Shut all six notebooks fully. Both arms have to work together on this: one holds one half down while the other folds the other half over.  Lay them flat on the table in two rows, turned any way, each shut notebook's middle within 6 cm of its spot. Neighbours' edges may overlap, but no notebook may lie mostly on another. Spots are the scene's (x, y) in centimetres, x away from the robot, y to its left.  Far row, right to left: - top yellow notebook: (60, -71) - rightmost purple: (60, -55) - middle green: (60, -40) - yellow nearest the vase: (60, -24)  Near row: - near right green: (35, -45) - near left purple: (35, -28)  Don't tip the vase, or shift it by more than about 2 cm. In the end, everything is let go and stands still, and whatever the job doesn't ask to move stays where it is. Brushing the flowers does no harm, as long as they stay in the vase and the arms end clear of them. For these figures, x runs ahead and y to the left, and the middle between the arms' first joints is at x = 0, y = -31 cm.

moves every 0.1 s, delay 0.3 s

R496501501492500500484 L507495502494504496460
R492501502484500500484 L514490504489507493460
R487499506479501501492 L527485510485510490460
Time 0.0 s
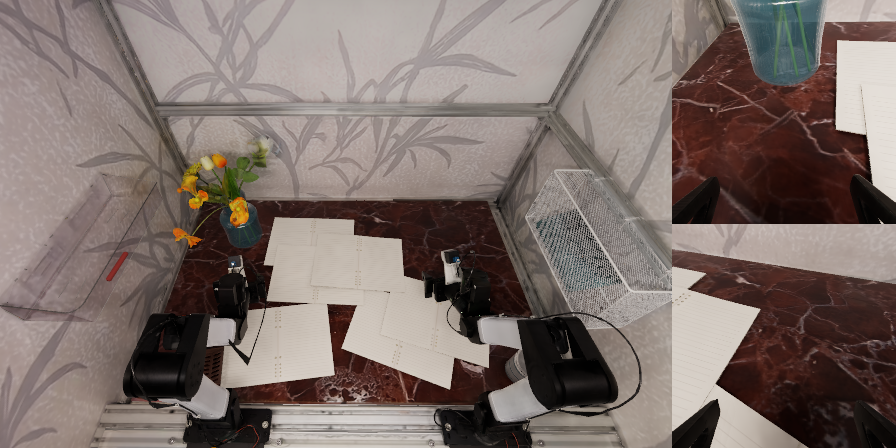C550 R576702378485545588598496518092 L428707375484549586599504515087

R482497507477501501500 L537485511483511488460
R487505501480502501500 L532499503483509490460
R489513496476502500500 L536511497480510490473
R489519495473503500500 L538515497479510490489
R489516497477502499500 L532511500483508492500
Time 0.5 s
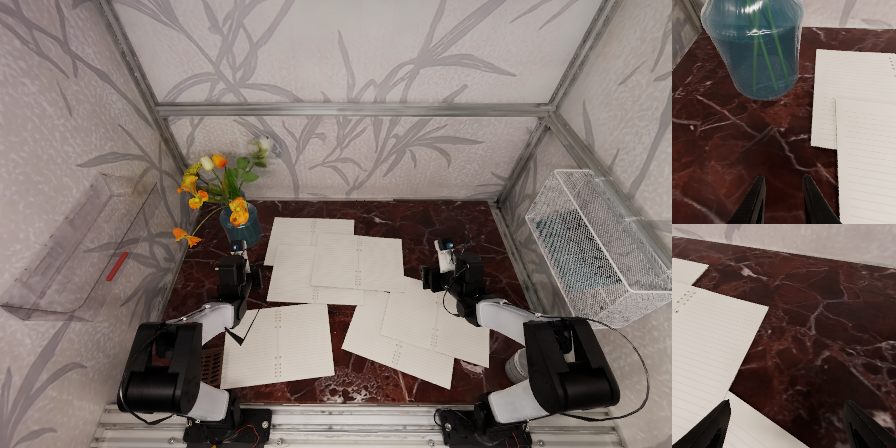C550 R571698383483558580598501520081 L436698381497558582600497506012

R487512498478502500500 L536508503483509491500
R487512496475502500500 L538509502481509490500
R489511497479502499500 L532508502484507491500
R487509497478502499500 L536508502483509490500
R485511494475502500500 L538509501481509490500
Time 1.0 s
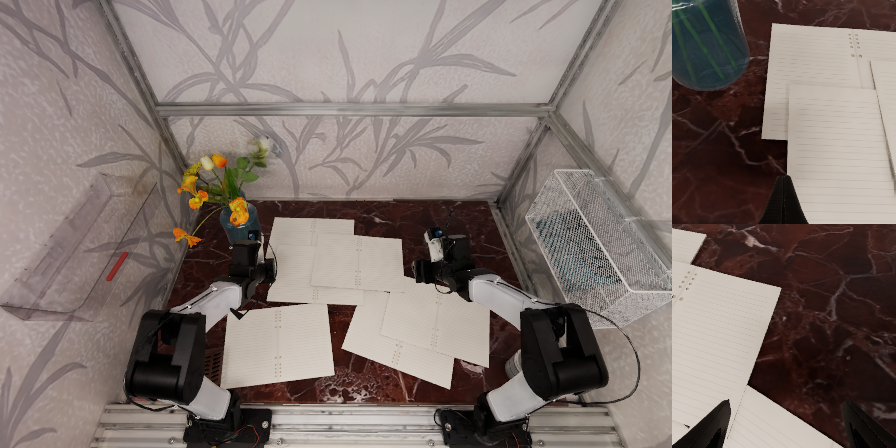C550 R566701384483576562598506519081 L448700384511572569599488496000

R488510496479502500500 L532507502484508492500
R487510494478501500500 L537506501483509491500
R486511491475501499500 L538507499481509490500
R486509493478501500500 L532506500484508491500
R484509492477501501500 L536507498483509491500
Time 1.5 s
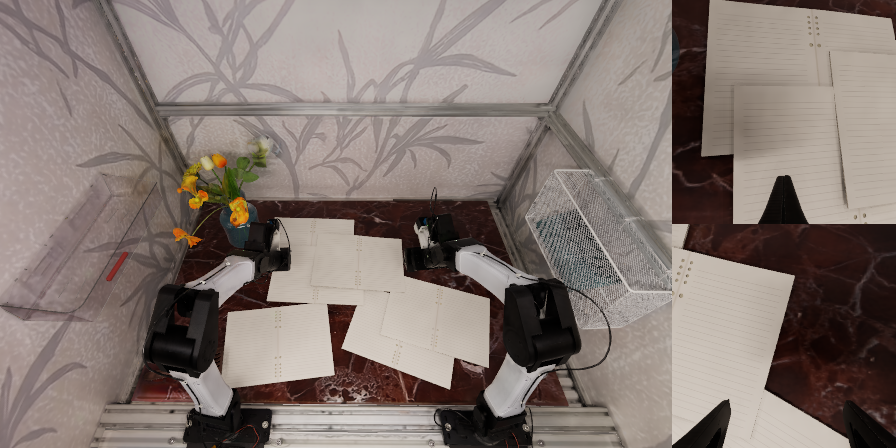C550 R561701388484588545598510515081 L461700389526580555597477488000

R484510488473501501500 L538507496480510490500
R486508490477501500500 L533506498483508492500
R486510488476500500500 L536509498482509491500
R488511482472500500500 L537513494480510490500
R490508486477500500500 L531512496482508491500
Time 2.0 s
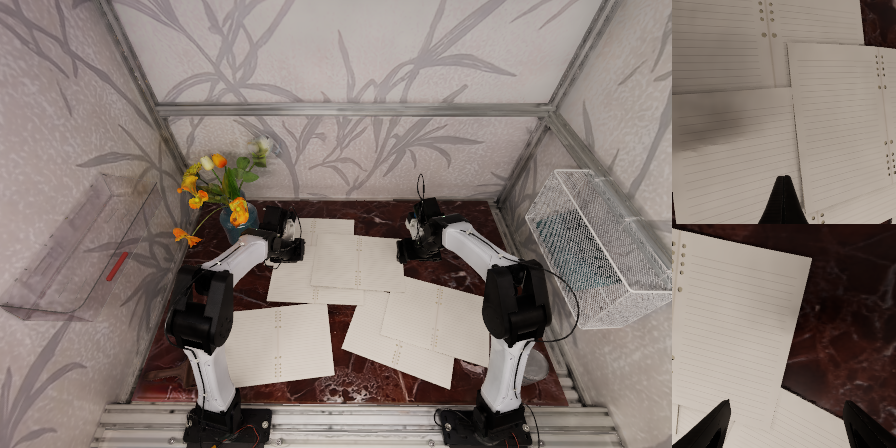C550 R555702393484595525598514512081 L474701395539584539592465482000

R492511484480501500500 L528519492480509490500
R494512478482501500500 L524523489478511490500
R494508483486500500500 L522524491482510491500
R494507487490500500500 L518525488485508493500
R496505488492500500500 L511519484489505495500
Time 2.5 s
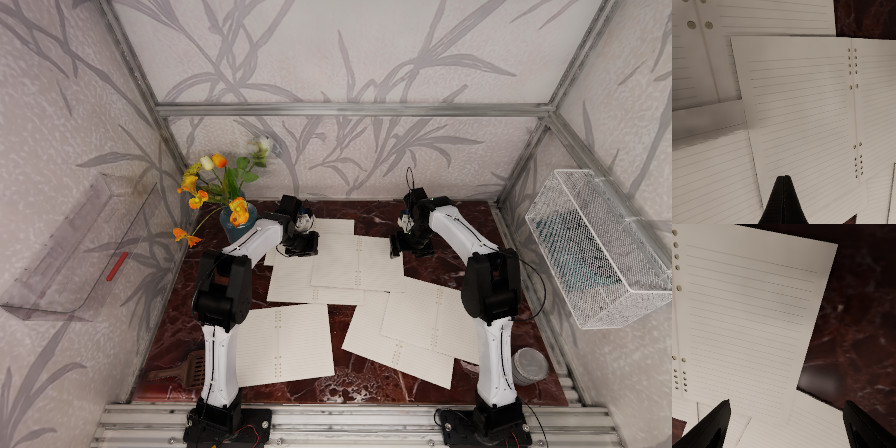C550 R552704392483598506598516509081 L485705399550584520586453481000

R497504489493500500500 L508512489493504496500
R497504492494500500500 L506509492496503497500
R497504493495500500500 L505510493496503498500
R497509493495500500500 L505513493496503498500
R497513493495500500500 L504515493496503498500
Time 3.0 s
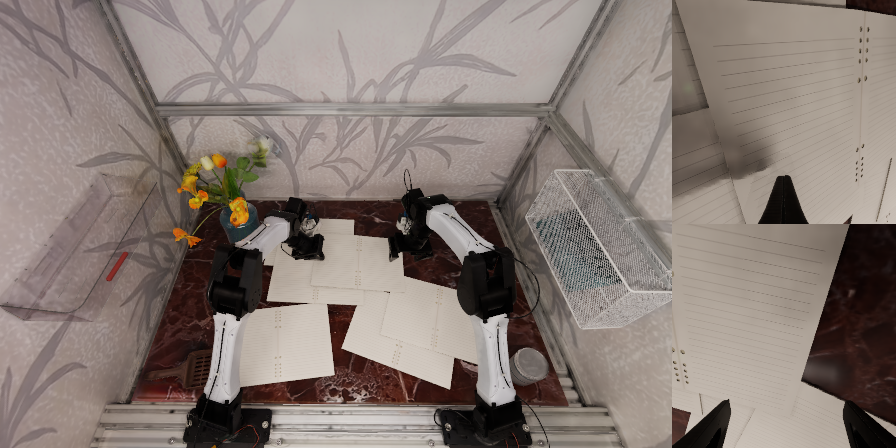C550 R551704391483599502598517509081 L488712398555583509583447482000

R497518493495500500500 L504516493496503498500
R497523492494500500500 L504516492496502498500
R497525491494500500500 L504517492496502499500
R497525492495500500500 L503518491496502499500
R497522493495500500500 L503520491495502499500
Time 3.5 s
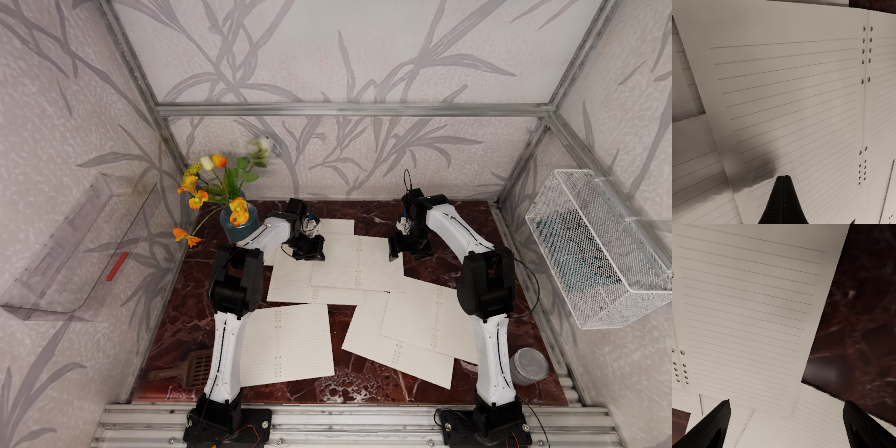C550 R551707391483599501598516508081 L488714398555583509583447481000

R497519494495500500500 L503523490495502499500
R497515494496500501500 L503526490495502499500
R497513492495500500500 L503526490495502499500
R497512491495500500500 L502529489495502500500
R497509493495500500500 L501532488494502501500
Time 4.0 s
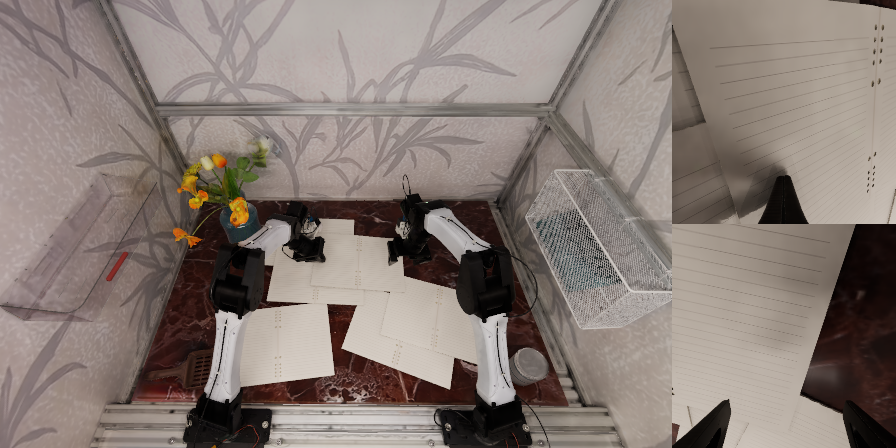C550 R551711391483599501598517508081 L488716399556582510582446481000

R497509492495500500500 L500533487494502501500
R497509492495500500500 L499536486493502502500
R498509492495500500500 L498539486493502503500
R498509492495500500500 L497541485492501504500
R498509492495500500500 L497542485492501504500
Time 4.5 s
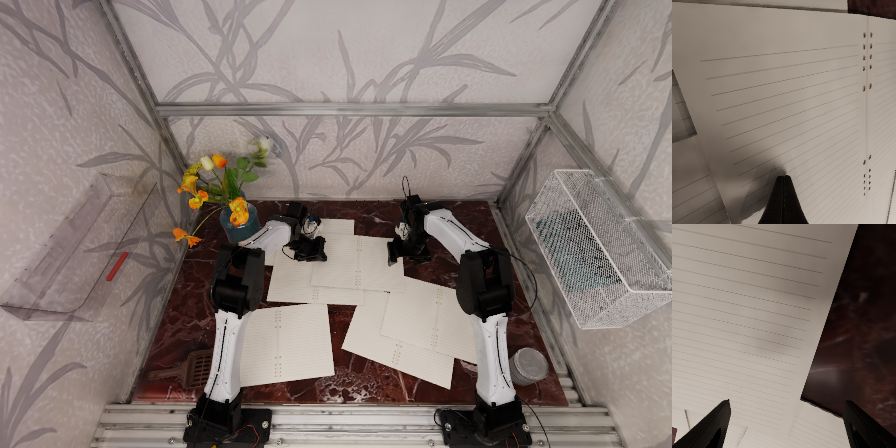C550 R551711391483599501598517508081 L489716400559580511580444479000

R498509491495500500500 L496541484492501505500
R498509491495500500500 L496541483491501505500
R498509492495500500500 L496541483491501505500
R498508492495500500500 L495541483491501506500
R498508493495500500500 L495541483491501506500
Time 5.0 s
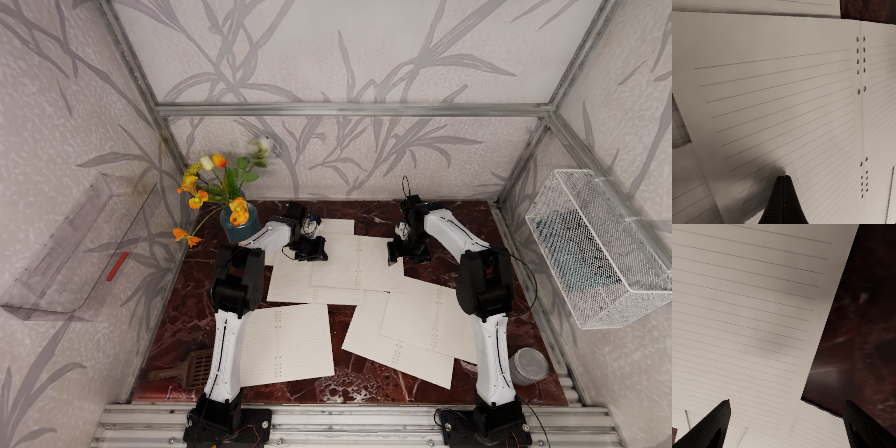C550 R551711391483599501598517508081 L490716400561579512579443478000

R498508493496500500500 L495541483491501506500
R498507494496500500500 L495541483491501506500
R498506494496500500500 L495541483491501506500
R498506493496500500500 L495541483491501506500
R498506494496500500500 L495541483491501506500
R498506494496500500500 L495541483491501506500
R498506494496500500500 L495541483491501506500
R498506494496500500500 L495541483491501506500
R498506494496500500500 L495541483491501506500
R498506494496500500500 L495541483491501506500
R498505495497500500500 L495541483491501506500
R499502496 L495541483491501506500
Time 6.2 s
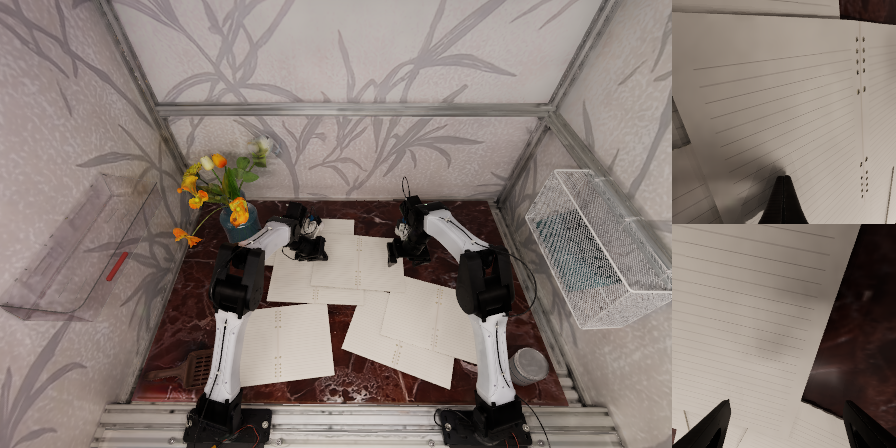C550 R551712391483599500598517508081 L490716400561579512579442478000

L495541483491501506500
L495541483491501506500
L495541483491501506500
L495541483491501506500
L495541483491501506500
R497501496 L495542483491501506500
R493503493 L495542483491501506500
R489505492 L495542483491501506500
R487502493502501500500 L495543483491501506500
R490499499503501501500 L495543483491501506500
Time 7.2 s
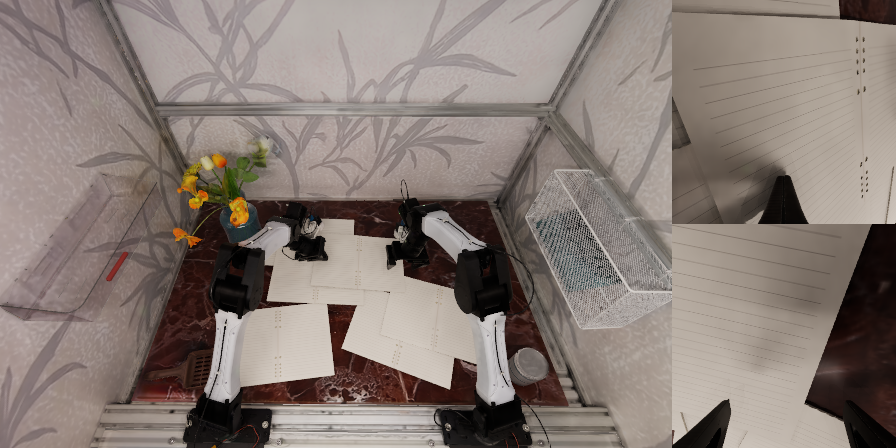C550 R550716388483599495598517507081 L490716400561579512579442478000

R495497503504502501500 L495544483491501506500
R498499504503501501500 L495544483491501506500
R498501503503501501500 L495545483491501506500
R498503503 L495545482490501506500
R498505502 L495545482490501506500
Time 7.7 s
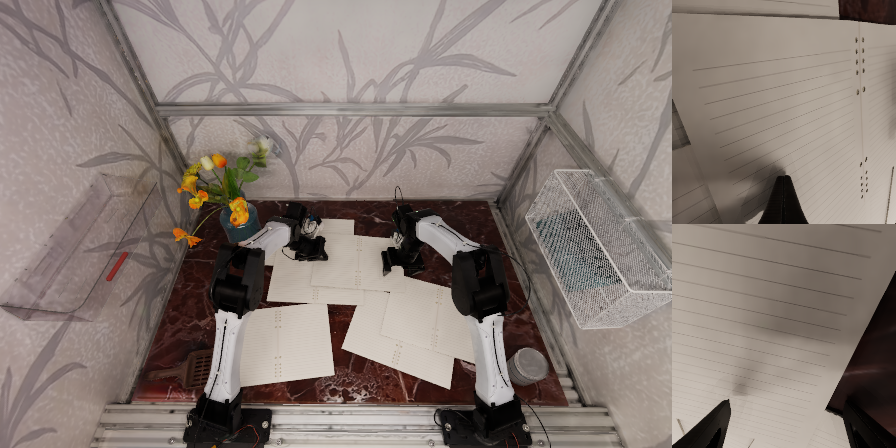C550 R547717386484599495598516506081 L490716400561578512579442478000

R498507502 L494545482490501506500
R498509502 L494545482490501506500
R498511502 L494545482490501506500
R498513502 L494545482490501507500
R494515502 L494545482490501507500
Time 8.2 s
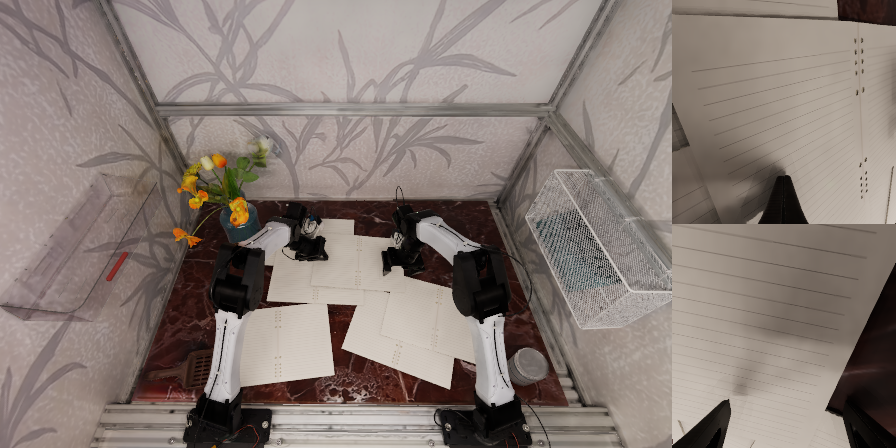C550 R547717386484599496598517506081 L490716400561578512578442478000

R491517503 L494545482490501507500
R487517503 L494545482490501507500
R484516503 L494545482490501507500
R480516503 L494545482490501507500
R479516503 L494544482490501507500
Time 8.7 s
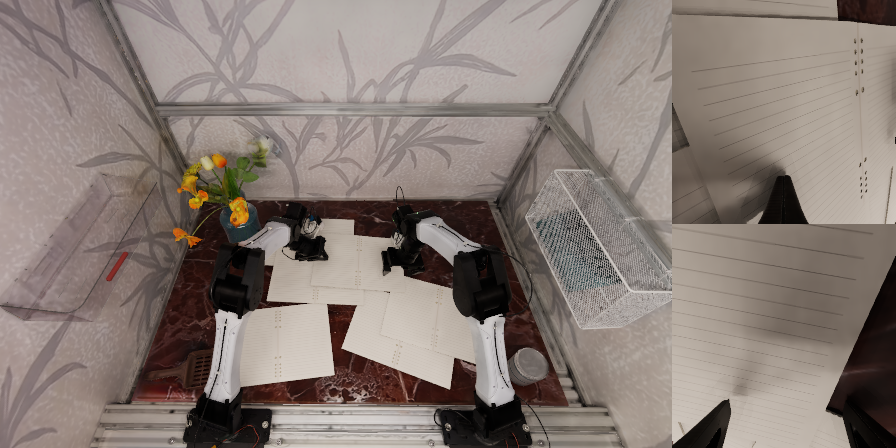C550 R547717386484599497599516505081 L490716400561578512578442478000

R478516503499498503500 L494545482490501507500
R479515503499498503500 L494545482490501507500
R476515503499498504500 L494545482490501507500
R472515503500498504500 L494545482490501507500
R468515503500497505500 L494545482490501507500
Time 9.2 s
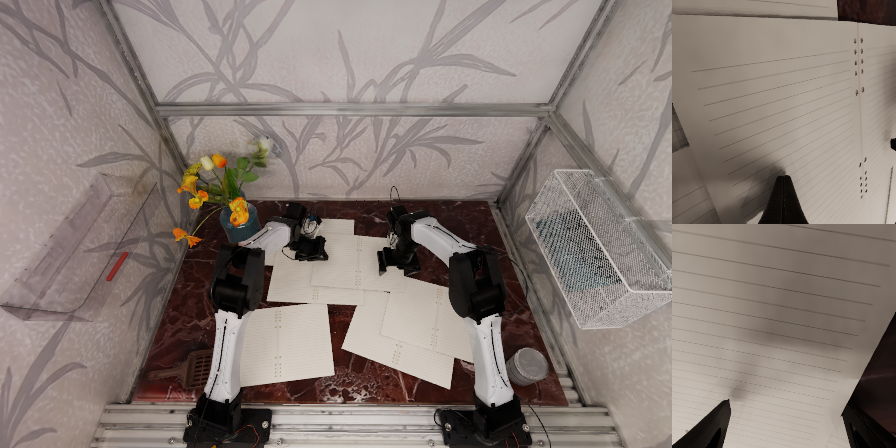C550 R544718386487599497599514504081 L490716400561578512578442478000

R465514503501496506500 L494545482490501507500
R466514503501496507500 L494545482490501507500
R466514503501495508500 L494545482490501507500
R466505503501495509500 L494545482490501507500
R466497503502495510500 L494545482490501507500
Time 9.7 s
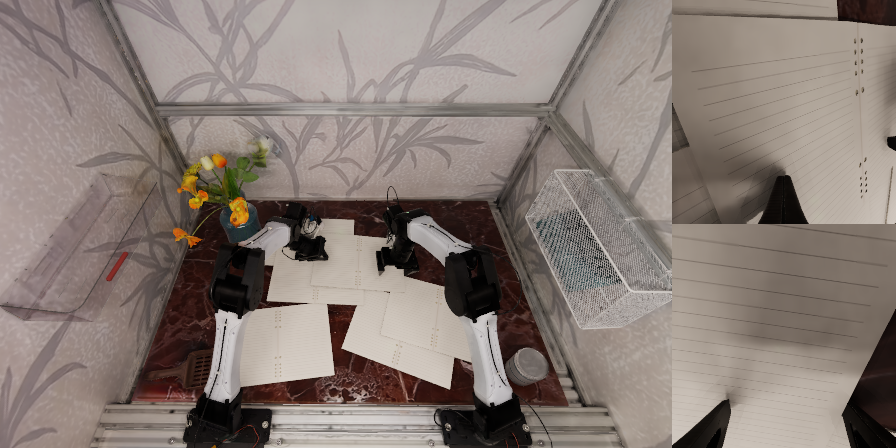C550 R544718387491600496600509502081 L490716400561578512578442478000

R466494505502495510500 L494545482490501507500
R466491507502495510500 L494545482490501507500
R466489509507496511500 L494545482490501507500
R466487511514497512500 L494545482490501507500
R466486511520497513500 L494545482490501507500
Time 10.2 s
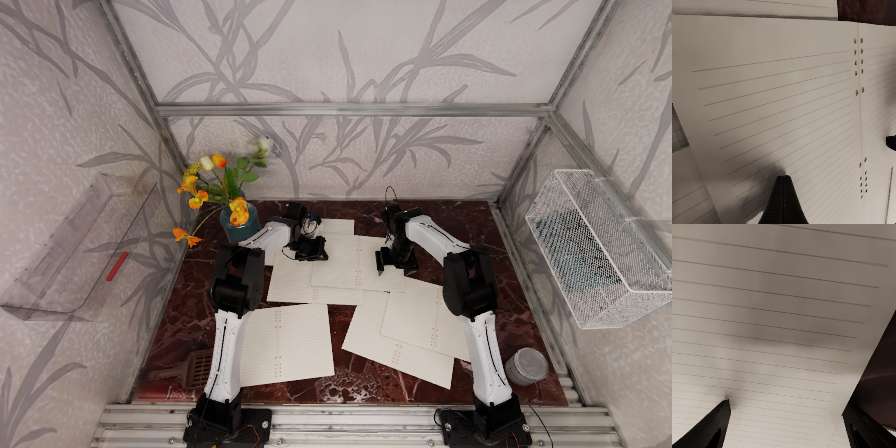C550 R544718387493600494600507502081 L490716400561578512578442478000

R466483512524498513500 L494545482490501507500
R465481512526499513500 L494545482490501507500
R465478513527501512500 L494545482490501507500
R465475514527504511500 L494545482490501507500
R465473515527507511500 L494545482490501507500
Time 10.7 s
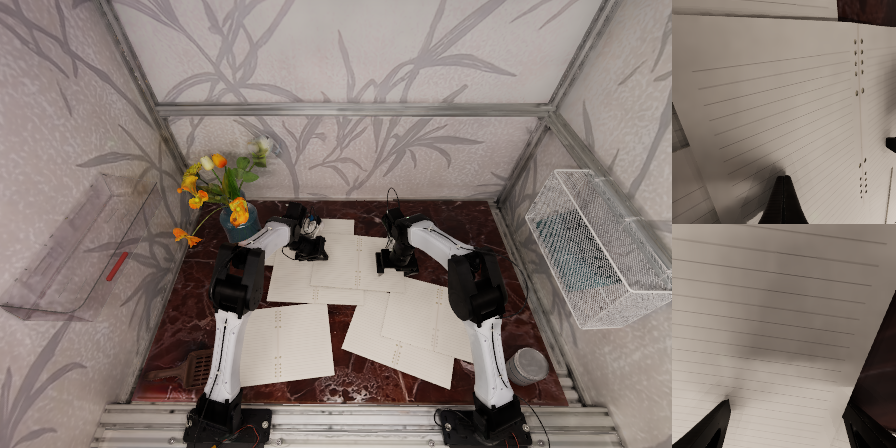C550 R544718386492599508600508502081 L490716400561578512578442478000

R465468517524512511500 L495545481490501507500
R466465519522515512500 L495545481490501507500
R467459520519514517500 L495545480490501507500
R468453520517512522500 L495545480490501507500
R469446519516506526500 L495545480489501507500
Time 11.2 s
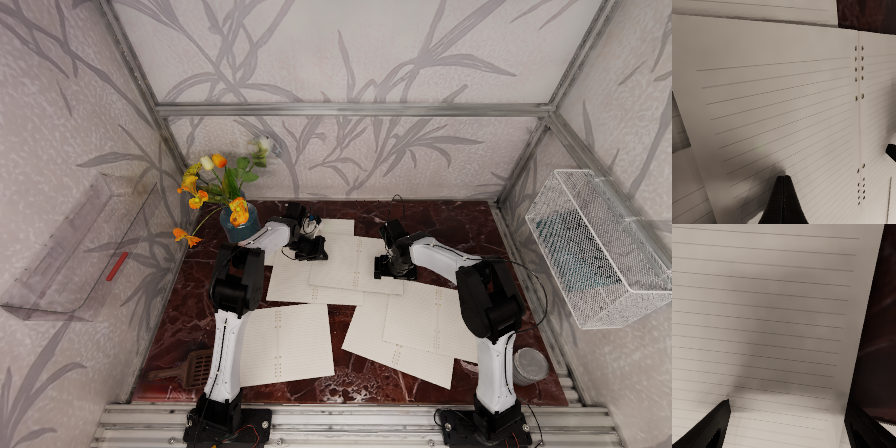C550 R542717384496596527599506490081 L490716401562578513578442478000

R470443519515501528500 L495545480489501507500
R471444517514496530483 L495545479489501507500
R472446516513493529483 L495545479489501507500
R470448516513492525467 L495543479488501503500
R467449516513491521475 L495541479487502500500
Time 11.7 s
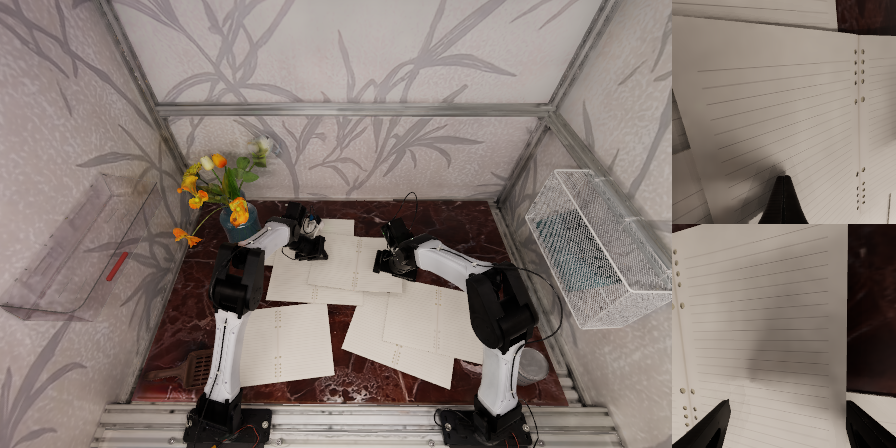C550 R542708384488593534595520478074 L490716401562577513578442477000

R460453516512491517467 L495540478486502496500
R455455516511491513479 L495538477486502494500
R454461516510494502489 L496537476485502493500
R451471514508495493500 L496535476485503492500
R464485507507500484500 L496533476485503492500
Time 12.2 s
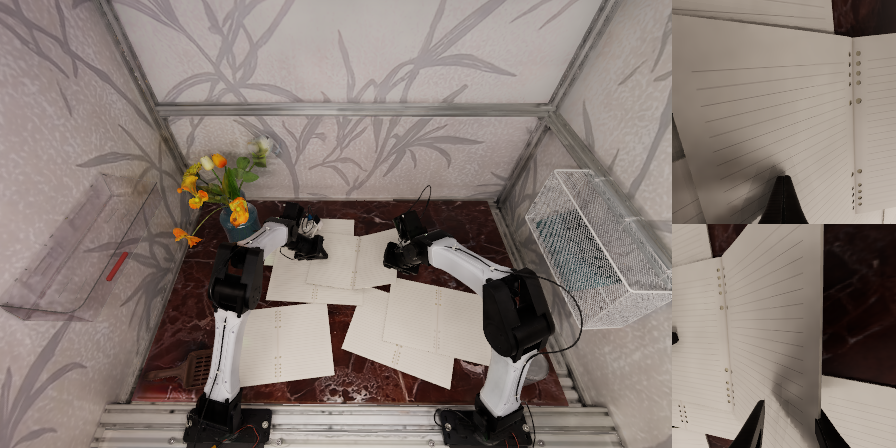C550 R535697386471588538592537485021 L490716402568572512573435478000

R480496501508504479500 L496531476485502492500
R493498497510507476500 L497530477485502491500
R496494501513507475500 L497528477485502491500
R495490505515507476500 L498528476485502494500
R495490505516506476500 L499528476486502497500
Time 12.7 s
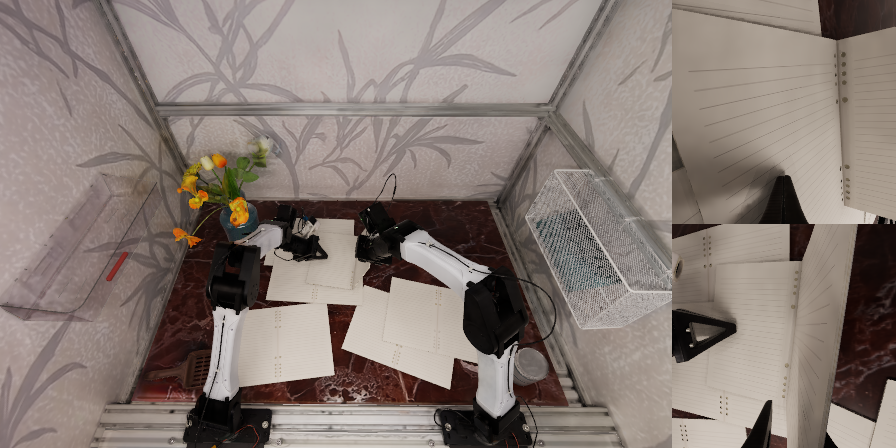C550 R519693385481589541597524493021 L489716402577563509563426478000

R496491504516505475500 L498528477487502500500
R496491504516505475500 L497528477487502501500
R494492504516504475500 L497529478488502502500
R493492503516503476500 L497528478488502502500
R499492505514503482500 L497529478488501502500
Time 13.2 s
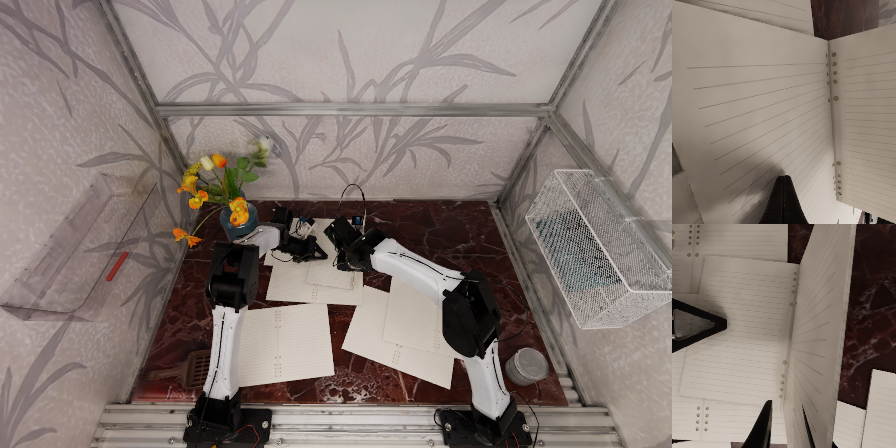C550 R510693381508584553600494495021 L489716402582557507557421479000

R500491507513503483488 L497529478487501502500
R500490509513503484488 L497528478487501502500
R497490511513502485494 L497529478487501503500
R501492509511502487500 L497528478487501503500
R501492507510502488500 L496529479487501503500
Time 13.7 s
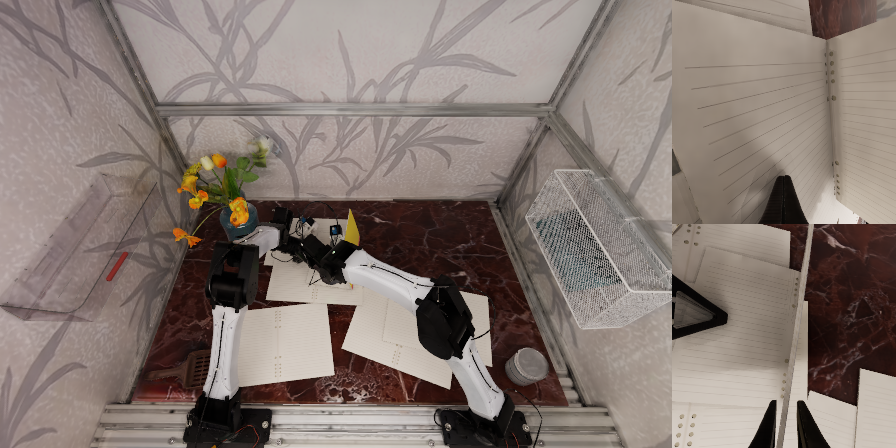C550 R505694380524575561596474495009 L489716402582557507557420479000

R500491508510501489500 L496528479487501503500
R499491509510501489500 L496529479487501503500
R498492508510500489500 L496528479487501503500
R497493508510500488500 L496528479487501503500
R500492507509500491492 L496528479487501503500
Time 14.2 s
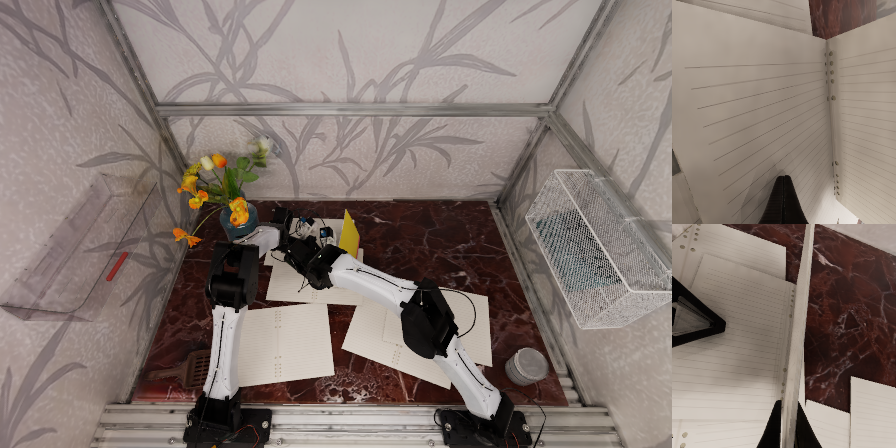C550 R502695380531569565593463494008 L489716402582557507557420479000

R502491507508501493492 L496528479487501503500
R502491506506501496500 L496529479488501503500
R499492506505500498500 L496528480488501504500
R498492506505500499500 L496528481489500505500
R498492506505500499500 L495528481489500505500
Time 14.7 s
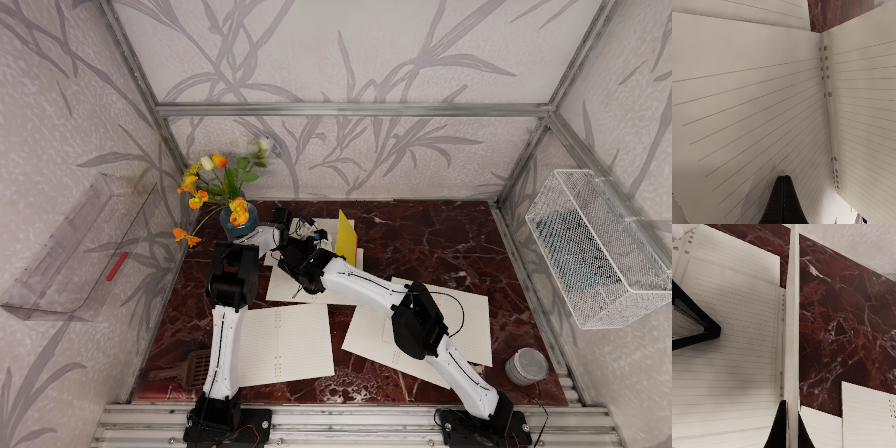C550 R502695381537563568589456492002 L489716401583555506555419479000

R498492506505500499499 L495528481489500505500
R498492506504500499499 L495528481489500505500
R498492506504500499499 L495528481489500505500
R498492506505500499499 L495529481489500505500
R499492505505500499499 L495529481489500505500
R499492505505500499499 L495529481489500505500
R498492505505500499499 L495529481489500505500
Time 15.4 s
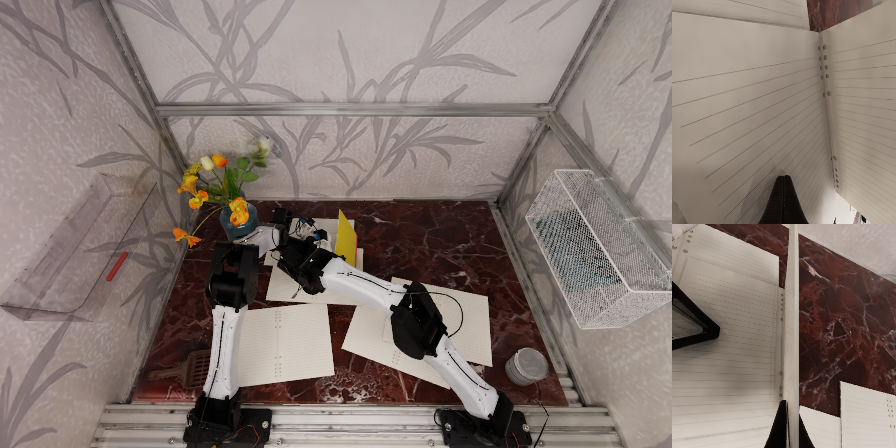C550 R502695381537563568589455493002 L489716401583555506555419479000

R499492506505500499499 L495528481489500505500
R499492506505500499499 L495529481489500505500
R498492505505500499499 L495529481489500505500
R498492505505500500499 L495528481489500505500
R499492506505500499499 L495529481489500505500
R499492506505500499499 L495529481489500505500
R498492505505500499499 L495529481489500505500
R498492505505500499499 L495529481489500505500
R498492506505500500499 L495529481489500505500
R498492506505500500499 L495529481489500505500
R498492506505500499499 L495529481489500505500
R498492505505500499499 L495529481489500505500
R498492505505500499499 L495528481489500505500
R498492506505500500499 L495529481489500505500
R498492506505500500499 L495529481489500505500
R498492506505500500499 L495529481489500505500
R498492505505500499499 L495528481489500505500
R498492505505500499499 L495529481489500505500
R498492505505500500499 L495529481489500505500
R498492505505500500499 L495529481489500505500
R498490505505500500499 L493514481489500505500
R498488505505500500499 L491499481489500505500
R498486505505500500499 L490491481489500505500
R501479506505500500499 L484486482489500505500
R503471507505500500499 L479480486492501504500
R512469509505500500499 L468474492495500503500
R520467511505500500499 L460468497
R521470510505500500499 L467469500
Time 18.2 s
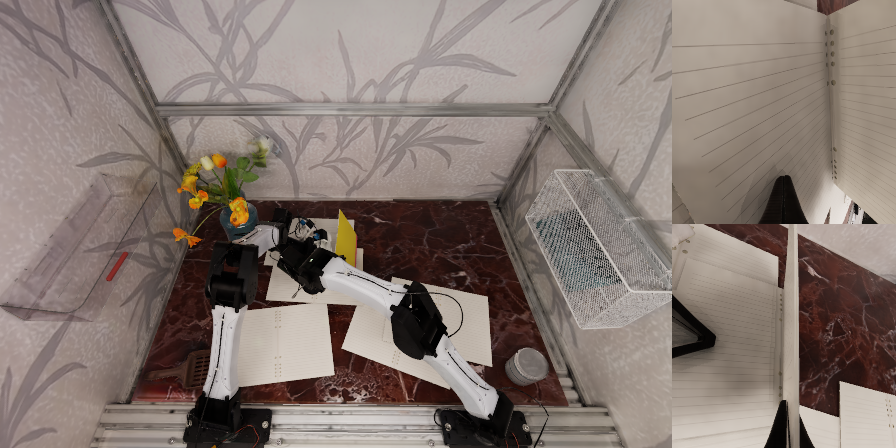C550 R502694381537563568589455493002 L487716398582558500557419486000

R530466514505500501499 L477470496502502504540
R537465518506501503499 L487472491502504509540
R544467519506500503499 L491471488502505512540
R534468519507500504499 L494469491504504510540
R531472519508499504499 L488470488504504511534
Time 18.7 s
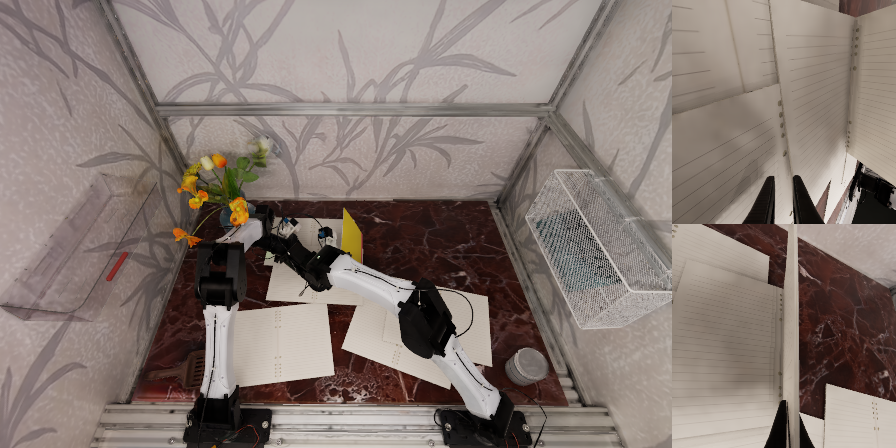C550 R510692382539564567587452495002 L474713397578562499562422491039

R530476519508499504499 L482475483503503513515
R537480518507499503499 L476480477502503515500
R529478517507499503499 L481482478501503512500
R532476520508499504499 L478483479502503513500
R533475521508498504499 L475485480502503513500
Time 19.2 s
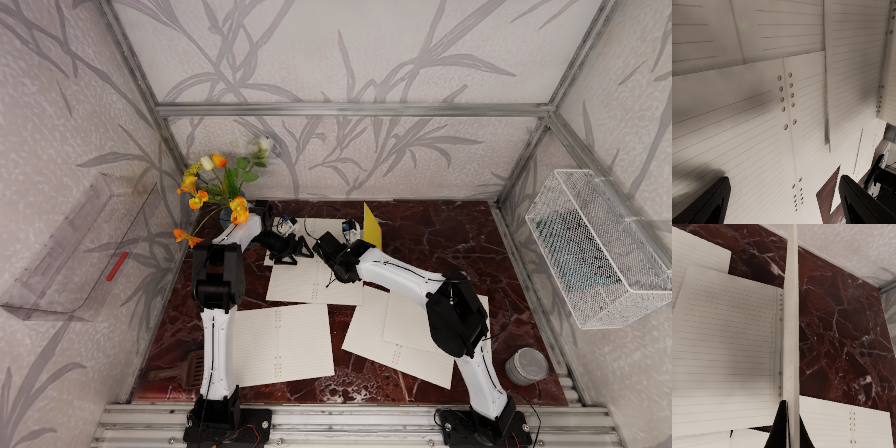C550 R526691385539564566587451495002 L471709393568574497573433486080

R538477520508498503499 L472486476501502515500
R530476519508499503499 L476485481502502512500
R530476519508499503499 L476484480502502513500
R531477519508498503499 L475485479502502513500
R538478519508498503499 L472486475502503515500
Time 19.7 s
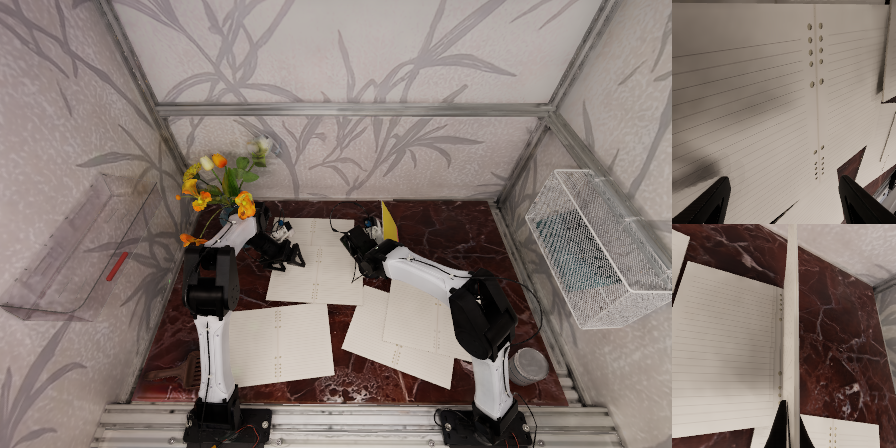C550 R542691390539564566587451495002 L463708386554584495582446484080

R531476518509498503499 L477486480502502512500
R532475520509499502499 L478487483502502512500
R532476520509498502499 L479488484502502513500
R537478521509498502499 L478489481501502515500
R531477518509498502499 L482488484501502512500
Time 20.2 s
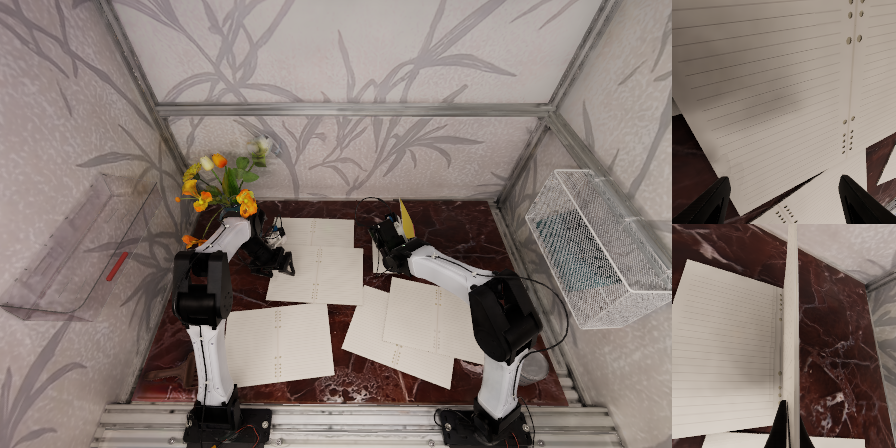C550 R556692394539565566587451496002 L456707380541591495589459481080

R533476519509498502499 L484488487502502511500
R533475520510498502499 L486490487502502509500
R537475521510497502499 L486492486501502509500
R531475519510498501499 L489491490502501507500
R532475519510498501499 L493489496503501505500
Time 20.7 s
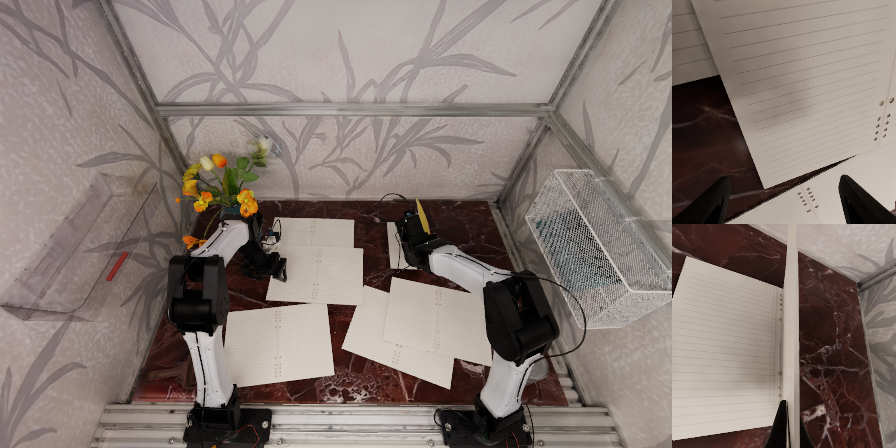C550 R571693397538565566587451498002 L450708374526596494594474479080

R533474520510497501499 L496488498503501502500
R538475521510497501499 L498487499503501501500
R532475518510498501499 L499487498503501501500
R534476518510498500499 L500487498
R533477519510497500499 L500486498
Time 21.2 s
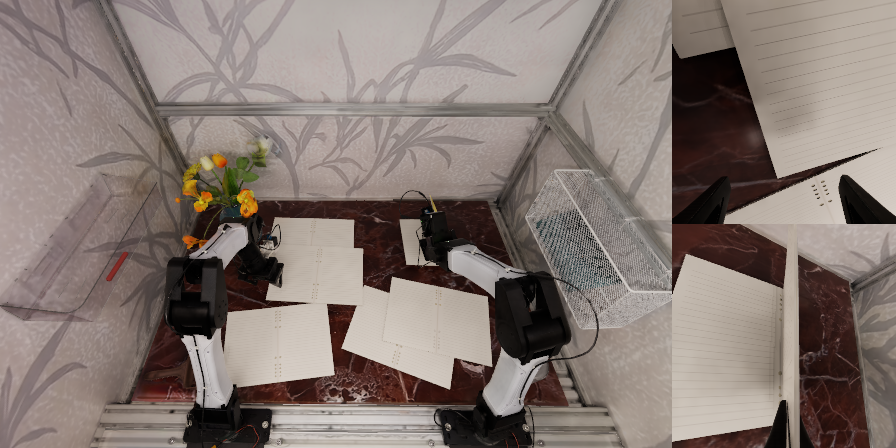C550 R584694401537566566588452499002 L448709373521598493595478479080

R537477521510497500499 L500486498
R532478519510498499499 L500486498
R534480521509498499499 L500486498
R535482523509497499499 L500487498
R539483526509497499499 L501488498
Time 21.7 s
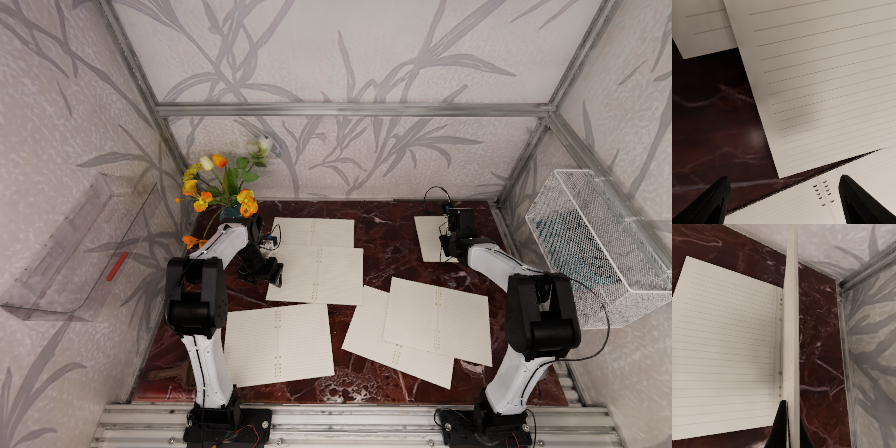C550 R599693404536565566588453498002 L447709373520598494595479479080

R533481525509497498499 L501493497
R535483525509497497499 L500498496
R535487525509497497499 L500499496
R527487523509497498499 L501499496
R522491519508497497499 L501499496
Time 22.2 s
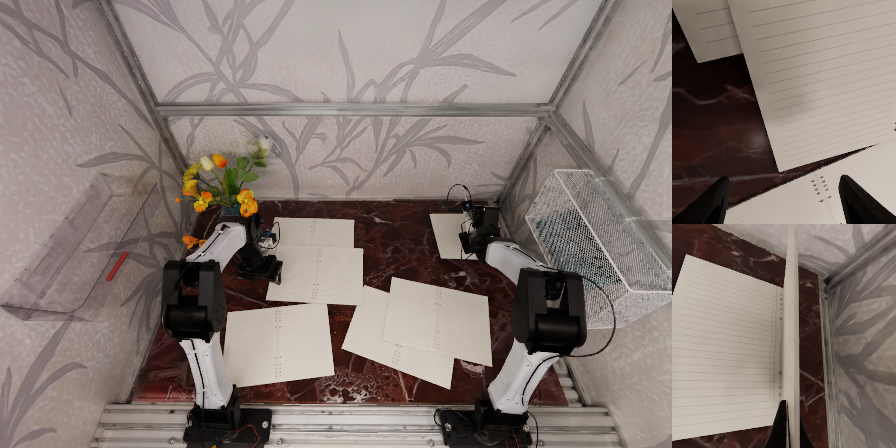C550 R613694407536565567588453499002 L447706374520598497595480478080

R517494516507497497499 L501499496
R511498514507498497499 L500499496
R509501512507498498499 L500499496
R506500510506499498514 L501499496
R505500507505499498513 L500499496
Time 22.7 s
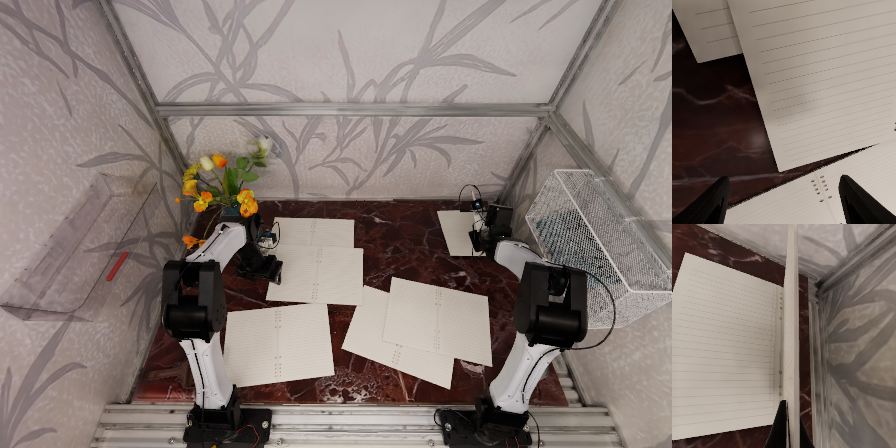C550 R620696411535563570588452500002 L447706374520598497595480478080

R497491505500502500522 L500499496
R488481504495505501512 L500499496
R483488505492507503523 L500499496
R479497505490509504517 L500499496
R482519499488510506523 L500499497
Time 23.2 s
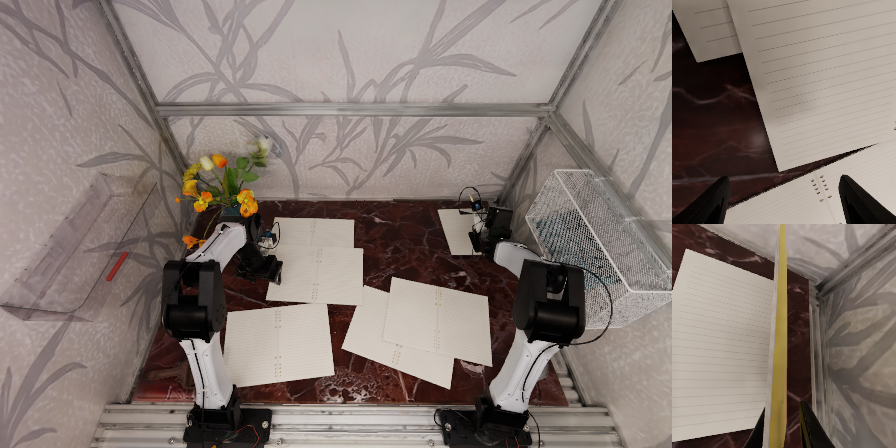C550 R619697412535564568588452501025 L447705373520598497595480478080

R487535494485511508514 L500498498
R490538493489509509512 L501498499
R492534496495507509505
R489526499500505509500
R484523502503504510500
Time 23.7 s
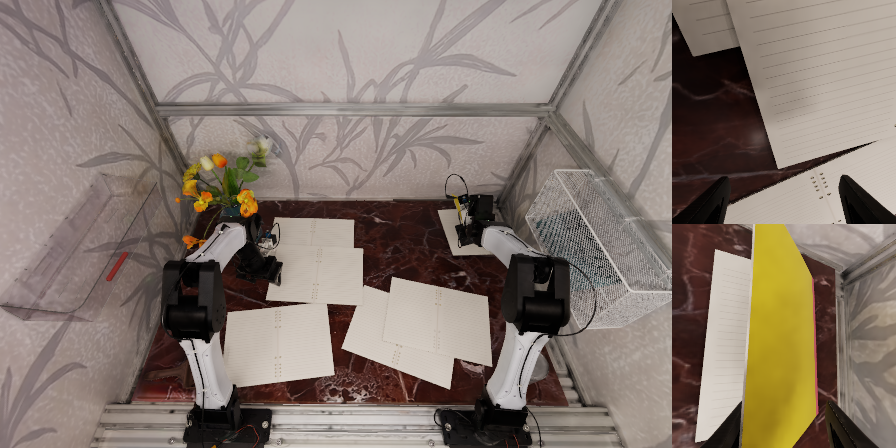C550 R609704413533577554592460502059 L447705372520598496595479478080

R478515504503503511500
R473507506504502511500
R470494502501500513460
R468486496497498515460
R464482489495497515460
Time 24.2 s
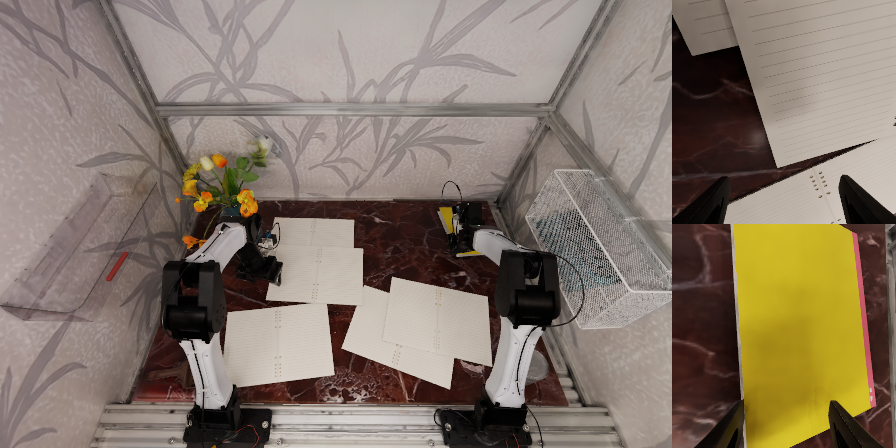C550 R604712412527582551595469500060 L447705372520598496595479477080

R461477487496497514479
R456476483497497513493
R466474489499498510500
R467474489500498510500
R467477487499499511500
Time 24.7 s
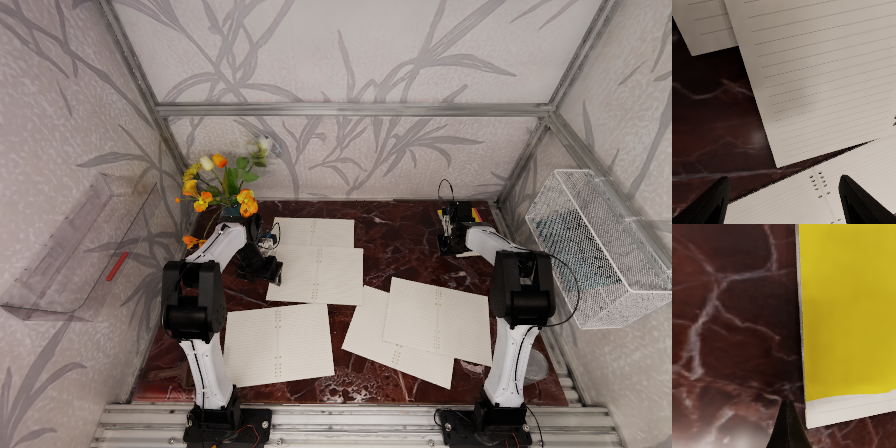C550 R590713407512589543599484505000 L447705372520598496595479477080

R462479485499499511500
R468480489500499509500
R466482487499498510500
R466485484498499511500
R462485480497499511500
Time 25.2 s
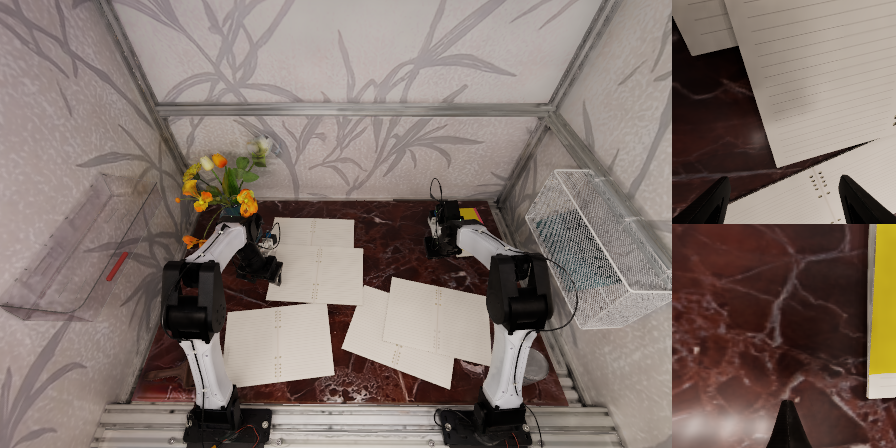C550 R576710402501592539599495510000 L447705372520598496595479477080

R469485484498499509500
R467484484498498510500
R466485483497499511500
R461486481497498512500
R468486484498499510500
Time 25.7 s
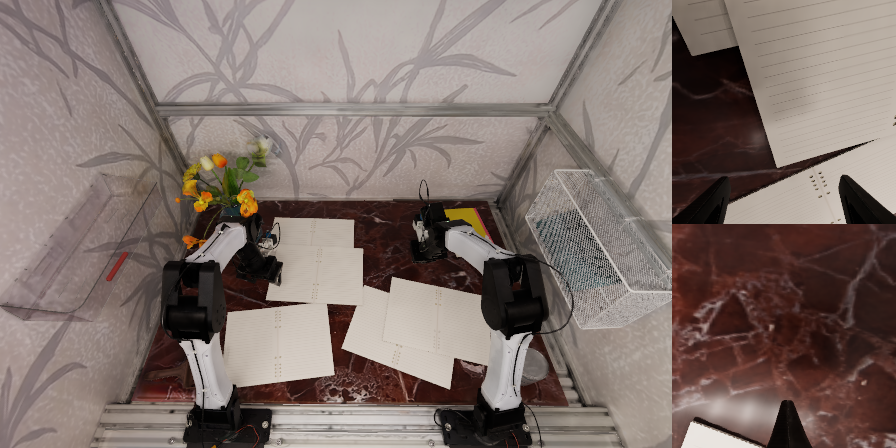C550 R563710395490594532599506513000 L447705372520598496595479477080

R466485483498498510500
R466485483497499511500
R461485481496498512500
R468485484497499510500
R467485483497498511500
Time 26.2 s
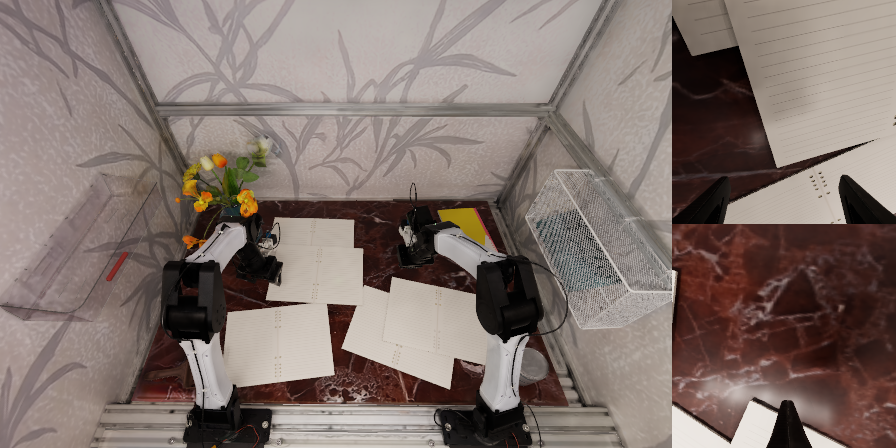C550 R551710390481595526598516515000 L447705372520598496595479477080

R465485483497499511500
R460485481496498512500
R467486484497498510500
R466488484497498511500
R466490484496499511500
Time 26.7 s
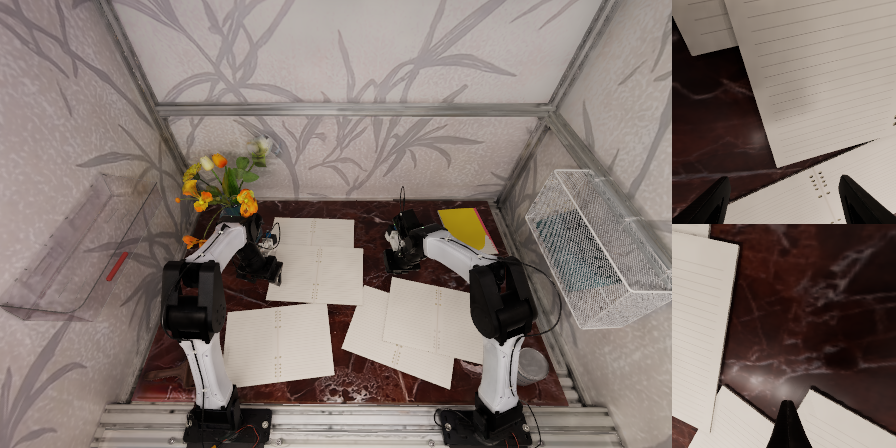C550 R537710383470594518595527518000 L447705372520598496595479477080

R460492482495499512500
R466492485497498511500
R466501486495498513500 L500503500
R467509487493497514500 L499506500
R472511490494498512500 L499507500
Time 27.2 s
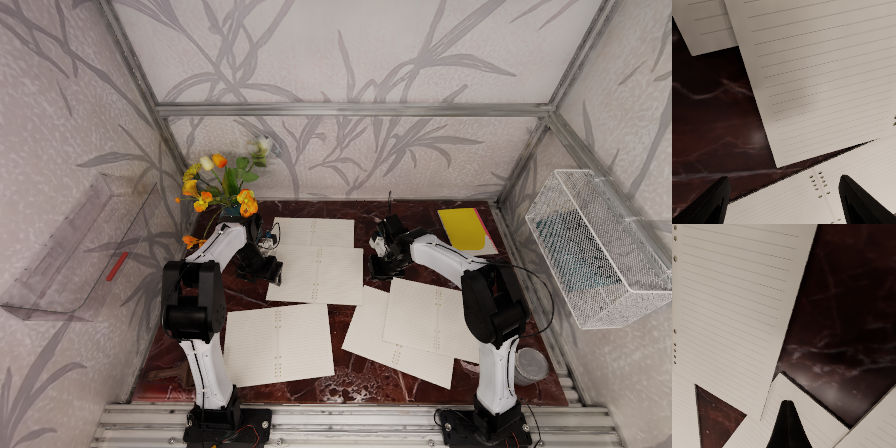C550 R524709376460591511591537519000 L447705372520598496595479477080

R475517491495498510500 L500512501
R476520490497498508500 L500515502
R482517495499499506500 L500517502
R488514499500500505500 L500519502
R492510503501500504500 L500518503
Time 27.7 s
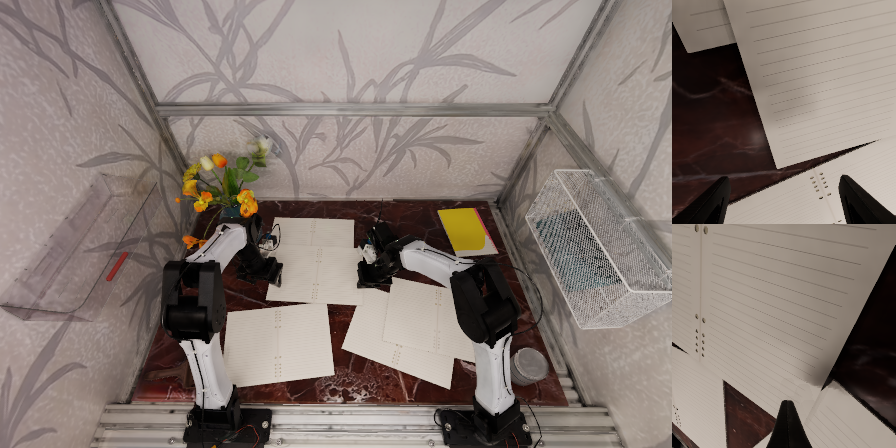C550 R514715371451587503586548518000 L447707372520598496595479477080

R495509504501500504500 L500518503
R496513503501500503500 L500515502
R497517501 L499514501
R498517500 L499513500
R500521499 L500512500
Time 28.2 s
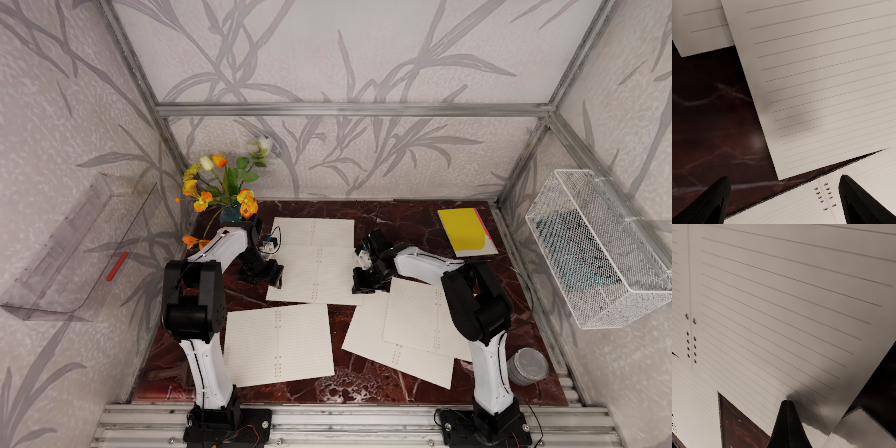C550 R512718371449586504585550519000 L447709372520598498595480477080

R502524498 L500512500
R503527497 L500512499
R504530497497500498500 L499512499
R505532495497500497500 L499512499
R506535495496501496500 L500512499
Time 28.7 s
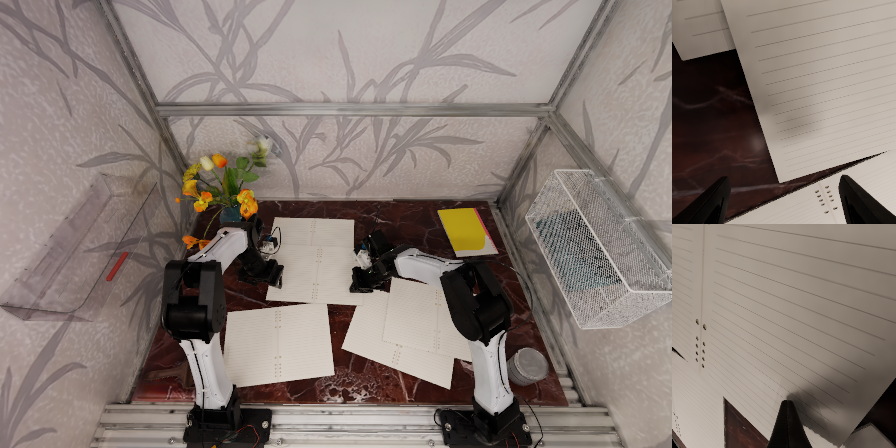C550 R510718372445583506582553520000 L447709373520598498595480477080

R507535494496501495500 L499512499
R508536493496501494500 L500512499
R510535492496501493500 L500512499
R510536492496501493500 L499512499
R511535492496501493500 L499512499
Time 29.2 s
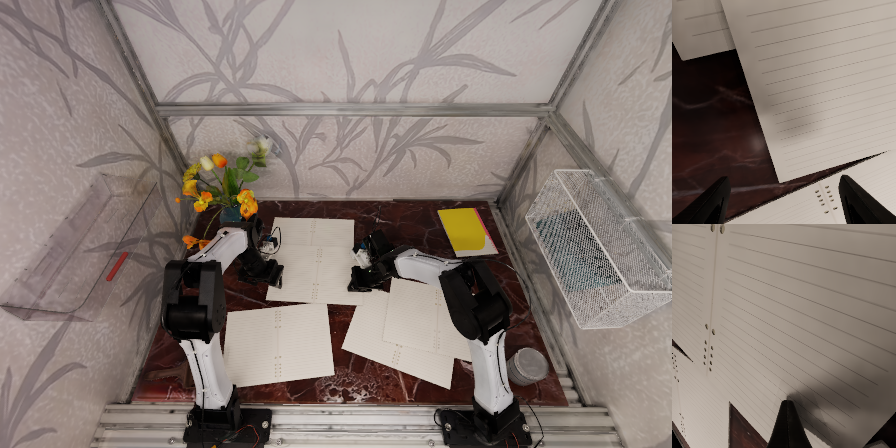C550 R509718373441581506580556521000 L447709373520598498595480477080

R511535492496501493500 L499512499
R511535492496501492500 L500512499
R511536491495501492500 L500512499
R511536491495501492500 L499512499
R511535491495501492500 L499512499
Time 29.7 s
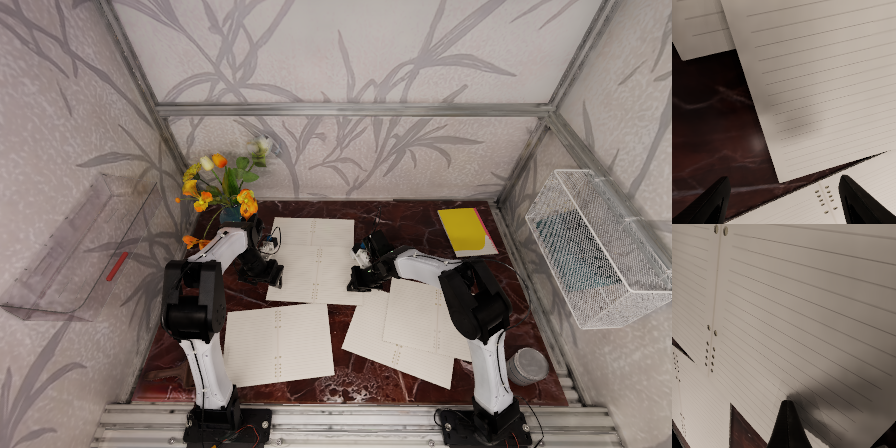C550 R509718373441580506579557521000 L447710373520598498595480477080

R511535492495501492500 L499512498
R511535492495501492500 L499511498
R511535492495501492500 L500511498
R511535492495501492500 L500511499
R511535492495501492500 L499511499
R511535492495501492500 L499511499
R511535492495501492500 L499510499
R511535492495501492500 L499510499
R511535492495501492500 L500510499
R511535491495501492500 L499511499
R511535492495501492500 L499510499
R511535492495501492500 L500510499
R511535491495501492500 L499511499
R511535491495501492500 L499510499
R511535492495501492500 L500510499
R511535492495501492500 L499510499
R511536491495501492500 L502511499
R511537491495501492500 L505512499
R511538491495501492500 L507512499
R511538491495501492500 L506512499
R512538491495501492500 L503512499497499500500
R512538491495501492500 L500511499497498500500
R512538491495501492500 L500511499497498500500
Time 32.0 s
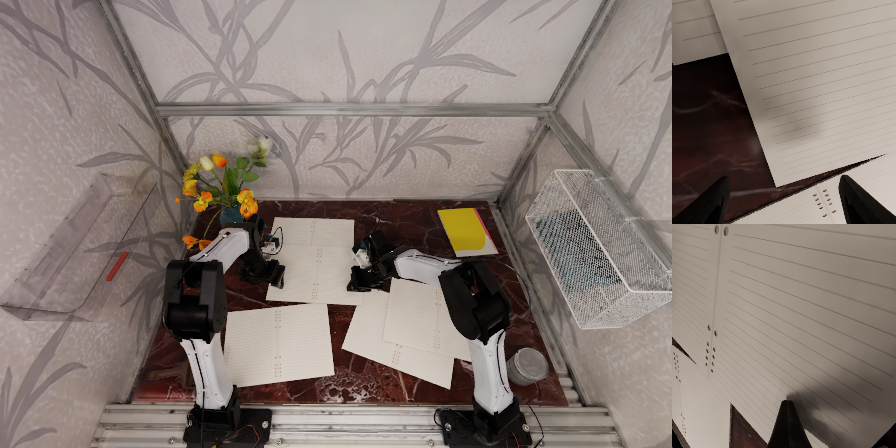C550 R509718373441580506579557522000 L449710373520598498595480476080

R512538491495501492500 L500510499
R512538491495501491500 L500510499
R512538491495501491500 L500510499
R513538491495501491500 L500510499
R513538491495501491500 L500509499
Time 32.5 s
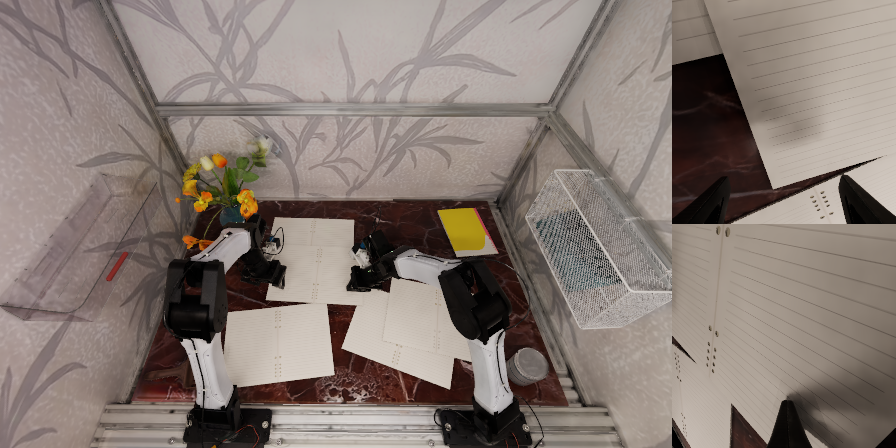C550 R508718373440580506579557522000 L449711373520598498595480477080

R513538491495501491500 L500505499
R512538491495501491500 L500503500
R513538491495501491500 L500503500
R513538491495501491500 L500502499
R513538491495501491500 L500502499
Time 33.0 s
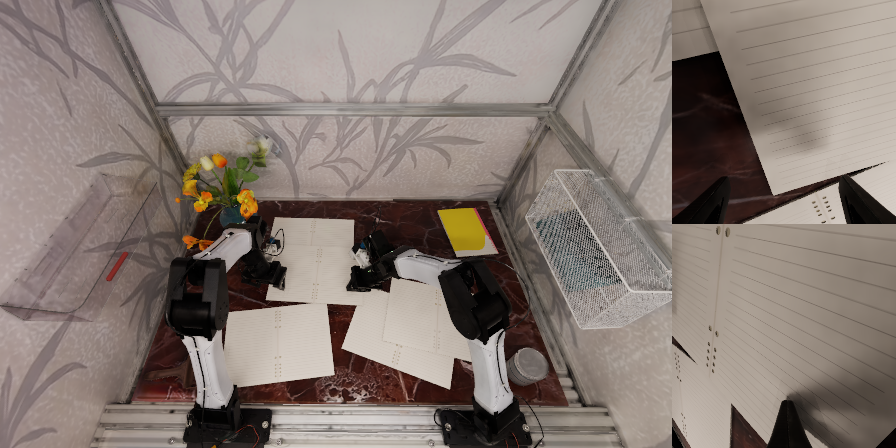C550 R508718373440580506579557522000 L449713373520598496595480478080

R512538491495501491500 L500502499
R513538491495501491500 L500503499
R513538491495501491500 L500503499
R513538491495501491500 L500502499
R513538491495501491500 L500502500
R513538491495501491500 L500502500
R513538491495501491500
R513538491495501491500 L500502500
R512538491495501491500
R513538491495501491500
R513538491495501491500
R513538491495501491500
R513539491495501491500 L504500500
R513540491495501491500 L508501501
R513542491495501491500 L507503500
R513543491495501491500 L506505500
R513544491495501491500 L502506500
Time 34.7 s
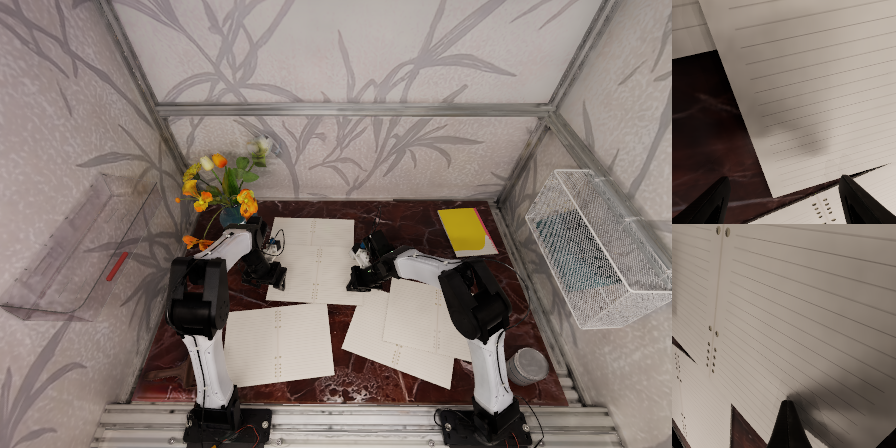C550 R508718373440580506579557522000 L450713373520598496595480478080

R513545491495501491500 L501507499
R514545490495502490500 L501508499
R514545490495502490500 L501508499
R515545490495502489500 L501508499
R516545490495502489500 L501507500
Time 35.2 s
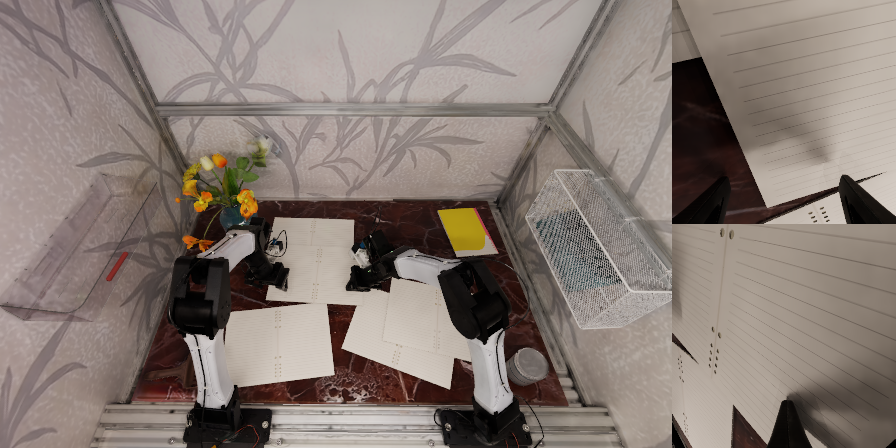C550 R508718374439579506578559522000 L451715373520598496595480478080

R516545489495502489500 L501507500
R516545490495502489500 L501509499
R516545489495502489500 L501511499
R516545489495502489500 L501513498
R516545489494502489500 L504515498
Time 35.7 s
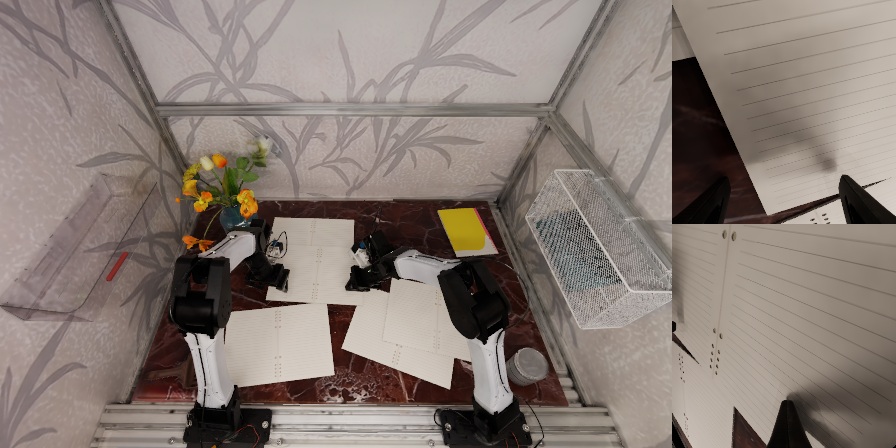C550 R508718374438578506577559523000 L451716373520598496596480478080

R517545489494502488500 L508517498
R517545489494502488500 L511517497
R517545489494502488500 L514517497
R517545489494502488500 L517516497499502498500
R517545489494502488500 L521516496499502496500
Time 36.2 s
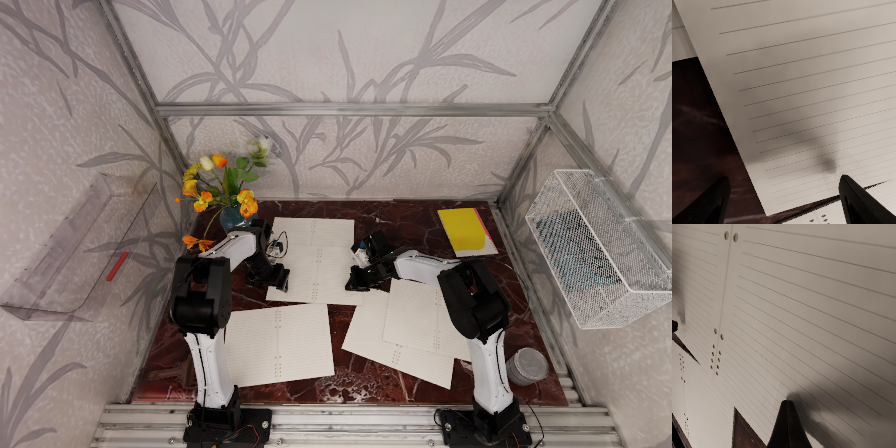C550 R507718374438578507577559523000 L451716373518598496596481480080

R517545489494502488500 L523515496499502495500
R517545489494502488500 L526515496499502494500
R517545489494502488500 L528514495498502493500
R517545489494502488500 L528514494498502493500
R517545489494502488500 L529514493497502492500
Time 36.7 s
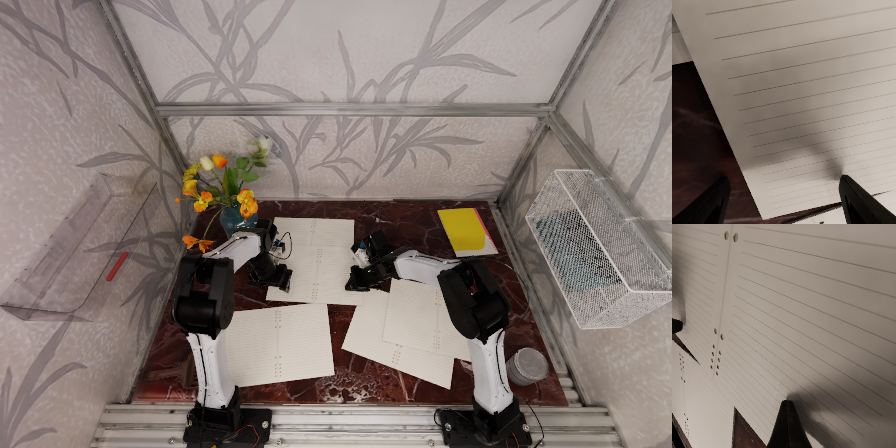C550 R507718374438578507577559523000 L453717373514599498597486480080

R517545489494502488500 L530514493497502492500
R517545489494502488500 L527514493496502491500
R517545489494502488500 L524513493496502491500
R517545489494502488500 L524504492496503491500
R517545489494502488500 L524495492496503491500
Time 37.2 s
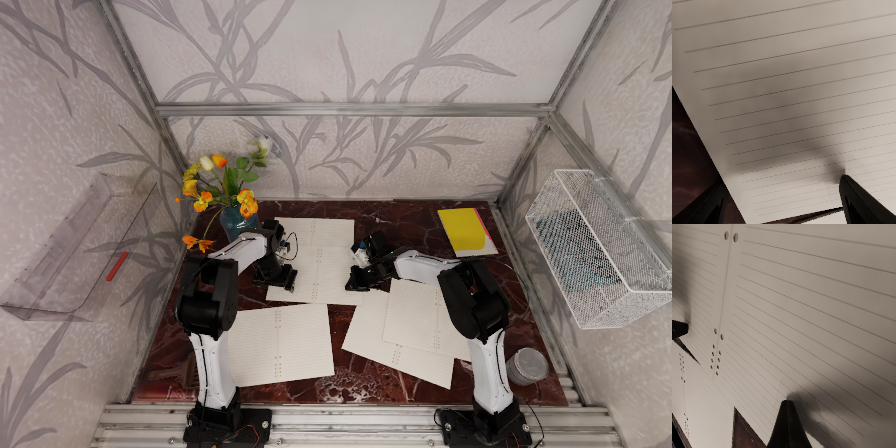C550 R507718374438578507577559523000 L455717374512599500597488480080

R517545489494502488500 L524492494496503491500
R517545489494502488500 L525489497497503490500
R517545489494502488500 L525487499502503489500
R517545489494502488500 L525486502508502488500
R517545489494502488500 L526485502513501487500
R517545489494502488500 L526482502518501486500
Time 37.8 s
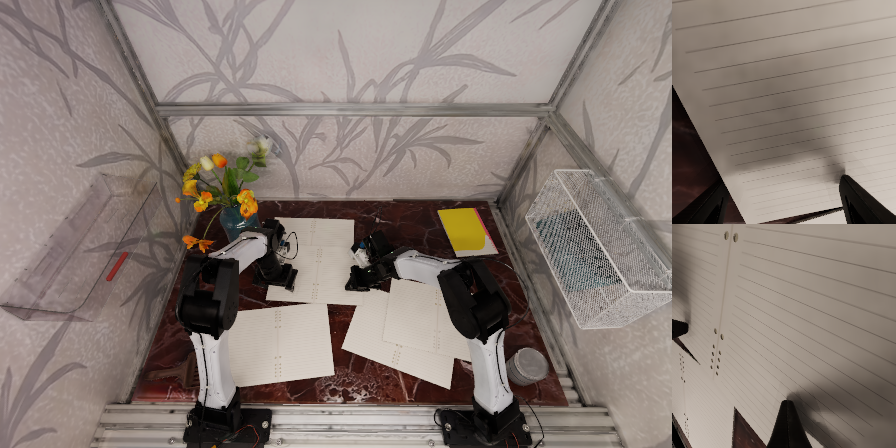C550 R507718374438578507577559523000 L455717374512599499597488481080

R517545489494502488500 L526479502520499486500
R517545489494502488500 L526477502521498486500
R517545489494502488500 L527476503521495486500
R517545489494502488500 L528477503521493487500
R517545489494502488500 L528475503517489488500
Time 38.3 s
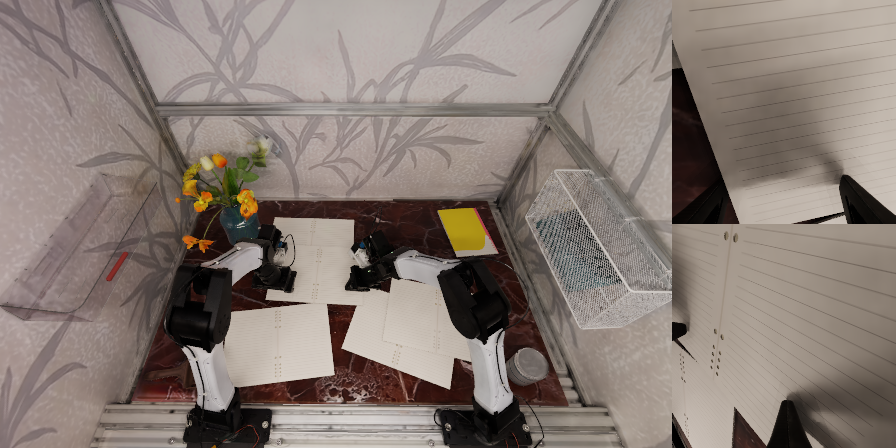C550 R507718374438578507577559523000 L455715373516597517598487483081

R517545489494502488500 L529474503514486488500
R517545489494502488500 L529471503508487483500
R517545489494502488500 L529469501505490479500
R517545489494502488500 L529467499503496475500
R517545489494502488500 L529464497502502472500
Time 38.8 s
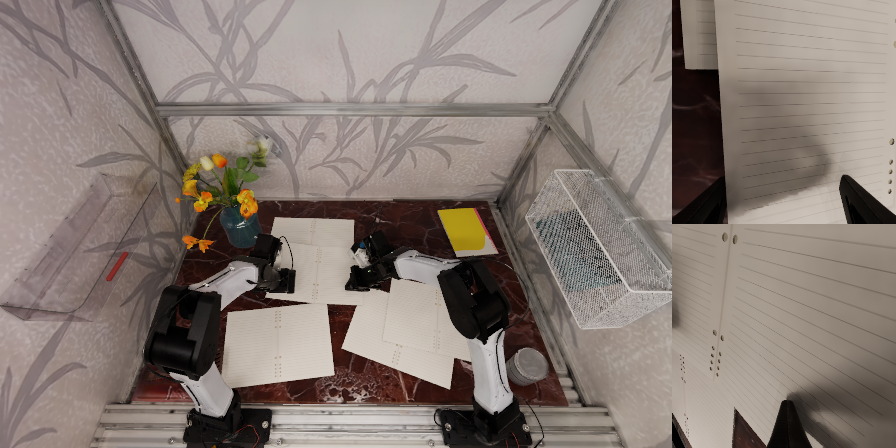C550 R507718374438578507577560523000 L456710373513591538599487498081

R517545489494502488500 L528463496502507471484
R517545489494502488500 L527461495501511472484
R517543489493502492500 L529461495501512476466
R517542489492502496500 L532460495502514480474
R517540489491502499500 L540461495503513484466
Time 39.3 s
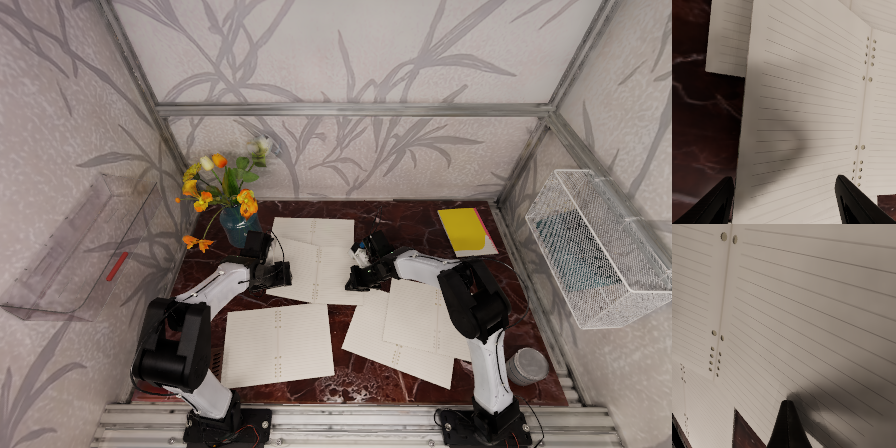C550 R507718374438578507577560523000 L455702373526587541595468507060

R517538488490502501500 L547462495503513487479
R516537488489501502500 L545469496504508499489
R515535487489501502500 L540474500505504509500
R515533486489501503500 L530478500510499515500
R515532486489501503500 L519481502515495517500
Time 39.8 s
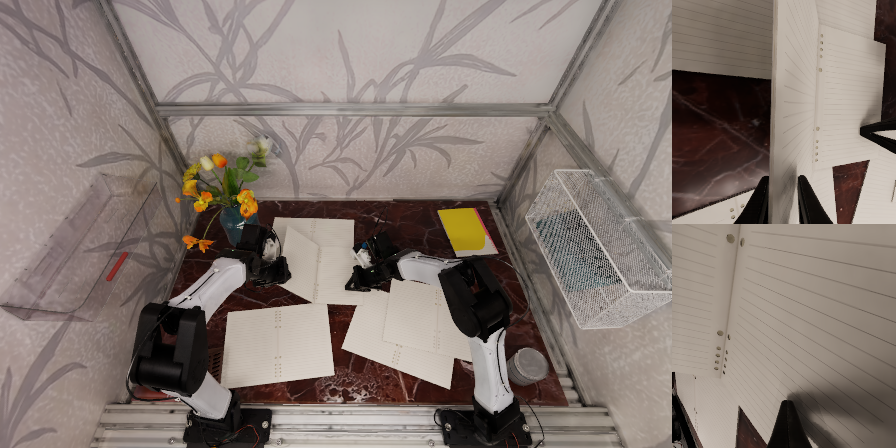C550 R507718374429570504569569522000 L468695371539585535591459496021

R514530487488501504500 L508485502518492518500
R514528487488502504500 L504483504521492518500
R514528487489502500500 L504482506523493518500
R514528487490502497500 L504482507524493517500
R513528487490502494500 L504482508525494517500
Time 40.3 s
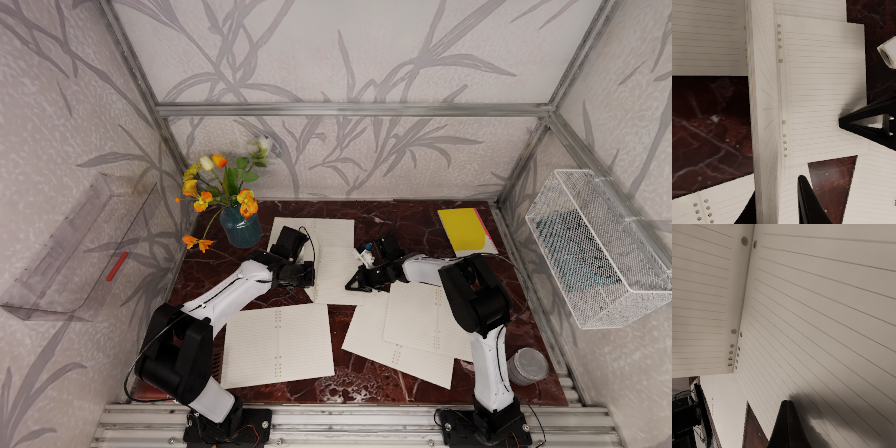C550 R508718374419559501558579521000 L480693366522587544598480490021

R513528487490502494500 L504481508526494517500
R513528487491502493500 L505480508526495516500
R513528487491502493500 L506481508526496516500
R513528487491502493500 L507484508525497516500
R513528487491502493500 L508488507524498517500
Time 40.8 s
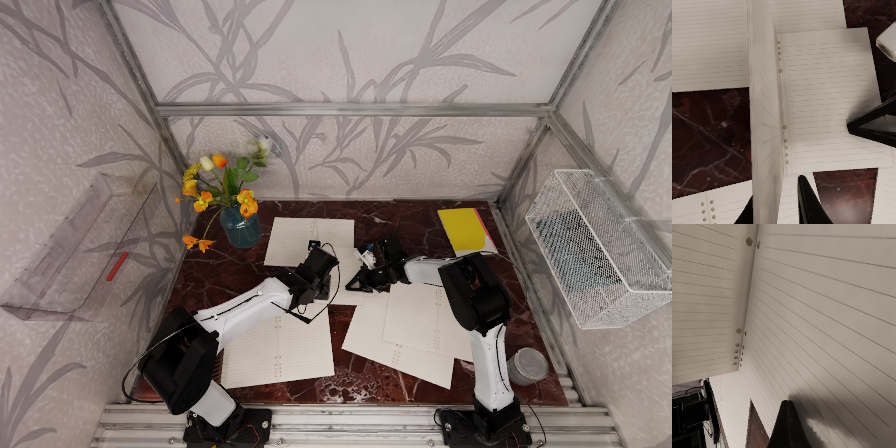C550 R508719374418557500556580521000 L486693363504578563599505488021

R513528487491502493500 L504490508519497513500
R513528487491502493500 L503489508518498512489
R513528487491502493500 L503488509517499511489
R513528488491502493500 L504489508517499511494
R513528488491502493500 L502490507513499509500
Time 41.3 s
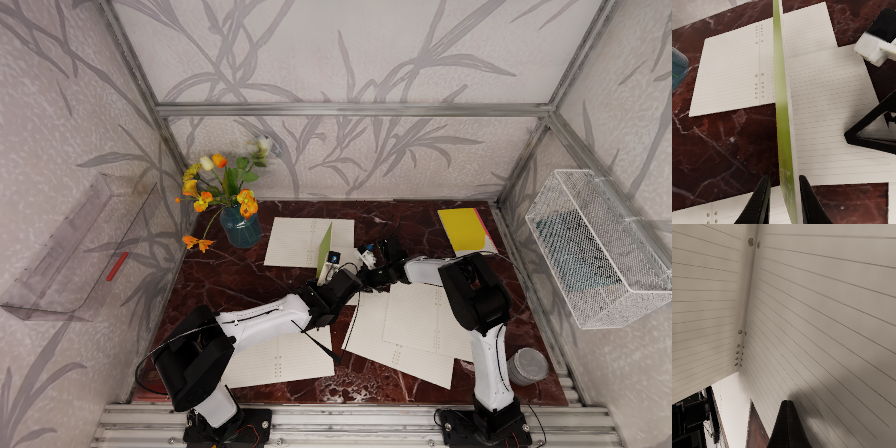C550 R508719374418557500556580521000 L491694362495565576597522488016

R513528488491502493500 L503490506513500508500
R513528488491502492500 L502490506513500508500
R513527488491502492500 L504492505513500509500
R513528488491502492500 L506493504513501509500
R513528488491502492500 L503491505511500507500
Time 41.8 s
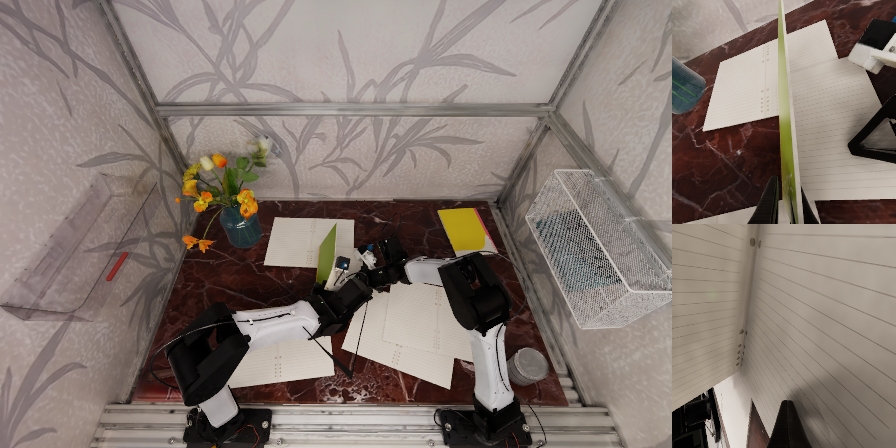C550 R508719374417556500555581521000 L493694363490555583593534489009

R513528488491502492500 L500489505509499504491
R513528488491502492500 L498487505507498502491
R513528488491502492500 L499489504506498500500
R513528488492502492500 L501490504505499500500
R513528488492502492500 L501490504505499499500
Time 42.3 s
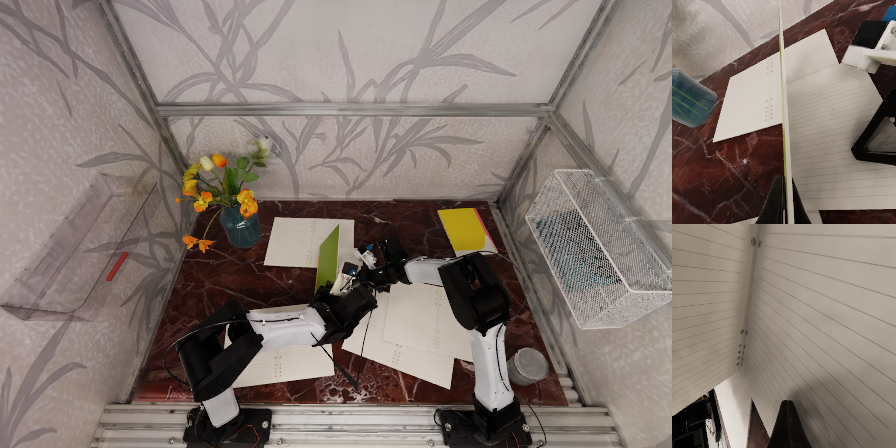C550 R508719374417556500555581520000 L495696363487548587590543490002

R513528488492502492500 L501490504505499499499
R513528488492502492500 L501490503505499499499
R513528488492502492500 L501490503505499499499
R512528488492502492500 L501490503505499499499
R512528488492502492500 L501490503504500499499
R512528488492502492500 L501490503504500499499
R513528488492502492500 L502490503504500499499
R512528488492502492500 L502490503504499499499
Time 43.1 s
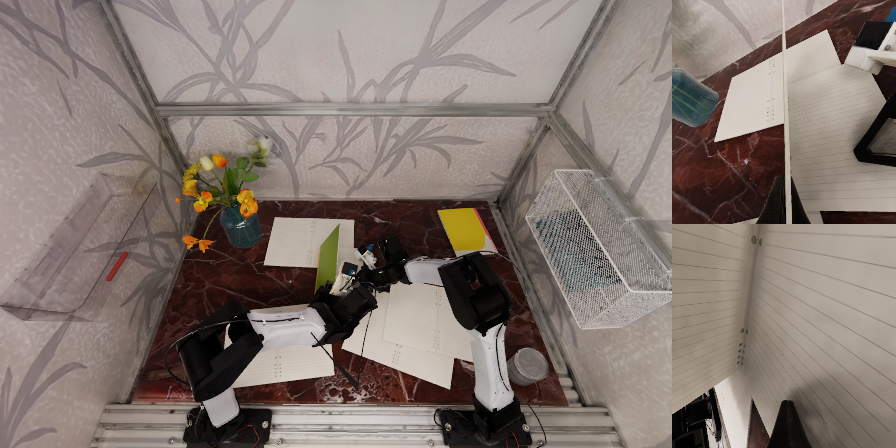C550 R508719374417556500555581520000 L494696363486547587590543491002

R512528488492502491500 L501490503504499499499
R512528488492502492500 L501490503504499499499
R513528488492502492500 L501490503504499499499
R513528488492503492500 L502490503504499499499
R512528488492502492500 L502490503504499499499
R512528488492502491500 L501490503504499499499
R512527488492502491500 L501490503504499499499
R513528488492502491500 L502490503504499499499
R513528489492503491500 L501490503504499499499
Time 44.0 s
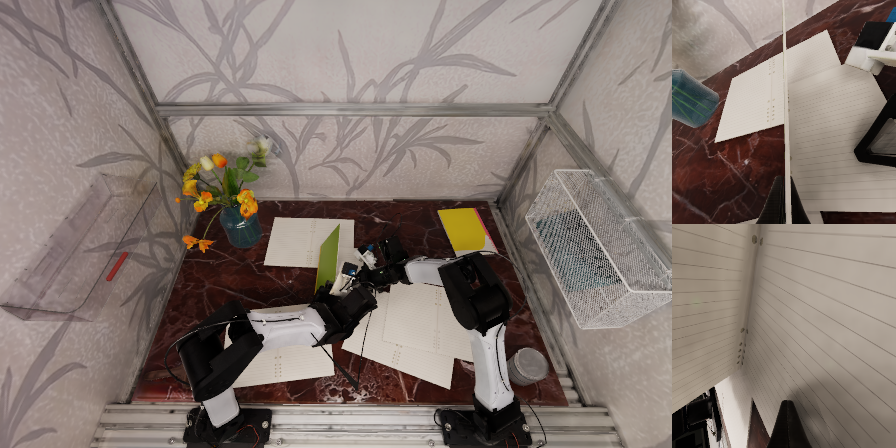C550 R508719374417555500554582520000 L494696363486547587590543491002

R513528488492502491500 L501490503504499499499
R513528488492502491500 L501490503504499499499
R513528488492502491500 L502490503504499499499
R513528488492502491500 L502490503504499499499
R512528488492502491500 L502490503504499499499
R513528488492502491500 L501490503504499499499
R513528488492502491500 L501491503504499499499
R513528488492502491500 L502491503504499499499
R515513488492502491500 L501488503504499499499
R517498488492502491500 L501486503504499499499
R517491488492502491500 L501485503504499499499
R522486489494502492500 L502479504504499499499
R525480494497501495500 L502472505504499498499
R534475498 L501468512503499498499
R540469500503500500500 L500465518503498497499
R531469501505499501500 L499470517503498497499
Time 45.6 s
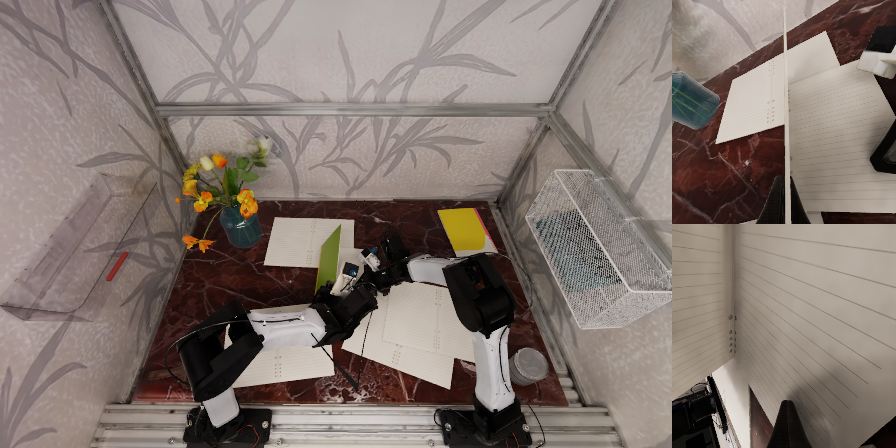C550 R513718370422562495561578510000 L495695363487547587589545490002

R523467500507499499540 L498477527502498498499
R517468498506499497540 L498485535
R516469496506500495540 L500488543
R527471495506501493540 L504495546
R536474495506502492533 L508499545499503499499
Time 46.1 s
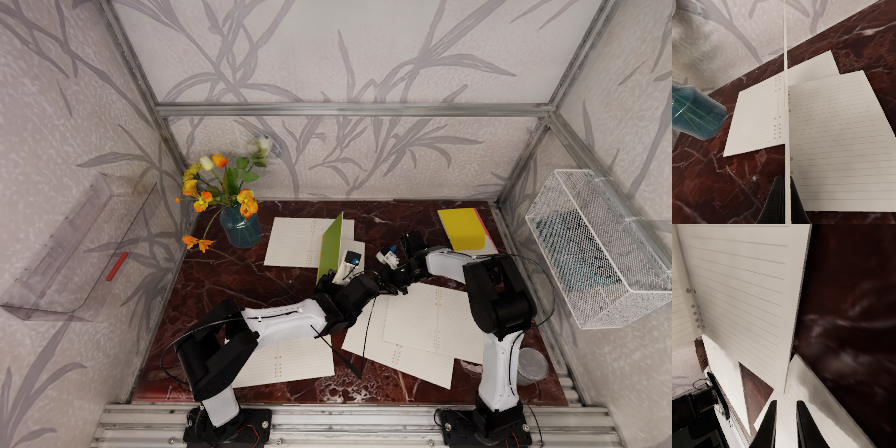C550 R527714368426567495567574505043 L495686372485544589589544494002

R544477494505502491515 L511499546500504498499
R546481493505502491500 L519498544501505497499
R545484490504501490500 L526497541501505497499
R545486489504501490500 L532497539501505497499
R545486490504501490500 L537497532501504497499
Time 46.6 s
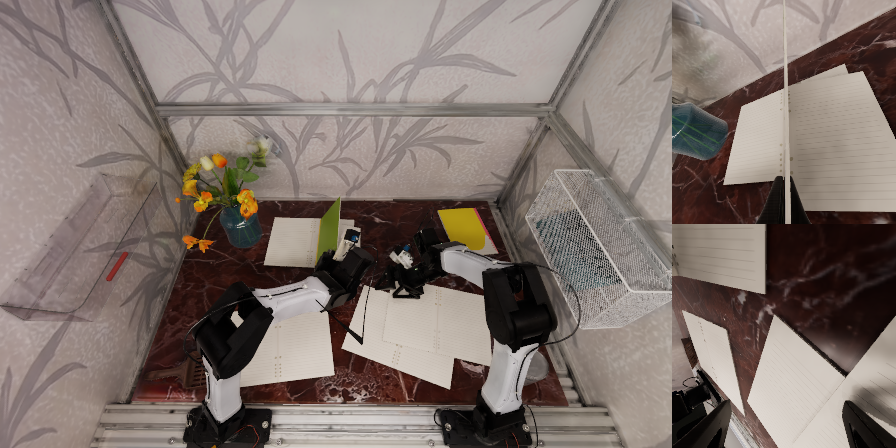C550 R540709365434575498575566501080 L496688387483544588588547493002

R545486490505501490500 L539498526500504498499
R545487490505501490500 L540501521499503499499
R545487489505501490500 L541503518499503500499
R545488490504500489500 L543505515498503501499
R545488490504500489500 L541506513498502502499
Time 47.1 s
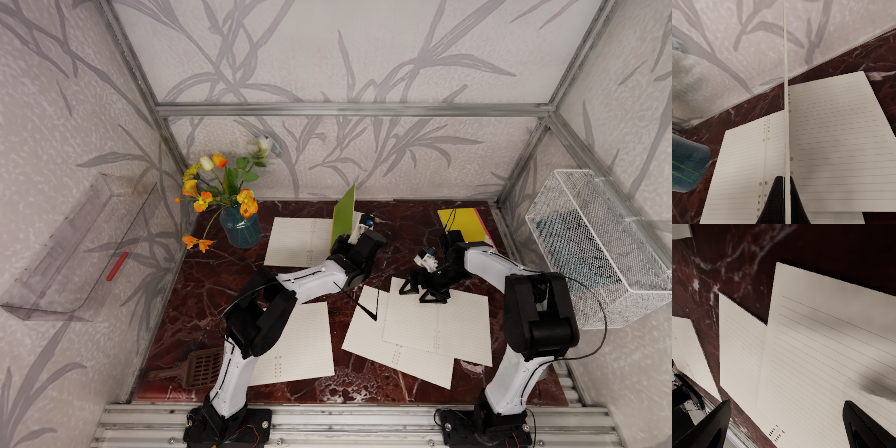C550 R559708360446584499584554495080 L511688401487542590588546491002

R545488489504500489500 L532507512
R546488488504500489500 L525508510499500502499
R546489488504500489500 L519509509
R546489489503500488500 L513510507499500502499
R545490489503500488500 L508510505
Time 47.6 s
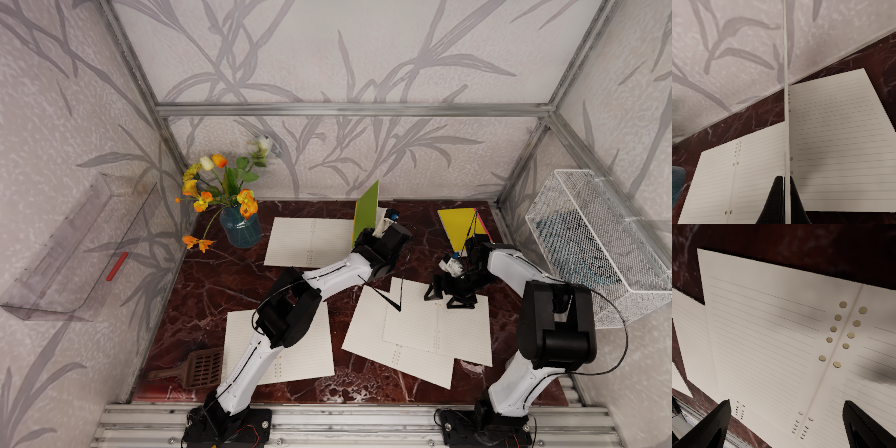C550 R577708355458591500590542489080 L527690406490543590587547488002

R545490489503500488500 L504510502499501502499
R546490489503501487500 L503510502
R547491489503502485500 L503510502
R534491491503500488500 L503508503
R529493493503499490500 L503508502501500499514
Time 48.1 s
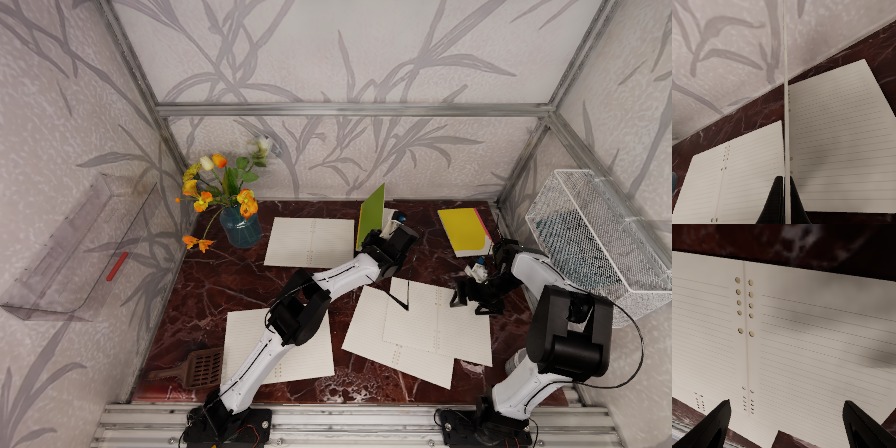C550 R594708350470595499594530484080 L530695407489544589586550486002

R528494495504499493500 L502507502501500499513
R521494497504499495500 L506497501500499498522
R514493500504499496500 L510491500497499498512
R505492503505497498500 L517501498496499492523
R501491504505497498500 L520515496495499487517
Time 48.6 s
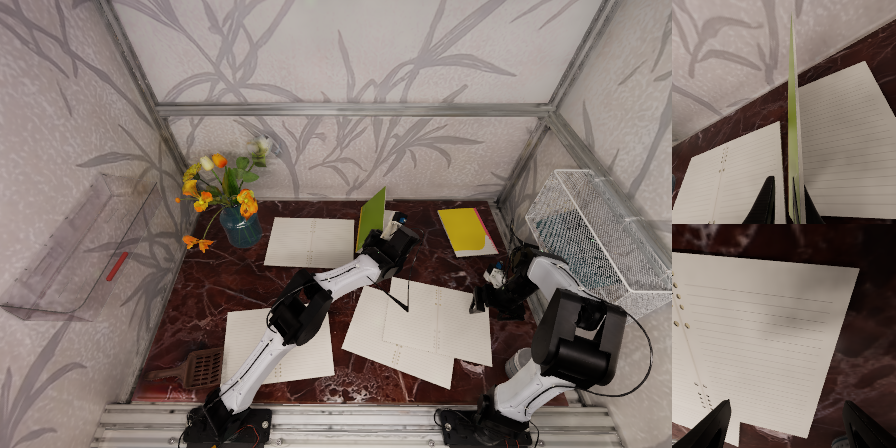C550 R606708346480598498596519480080 L531695408489542590586550487019

R501491504505498499500 L519538494493500485523
R501491504505498499500 L520552494492501484515
R501491504505498499500 L520556495492502485512
R501491504505498499500 L520551496494501485500
R501491504505498499500 L522547497495501482500
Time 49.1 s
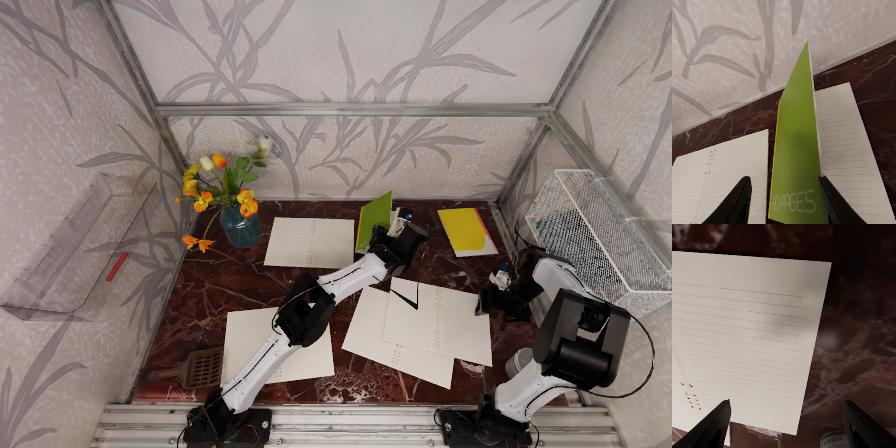C550 R607708346481598498597518481080 L537696408493544590592538488056

R501491504505499499500 L525544497495501478500
R500492504505499499500 L529532497495501475500
R500493504504499499500 L533519497495501472500
R500493504504499499500 L527502494489504475460
R501493505504499499500 L520489491482507478460
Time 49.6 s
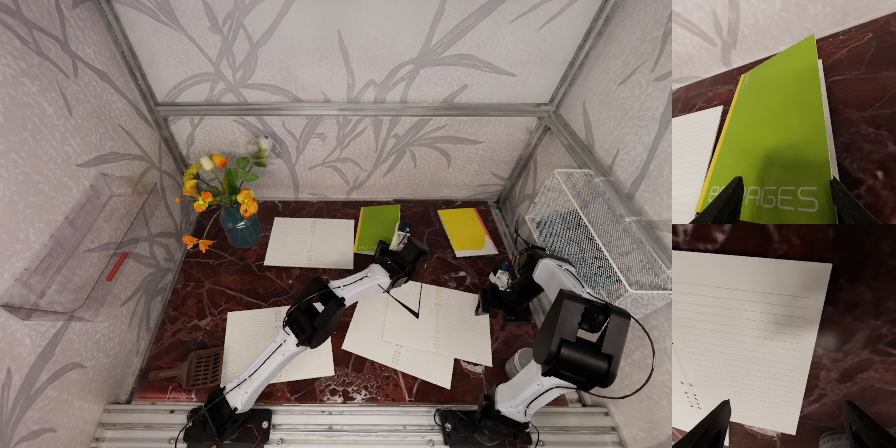C550 R607708346482598498597518482080 L544712406502548588597520487060

R501493505504499499500 L511482480476509482460
R501493505504499499500 L506471469473510484479
R501493505504499499500 L500466461472510484492
R501493505504499499500 L497469454472510485500
R501493504504499499500 L495483448470510486500
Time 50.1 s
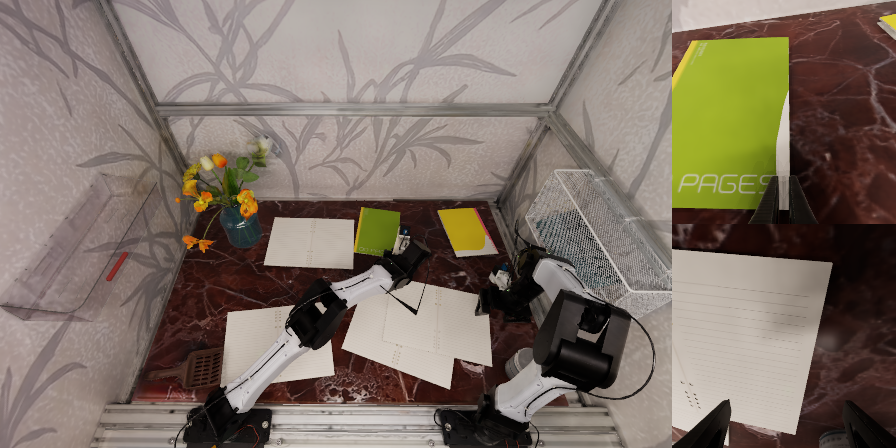C550 R607708346482598498597518482080 L550714401518561577598497480000

R501494504504500499500 L495496445469510487500
R500496504 L495504443468510488500
R500499503 L494502443468510488500
R500500502 L495499444469510487500
L496497445470510486500
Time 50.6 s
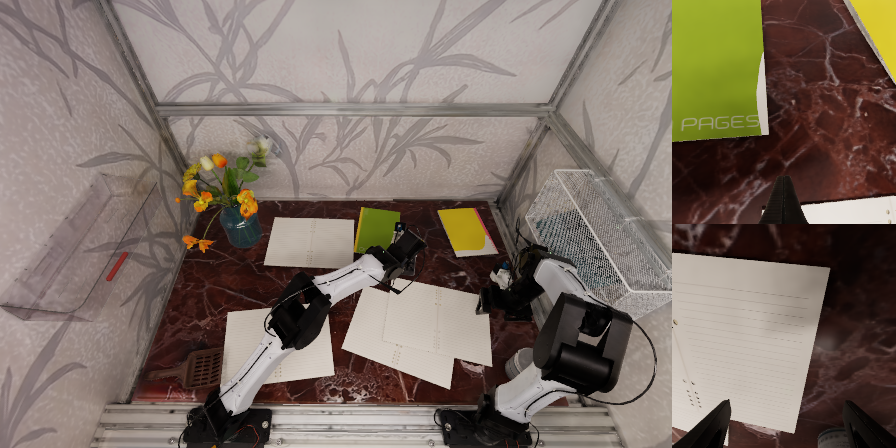C550 R607706346483599501597517483080 L548707384536579550593475473000

L497501453470510486500
L498507461469510486500
L499510471474508488500
L498514476478506490500
R499503501 L498517478483504494500
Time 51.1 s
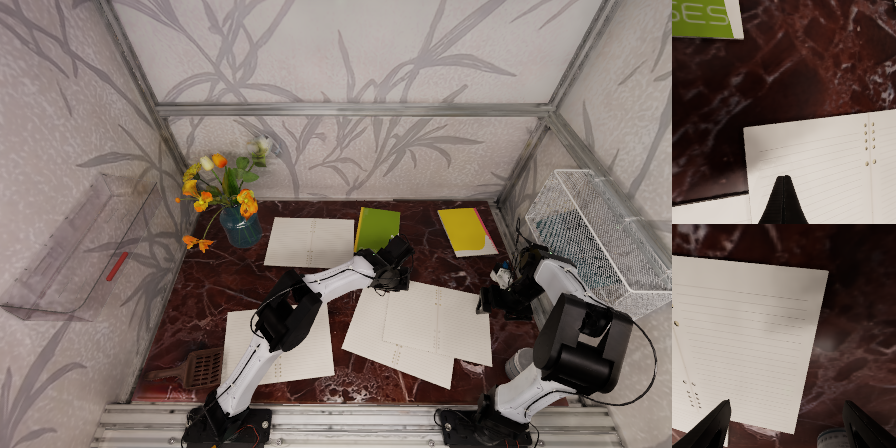C550 R607706346483599502597517483080 L546710370550584520586456473000

R499507501 L500516482487503496500
R499511500 L500514487490502497500
R499515500 L500515490491501498500
R499516500 L498518491492501499500
R499517501 L497520491492501499500
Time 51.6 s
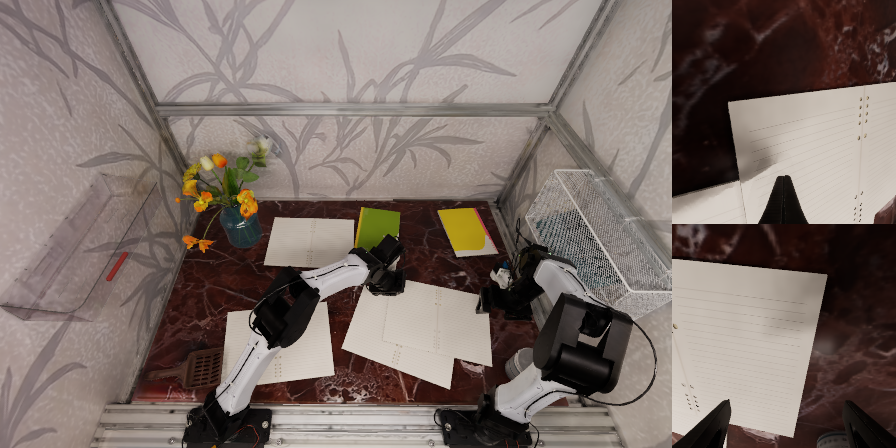C550 R607707347483599502597517483080 L546712367555583510582448475000

R499516501 L497521490492501499500
R499515501 L497523491492501499500
R499513500 L497525492492500499500
R499510499497500502500 L497526492492500499500
R498508499497500502500 L496528491492500500500
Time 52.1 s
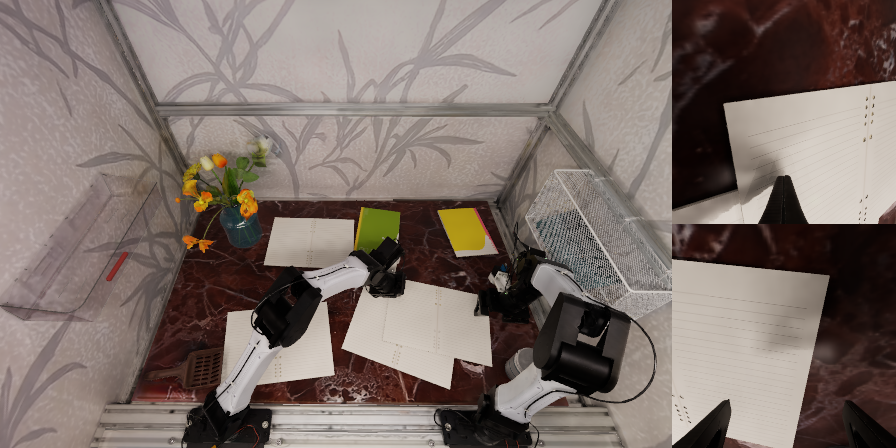C550 R608711347484599504597516483080 L546716367556583509582448475000

R498508498497500502500 L494529490492500501500
R498507498498500502500 L492532489491500502500
R498506498 L491535488490500503500
R498506498498500502500 L489538487490500504500
R498506498497500502500 L488540486489500505500
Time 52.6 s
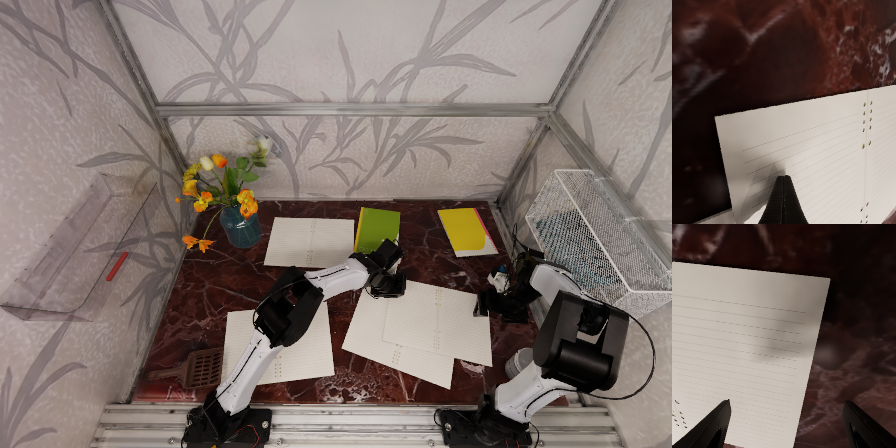C550 R608712347484599504597516483080 L548717368559580510579445474000

R498506498497500502500 L487543485489500506500
R498506498497500502500 L486543484489500507500
R498506498497500502500 L485543483488500507500
R498506498497500502500 L483543483488500508500
R498505498 L483543482488500508500
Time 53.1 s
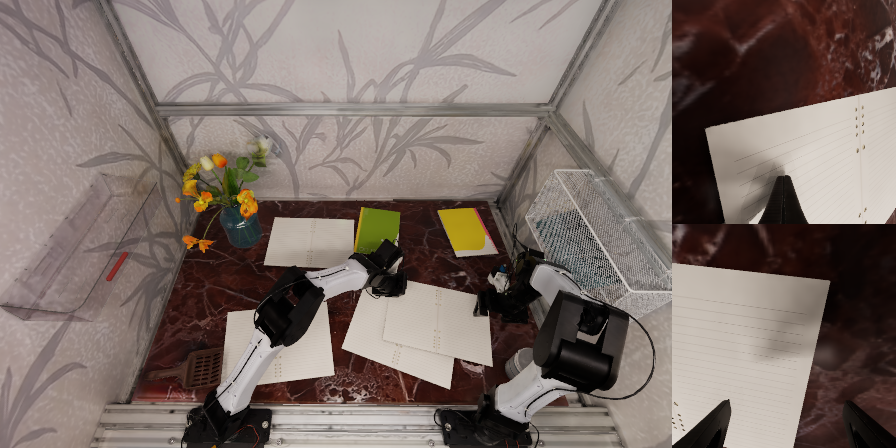C550 R608712347484599504597516483080 L550717369562577511577442472000

R499502499 L482543482488500509500
L482543482487500509500
L482543482487500509500
L482543482487500509500
L482543482487500509500
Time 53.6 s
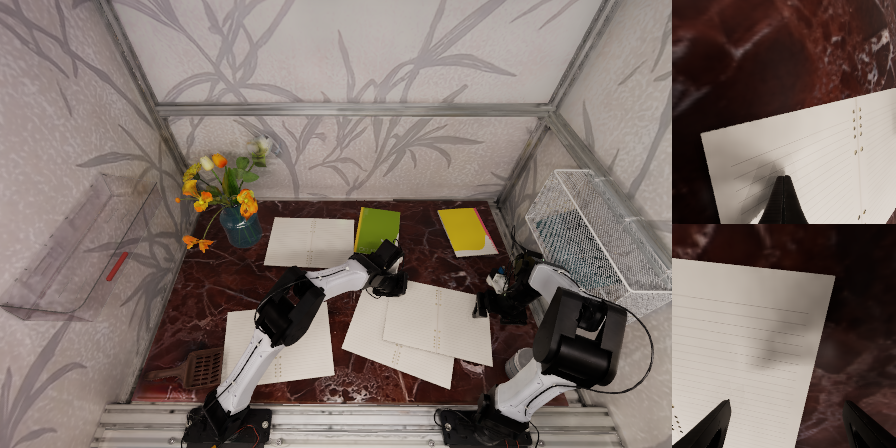C550 R607714347483598502597517483080 L550717369563577511576442472000

R493501501500496500500 L482542482487500509500
R488503502500492500500 L482542482488500509500
R489505502500492500500 L482542482488500509500
R493507501500495500500 L482542482488500509500
R498508501 L482543482487500509500
R499508500 L482543482487500509500
R499509499 L482542482488500509500
R499509499 L482543481488500509500
R499509500 L482542482488500509500
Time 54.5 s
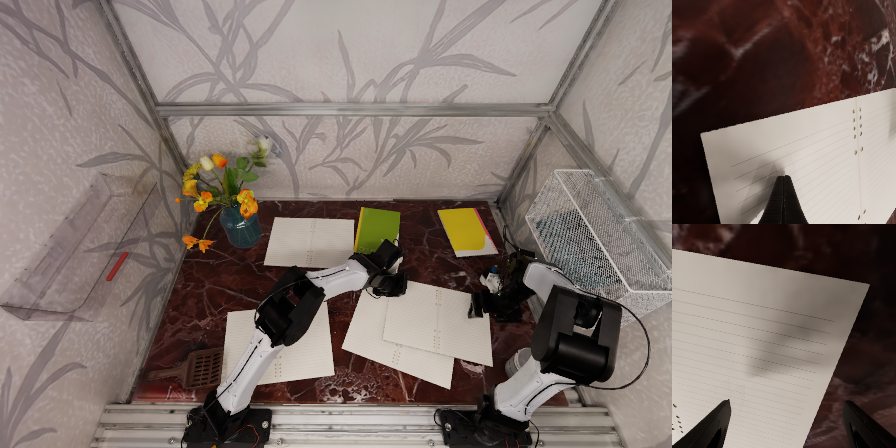C550 R604715347482598500598517489080 L550717369563577511576442472000

R499509500 L482543482487500509500
R496509500 L482543482487500509500
R493509501 L482542482488500509500
R490508502 L482543482488500509500
R487508502 L482543481488500509500
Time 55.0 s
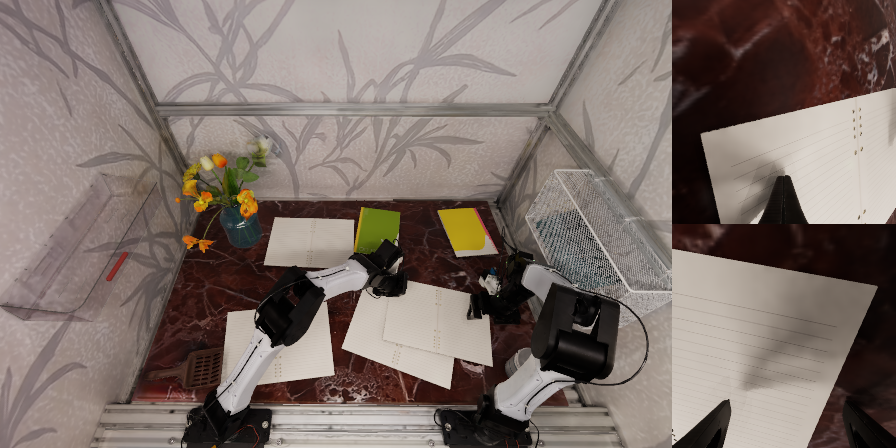C550 R604717347482598500598517489080 L550717369563577511576442472000

R485507502 L482543482488500509500
R484507501 L482543482488500509500
R483507501500500503500 L482543482487500509500
R482506501501501503500 L482543482487500509500
R481506501501501504500 L482543481488500509500
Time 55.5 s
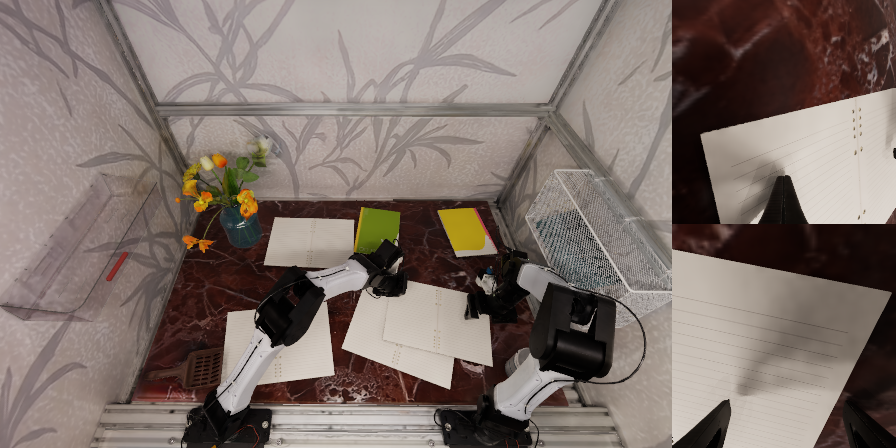C550 R603718348486599500598514490080 L550717369563577511576442472000

R479506502501501504500 L482542481488500509500
R477506502501500505500 L482542482488500509500
R474505502501499506500 L482543482487500509500
R474505502501499508500 L482543481487500509500
R475504502502499509500 L482543481488500509500
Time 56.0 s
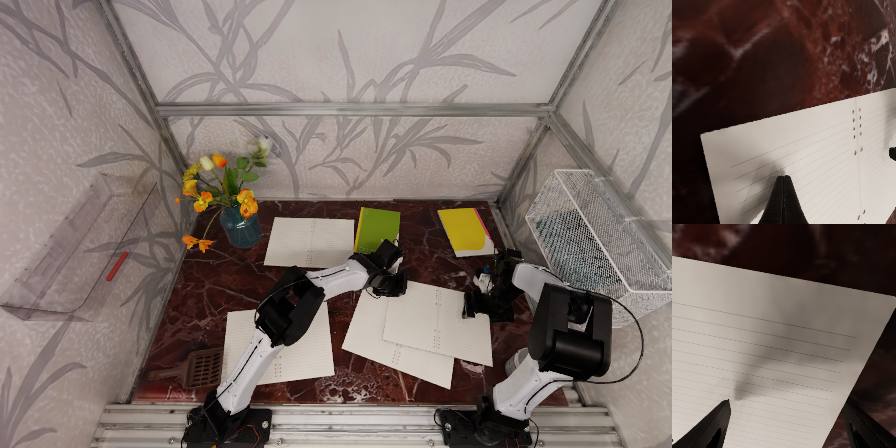C550 R602718349490600499599510489081 L550717369563577511576441472000

R475499502502499510500 L482543481488500509500
R475494502502498510500 L482543481488500509500
R476491504502498510500 L481543481487500510500
R476488506502498510500 L481543481487500510500
R478487508507499509500 L481543481487500510500
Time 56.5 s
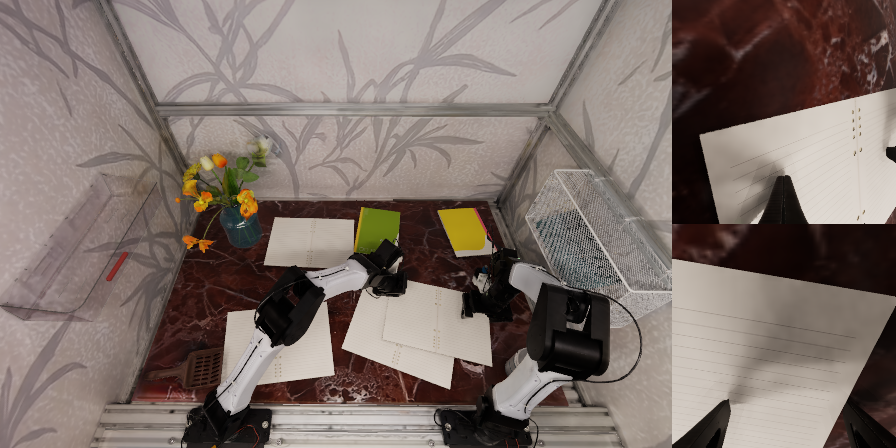C550 R601718349491600499599508488081 L550717370563577511576441472000

R479486511513500509500 L482543480487500510500
R480486512519501508500 L482543480487500510500
R480485512523502508500 L481543480487500510500
R480484513525503508500 L481543481487500510500
R480485514526504508500 L481543481487500510500
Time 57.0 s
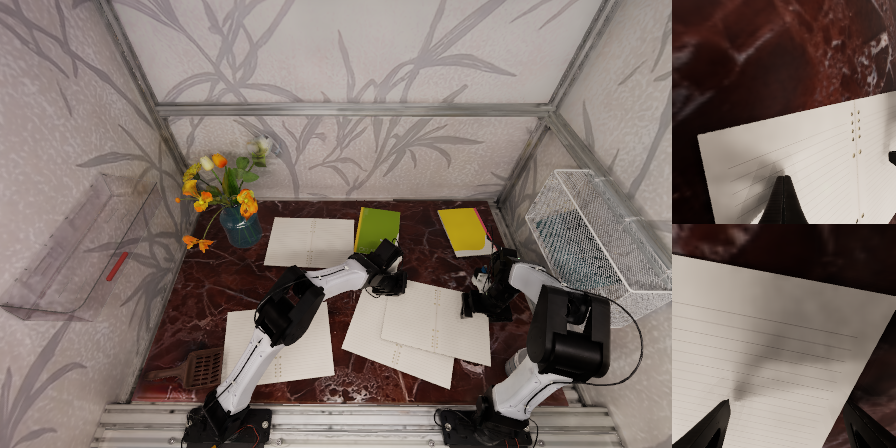C550 R601717348492600503599509489081 L550717370563576512576441472000

R481484515526507507500 L481543480487500510500
R482483516525511507500 L481542480487500510500
R481481517522514507500 L481543480487500510500
R480479517519517507500 L481543479487500510500
R480476517515515512500 L481543479487500510500
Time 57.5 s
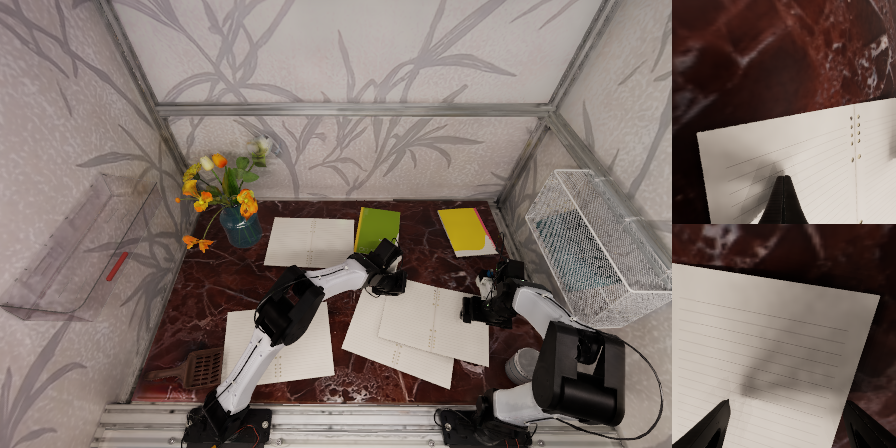C550 R599713347495596528598510481081 L550717371564576512576441472000

R481473517513513517500 L482543478487500510500
R482471515512507521500 L482543478487500510500
R481468513512502523500 L482543478487500510500
R481464512512497523483 L482543478486500510500
R482462510512494522483 L482543478486500510500
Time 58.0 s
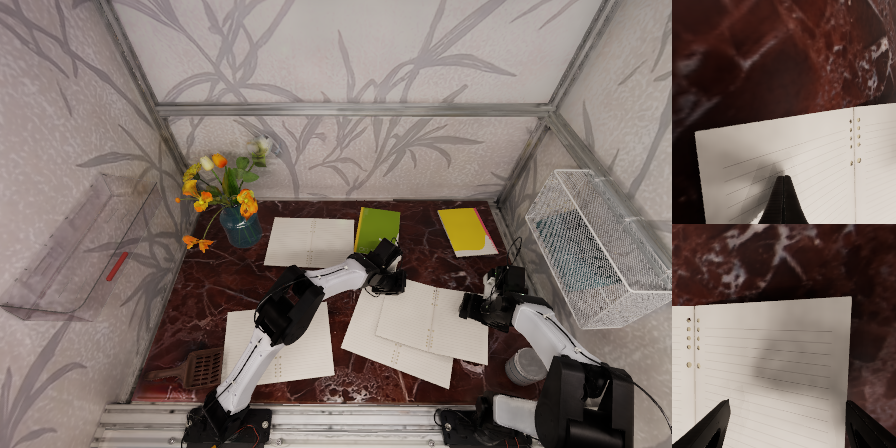C550 R597708348496592539592518466081 L550717371563576513576441472000

R480463510511491519467 L482541478485500506500
R477464509510489516475 L482539478484501502500
R472465510508490511467 L482538477484501499500
R474467508506494505479 L482536475483501497500
R470475510503497494489 L482534476483501497500
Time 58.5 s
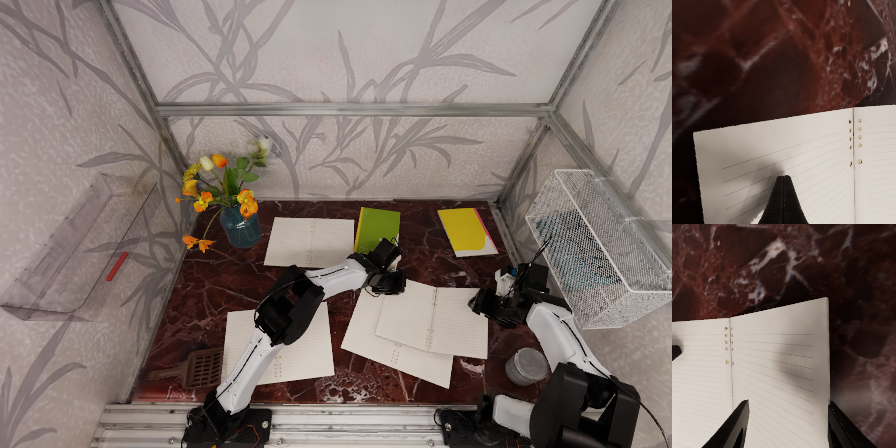C550 R595699350477586545586539469037 L550717371567574512573438472000

R468481511501500487500 L482532476482502497500
R473486506501503480500 L483531475482502497500
R484487502503508476500 L483529475482502496500
R492487499504510473500 L483527475481502496500
R495485499506511472500 L483526475481502496500
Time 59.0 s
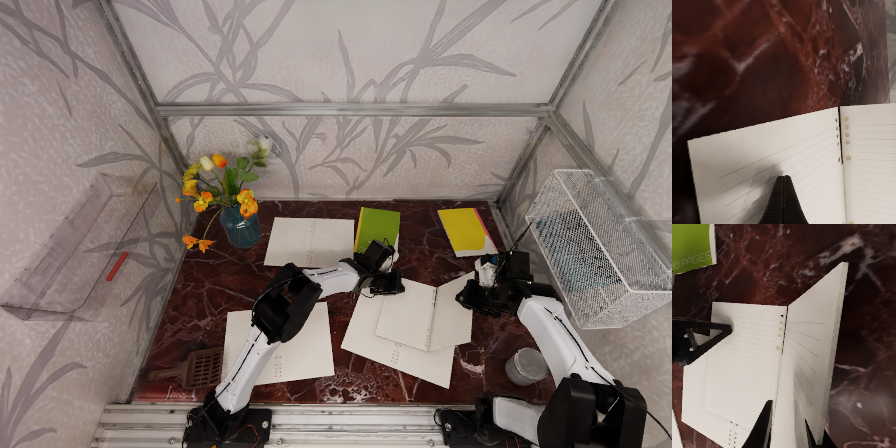C550 R578694351479589540593531480021 L549717371578562508562426473000

R496485501507511472500 L483526475482502499500
R497487500508511472500 L484526476483502503500
R496491501507510471500 L485527476484502505500
R495492500508510472500 L485527477484502506500
R501490504509510479500 L485527477484502507500
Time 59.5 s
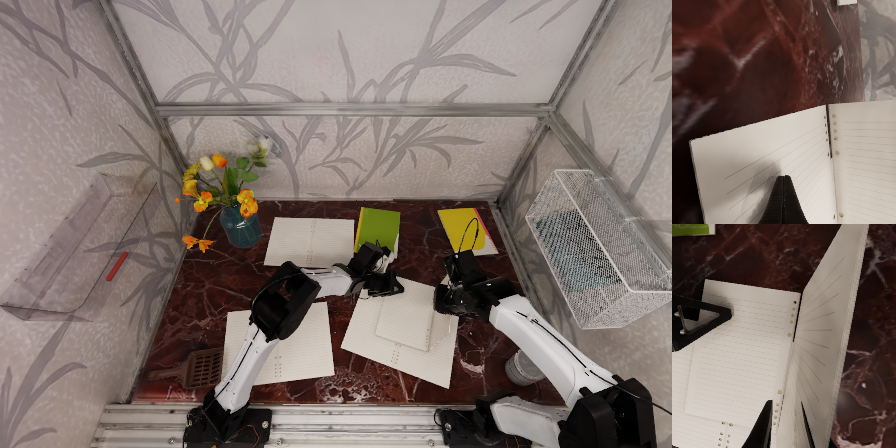C550 R569692347504592540598503482021 L549717371584554506554420475000

R502489506510509481500 L485528476484502507500
R501488507510508483500 L485528476485503507500
R497490508509506483500 L485527477485503507500
R498491506508505487500 L485527476485503507500
R501490508508505489489 L485527477485503507500
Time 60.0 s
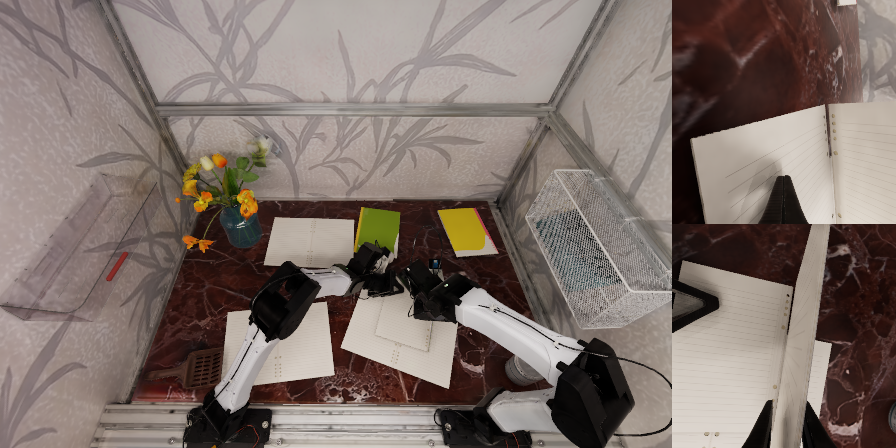C550 R564693345530587539595476480021 L549717371584554506554419476000

R502490508508504489489 L485527477485502507500
R499491509508503489494 L485527477485502507500
R498493509508502489500 L485527477485502507500
R499493509508503489500 L485527477485502507500
R500492509507503489500 L485527477485502507500
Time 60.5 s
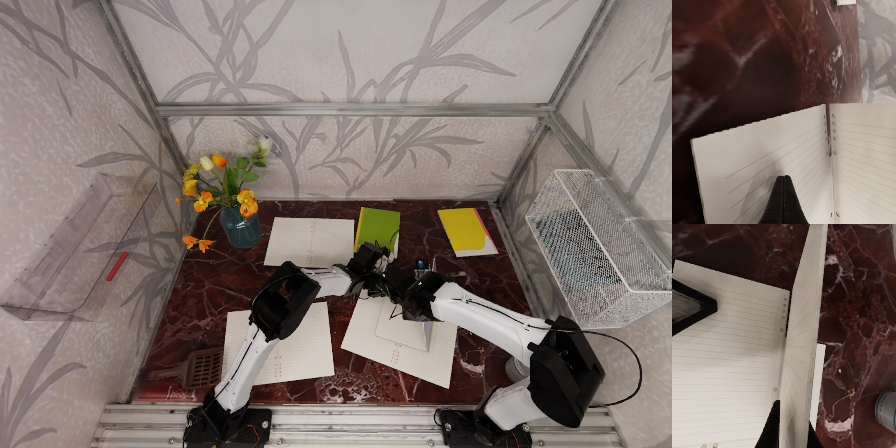C550 R560693346541582540591465480010 L549717371584554506554419476000

R503491508507503492491 L485527478486502507500
R505491507507502494491 L486527479487502507500
R505492506507502496500 L486527480487502508500
R504492506507501496500 L486526482488501508500
R505492506507501497500 L486526482488501508500
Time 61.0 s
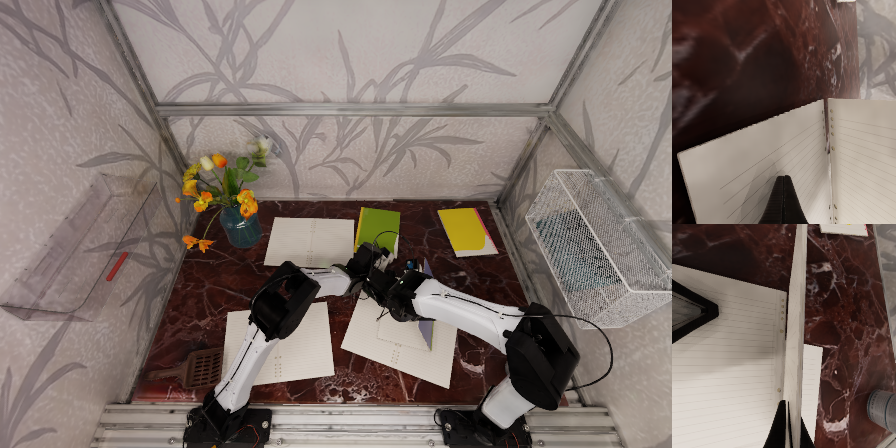C550 R558694347548578540588457479002 L548717370585553504552418477000

R504492506507501497499 L486527481488501508500
R504492506507501497499 L486526481488501508500
R504492506507501497499 L486526482488501508500
R504492506507501497499 L485526482488501508500
R505492506507501496499 L486527482488501508500
R504492506507501497499 L486526481488501508500
R504492506506501497499 L486526481488501508500
R504492506506500496499 L486527482488501508500
R504492506506500496499 L485526482488501508500
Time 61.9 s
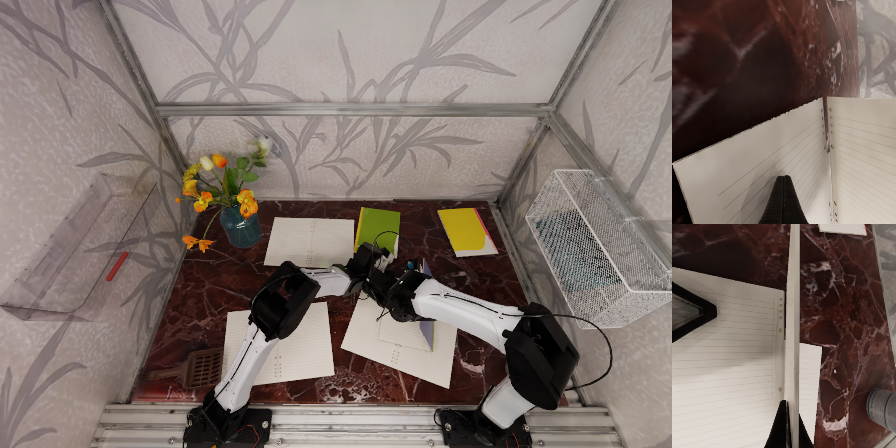C550 R558694347548578540588457479002 L548717370585553504552418477000

R504492506506500496499 L485526482488501508500
R505492506506500496499 L486526482488501508500
R504492506506500496499 L486526481488501508500
R505492506506500496499 L486527482488501508500
R505492507506500496499 L486526482488501508500
R505492507506500497499 L486527482489501508500
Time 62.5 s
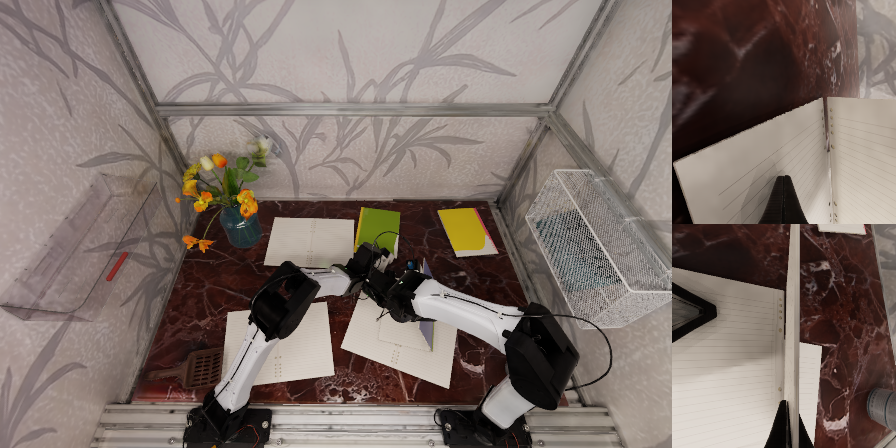C550 R557694347548578540588457478002 L548717370585553503552418477000

R505492507506500497499 L486527482488501508500
R505492507506500497499 L486527482488501508500
R505492507506500497499 L486527482488501508500
R504492507506500497499 L486527482488501508500
R504492507506500497499 L486527482488501508500
R504493506505500497499 L486526482489501508500
R504493506505500497499 L486526482489501508500
R504492507505500497499 L486526482489501508500
R504493506505500497499 L486526482489501508500
R504493506505500497499 L486526482489501508500
R504493506505500497499 L486526482489501508500
R504493506505500497499 L486526482488501508500
R504493506505500497499 L486526482489501508500
R504490506505500497499 L484511483489501508500
R504488506505500497499 L482497483489501509500
R504487506505500497499 L482491483489501508500
R504480507505500498499 L477487487490501507500
R503474507503501499499 L474484494493501505500
R509471509 L465479500495501503500
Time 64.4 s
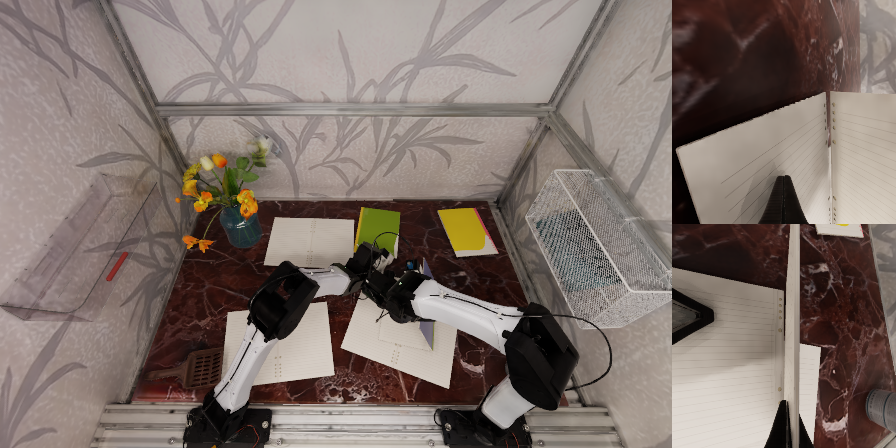C550 R558693347549576542587456478002 L546716368583556500555419481000

R516472510 L458475505
R517480506 L466476504
R522489508497499502499 L475472504501503501540
R524499512495496503499 L483467503503504501540
R530504516494495504499 L485462504504505503540
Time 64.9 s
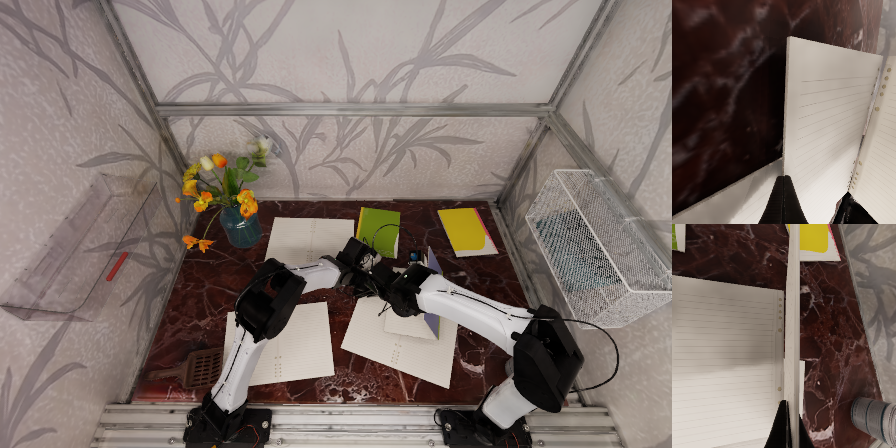C550 R563684351553571546584454472002 L533715369578563498562423489000

R522507512494495504499 L487468505504503503540
R511509520494492505499 L478468513505502504534
R505511529494491506499 L465472517505502506515
R505512537495490506499 L455475520504501508500
R501514531494491507499 L464474517504502505500
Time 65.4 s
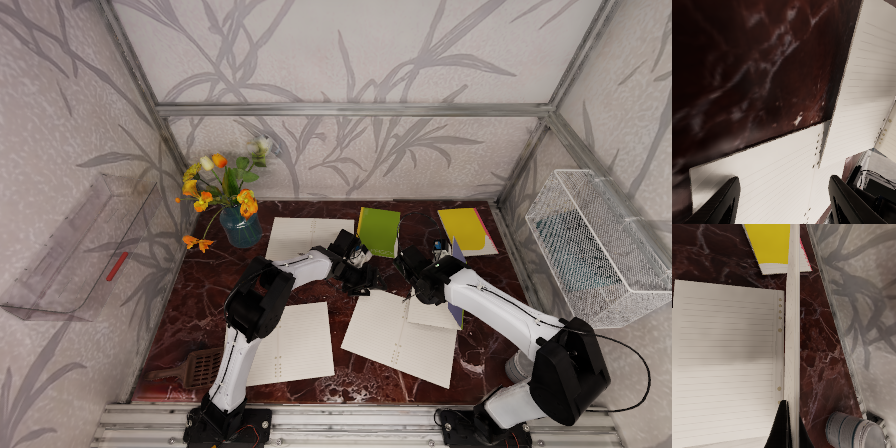C550 R577681358557569545582450472002 L526710369573568494567427487079

R490514537495490508499 L466474514505503505500
R482513544495489510499 L467474513505504505500
R479511552497489511499 L462474515506504506500
R480510544498490512499 L468474515506503504500
R480510544498490511499 L465477515505503505500
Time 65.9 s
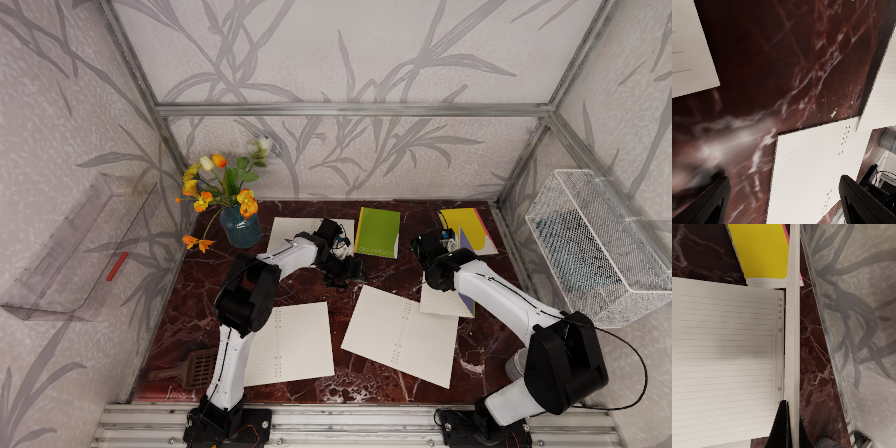C550 R584683370559567545580445477002 L510710375564576493575436488080

R479510546498489511499 L464478515505503506500
R479510554498489511499 L460479517505504507500
R480511545498490512499 L467483514504503505500
R480511545498490512499 L465487513503503506500
R480510546498490512499 L463492511501503507500
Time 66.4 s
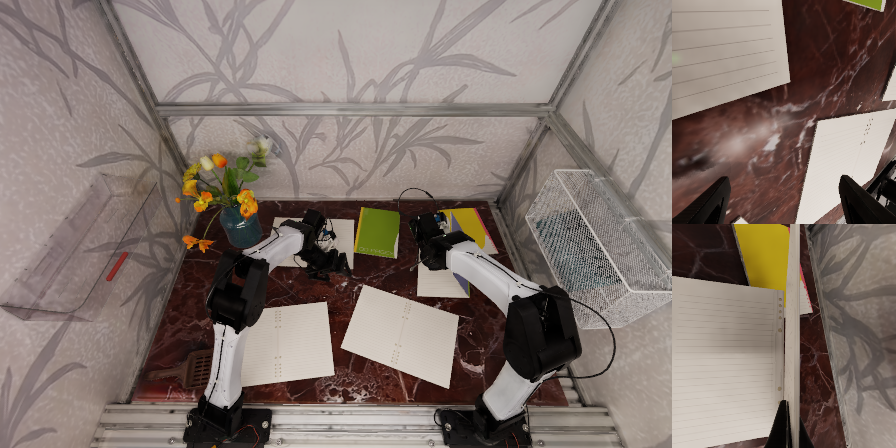C550 R584684384558567546580444480002 L497707380557582495580443485080

R480511553499489511499 L459492513501503509500
R481512544498490511499 L465493512501503507500
R481513544498489511499 L464494511501503507500
R481512547498489511499 L463494510501503508500
R481512553498489511499 L457494513501503509500
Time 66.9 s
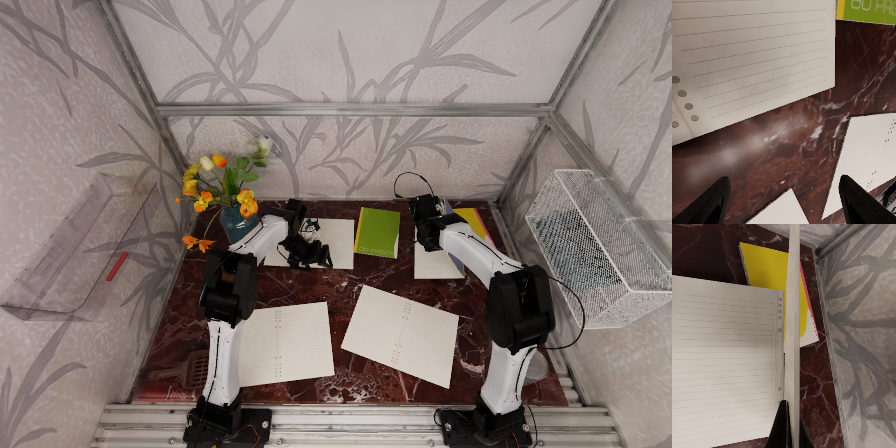C550 R584684399557567547581443483002 L483705386549587496586451483080

R482513543498489511499 L464493511501502507500
R482517535497489511499 L463493511501503507500
R482519530496488510499 L462494510500503508500
R481518535497488510499 L457494512500503509500
R481518530497489511499 L463494510500502507500
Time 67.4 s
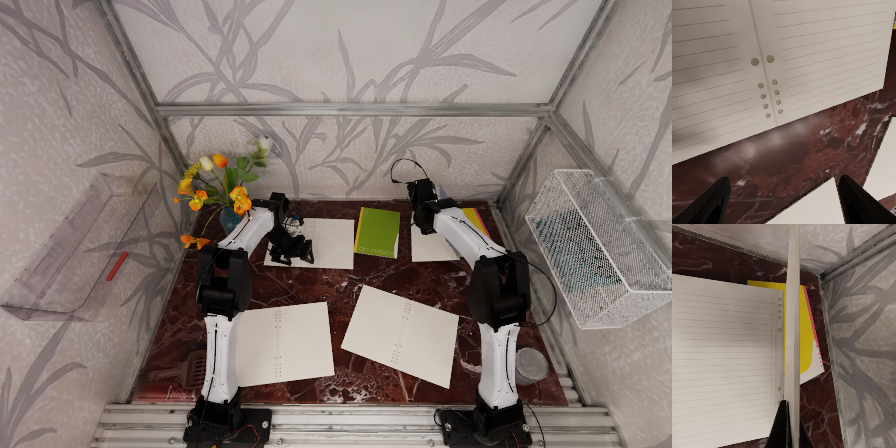C550 R584685414556567549581443486002 L469705390539592496590461482080

R482521525497488511499 L462494508500502509500
R482522521497488510499 L461495508499503510500
R482521519498488510499 L466495508500503509500
R482522518500489511499 L465497508500502508500
R481523516500490512499 L466499505499501506500
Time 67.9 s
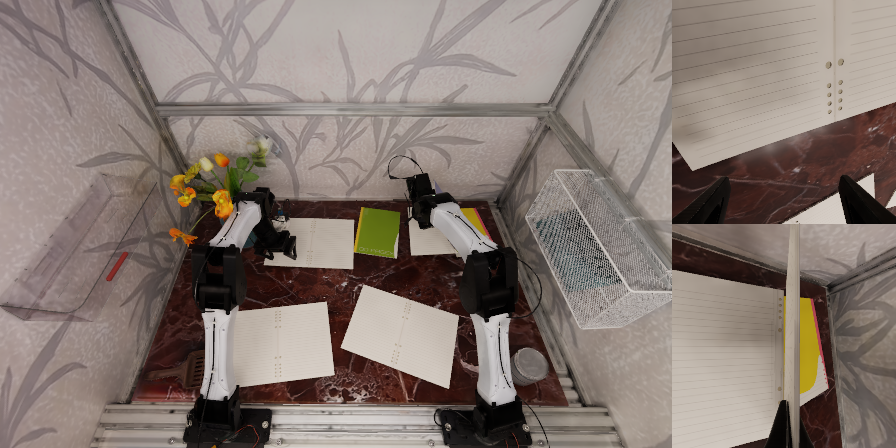C550 R584688421555567550581441490002 L455705396528596496594472480080

R482522515501491512514 L476497504499501504500
R482522513500491512513 L486496502
R478514512500492513522 L495494499
R475506510498492513513 L499493500
R469513509498492515523 L500492501
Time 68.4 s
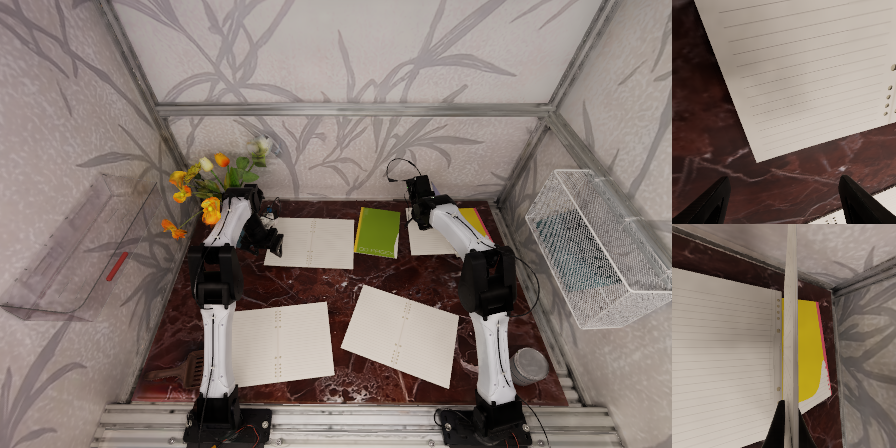C550 R583690423554566552580441492014 L444707399520598496596480479080

R463524509498492517516 L500492502
R460541506497492520522 L501493502
R456552505496491521515 L501494501
R456559505496491523512 L501494501
R458562506497492523505 L500494501
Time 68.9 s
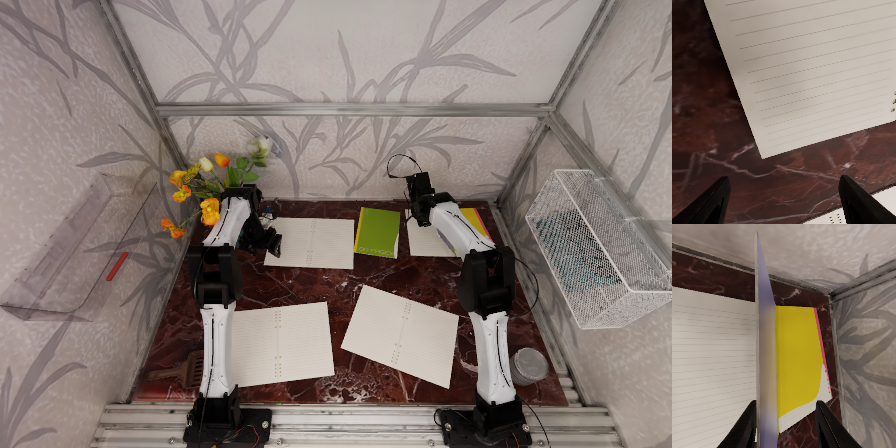C550 R581689424552567553582444490048 L444707398519598495596480479080

R457558507497492524500 L500494501
R456553507498493524500 L500494501
R452540507498493524500 L501494501
R448529505499492524500 L501494501
R445514500494490528460 L501495501
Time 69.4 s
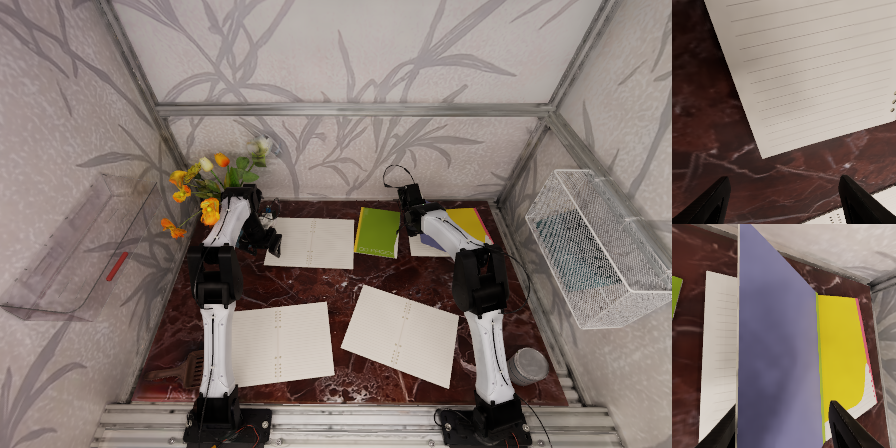C550 R574704424543574552589455491060 L444707398519598495596480479080

R443502495491488533460 L501496501
R439499489488487533460 L501496501
R436503481487487532479 L501496501
R433507474485487530493 L501496501
R440508477487488526500 L501496501
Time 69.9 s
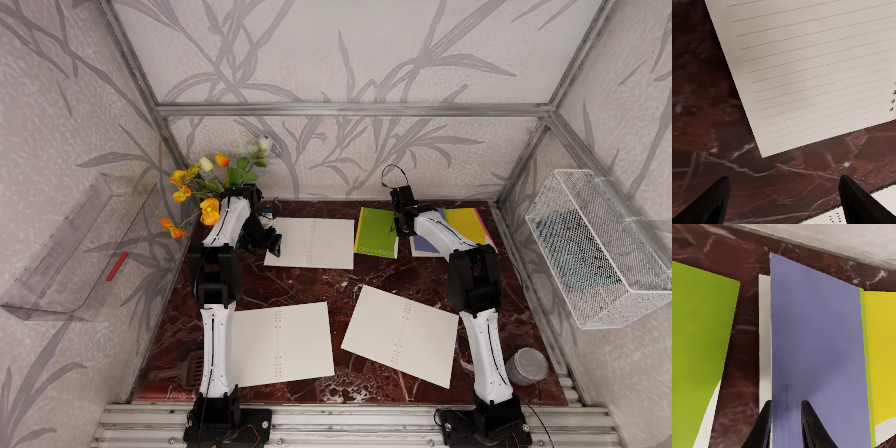C550 R563704424528580552595471495008 L444706398519598495596480479080

R437503477489488526500 L501497501
R437502477489488527500
R434502474488488529500
R442499479490489526500
R440496478490490527500
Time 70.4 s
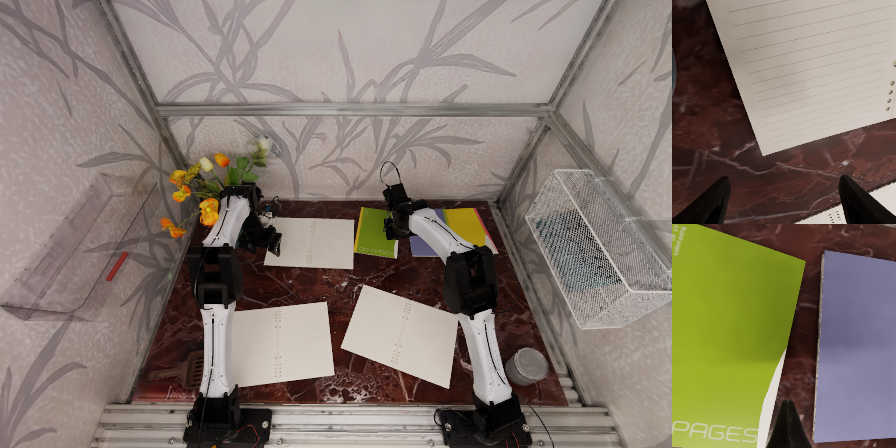C550 R550706417511589544599486503000 L444705399519598496596480478080

R438494476489490527500
R433493474488489529500
R440493478490490526500
R440496475489489527500
R439498473488489527500
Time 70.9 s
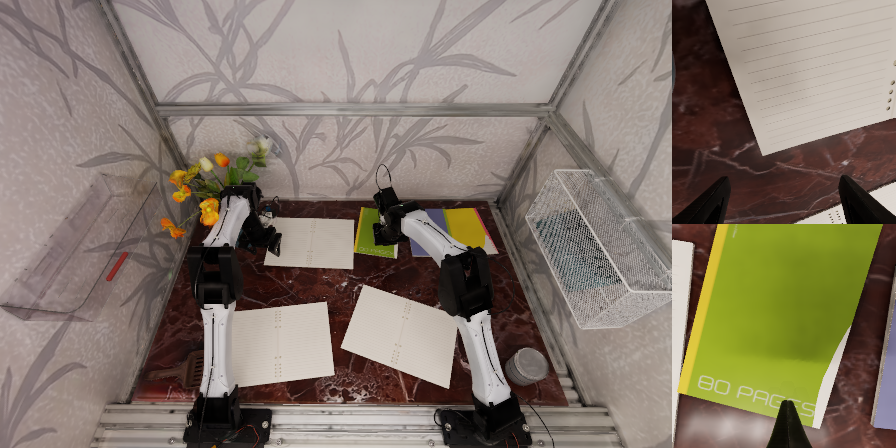C550 R537707411495593537600502509000 L444705399520598495596480478080

R435499470486489528500
R442499473488490525500
R442506472486488528500
R442513472484488530500
R449515476485488529500
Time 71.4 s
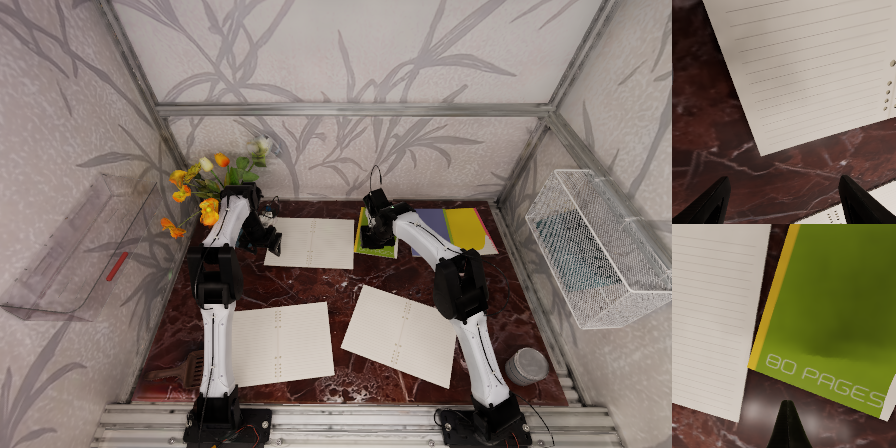C550 R522707405477593529597519513000 L444705399520598495595479478080

R454524477485489526500
R457530477485489525500
R463527480487490522500 L499504500
R468522482490490519500 L499507500
R472514485492491517500 L499512500
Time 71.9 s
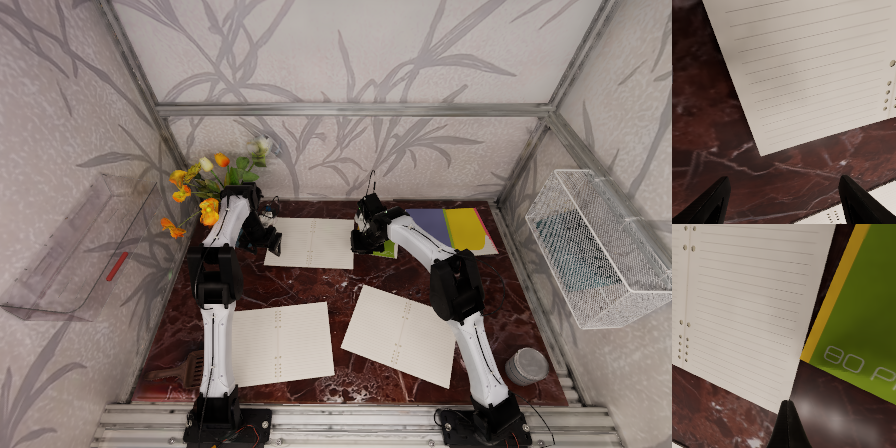C550 R514711402462590521592535515000 L444705399520598495595479478080

R473509487493492516500 L500517499
R474509487493492515500 L500518500
R476512486493492515500 L500516501
R477517484492492514500 L500513503
R477520484492492514500 L500512502
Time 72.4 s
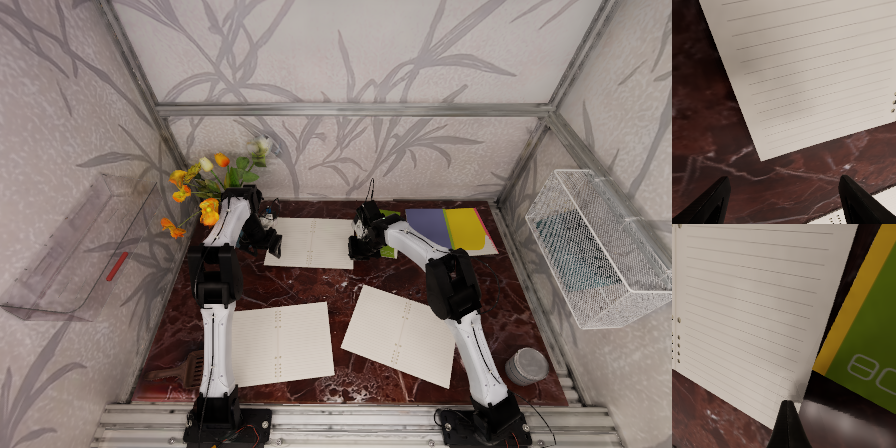C550 R512716401458589519591539515000 L444709398520598494595479479080

R477521485492492514500 L500508502
R477525484492492514500 L500505502
R479529483491492513500 L500504500
R480529481490492512500 L500504500
R482532479489492510500 L500504499
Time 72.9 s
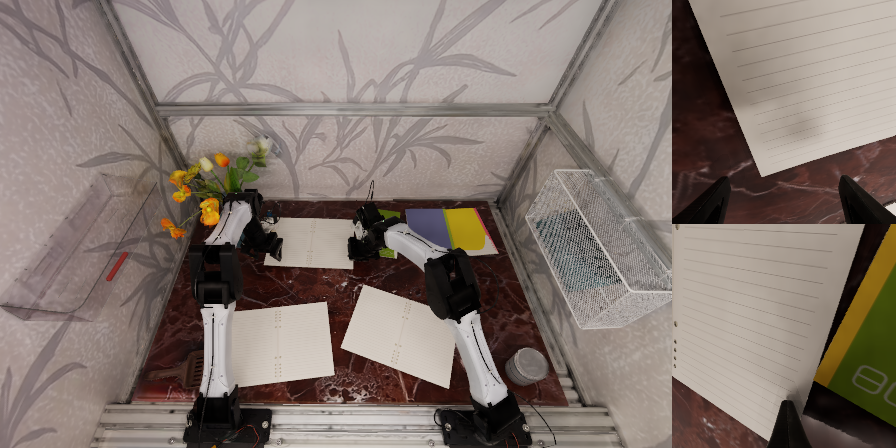C550 R511718402456587521590541516000 L444712399520598495595479478080

R483535478489492510500 L500503499
R484538478488492509500 L500503499
R484541477488492509500 L500503499
R485544475487492508500 L500503499
R486544475487492508500 L500502499
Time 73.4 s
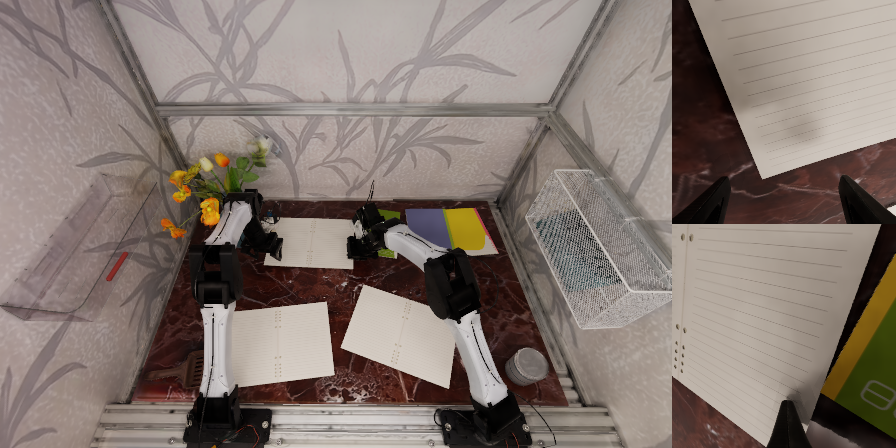C550 R510718403453585523588543518000 L444712399520598495595479478080

R486544474486493507500
R487544473486493507500 L500498501
R488544472486493507500 L499497501
R488544472486492506500 L500497501
R489544471485492506500 L500497501
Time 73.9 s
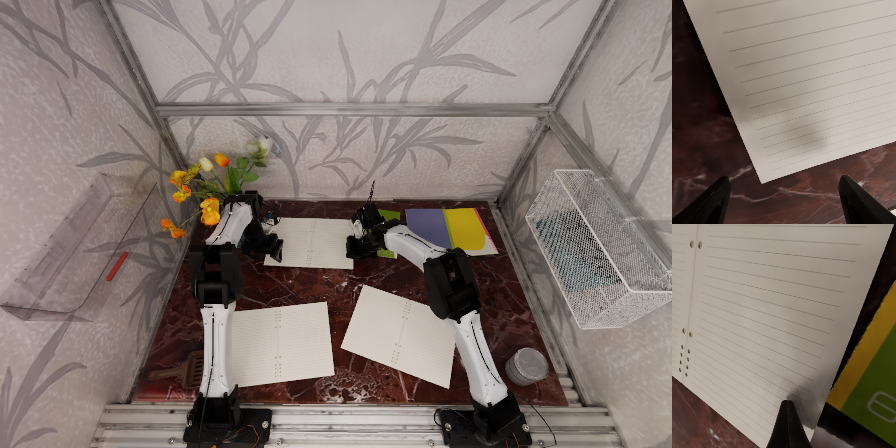C550 R509718404452584524587545519000 L444713398520598495595479479080

R490544471485492505500 L500497501
R490544471485492505500 L499497501
R490544471485492505500 L499497501
R490544471485492505500 L500497501
R490544471485492505500 L500497501
R490543471485492505500 L500497501
R490544471485492505500 L500497501
R490544471485492505500 L500497501
R490543471485492505500 L500497501
R490544471485492505500 L500497501
R490544471485492505500 L500498501
R490544471485492505500 L500498501
R490544471485492505500 L500498500
R490544471485492505500 L500497501
R490544471485492505500 L500498501
R490543471485492505500 L500498500
R490543471485492505500 L500498500
R490544471485492505500 L500497500
R490544471485492505500 L500497500
R490544471485492505500 L500498500
R490544470485492505500 L502499500
R490544471485492505500 L504501500
R490544470485492505500 L504503500
R490544471485492505500 L504505499
R490543471485492505500 L503506500
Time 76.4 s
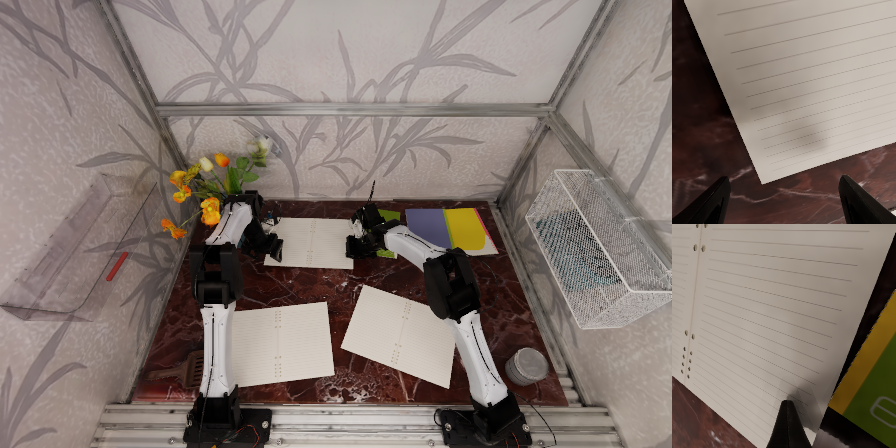C550 R508718405451584524587546519000 L444713399520598495595479479080

R490544471485492505500 L503506500
R490544471485492505500 L503505501
R490544471485492505500 L503507500
R490544471485492505500 L503507500
R490544471485492505500 L503508499
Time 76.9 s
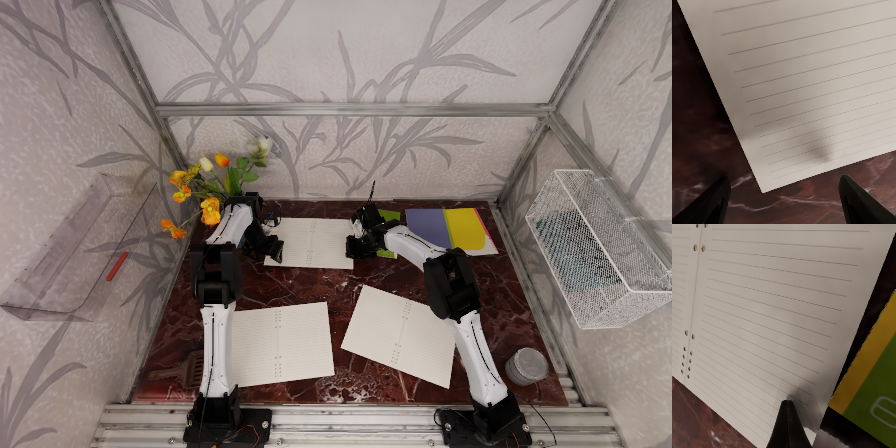C550 R508718405451584524587546519000 L444716398520598495595479478080

R490544470485492505500 L503510499
R490544471485492505500 L503512499
R490544471485492505500 L507514499
R490544471485492505500 L511516498
R490543471485492505500 L513516497
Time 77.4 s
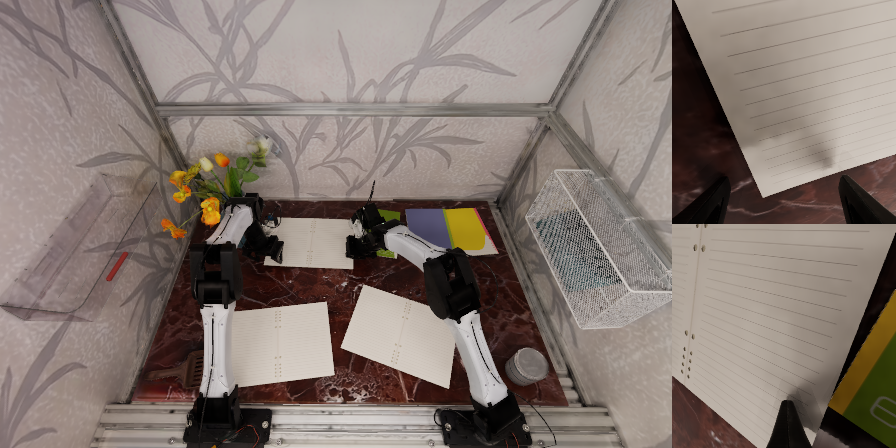C550 R508718405451584524587546519000 L444716399520598496595479478080

R490544471485492505500 L517516497
R490544471485492505500 L521515497
R490544471485492505500 L524515496
R490543470485492505500 L527515496498501498500
R490544470485492505500 L527514495498501497500
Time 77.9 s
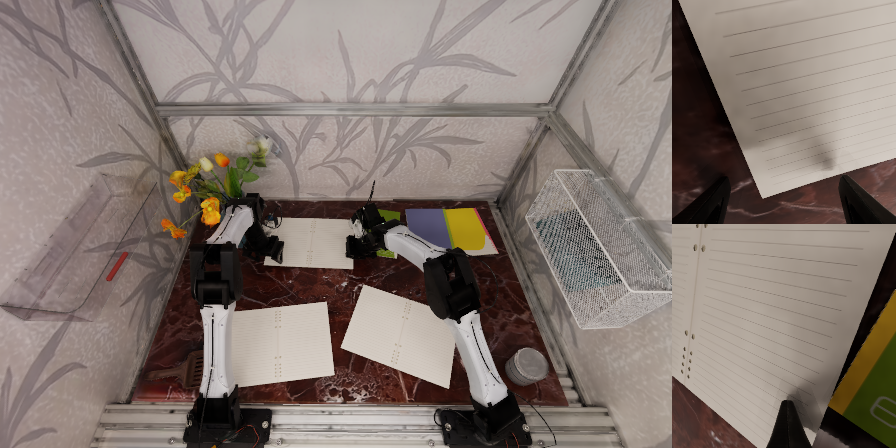C550 R508718405451584524587546519000 L445716399518598497596481480080

R490544471485492505500 L528514494497501496500
R490544471485492505500 L529514494497501496500
R490544471485492505500 L530514493497500495500
R490544471485492505500 L531514494497500495500
R490544471485492505500 L530514493497501495500
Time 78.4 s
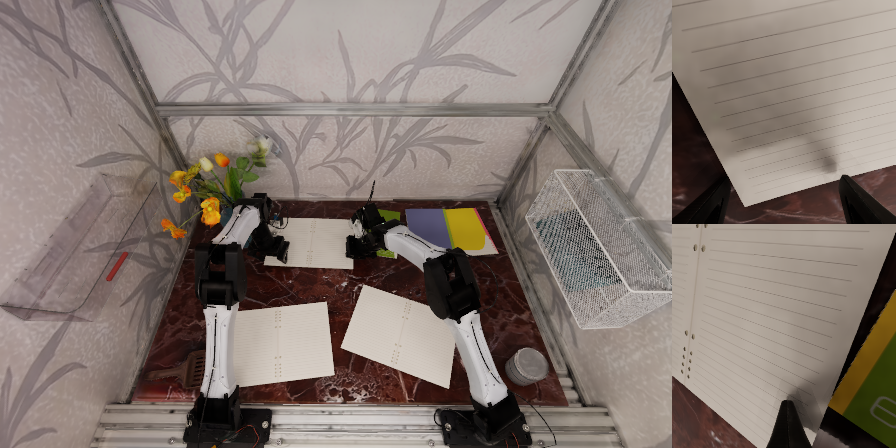C550 R508718405451584524587546519000 L449716399516599499596484479080

R490543471485492505500 L530513492496502494500
R490544471485492505500 L529505492496503493500
R490544471485492505500 L529497492496503493500
R490543471485492505500 L530493495497503493500
R490544471485492505500 L530490497497503493500
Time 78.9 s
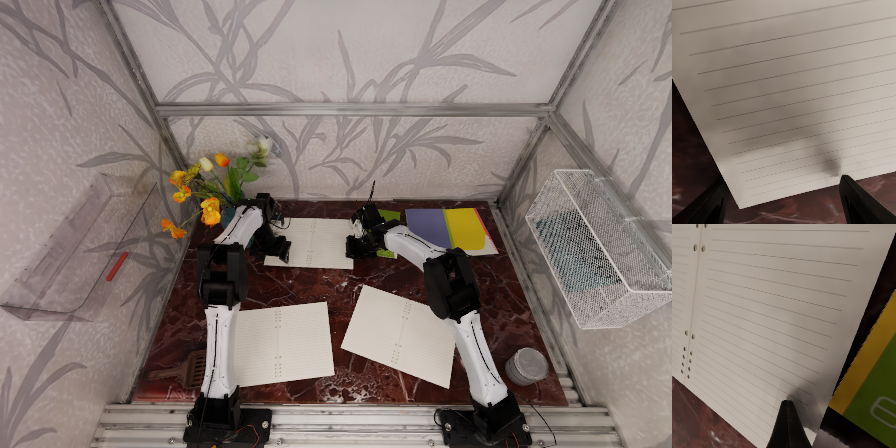C550 R508718405451584524587546519000 L449717399514599499597486481080

R490544471485492505500 L530490499502502492500
R490544471485492505500 L530492501507502491500
R490544471485492505500 L530492501513501490500
R490544470485492505500 L530483502518500489500
R500500500500500500500 L500500500500500500500
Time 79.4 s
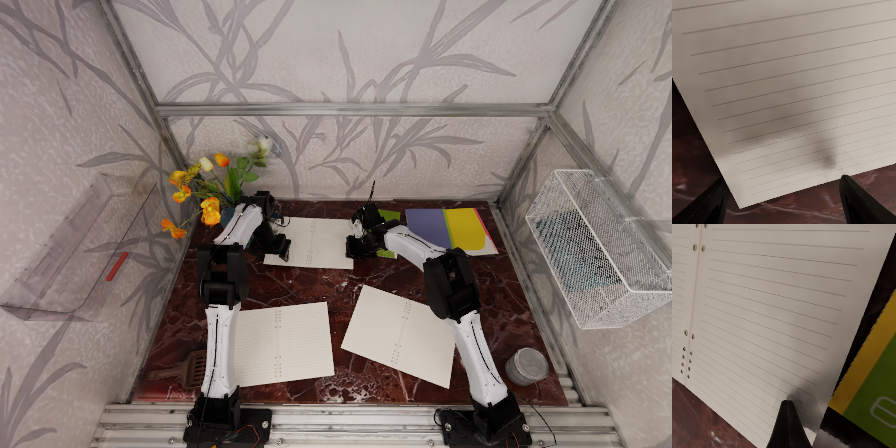C550 R508718405451584524587546519000 L449717399514599499597486481081

L500500500500500500500
R500502498 L500506508497500501500
R496503495497497503500 L502511493495501501500
R496503495496497505500 L501507492496501501500
R495503494496496505500 L501506494497501501500
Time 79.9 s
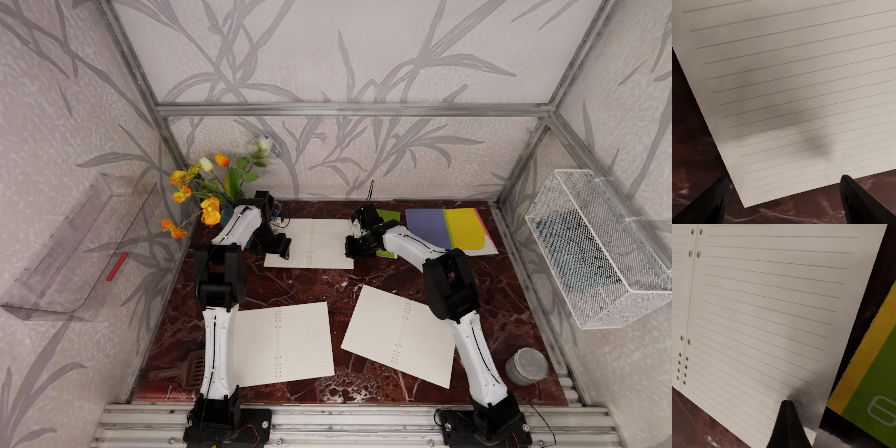C550 R509718405455585528589541519000 L449715401516599505597486481081

R495502494496496506500 L501506495497501501500
R495502493496496506500 L502507495497501501500
R493508489493495507500 L502506495
R491514484491493509500 L502506495
R489519480488492510500 L506506495
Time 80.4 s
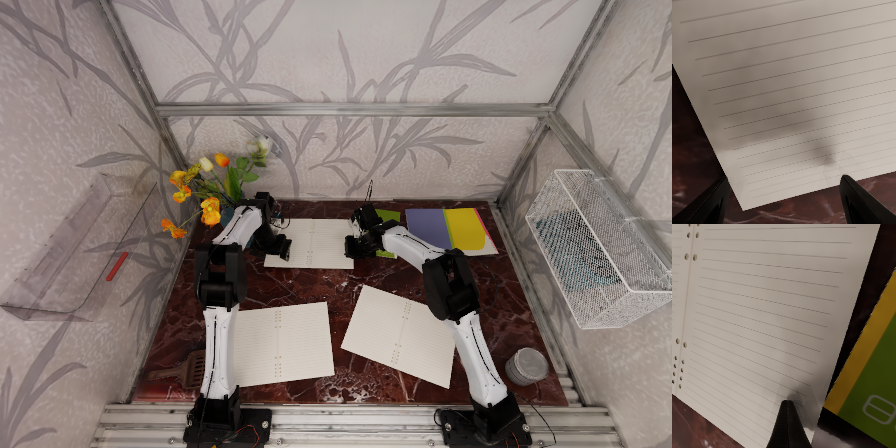C550 R509718405456585529590540518000 L449715400515599503597485481081

R487525475486491511500 L510506495497501500500
R486531471483489513500 L514506494
R485536468481488513500 L517505494497500499500
R485536468482489512500 L519505494497500499500
R486536468483489510500 L519505495497499498500
R487535470484490509500 L517505495497499499500
R488535470485490508500 L517505495497499499500
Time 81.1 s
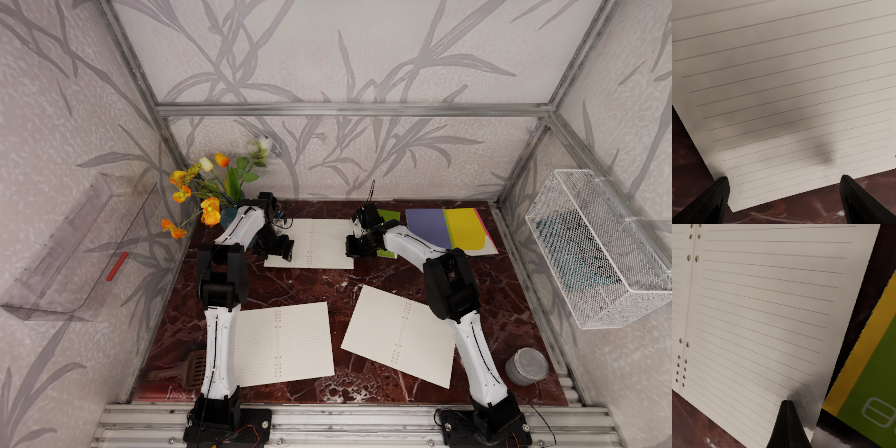C550 R509718406452584526588545518000 L453715400516599503597485480081

R488536470485490507500 L513503497499498498500
R488535470485490507500 L510501498501498497500
R488536470485490507500 L505499499504497496500
R488536470485490507500 L504495500507497495500
R488536470485490507500 L505494500509497495500
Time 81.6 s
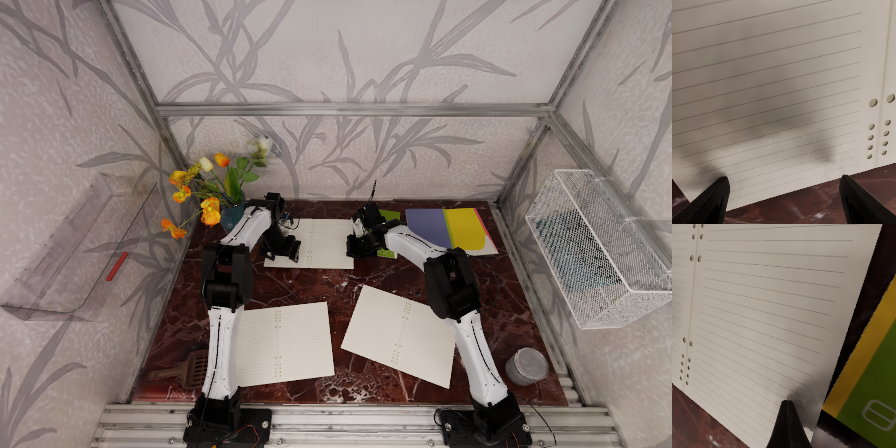C550 R509718406451583526587545518000 L458716399518598502596482480081

R488535470485490507500 L505492501509497495500
R488536470485490507500 L505491502510496495500
R488536470485490507500 L504490504511495496500
R488536470485490507500 L504488505512492496500
R488536470485490507500 L504486507514491496500
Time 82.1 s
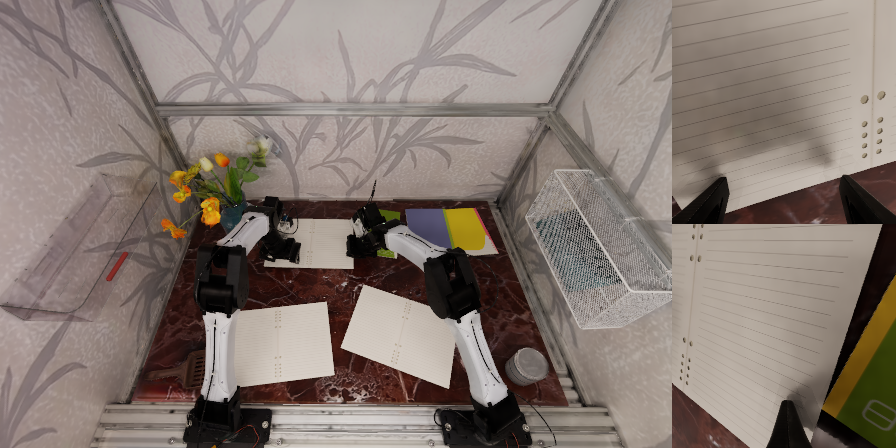C550 R509718406451583526587545518000 L458715398522597511596481479081

R488535470485490507500 L504484508514489496500
R488535470485490507500 L504481510515487497500
R488536470485490507500 L505478513514485497500
R488535470485490507500 L504475514514482497500
R488535470485490507500 L504469515512482493500
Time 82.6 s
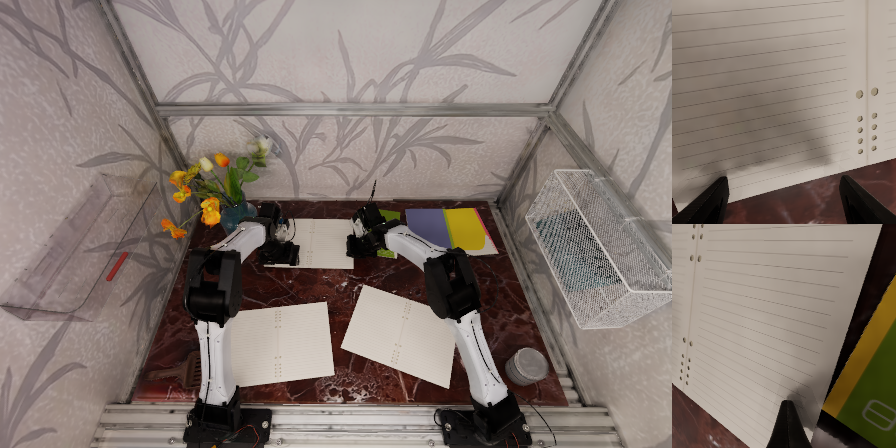C550 R509718406451583526587545518000 L458715395524595522597479486081

R488536470485490507500 L503465513510484490500
R488536470485490507500 L500461512508489486500
R488535470485490507500 L501460508506495484500
R488535470485490507500 L499461505505499483484
R488536470485490507500 L500461503504502484484
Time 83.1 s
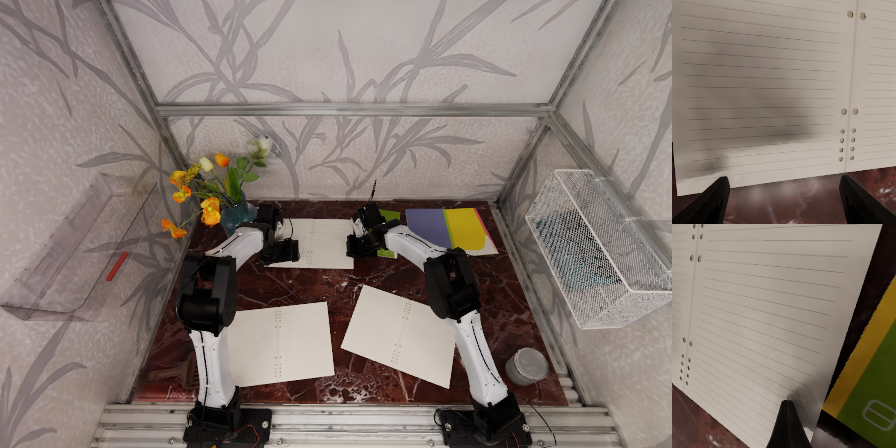C550 R509718406451583526587545518000 L459708397528590534595470502081

R488534470484490511500 L505460503505504487467
R488534470482489516500 L508458504506505490475
R488533470481489519500 L515461504506505495467
R487532469481489521500 L519465504506503498479
R487531469481489522500 L527472503505502507489
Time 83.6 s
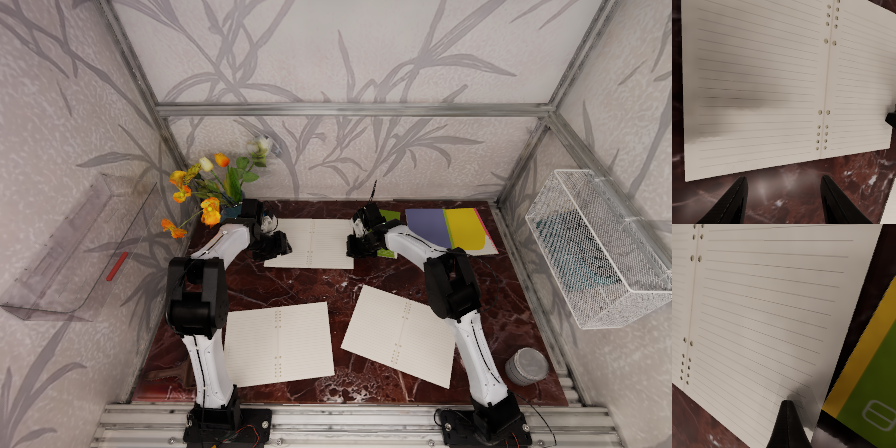C550 R509718406449582525586548518000 L457701397541585533590456503041

R487529469481489522500 L535477502505502514500
R487528469481489522500 L534478503507500521500
R487528469481489522500 L525480505510497524500
R487527469481489522500 L512485506512494526500
R487526469481489522500 L507486508513492527500
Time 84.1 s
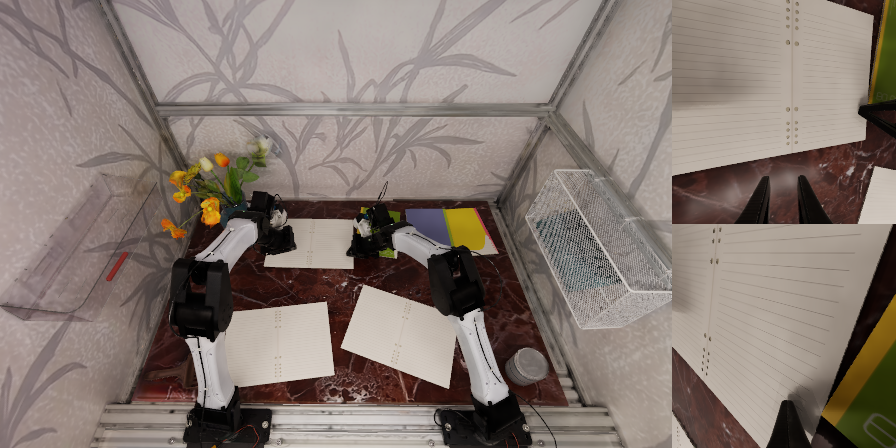C550 R509719406433572519575564518000 L471695397535588533594465494021

R488526469482489518500 L505484510515493527500
R488526469484490514500 L506482512516493527500
R488526469485490511500 L510486511515495527500
R489526469486491510500 L511491511515495528500
R489526469486491509500 L510498510513495527500
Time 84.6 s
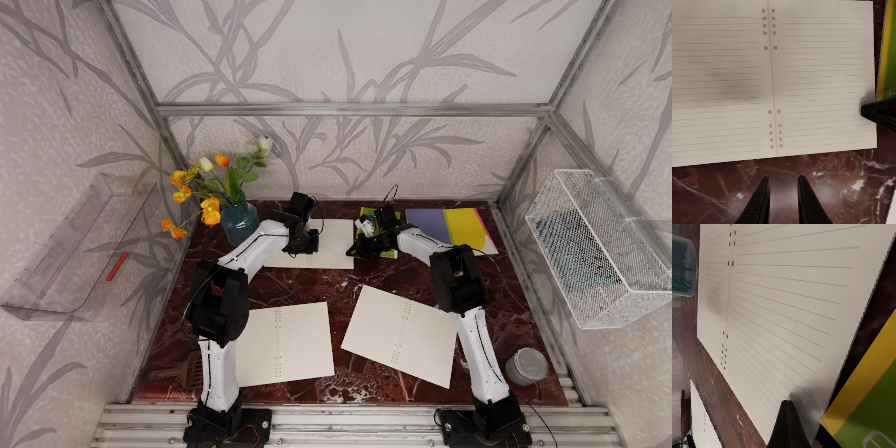C550 R509719406424564514565574517000 L479693395510590543599493492021

R489526469486491509500 L506501508512495525500
R490526469486491508500 L503498508511495521500
R490526469486491508500 L498494509510495515500
R490526469486491508500 L499492509510496512489
R490526469486491508500 L500492508509497511489
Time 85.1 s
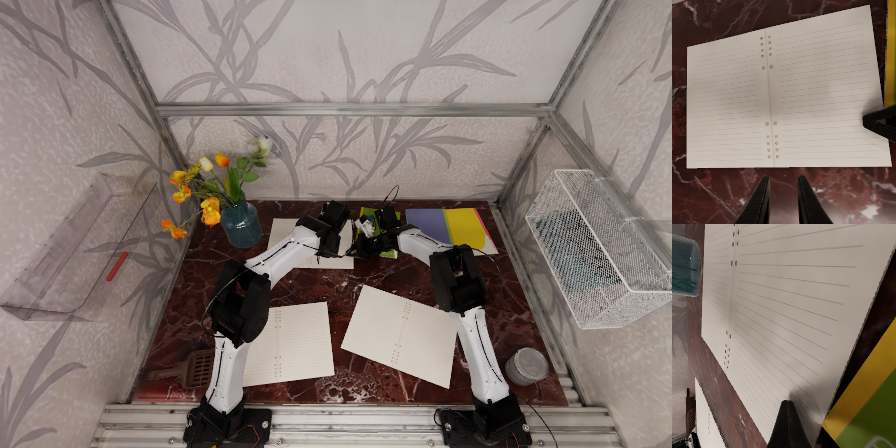C550 R509719406423562514564575516000 L487695395486584553597522490021

R490526469486491508500 L503494508509497511494
R490526469486491508500 L507496507508498511500
R491526469487491507500 L508497506508499512500
R492526470487492506500 L505496505508498511500
R492526470487492505500 L501494505507498508491
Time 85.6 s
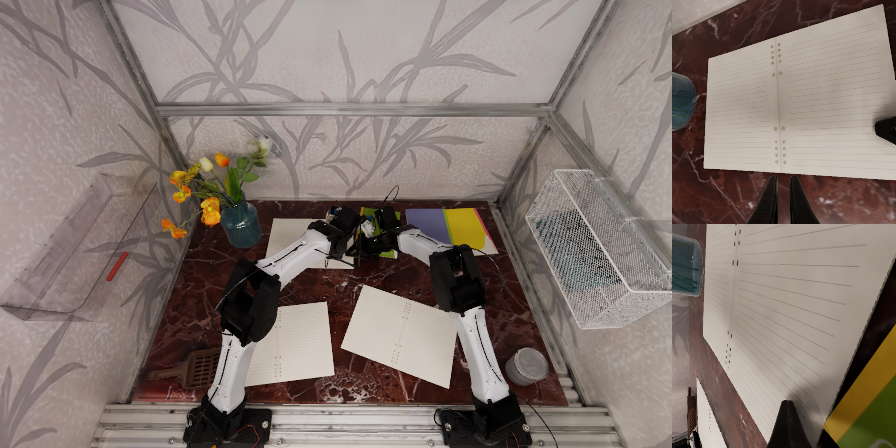C550 R508719406422561513563576517000 L489695396477578558594533492010

R492526470487492505500 L498492506506498506491
R492526470486492505500 L498491506505498504500
R492526470486492505500 L498492506505498504500
R492526470486492505500 L499493505505498503500
R492525470487492505500 L499494505505498503500
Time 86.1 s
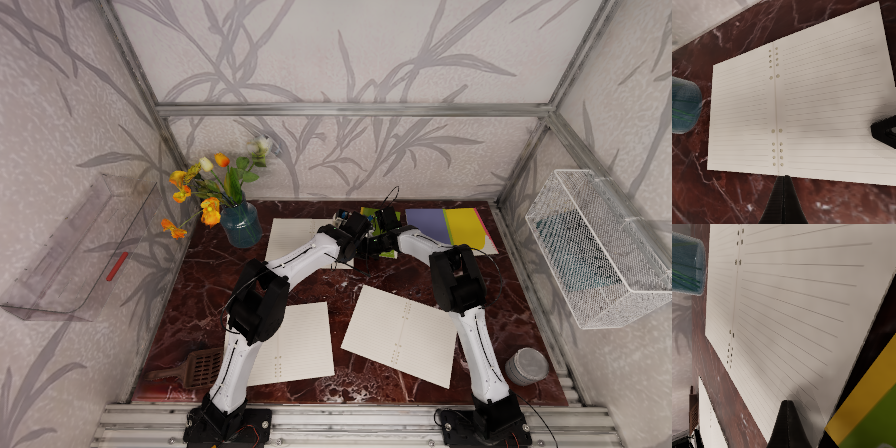C550 R508719406421560513562577517000 L491696396472575560592540493000

R492525470487492505500 L499494505504498503500
R492526470486492505500 L498494505504498503500
R492526470486492505500 L499494505504498503500
R492525470487492505500 L499494505504498503500
R492525470487492505500 L499494505504498503500
R492526470486492505500 L499495505504498503500
R492526470486492505500 L499495504504498503500
R492526470487492505500 L499496504504498503500
R492525470487492505500 L499495505504498503500
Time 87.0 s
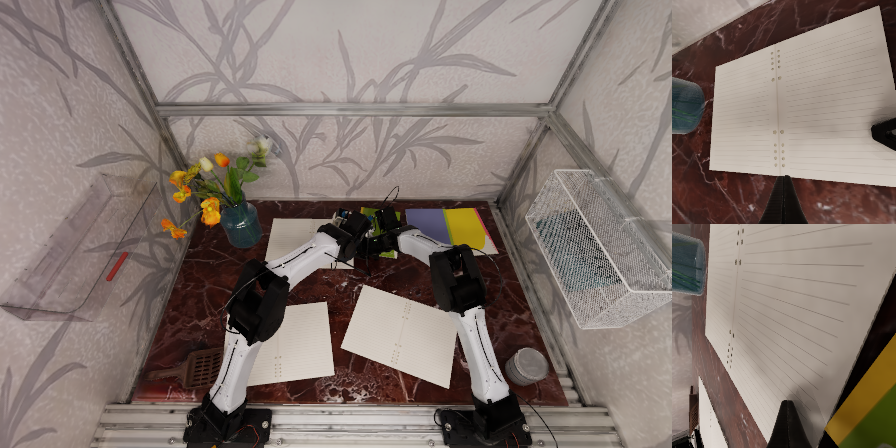C550 R508719406421560513562577517000 L491696396472575560591540493000

R492526470486492505500 L499495505504498503500
R492526470486492505500 L499495505504498503500
R492526470486492505500 L499495505505498503500
R492526470487492505500 L499495505505498503500
R492525470487492505500 L499496504504498503500
R492526470486492505500 L500497503504499502500
R492526470486492505500 L501497503503499502500
R492526470487492505500 L501497503503499501500
R492525470487492505500 L501497503503499501500
R492526470486492505500 L501497503503499501500
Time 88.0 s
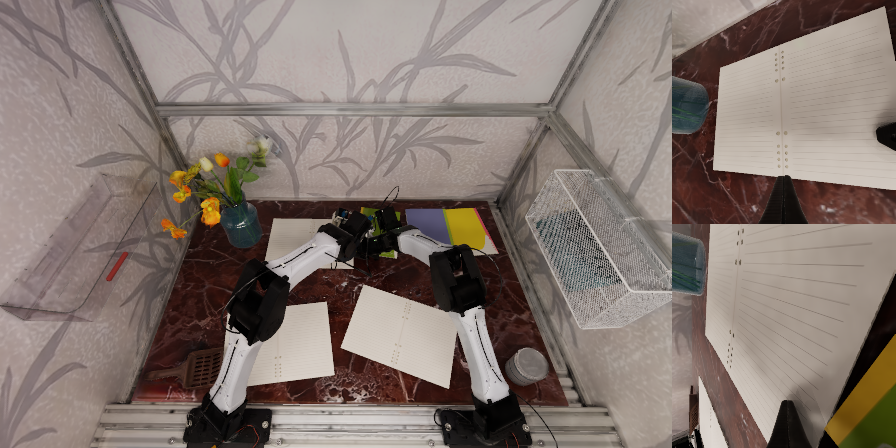C550 R508719406421560513562577517000 L490695397470574561591541494000

R492526470486492505500 L501497503503499501500
R492526470486492505500 L501497503503499501500
R492526470487492505500 L501497503503499501500
R492525470487492505500 L501497503
R492526470486492505500 L502498502
R492526470486492505500 L501498502
R492525470486492505500 L501498502
R492525470487492505500 L493500501496500495540
R492525470487492505500 L486503501490500491540
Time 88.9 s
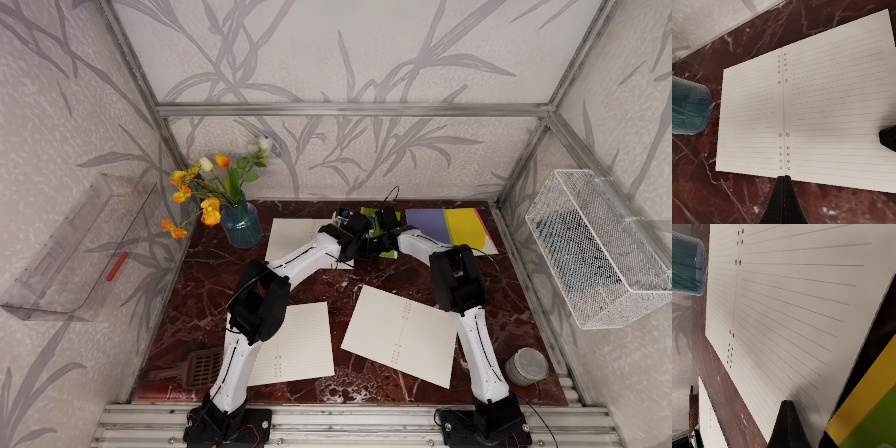C550 R508719406421560513562577517000 L490695397469572562590543495000

R492526470487492505500 L474506499485502487540
R492526470486492505500 L462506498482502485540
R492526470486492505500 L471502495486503488533
R492526470486492505500 L473499490486504486514
R492525470487492505500 L474498488485506485500
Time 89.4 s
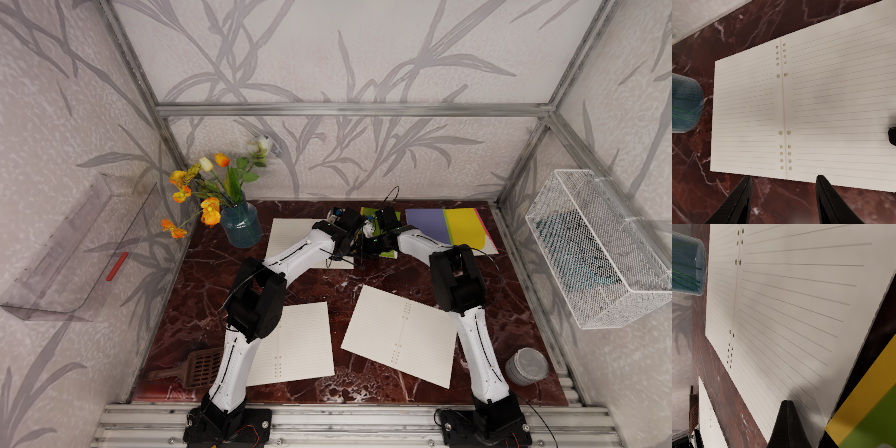C550 R508719406421560513562577517000 L483698399474580553593535493066

R492525470487492505500 L483496488488506487500
R492527470488493500500 L475497489486505486500
R492528470490493495500 L471499488485505485500
R492527470490493495500 L481497488488505487500
R492528470492494491500 L476496490487504486500
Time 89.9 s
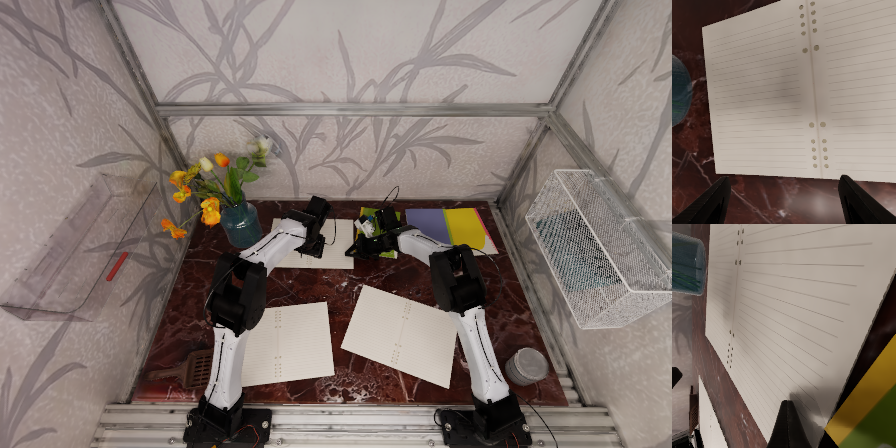C550 R508719406421560513562577517000 L469702400486592537597520487079

R492530470493494487500 L476497491486505484500
R493530471493494488500 L485496492489506486500
R494531471493494487500 L481506491487505486500
R495532470492495487500 L482515488484506487500
R496532470492495488500 L485516489484506487500
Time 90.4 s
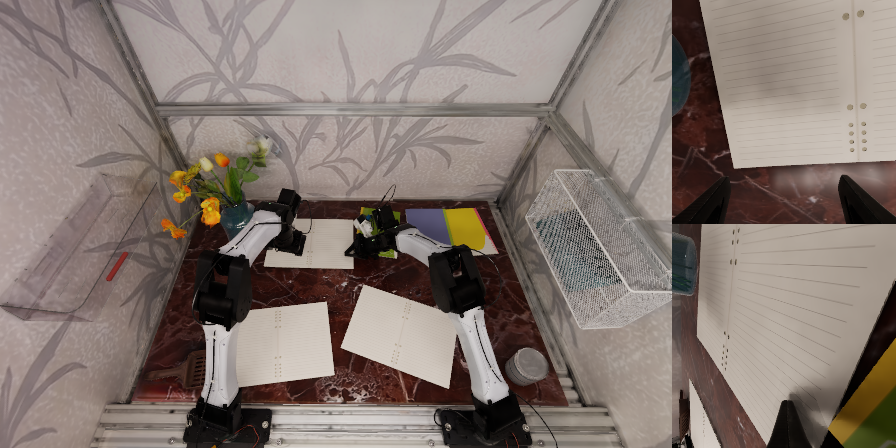C550 R507719406427567516569570519000 L456700400497596526599507486079

R496533470492495487500 L489516489485505487500
R497534470492495488500 L493513488486504487500
R497534470491495488500 L499511488487504487500
R497534470490494490500 L501510488489504488500
R498535470489494492500 L503507488491503490500
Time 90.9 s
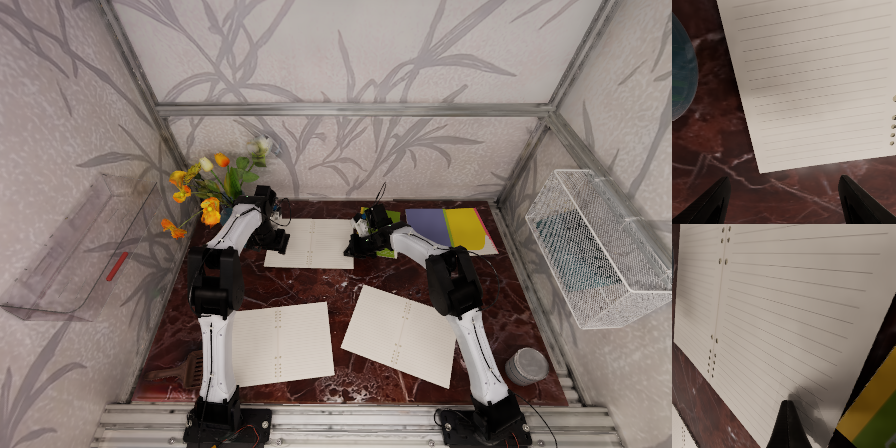C550 R507718406437575521578560520000 L447706400507599512598495483079

R498535470488494495500 L503505488492503491500
R498535470487493497500 L504505491494502492500
R498534470487493498500 L503506492494502492500
R498534470487493498500 L501508492494501492500
R498534470487493498500 L501507493494501492500
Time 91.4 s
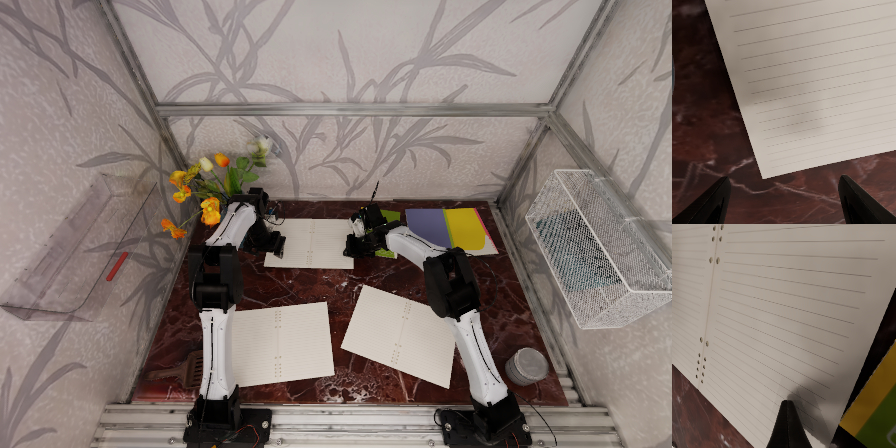C550 R506718406443579523582553520000 L445710399514599503597487481079

R498534470487493499500 L502504493495501493500
R498534470487493499500 L504500493496501494500
R498535470487493499500 L505498493497501494500
R498534470487493499500 L505498493497500495500
R498534470487493499500 L505498494497500495500
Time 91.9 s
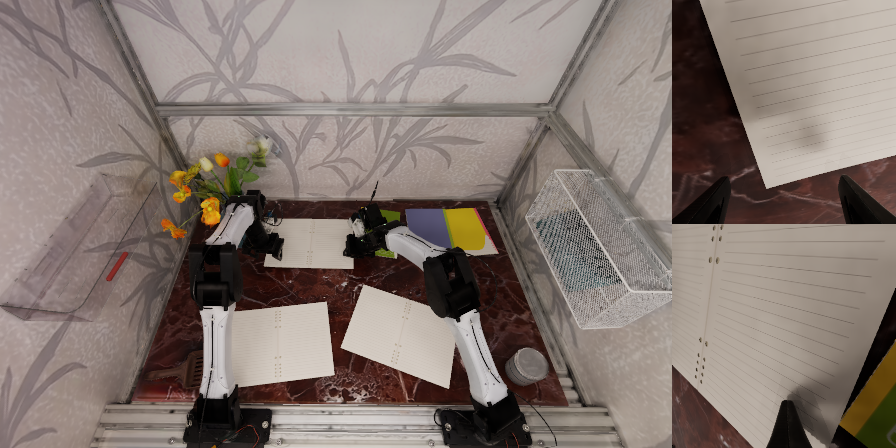C550 R506718406444579524582553521000 L444713399516599500597484481079

R498534470487493499500 L505498494497500495500
R498534470487493499500 L505498494497500495500
R498534470487493499500 L505499493497500495500
R498534470487493499500 L505499493497500495500
R498534470487493499500 L504499494498500495500
R498534470487493499500 L503500494498500496500
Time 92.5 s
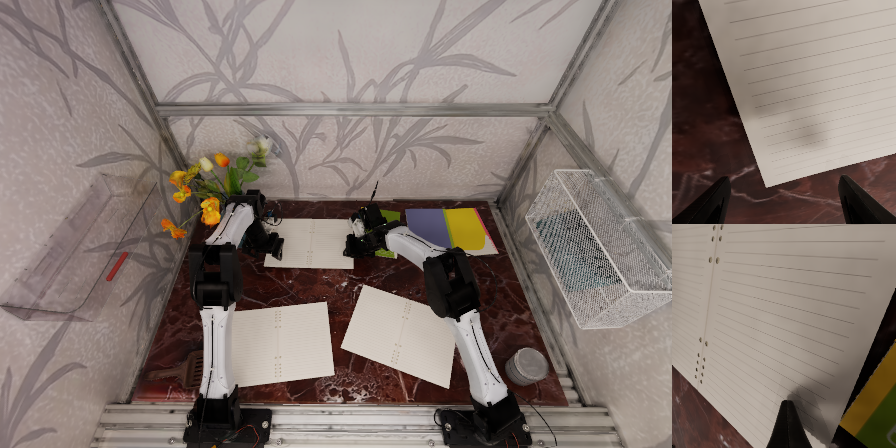C550 R506718406444579524582553521000 L444712399517599500597483481079

R498534470487493499500 L503500495498500496500
R498534470487493499500 L503500494498500497500
R498534470487493499500 L502500495498500497500
R498534470487493499500 L502500495498500497500
R498535470487493499500 L502500495498500497500
R498534470487493499500 L502500494498500497500
R498534470487493499500 L502500494498500497500
R498534470487493499500 L502500495498500497500
R498534470487493499500 L502500495498500497500
R498534470487493499500 L501500495498500497500
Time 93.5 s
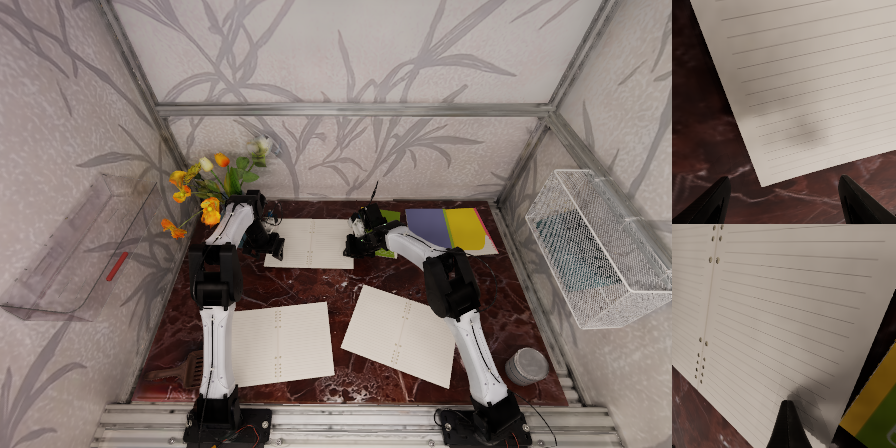C550 R506718406444579524582553521000 L445712399518598499597482481079

R498534470487493499500 L501500495498500498500
R498534470487493499500 L501500495498500498500
R498534470487493499500 L502500495498500498500
R498534470487493499500 L501500495
R498536470487493499500 L504504492496501497500
R498537470487493499500 L506507488494502496500
R498537470487494499500 L506509489495502496500
R498538470487493499500 L505510491495502496500
R498540470487494499500 L504510492496501497500
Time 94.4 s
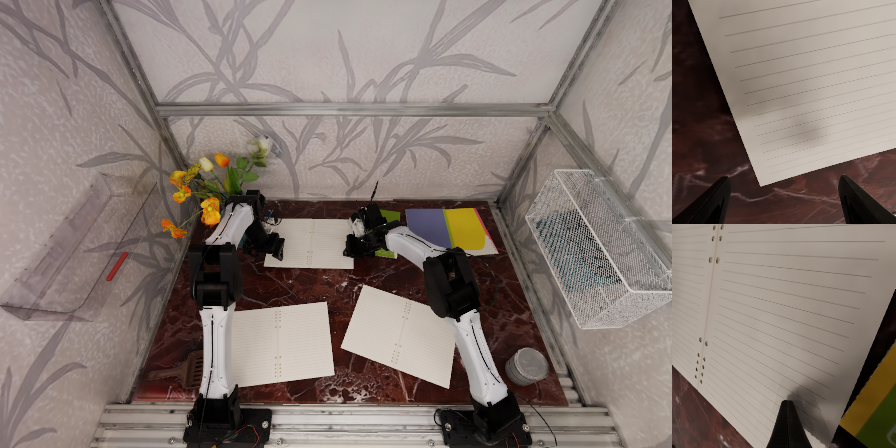C550 R506718406444579524582553521000 L445713398519598498596480481079

R498540470486493499500 L504511493497501497500
R498542470486493498500 L503511493497500498500
R498543469486494498500 L503512494498500498500
R498542470487494499500 L503511496
R498542470487493499500 L503511497
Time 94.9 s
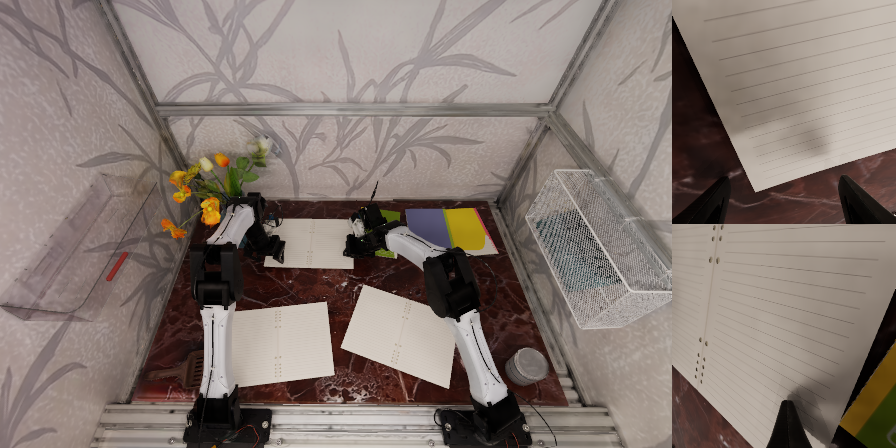C550 R506718406444579524582553521000 L446715397520598495596479481079

R498543469486493498500 L503511497
R498543469486493498500 L503514497
R498543469486494498500 L507516496
R498542470486494499500 L511518496498500498500
R498542470486493499500 L515518495498500498500
R498543470486494498500 L516517496498500498500
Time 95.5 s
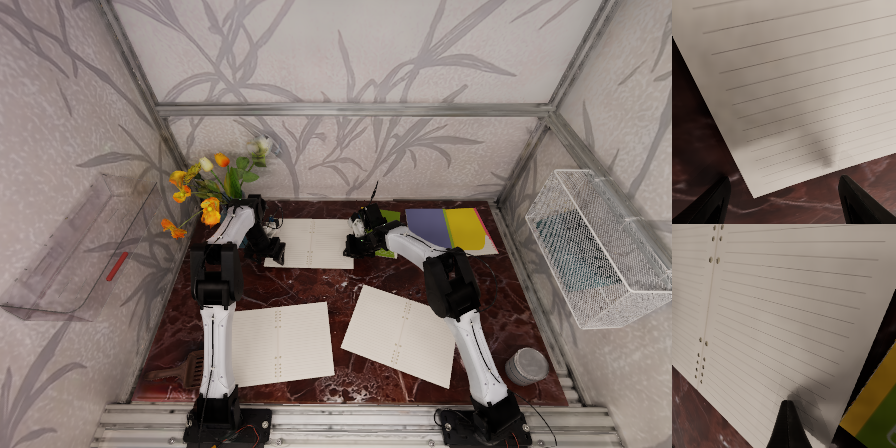C550 R506718406444579524582553521000 L446716397520598495596479481079

R498543470486494498500 L520517495498501498500
R498542470486493499500 L523517495498501497500
R498542470486493499500 L526517495497501496500
R498542470486494499500 L529516494497501495500
R498542470486494499500 L530516493497501494500
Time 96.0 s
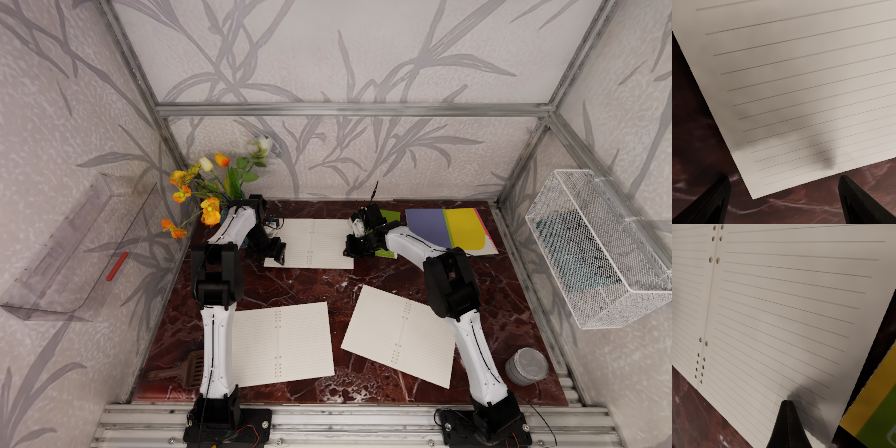C550 R506718406444579524582553521000 L446716397518598496597482482079

R498542470486494499500 L529516493497501494500
R498543470486493498500 L531516492496501493500
R498543469486493498500 L535516491496502493500
R498542470486493499500 L534515491496502493500
R498542470486494499500 L534515491496503492500
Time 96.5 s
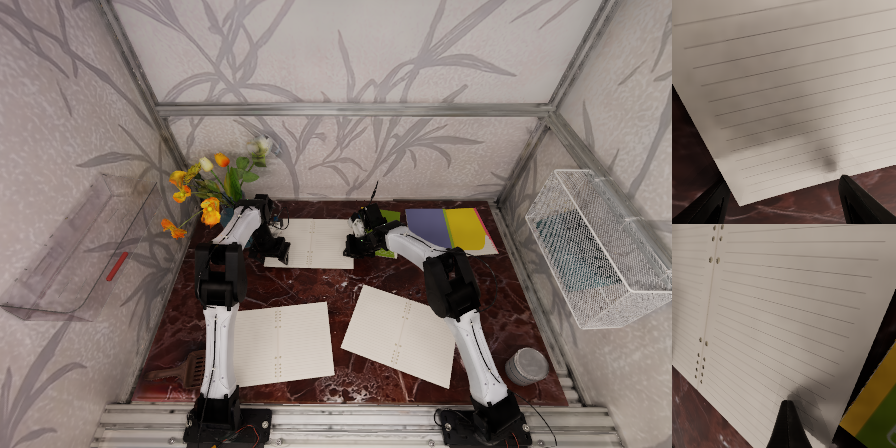C550 R506718406444579524582553521000 L449716398516599498597484483080

R498542470486494499500 L534506491496503491500
R498542470486494499500 L534498491496503490500
R498543469486493498500 L534495493496504490500
R498543469486494498500 L534492494496504490500
R498543469486494499500 L534489496500503489500
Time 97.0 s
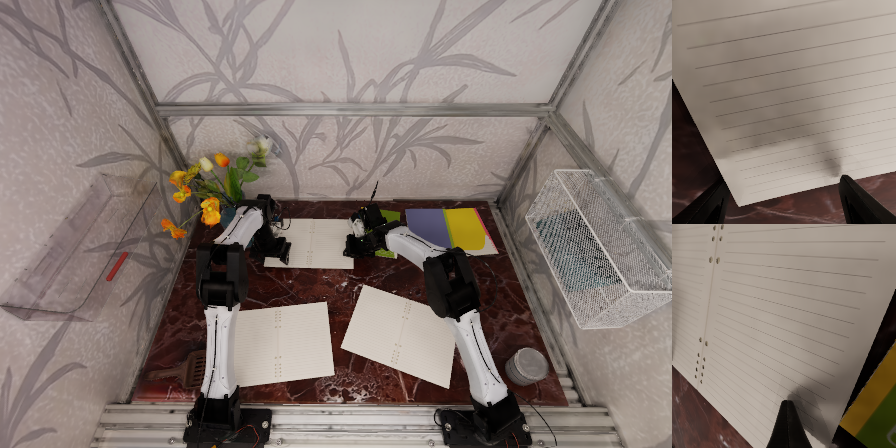C550 R506718406444579524582553521000 L449717398514599498598486484080

R498542470486494499500 L534487498504503489500
R498543469486493498500 L535487499509502488500
R498543469486493498500 L535483499513502487500
R498543469486494498500 L535481499516501486500
R498542470486494499500 L535479500518501486500
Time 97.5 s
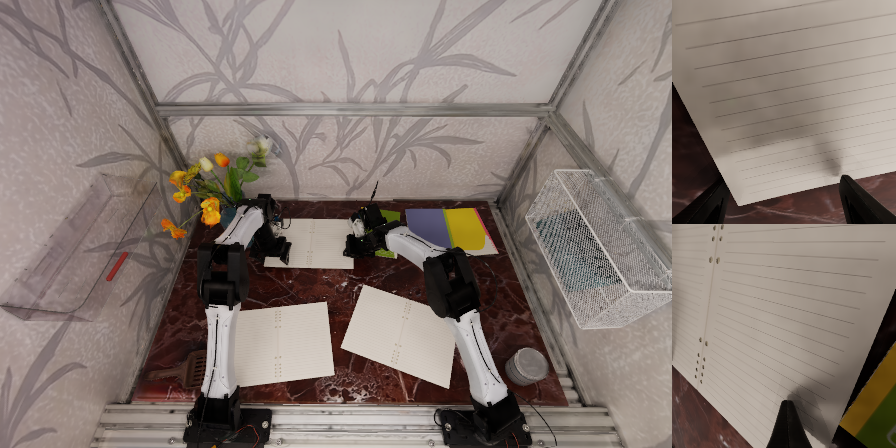C550 R506718406444579524582553521000 L449717398514599498598486485080

R498542470486494499500 L536477501519499486500
R498543470486494499500 L536475503520498486500
R498543469486494499500 L535474505520494486500
R498543469486494499500 L535473505519492487500
R498543469486494499500 L535472505516490487500
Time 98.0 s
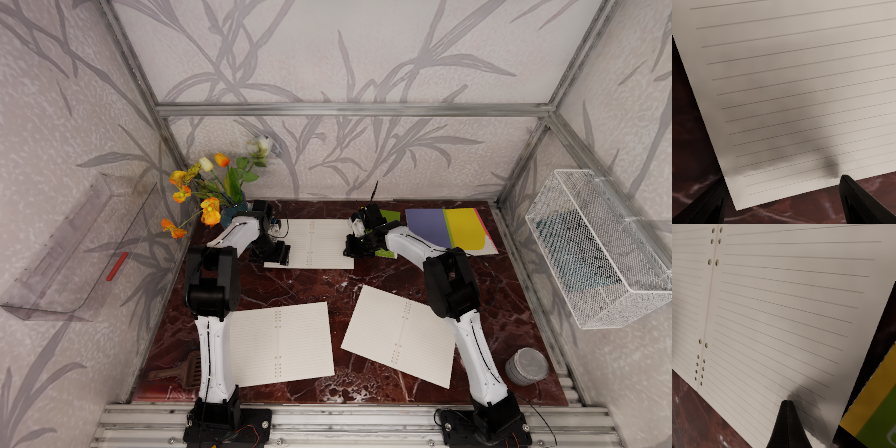C550 R506718406444579524583552521000 L449716396515597517598487487080

R498543469486494499500 L536472505514489487500
R498543469486494498500 L535470503510490482500
R498543469485494498500 L534468502507492478500
R498543469485494498500 L534464500505497474500
R498543469486494499500 L533460498505502471500
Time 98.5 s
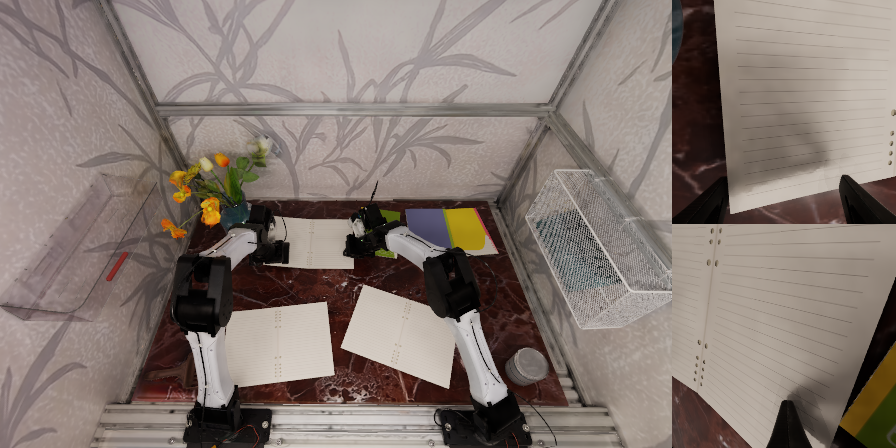C550 R506718406444579524583552521000 L450710397513592536599484503080

R498542470486494499500 L532458497504507470484
R498542470486494499500 L531456496504510472484
R498541469484493503500 L534457496504512476467
R498540469483493507500 L537457495504513479475
R498538469482492511500 L545460496505513483466
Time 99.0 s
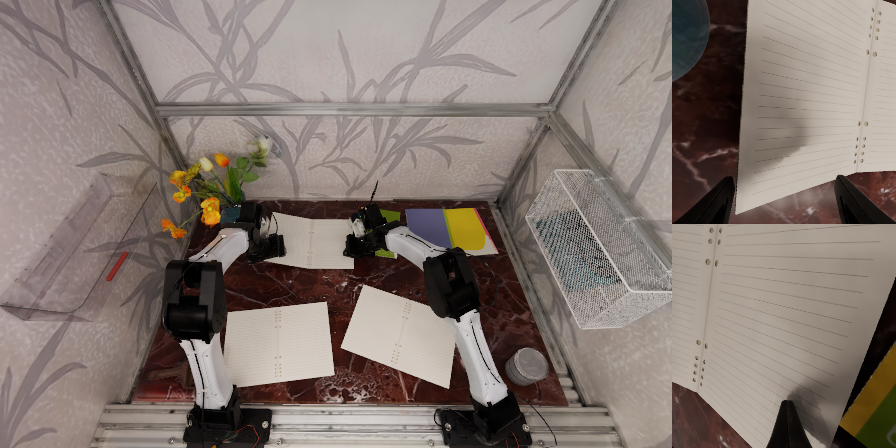C550 R506718406444579524583552521000 L449703397526588539594468509065

R498537469481492514500 L551464495504512486479
R498535469481492515500 L549471495504508499489
R497533469480492516500 L543475498504504508500
R498531469480492516500 L536476503507500516500
R498530469480492517500 L526478506510497521500
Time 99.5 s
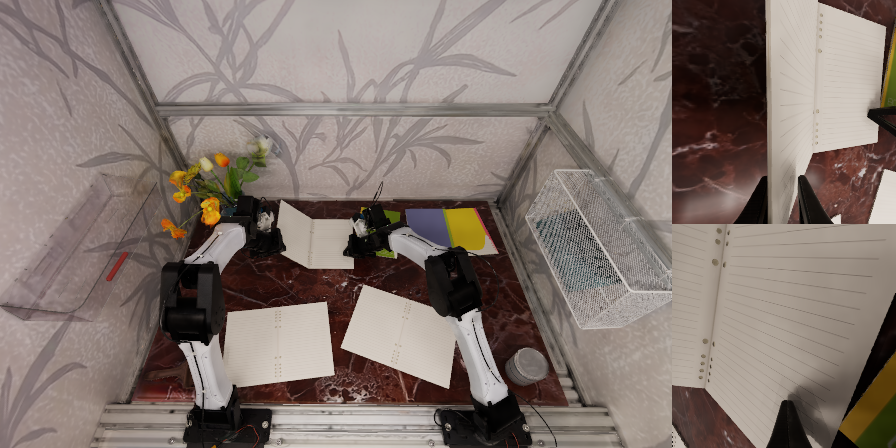C550 R506718406434572521575562522000 L462696396540585534591458499021

R498528469480492517500 L516483509512495524500
R498527469479492518500 L510486510512494525500
R498527469480493514500 L508487513513494525500
R497527469482493510500 L508491514513495526500
R497527470483493506500 L509497513512495527500
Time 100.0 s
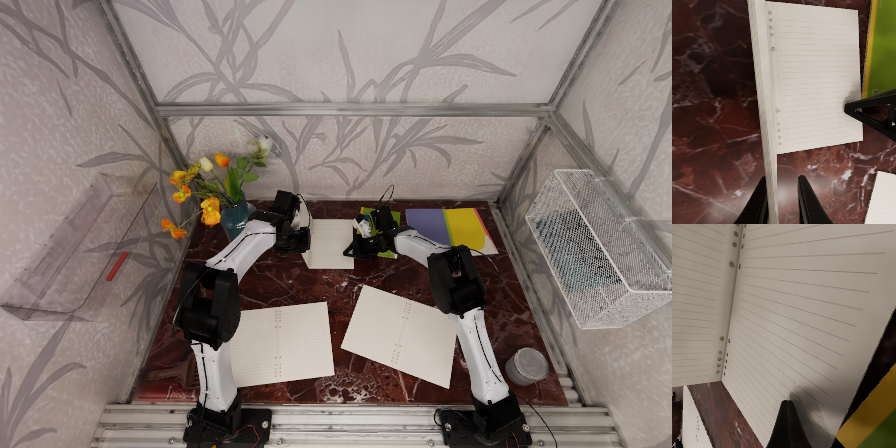C550 R507719406423562516564574521000 L475692395522589541598479492021

R498527470484493505500 L510499511512496527500
R498528470484493504500 L510498510512497525500
R498528470484493504500 L508496509512497522500
R498528470484493504500 L505494509511497519500
R498528470484493504500 L499493509509497514500
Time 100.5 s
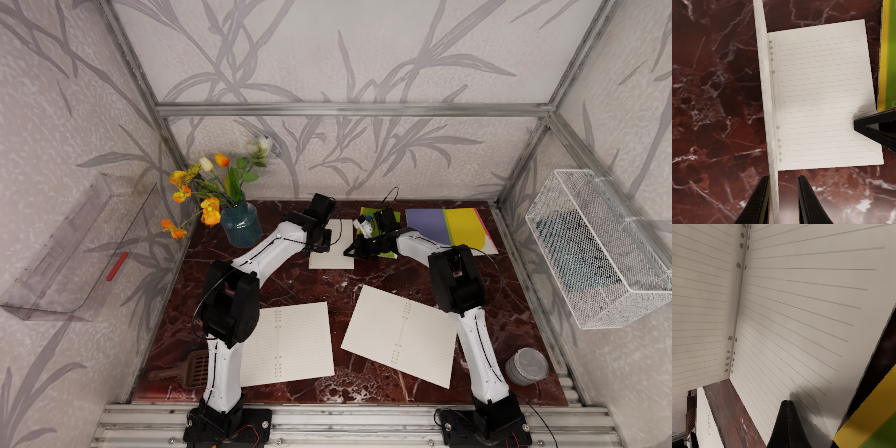C550 R507719406421559515561577520000 L485693397496585552599511491021

R498528470484493504500 L498493507508497512488
R498528470484493504500 L499493506507498511488
R498528470484493504500 L502495505507499511494
R498528470484493504500 L504496505507499511500
R498528470484493504500 L506497503507500511500
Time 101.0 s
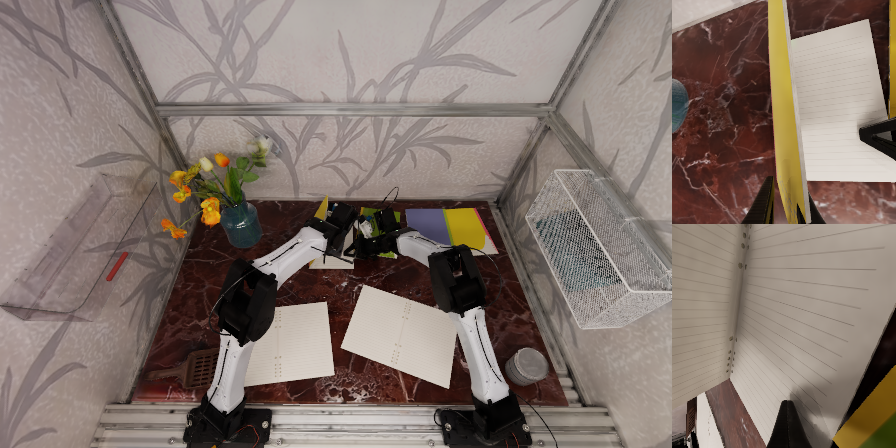C550 R507719406421559515561577520000 L488694399481579558596529493008

R498528470484493504500 L505495504507500510500
R498528470484493504500 L501494504506499507492
R498528470484493504500 L499492505505499505492
R498528470484494504500 L501493506504499501500
R498527470485493503500 L504494505503501500500
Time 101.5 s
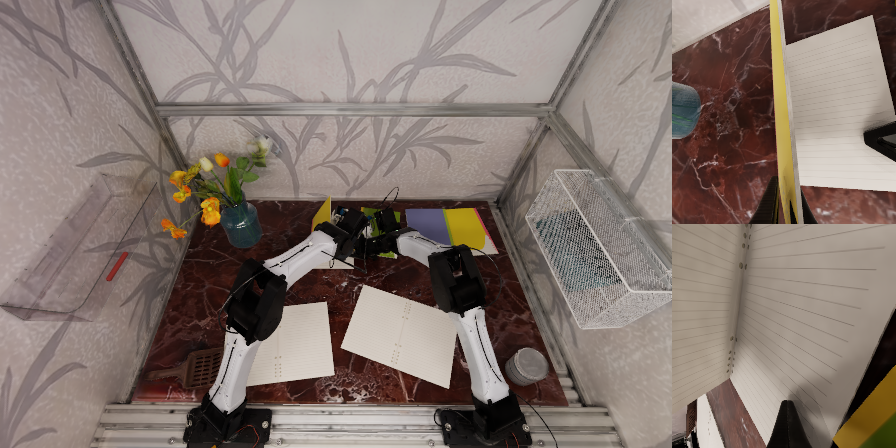C550 R507719406420559515560577520000 L490695398472574561591540493003

R498527470485493503500 L505494505503501500500
R498527470485493503500 L505494505503501499499
R498527470485493503500 L505494505503501499499
R498527470485493503500 L505494505503501499499
R498527470485493503500 L505494505503501499499
R498527470485493503500 L505494505503501499499
R498527470485493503500 L505494505503501499499
R498527470485493503500 L505494504503501499499
R498527470485493503500 L505495504503501499499
R498527470485493503500 L505494504503501499499
R498527470485493503500 L505494504503501499499
R498527470485493503500 L504495504503501499499
R498527470485493503500 L504494504503501499499
R498527470485493503500 L504494504503501499499
R498527470485493503500 L504494504503501499499
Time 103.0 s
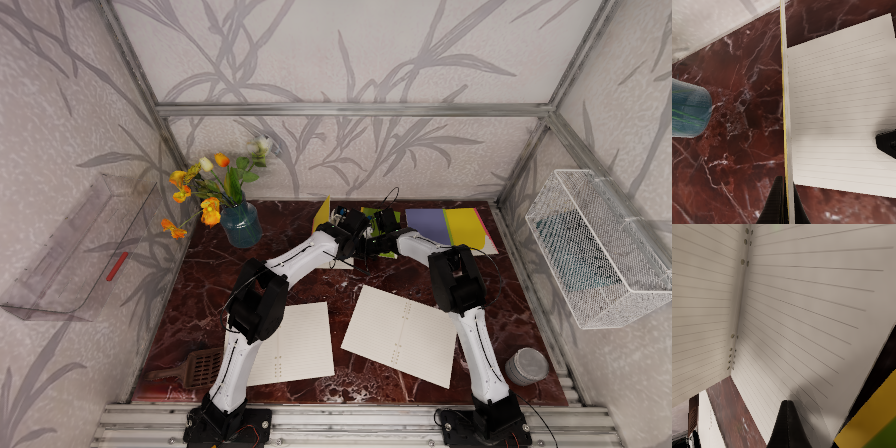C550 R507719406420558515560578520000 L489695399470573562591542494002

R498527470485493503500 L504494504503501499499
R498527470485493503500 L504495504503501499499
R498527470485493503500 L504495504503500498499
R498527470485493503500 L504495503503500498499
R498527470485493503500 L504495503503500498499
R498527470485493503500 L504495503503500498499
R498527470485493503500 L504495503503500498499
R498527470485493503500 L504495503503500498499
R498527470485493503500 L504495503503500498499
R498527470485493503500 L504495503502500498499
R498527470485493503500 L504495503503500498499
R498528470485493503500 L503496502502499498499
R498527470485493503500 L503496502502499498499
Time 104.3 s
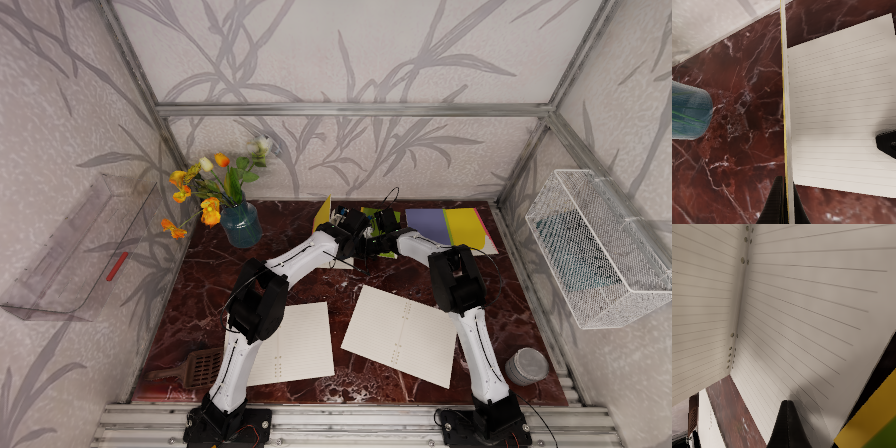C550 R507719406420558515560578520000 L490694399470573562590543493002

R498527470485493503500 L503496502502499498499
R500513470485493503500 L503493502502499498499
R502498470484493503500 L503491502502499498499
R503493470484493503500 L503490502502499498499
R510488470485493503500 L503483502502499498499
R515483472488493505500 L501478501502498498499
R525478476490493506500 L497475502502497498499
R533473478492493507500 L493476503501496499499
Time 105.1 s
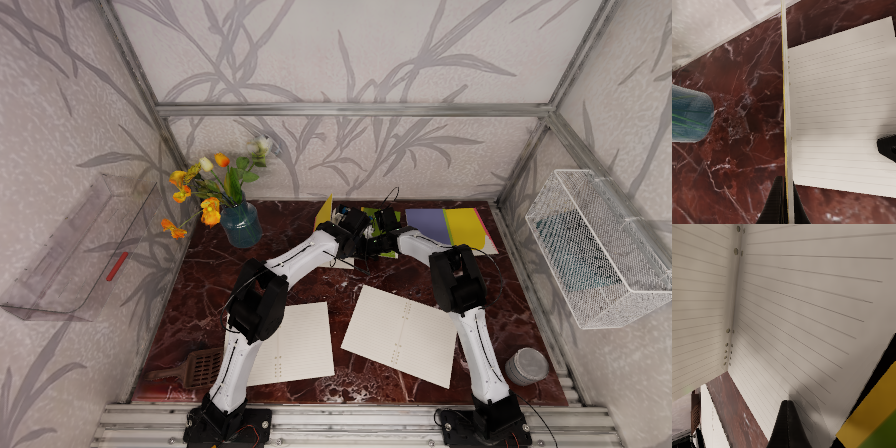C550 R508718404422561511562577515000 L491692399472572563590543492002

R527472483494493508500 L490483501501496499499
R521466478496495505540 L482496511499495502499
R513458473498496503540 L473511519497495504499
R506461475499496503540 L474513518497496505499
R511470471498497502540 L475520518496495505499
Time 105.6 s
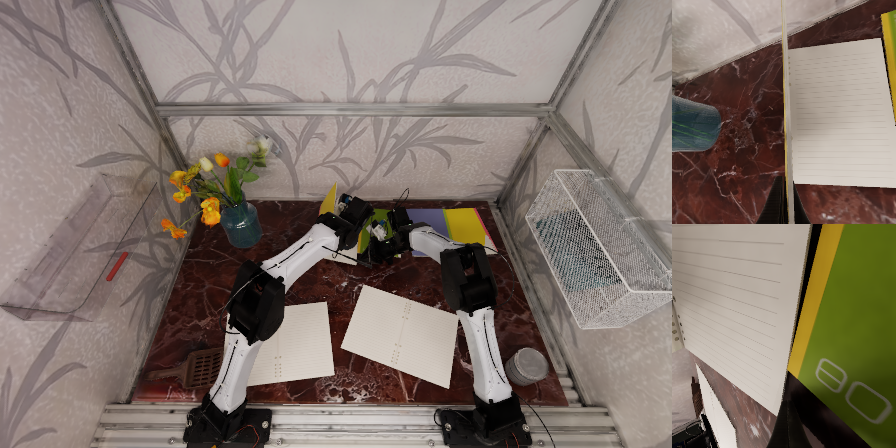C550 R521718400425565506566575506014 L493684402475570567591540493002

R515472470499498502534 L482522517495496506499
R521472463498499501515 L488523520496497505499
R514477471498498503500 L487520512496497505499
R514476475500498504500 L483518503495496506499
R515475474501499504500 L483514499496496505499
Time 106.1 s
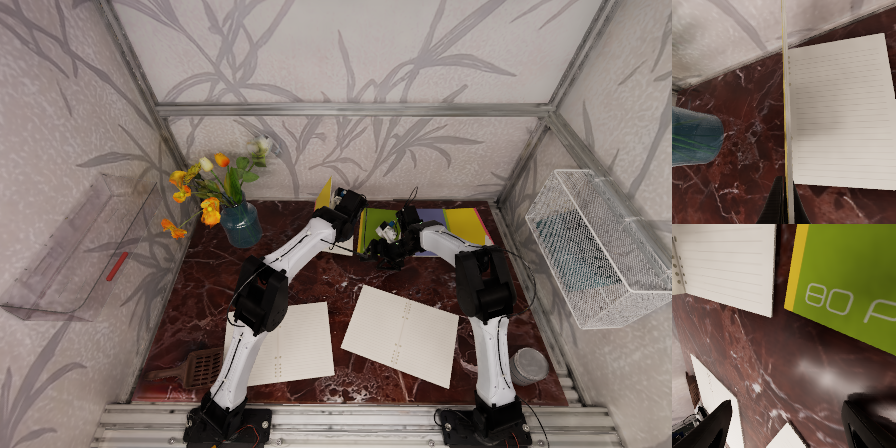C550 R529713388434575505575566502080 L491688412472569567591542495002

R520474468500499502500 L485513498497496505499
R511473477501498505500 L484512497497495505499
R511473480502498505500 L484515497497495505499
R512476476502499505500 L484517496496495505499
R518477468500500503500 L484518496497495505499
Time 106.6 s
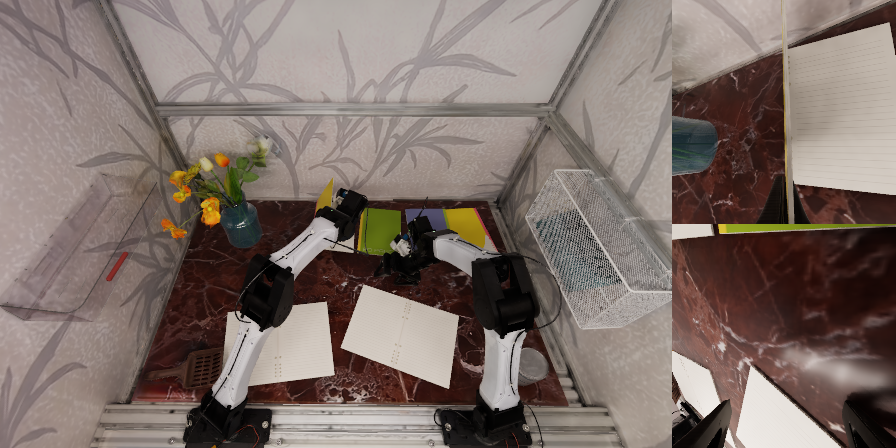C550 R540712377445583504583555496080 L491691414471569566590543494002

R509475478501499506500 L484516496497495505499
R509475480502499506500 L483516495497495505514
R510478476501499505500 L483517494496496505513
R516481468500500503500 L483519493495496505510
R508479478501499506500 L483520491494496505500
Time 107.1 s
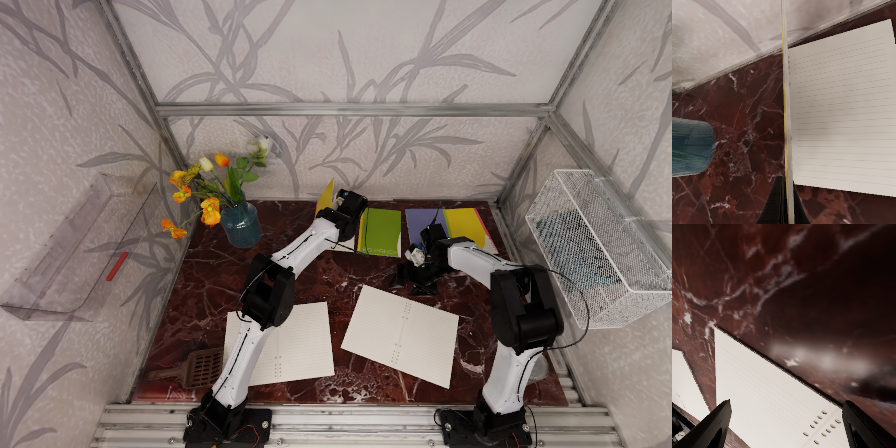C550 R549711368453588504588547492080 L491692415471568567590543495004

R508480478501499505500 L486514490495497505512
R510482476501500505500 L489510490495497504512
R515484468500500503500 L493505489496498504507
R508482477500500505500 L491504490496498504500
R507483478501500505500 L494510490496497502517
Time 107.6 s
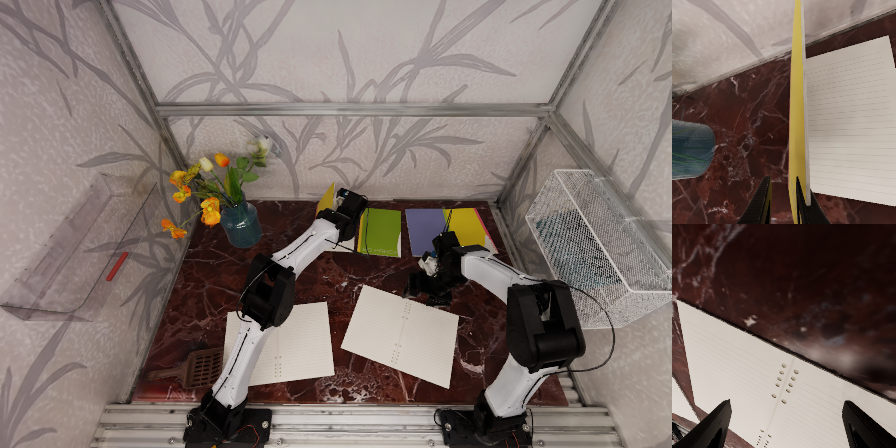C550 R559710357463593503592538488080 L491692416471567569590543496025

R509486475500500504500 L498515491496497501517
R515487467499501503500 L501520491495497500509
R507486477500500505500 L499520492495497500500
R507488477500500504500 L500530492494496498514
R509491474499501502500 L502537492493496496514
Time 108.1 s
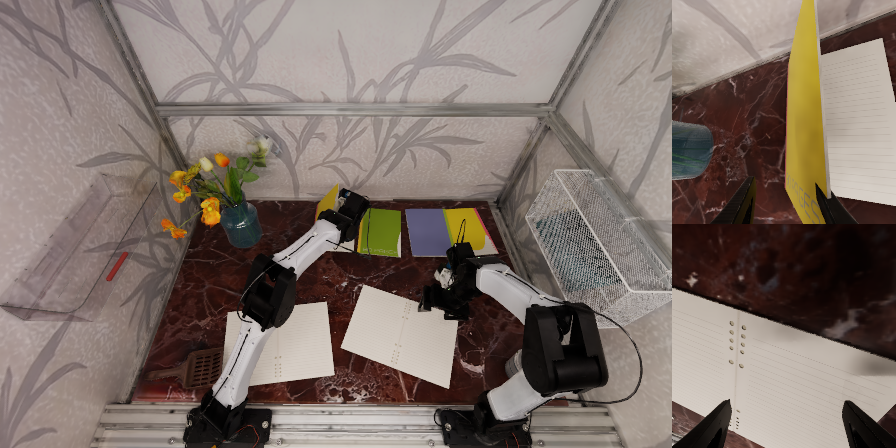C550 R570709346473596502595527482080 L493692415472566570591542496042

R506491476499501503500 L501537492492496496508
R505492478499501504500 L503544491491496495505
R503494480500500506500 L505548491491496493505
R498495485500499508500 L508548492492496492500
R491493491501498510500 L511547491492497491500
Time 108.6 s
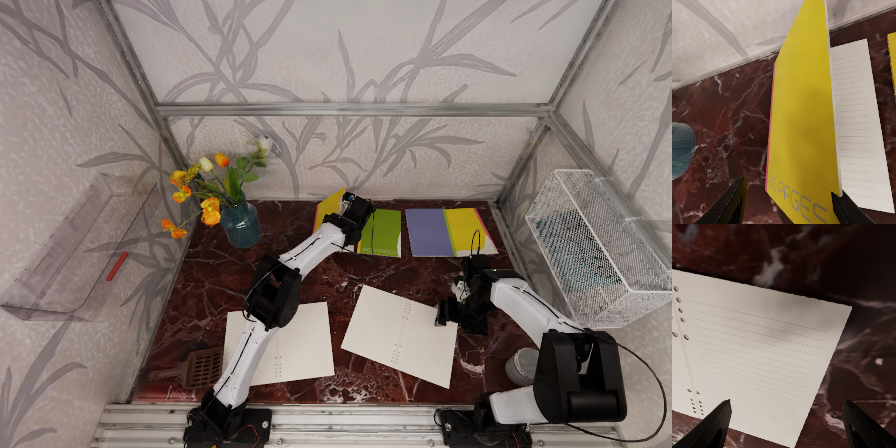C550 R579708336484599500596515478080 L498699416476569569593537496058

R485492499503497512500 L514537491494497491500
R483492500503498512500 L516527491495498490500
R483492501503498512500 L512513483490500487460
R482491502503499513500 L507503475485502485460
R482491502503499513500 L503499462481503484460
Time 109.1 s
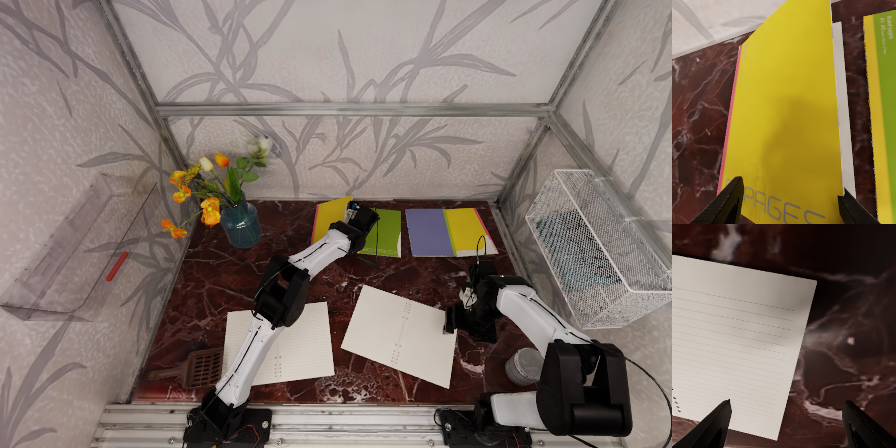C550 R582709332487599498597512477080 L505708415483572568596527496060

R482491502503499513500 L501494450480504485480
R482491502503499513500 L498490448481503486493
R482491502503499513500 L501493446482503486500
R482491502503499513500 L502500444481503486500
R483492502503499512500 L501506445481503488500
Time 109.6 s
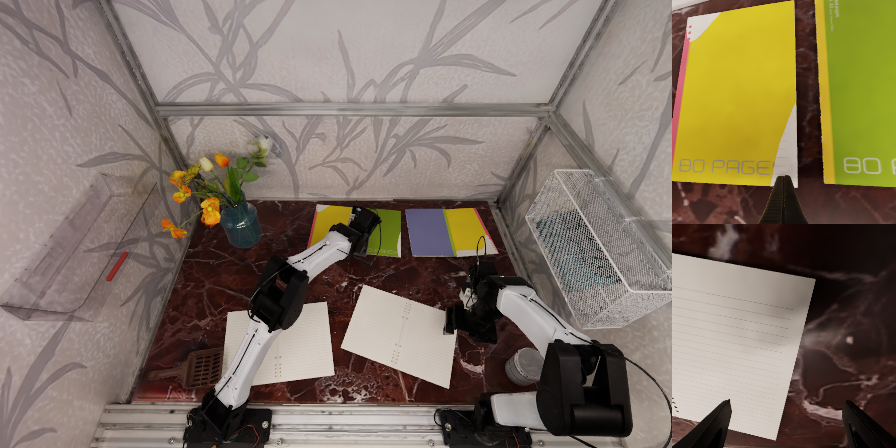C550 R582709332487599498597512477080 L511706405504582557599506485000

R483493501502499511500 L504506444481504487500
R484495501501499510500 L506503443481504486500
R486496500500499509500 L504501446482503487500
R486497500500499509500 L505499445482503487500
R487497501500499509500 L506499444482503486500
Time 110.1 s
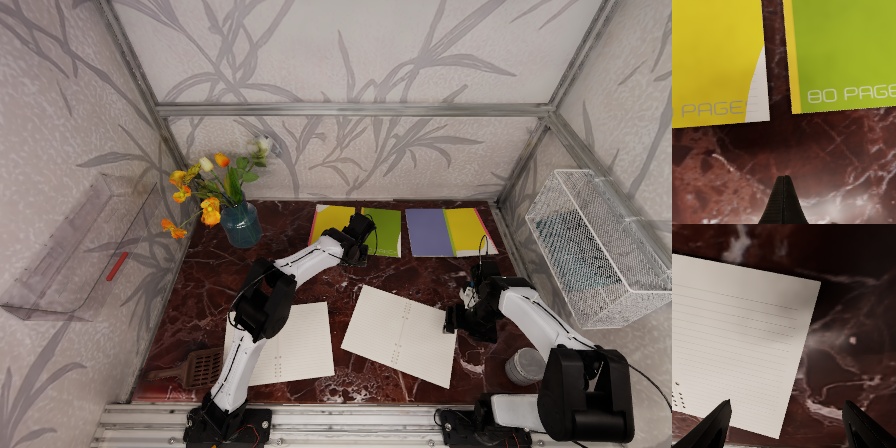C550 R582708333485599501596515478080 L513707390519588544597490479000

R487497501500500509500 L504501445482503487500
R487497501500500508500 L504502444481504487500
R487497501500500508500 L504504443481504486500
R487497501500500508500 L503505446482503488500
R487497501500500508500 L503511447480504486500
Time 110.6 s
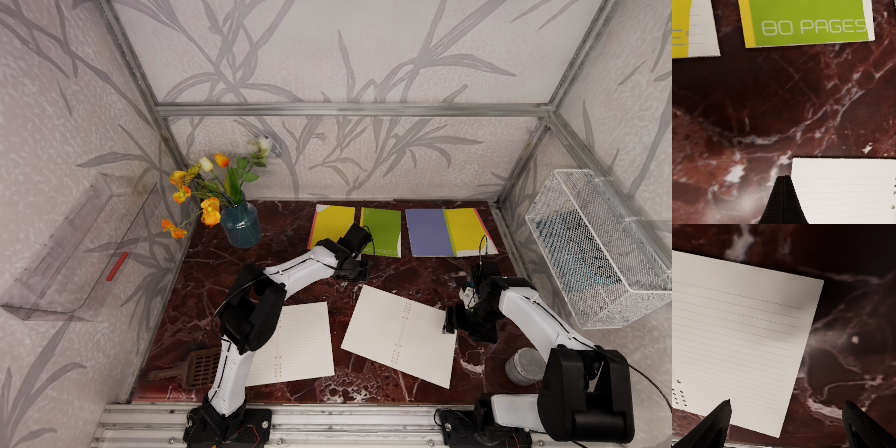C550 R581708333484599500597516479080 L517706375535589530592472474000

R487497501500500508500 L504516451478505484500
R487500501500500508500 L501522458479504486500
R488504501500500508500 L500524464482504488500
R491509501500500506500 L498518475486501492500
R492514501500500505500 L494517481489500496500
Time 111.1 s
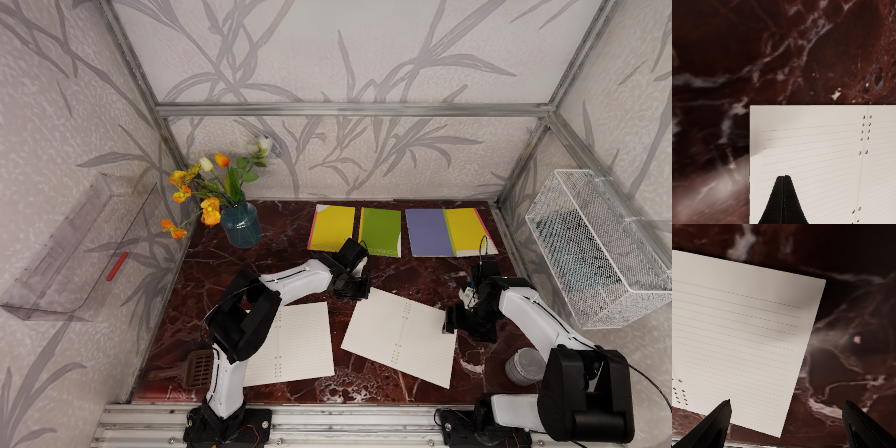C550 R581708333482598501596517479080 L520711360552585511584453473000

R493516501500500504500 L491517485489498499500
R493516503501500504500 L488521485489498501500
R494513504501500504500 L486524484488498502500
R494511504501500504500 L485527483488498503500
R494508504501500504500 L484529483488498504500
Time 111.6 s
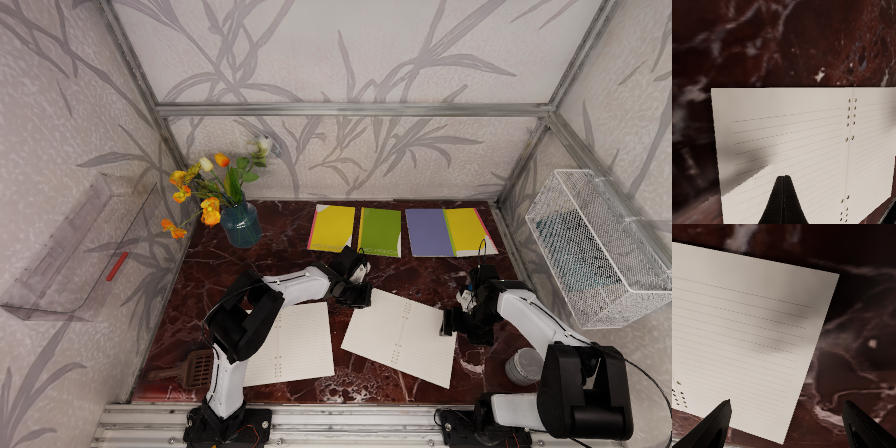C550 R580712332481598500596519479080 L523712358560580508578444471000

R494505503501500504500 L484530483488498504500
R494504502500500504500 L484530483488498504500
R494503502500500504500 L484530483488497504500
R494503501500500504500 L484528483488498504500
R494503501500500504500 L483528483488498504500
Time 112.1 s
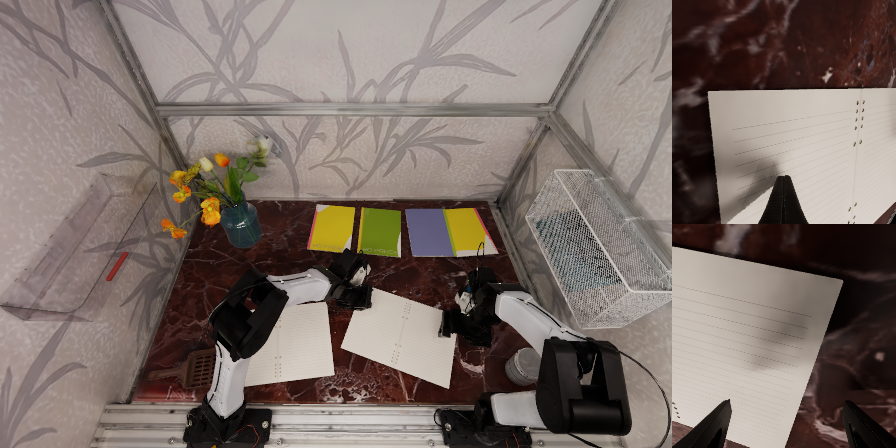C550 R580714333481598501596519479080 L523716358560579507577444471000

R494503500500500504500 L482531482488498505500
R494502500499500504500 L480534481487497506500
R494502500499500504500 L479534479487497507500
R494502500499500504500 L477534478486497508500
R494502501499500504500 L476534477486497509500
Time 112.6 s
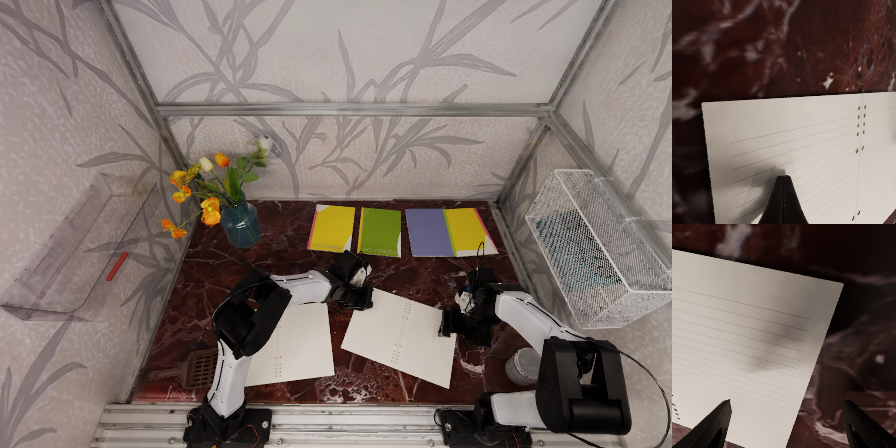C550 R580714333480598501596519479080 L525717359564577509575441470000

R494502500499500504500 L476534477485497509500
R494502501500500504500 L476534477485497509500
R494501501500500504500 L475534477485497510500
R494502501500500504500 L475534477485497510500
R494502501500500504500 L475534477485497510500
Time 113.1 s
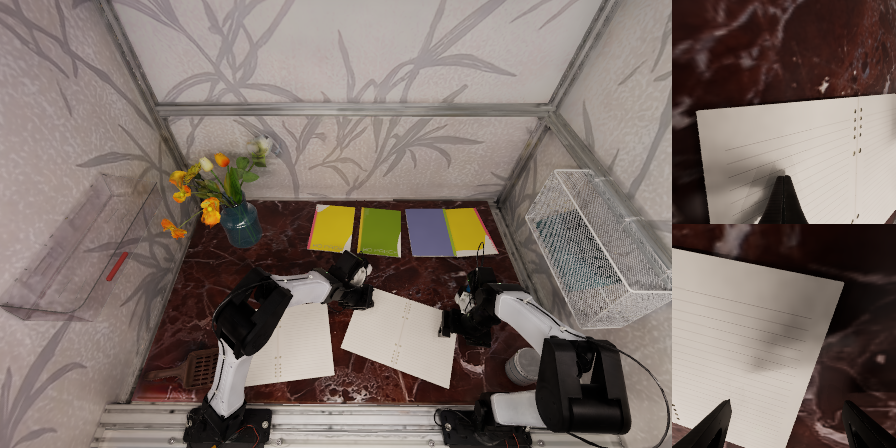C550 R580714333480598501596519479080 L525717359565576509574441469000

R494501501500500504500 L475534477485497510500
R494501501500500504500 L475534477485497510500
R494501501500500504500 L475534477485497510500
R494501501500500504500 L476533477485497510500
R494502501500500504500 L476533476486498510500
R495502501500500503500 L476533476486498510500
R496502500 L476533477486498510500
R497502499 L476533476486498511500
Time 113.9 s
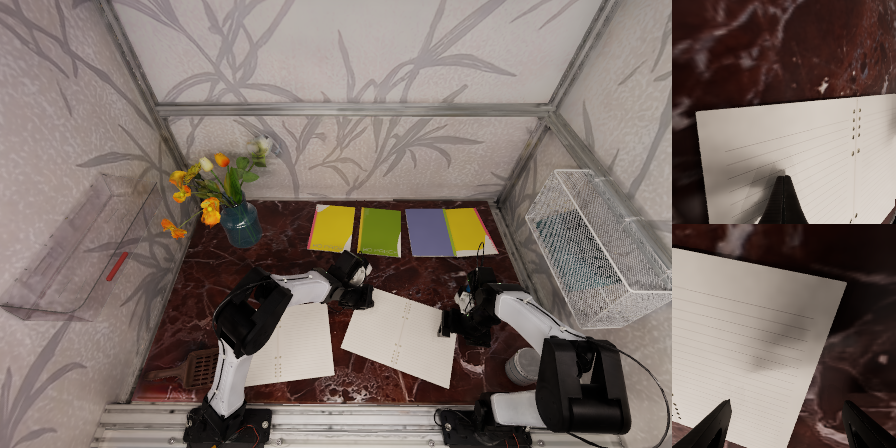C550 R579714333479598501595521479080 L525717359565575509574439470000

R498502499 L476533476486498511500
R498502499 L476533476486498511500
R498502499 L476533476486498511500
R498502499 L476533476486498511500
R498502499 L476533476486498511500
R498502499 L476533477486498511500
R498501499 L476533476486498511500
L476533476486498511500
L476533476486498511500
L476533476486498511500
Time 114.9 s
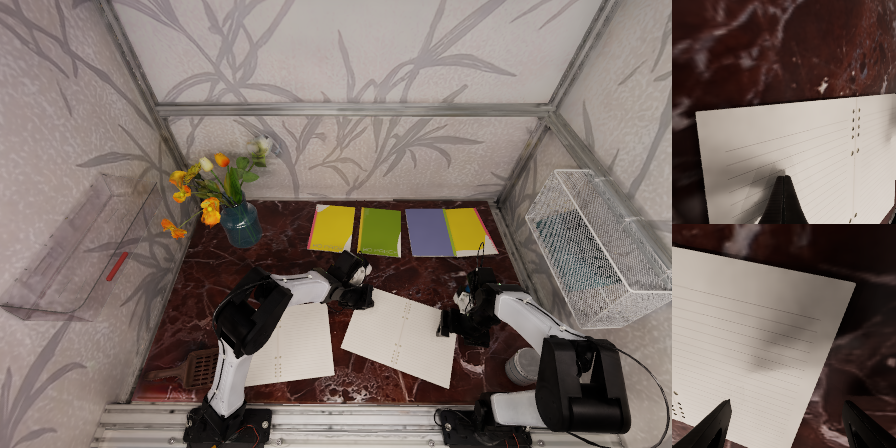C550 R579714333478597501595522479080 L525717359566575508573439470000

R497502505500501498500 L476534476486498511500
R494503509501501495500 L476534476486498511500
R495504509501501495500 L476535476486498511500
R499504508502501496500 L476536477486498511500
R503503508503502497500 L476536476486498511500
R504504506502502497500 L476537476486498511500
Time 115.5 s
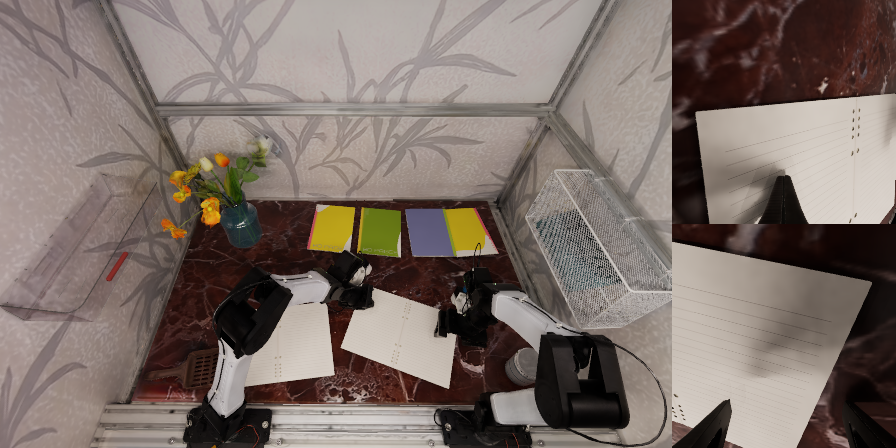C550 R576716333478598500596521480080 L525717359566575508573439470000

R504506504501501497500 L476537476487497511500
R504508502500501497500 L476538476486497511500
R501508502 L475538476486497512500
R498509502 L475538476486498512500
R495509503 L475538476486498512500
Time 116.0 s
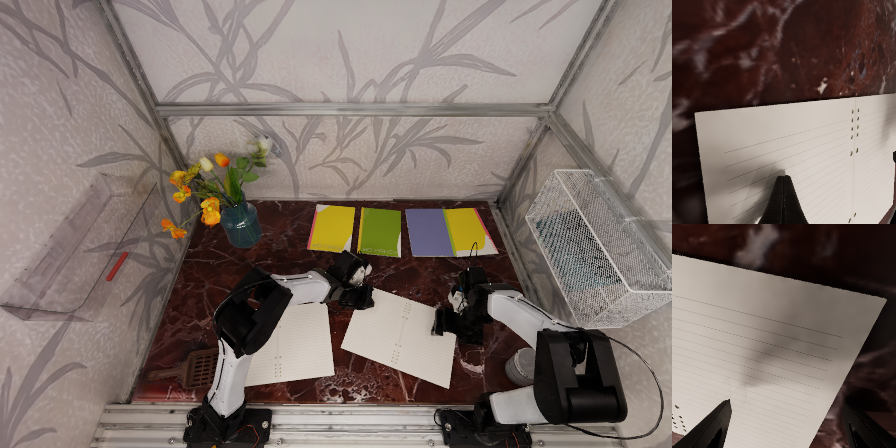C550 R576717335479598502596521479080 L525717360567574508573438470000

R494508504 L475538476486498512500
R491508505 L475538476486498512500
R489507506 L475538476486498512500
R486507506 L475538476486498513500
R484506507501500503500 L475538476486498513500
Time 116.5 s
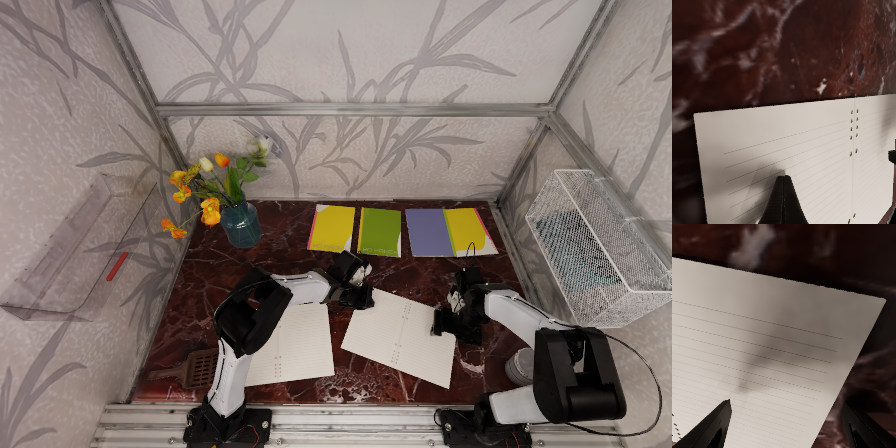C550 R576717335484599501596516478080 L525717360567574508572438470000

R481506508502499505500 L475538476486498513500
R479505509502499506500 L475538476487498513500
R478505509502499506500 L475538476487498513500
R477505510501499507500 L474538477487497513500
R479505509501499507500 L474538477487497513500
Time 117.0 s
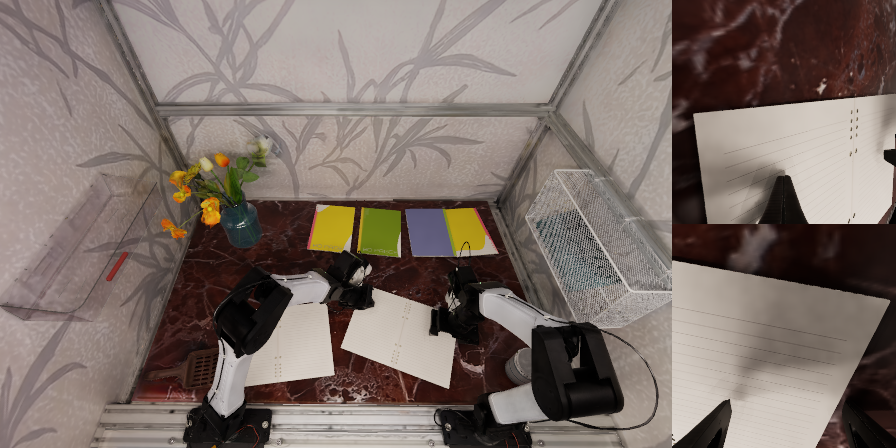C550 R575718335488599501597512478080 L525717360567574508572438470000

R480504509502499508500 L474538477486497513500
R480500508503499509500 L474538477487497513500
R480496509503499509500 L474538477487497513500
R481494510503498509500 L474538477487497513500
R481490512503498509500 L474538477486497513500
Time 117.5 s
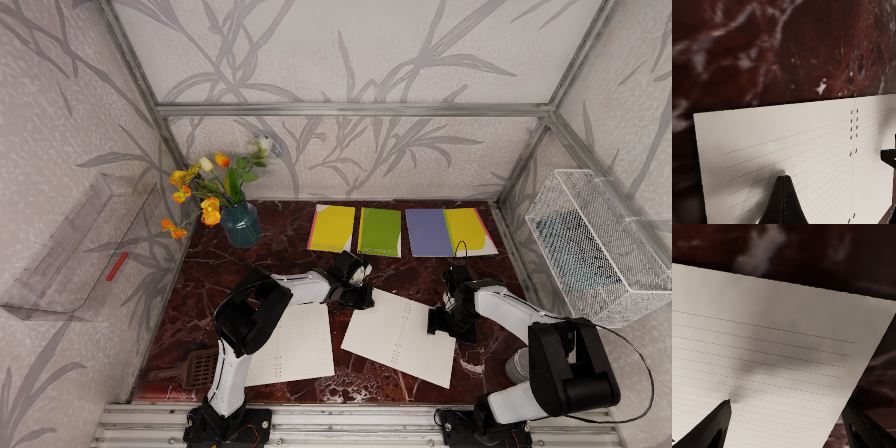C550 R574718336490600499597509477080 L525717360567574508572438470000

R482489514508499508500 L474538477487497513500
R483487516513500507500 L474538477487497513500
R483485517519500506500 L474538477487497513500
R483484517523501505500 L473538477486497513500
R484483518526503504500 L473538477486497513500
R485483520527504503500 L474538476486498513500
R485482521526508502500 L474538475486498513500
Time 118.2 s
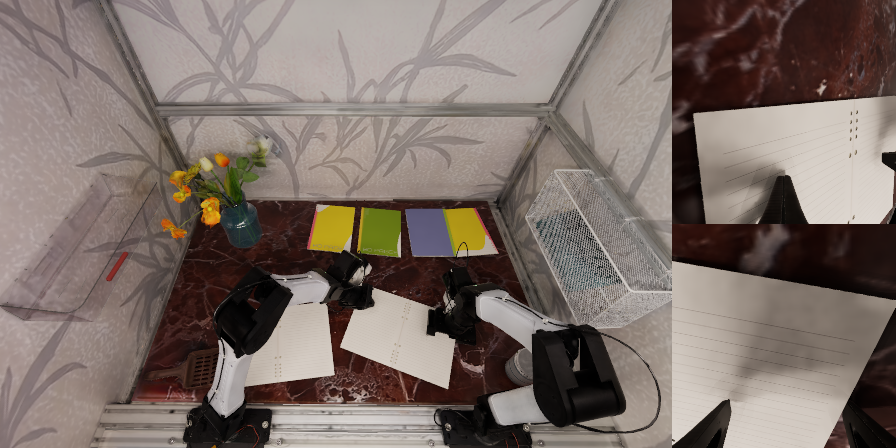C550 R573717335491599510597511477080 L525717360567574509572438470000

R485480523526512502500 L474538475486498513500
R484477524523517503500 L474538476486498513500
R483474526521521505500 L474538475486498513500
R483470527519520511500 L474538475486498513500
R482466527518518517500 L474538475486498513500
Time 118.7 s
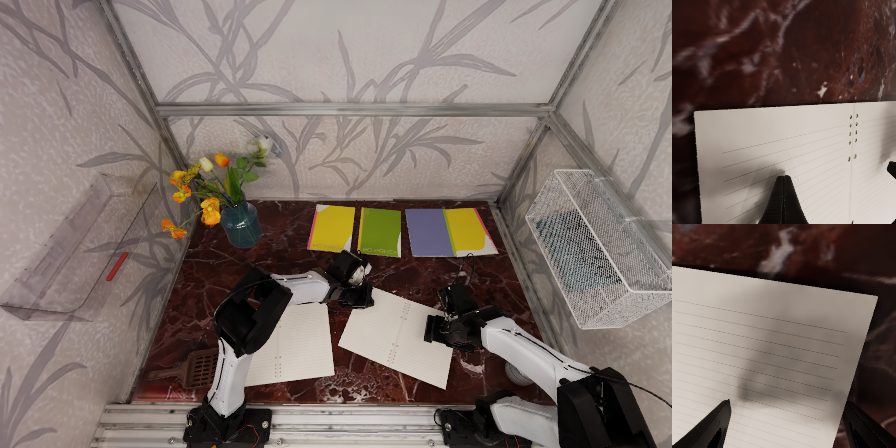C550 R572715334498596529595510472080 L525717360567574509572438470000

R481461526518511521500 L474538475486498513500
R479459524518505523500 L474538474486498513500
R479458522516499523484 L474538474486498513500
R480458519515495523484 L474538474486498513500
R478459518514492520467 L474537473484498509500
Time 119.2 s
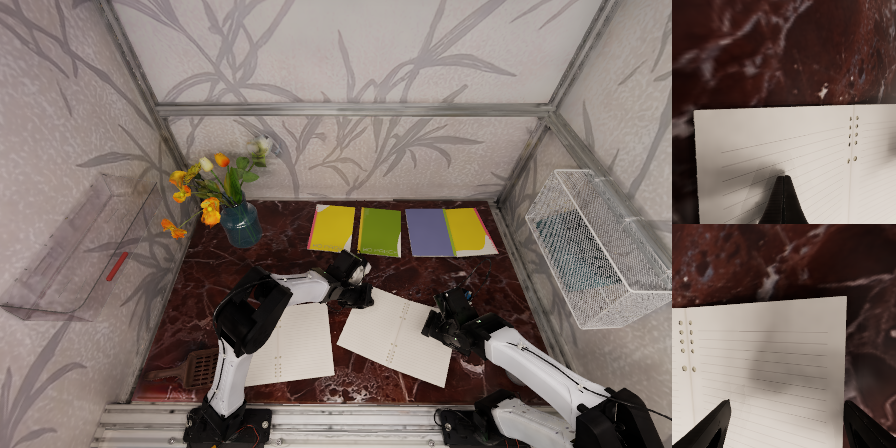C550 R571709335498592540587521456080 L525717361567574509572438470000

R475458518513490517475 L475535473483499505500
R468457520511491512467 L475534472482499502500
R464456522510492510479 L477532471481500500500
R461465523506495500489 L477531470481500499500
R465478522501499491500 L477530471480500498500
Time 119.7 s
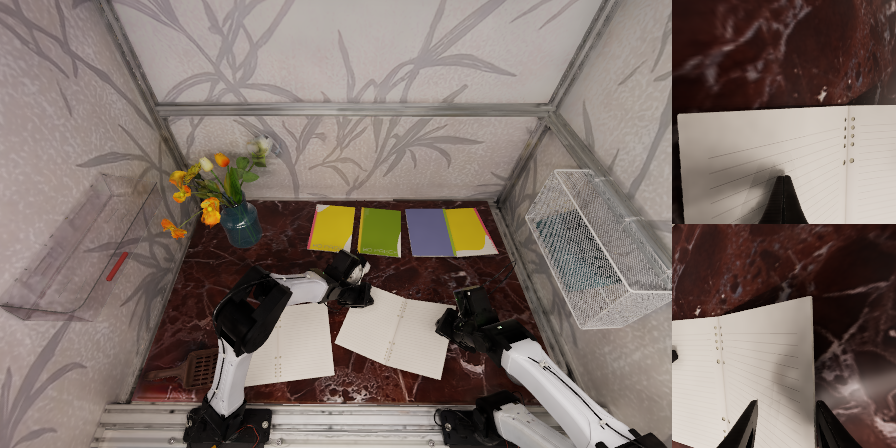C550 R570701336485588545583536458032 L525717361570570510569435470000

R471486516499503483500 L478528471480500498500
R481487512501506479500 L479527472480500497500
R489485507504508477500 L481525473480500496500
R492483507506508476500 L482524474480501496500
R494486506505508475500 L483524475481500499500
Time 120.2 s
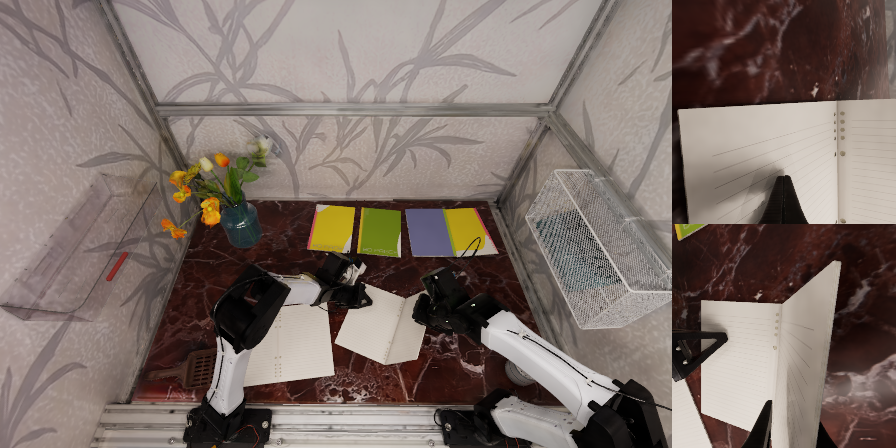C550 R551695341490591540591524468021 L523717360580559505558424472000

R495488505504507474500 L484524475483500502500
R495489504505507474500 L484525475484500505500
R494489504505506474500 L484525476484500506500
R494490504505504475500 L485525476484500507500
R496490506505504478500 L485525476485500507500
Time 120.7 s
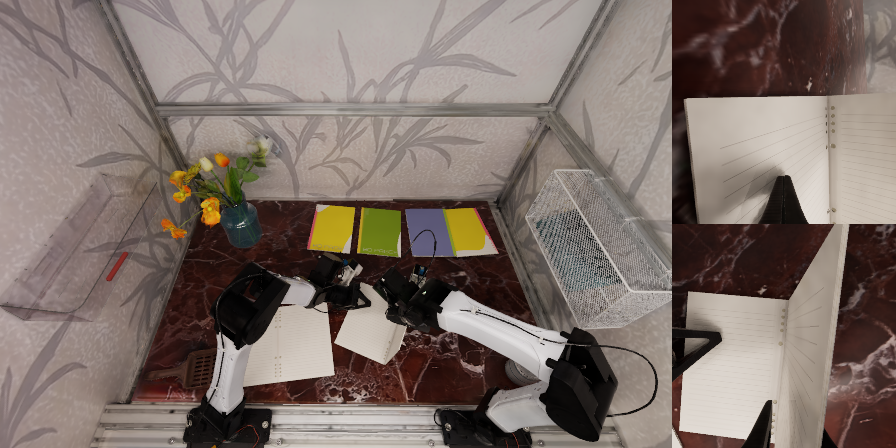C550 R543693341514591538594500467021 L522718360585553502552418474000

R499490506505503481500 L485525476485500507500
R504489506505503485500 L485525476485500507500
R504489506505502487488 L485525476485500507500
R503489507505501488488 L485525476485500507500
R501490508505500487494 L485525476485500507500
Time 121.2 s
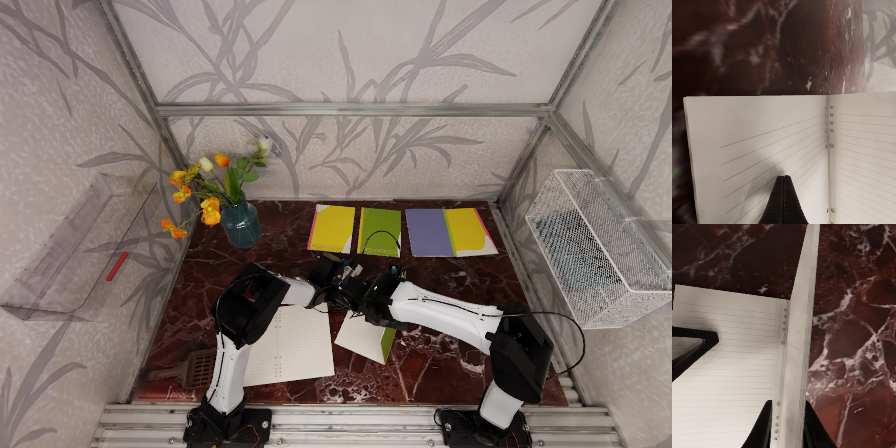C550 R537694342535586537591478466021 L522718360585553501551418474000

R500492507504499487500 L485524478485500507500
R500493507504499486500 L486523479486499508500
R502493506504499488500 L487523481488499508500
R504492504504500490492 L487523483489499509500
R507492503503500492492 L487523484489499509500
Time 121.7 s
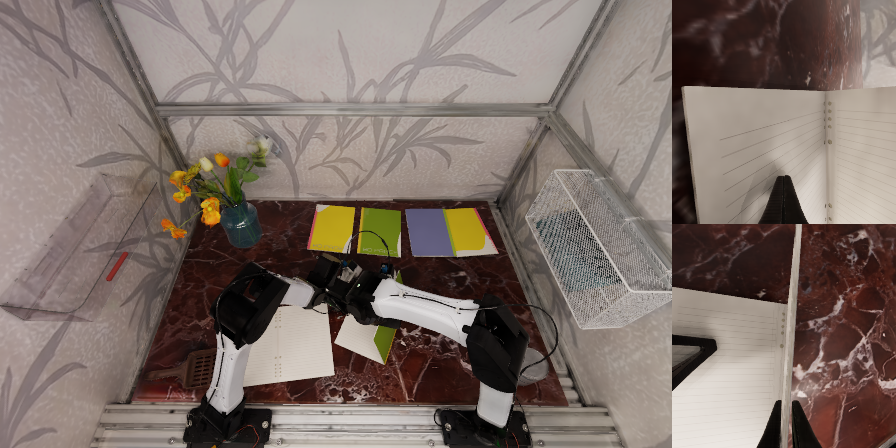C550 R534694343543583537589469465008 L521718359586551499550417476000

R508494502502500493500 L487523485490498509500
R508494502503499493500 L487523486490498509500
R508494502503499493500 L487523486490498509500
R508494503503499493499 L487523486490498509500
R508494502503499493499 L487523486490498509500
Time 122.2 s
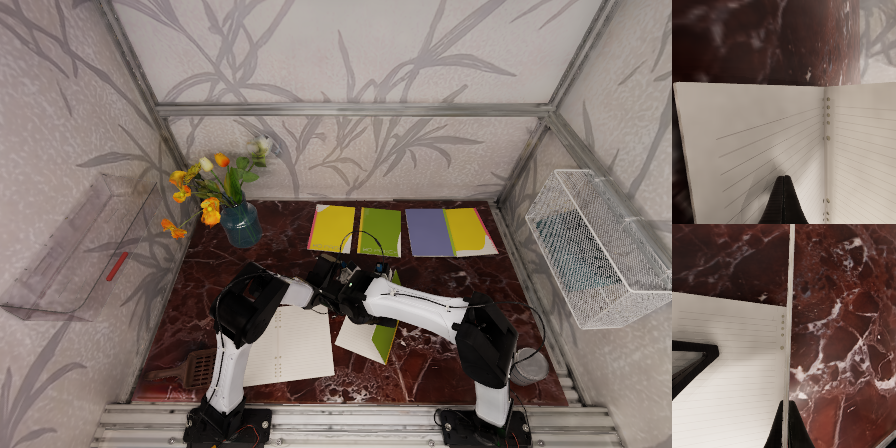C550 R533694344545581537588467465002 L521718358586551498549416478000

R508494502503499493499 L487522486491498509500
R508494502503499493499 L487523486491499509500
R508494502503499493499 L487523486491499509500
R508494502503499493499 L487522486491499509500
R507494503503499493499 L487523486491499509500
R507494503502499493499 L487523486491499509500
R507494503502499494499 L487523487491498510500
R508494503503499494499 L487523486491498510500
R508494503503499495499 L487523487491498510500
R508494503503499495499 L487523487491498510500
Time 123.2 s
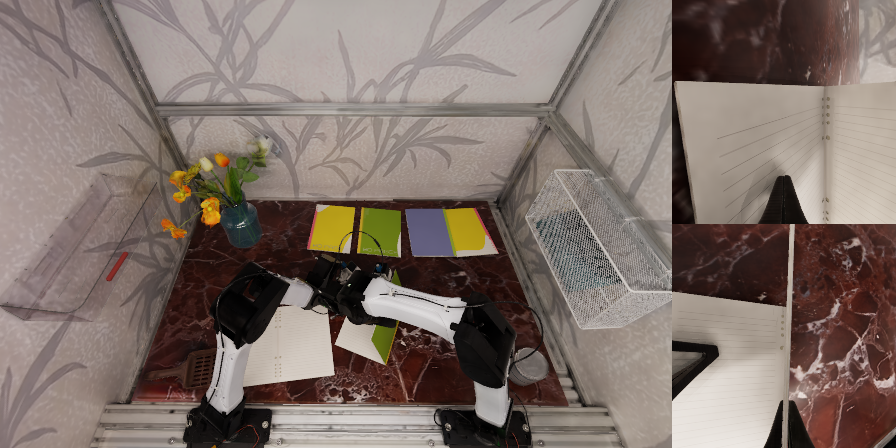C550 R533694343546581537587466465002 L521718358586550498549415478000

R508494503503499495499 L487523487491498510500
R508494503503499495499 L487523487491498510500
R508494503503499495499 L487523487491498510500
R508494503503499495499 L487523487491498510500
R508494503502499495499 L487523487491498510500
R507495503502499495499 L487523487491498510500
R507495503502499495499 L487523487491498510500
R507495503502499495499 L487523487491498510500
R507495503502499495499 L487523488491498510500
R507495503502499495499 L487523488491498510500
R507495503502499495499 L487523488491498510500
R507495503502499496499 L487523488491498510500
R506495503502499496499 L486523488491498510500
R506495503502499496499 L486524489492497510500
R506496503502499496499 L487524489492497510500
R506496503502499497499 L487524488492498511500
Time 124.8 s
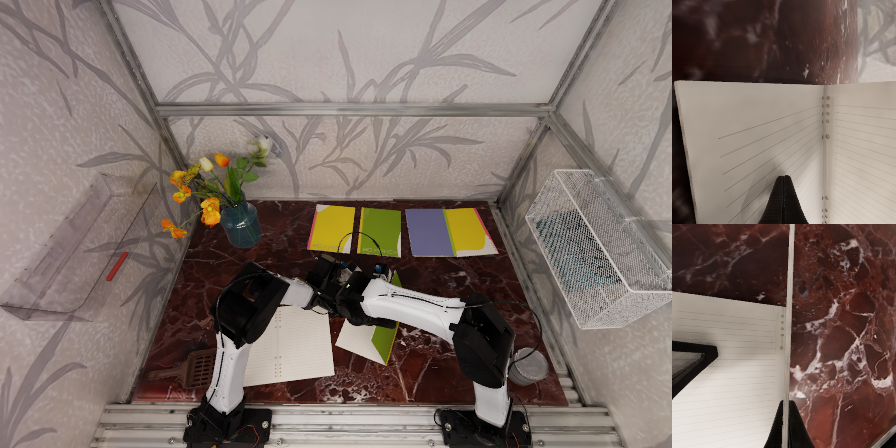C550 R533694343547580537587465465002 L521717357587550497548415478000

R506496503502499497499 L486524489492497511500
R506493503502499497499 L484509490492497511500
R505490503502499497499 L482494491492497511500
R505490503502499497499 L482493491492497511500
R504483504 L479489495494498509500
R500478504 L476485503497498506500
R500475509500499503499 L467480511499498505500
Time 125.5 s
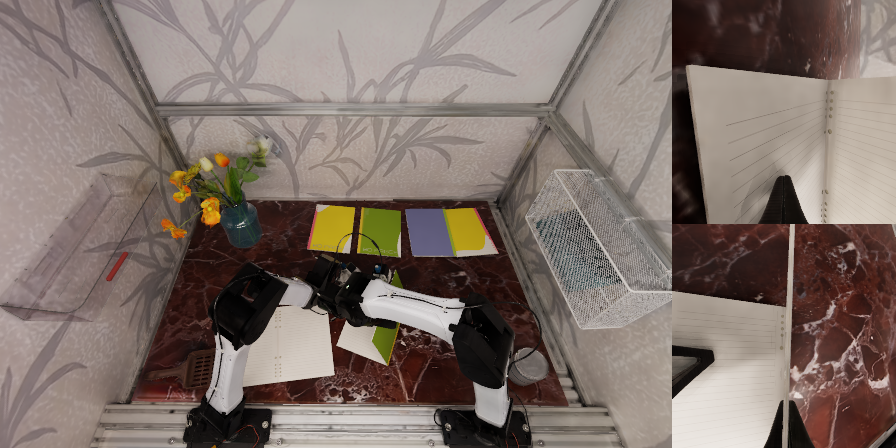C550 R534692343550578539586462466002 L520716355585553494551416482000

R503476512500499503499 L460475516501498504500
R503482511499499504499 L468475516503499503500
R505492519498497506499 L476470510506501504540
R504500526497493509499 L484462506508503505540
R504504530496492511499 L486458506510503506540
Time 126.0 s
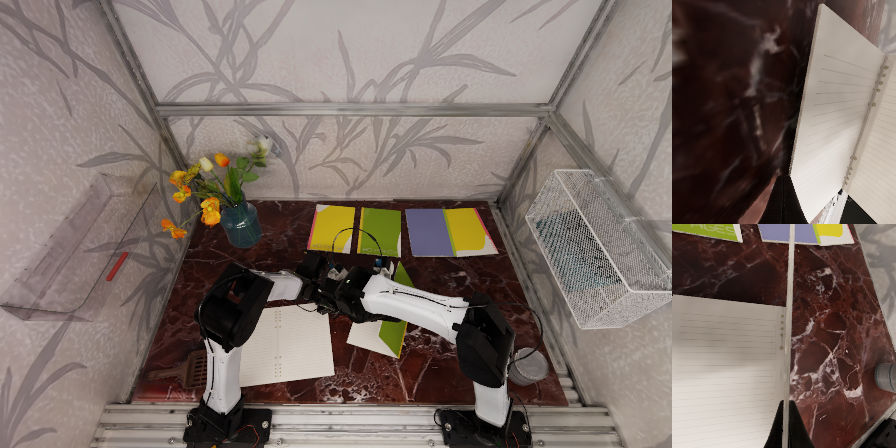C550 R540684347558570542582453467002 L505717356580559492559420494007

R503508534497490513499 L473469500507501509540
R498510536498489514499 L464471500507500509534
R496512538499487514499 L457471500507500510515
R491513537500486514499 L453478495506500511500
R487513534501486515499 L453481491506502511500
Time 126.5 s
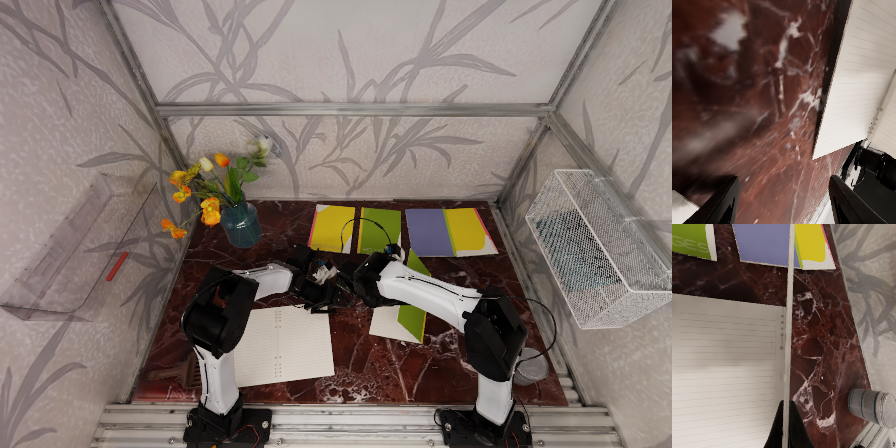C550 R551686357560568543580444477002 L497710355574567492566426491079

R484512533502486515499 L453482489506502511500
R479510527502485516499 L454482490506502511500
R477509523503485516499 L454483490506503511500
R474507519504485516499 L454484490506503511500
R472506517505489517499 L453485489505503511500
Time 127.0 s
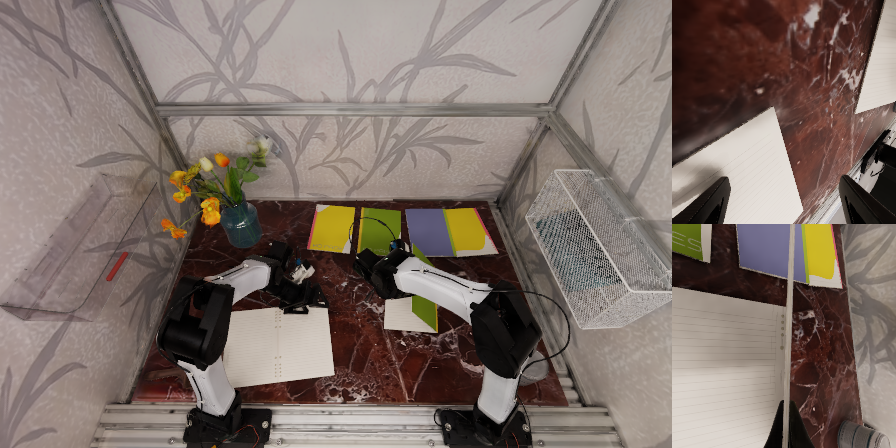C550 R557692364558567546578439491002 L479709352563577493577436493080

R472505517505492518499 L453485489505503511500
R472506516505495519499 L453485489505503511500
R472505514504496520514 L453485489505503512500
R473504513504497520513 L453486488505503512500
R474504513504497520510 L453486488505503512500
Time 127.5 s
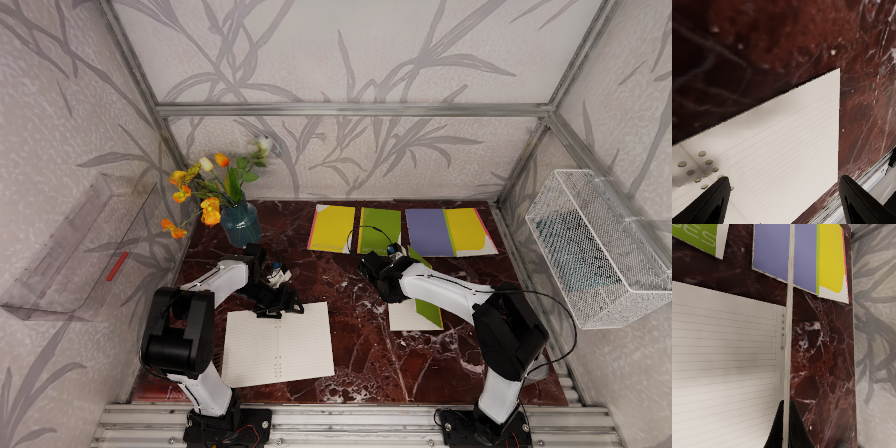C550 R557695366556566550577436499002 L462708348553584494584446493080

R472500512504498520512 L453486487505503512500
R470494511503498521512 L452486487504504512500
R469489511503498522507 L453487488504504513500
R462496512504498524517 L452488488504504514500
R456507512504498526516 L452488488504504516500
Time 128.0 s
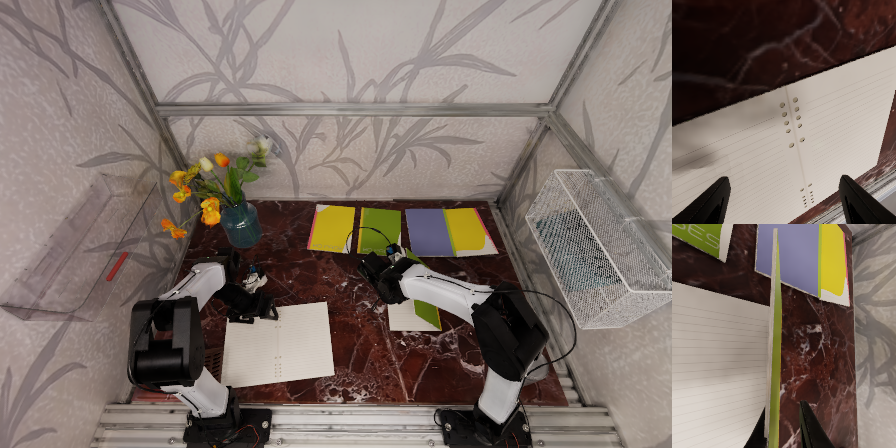C550 R557695366555566551577436499026 L443708343540591494591460494080

R457510511503499526509 L464488491504504513500
R453520511503498528515 L469489492504503511500
R450531511502498530514 L471491493504503508500
R447541511501498532512 L477491495504502506500
R447548509500498533505 L485489499505503505500
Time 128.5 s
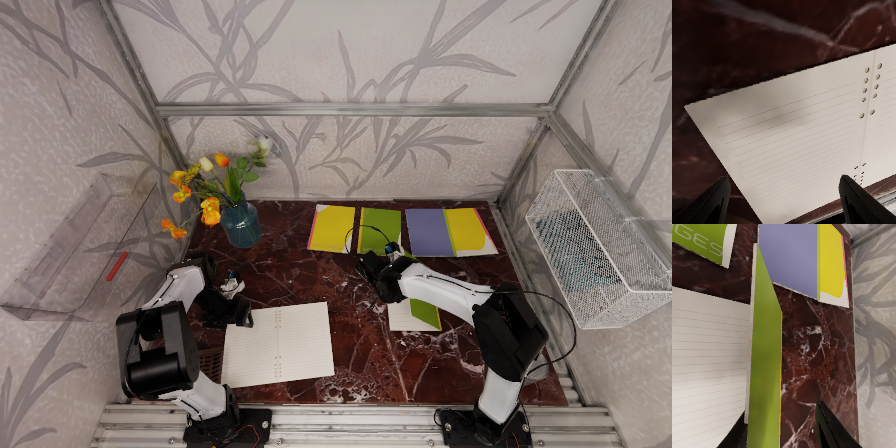C550 R555694366554566552578438498049 L429708340528596493596472493080

R445546508500498534500 L494488502505503503500
R443541508500498535500 L496487503505502503500
R438527509501498535500 L497487504505502502500
R434517510501498535500 L497487504505501502500
R435504505496496538460 L497487504505501502500
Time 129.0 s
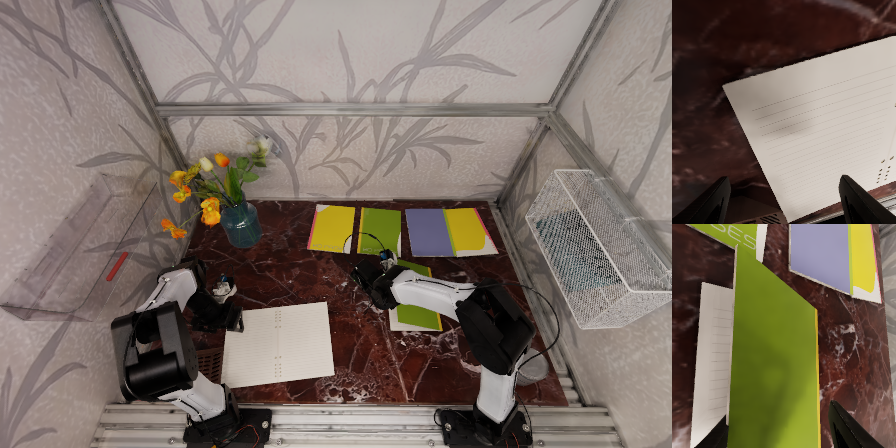C550 R549707366547571552584446496060 L424709338525597492597475493080

R436493502491494541460 L497487504505501502500
R431487495489492542460 L497487504505501502500
R424482488488491543479 L497487504505501502500
R427481489490492540493 L497487504505501502500
R423484485489492539500 L497487504505501502500
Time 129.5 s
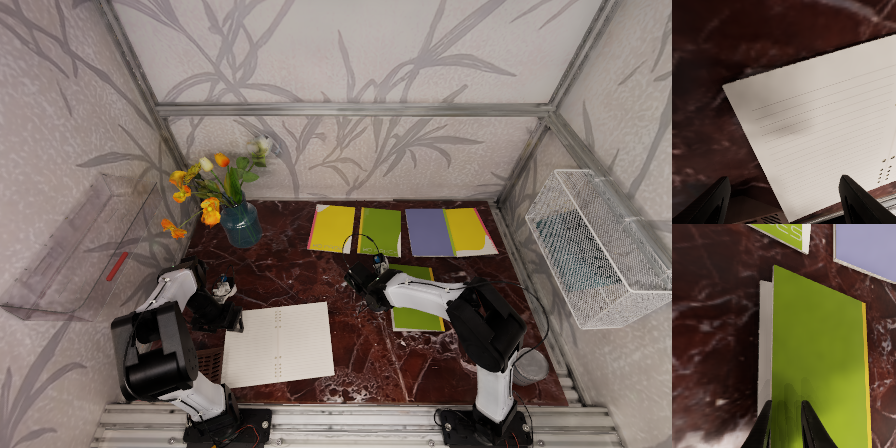C550 R540711365534581548592461500008 L424709338524597492596475492080

R420487481488491540500 L498488503504500502500
R429487486491492536500 L498491503503500501500
R435486490492493534500 L498494503
R431484488491493535500 L498496503
R422482483490492538500 L498496504
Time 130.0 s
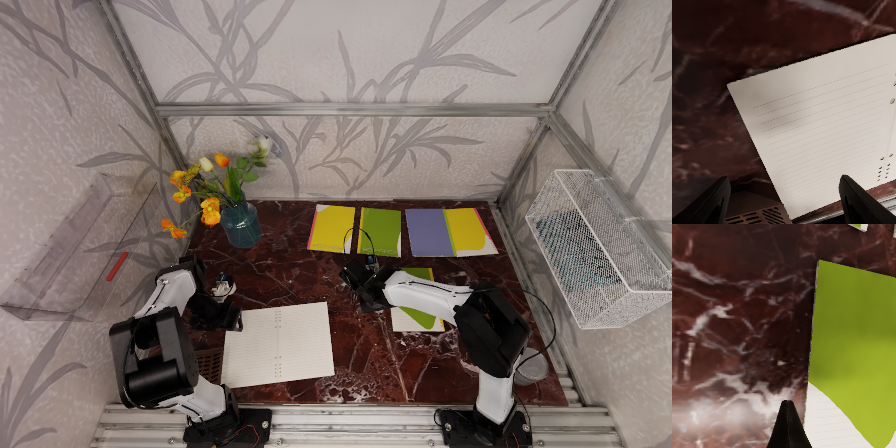C550 R529710359517590539598479507000 L424707338523597495597476491080

R427482486492492536500 L498496504
R432482489492493534500 L498496504
R428481488491493536500 L498496504
R419480483489492539500 L498496504
R425481486491492537500 L498496504
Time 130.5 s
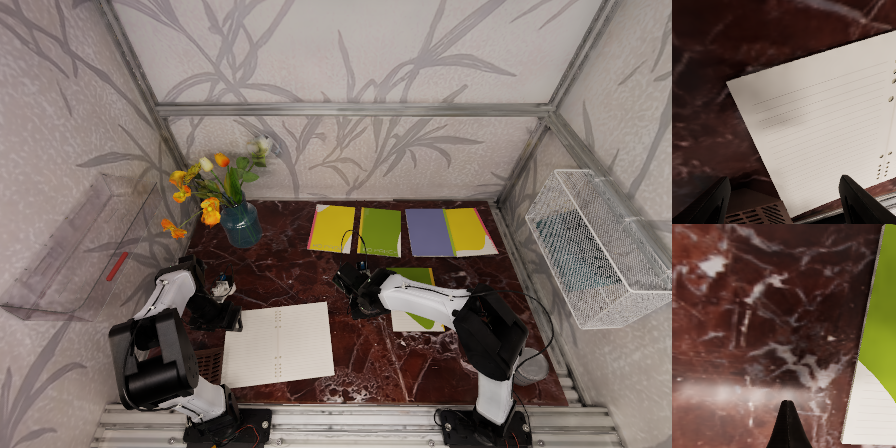C550 R521711353505595532599491511000 L424707338523597495597476490080

R429481488492492535500 L498496504
R427483486490492536500 L499497503
R420485480488490538500 L500498502
R425485483489490535500
R430485485490491533500
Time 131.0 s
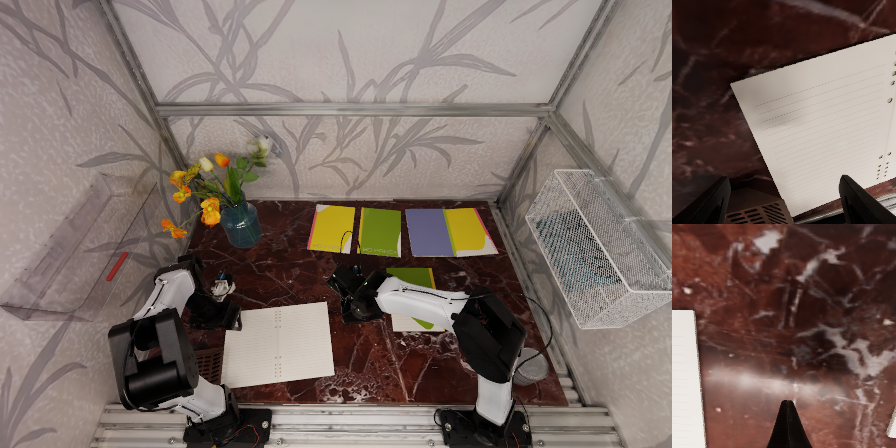C550 R513711348491597525599506512000 L424706338523597496597477490080

R433491486488490535500
R430497484486489539500
R433502484486489539500 L500503501
R439505484487489536500 L500507501
R445497489491490532500 L500512501
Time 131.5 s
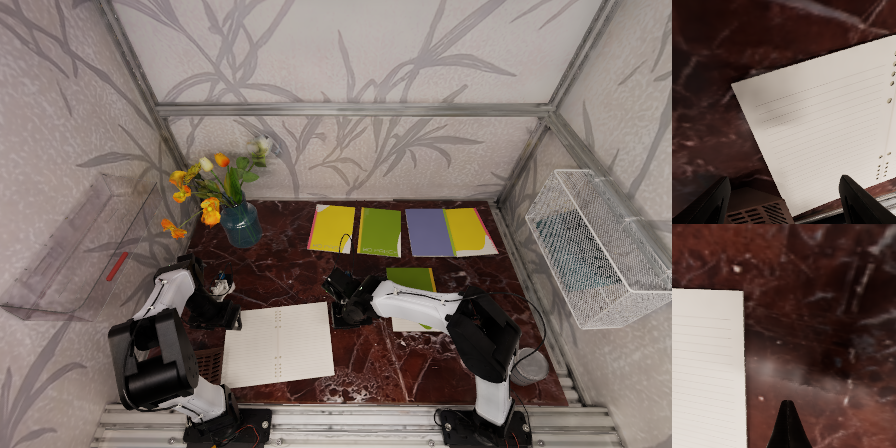C550 R502714344476596516596522514000 L424706338523597496597477490080

R500500500500500500500 L500500500
R500500500500500500500 L500500500
R502500500
R495499497497499504500
R490499495495498507500
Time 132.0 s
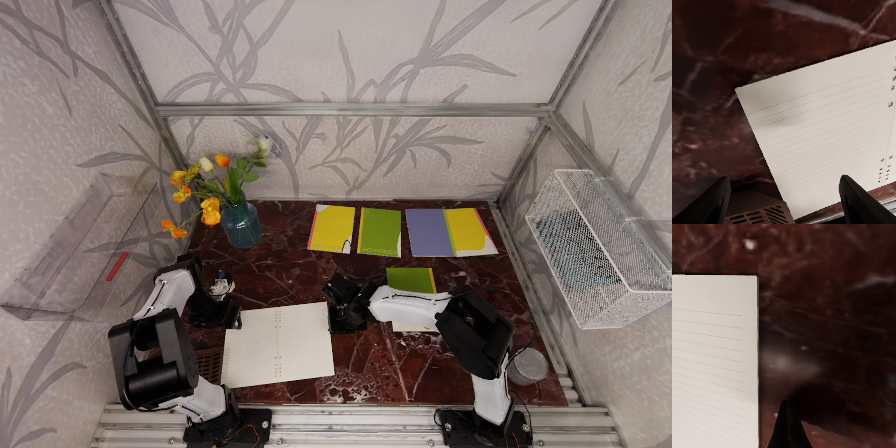C550 R502719343476596516597522513000 L424706339523597497597477490080

R487499493494497508500
R485499493494497509500
R483498493494496510500
R482499492494496511500
R482499492493496511500
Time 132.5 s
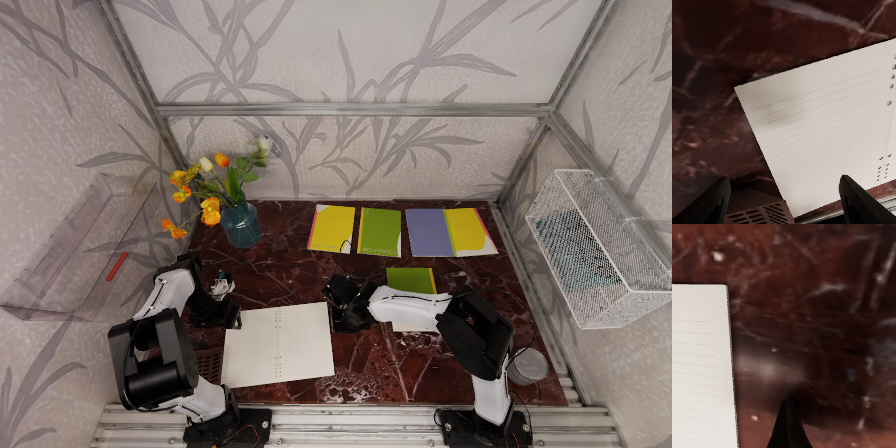C550 R505719344481596518598517512000 L424706339523597497597477490080

R481499492493496511500
R481492492493496511500
R481485492493496511500
R476478492491494518500
R468471492490491527500
R451466492489489534500
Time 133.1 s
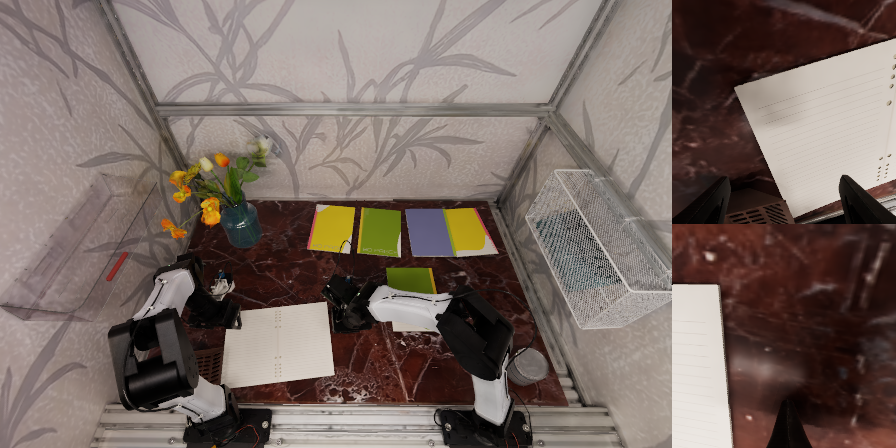C550 R506719344484597518598514511000 L424706339523597497597477490080

R438463491490487539500
R436465493493488537500
R439465496495489534500
R438467497496489534500
R435469497495489535500
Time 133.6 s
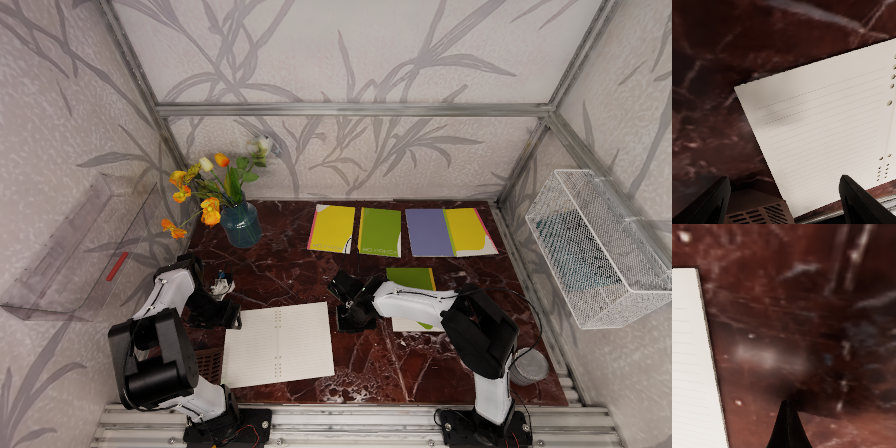C550 R506718342477597508597522510000 L424706339523597496597477490080

R433471497496489535500
R435473497496489534500
R438474497496489532500
R443473496496489530500
R444472496496490529500
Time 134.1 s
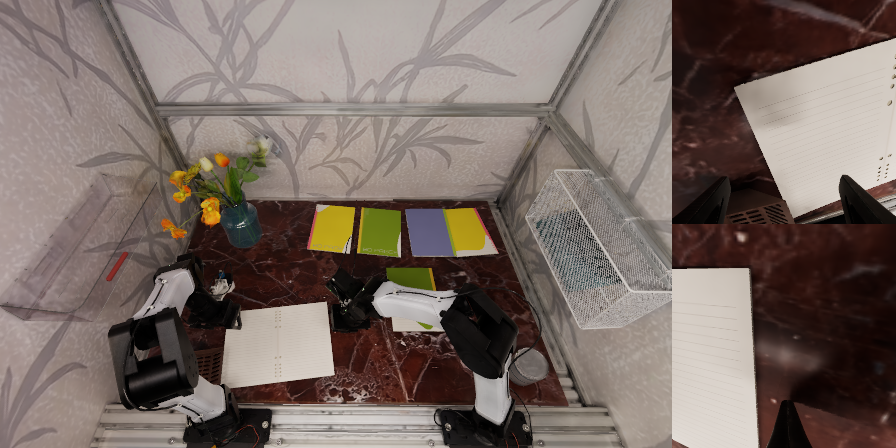C550 R500718342466594506594533512000 L424706339523597496597477490080

R444471496497490529500
R443471497497490528500
R444471496497490528500
R446471497497491527500
R450470496497491526500
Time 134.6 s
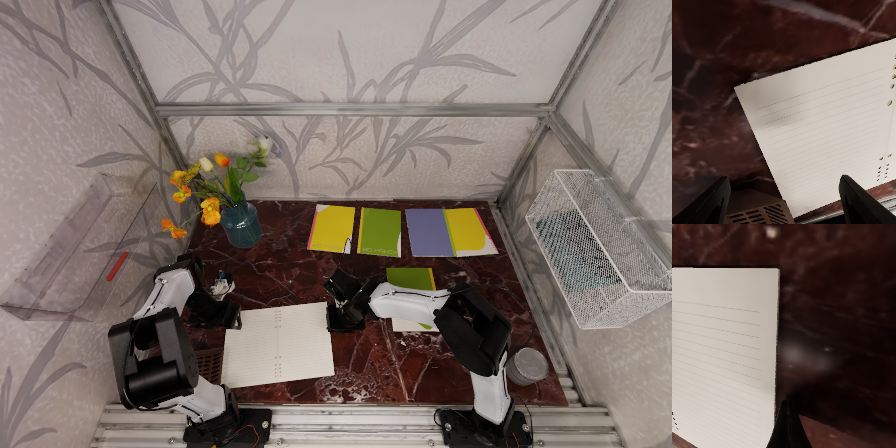C550 R496719341462592504592537514000 L424706339523597496597477490080

R453471496497491526500
R454471496497491525500
R454471496497491525500
R455471496497491525500
R455471496497491525500
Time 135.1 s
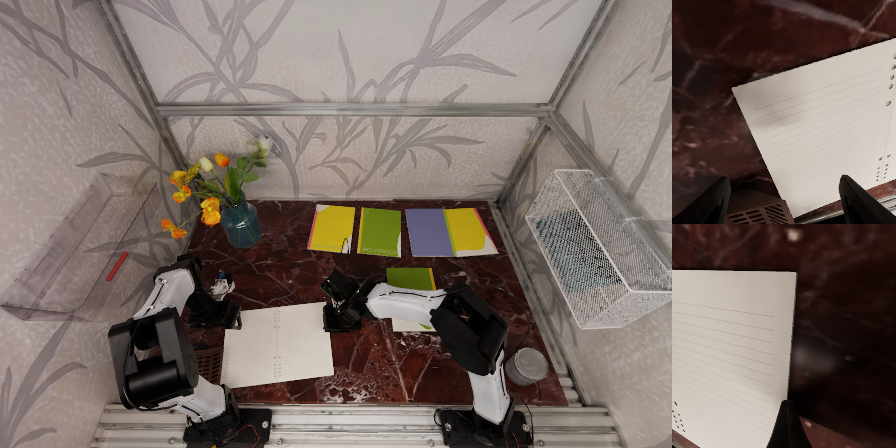C550 R494719342460592504591539514000 L424706339523597496597477490080

R454471495497491525500
R454471496497491525500
R455471496497491525500
R455471496497491525500
R455471496497491525500
R454471496497491525500
R455471496497491525500
R457472495497491524500
R460474495497492523500
R462474495497492522500
R462475495497492521500
R463475494497492521500
R463475494497492521500
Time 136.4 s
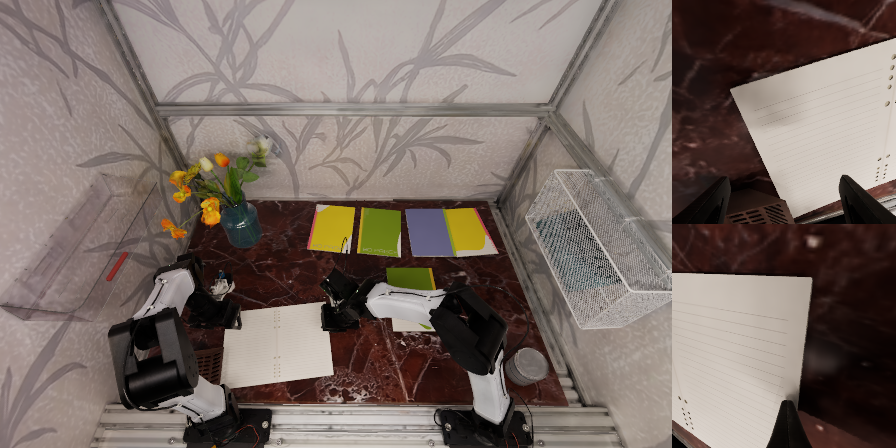C550 R492718342457590504590542514000 L424706339523597496597477490080

R464475494497492521500
R464475495497492521500
R464475495497492521500
R464475495497492521500
R464475495497492521500
R464475495497492521500
R466476495497492520500
R470479495497493518500
R476483495497494515500
R480486494497494512500
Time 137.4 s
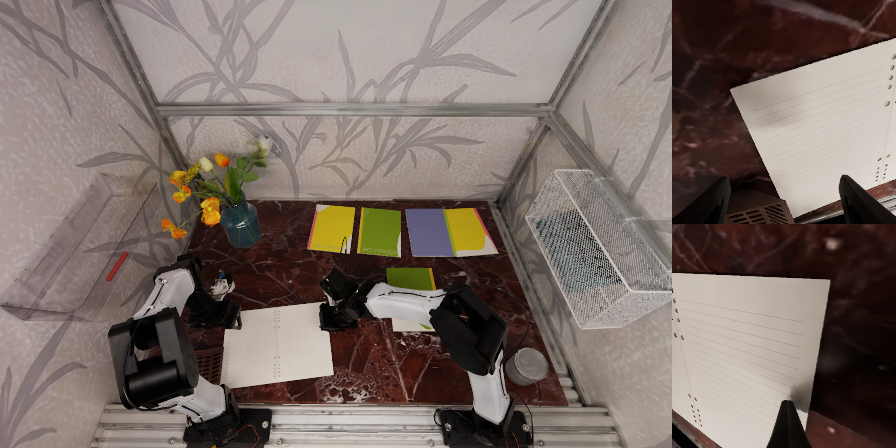C550 R489716342452588503587547515000 L424706339523597496597477490080

R481486494497494512500
R482487494497494511500
R482488494497495511500
R483488494497495511500
R483488494497495511500
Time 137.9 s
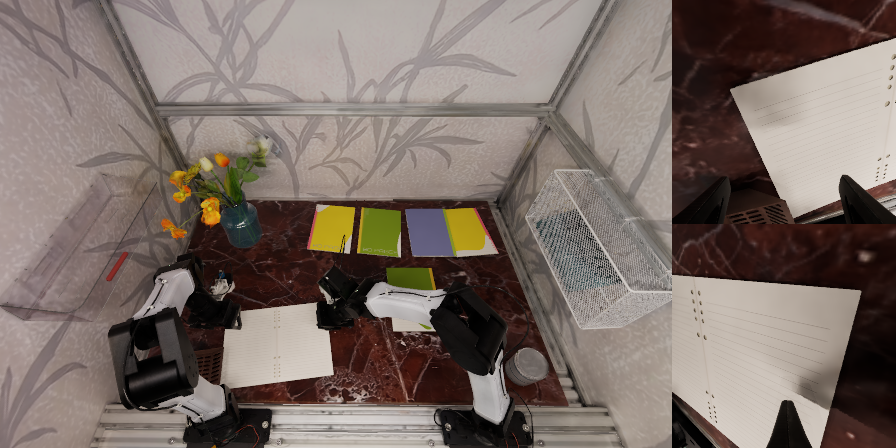C550 R487715342449586503585550516000 L424706339523597496597477490080

R483488494497495511500
R472484495498492516500 L499503500501499501500
R460480496500490522500 L498505500
R463484496500491520500 L497510500502498501500
R471490495500492516500 L496514499501497501500
R480494495499493512500 L496518498501497501500
R485496495498494510500 L496518499501497502500
R487498494498494509500 L497517499501497502500
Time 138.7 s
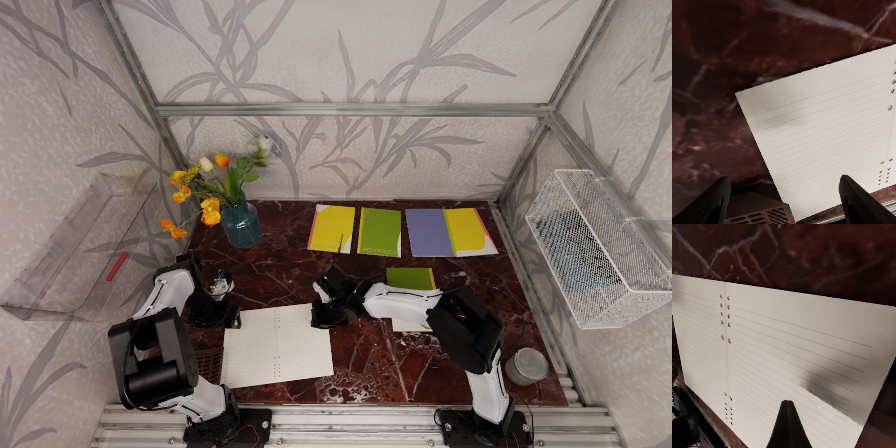C550 R481714343440580502579558520000 L423708339522597498597478491080

R489500493498495509500 L497514499501497502500
R490503493498495508500 L497510499
R491507492497495507500 L498507499
R493511491497495507500 L499506498
R494512491497495506500 L499505497
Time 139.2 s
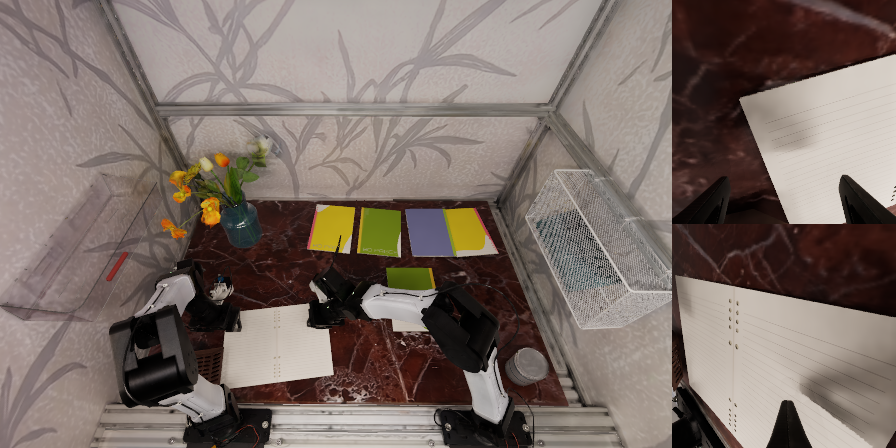C550 R479715344438578503577560521000 L422712339522598500597478493080

R494510491497495506500 L500505496
R492507492497495507500 L500505496
R493507491497495507500 L500505496
R495510490496495506500 L500505496
R497512489496495504500 L500505496
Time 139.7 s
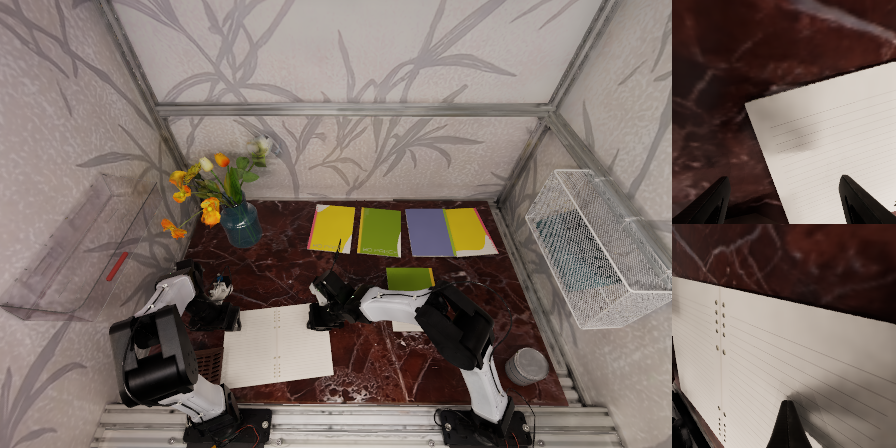C550 R479719344437578503576561522000 L422712340521598501597479493080

R498512489496495503500 L500505496
R500512488495495502500 L500504496
R501512488495496502500 L499503497
R502512488495496502500 L499501498
R502512488495496502500 L498501499
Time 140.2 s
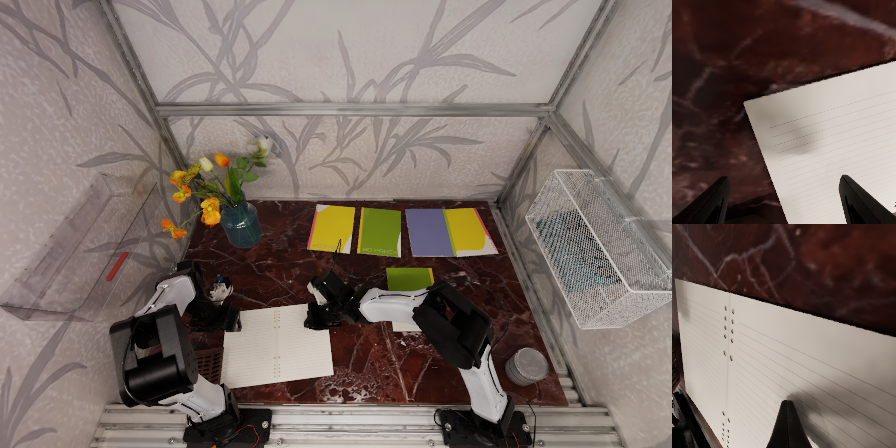C550 R477719345435576503574563523000 L422713339522598501597478494080

R502512488495496501500 L499501499
R502512487495496501500 L499501499
R502512487495496501500 L499501499
R502512487495496501500 L499501498
R502512487495496501500 L499501498
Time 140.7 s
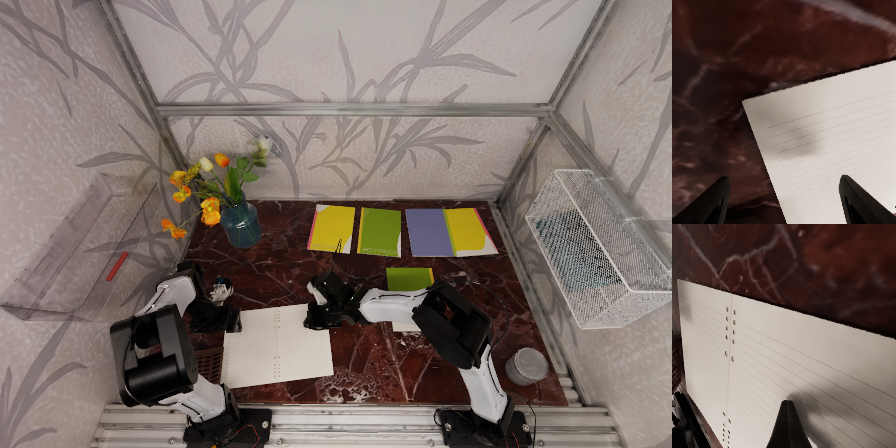C550 R477719345434575504574563523000 L422713339521598501598479495080

R502512487494496501500
R503511488495496500500
R504511489495497499500
R505511490495497498500
R505511490495497498500
R506511490495497498500
R506511490495497498500
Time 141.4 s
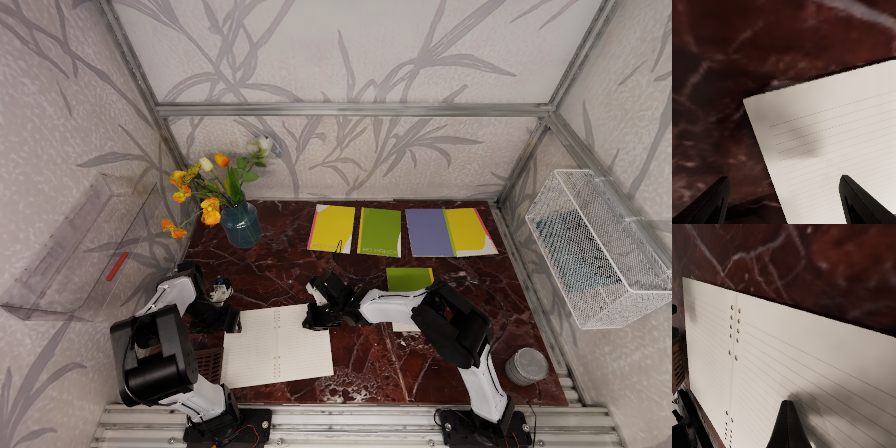C550 R476719344432573503572565524000 L422713339521598500598479495080

R506511490495497498500
R506511490495498498500
R506511490496498497500
R506511490496498497500
R506511490495498497500
R506511490495498497500
R506511490496498497500
R506512490496498497500
R506495490495498497500
R506479490495498497500
R506470490495498497500
R505461491496498498500
R500461496498497495500
R494461502500496492500
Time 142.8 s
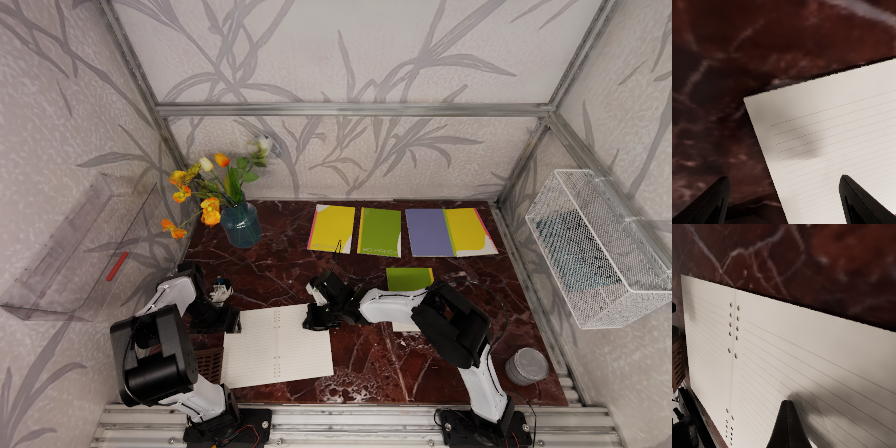C550 R477719343435576500574564522000 L422713339521598500598479495080

R492464505501494489500
R497477503500494485500
R505499497498495485500
R511511493497496488500
R511512492498497493500
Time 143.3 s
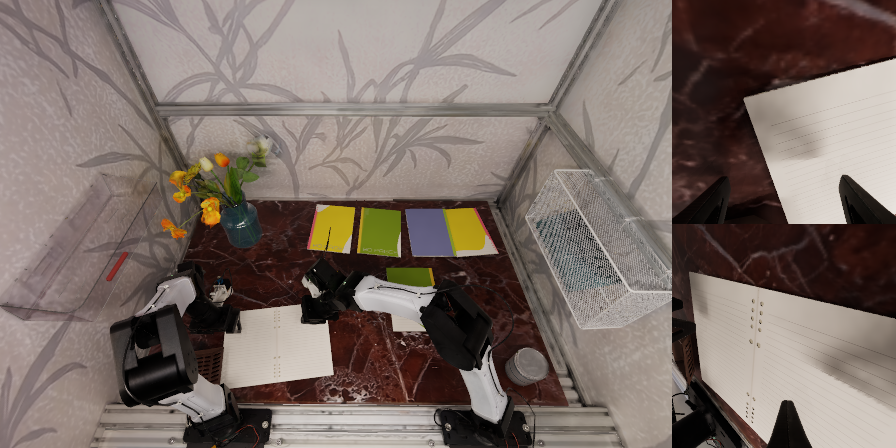C550 R474707345443582497579556523000 L422713339521598500598479495080

R504504497
R499500499
R498501499501498502500
R497502500501498503500
R495503500501498503500
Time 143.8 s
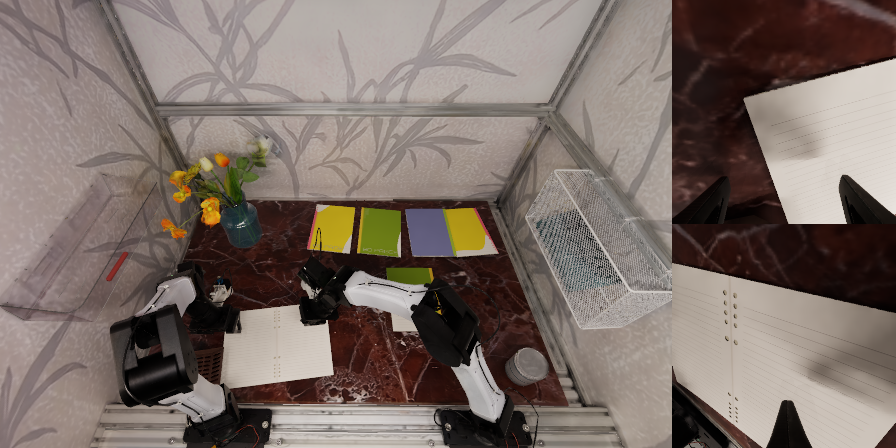C550 R478713343454588493585547523000 L422713339521598500598479495080

R494504501501498504500
R494505501501498504500
R495502501501498504500
R494501501502498504500
R494500502502498504500
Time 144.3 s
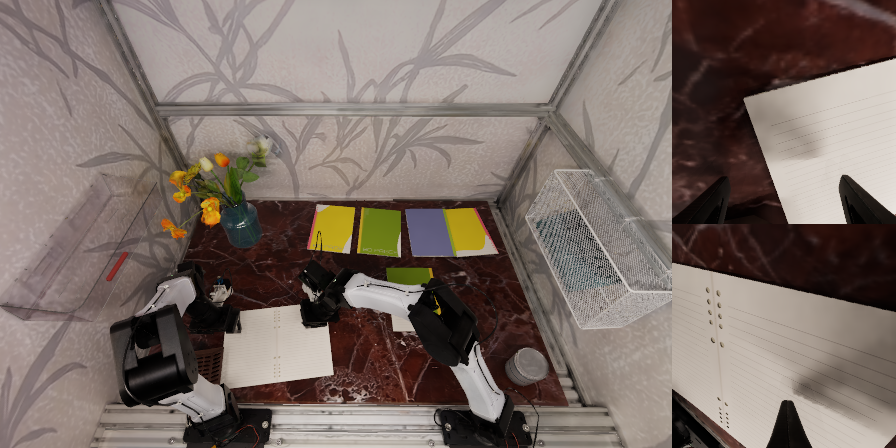C550 R478717343455589492586546523000 L422713339521598500598479495080

R494501502502498504500
R494503501501498504500
R494504501501498504500
R496505500501498503500
R497505500
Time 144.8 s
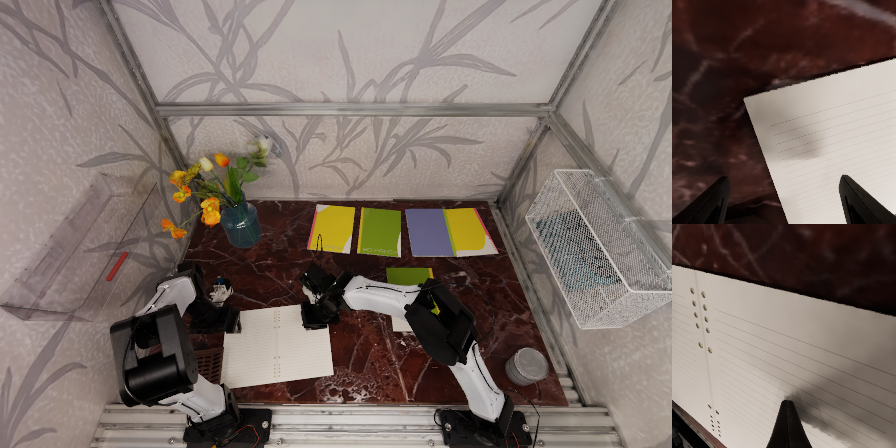C550 R478719343453588493585547523000 L422713339521598500598479495080

R499505499
R499505499
R500505499
R500505499
R500505498
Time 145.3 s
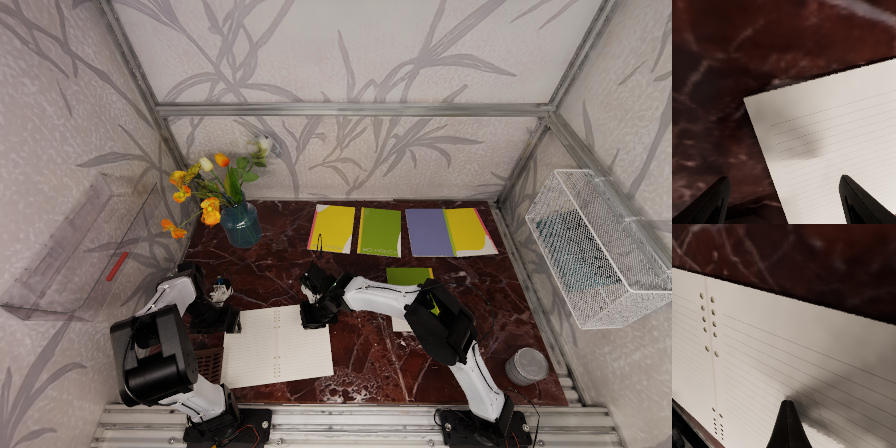C550 R477719343451587494584549524000 L422713339521598500598479495080

R500505498
R500505498
R500507498 L503501501
R500509498 L506501501
R501511498 L509502501
R502513498 L510503502
R503514498 L507504502
R504516498 L504506502
R504518497499499497500 L501507502
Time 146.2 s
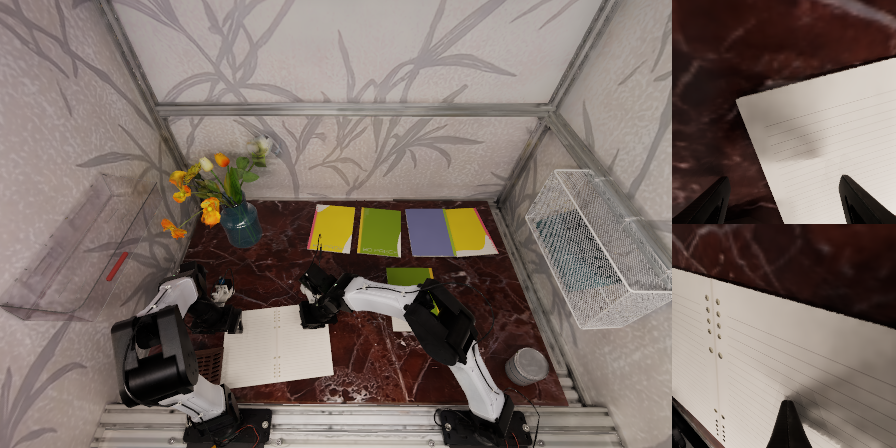C550 R476719344449586494583550525000 L424714339521598500598480494080

R505520497498499497500 L501508501
R506520497498499497500 L501509502
R506520497498500496500 L501510501
R507520497498500496500 L504510502
R508520497498500495500 L507511501
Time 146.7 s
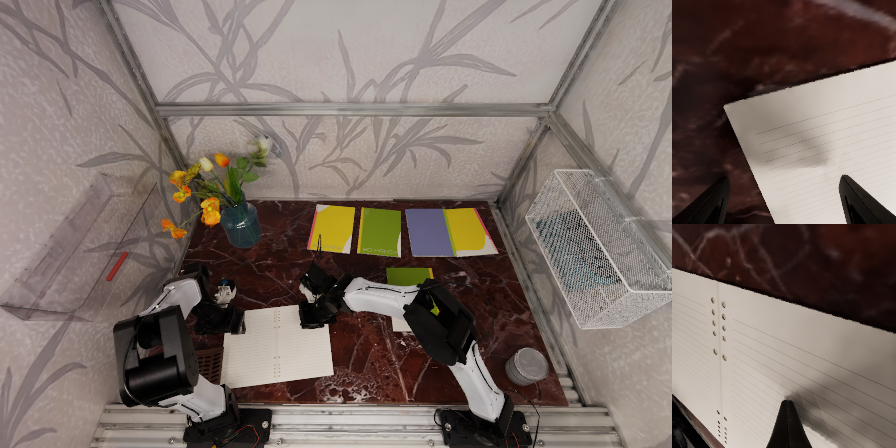C550 R475719344448585494582552525000 L424715339520598501598480495080

R508520496498500495500 L510510501
R508520496498500495500 L512509501
R508520496498500495500 L514509501498500497500
R508520496498500495500 L516508500499500497500
R508520497498500495500 L517508500499500496500
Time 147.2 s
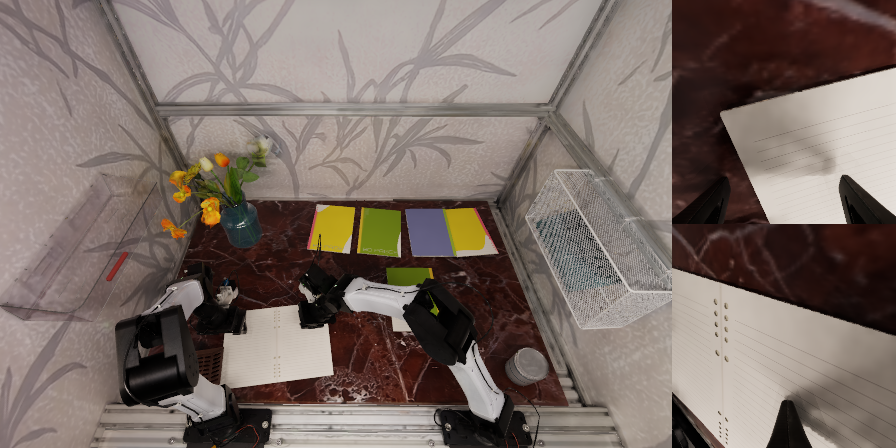C550 R475719344448585494582552525000 L425716340517598502598483495080

R508520496498500495500 L519508500499500495500
R508520496498500495500 L519507499498500494500
R508520496498500495500 L520507499498500494500
R508520496498500495500 L521507498498500494500
R508520496498500495500 L522507498498499494500
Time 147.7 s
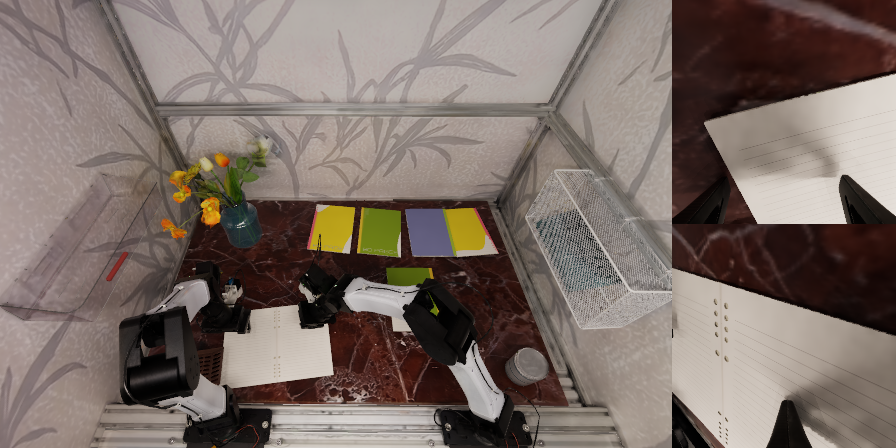C550 R475719344448585494582552525000 L427717341515599502599485494080

R508520496498500495500 L520507498498500493500
R508520496498500495500 L520506497498500491500
R508520496498500495500 L520502497499501490500
R508520496498500495500 L520498497499501490500
R508520497498500495500 L520495499499501490500
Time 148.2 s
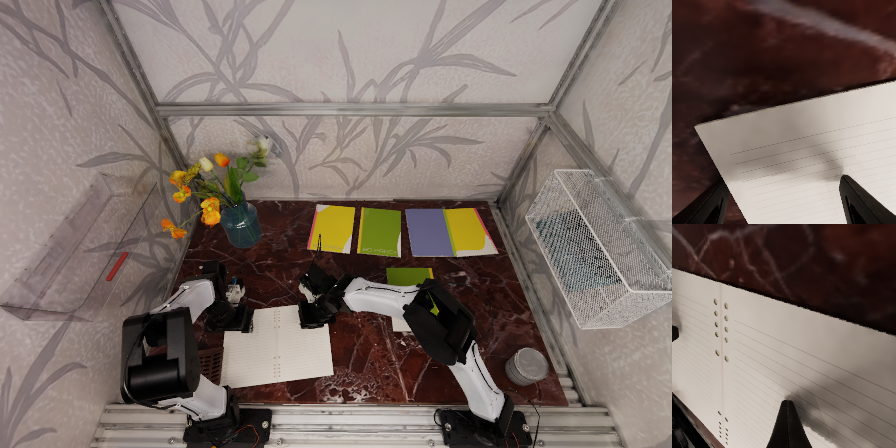C550 R475719344447585494582552525000 L428717341512599502599488496080

R508520496498500495500 L520492501498501490500
R508520496498500495500 L519490503503501490500
R508520496498500495500 L519488505508500490500
R508520496498500495500 L519488505514500489500
R508520496498500495500 L519490505518499489500
R508520496498500495500 L520492506520498489500
R508520496498500495500 L520492506520497489500
R508520496498500495500 L520491506519494489500
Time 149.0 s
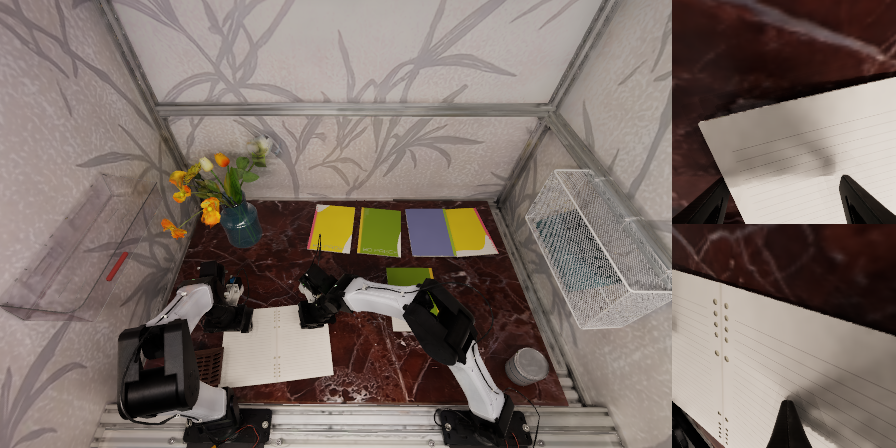C550 R475719344447585494582552525000 L429714341511599513599489496080

R508520496498500495500 L521491505518491488500
R508520496498500495500 L522489505515487488500
R508520496498500495500 L524488505511484487500
R509520496498500495500 L525485504506486483500
R509520496498500495500 L525485502503488478500
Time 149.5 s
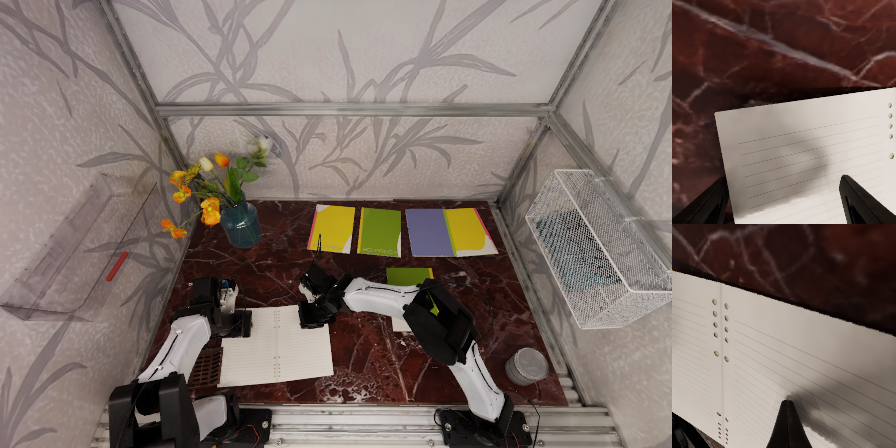C550 R475719344447585495581552525000 L430709341508591541599489507081

R509520496498500494500 L524483500501495475500
R509520496498500494500 L526480499501500472500
R509520496498500494500 L525475498501506472484
R509520496498500494500 L524473497501510474484
R509518496497500500500 L527473496501512477466
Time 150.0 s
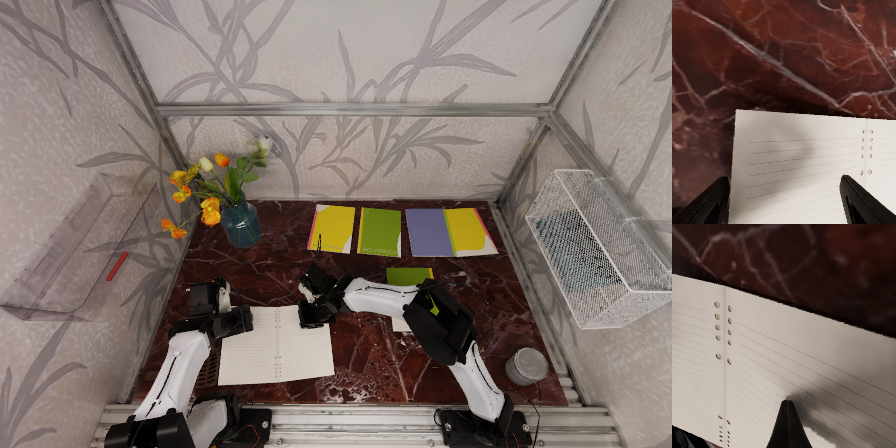C550 R474719344447585495581552526000 L431704342511587548595476520081

R509517496496501506500 L529475496501513481474
R510516495495501511500 L533476498500511485466
R510514495494502513500 L529476501500508492480
R510512495493503513500 L533479505500505503489
R510511495493503513500 L535484507500502511500
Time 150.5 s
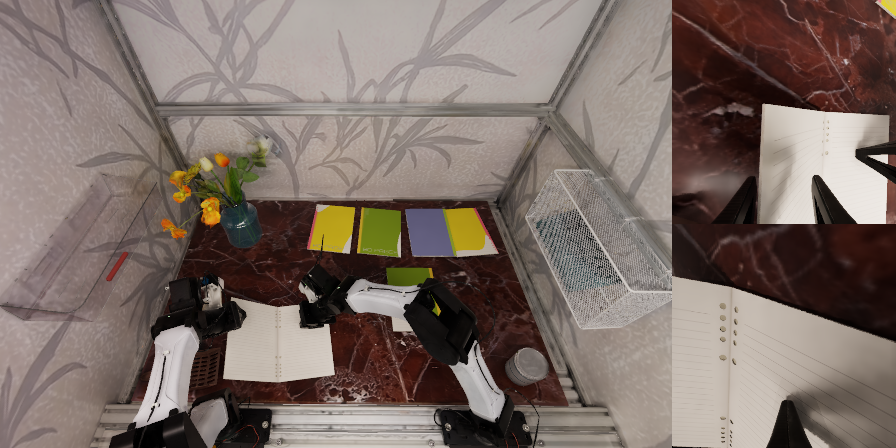C550 R474719344437577494574562526000 L435695340532583546590458514026

R510510495493503513500 L529489504500498518500
R510508495492503513500 L516490502502492523500
R509507494492503513500 L508490502504489525500
R509506494491502514500 L505489501506488526500
R508506494492501509500 L504489502507488527500
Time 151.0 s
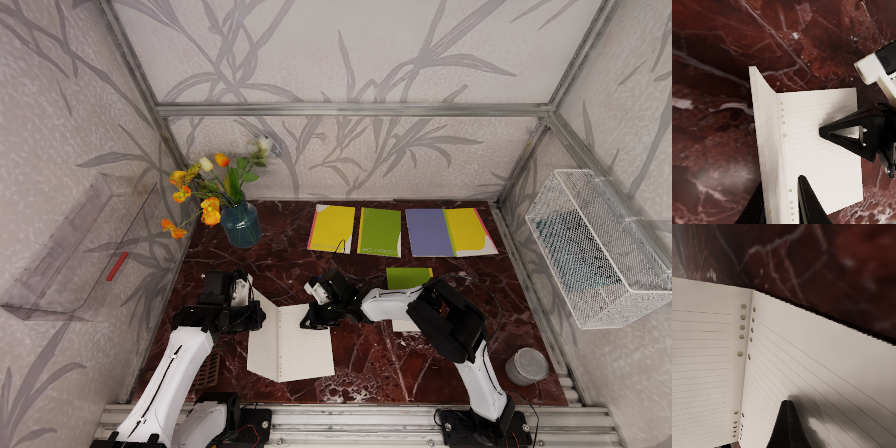C550 R474719344421561494558578524000 L451692338527587541595469502021

R506507496493501504500 L504491502508488528500
R505507496494500500500 L505493502508489528500
R505507496495500498500 L506493501509489528500
R506507497495500498500 L500492505509490520500
R506508496495500498500 L500492506509491518500
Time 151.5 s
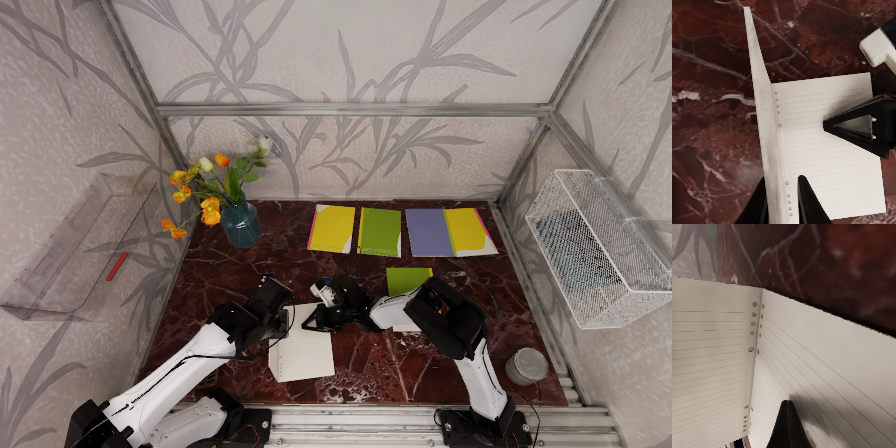C550 R475719343414550494548585520000 L461692334499590544600501501021

R505508496495500498500 L500492507509492517500
R505507496496500498500 L505493506508495518500
R506507496496500498500 L503494506506497514500
R506508497496500497500 L500494507506497512489
R506507497496500497500 L500494507506497512489
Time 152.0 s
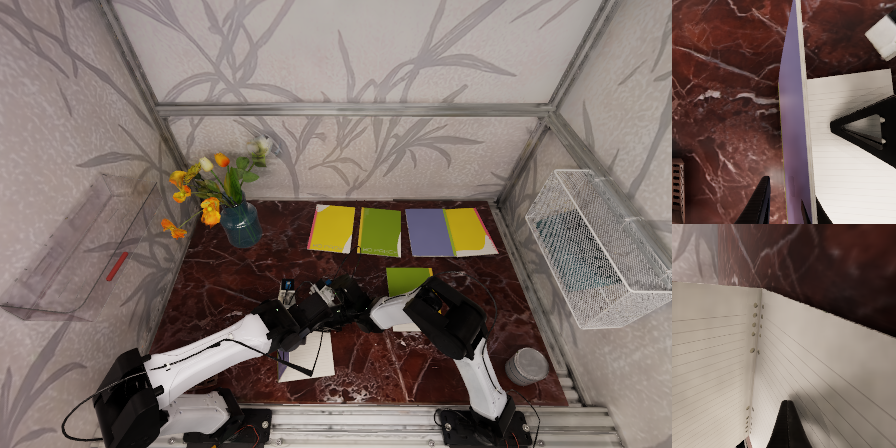C550 R475719343414550494548586519000 L467693333477585548597523506021

R505507497496500497500 L502496507505498513494
R505507497496500497500 L503497506505499513500
R506507497496500497500 L502497506504499513500
R506507497496500497500 L501497505504500512500
R506508497496500497500 L499496505503500510491
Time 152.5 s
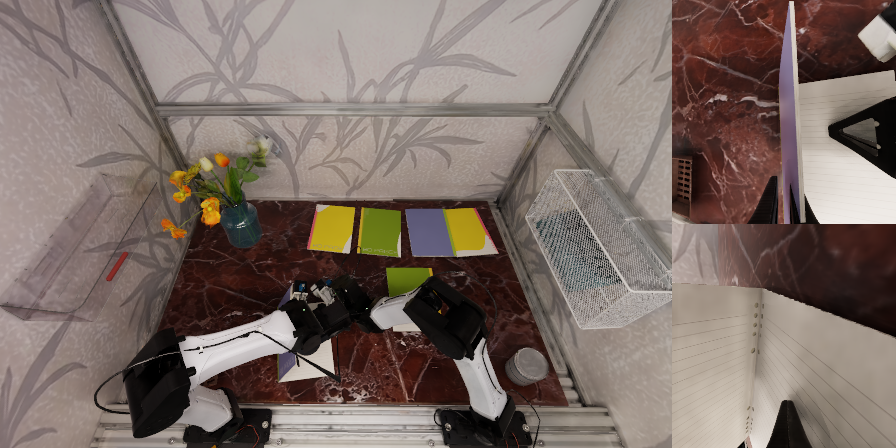C550 R476719343413550494548586520000 L470693333468580550594532508009

R505507497496500497500 L496495504503500508491
R505507497496500497500 L496496504503499506500
R505507497496500497500 L500498505503500504500
R506507497496500497500 L500498505503500504500
R506507497496500497500 L500498505503500504500
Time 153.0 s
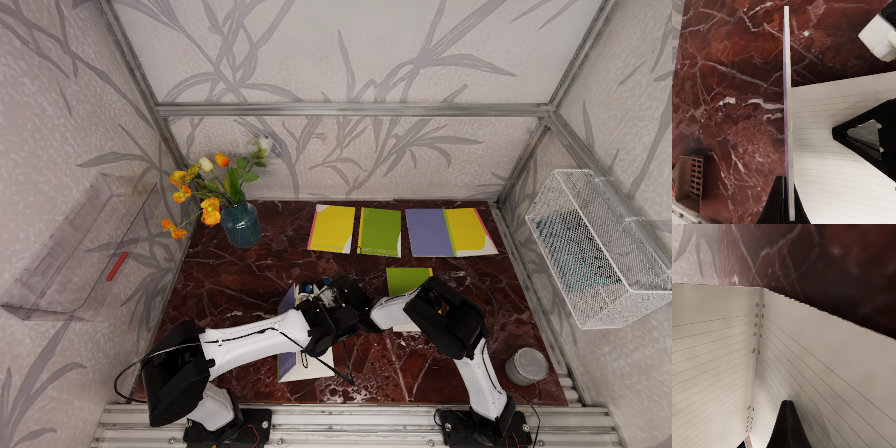C550 R476719343413550494548586519000 L470693333462577551592539508002

R505507497496500497500 L500498505503500504499
R505507497496500497500 L500498505503500504499
R505507497496500497500 L500498505503500504499
R505507497496500497500 L500498505503500504499
R505507497496500497500 L500498505503500504499
R505507497496500497500 L499498505503500503499
R505507497496500497500 L499497505503500502499
R505507497496500497500 L498497505
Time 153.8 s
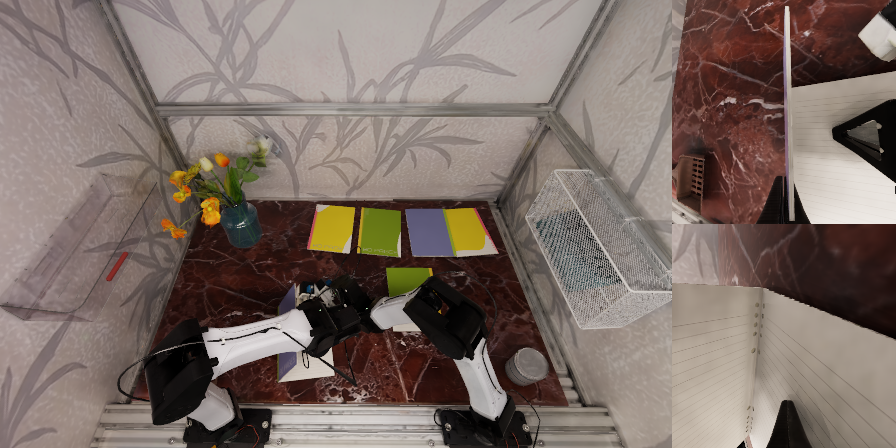C550 R476719343413550494548586519000 L471694333461577551591541509002

R505507497496500497500 L498497504
R505507497496500497500 L499497504503500501499
R505507497496500497500 L499497504503500501499
R505507497496500497500 L498497505503500502499
R505507497496500497500 L498497505
R505507497496500497500 L498497505
R505507497496500497500 L499497504
R505507497496500497500 L499497504
R505507497496500497500 L499497504
R505507497496500497500 L498497504
R505507497496500497500 L498497504
R505507497496500497500 L498497504
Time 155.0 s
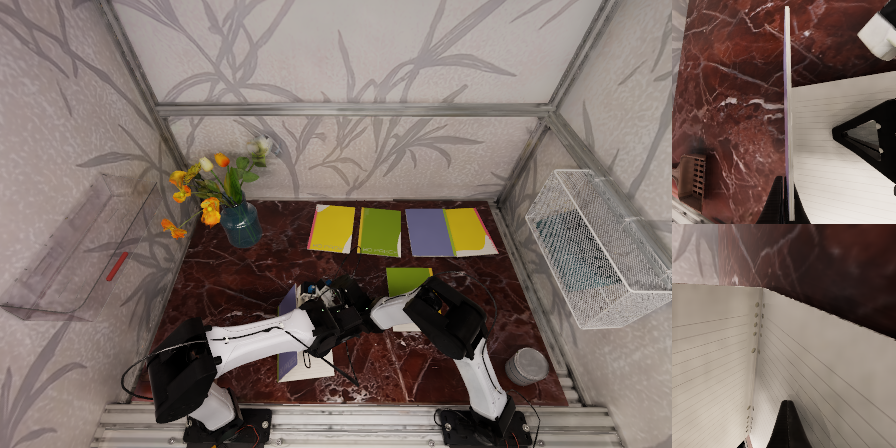C550 R476719343413550494548586519000 L471694333460576551591542508002

R505507497496500497500 L498497504
R505507497496500497500 L498497504
R505507497496500497500 L499497504
R505507497496500497500 L499497504
R505507497496500497500 L499497503
R505507497496500497500 L499497503
R505507497496500497500 L499497503
R507492497497500497500 L499497503
R509477498497500497500 L499497503
R509475498497500498500 L499497503
R513471500 L499497502
R516467503
R525462506503499504500 L500498498
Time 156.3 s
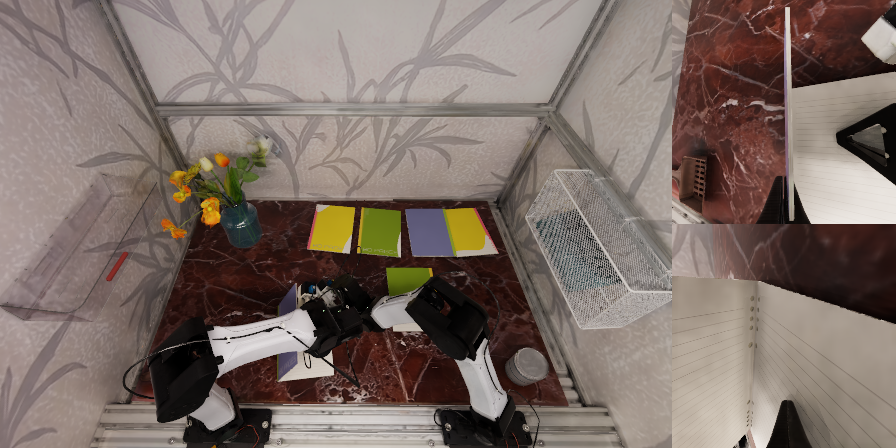C550 R478719342416554491552584514000 L471693334459574554590543509002

R531457508505498505500 L500496497497500499499
R523457508507497507500 L501497495496500498499
R521456507511498503540 L502490494495499497499
R522459505514500498540 L502482494494499497499
R530460504515501496540 L505480498494499497499
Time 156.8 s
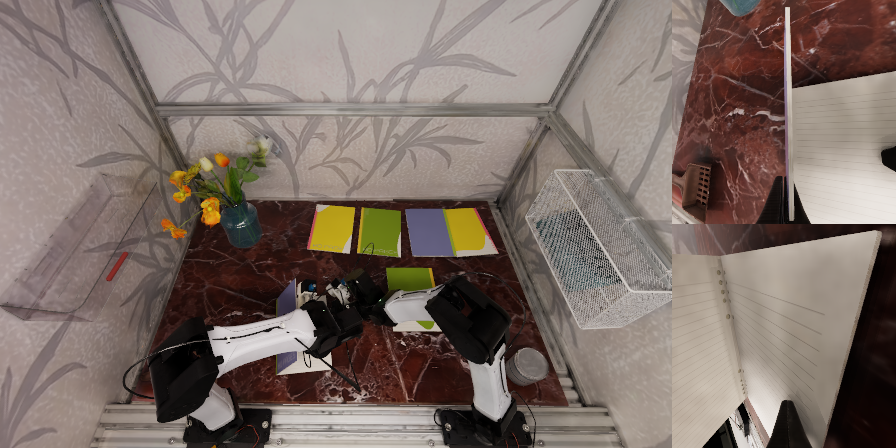C550 R491716343419558492557582508000 L471692336458571557589544511002

R535462507515502495540 L507483500494500498499
R539466511515503494540 L507488501493500499499
R529472511513502496530 L505495498492500500499
R530475508513501496514 L512501506491501501499
R533476507513501495505 L519504514491502501499
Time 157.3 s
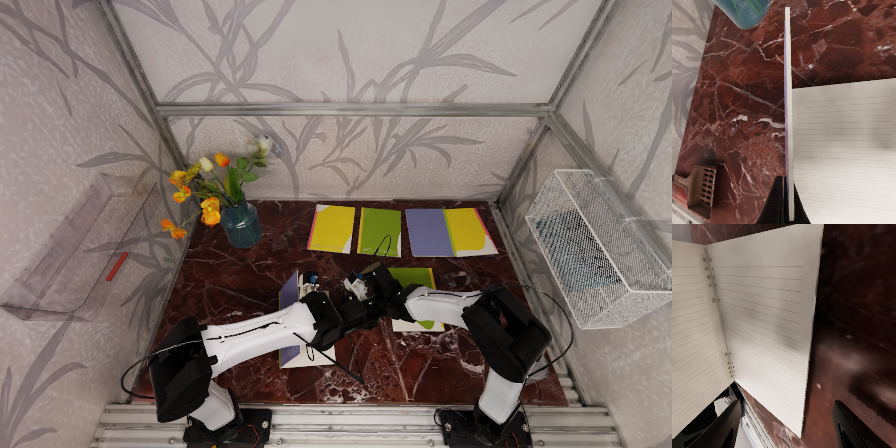C550 R504708343425566498566574512082 L473684338460571558590541513002

R540475508514502494500 L527505523492503501499
R529473510514501497500 L522505517493504500499
R529475510514501496500 L524506517493504499499
R532478509514501495500 L526507520493504499499
R540479509514502493500 L532508526493504498499
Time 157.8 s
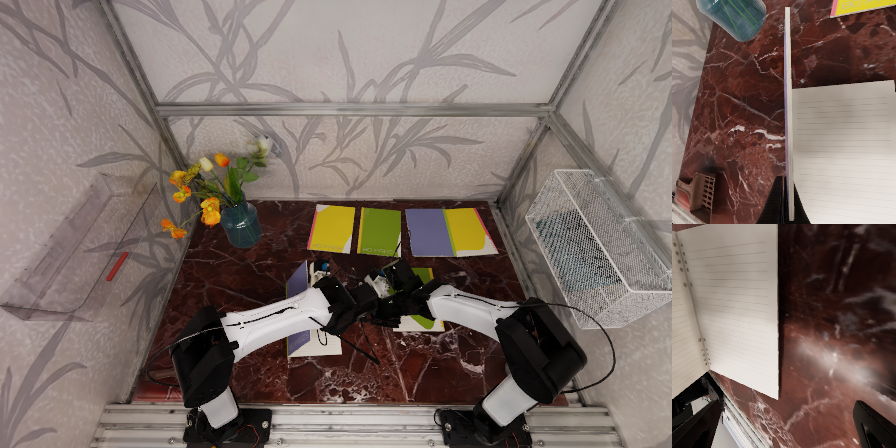C550 R519705343434575506575565512095 L480683346457570557589545511002

R531478510513501495500 L525509519493504498499
R530478509514500495500 L525509518493504498499
R533480509514500494500 L527509520494504498499
R540479510514502493500 L532509527494504498499
R531479510514501495500 L524510519493504499499
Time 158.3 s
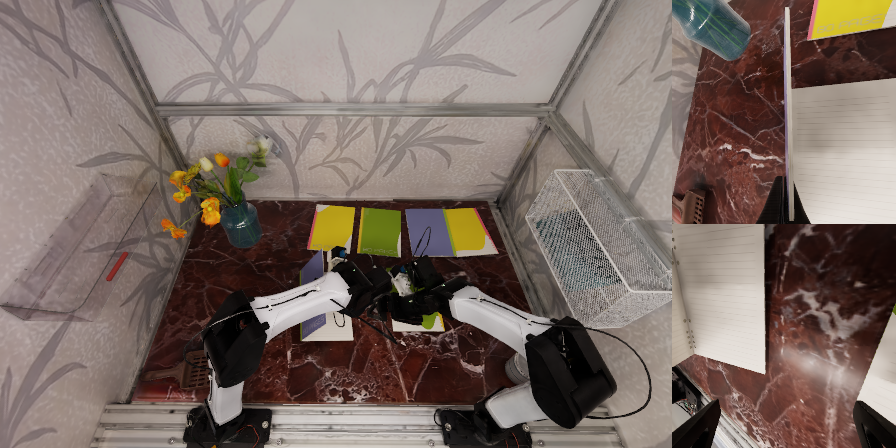C550 R534703344444582513583554513095 L490684357458570558588547508002

R531480509513500494500 L520511514493504499499
R534481508513500493500 L518511511493504499499
R541480509514501492500 L521512514493504499499
R532480509514500494500 L516512510493504499499
R531481509514500493500 L510514504493504500499
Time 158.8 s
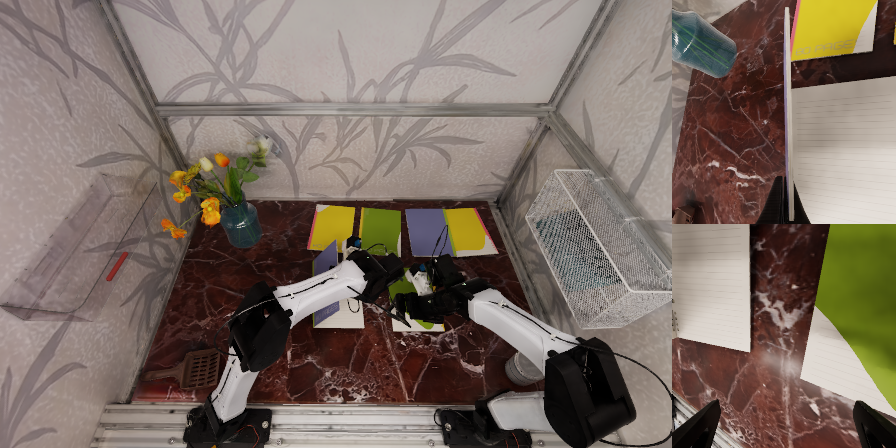C550 R547701344453586519588545511095 L498686365459569559588548506002

R534482509513500492500 L507515500493504499499
R541482510514501491500 L508517500494504499499
R533482510513500492500 L507517500494504499499
R532482509514500490500 L506520498493503498499
R535482509515500488500 L505522497493502498499
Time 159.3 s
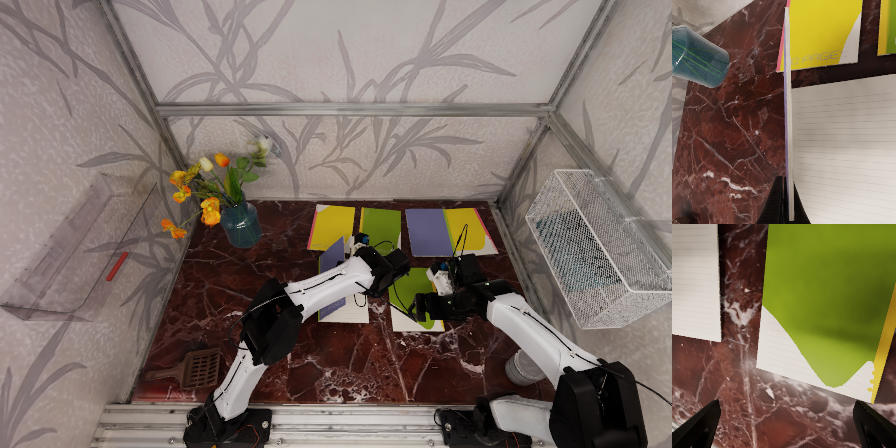C550 R563699345465590527593534508095 L502688369459568560587550503002

R531482510515500489500 L504522496493502498499
R532481511516502487500 L504521496493502498514
R530482512517503485500 L504519495493502498513
R522483511515502488500 L508511495493501496522
R514483513514501492500 L511507494492501495512
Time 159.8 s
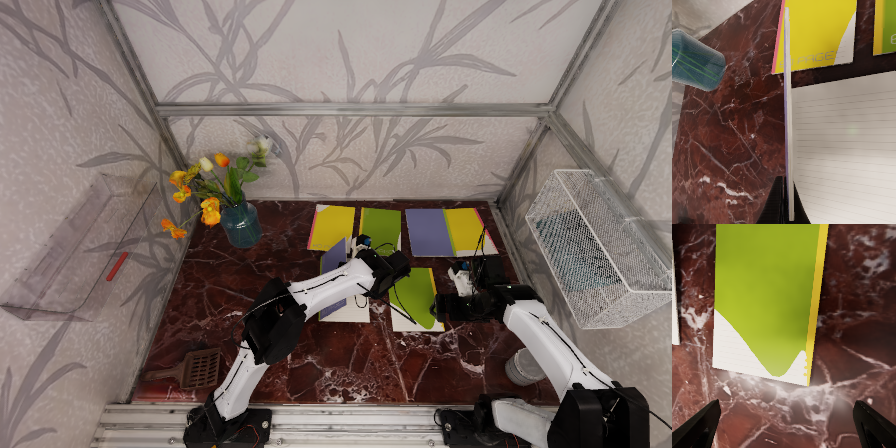C550 R576697345478592534598521507095 L502691370459568561586550502004

R507482515512500496500 L518515494492501493523
R504483515512499498500 L525524493492502491517
R502483515512499499500 L527536492491502489523
R501483514511499499500 L529544491491502487514
R501482514511499500500 L530549490491502484512
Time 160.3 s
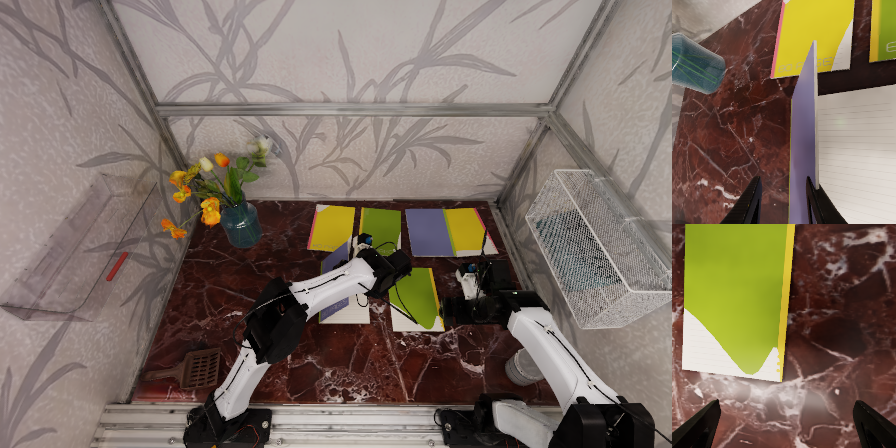C550 R581697344487592537599512506095 L504691371460567562587549503042

R500482514511499500500 L529553489490502483505
R500482514511499500500 L531553489490502483500
R500482514511499500500 L534551490490502482500
R500482514511499500500 L538539490490502482500
R500482514511499500500 L541528489490503482500
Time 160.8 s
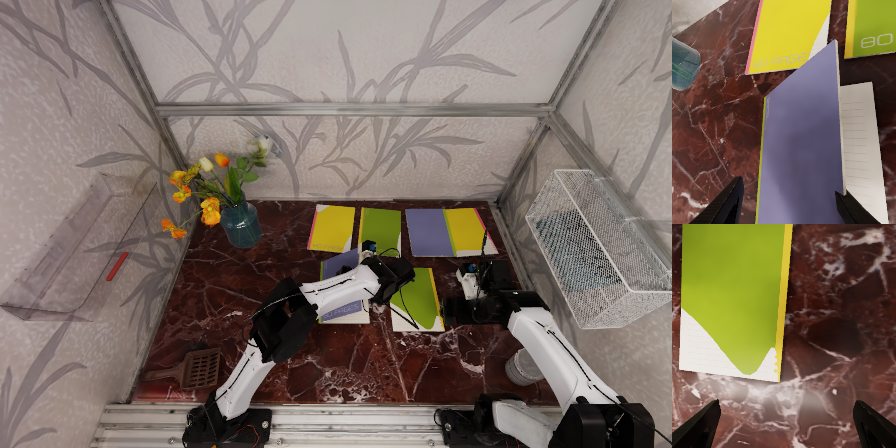C550 R581697344487592537599511506095 L510702372466570563591541503060

R500482514511499500500 L524513486489505483536
R500482514511499500500 L508500485489507483536
R500484513511500500500 L488493481488508484519
R500487511508500500500 L481481482490509484500
R500492508505500500500 L481476487492509483500
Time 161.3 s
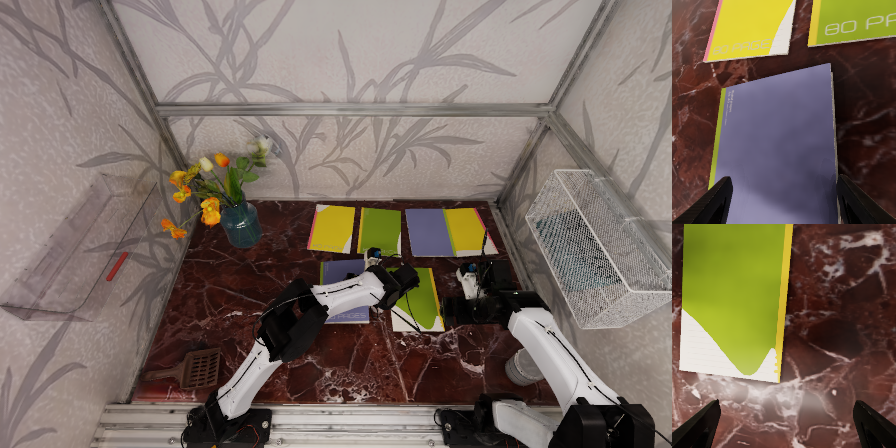C550 R581695345487591540599511507095 L513710369474575561595532501095

R500496505 L495484490492509485500
R500496505 L494493487491510486500
R500496504 L489499484490511487500
R500496504 L478499480490511487500
R500496504 L490495486492510487500
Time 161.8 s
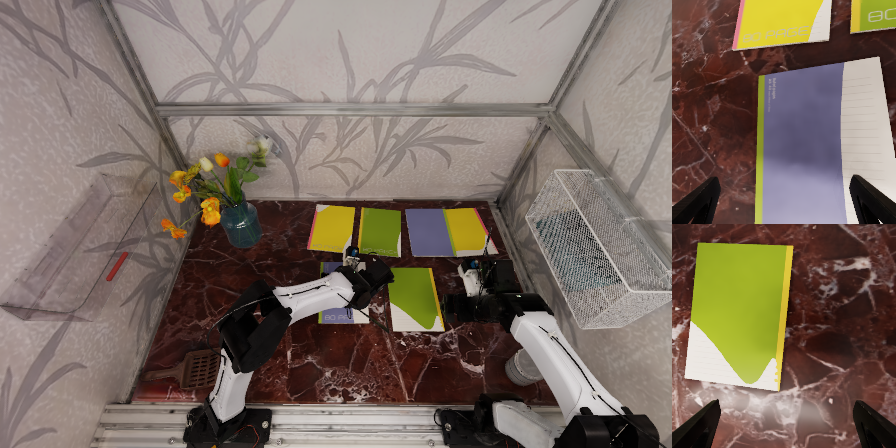C550 R581694346487589544599510507095 L501702367481577561597525498095

R500496504 L494492489493511485500
R500496504 L492495487493512485500
R500497504 L481498482492513486500
R500497504 L491497486493511486500
R500497503 L495495488494513486500
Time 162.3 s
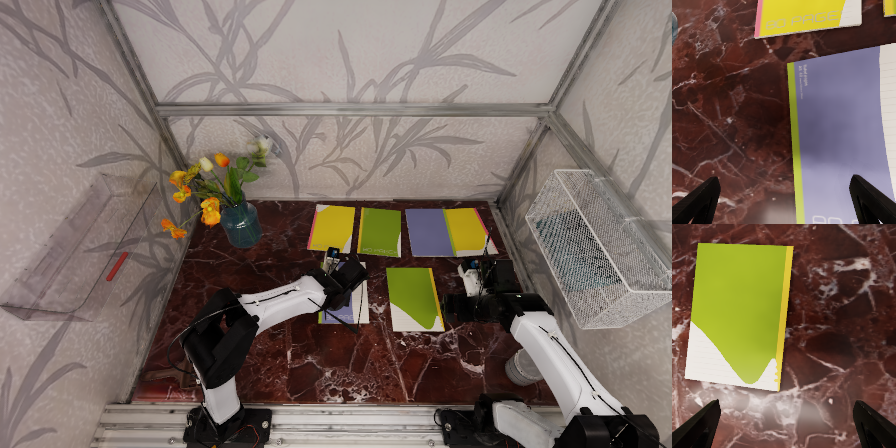C550 R581694346487589544599510507095 L486700363485580558597522494095

R500497502 L494496487494514485500
R500497502 L484498483493514486500
R500498502 L493497487494513486500
R500497502 L500496489495514486500
R500498502 L504498489495515486500
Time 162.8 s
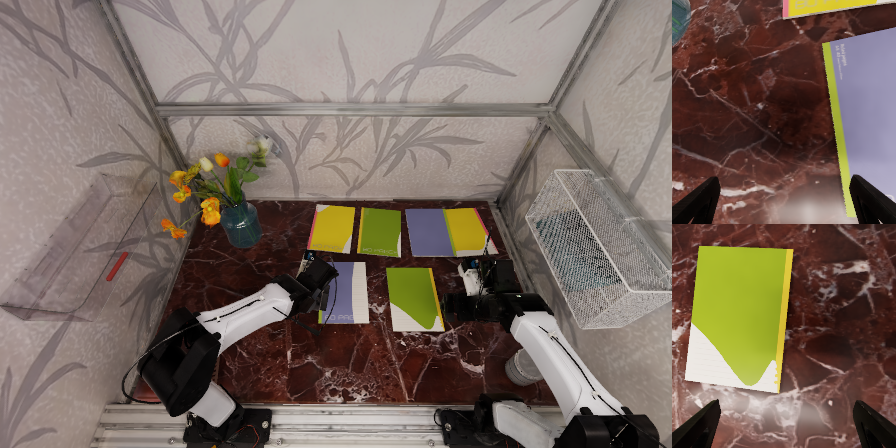C550 R581693347487589545599510507095 L471698359490583555598518491095

R500498502 L501499488494515486500
R500498502 L504497489495514486500
R500498502 L511498491496514487500
R500498502 L514501489496514487500
R500498502 L514501489496514487500
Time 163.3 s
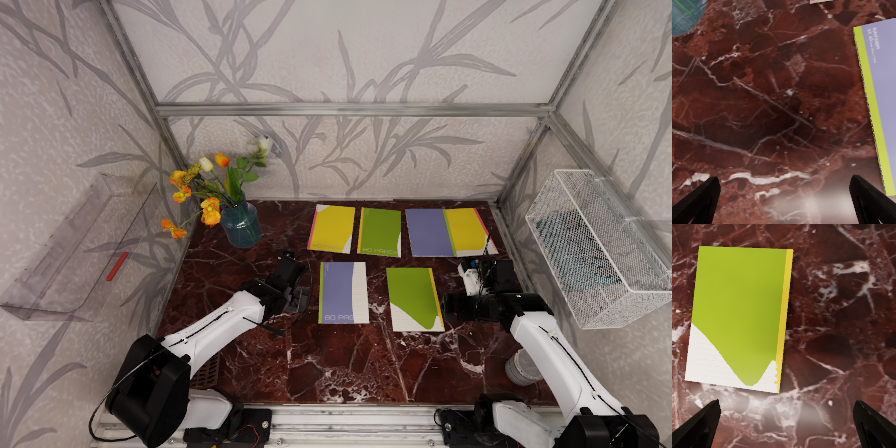C550 R581693347487588545599510507095 L461696357496584554598513488095

R500498501 L513500491496513487500
R500498501 L513498492497513487500
L514499492497513487500
L514499491497513487500
L516499491497512488500
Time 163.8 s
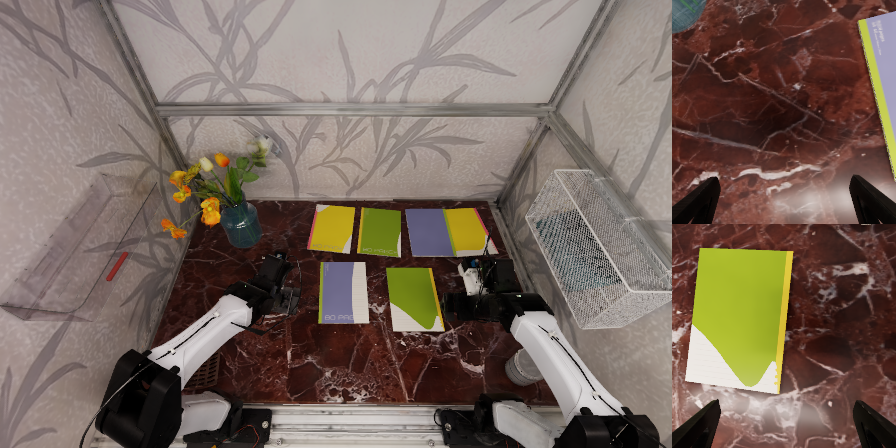C550 R581693347487588545599510508095 L457696356500585552598510484095

L519499493497512488500
L521499493498511489500
L521499494498511489500
L521499495499510489500
L521498495499510489500
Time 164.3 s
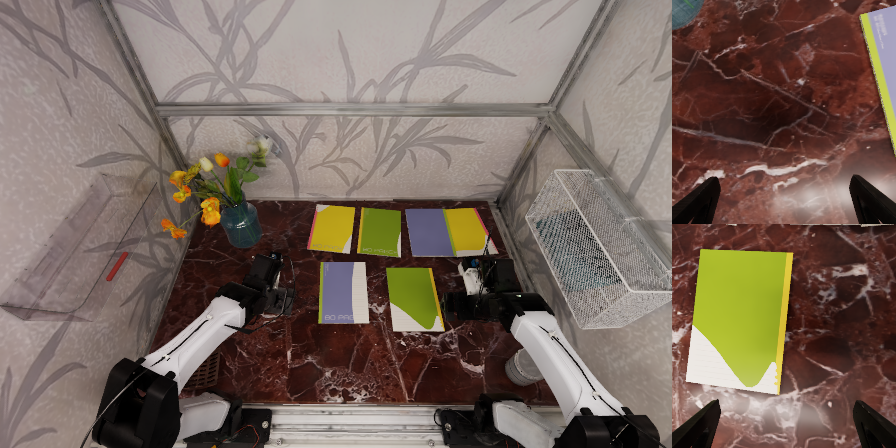C550 R581693347487588546599510508095 L455696355503586550598508481095

L521498495499509489500
L520498495499509489500
L520498495499509489500
L521498495499509489500
L521498495499509489500
L521498495499509489500
L521498496499509489500
L521498496499509489500
L520498496499509489500
L519499496499508490500
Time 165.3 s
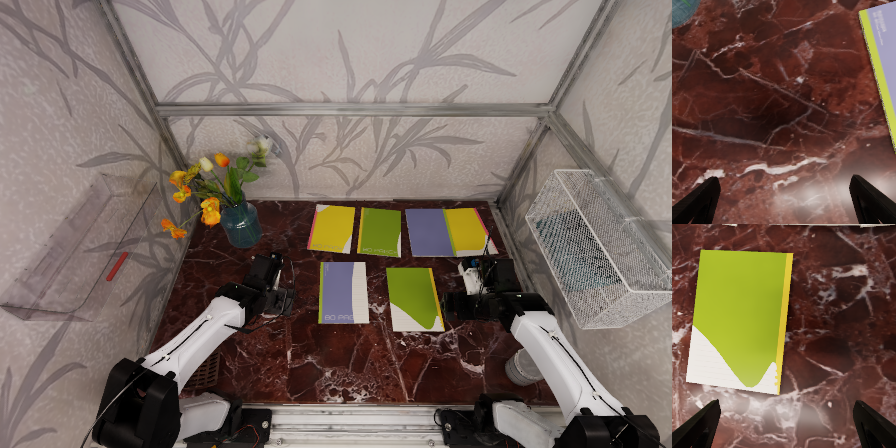C550 R581693347487588546599510508095 L455696355503587550598508480095

L518499496499508490500
L517499497499508490500
L518499497499508490500
L518499497499507490500
L518498497499507490500
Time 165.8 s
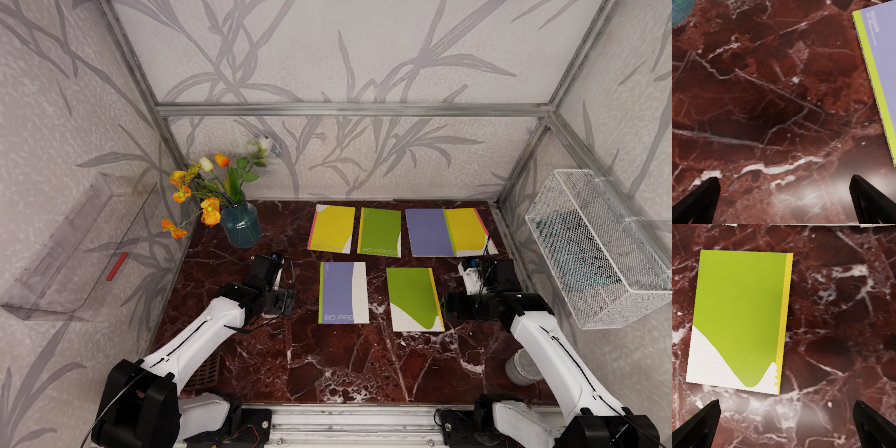C550 R581693347487588546599510508095 L456696355505587550597507479095

L518498497499507490500
L518498497499507490500
L518498497499507490500
L518498497499507490500
L516499497500507491500
L514499498500506493500
L511500499500504494500
L510499500500503495500
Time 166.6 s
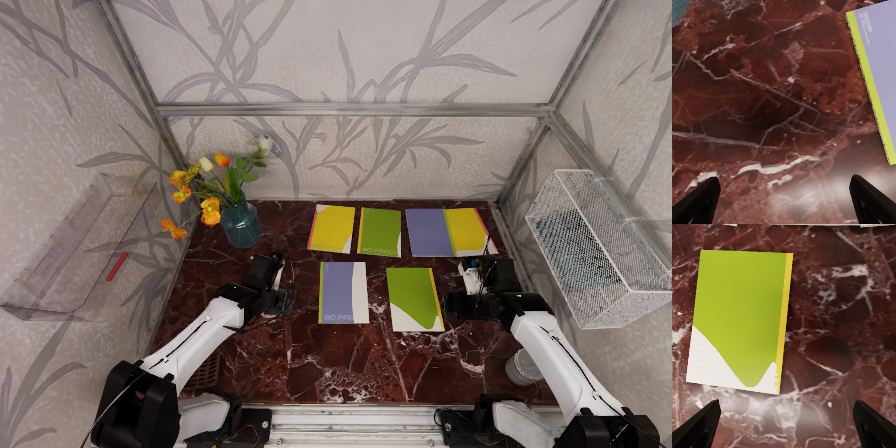C550 R581693347487588546599510508095 L457695354509587549597503476095

L510499500500503495500
L509500500499503495500
L509500500500503495500
L509499500500503495500
L509499500500503495500
L509499500500503495500
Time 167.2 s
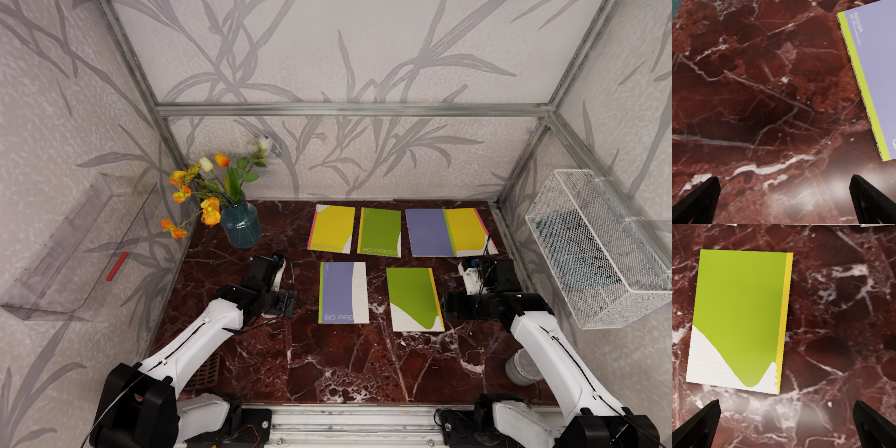C550 R581693347487588545599510508095 L457695354510587549597502475095

L509499500500503496500
L509499500500503496500
L509499500500503496500
L509499500500503495500
L509499500500503495500
L508499500500503496500
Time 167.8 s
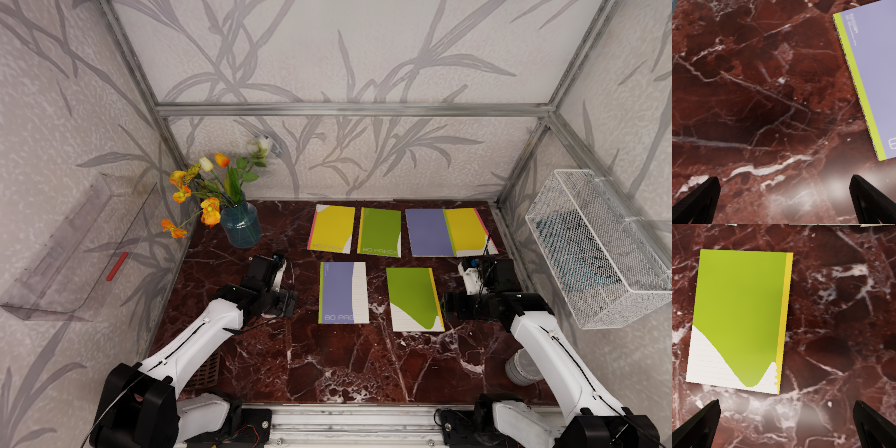C550 R581693347487588545599510508095 L458695354512586549597501475095

done
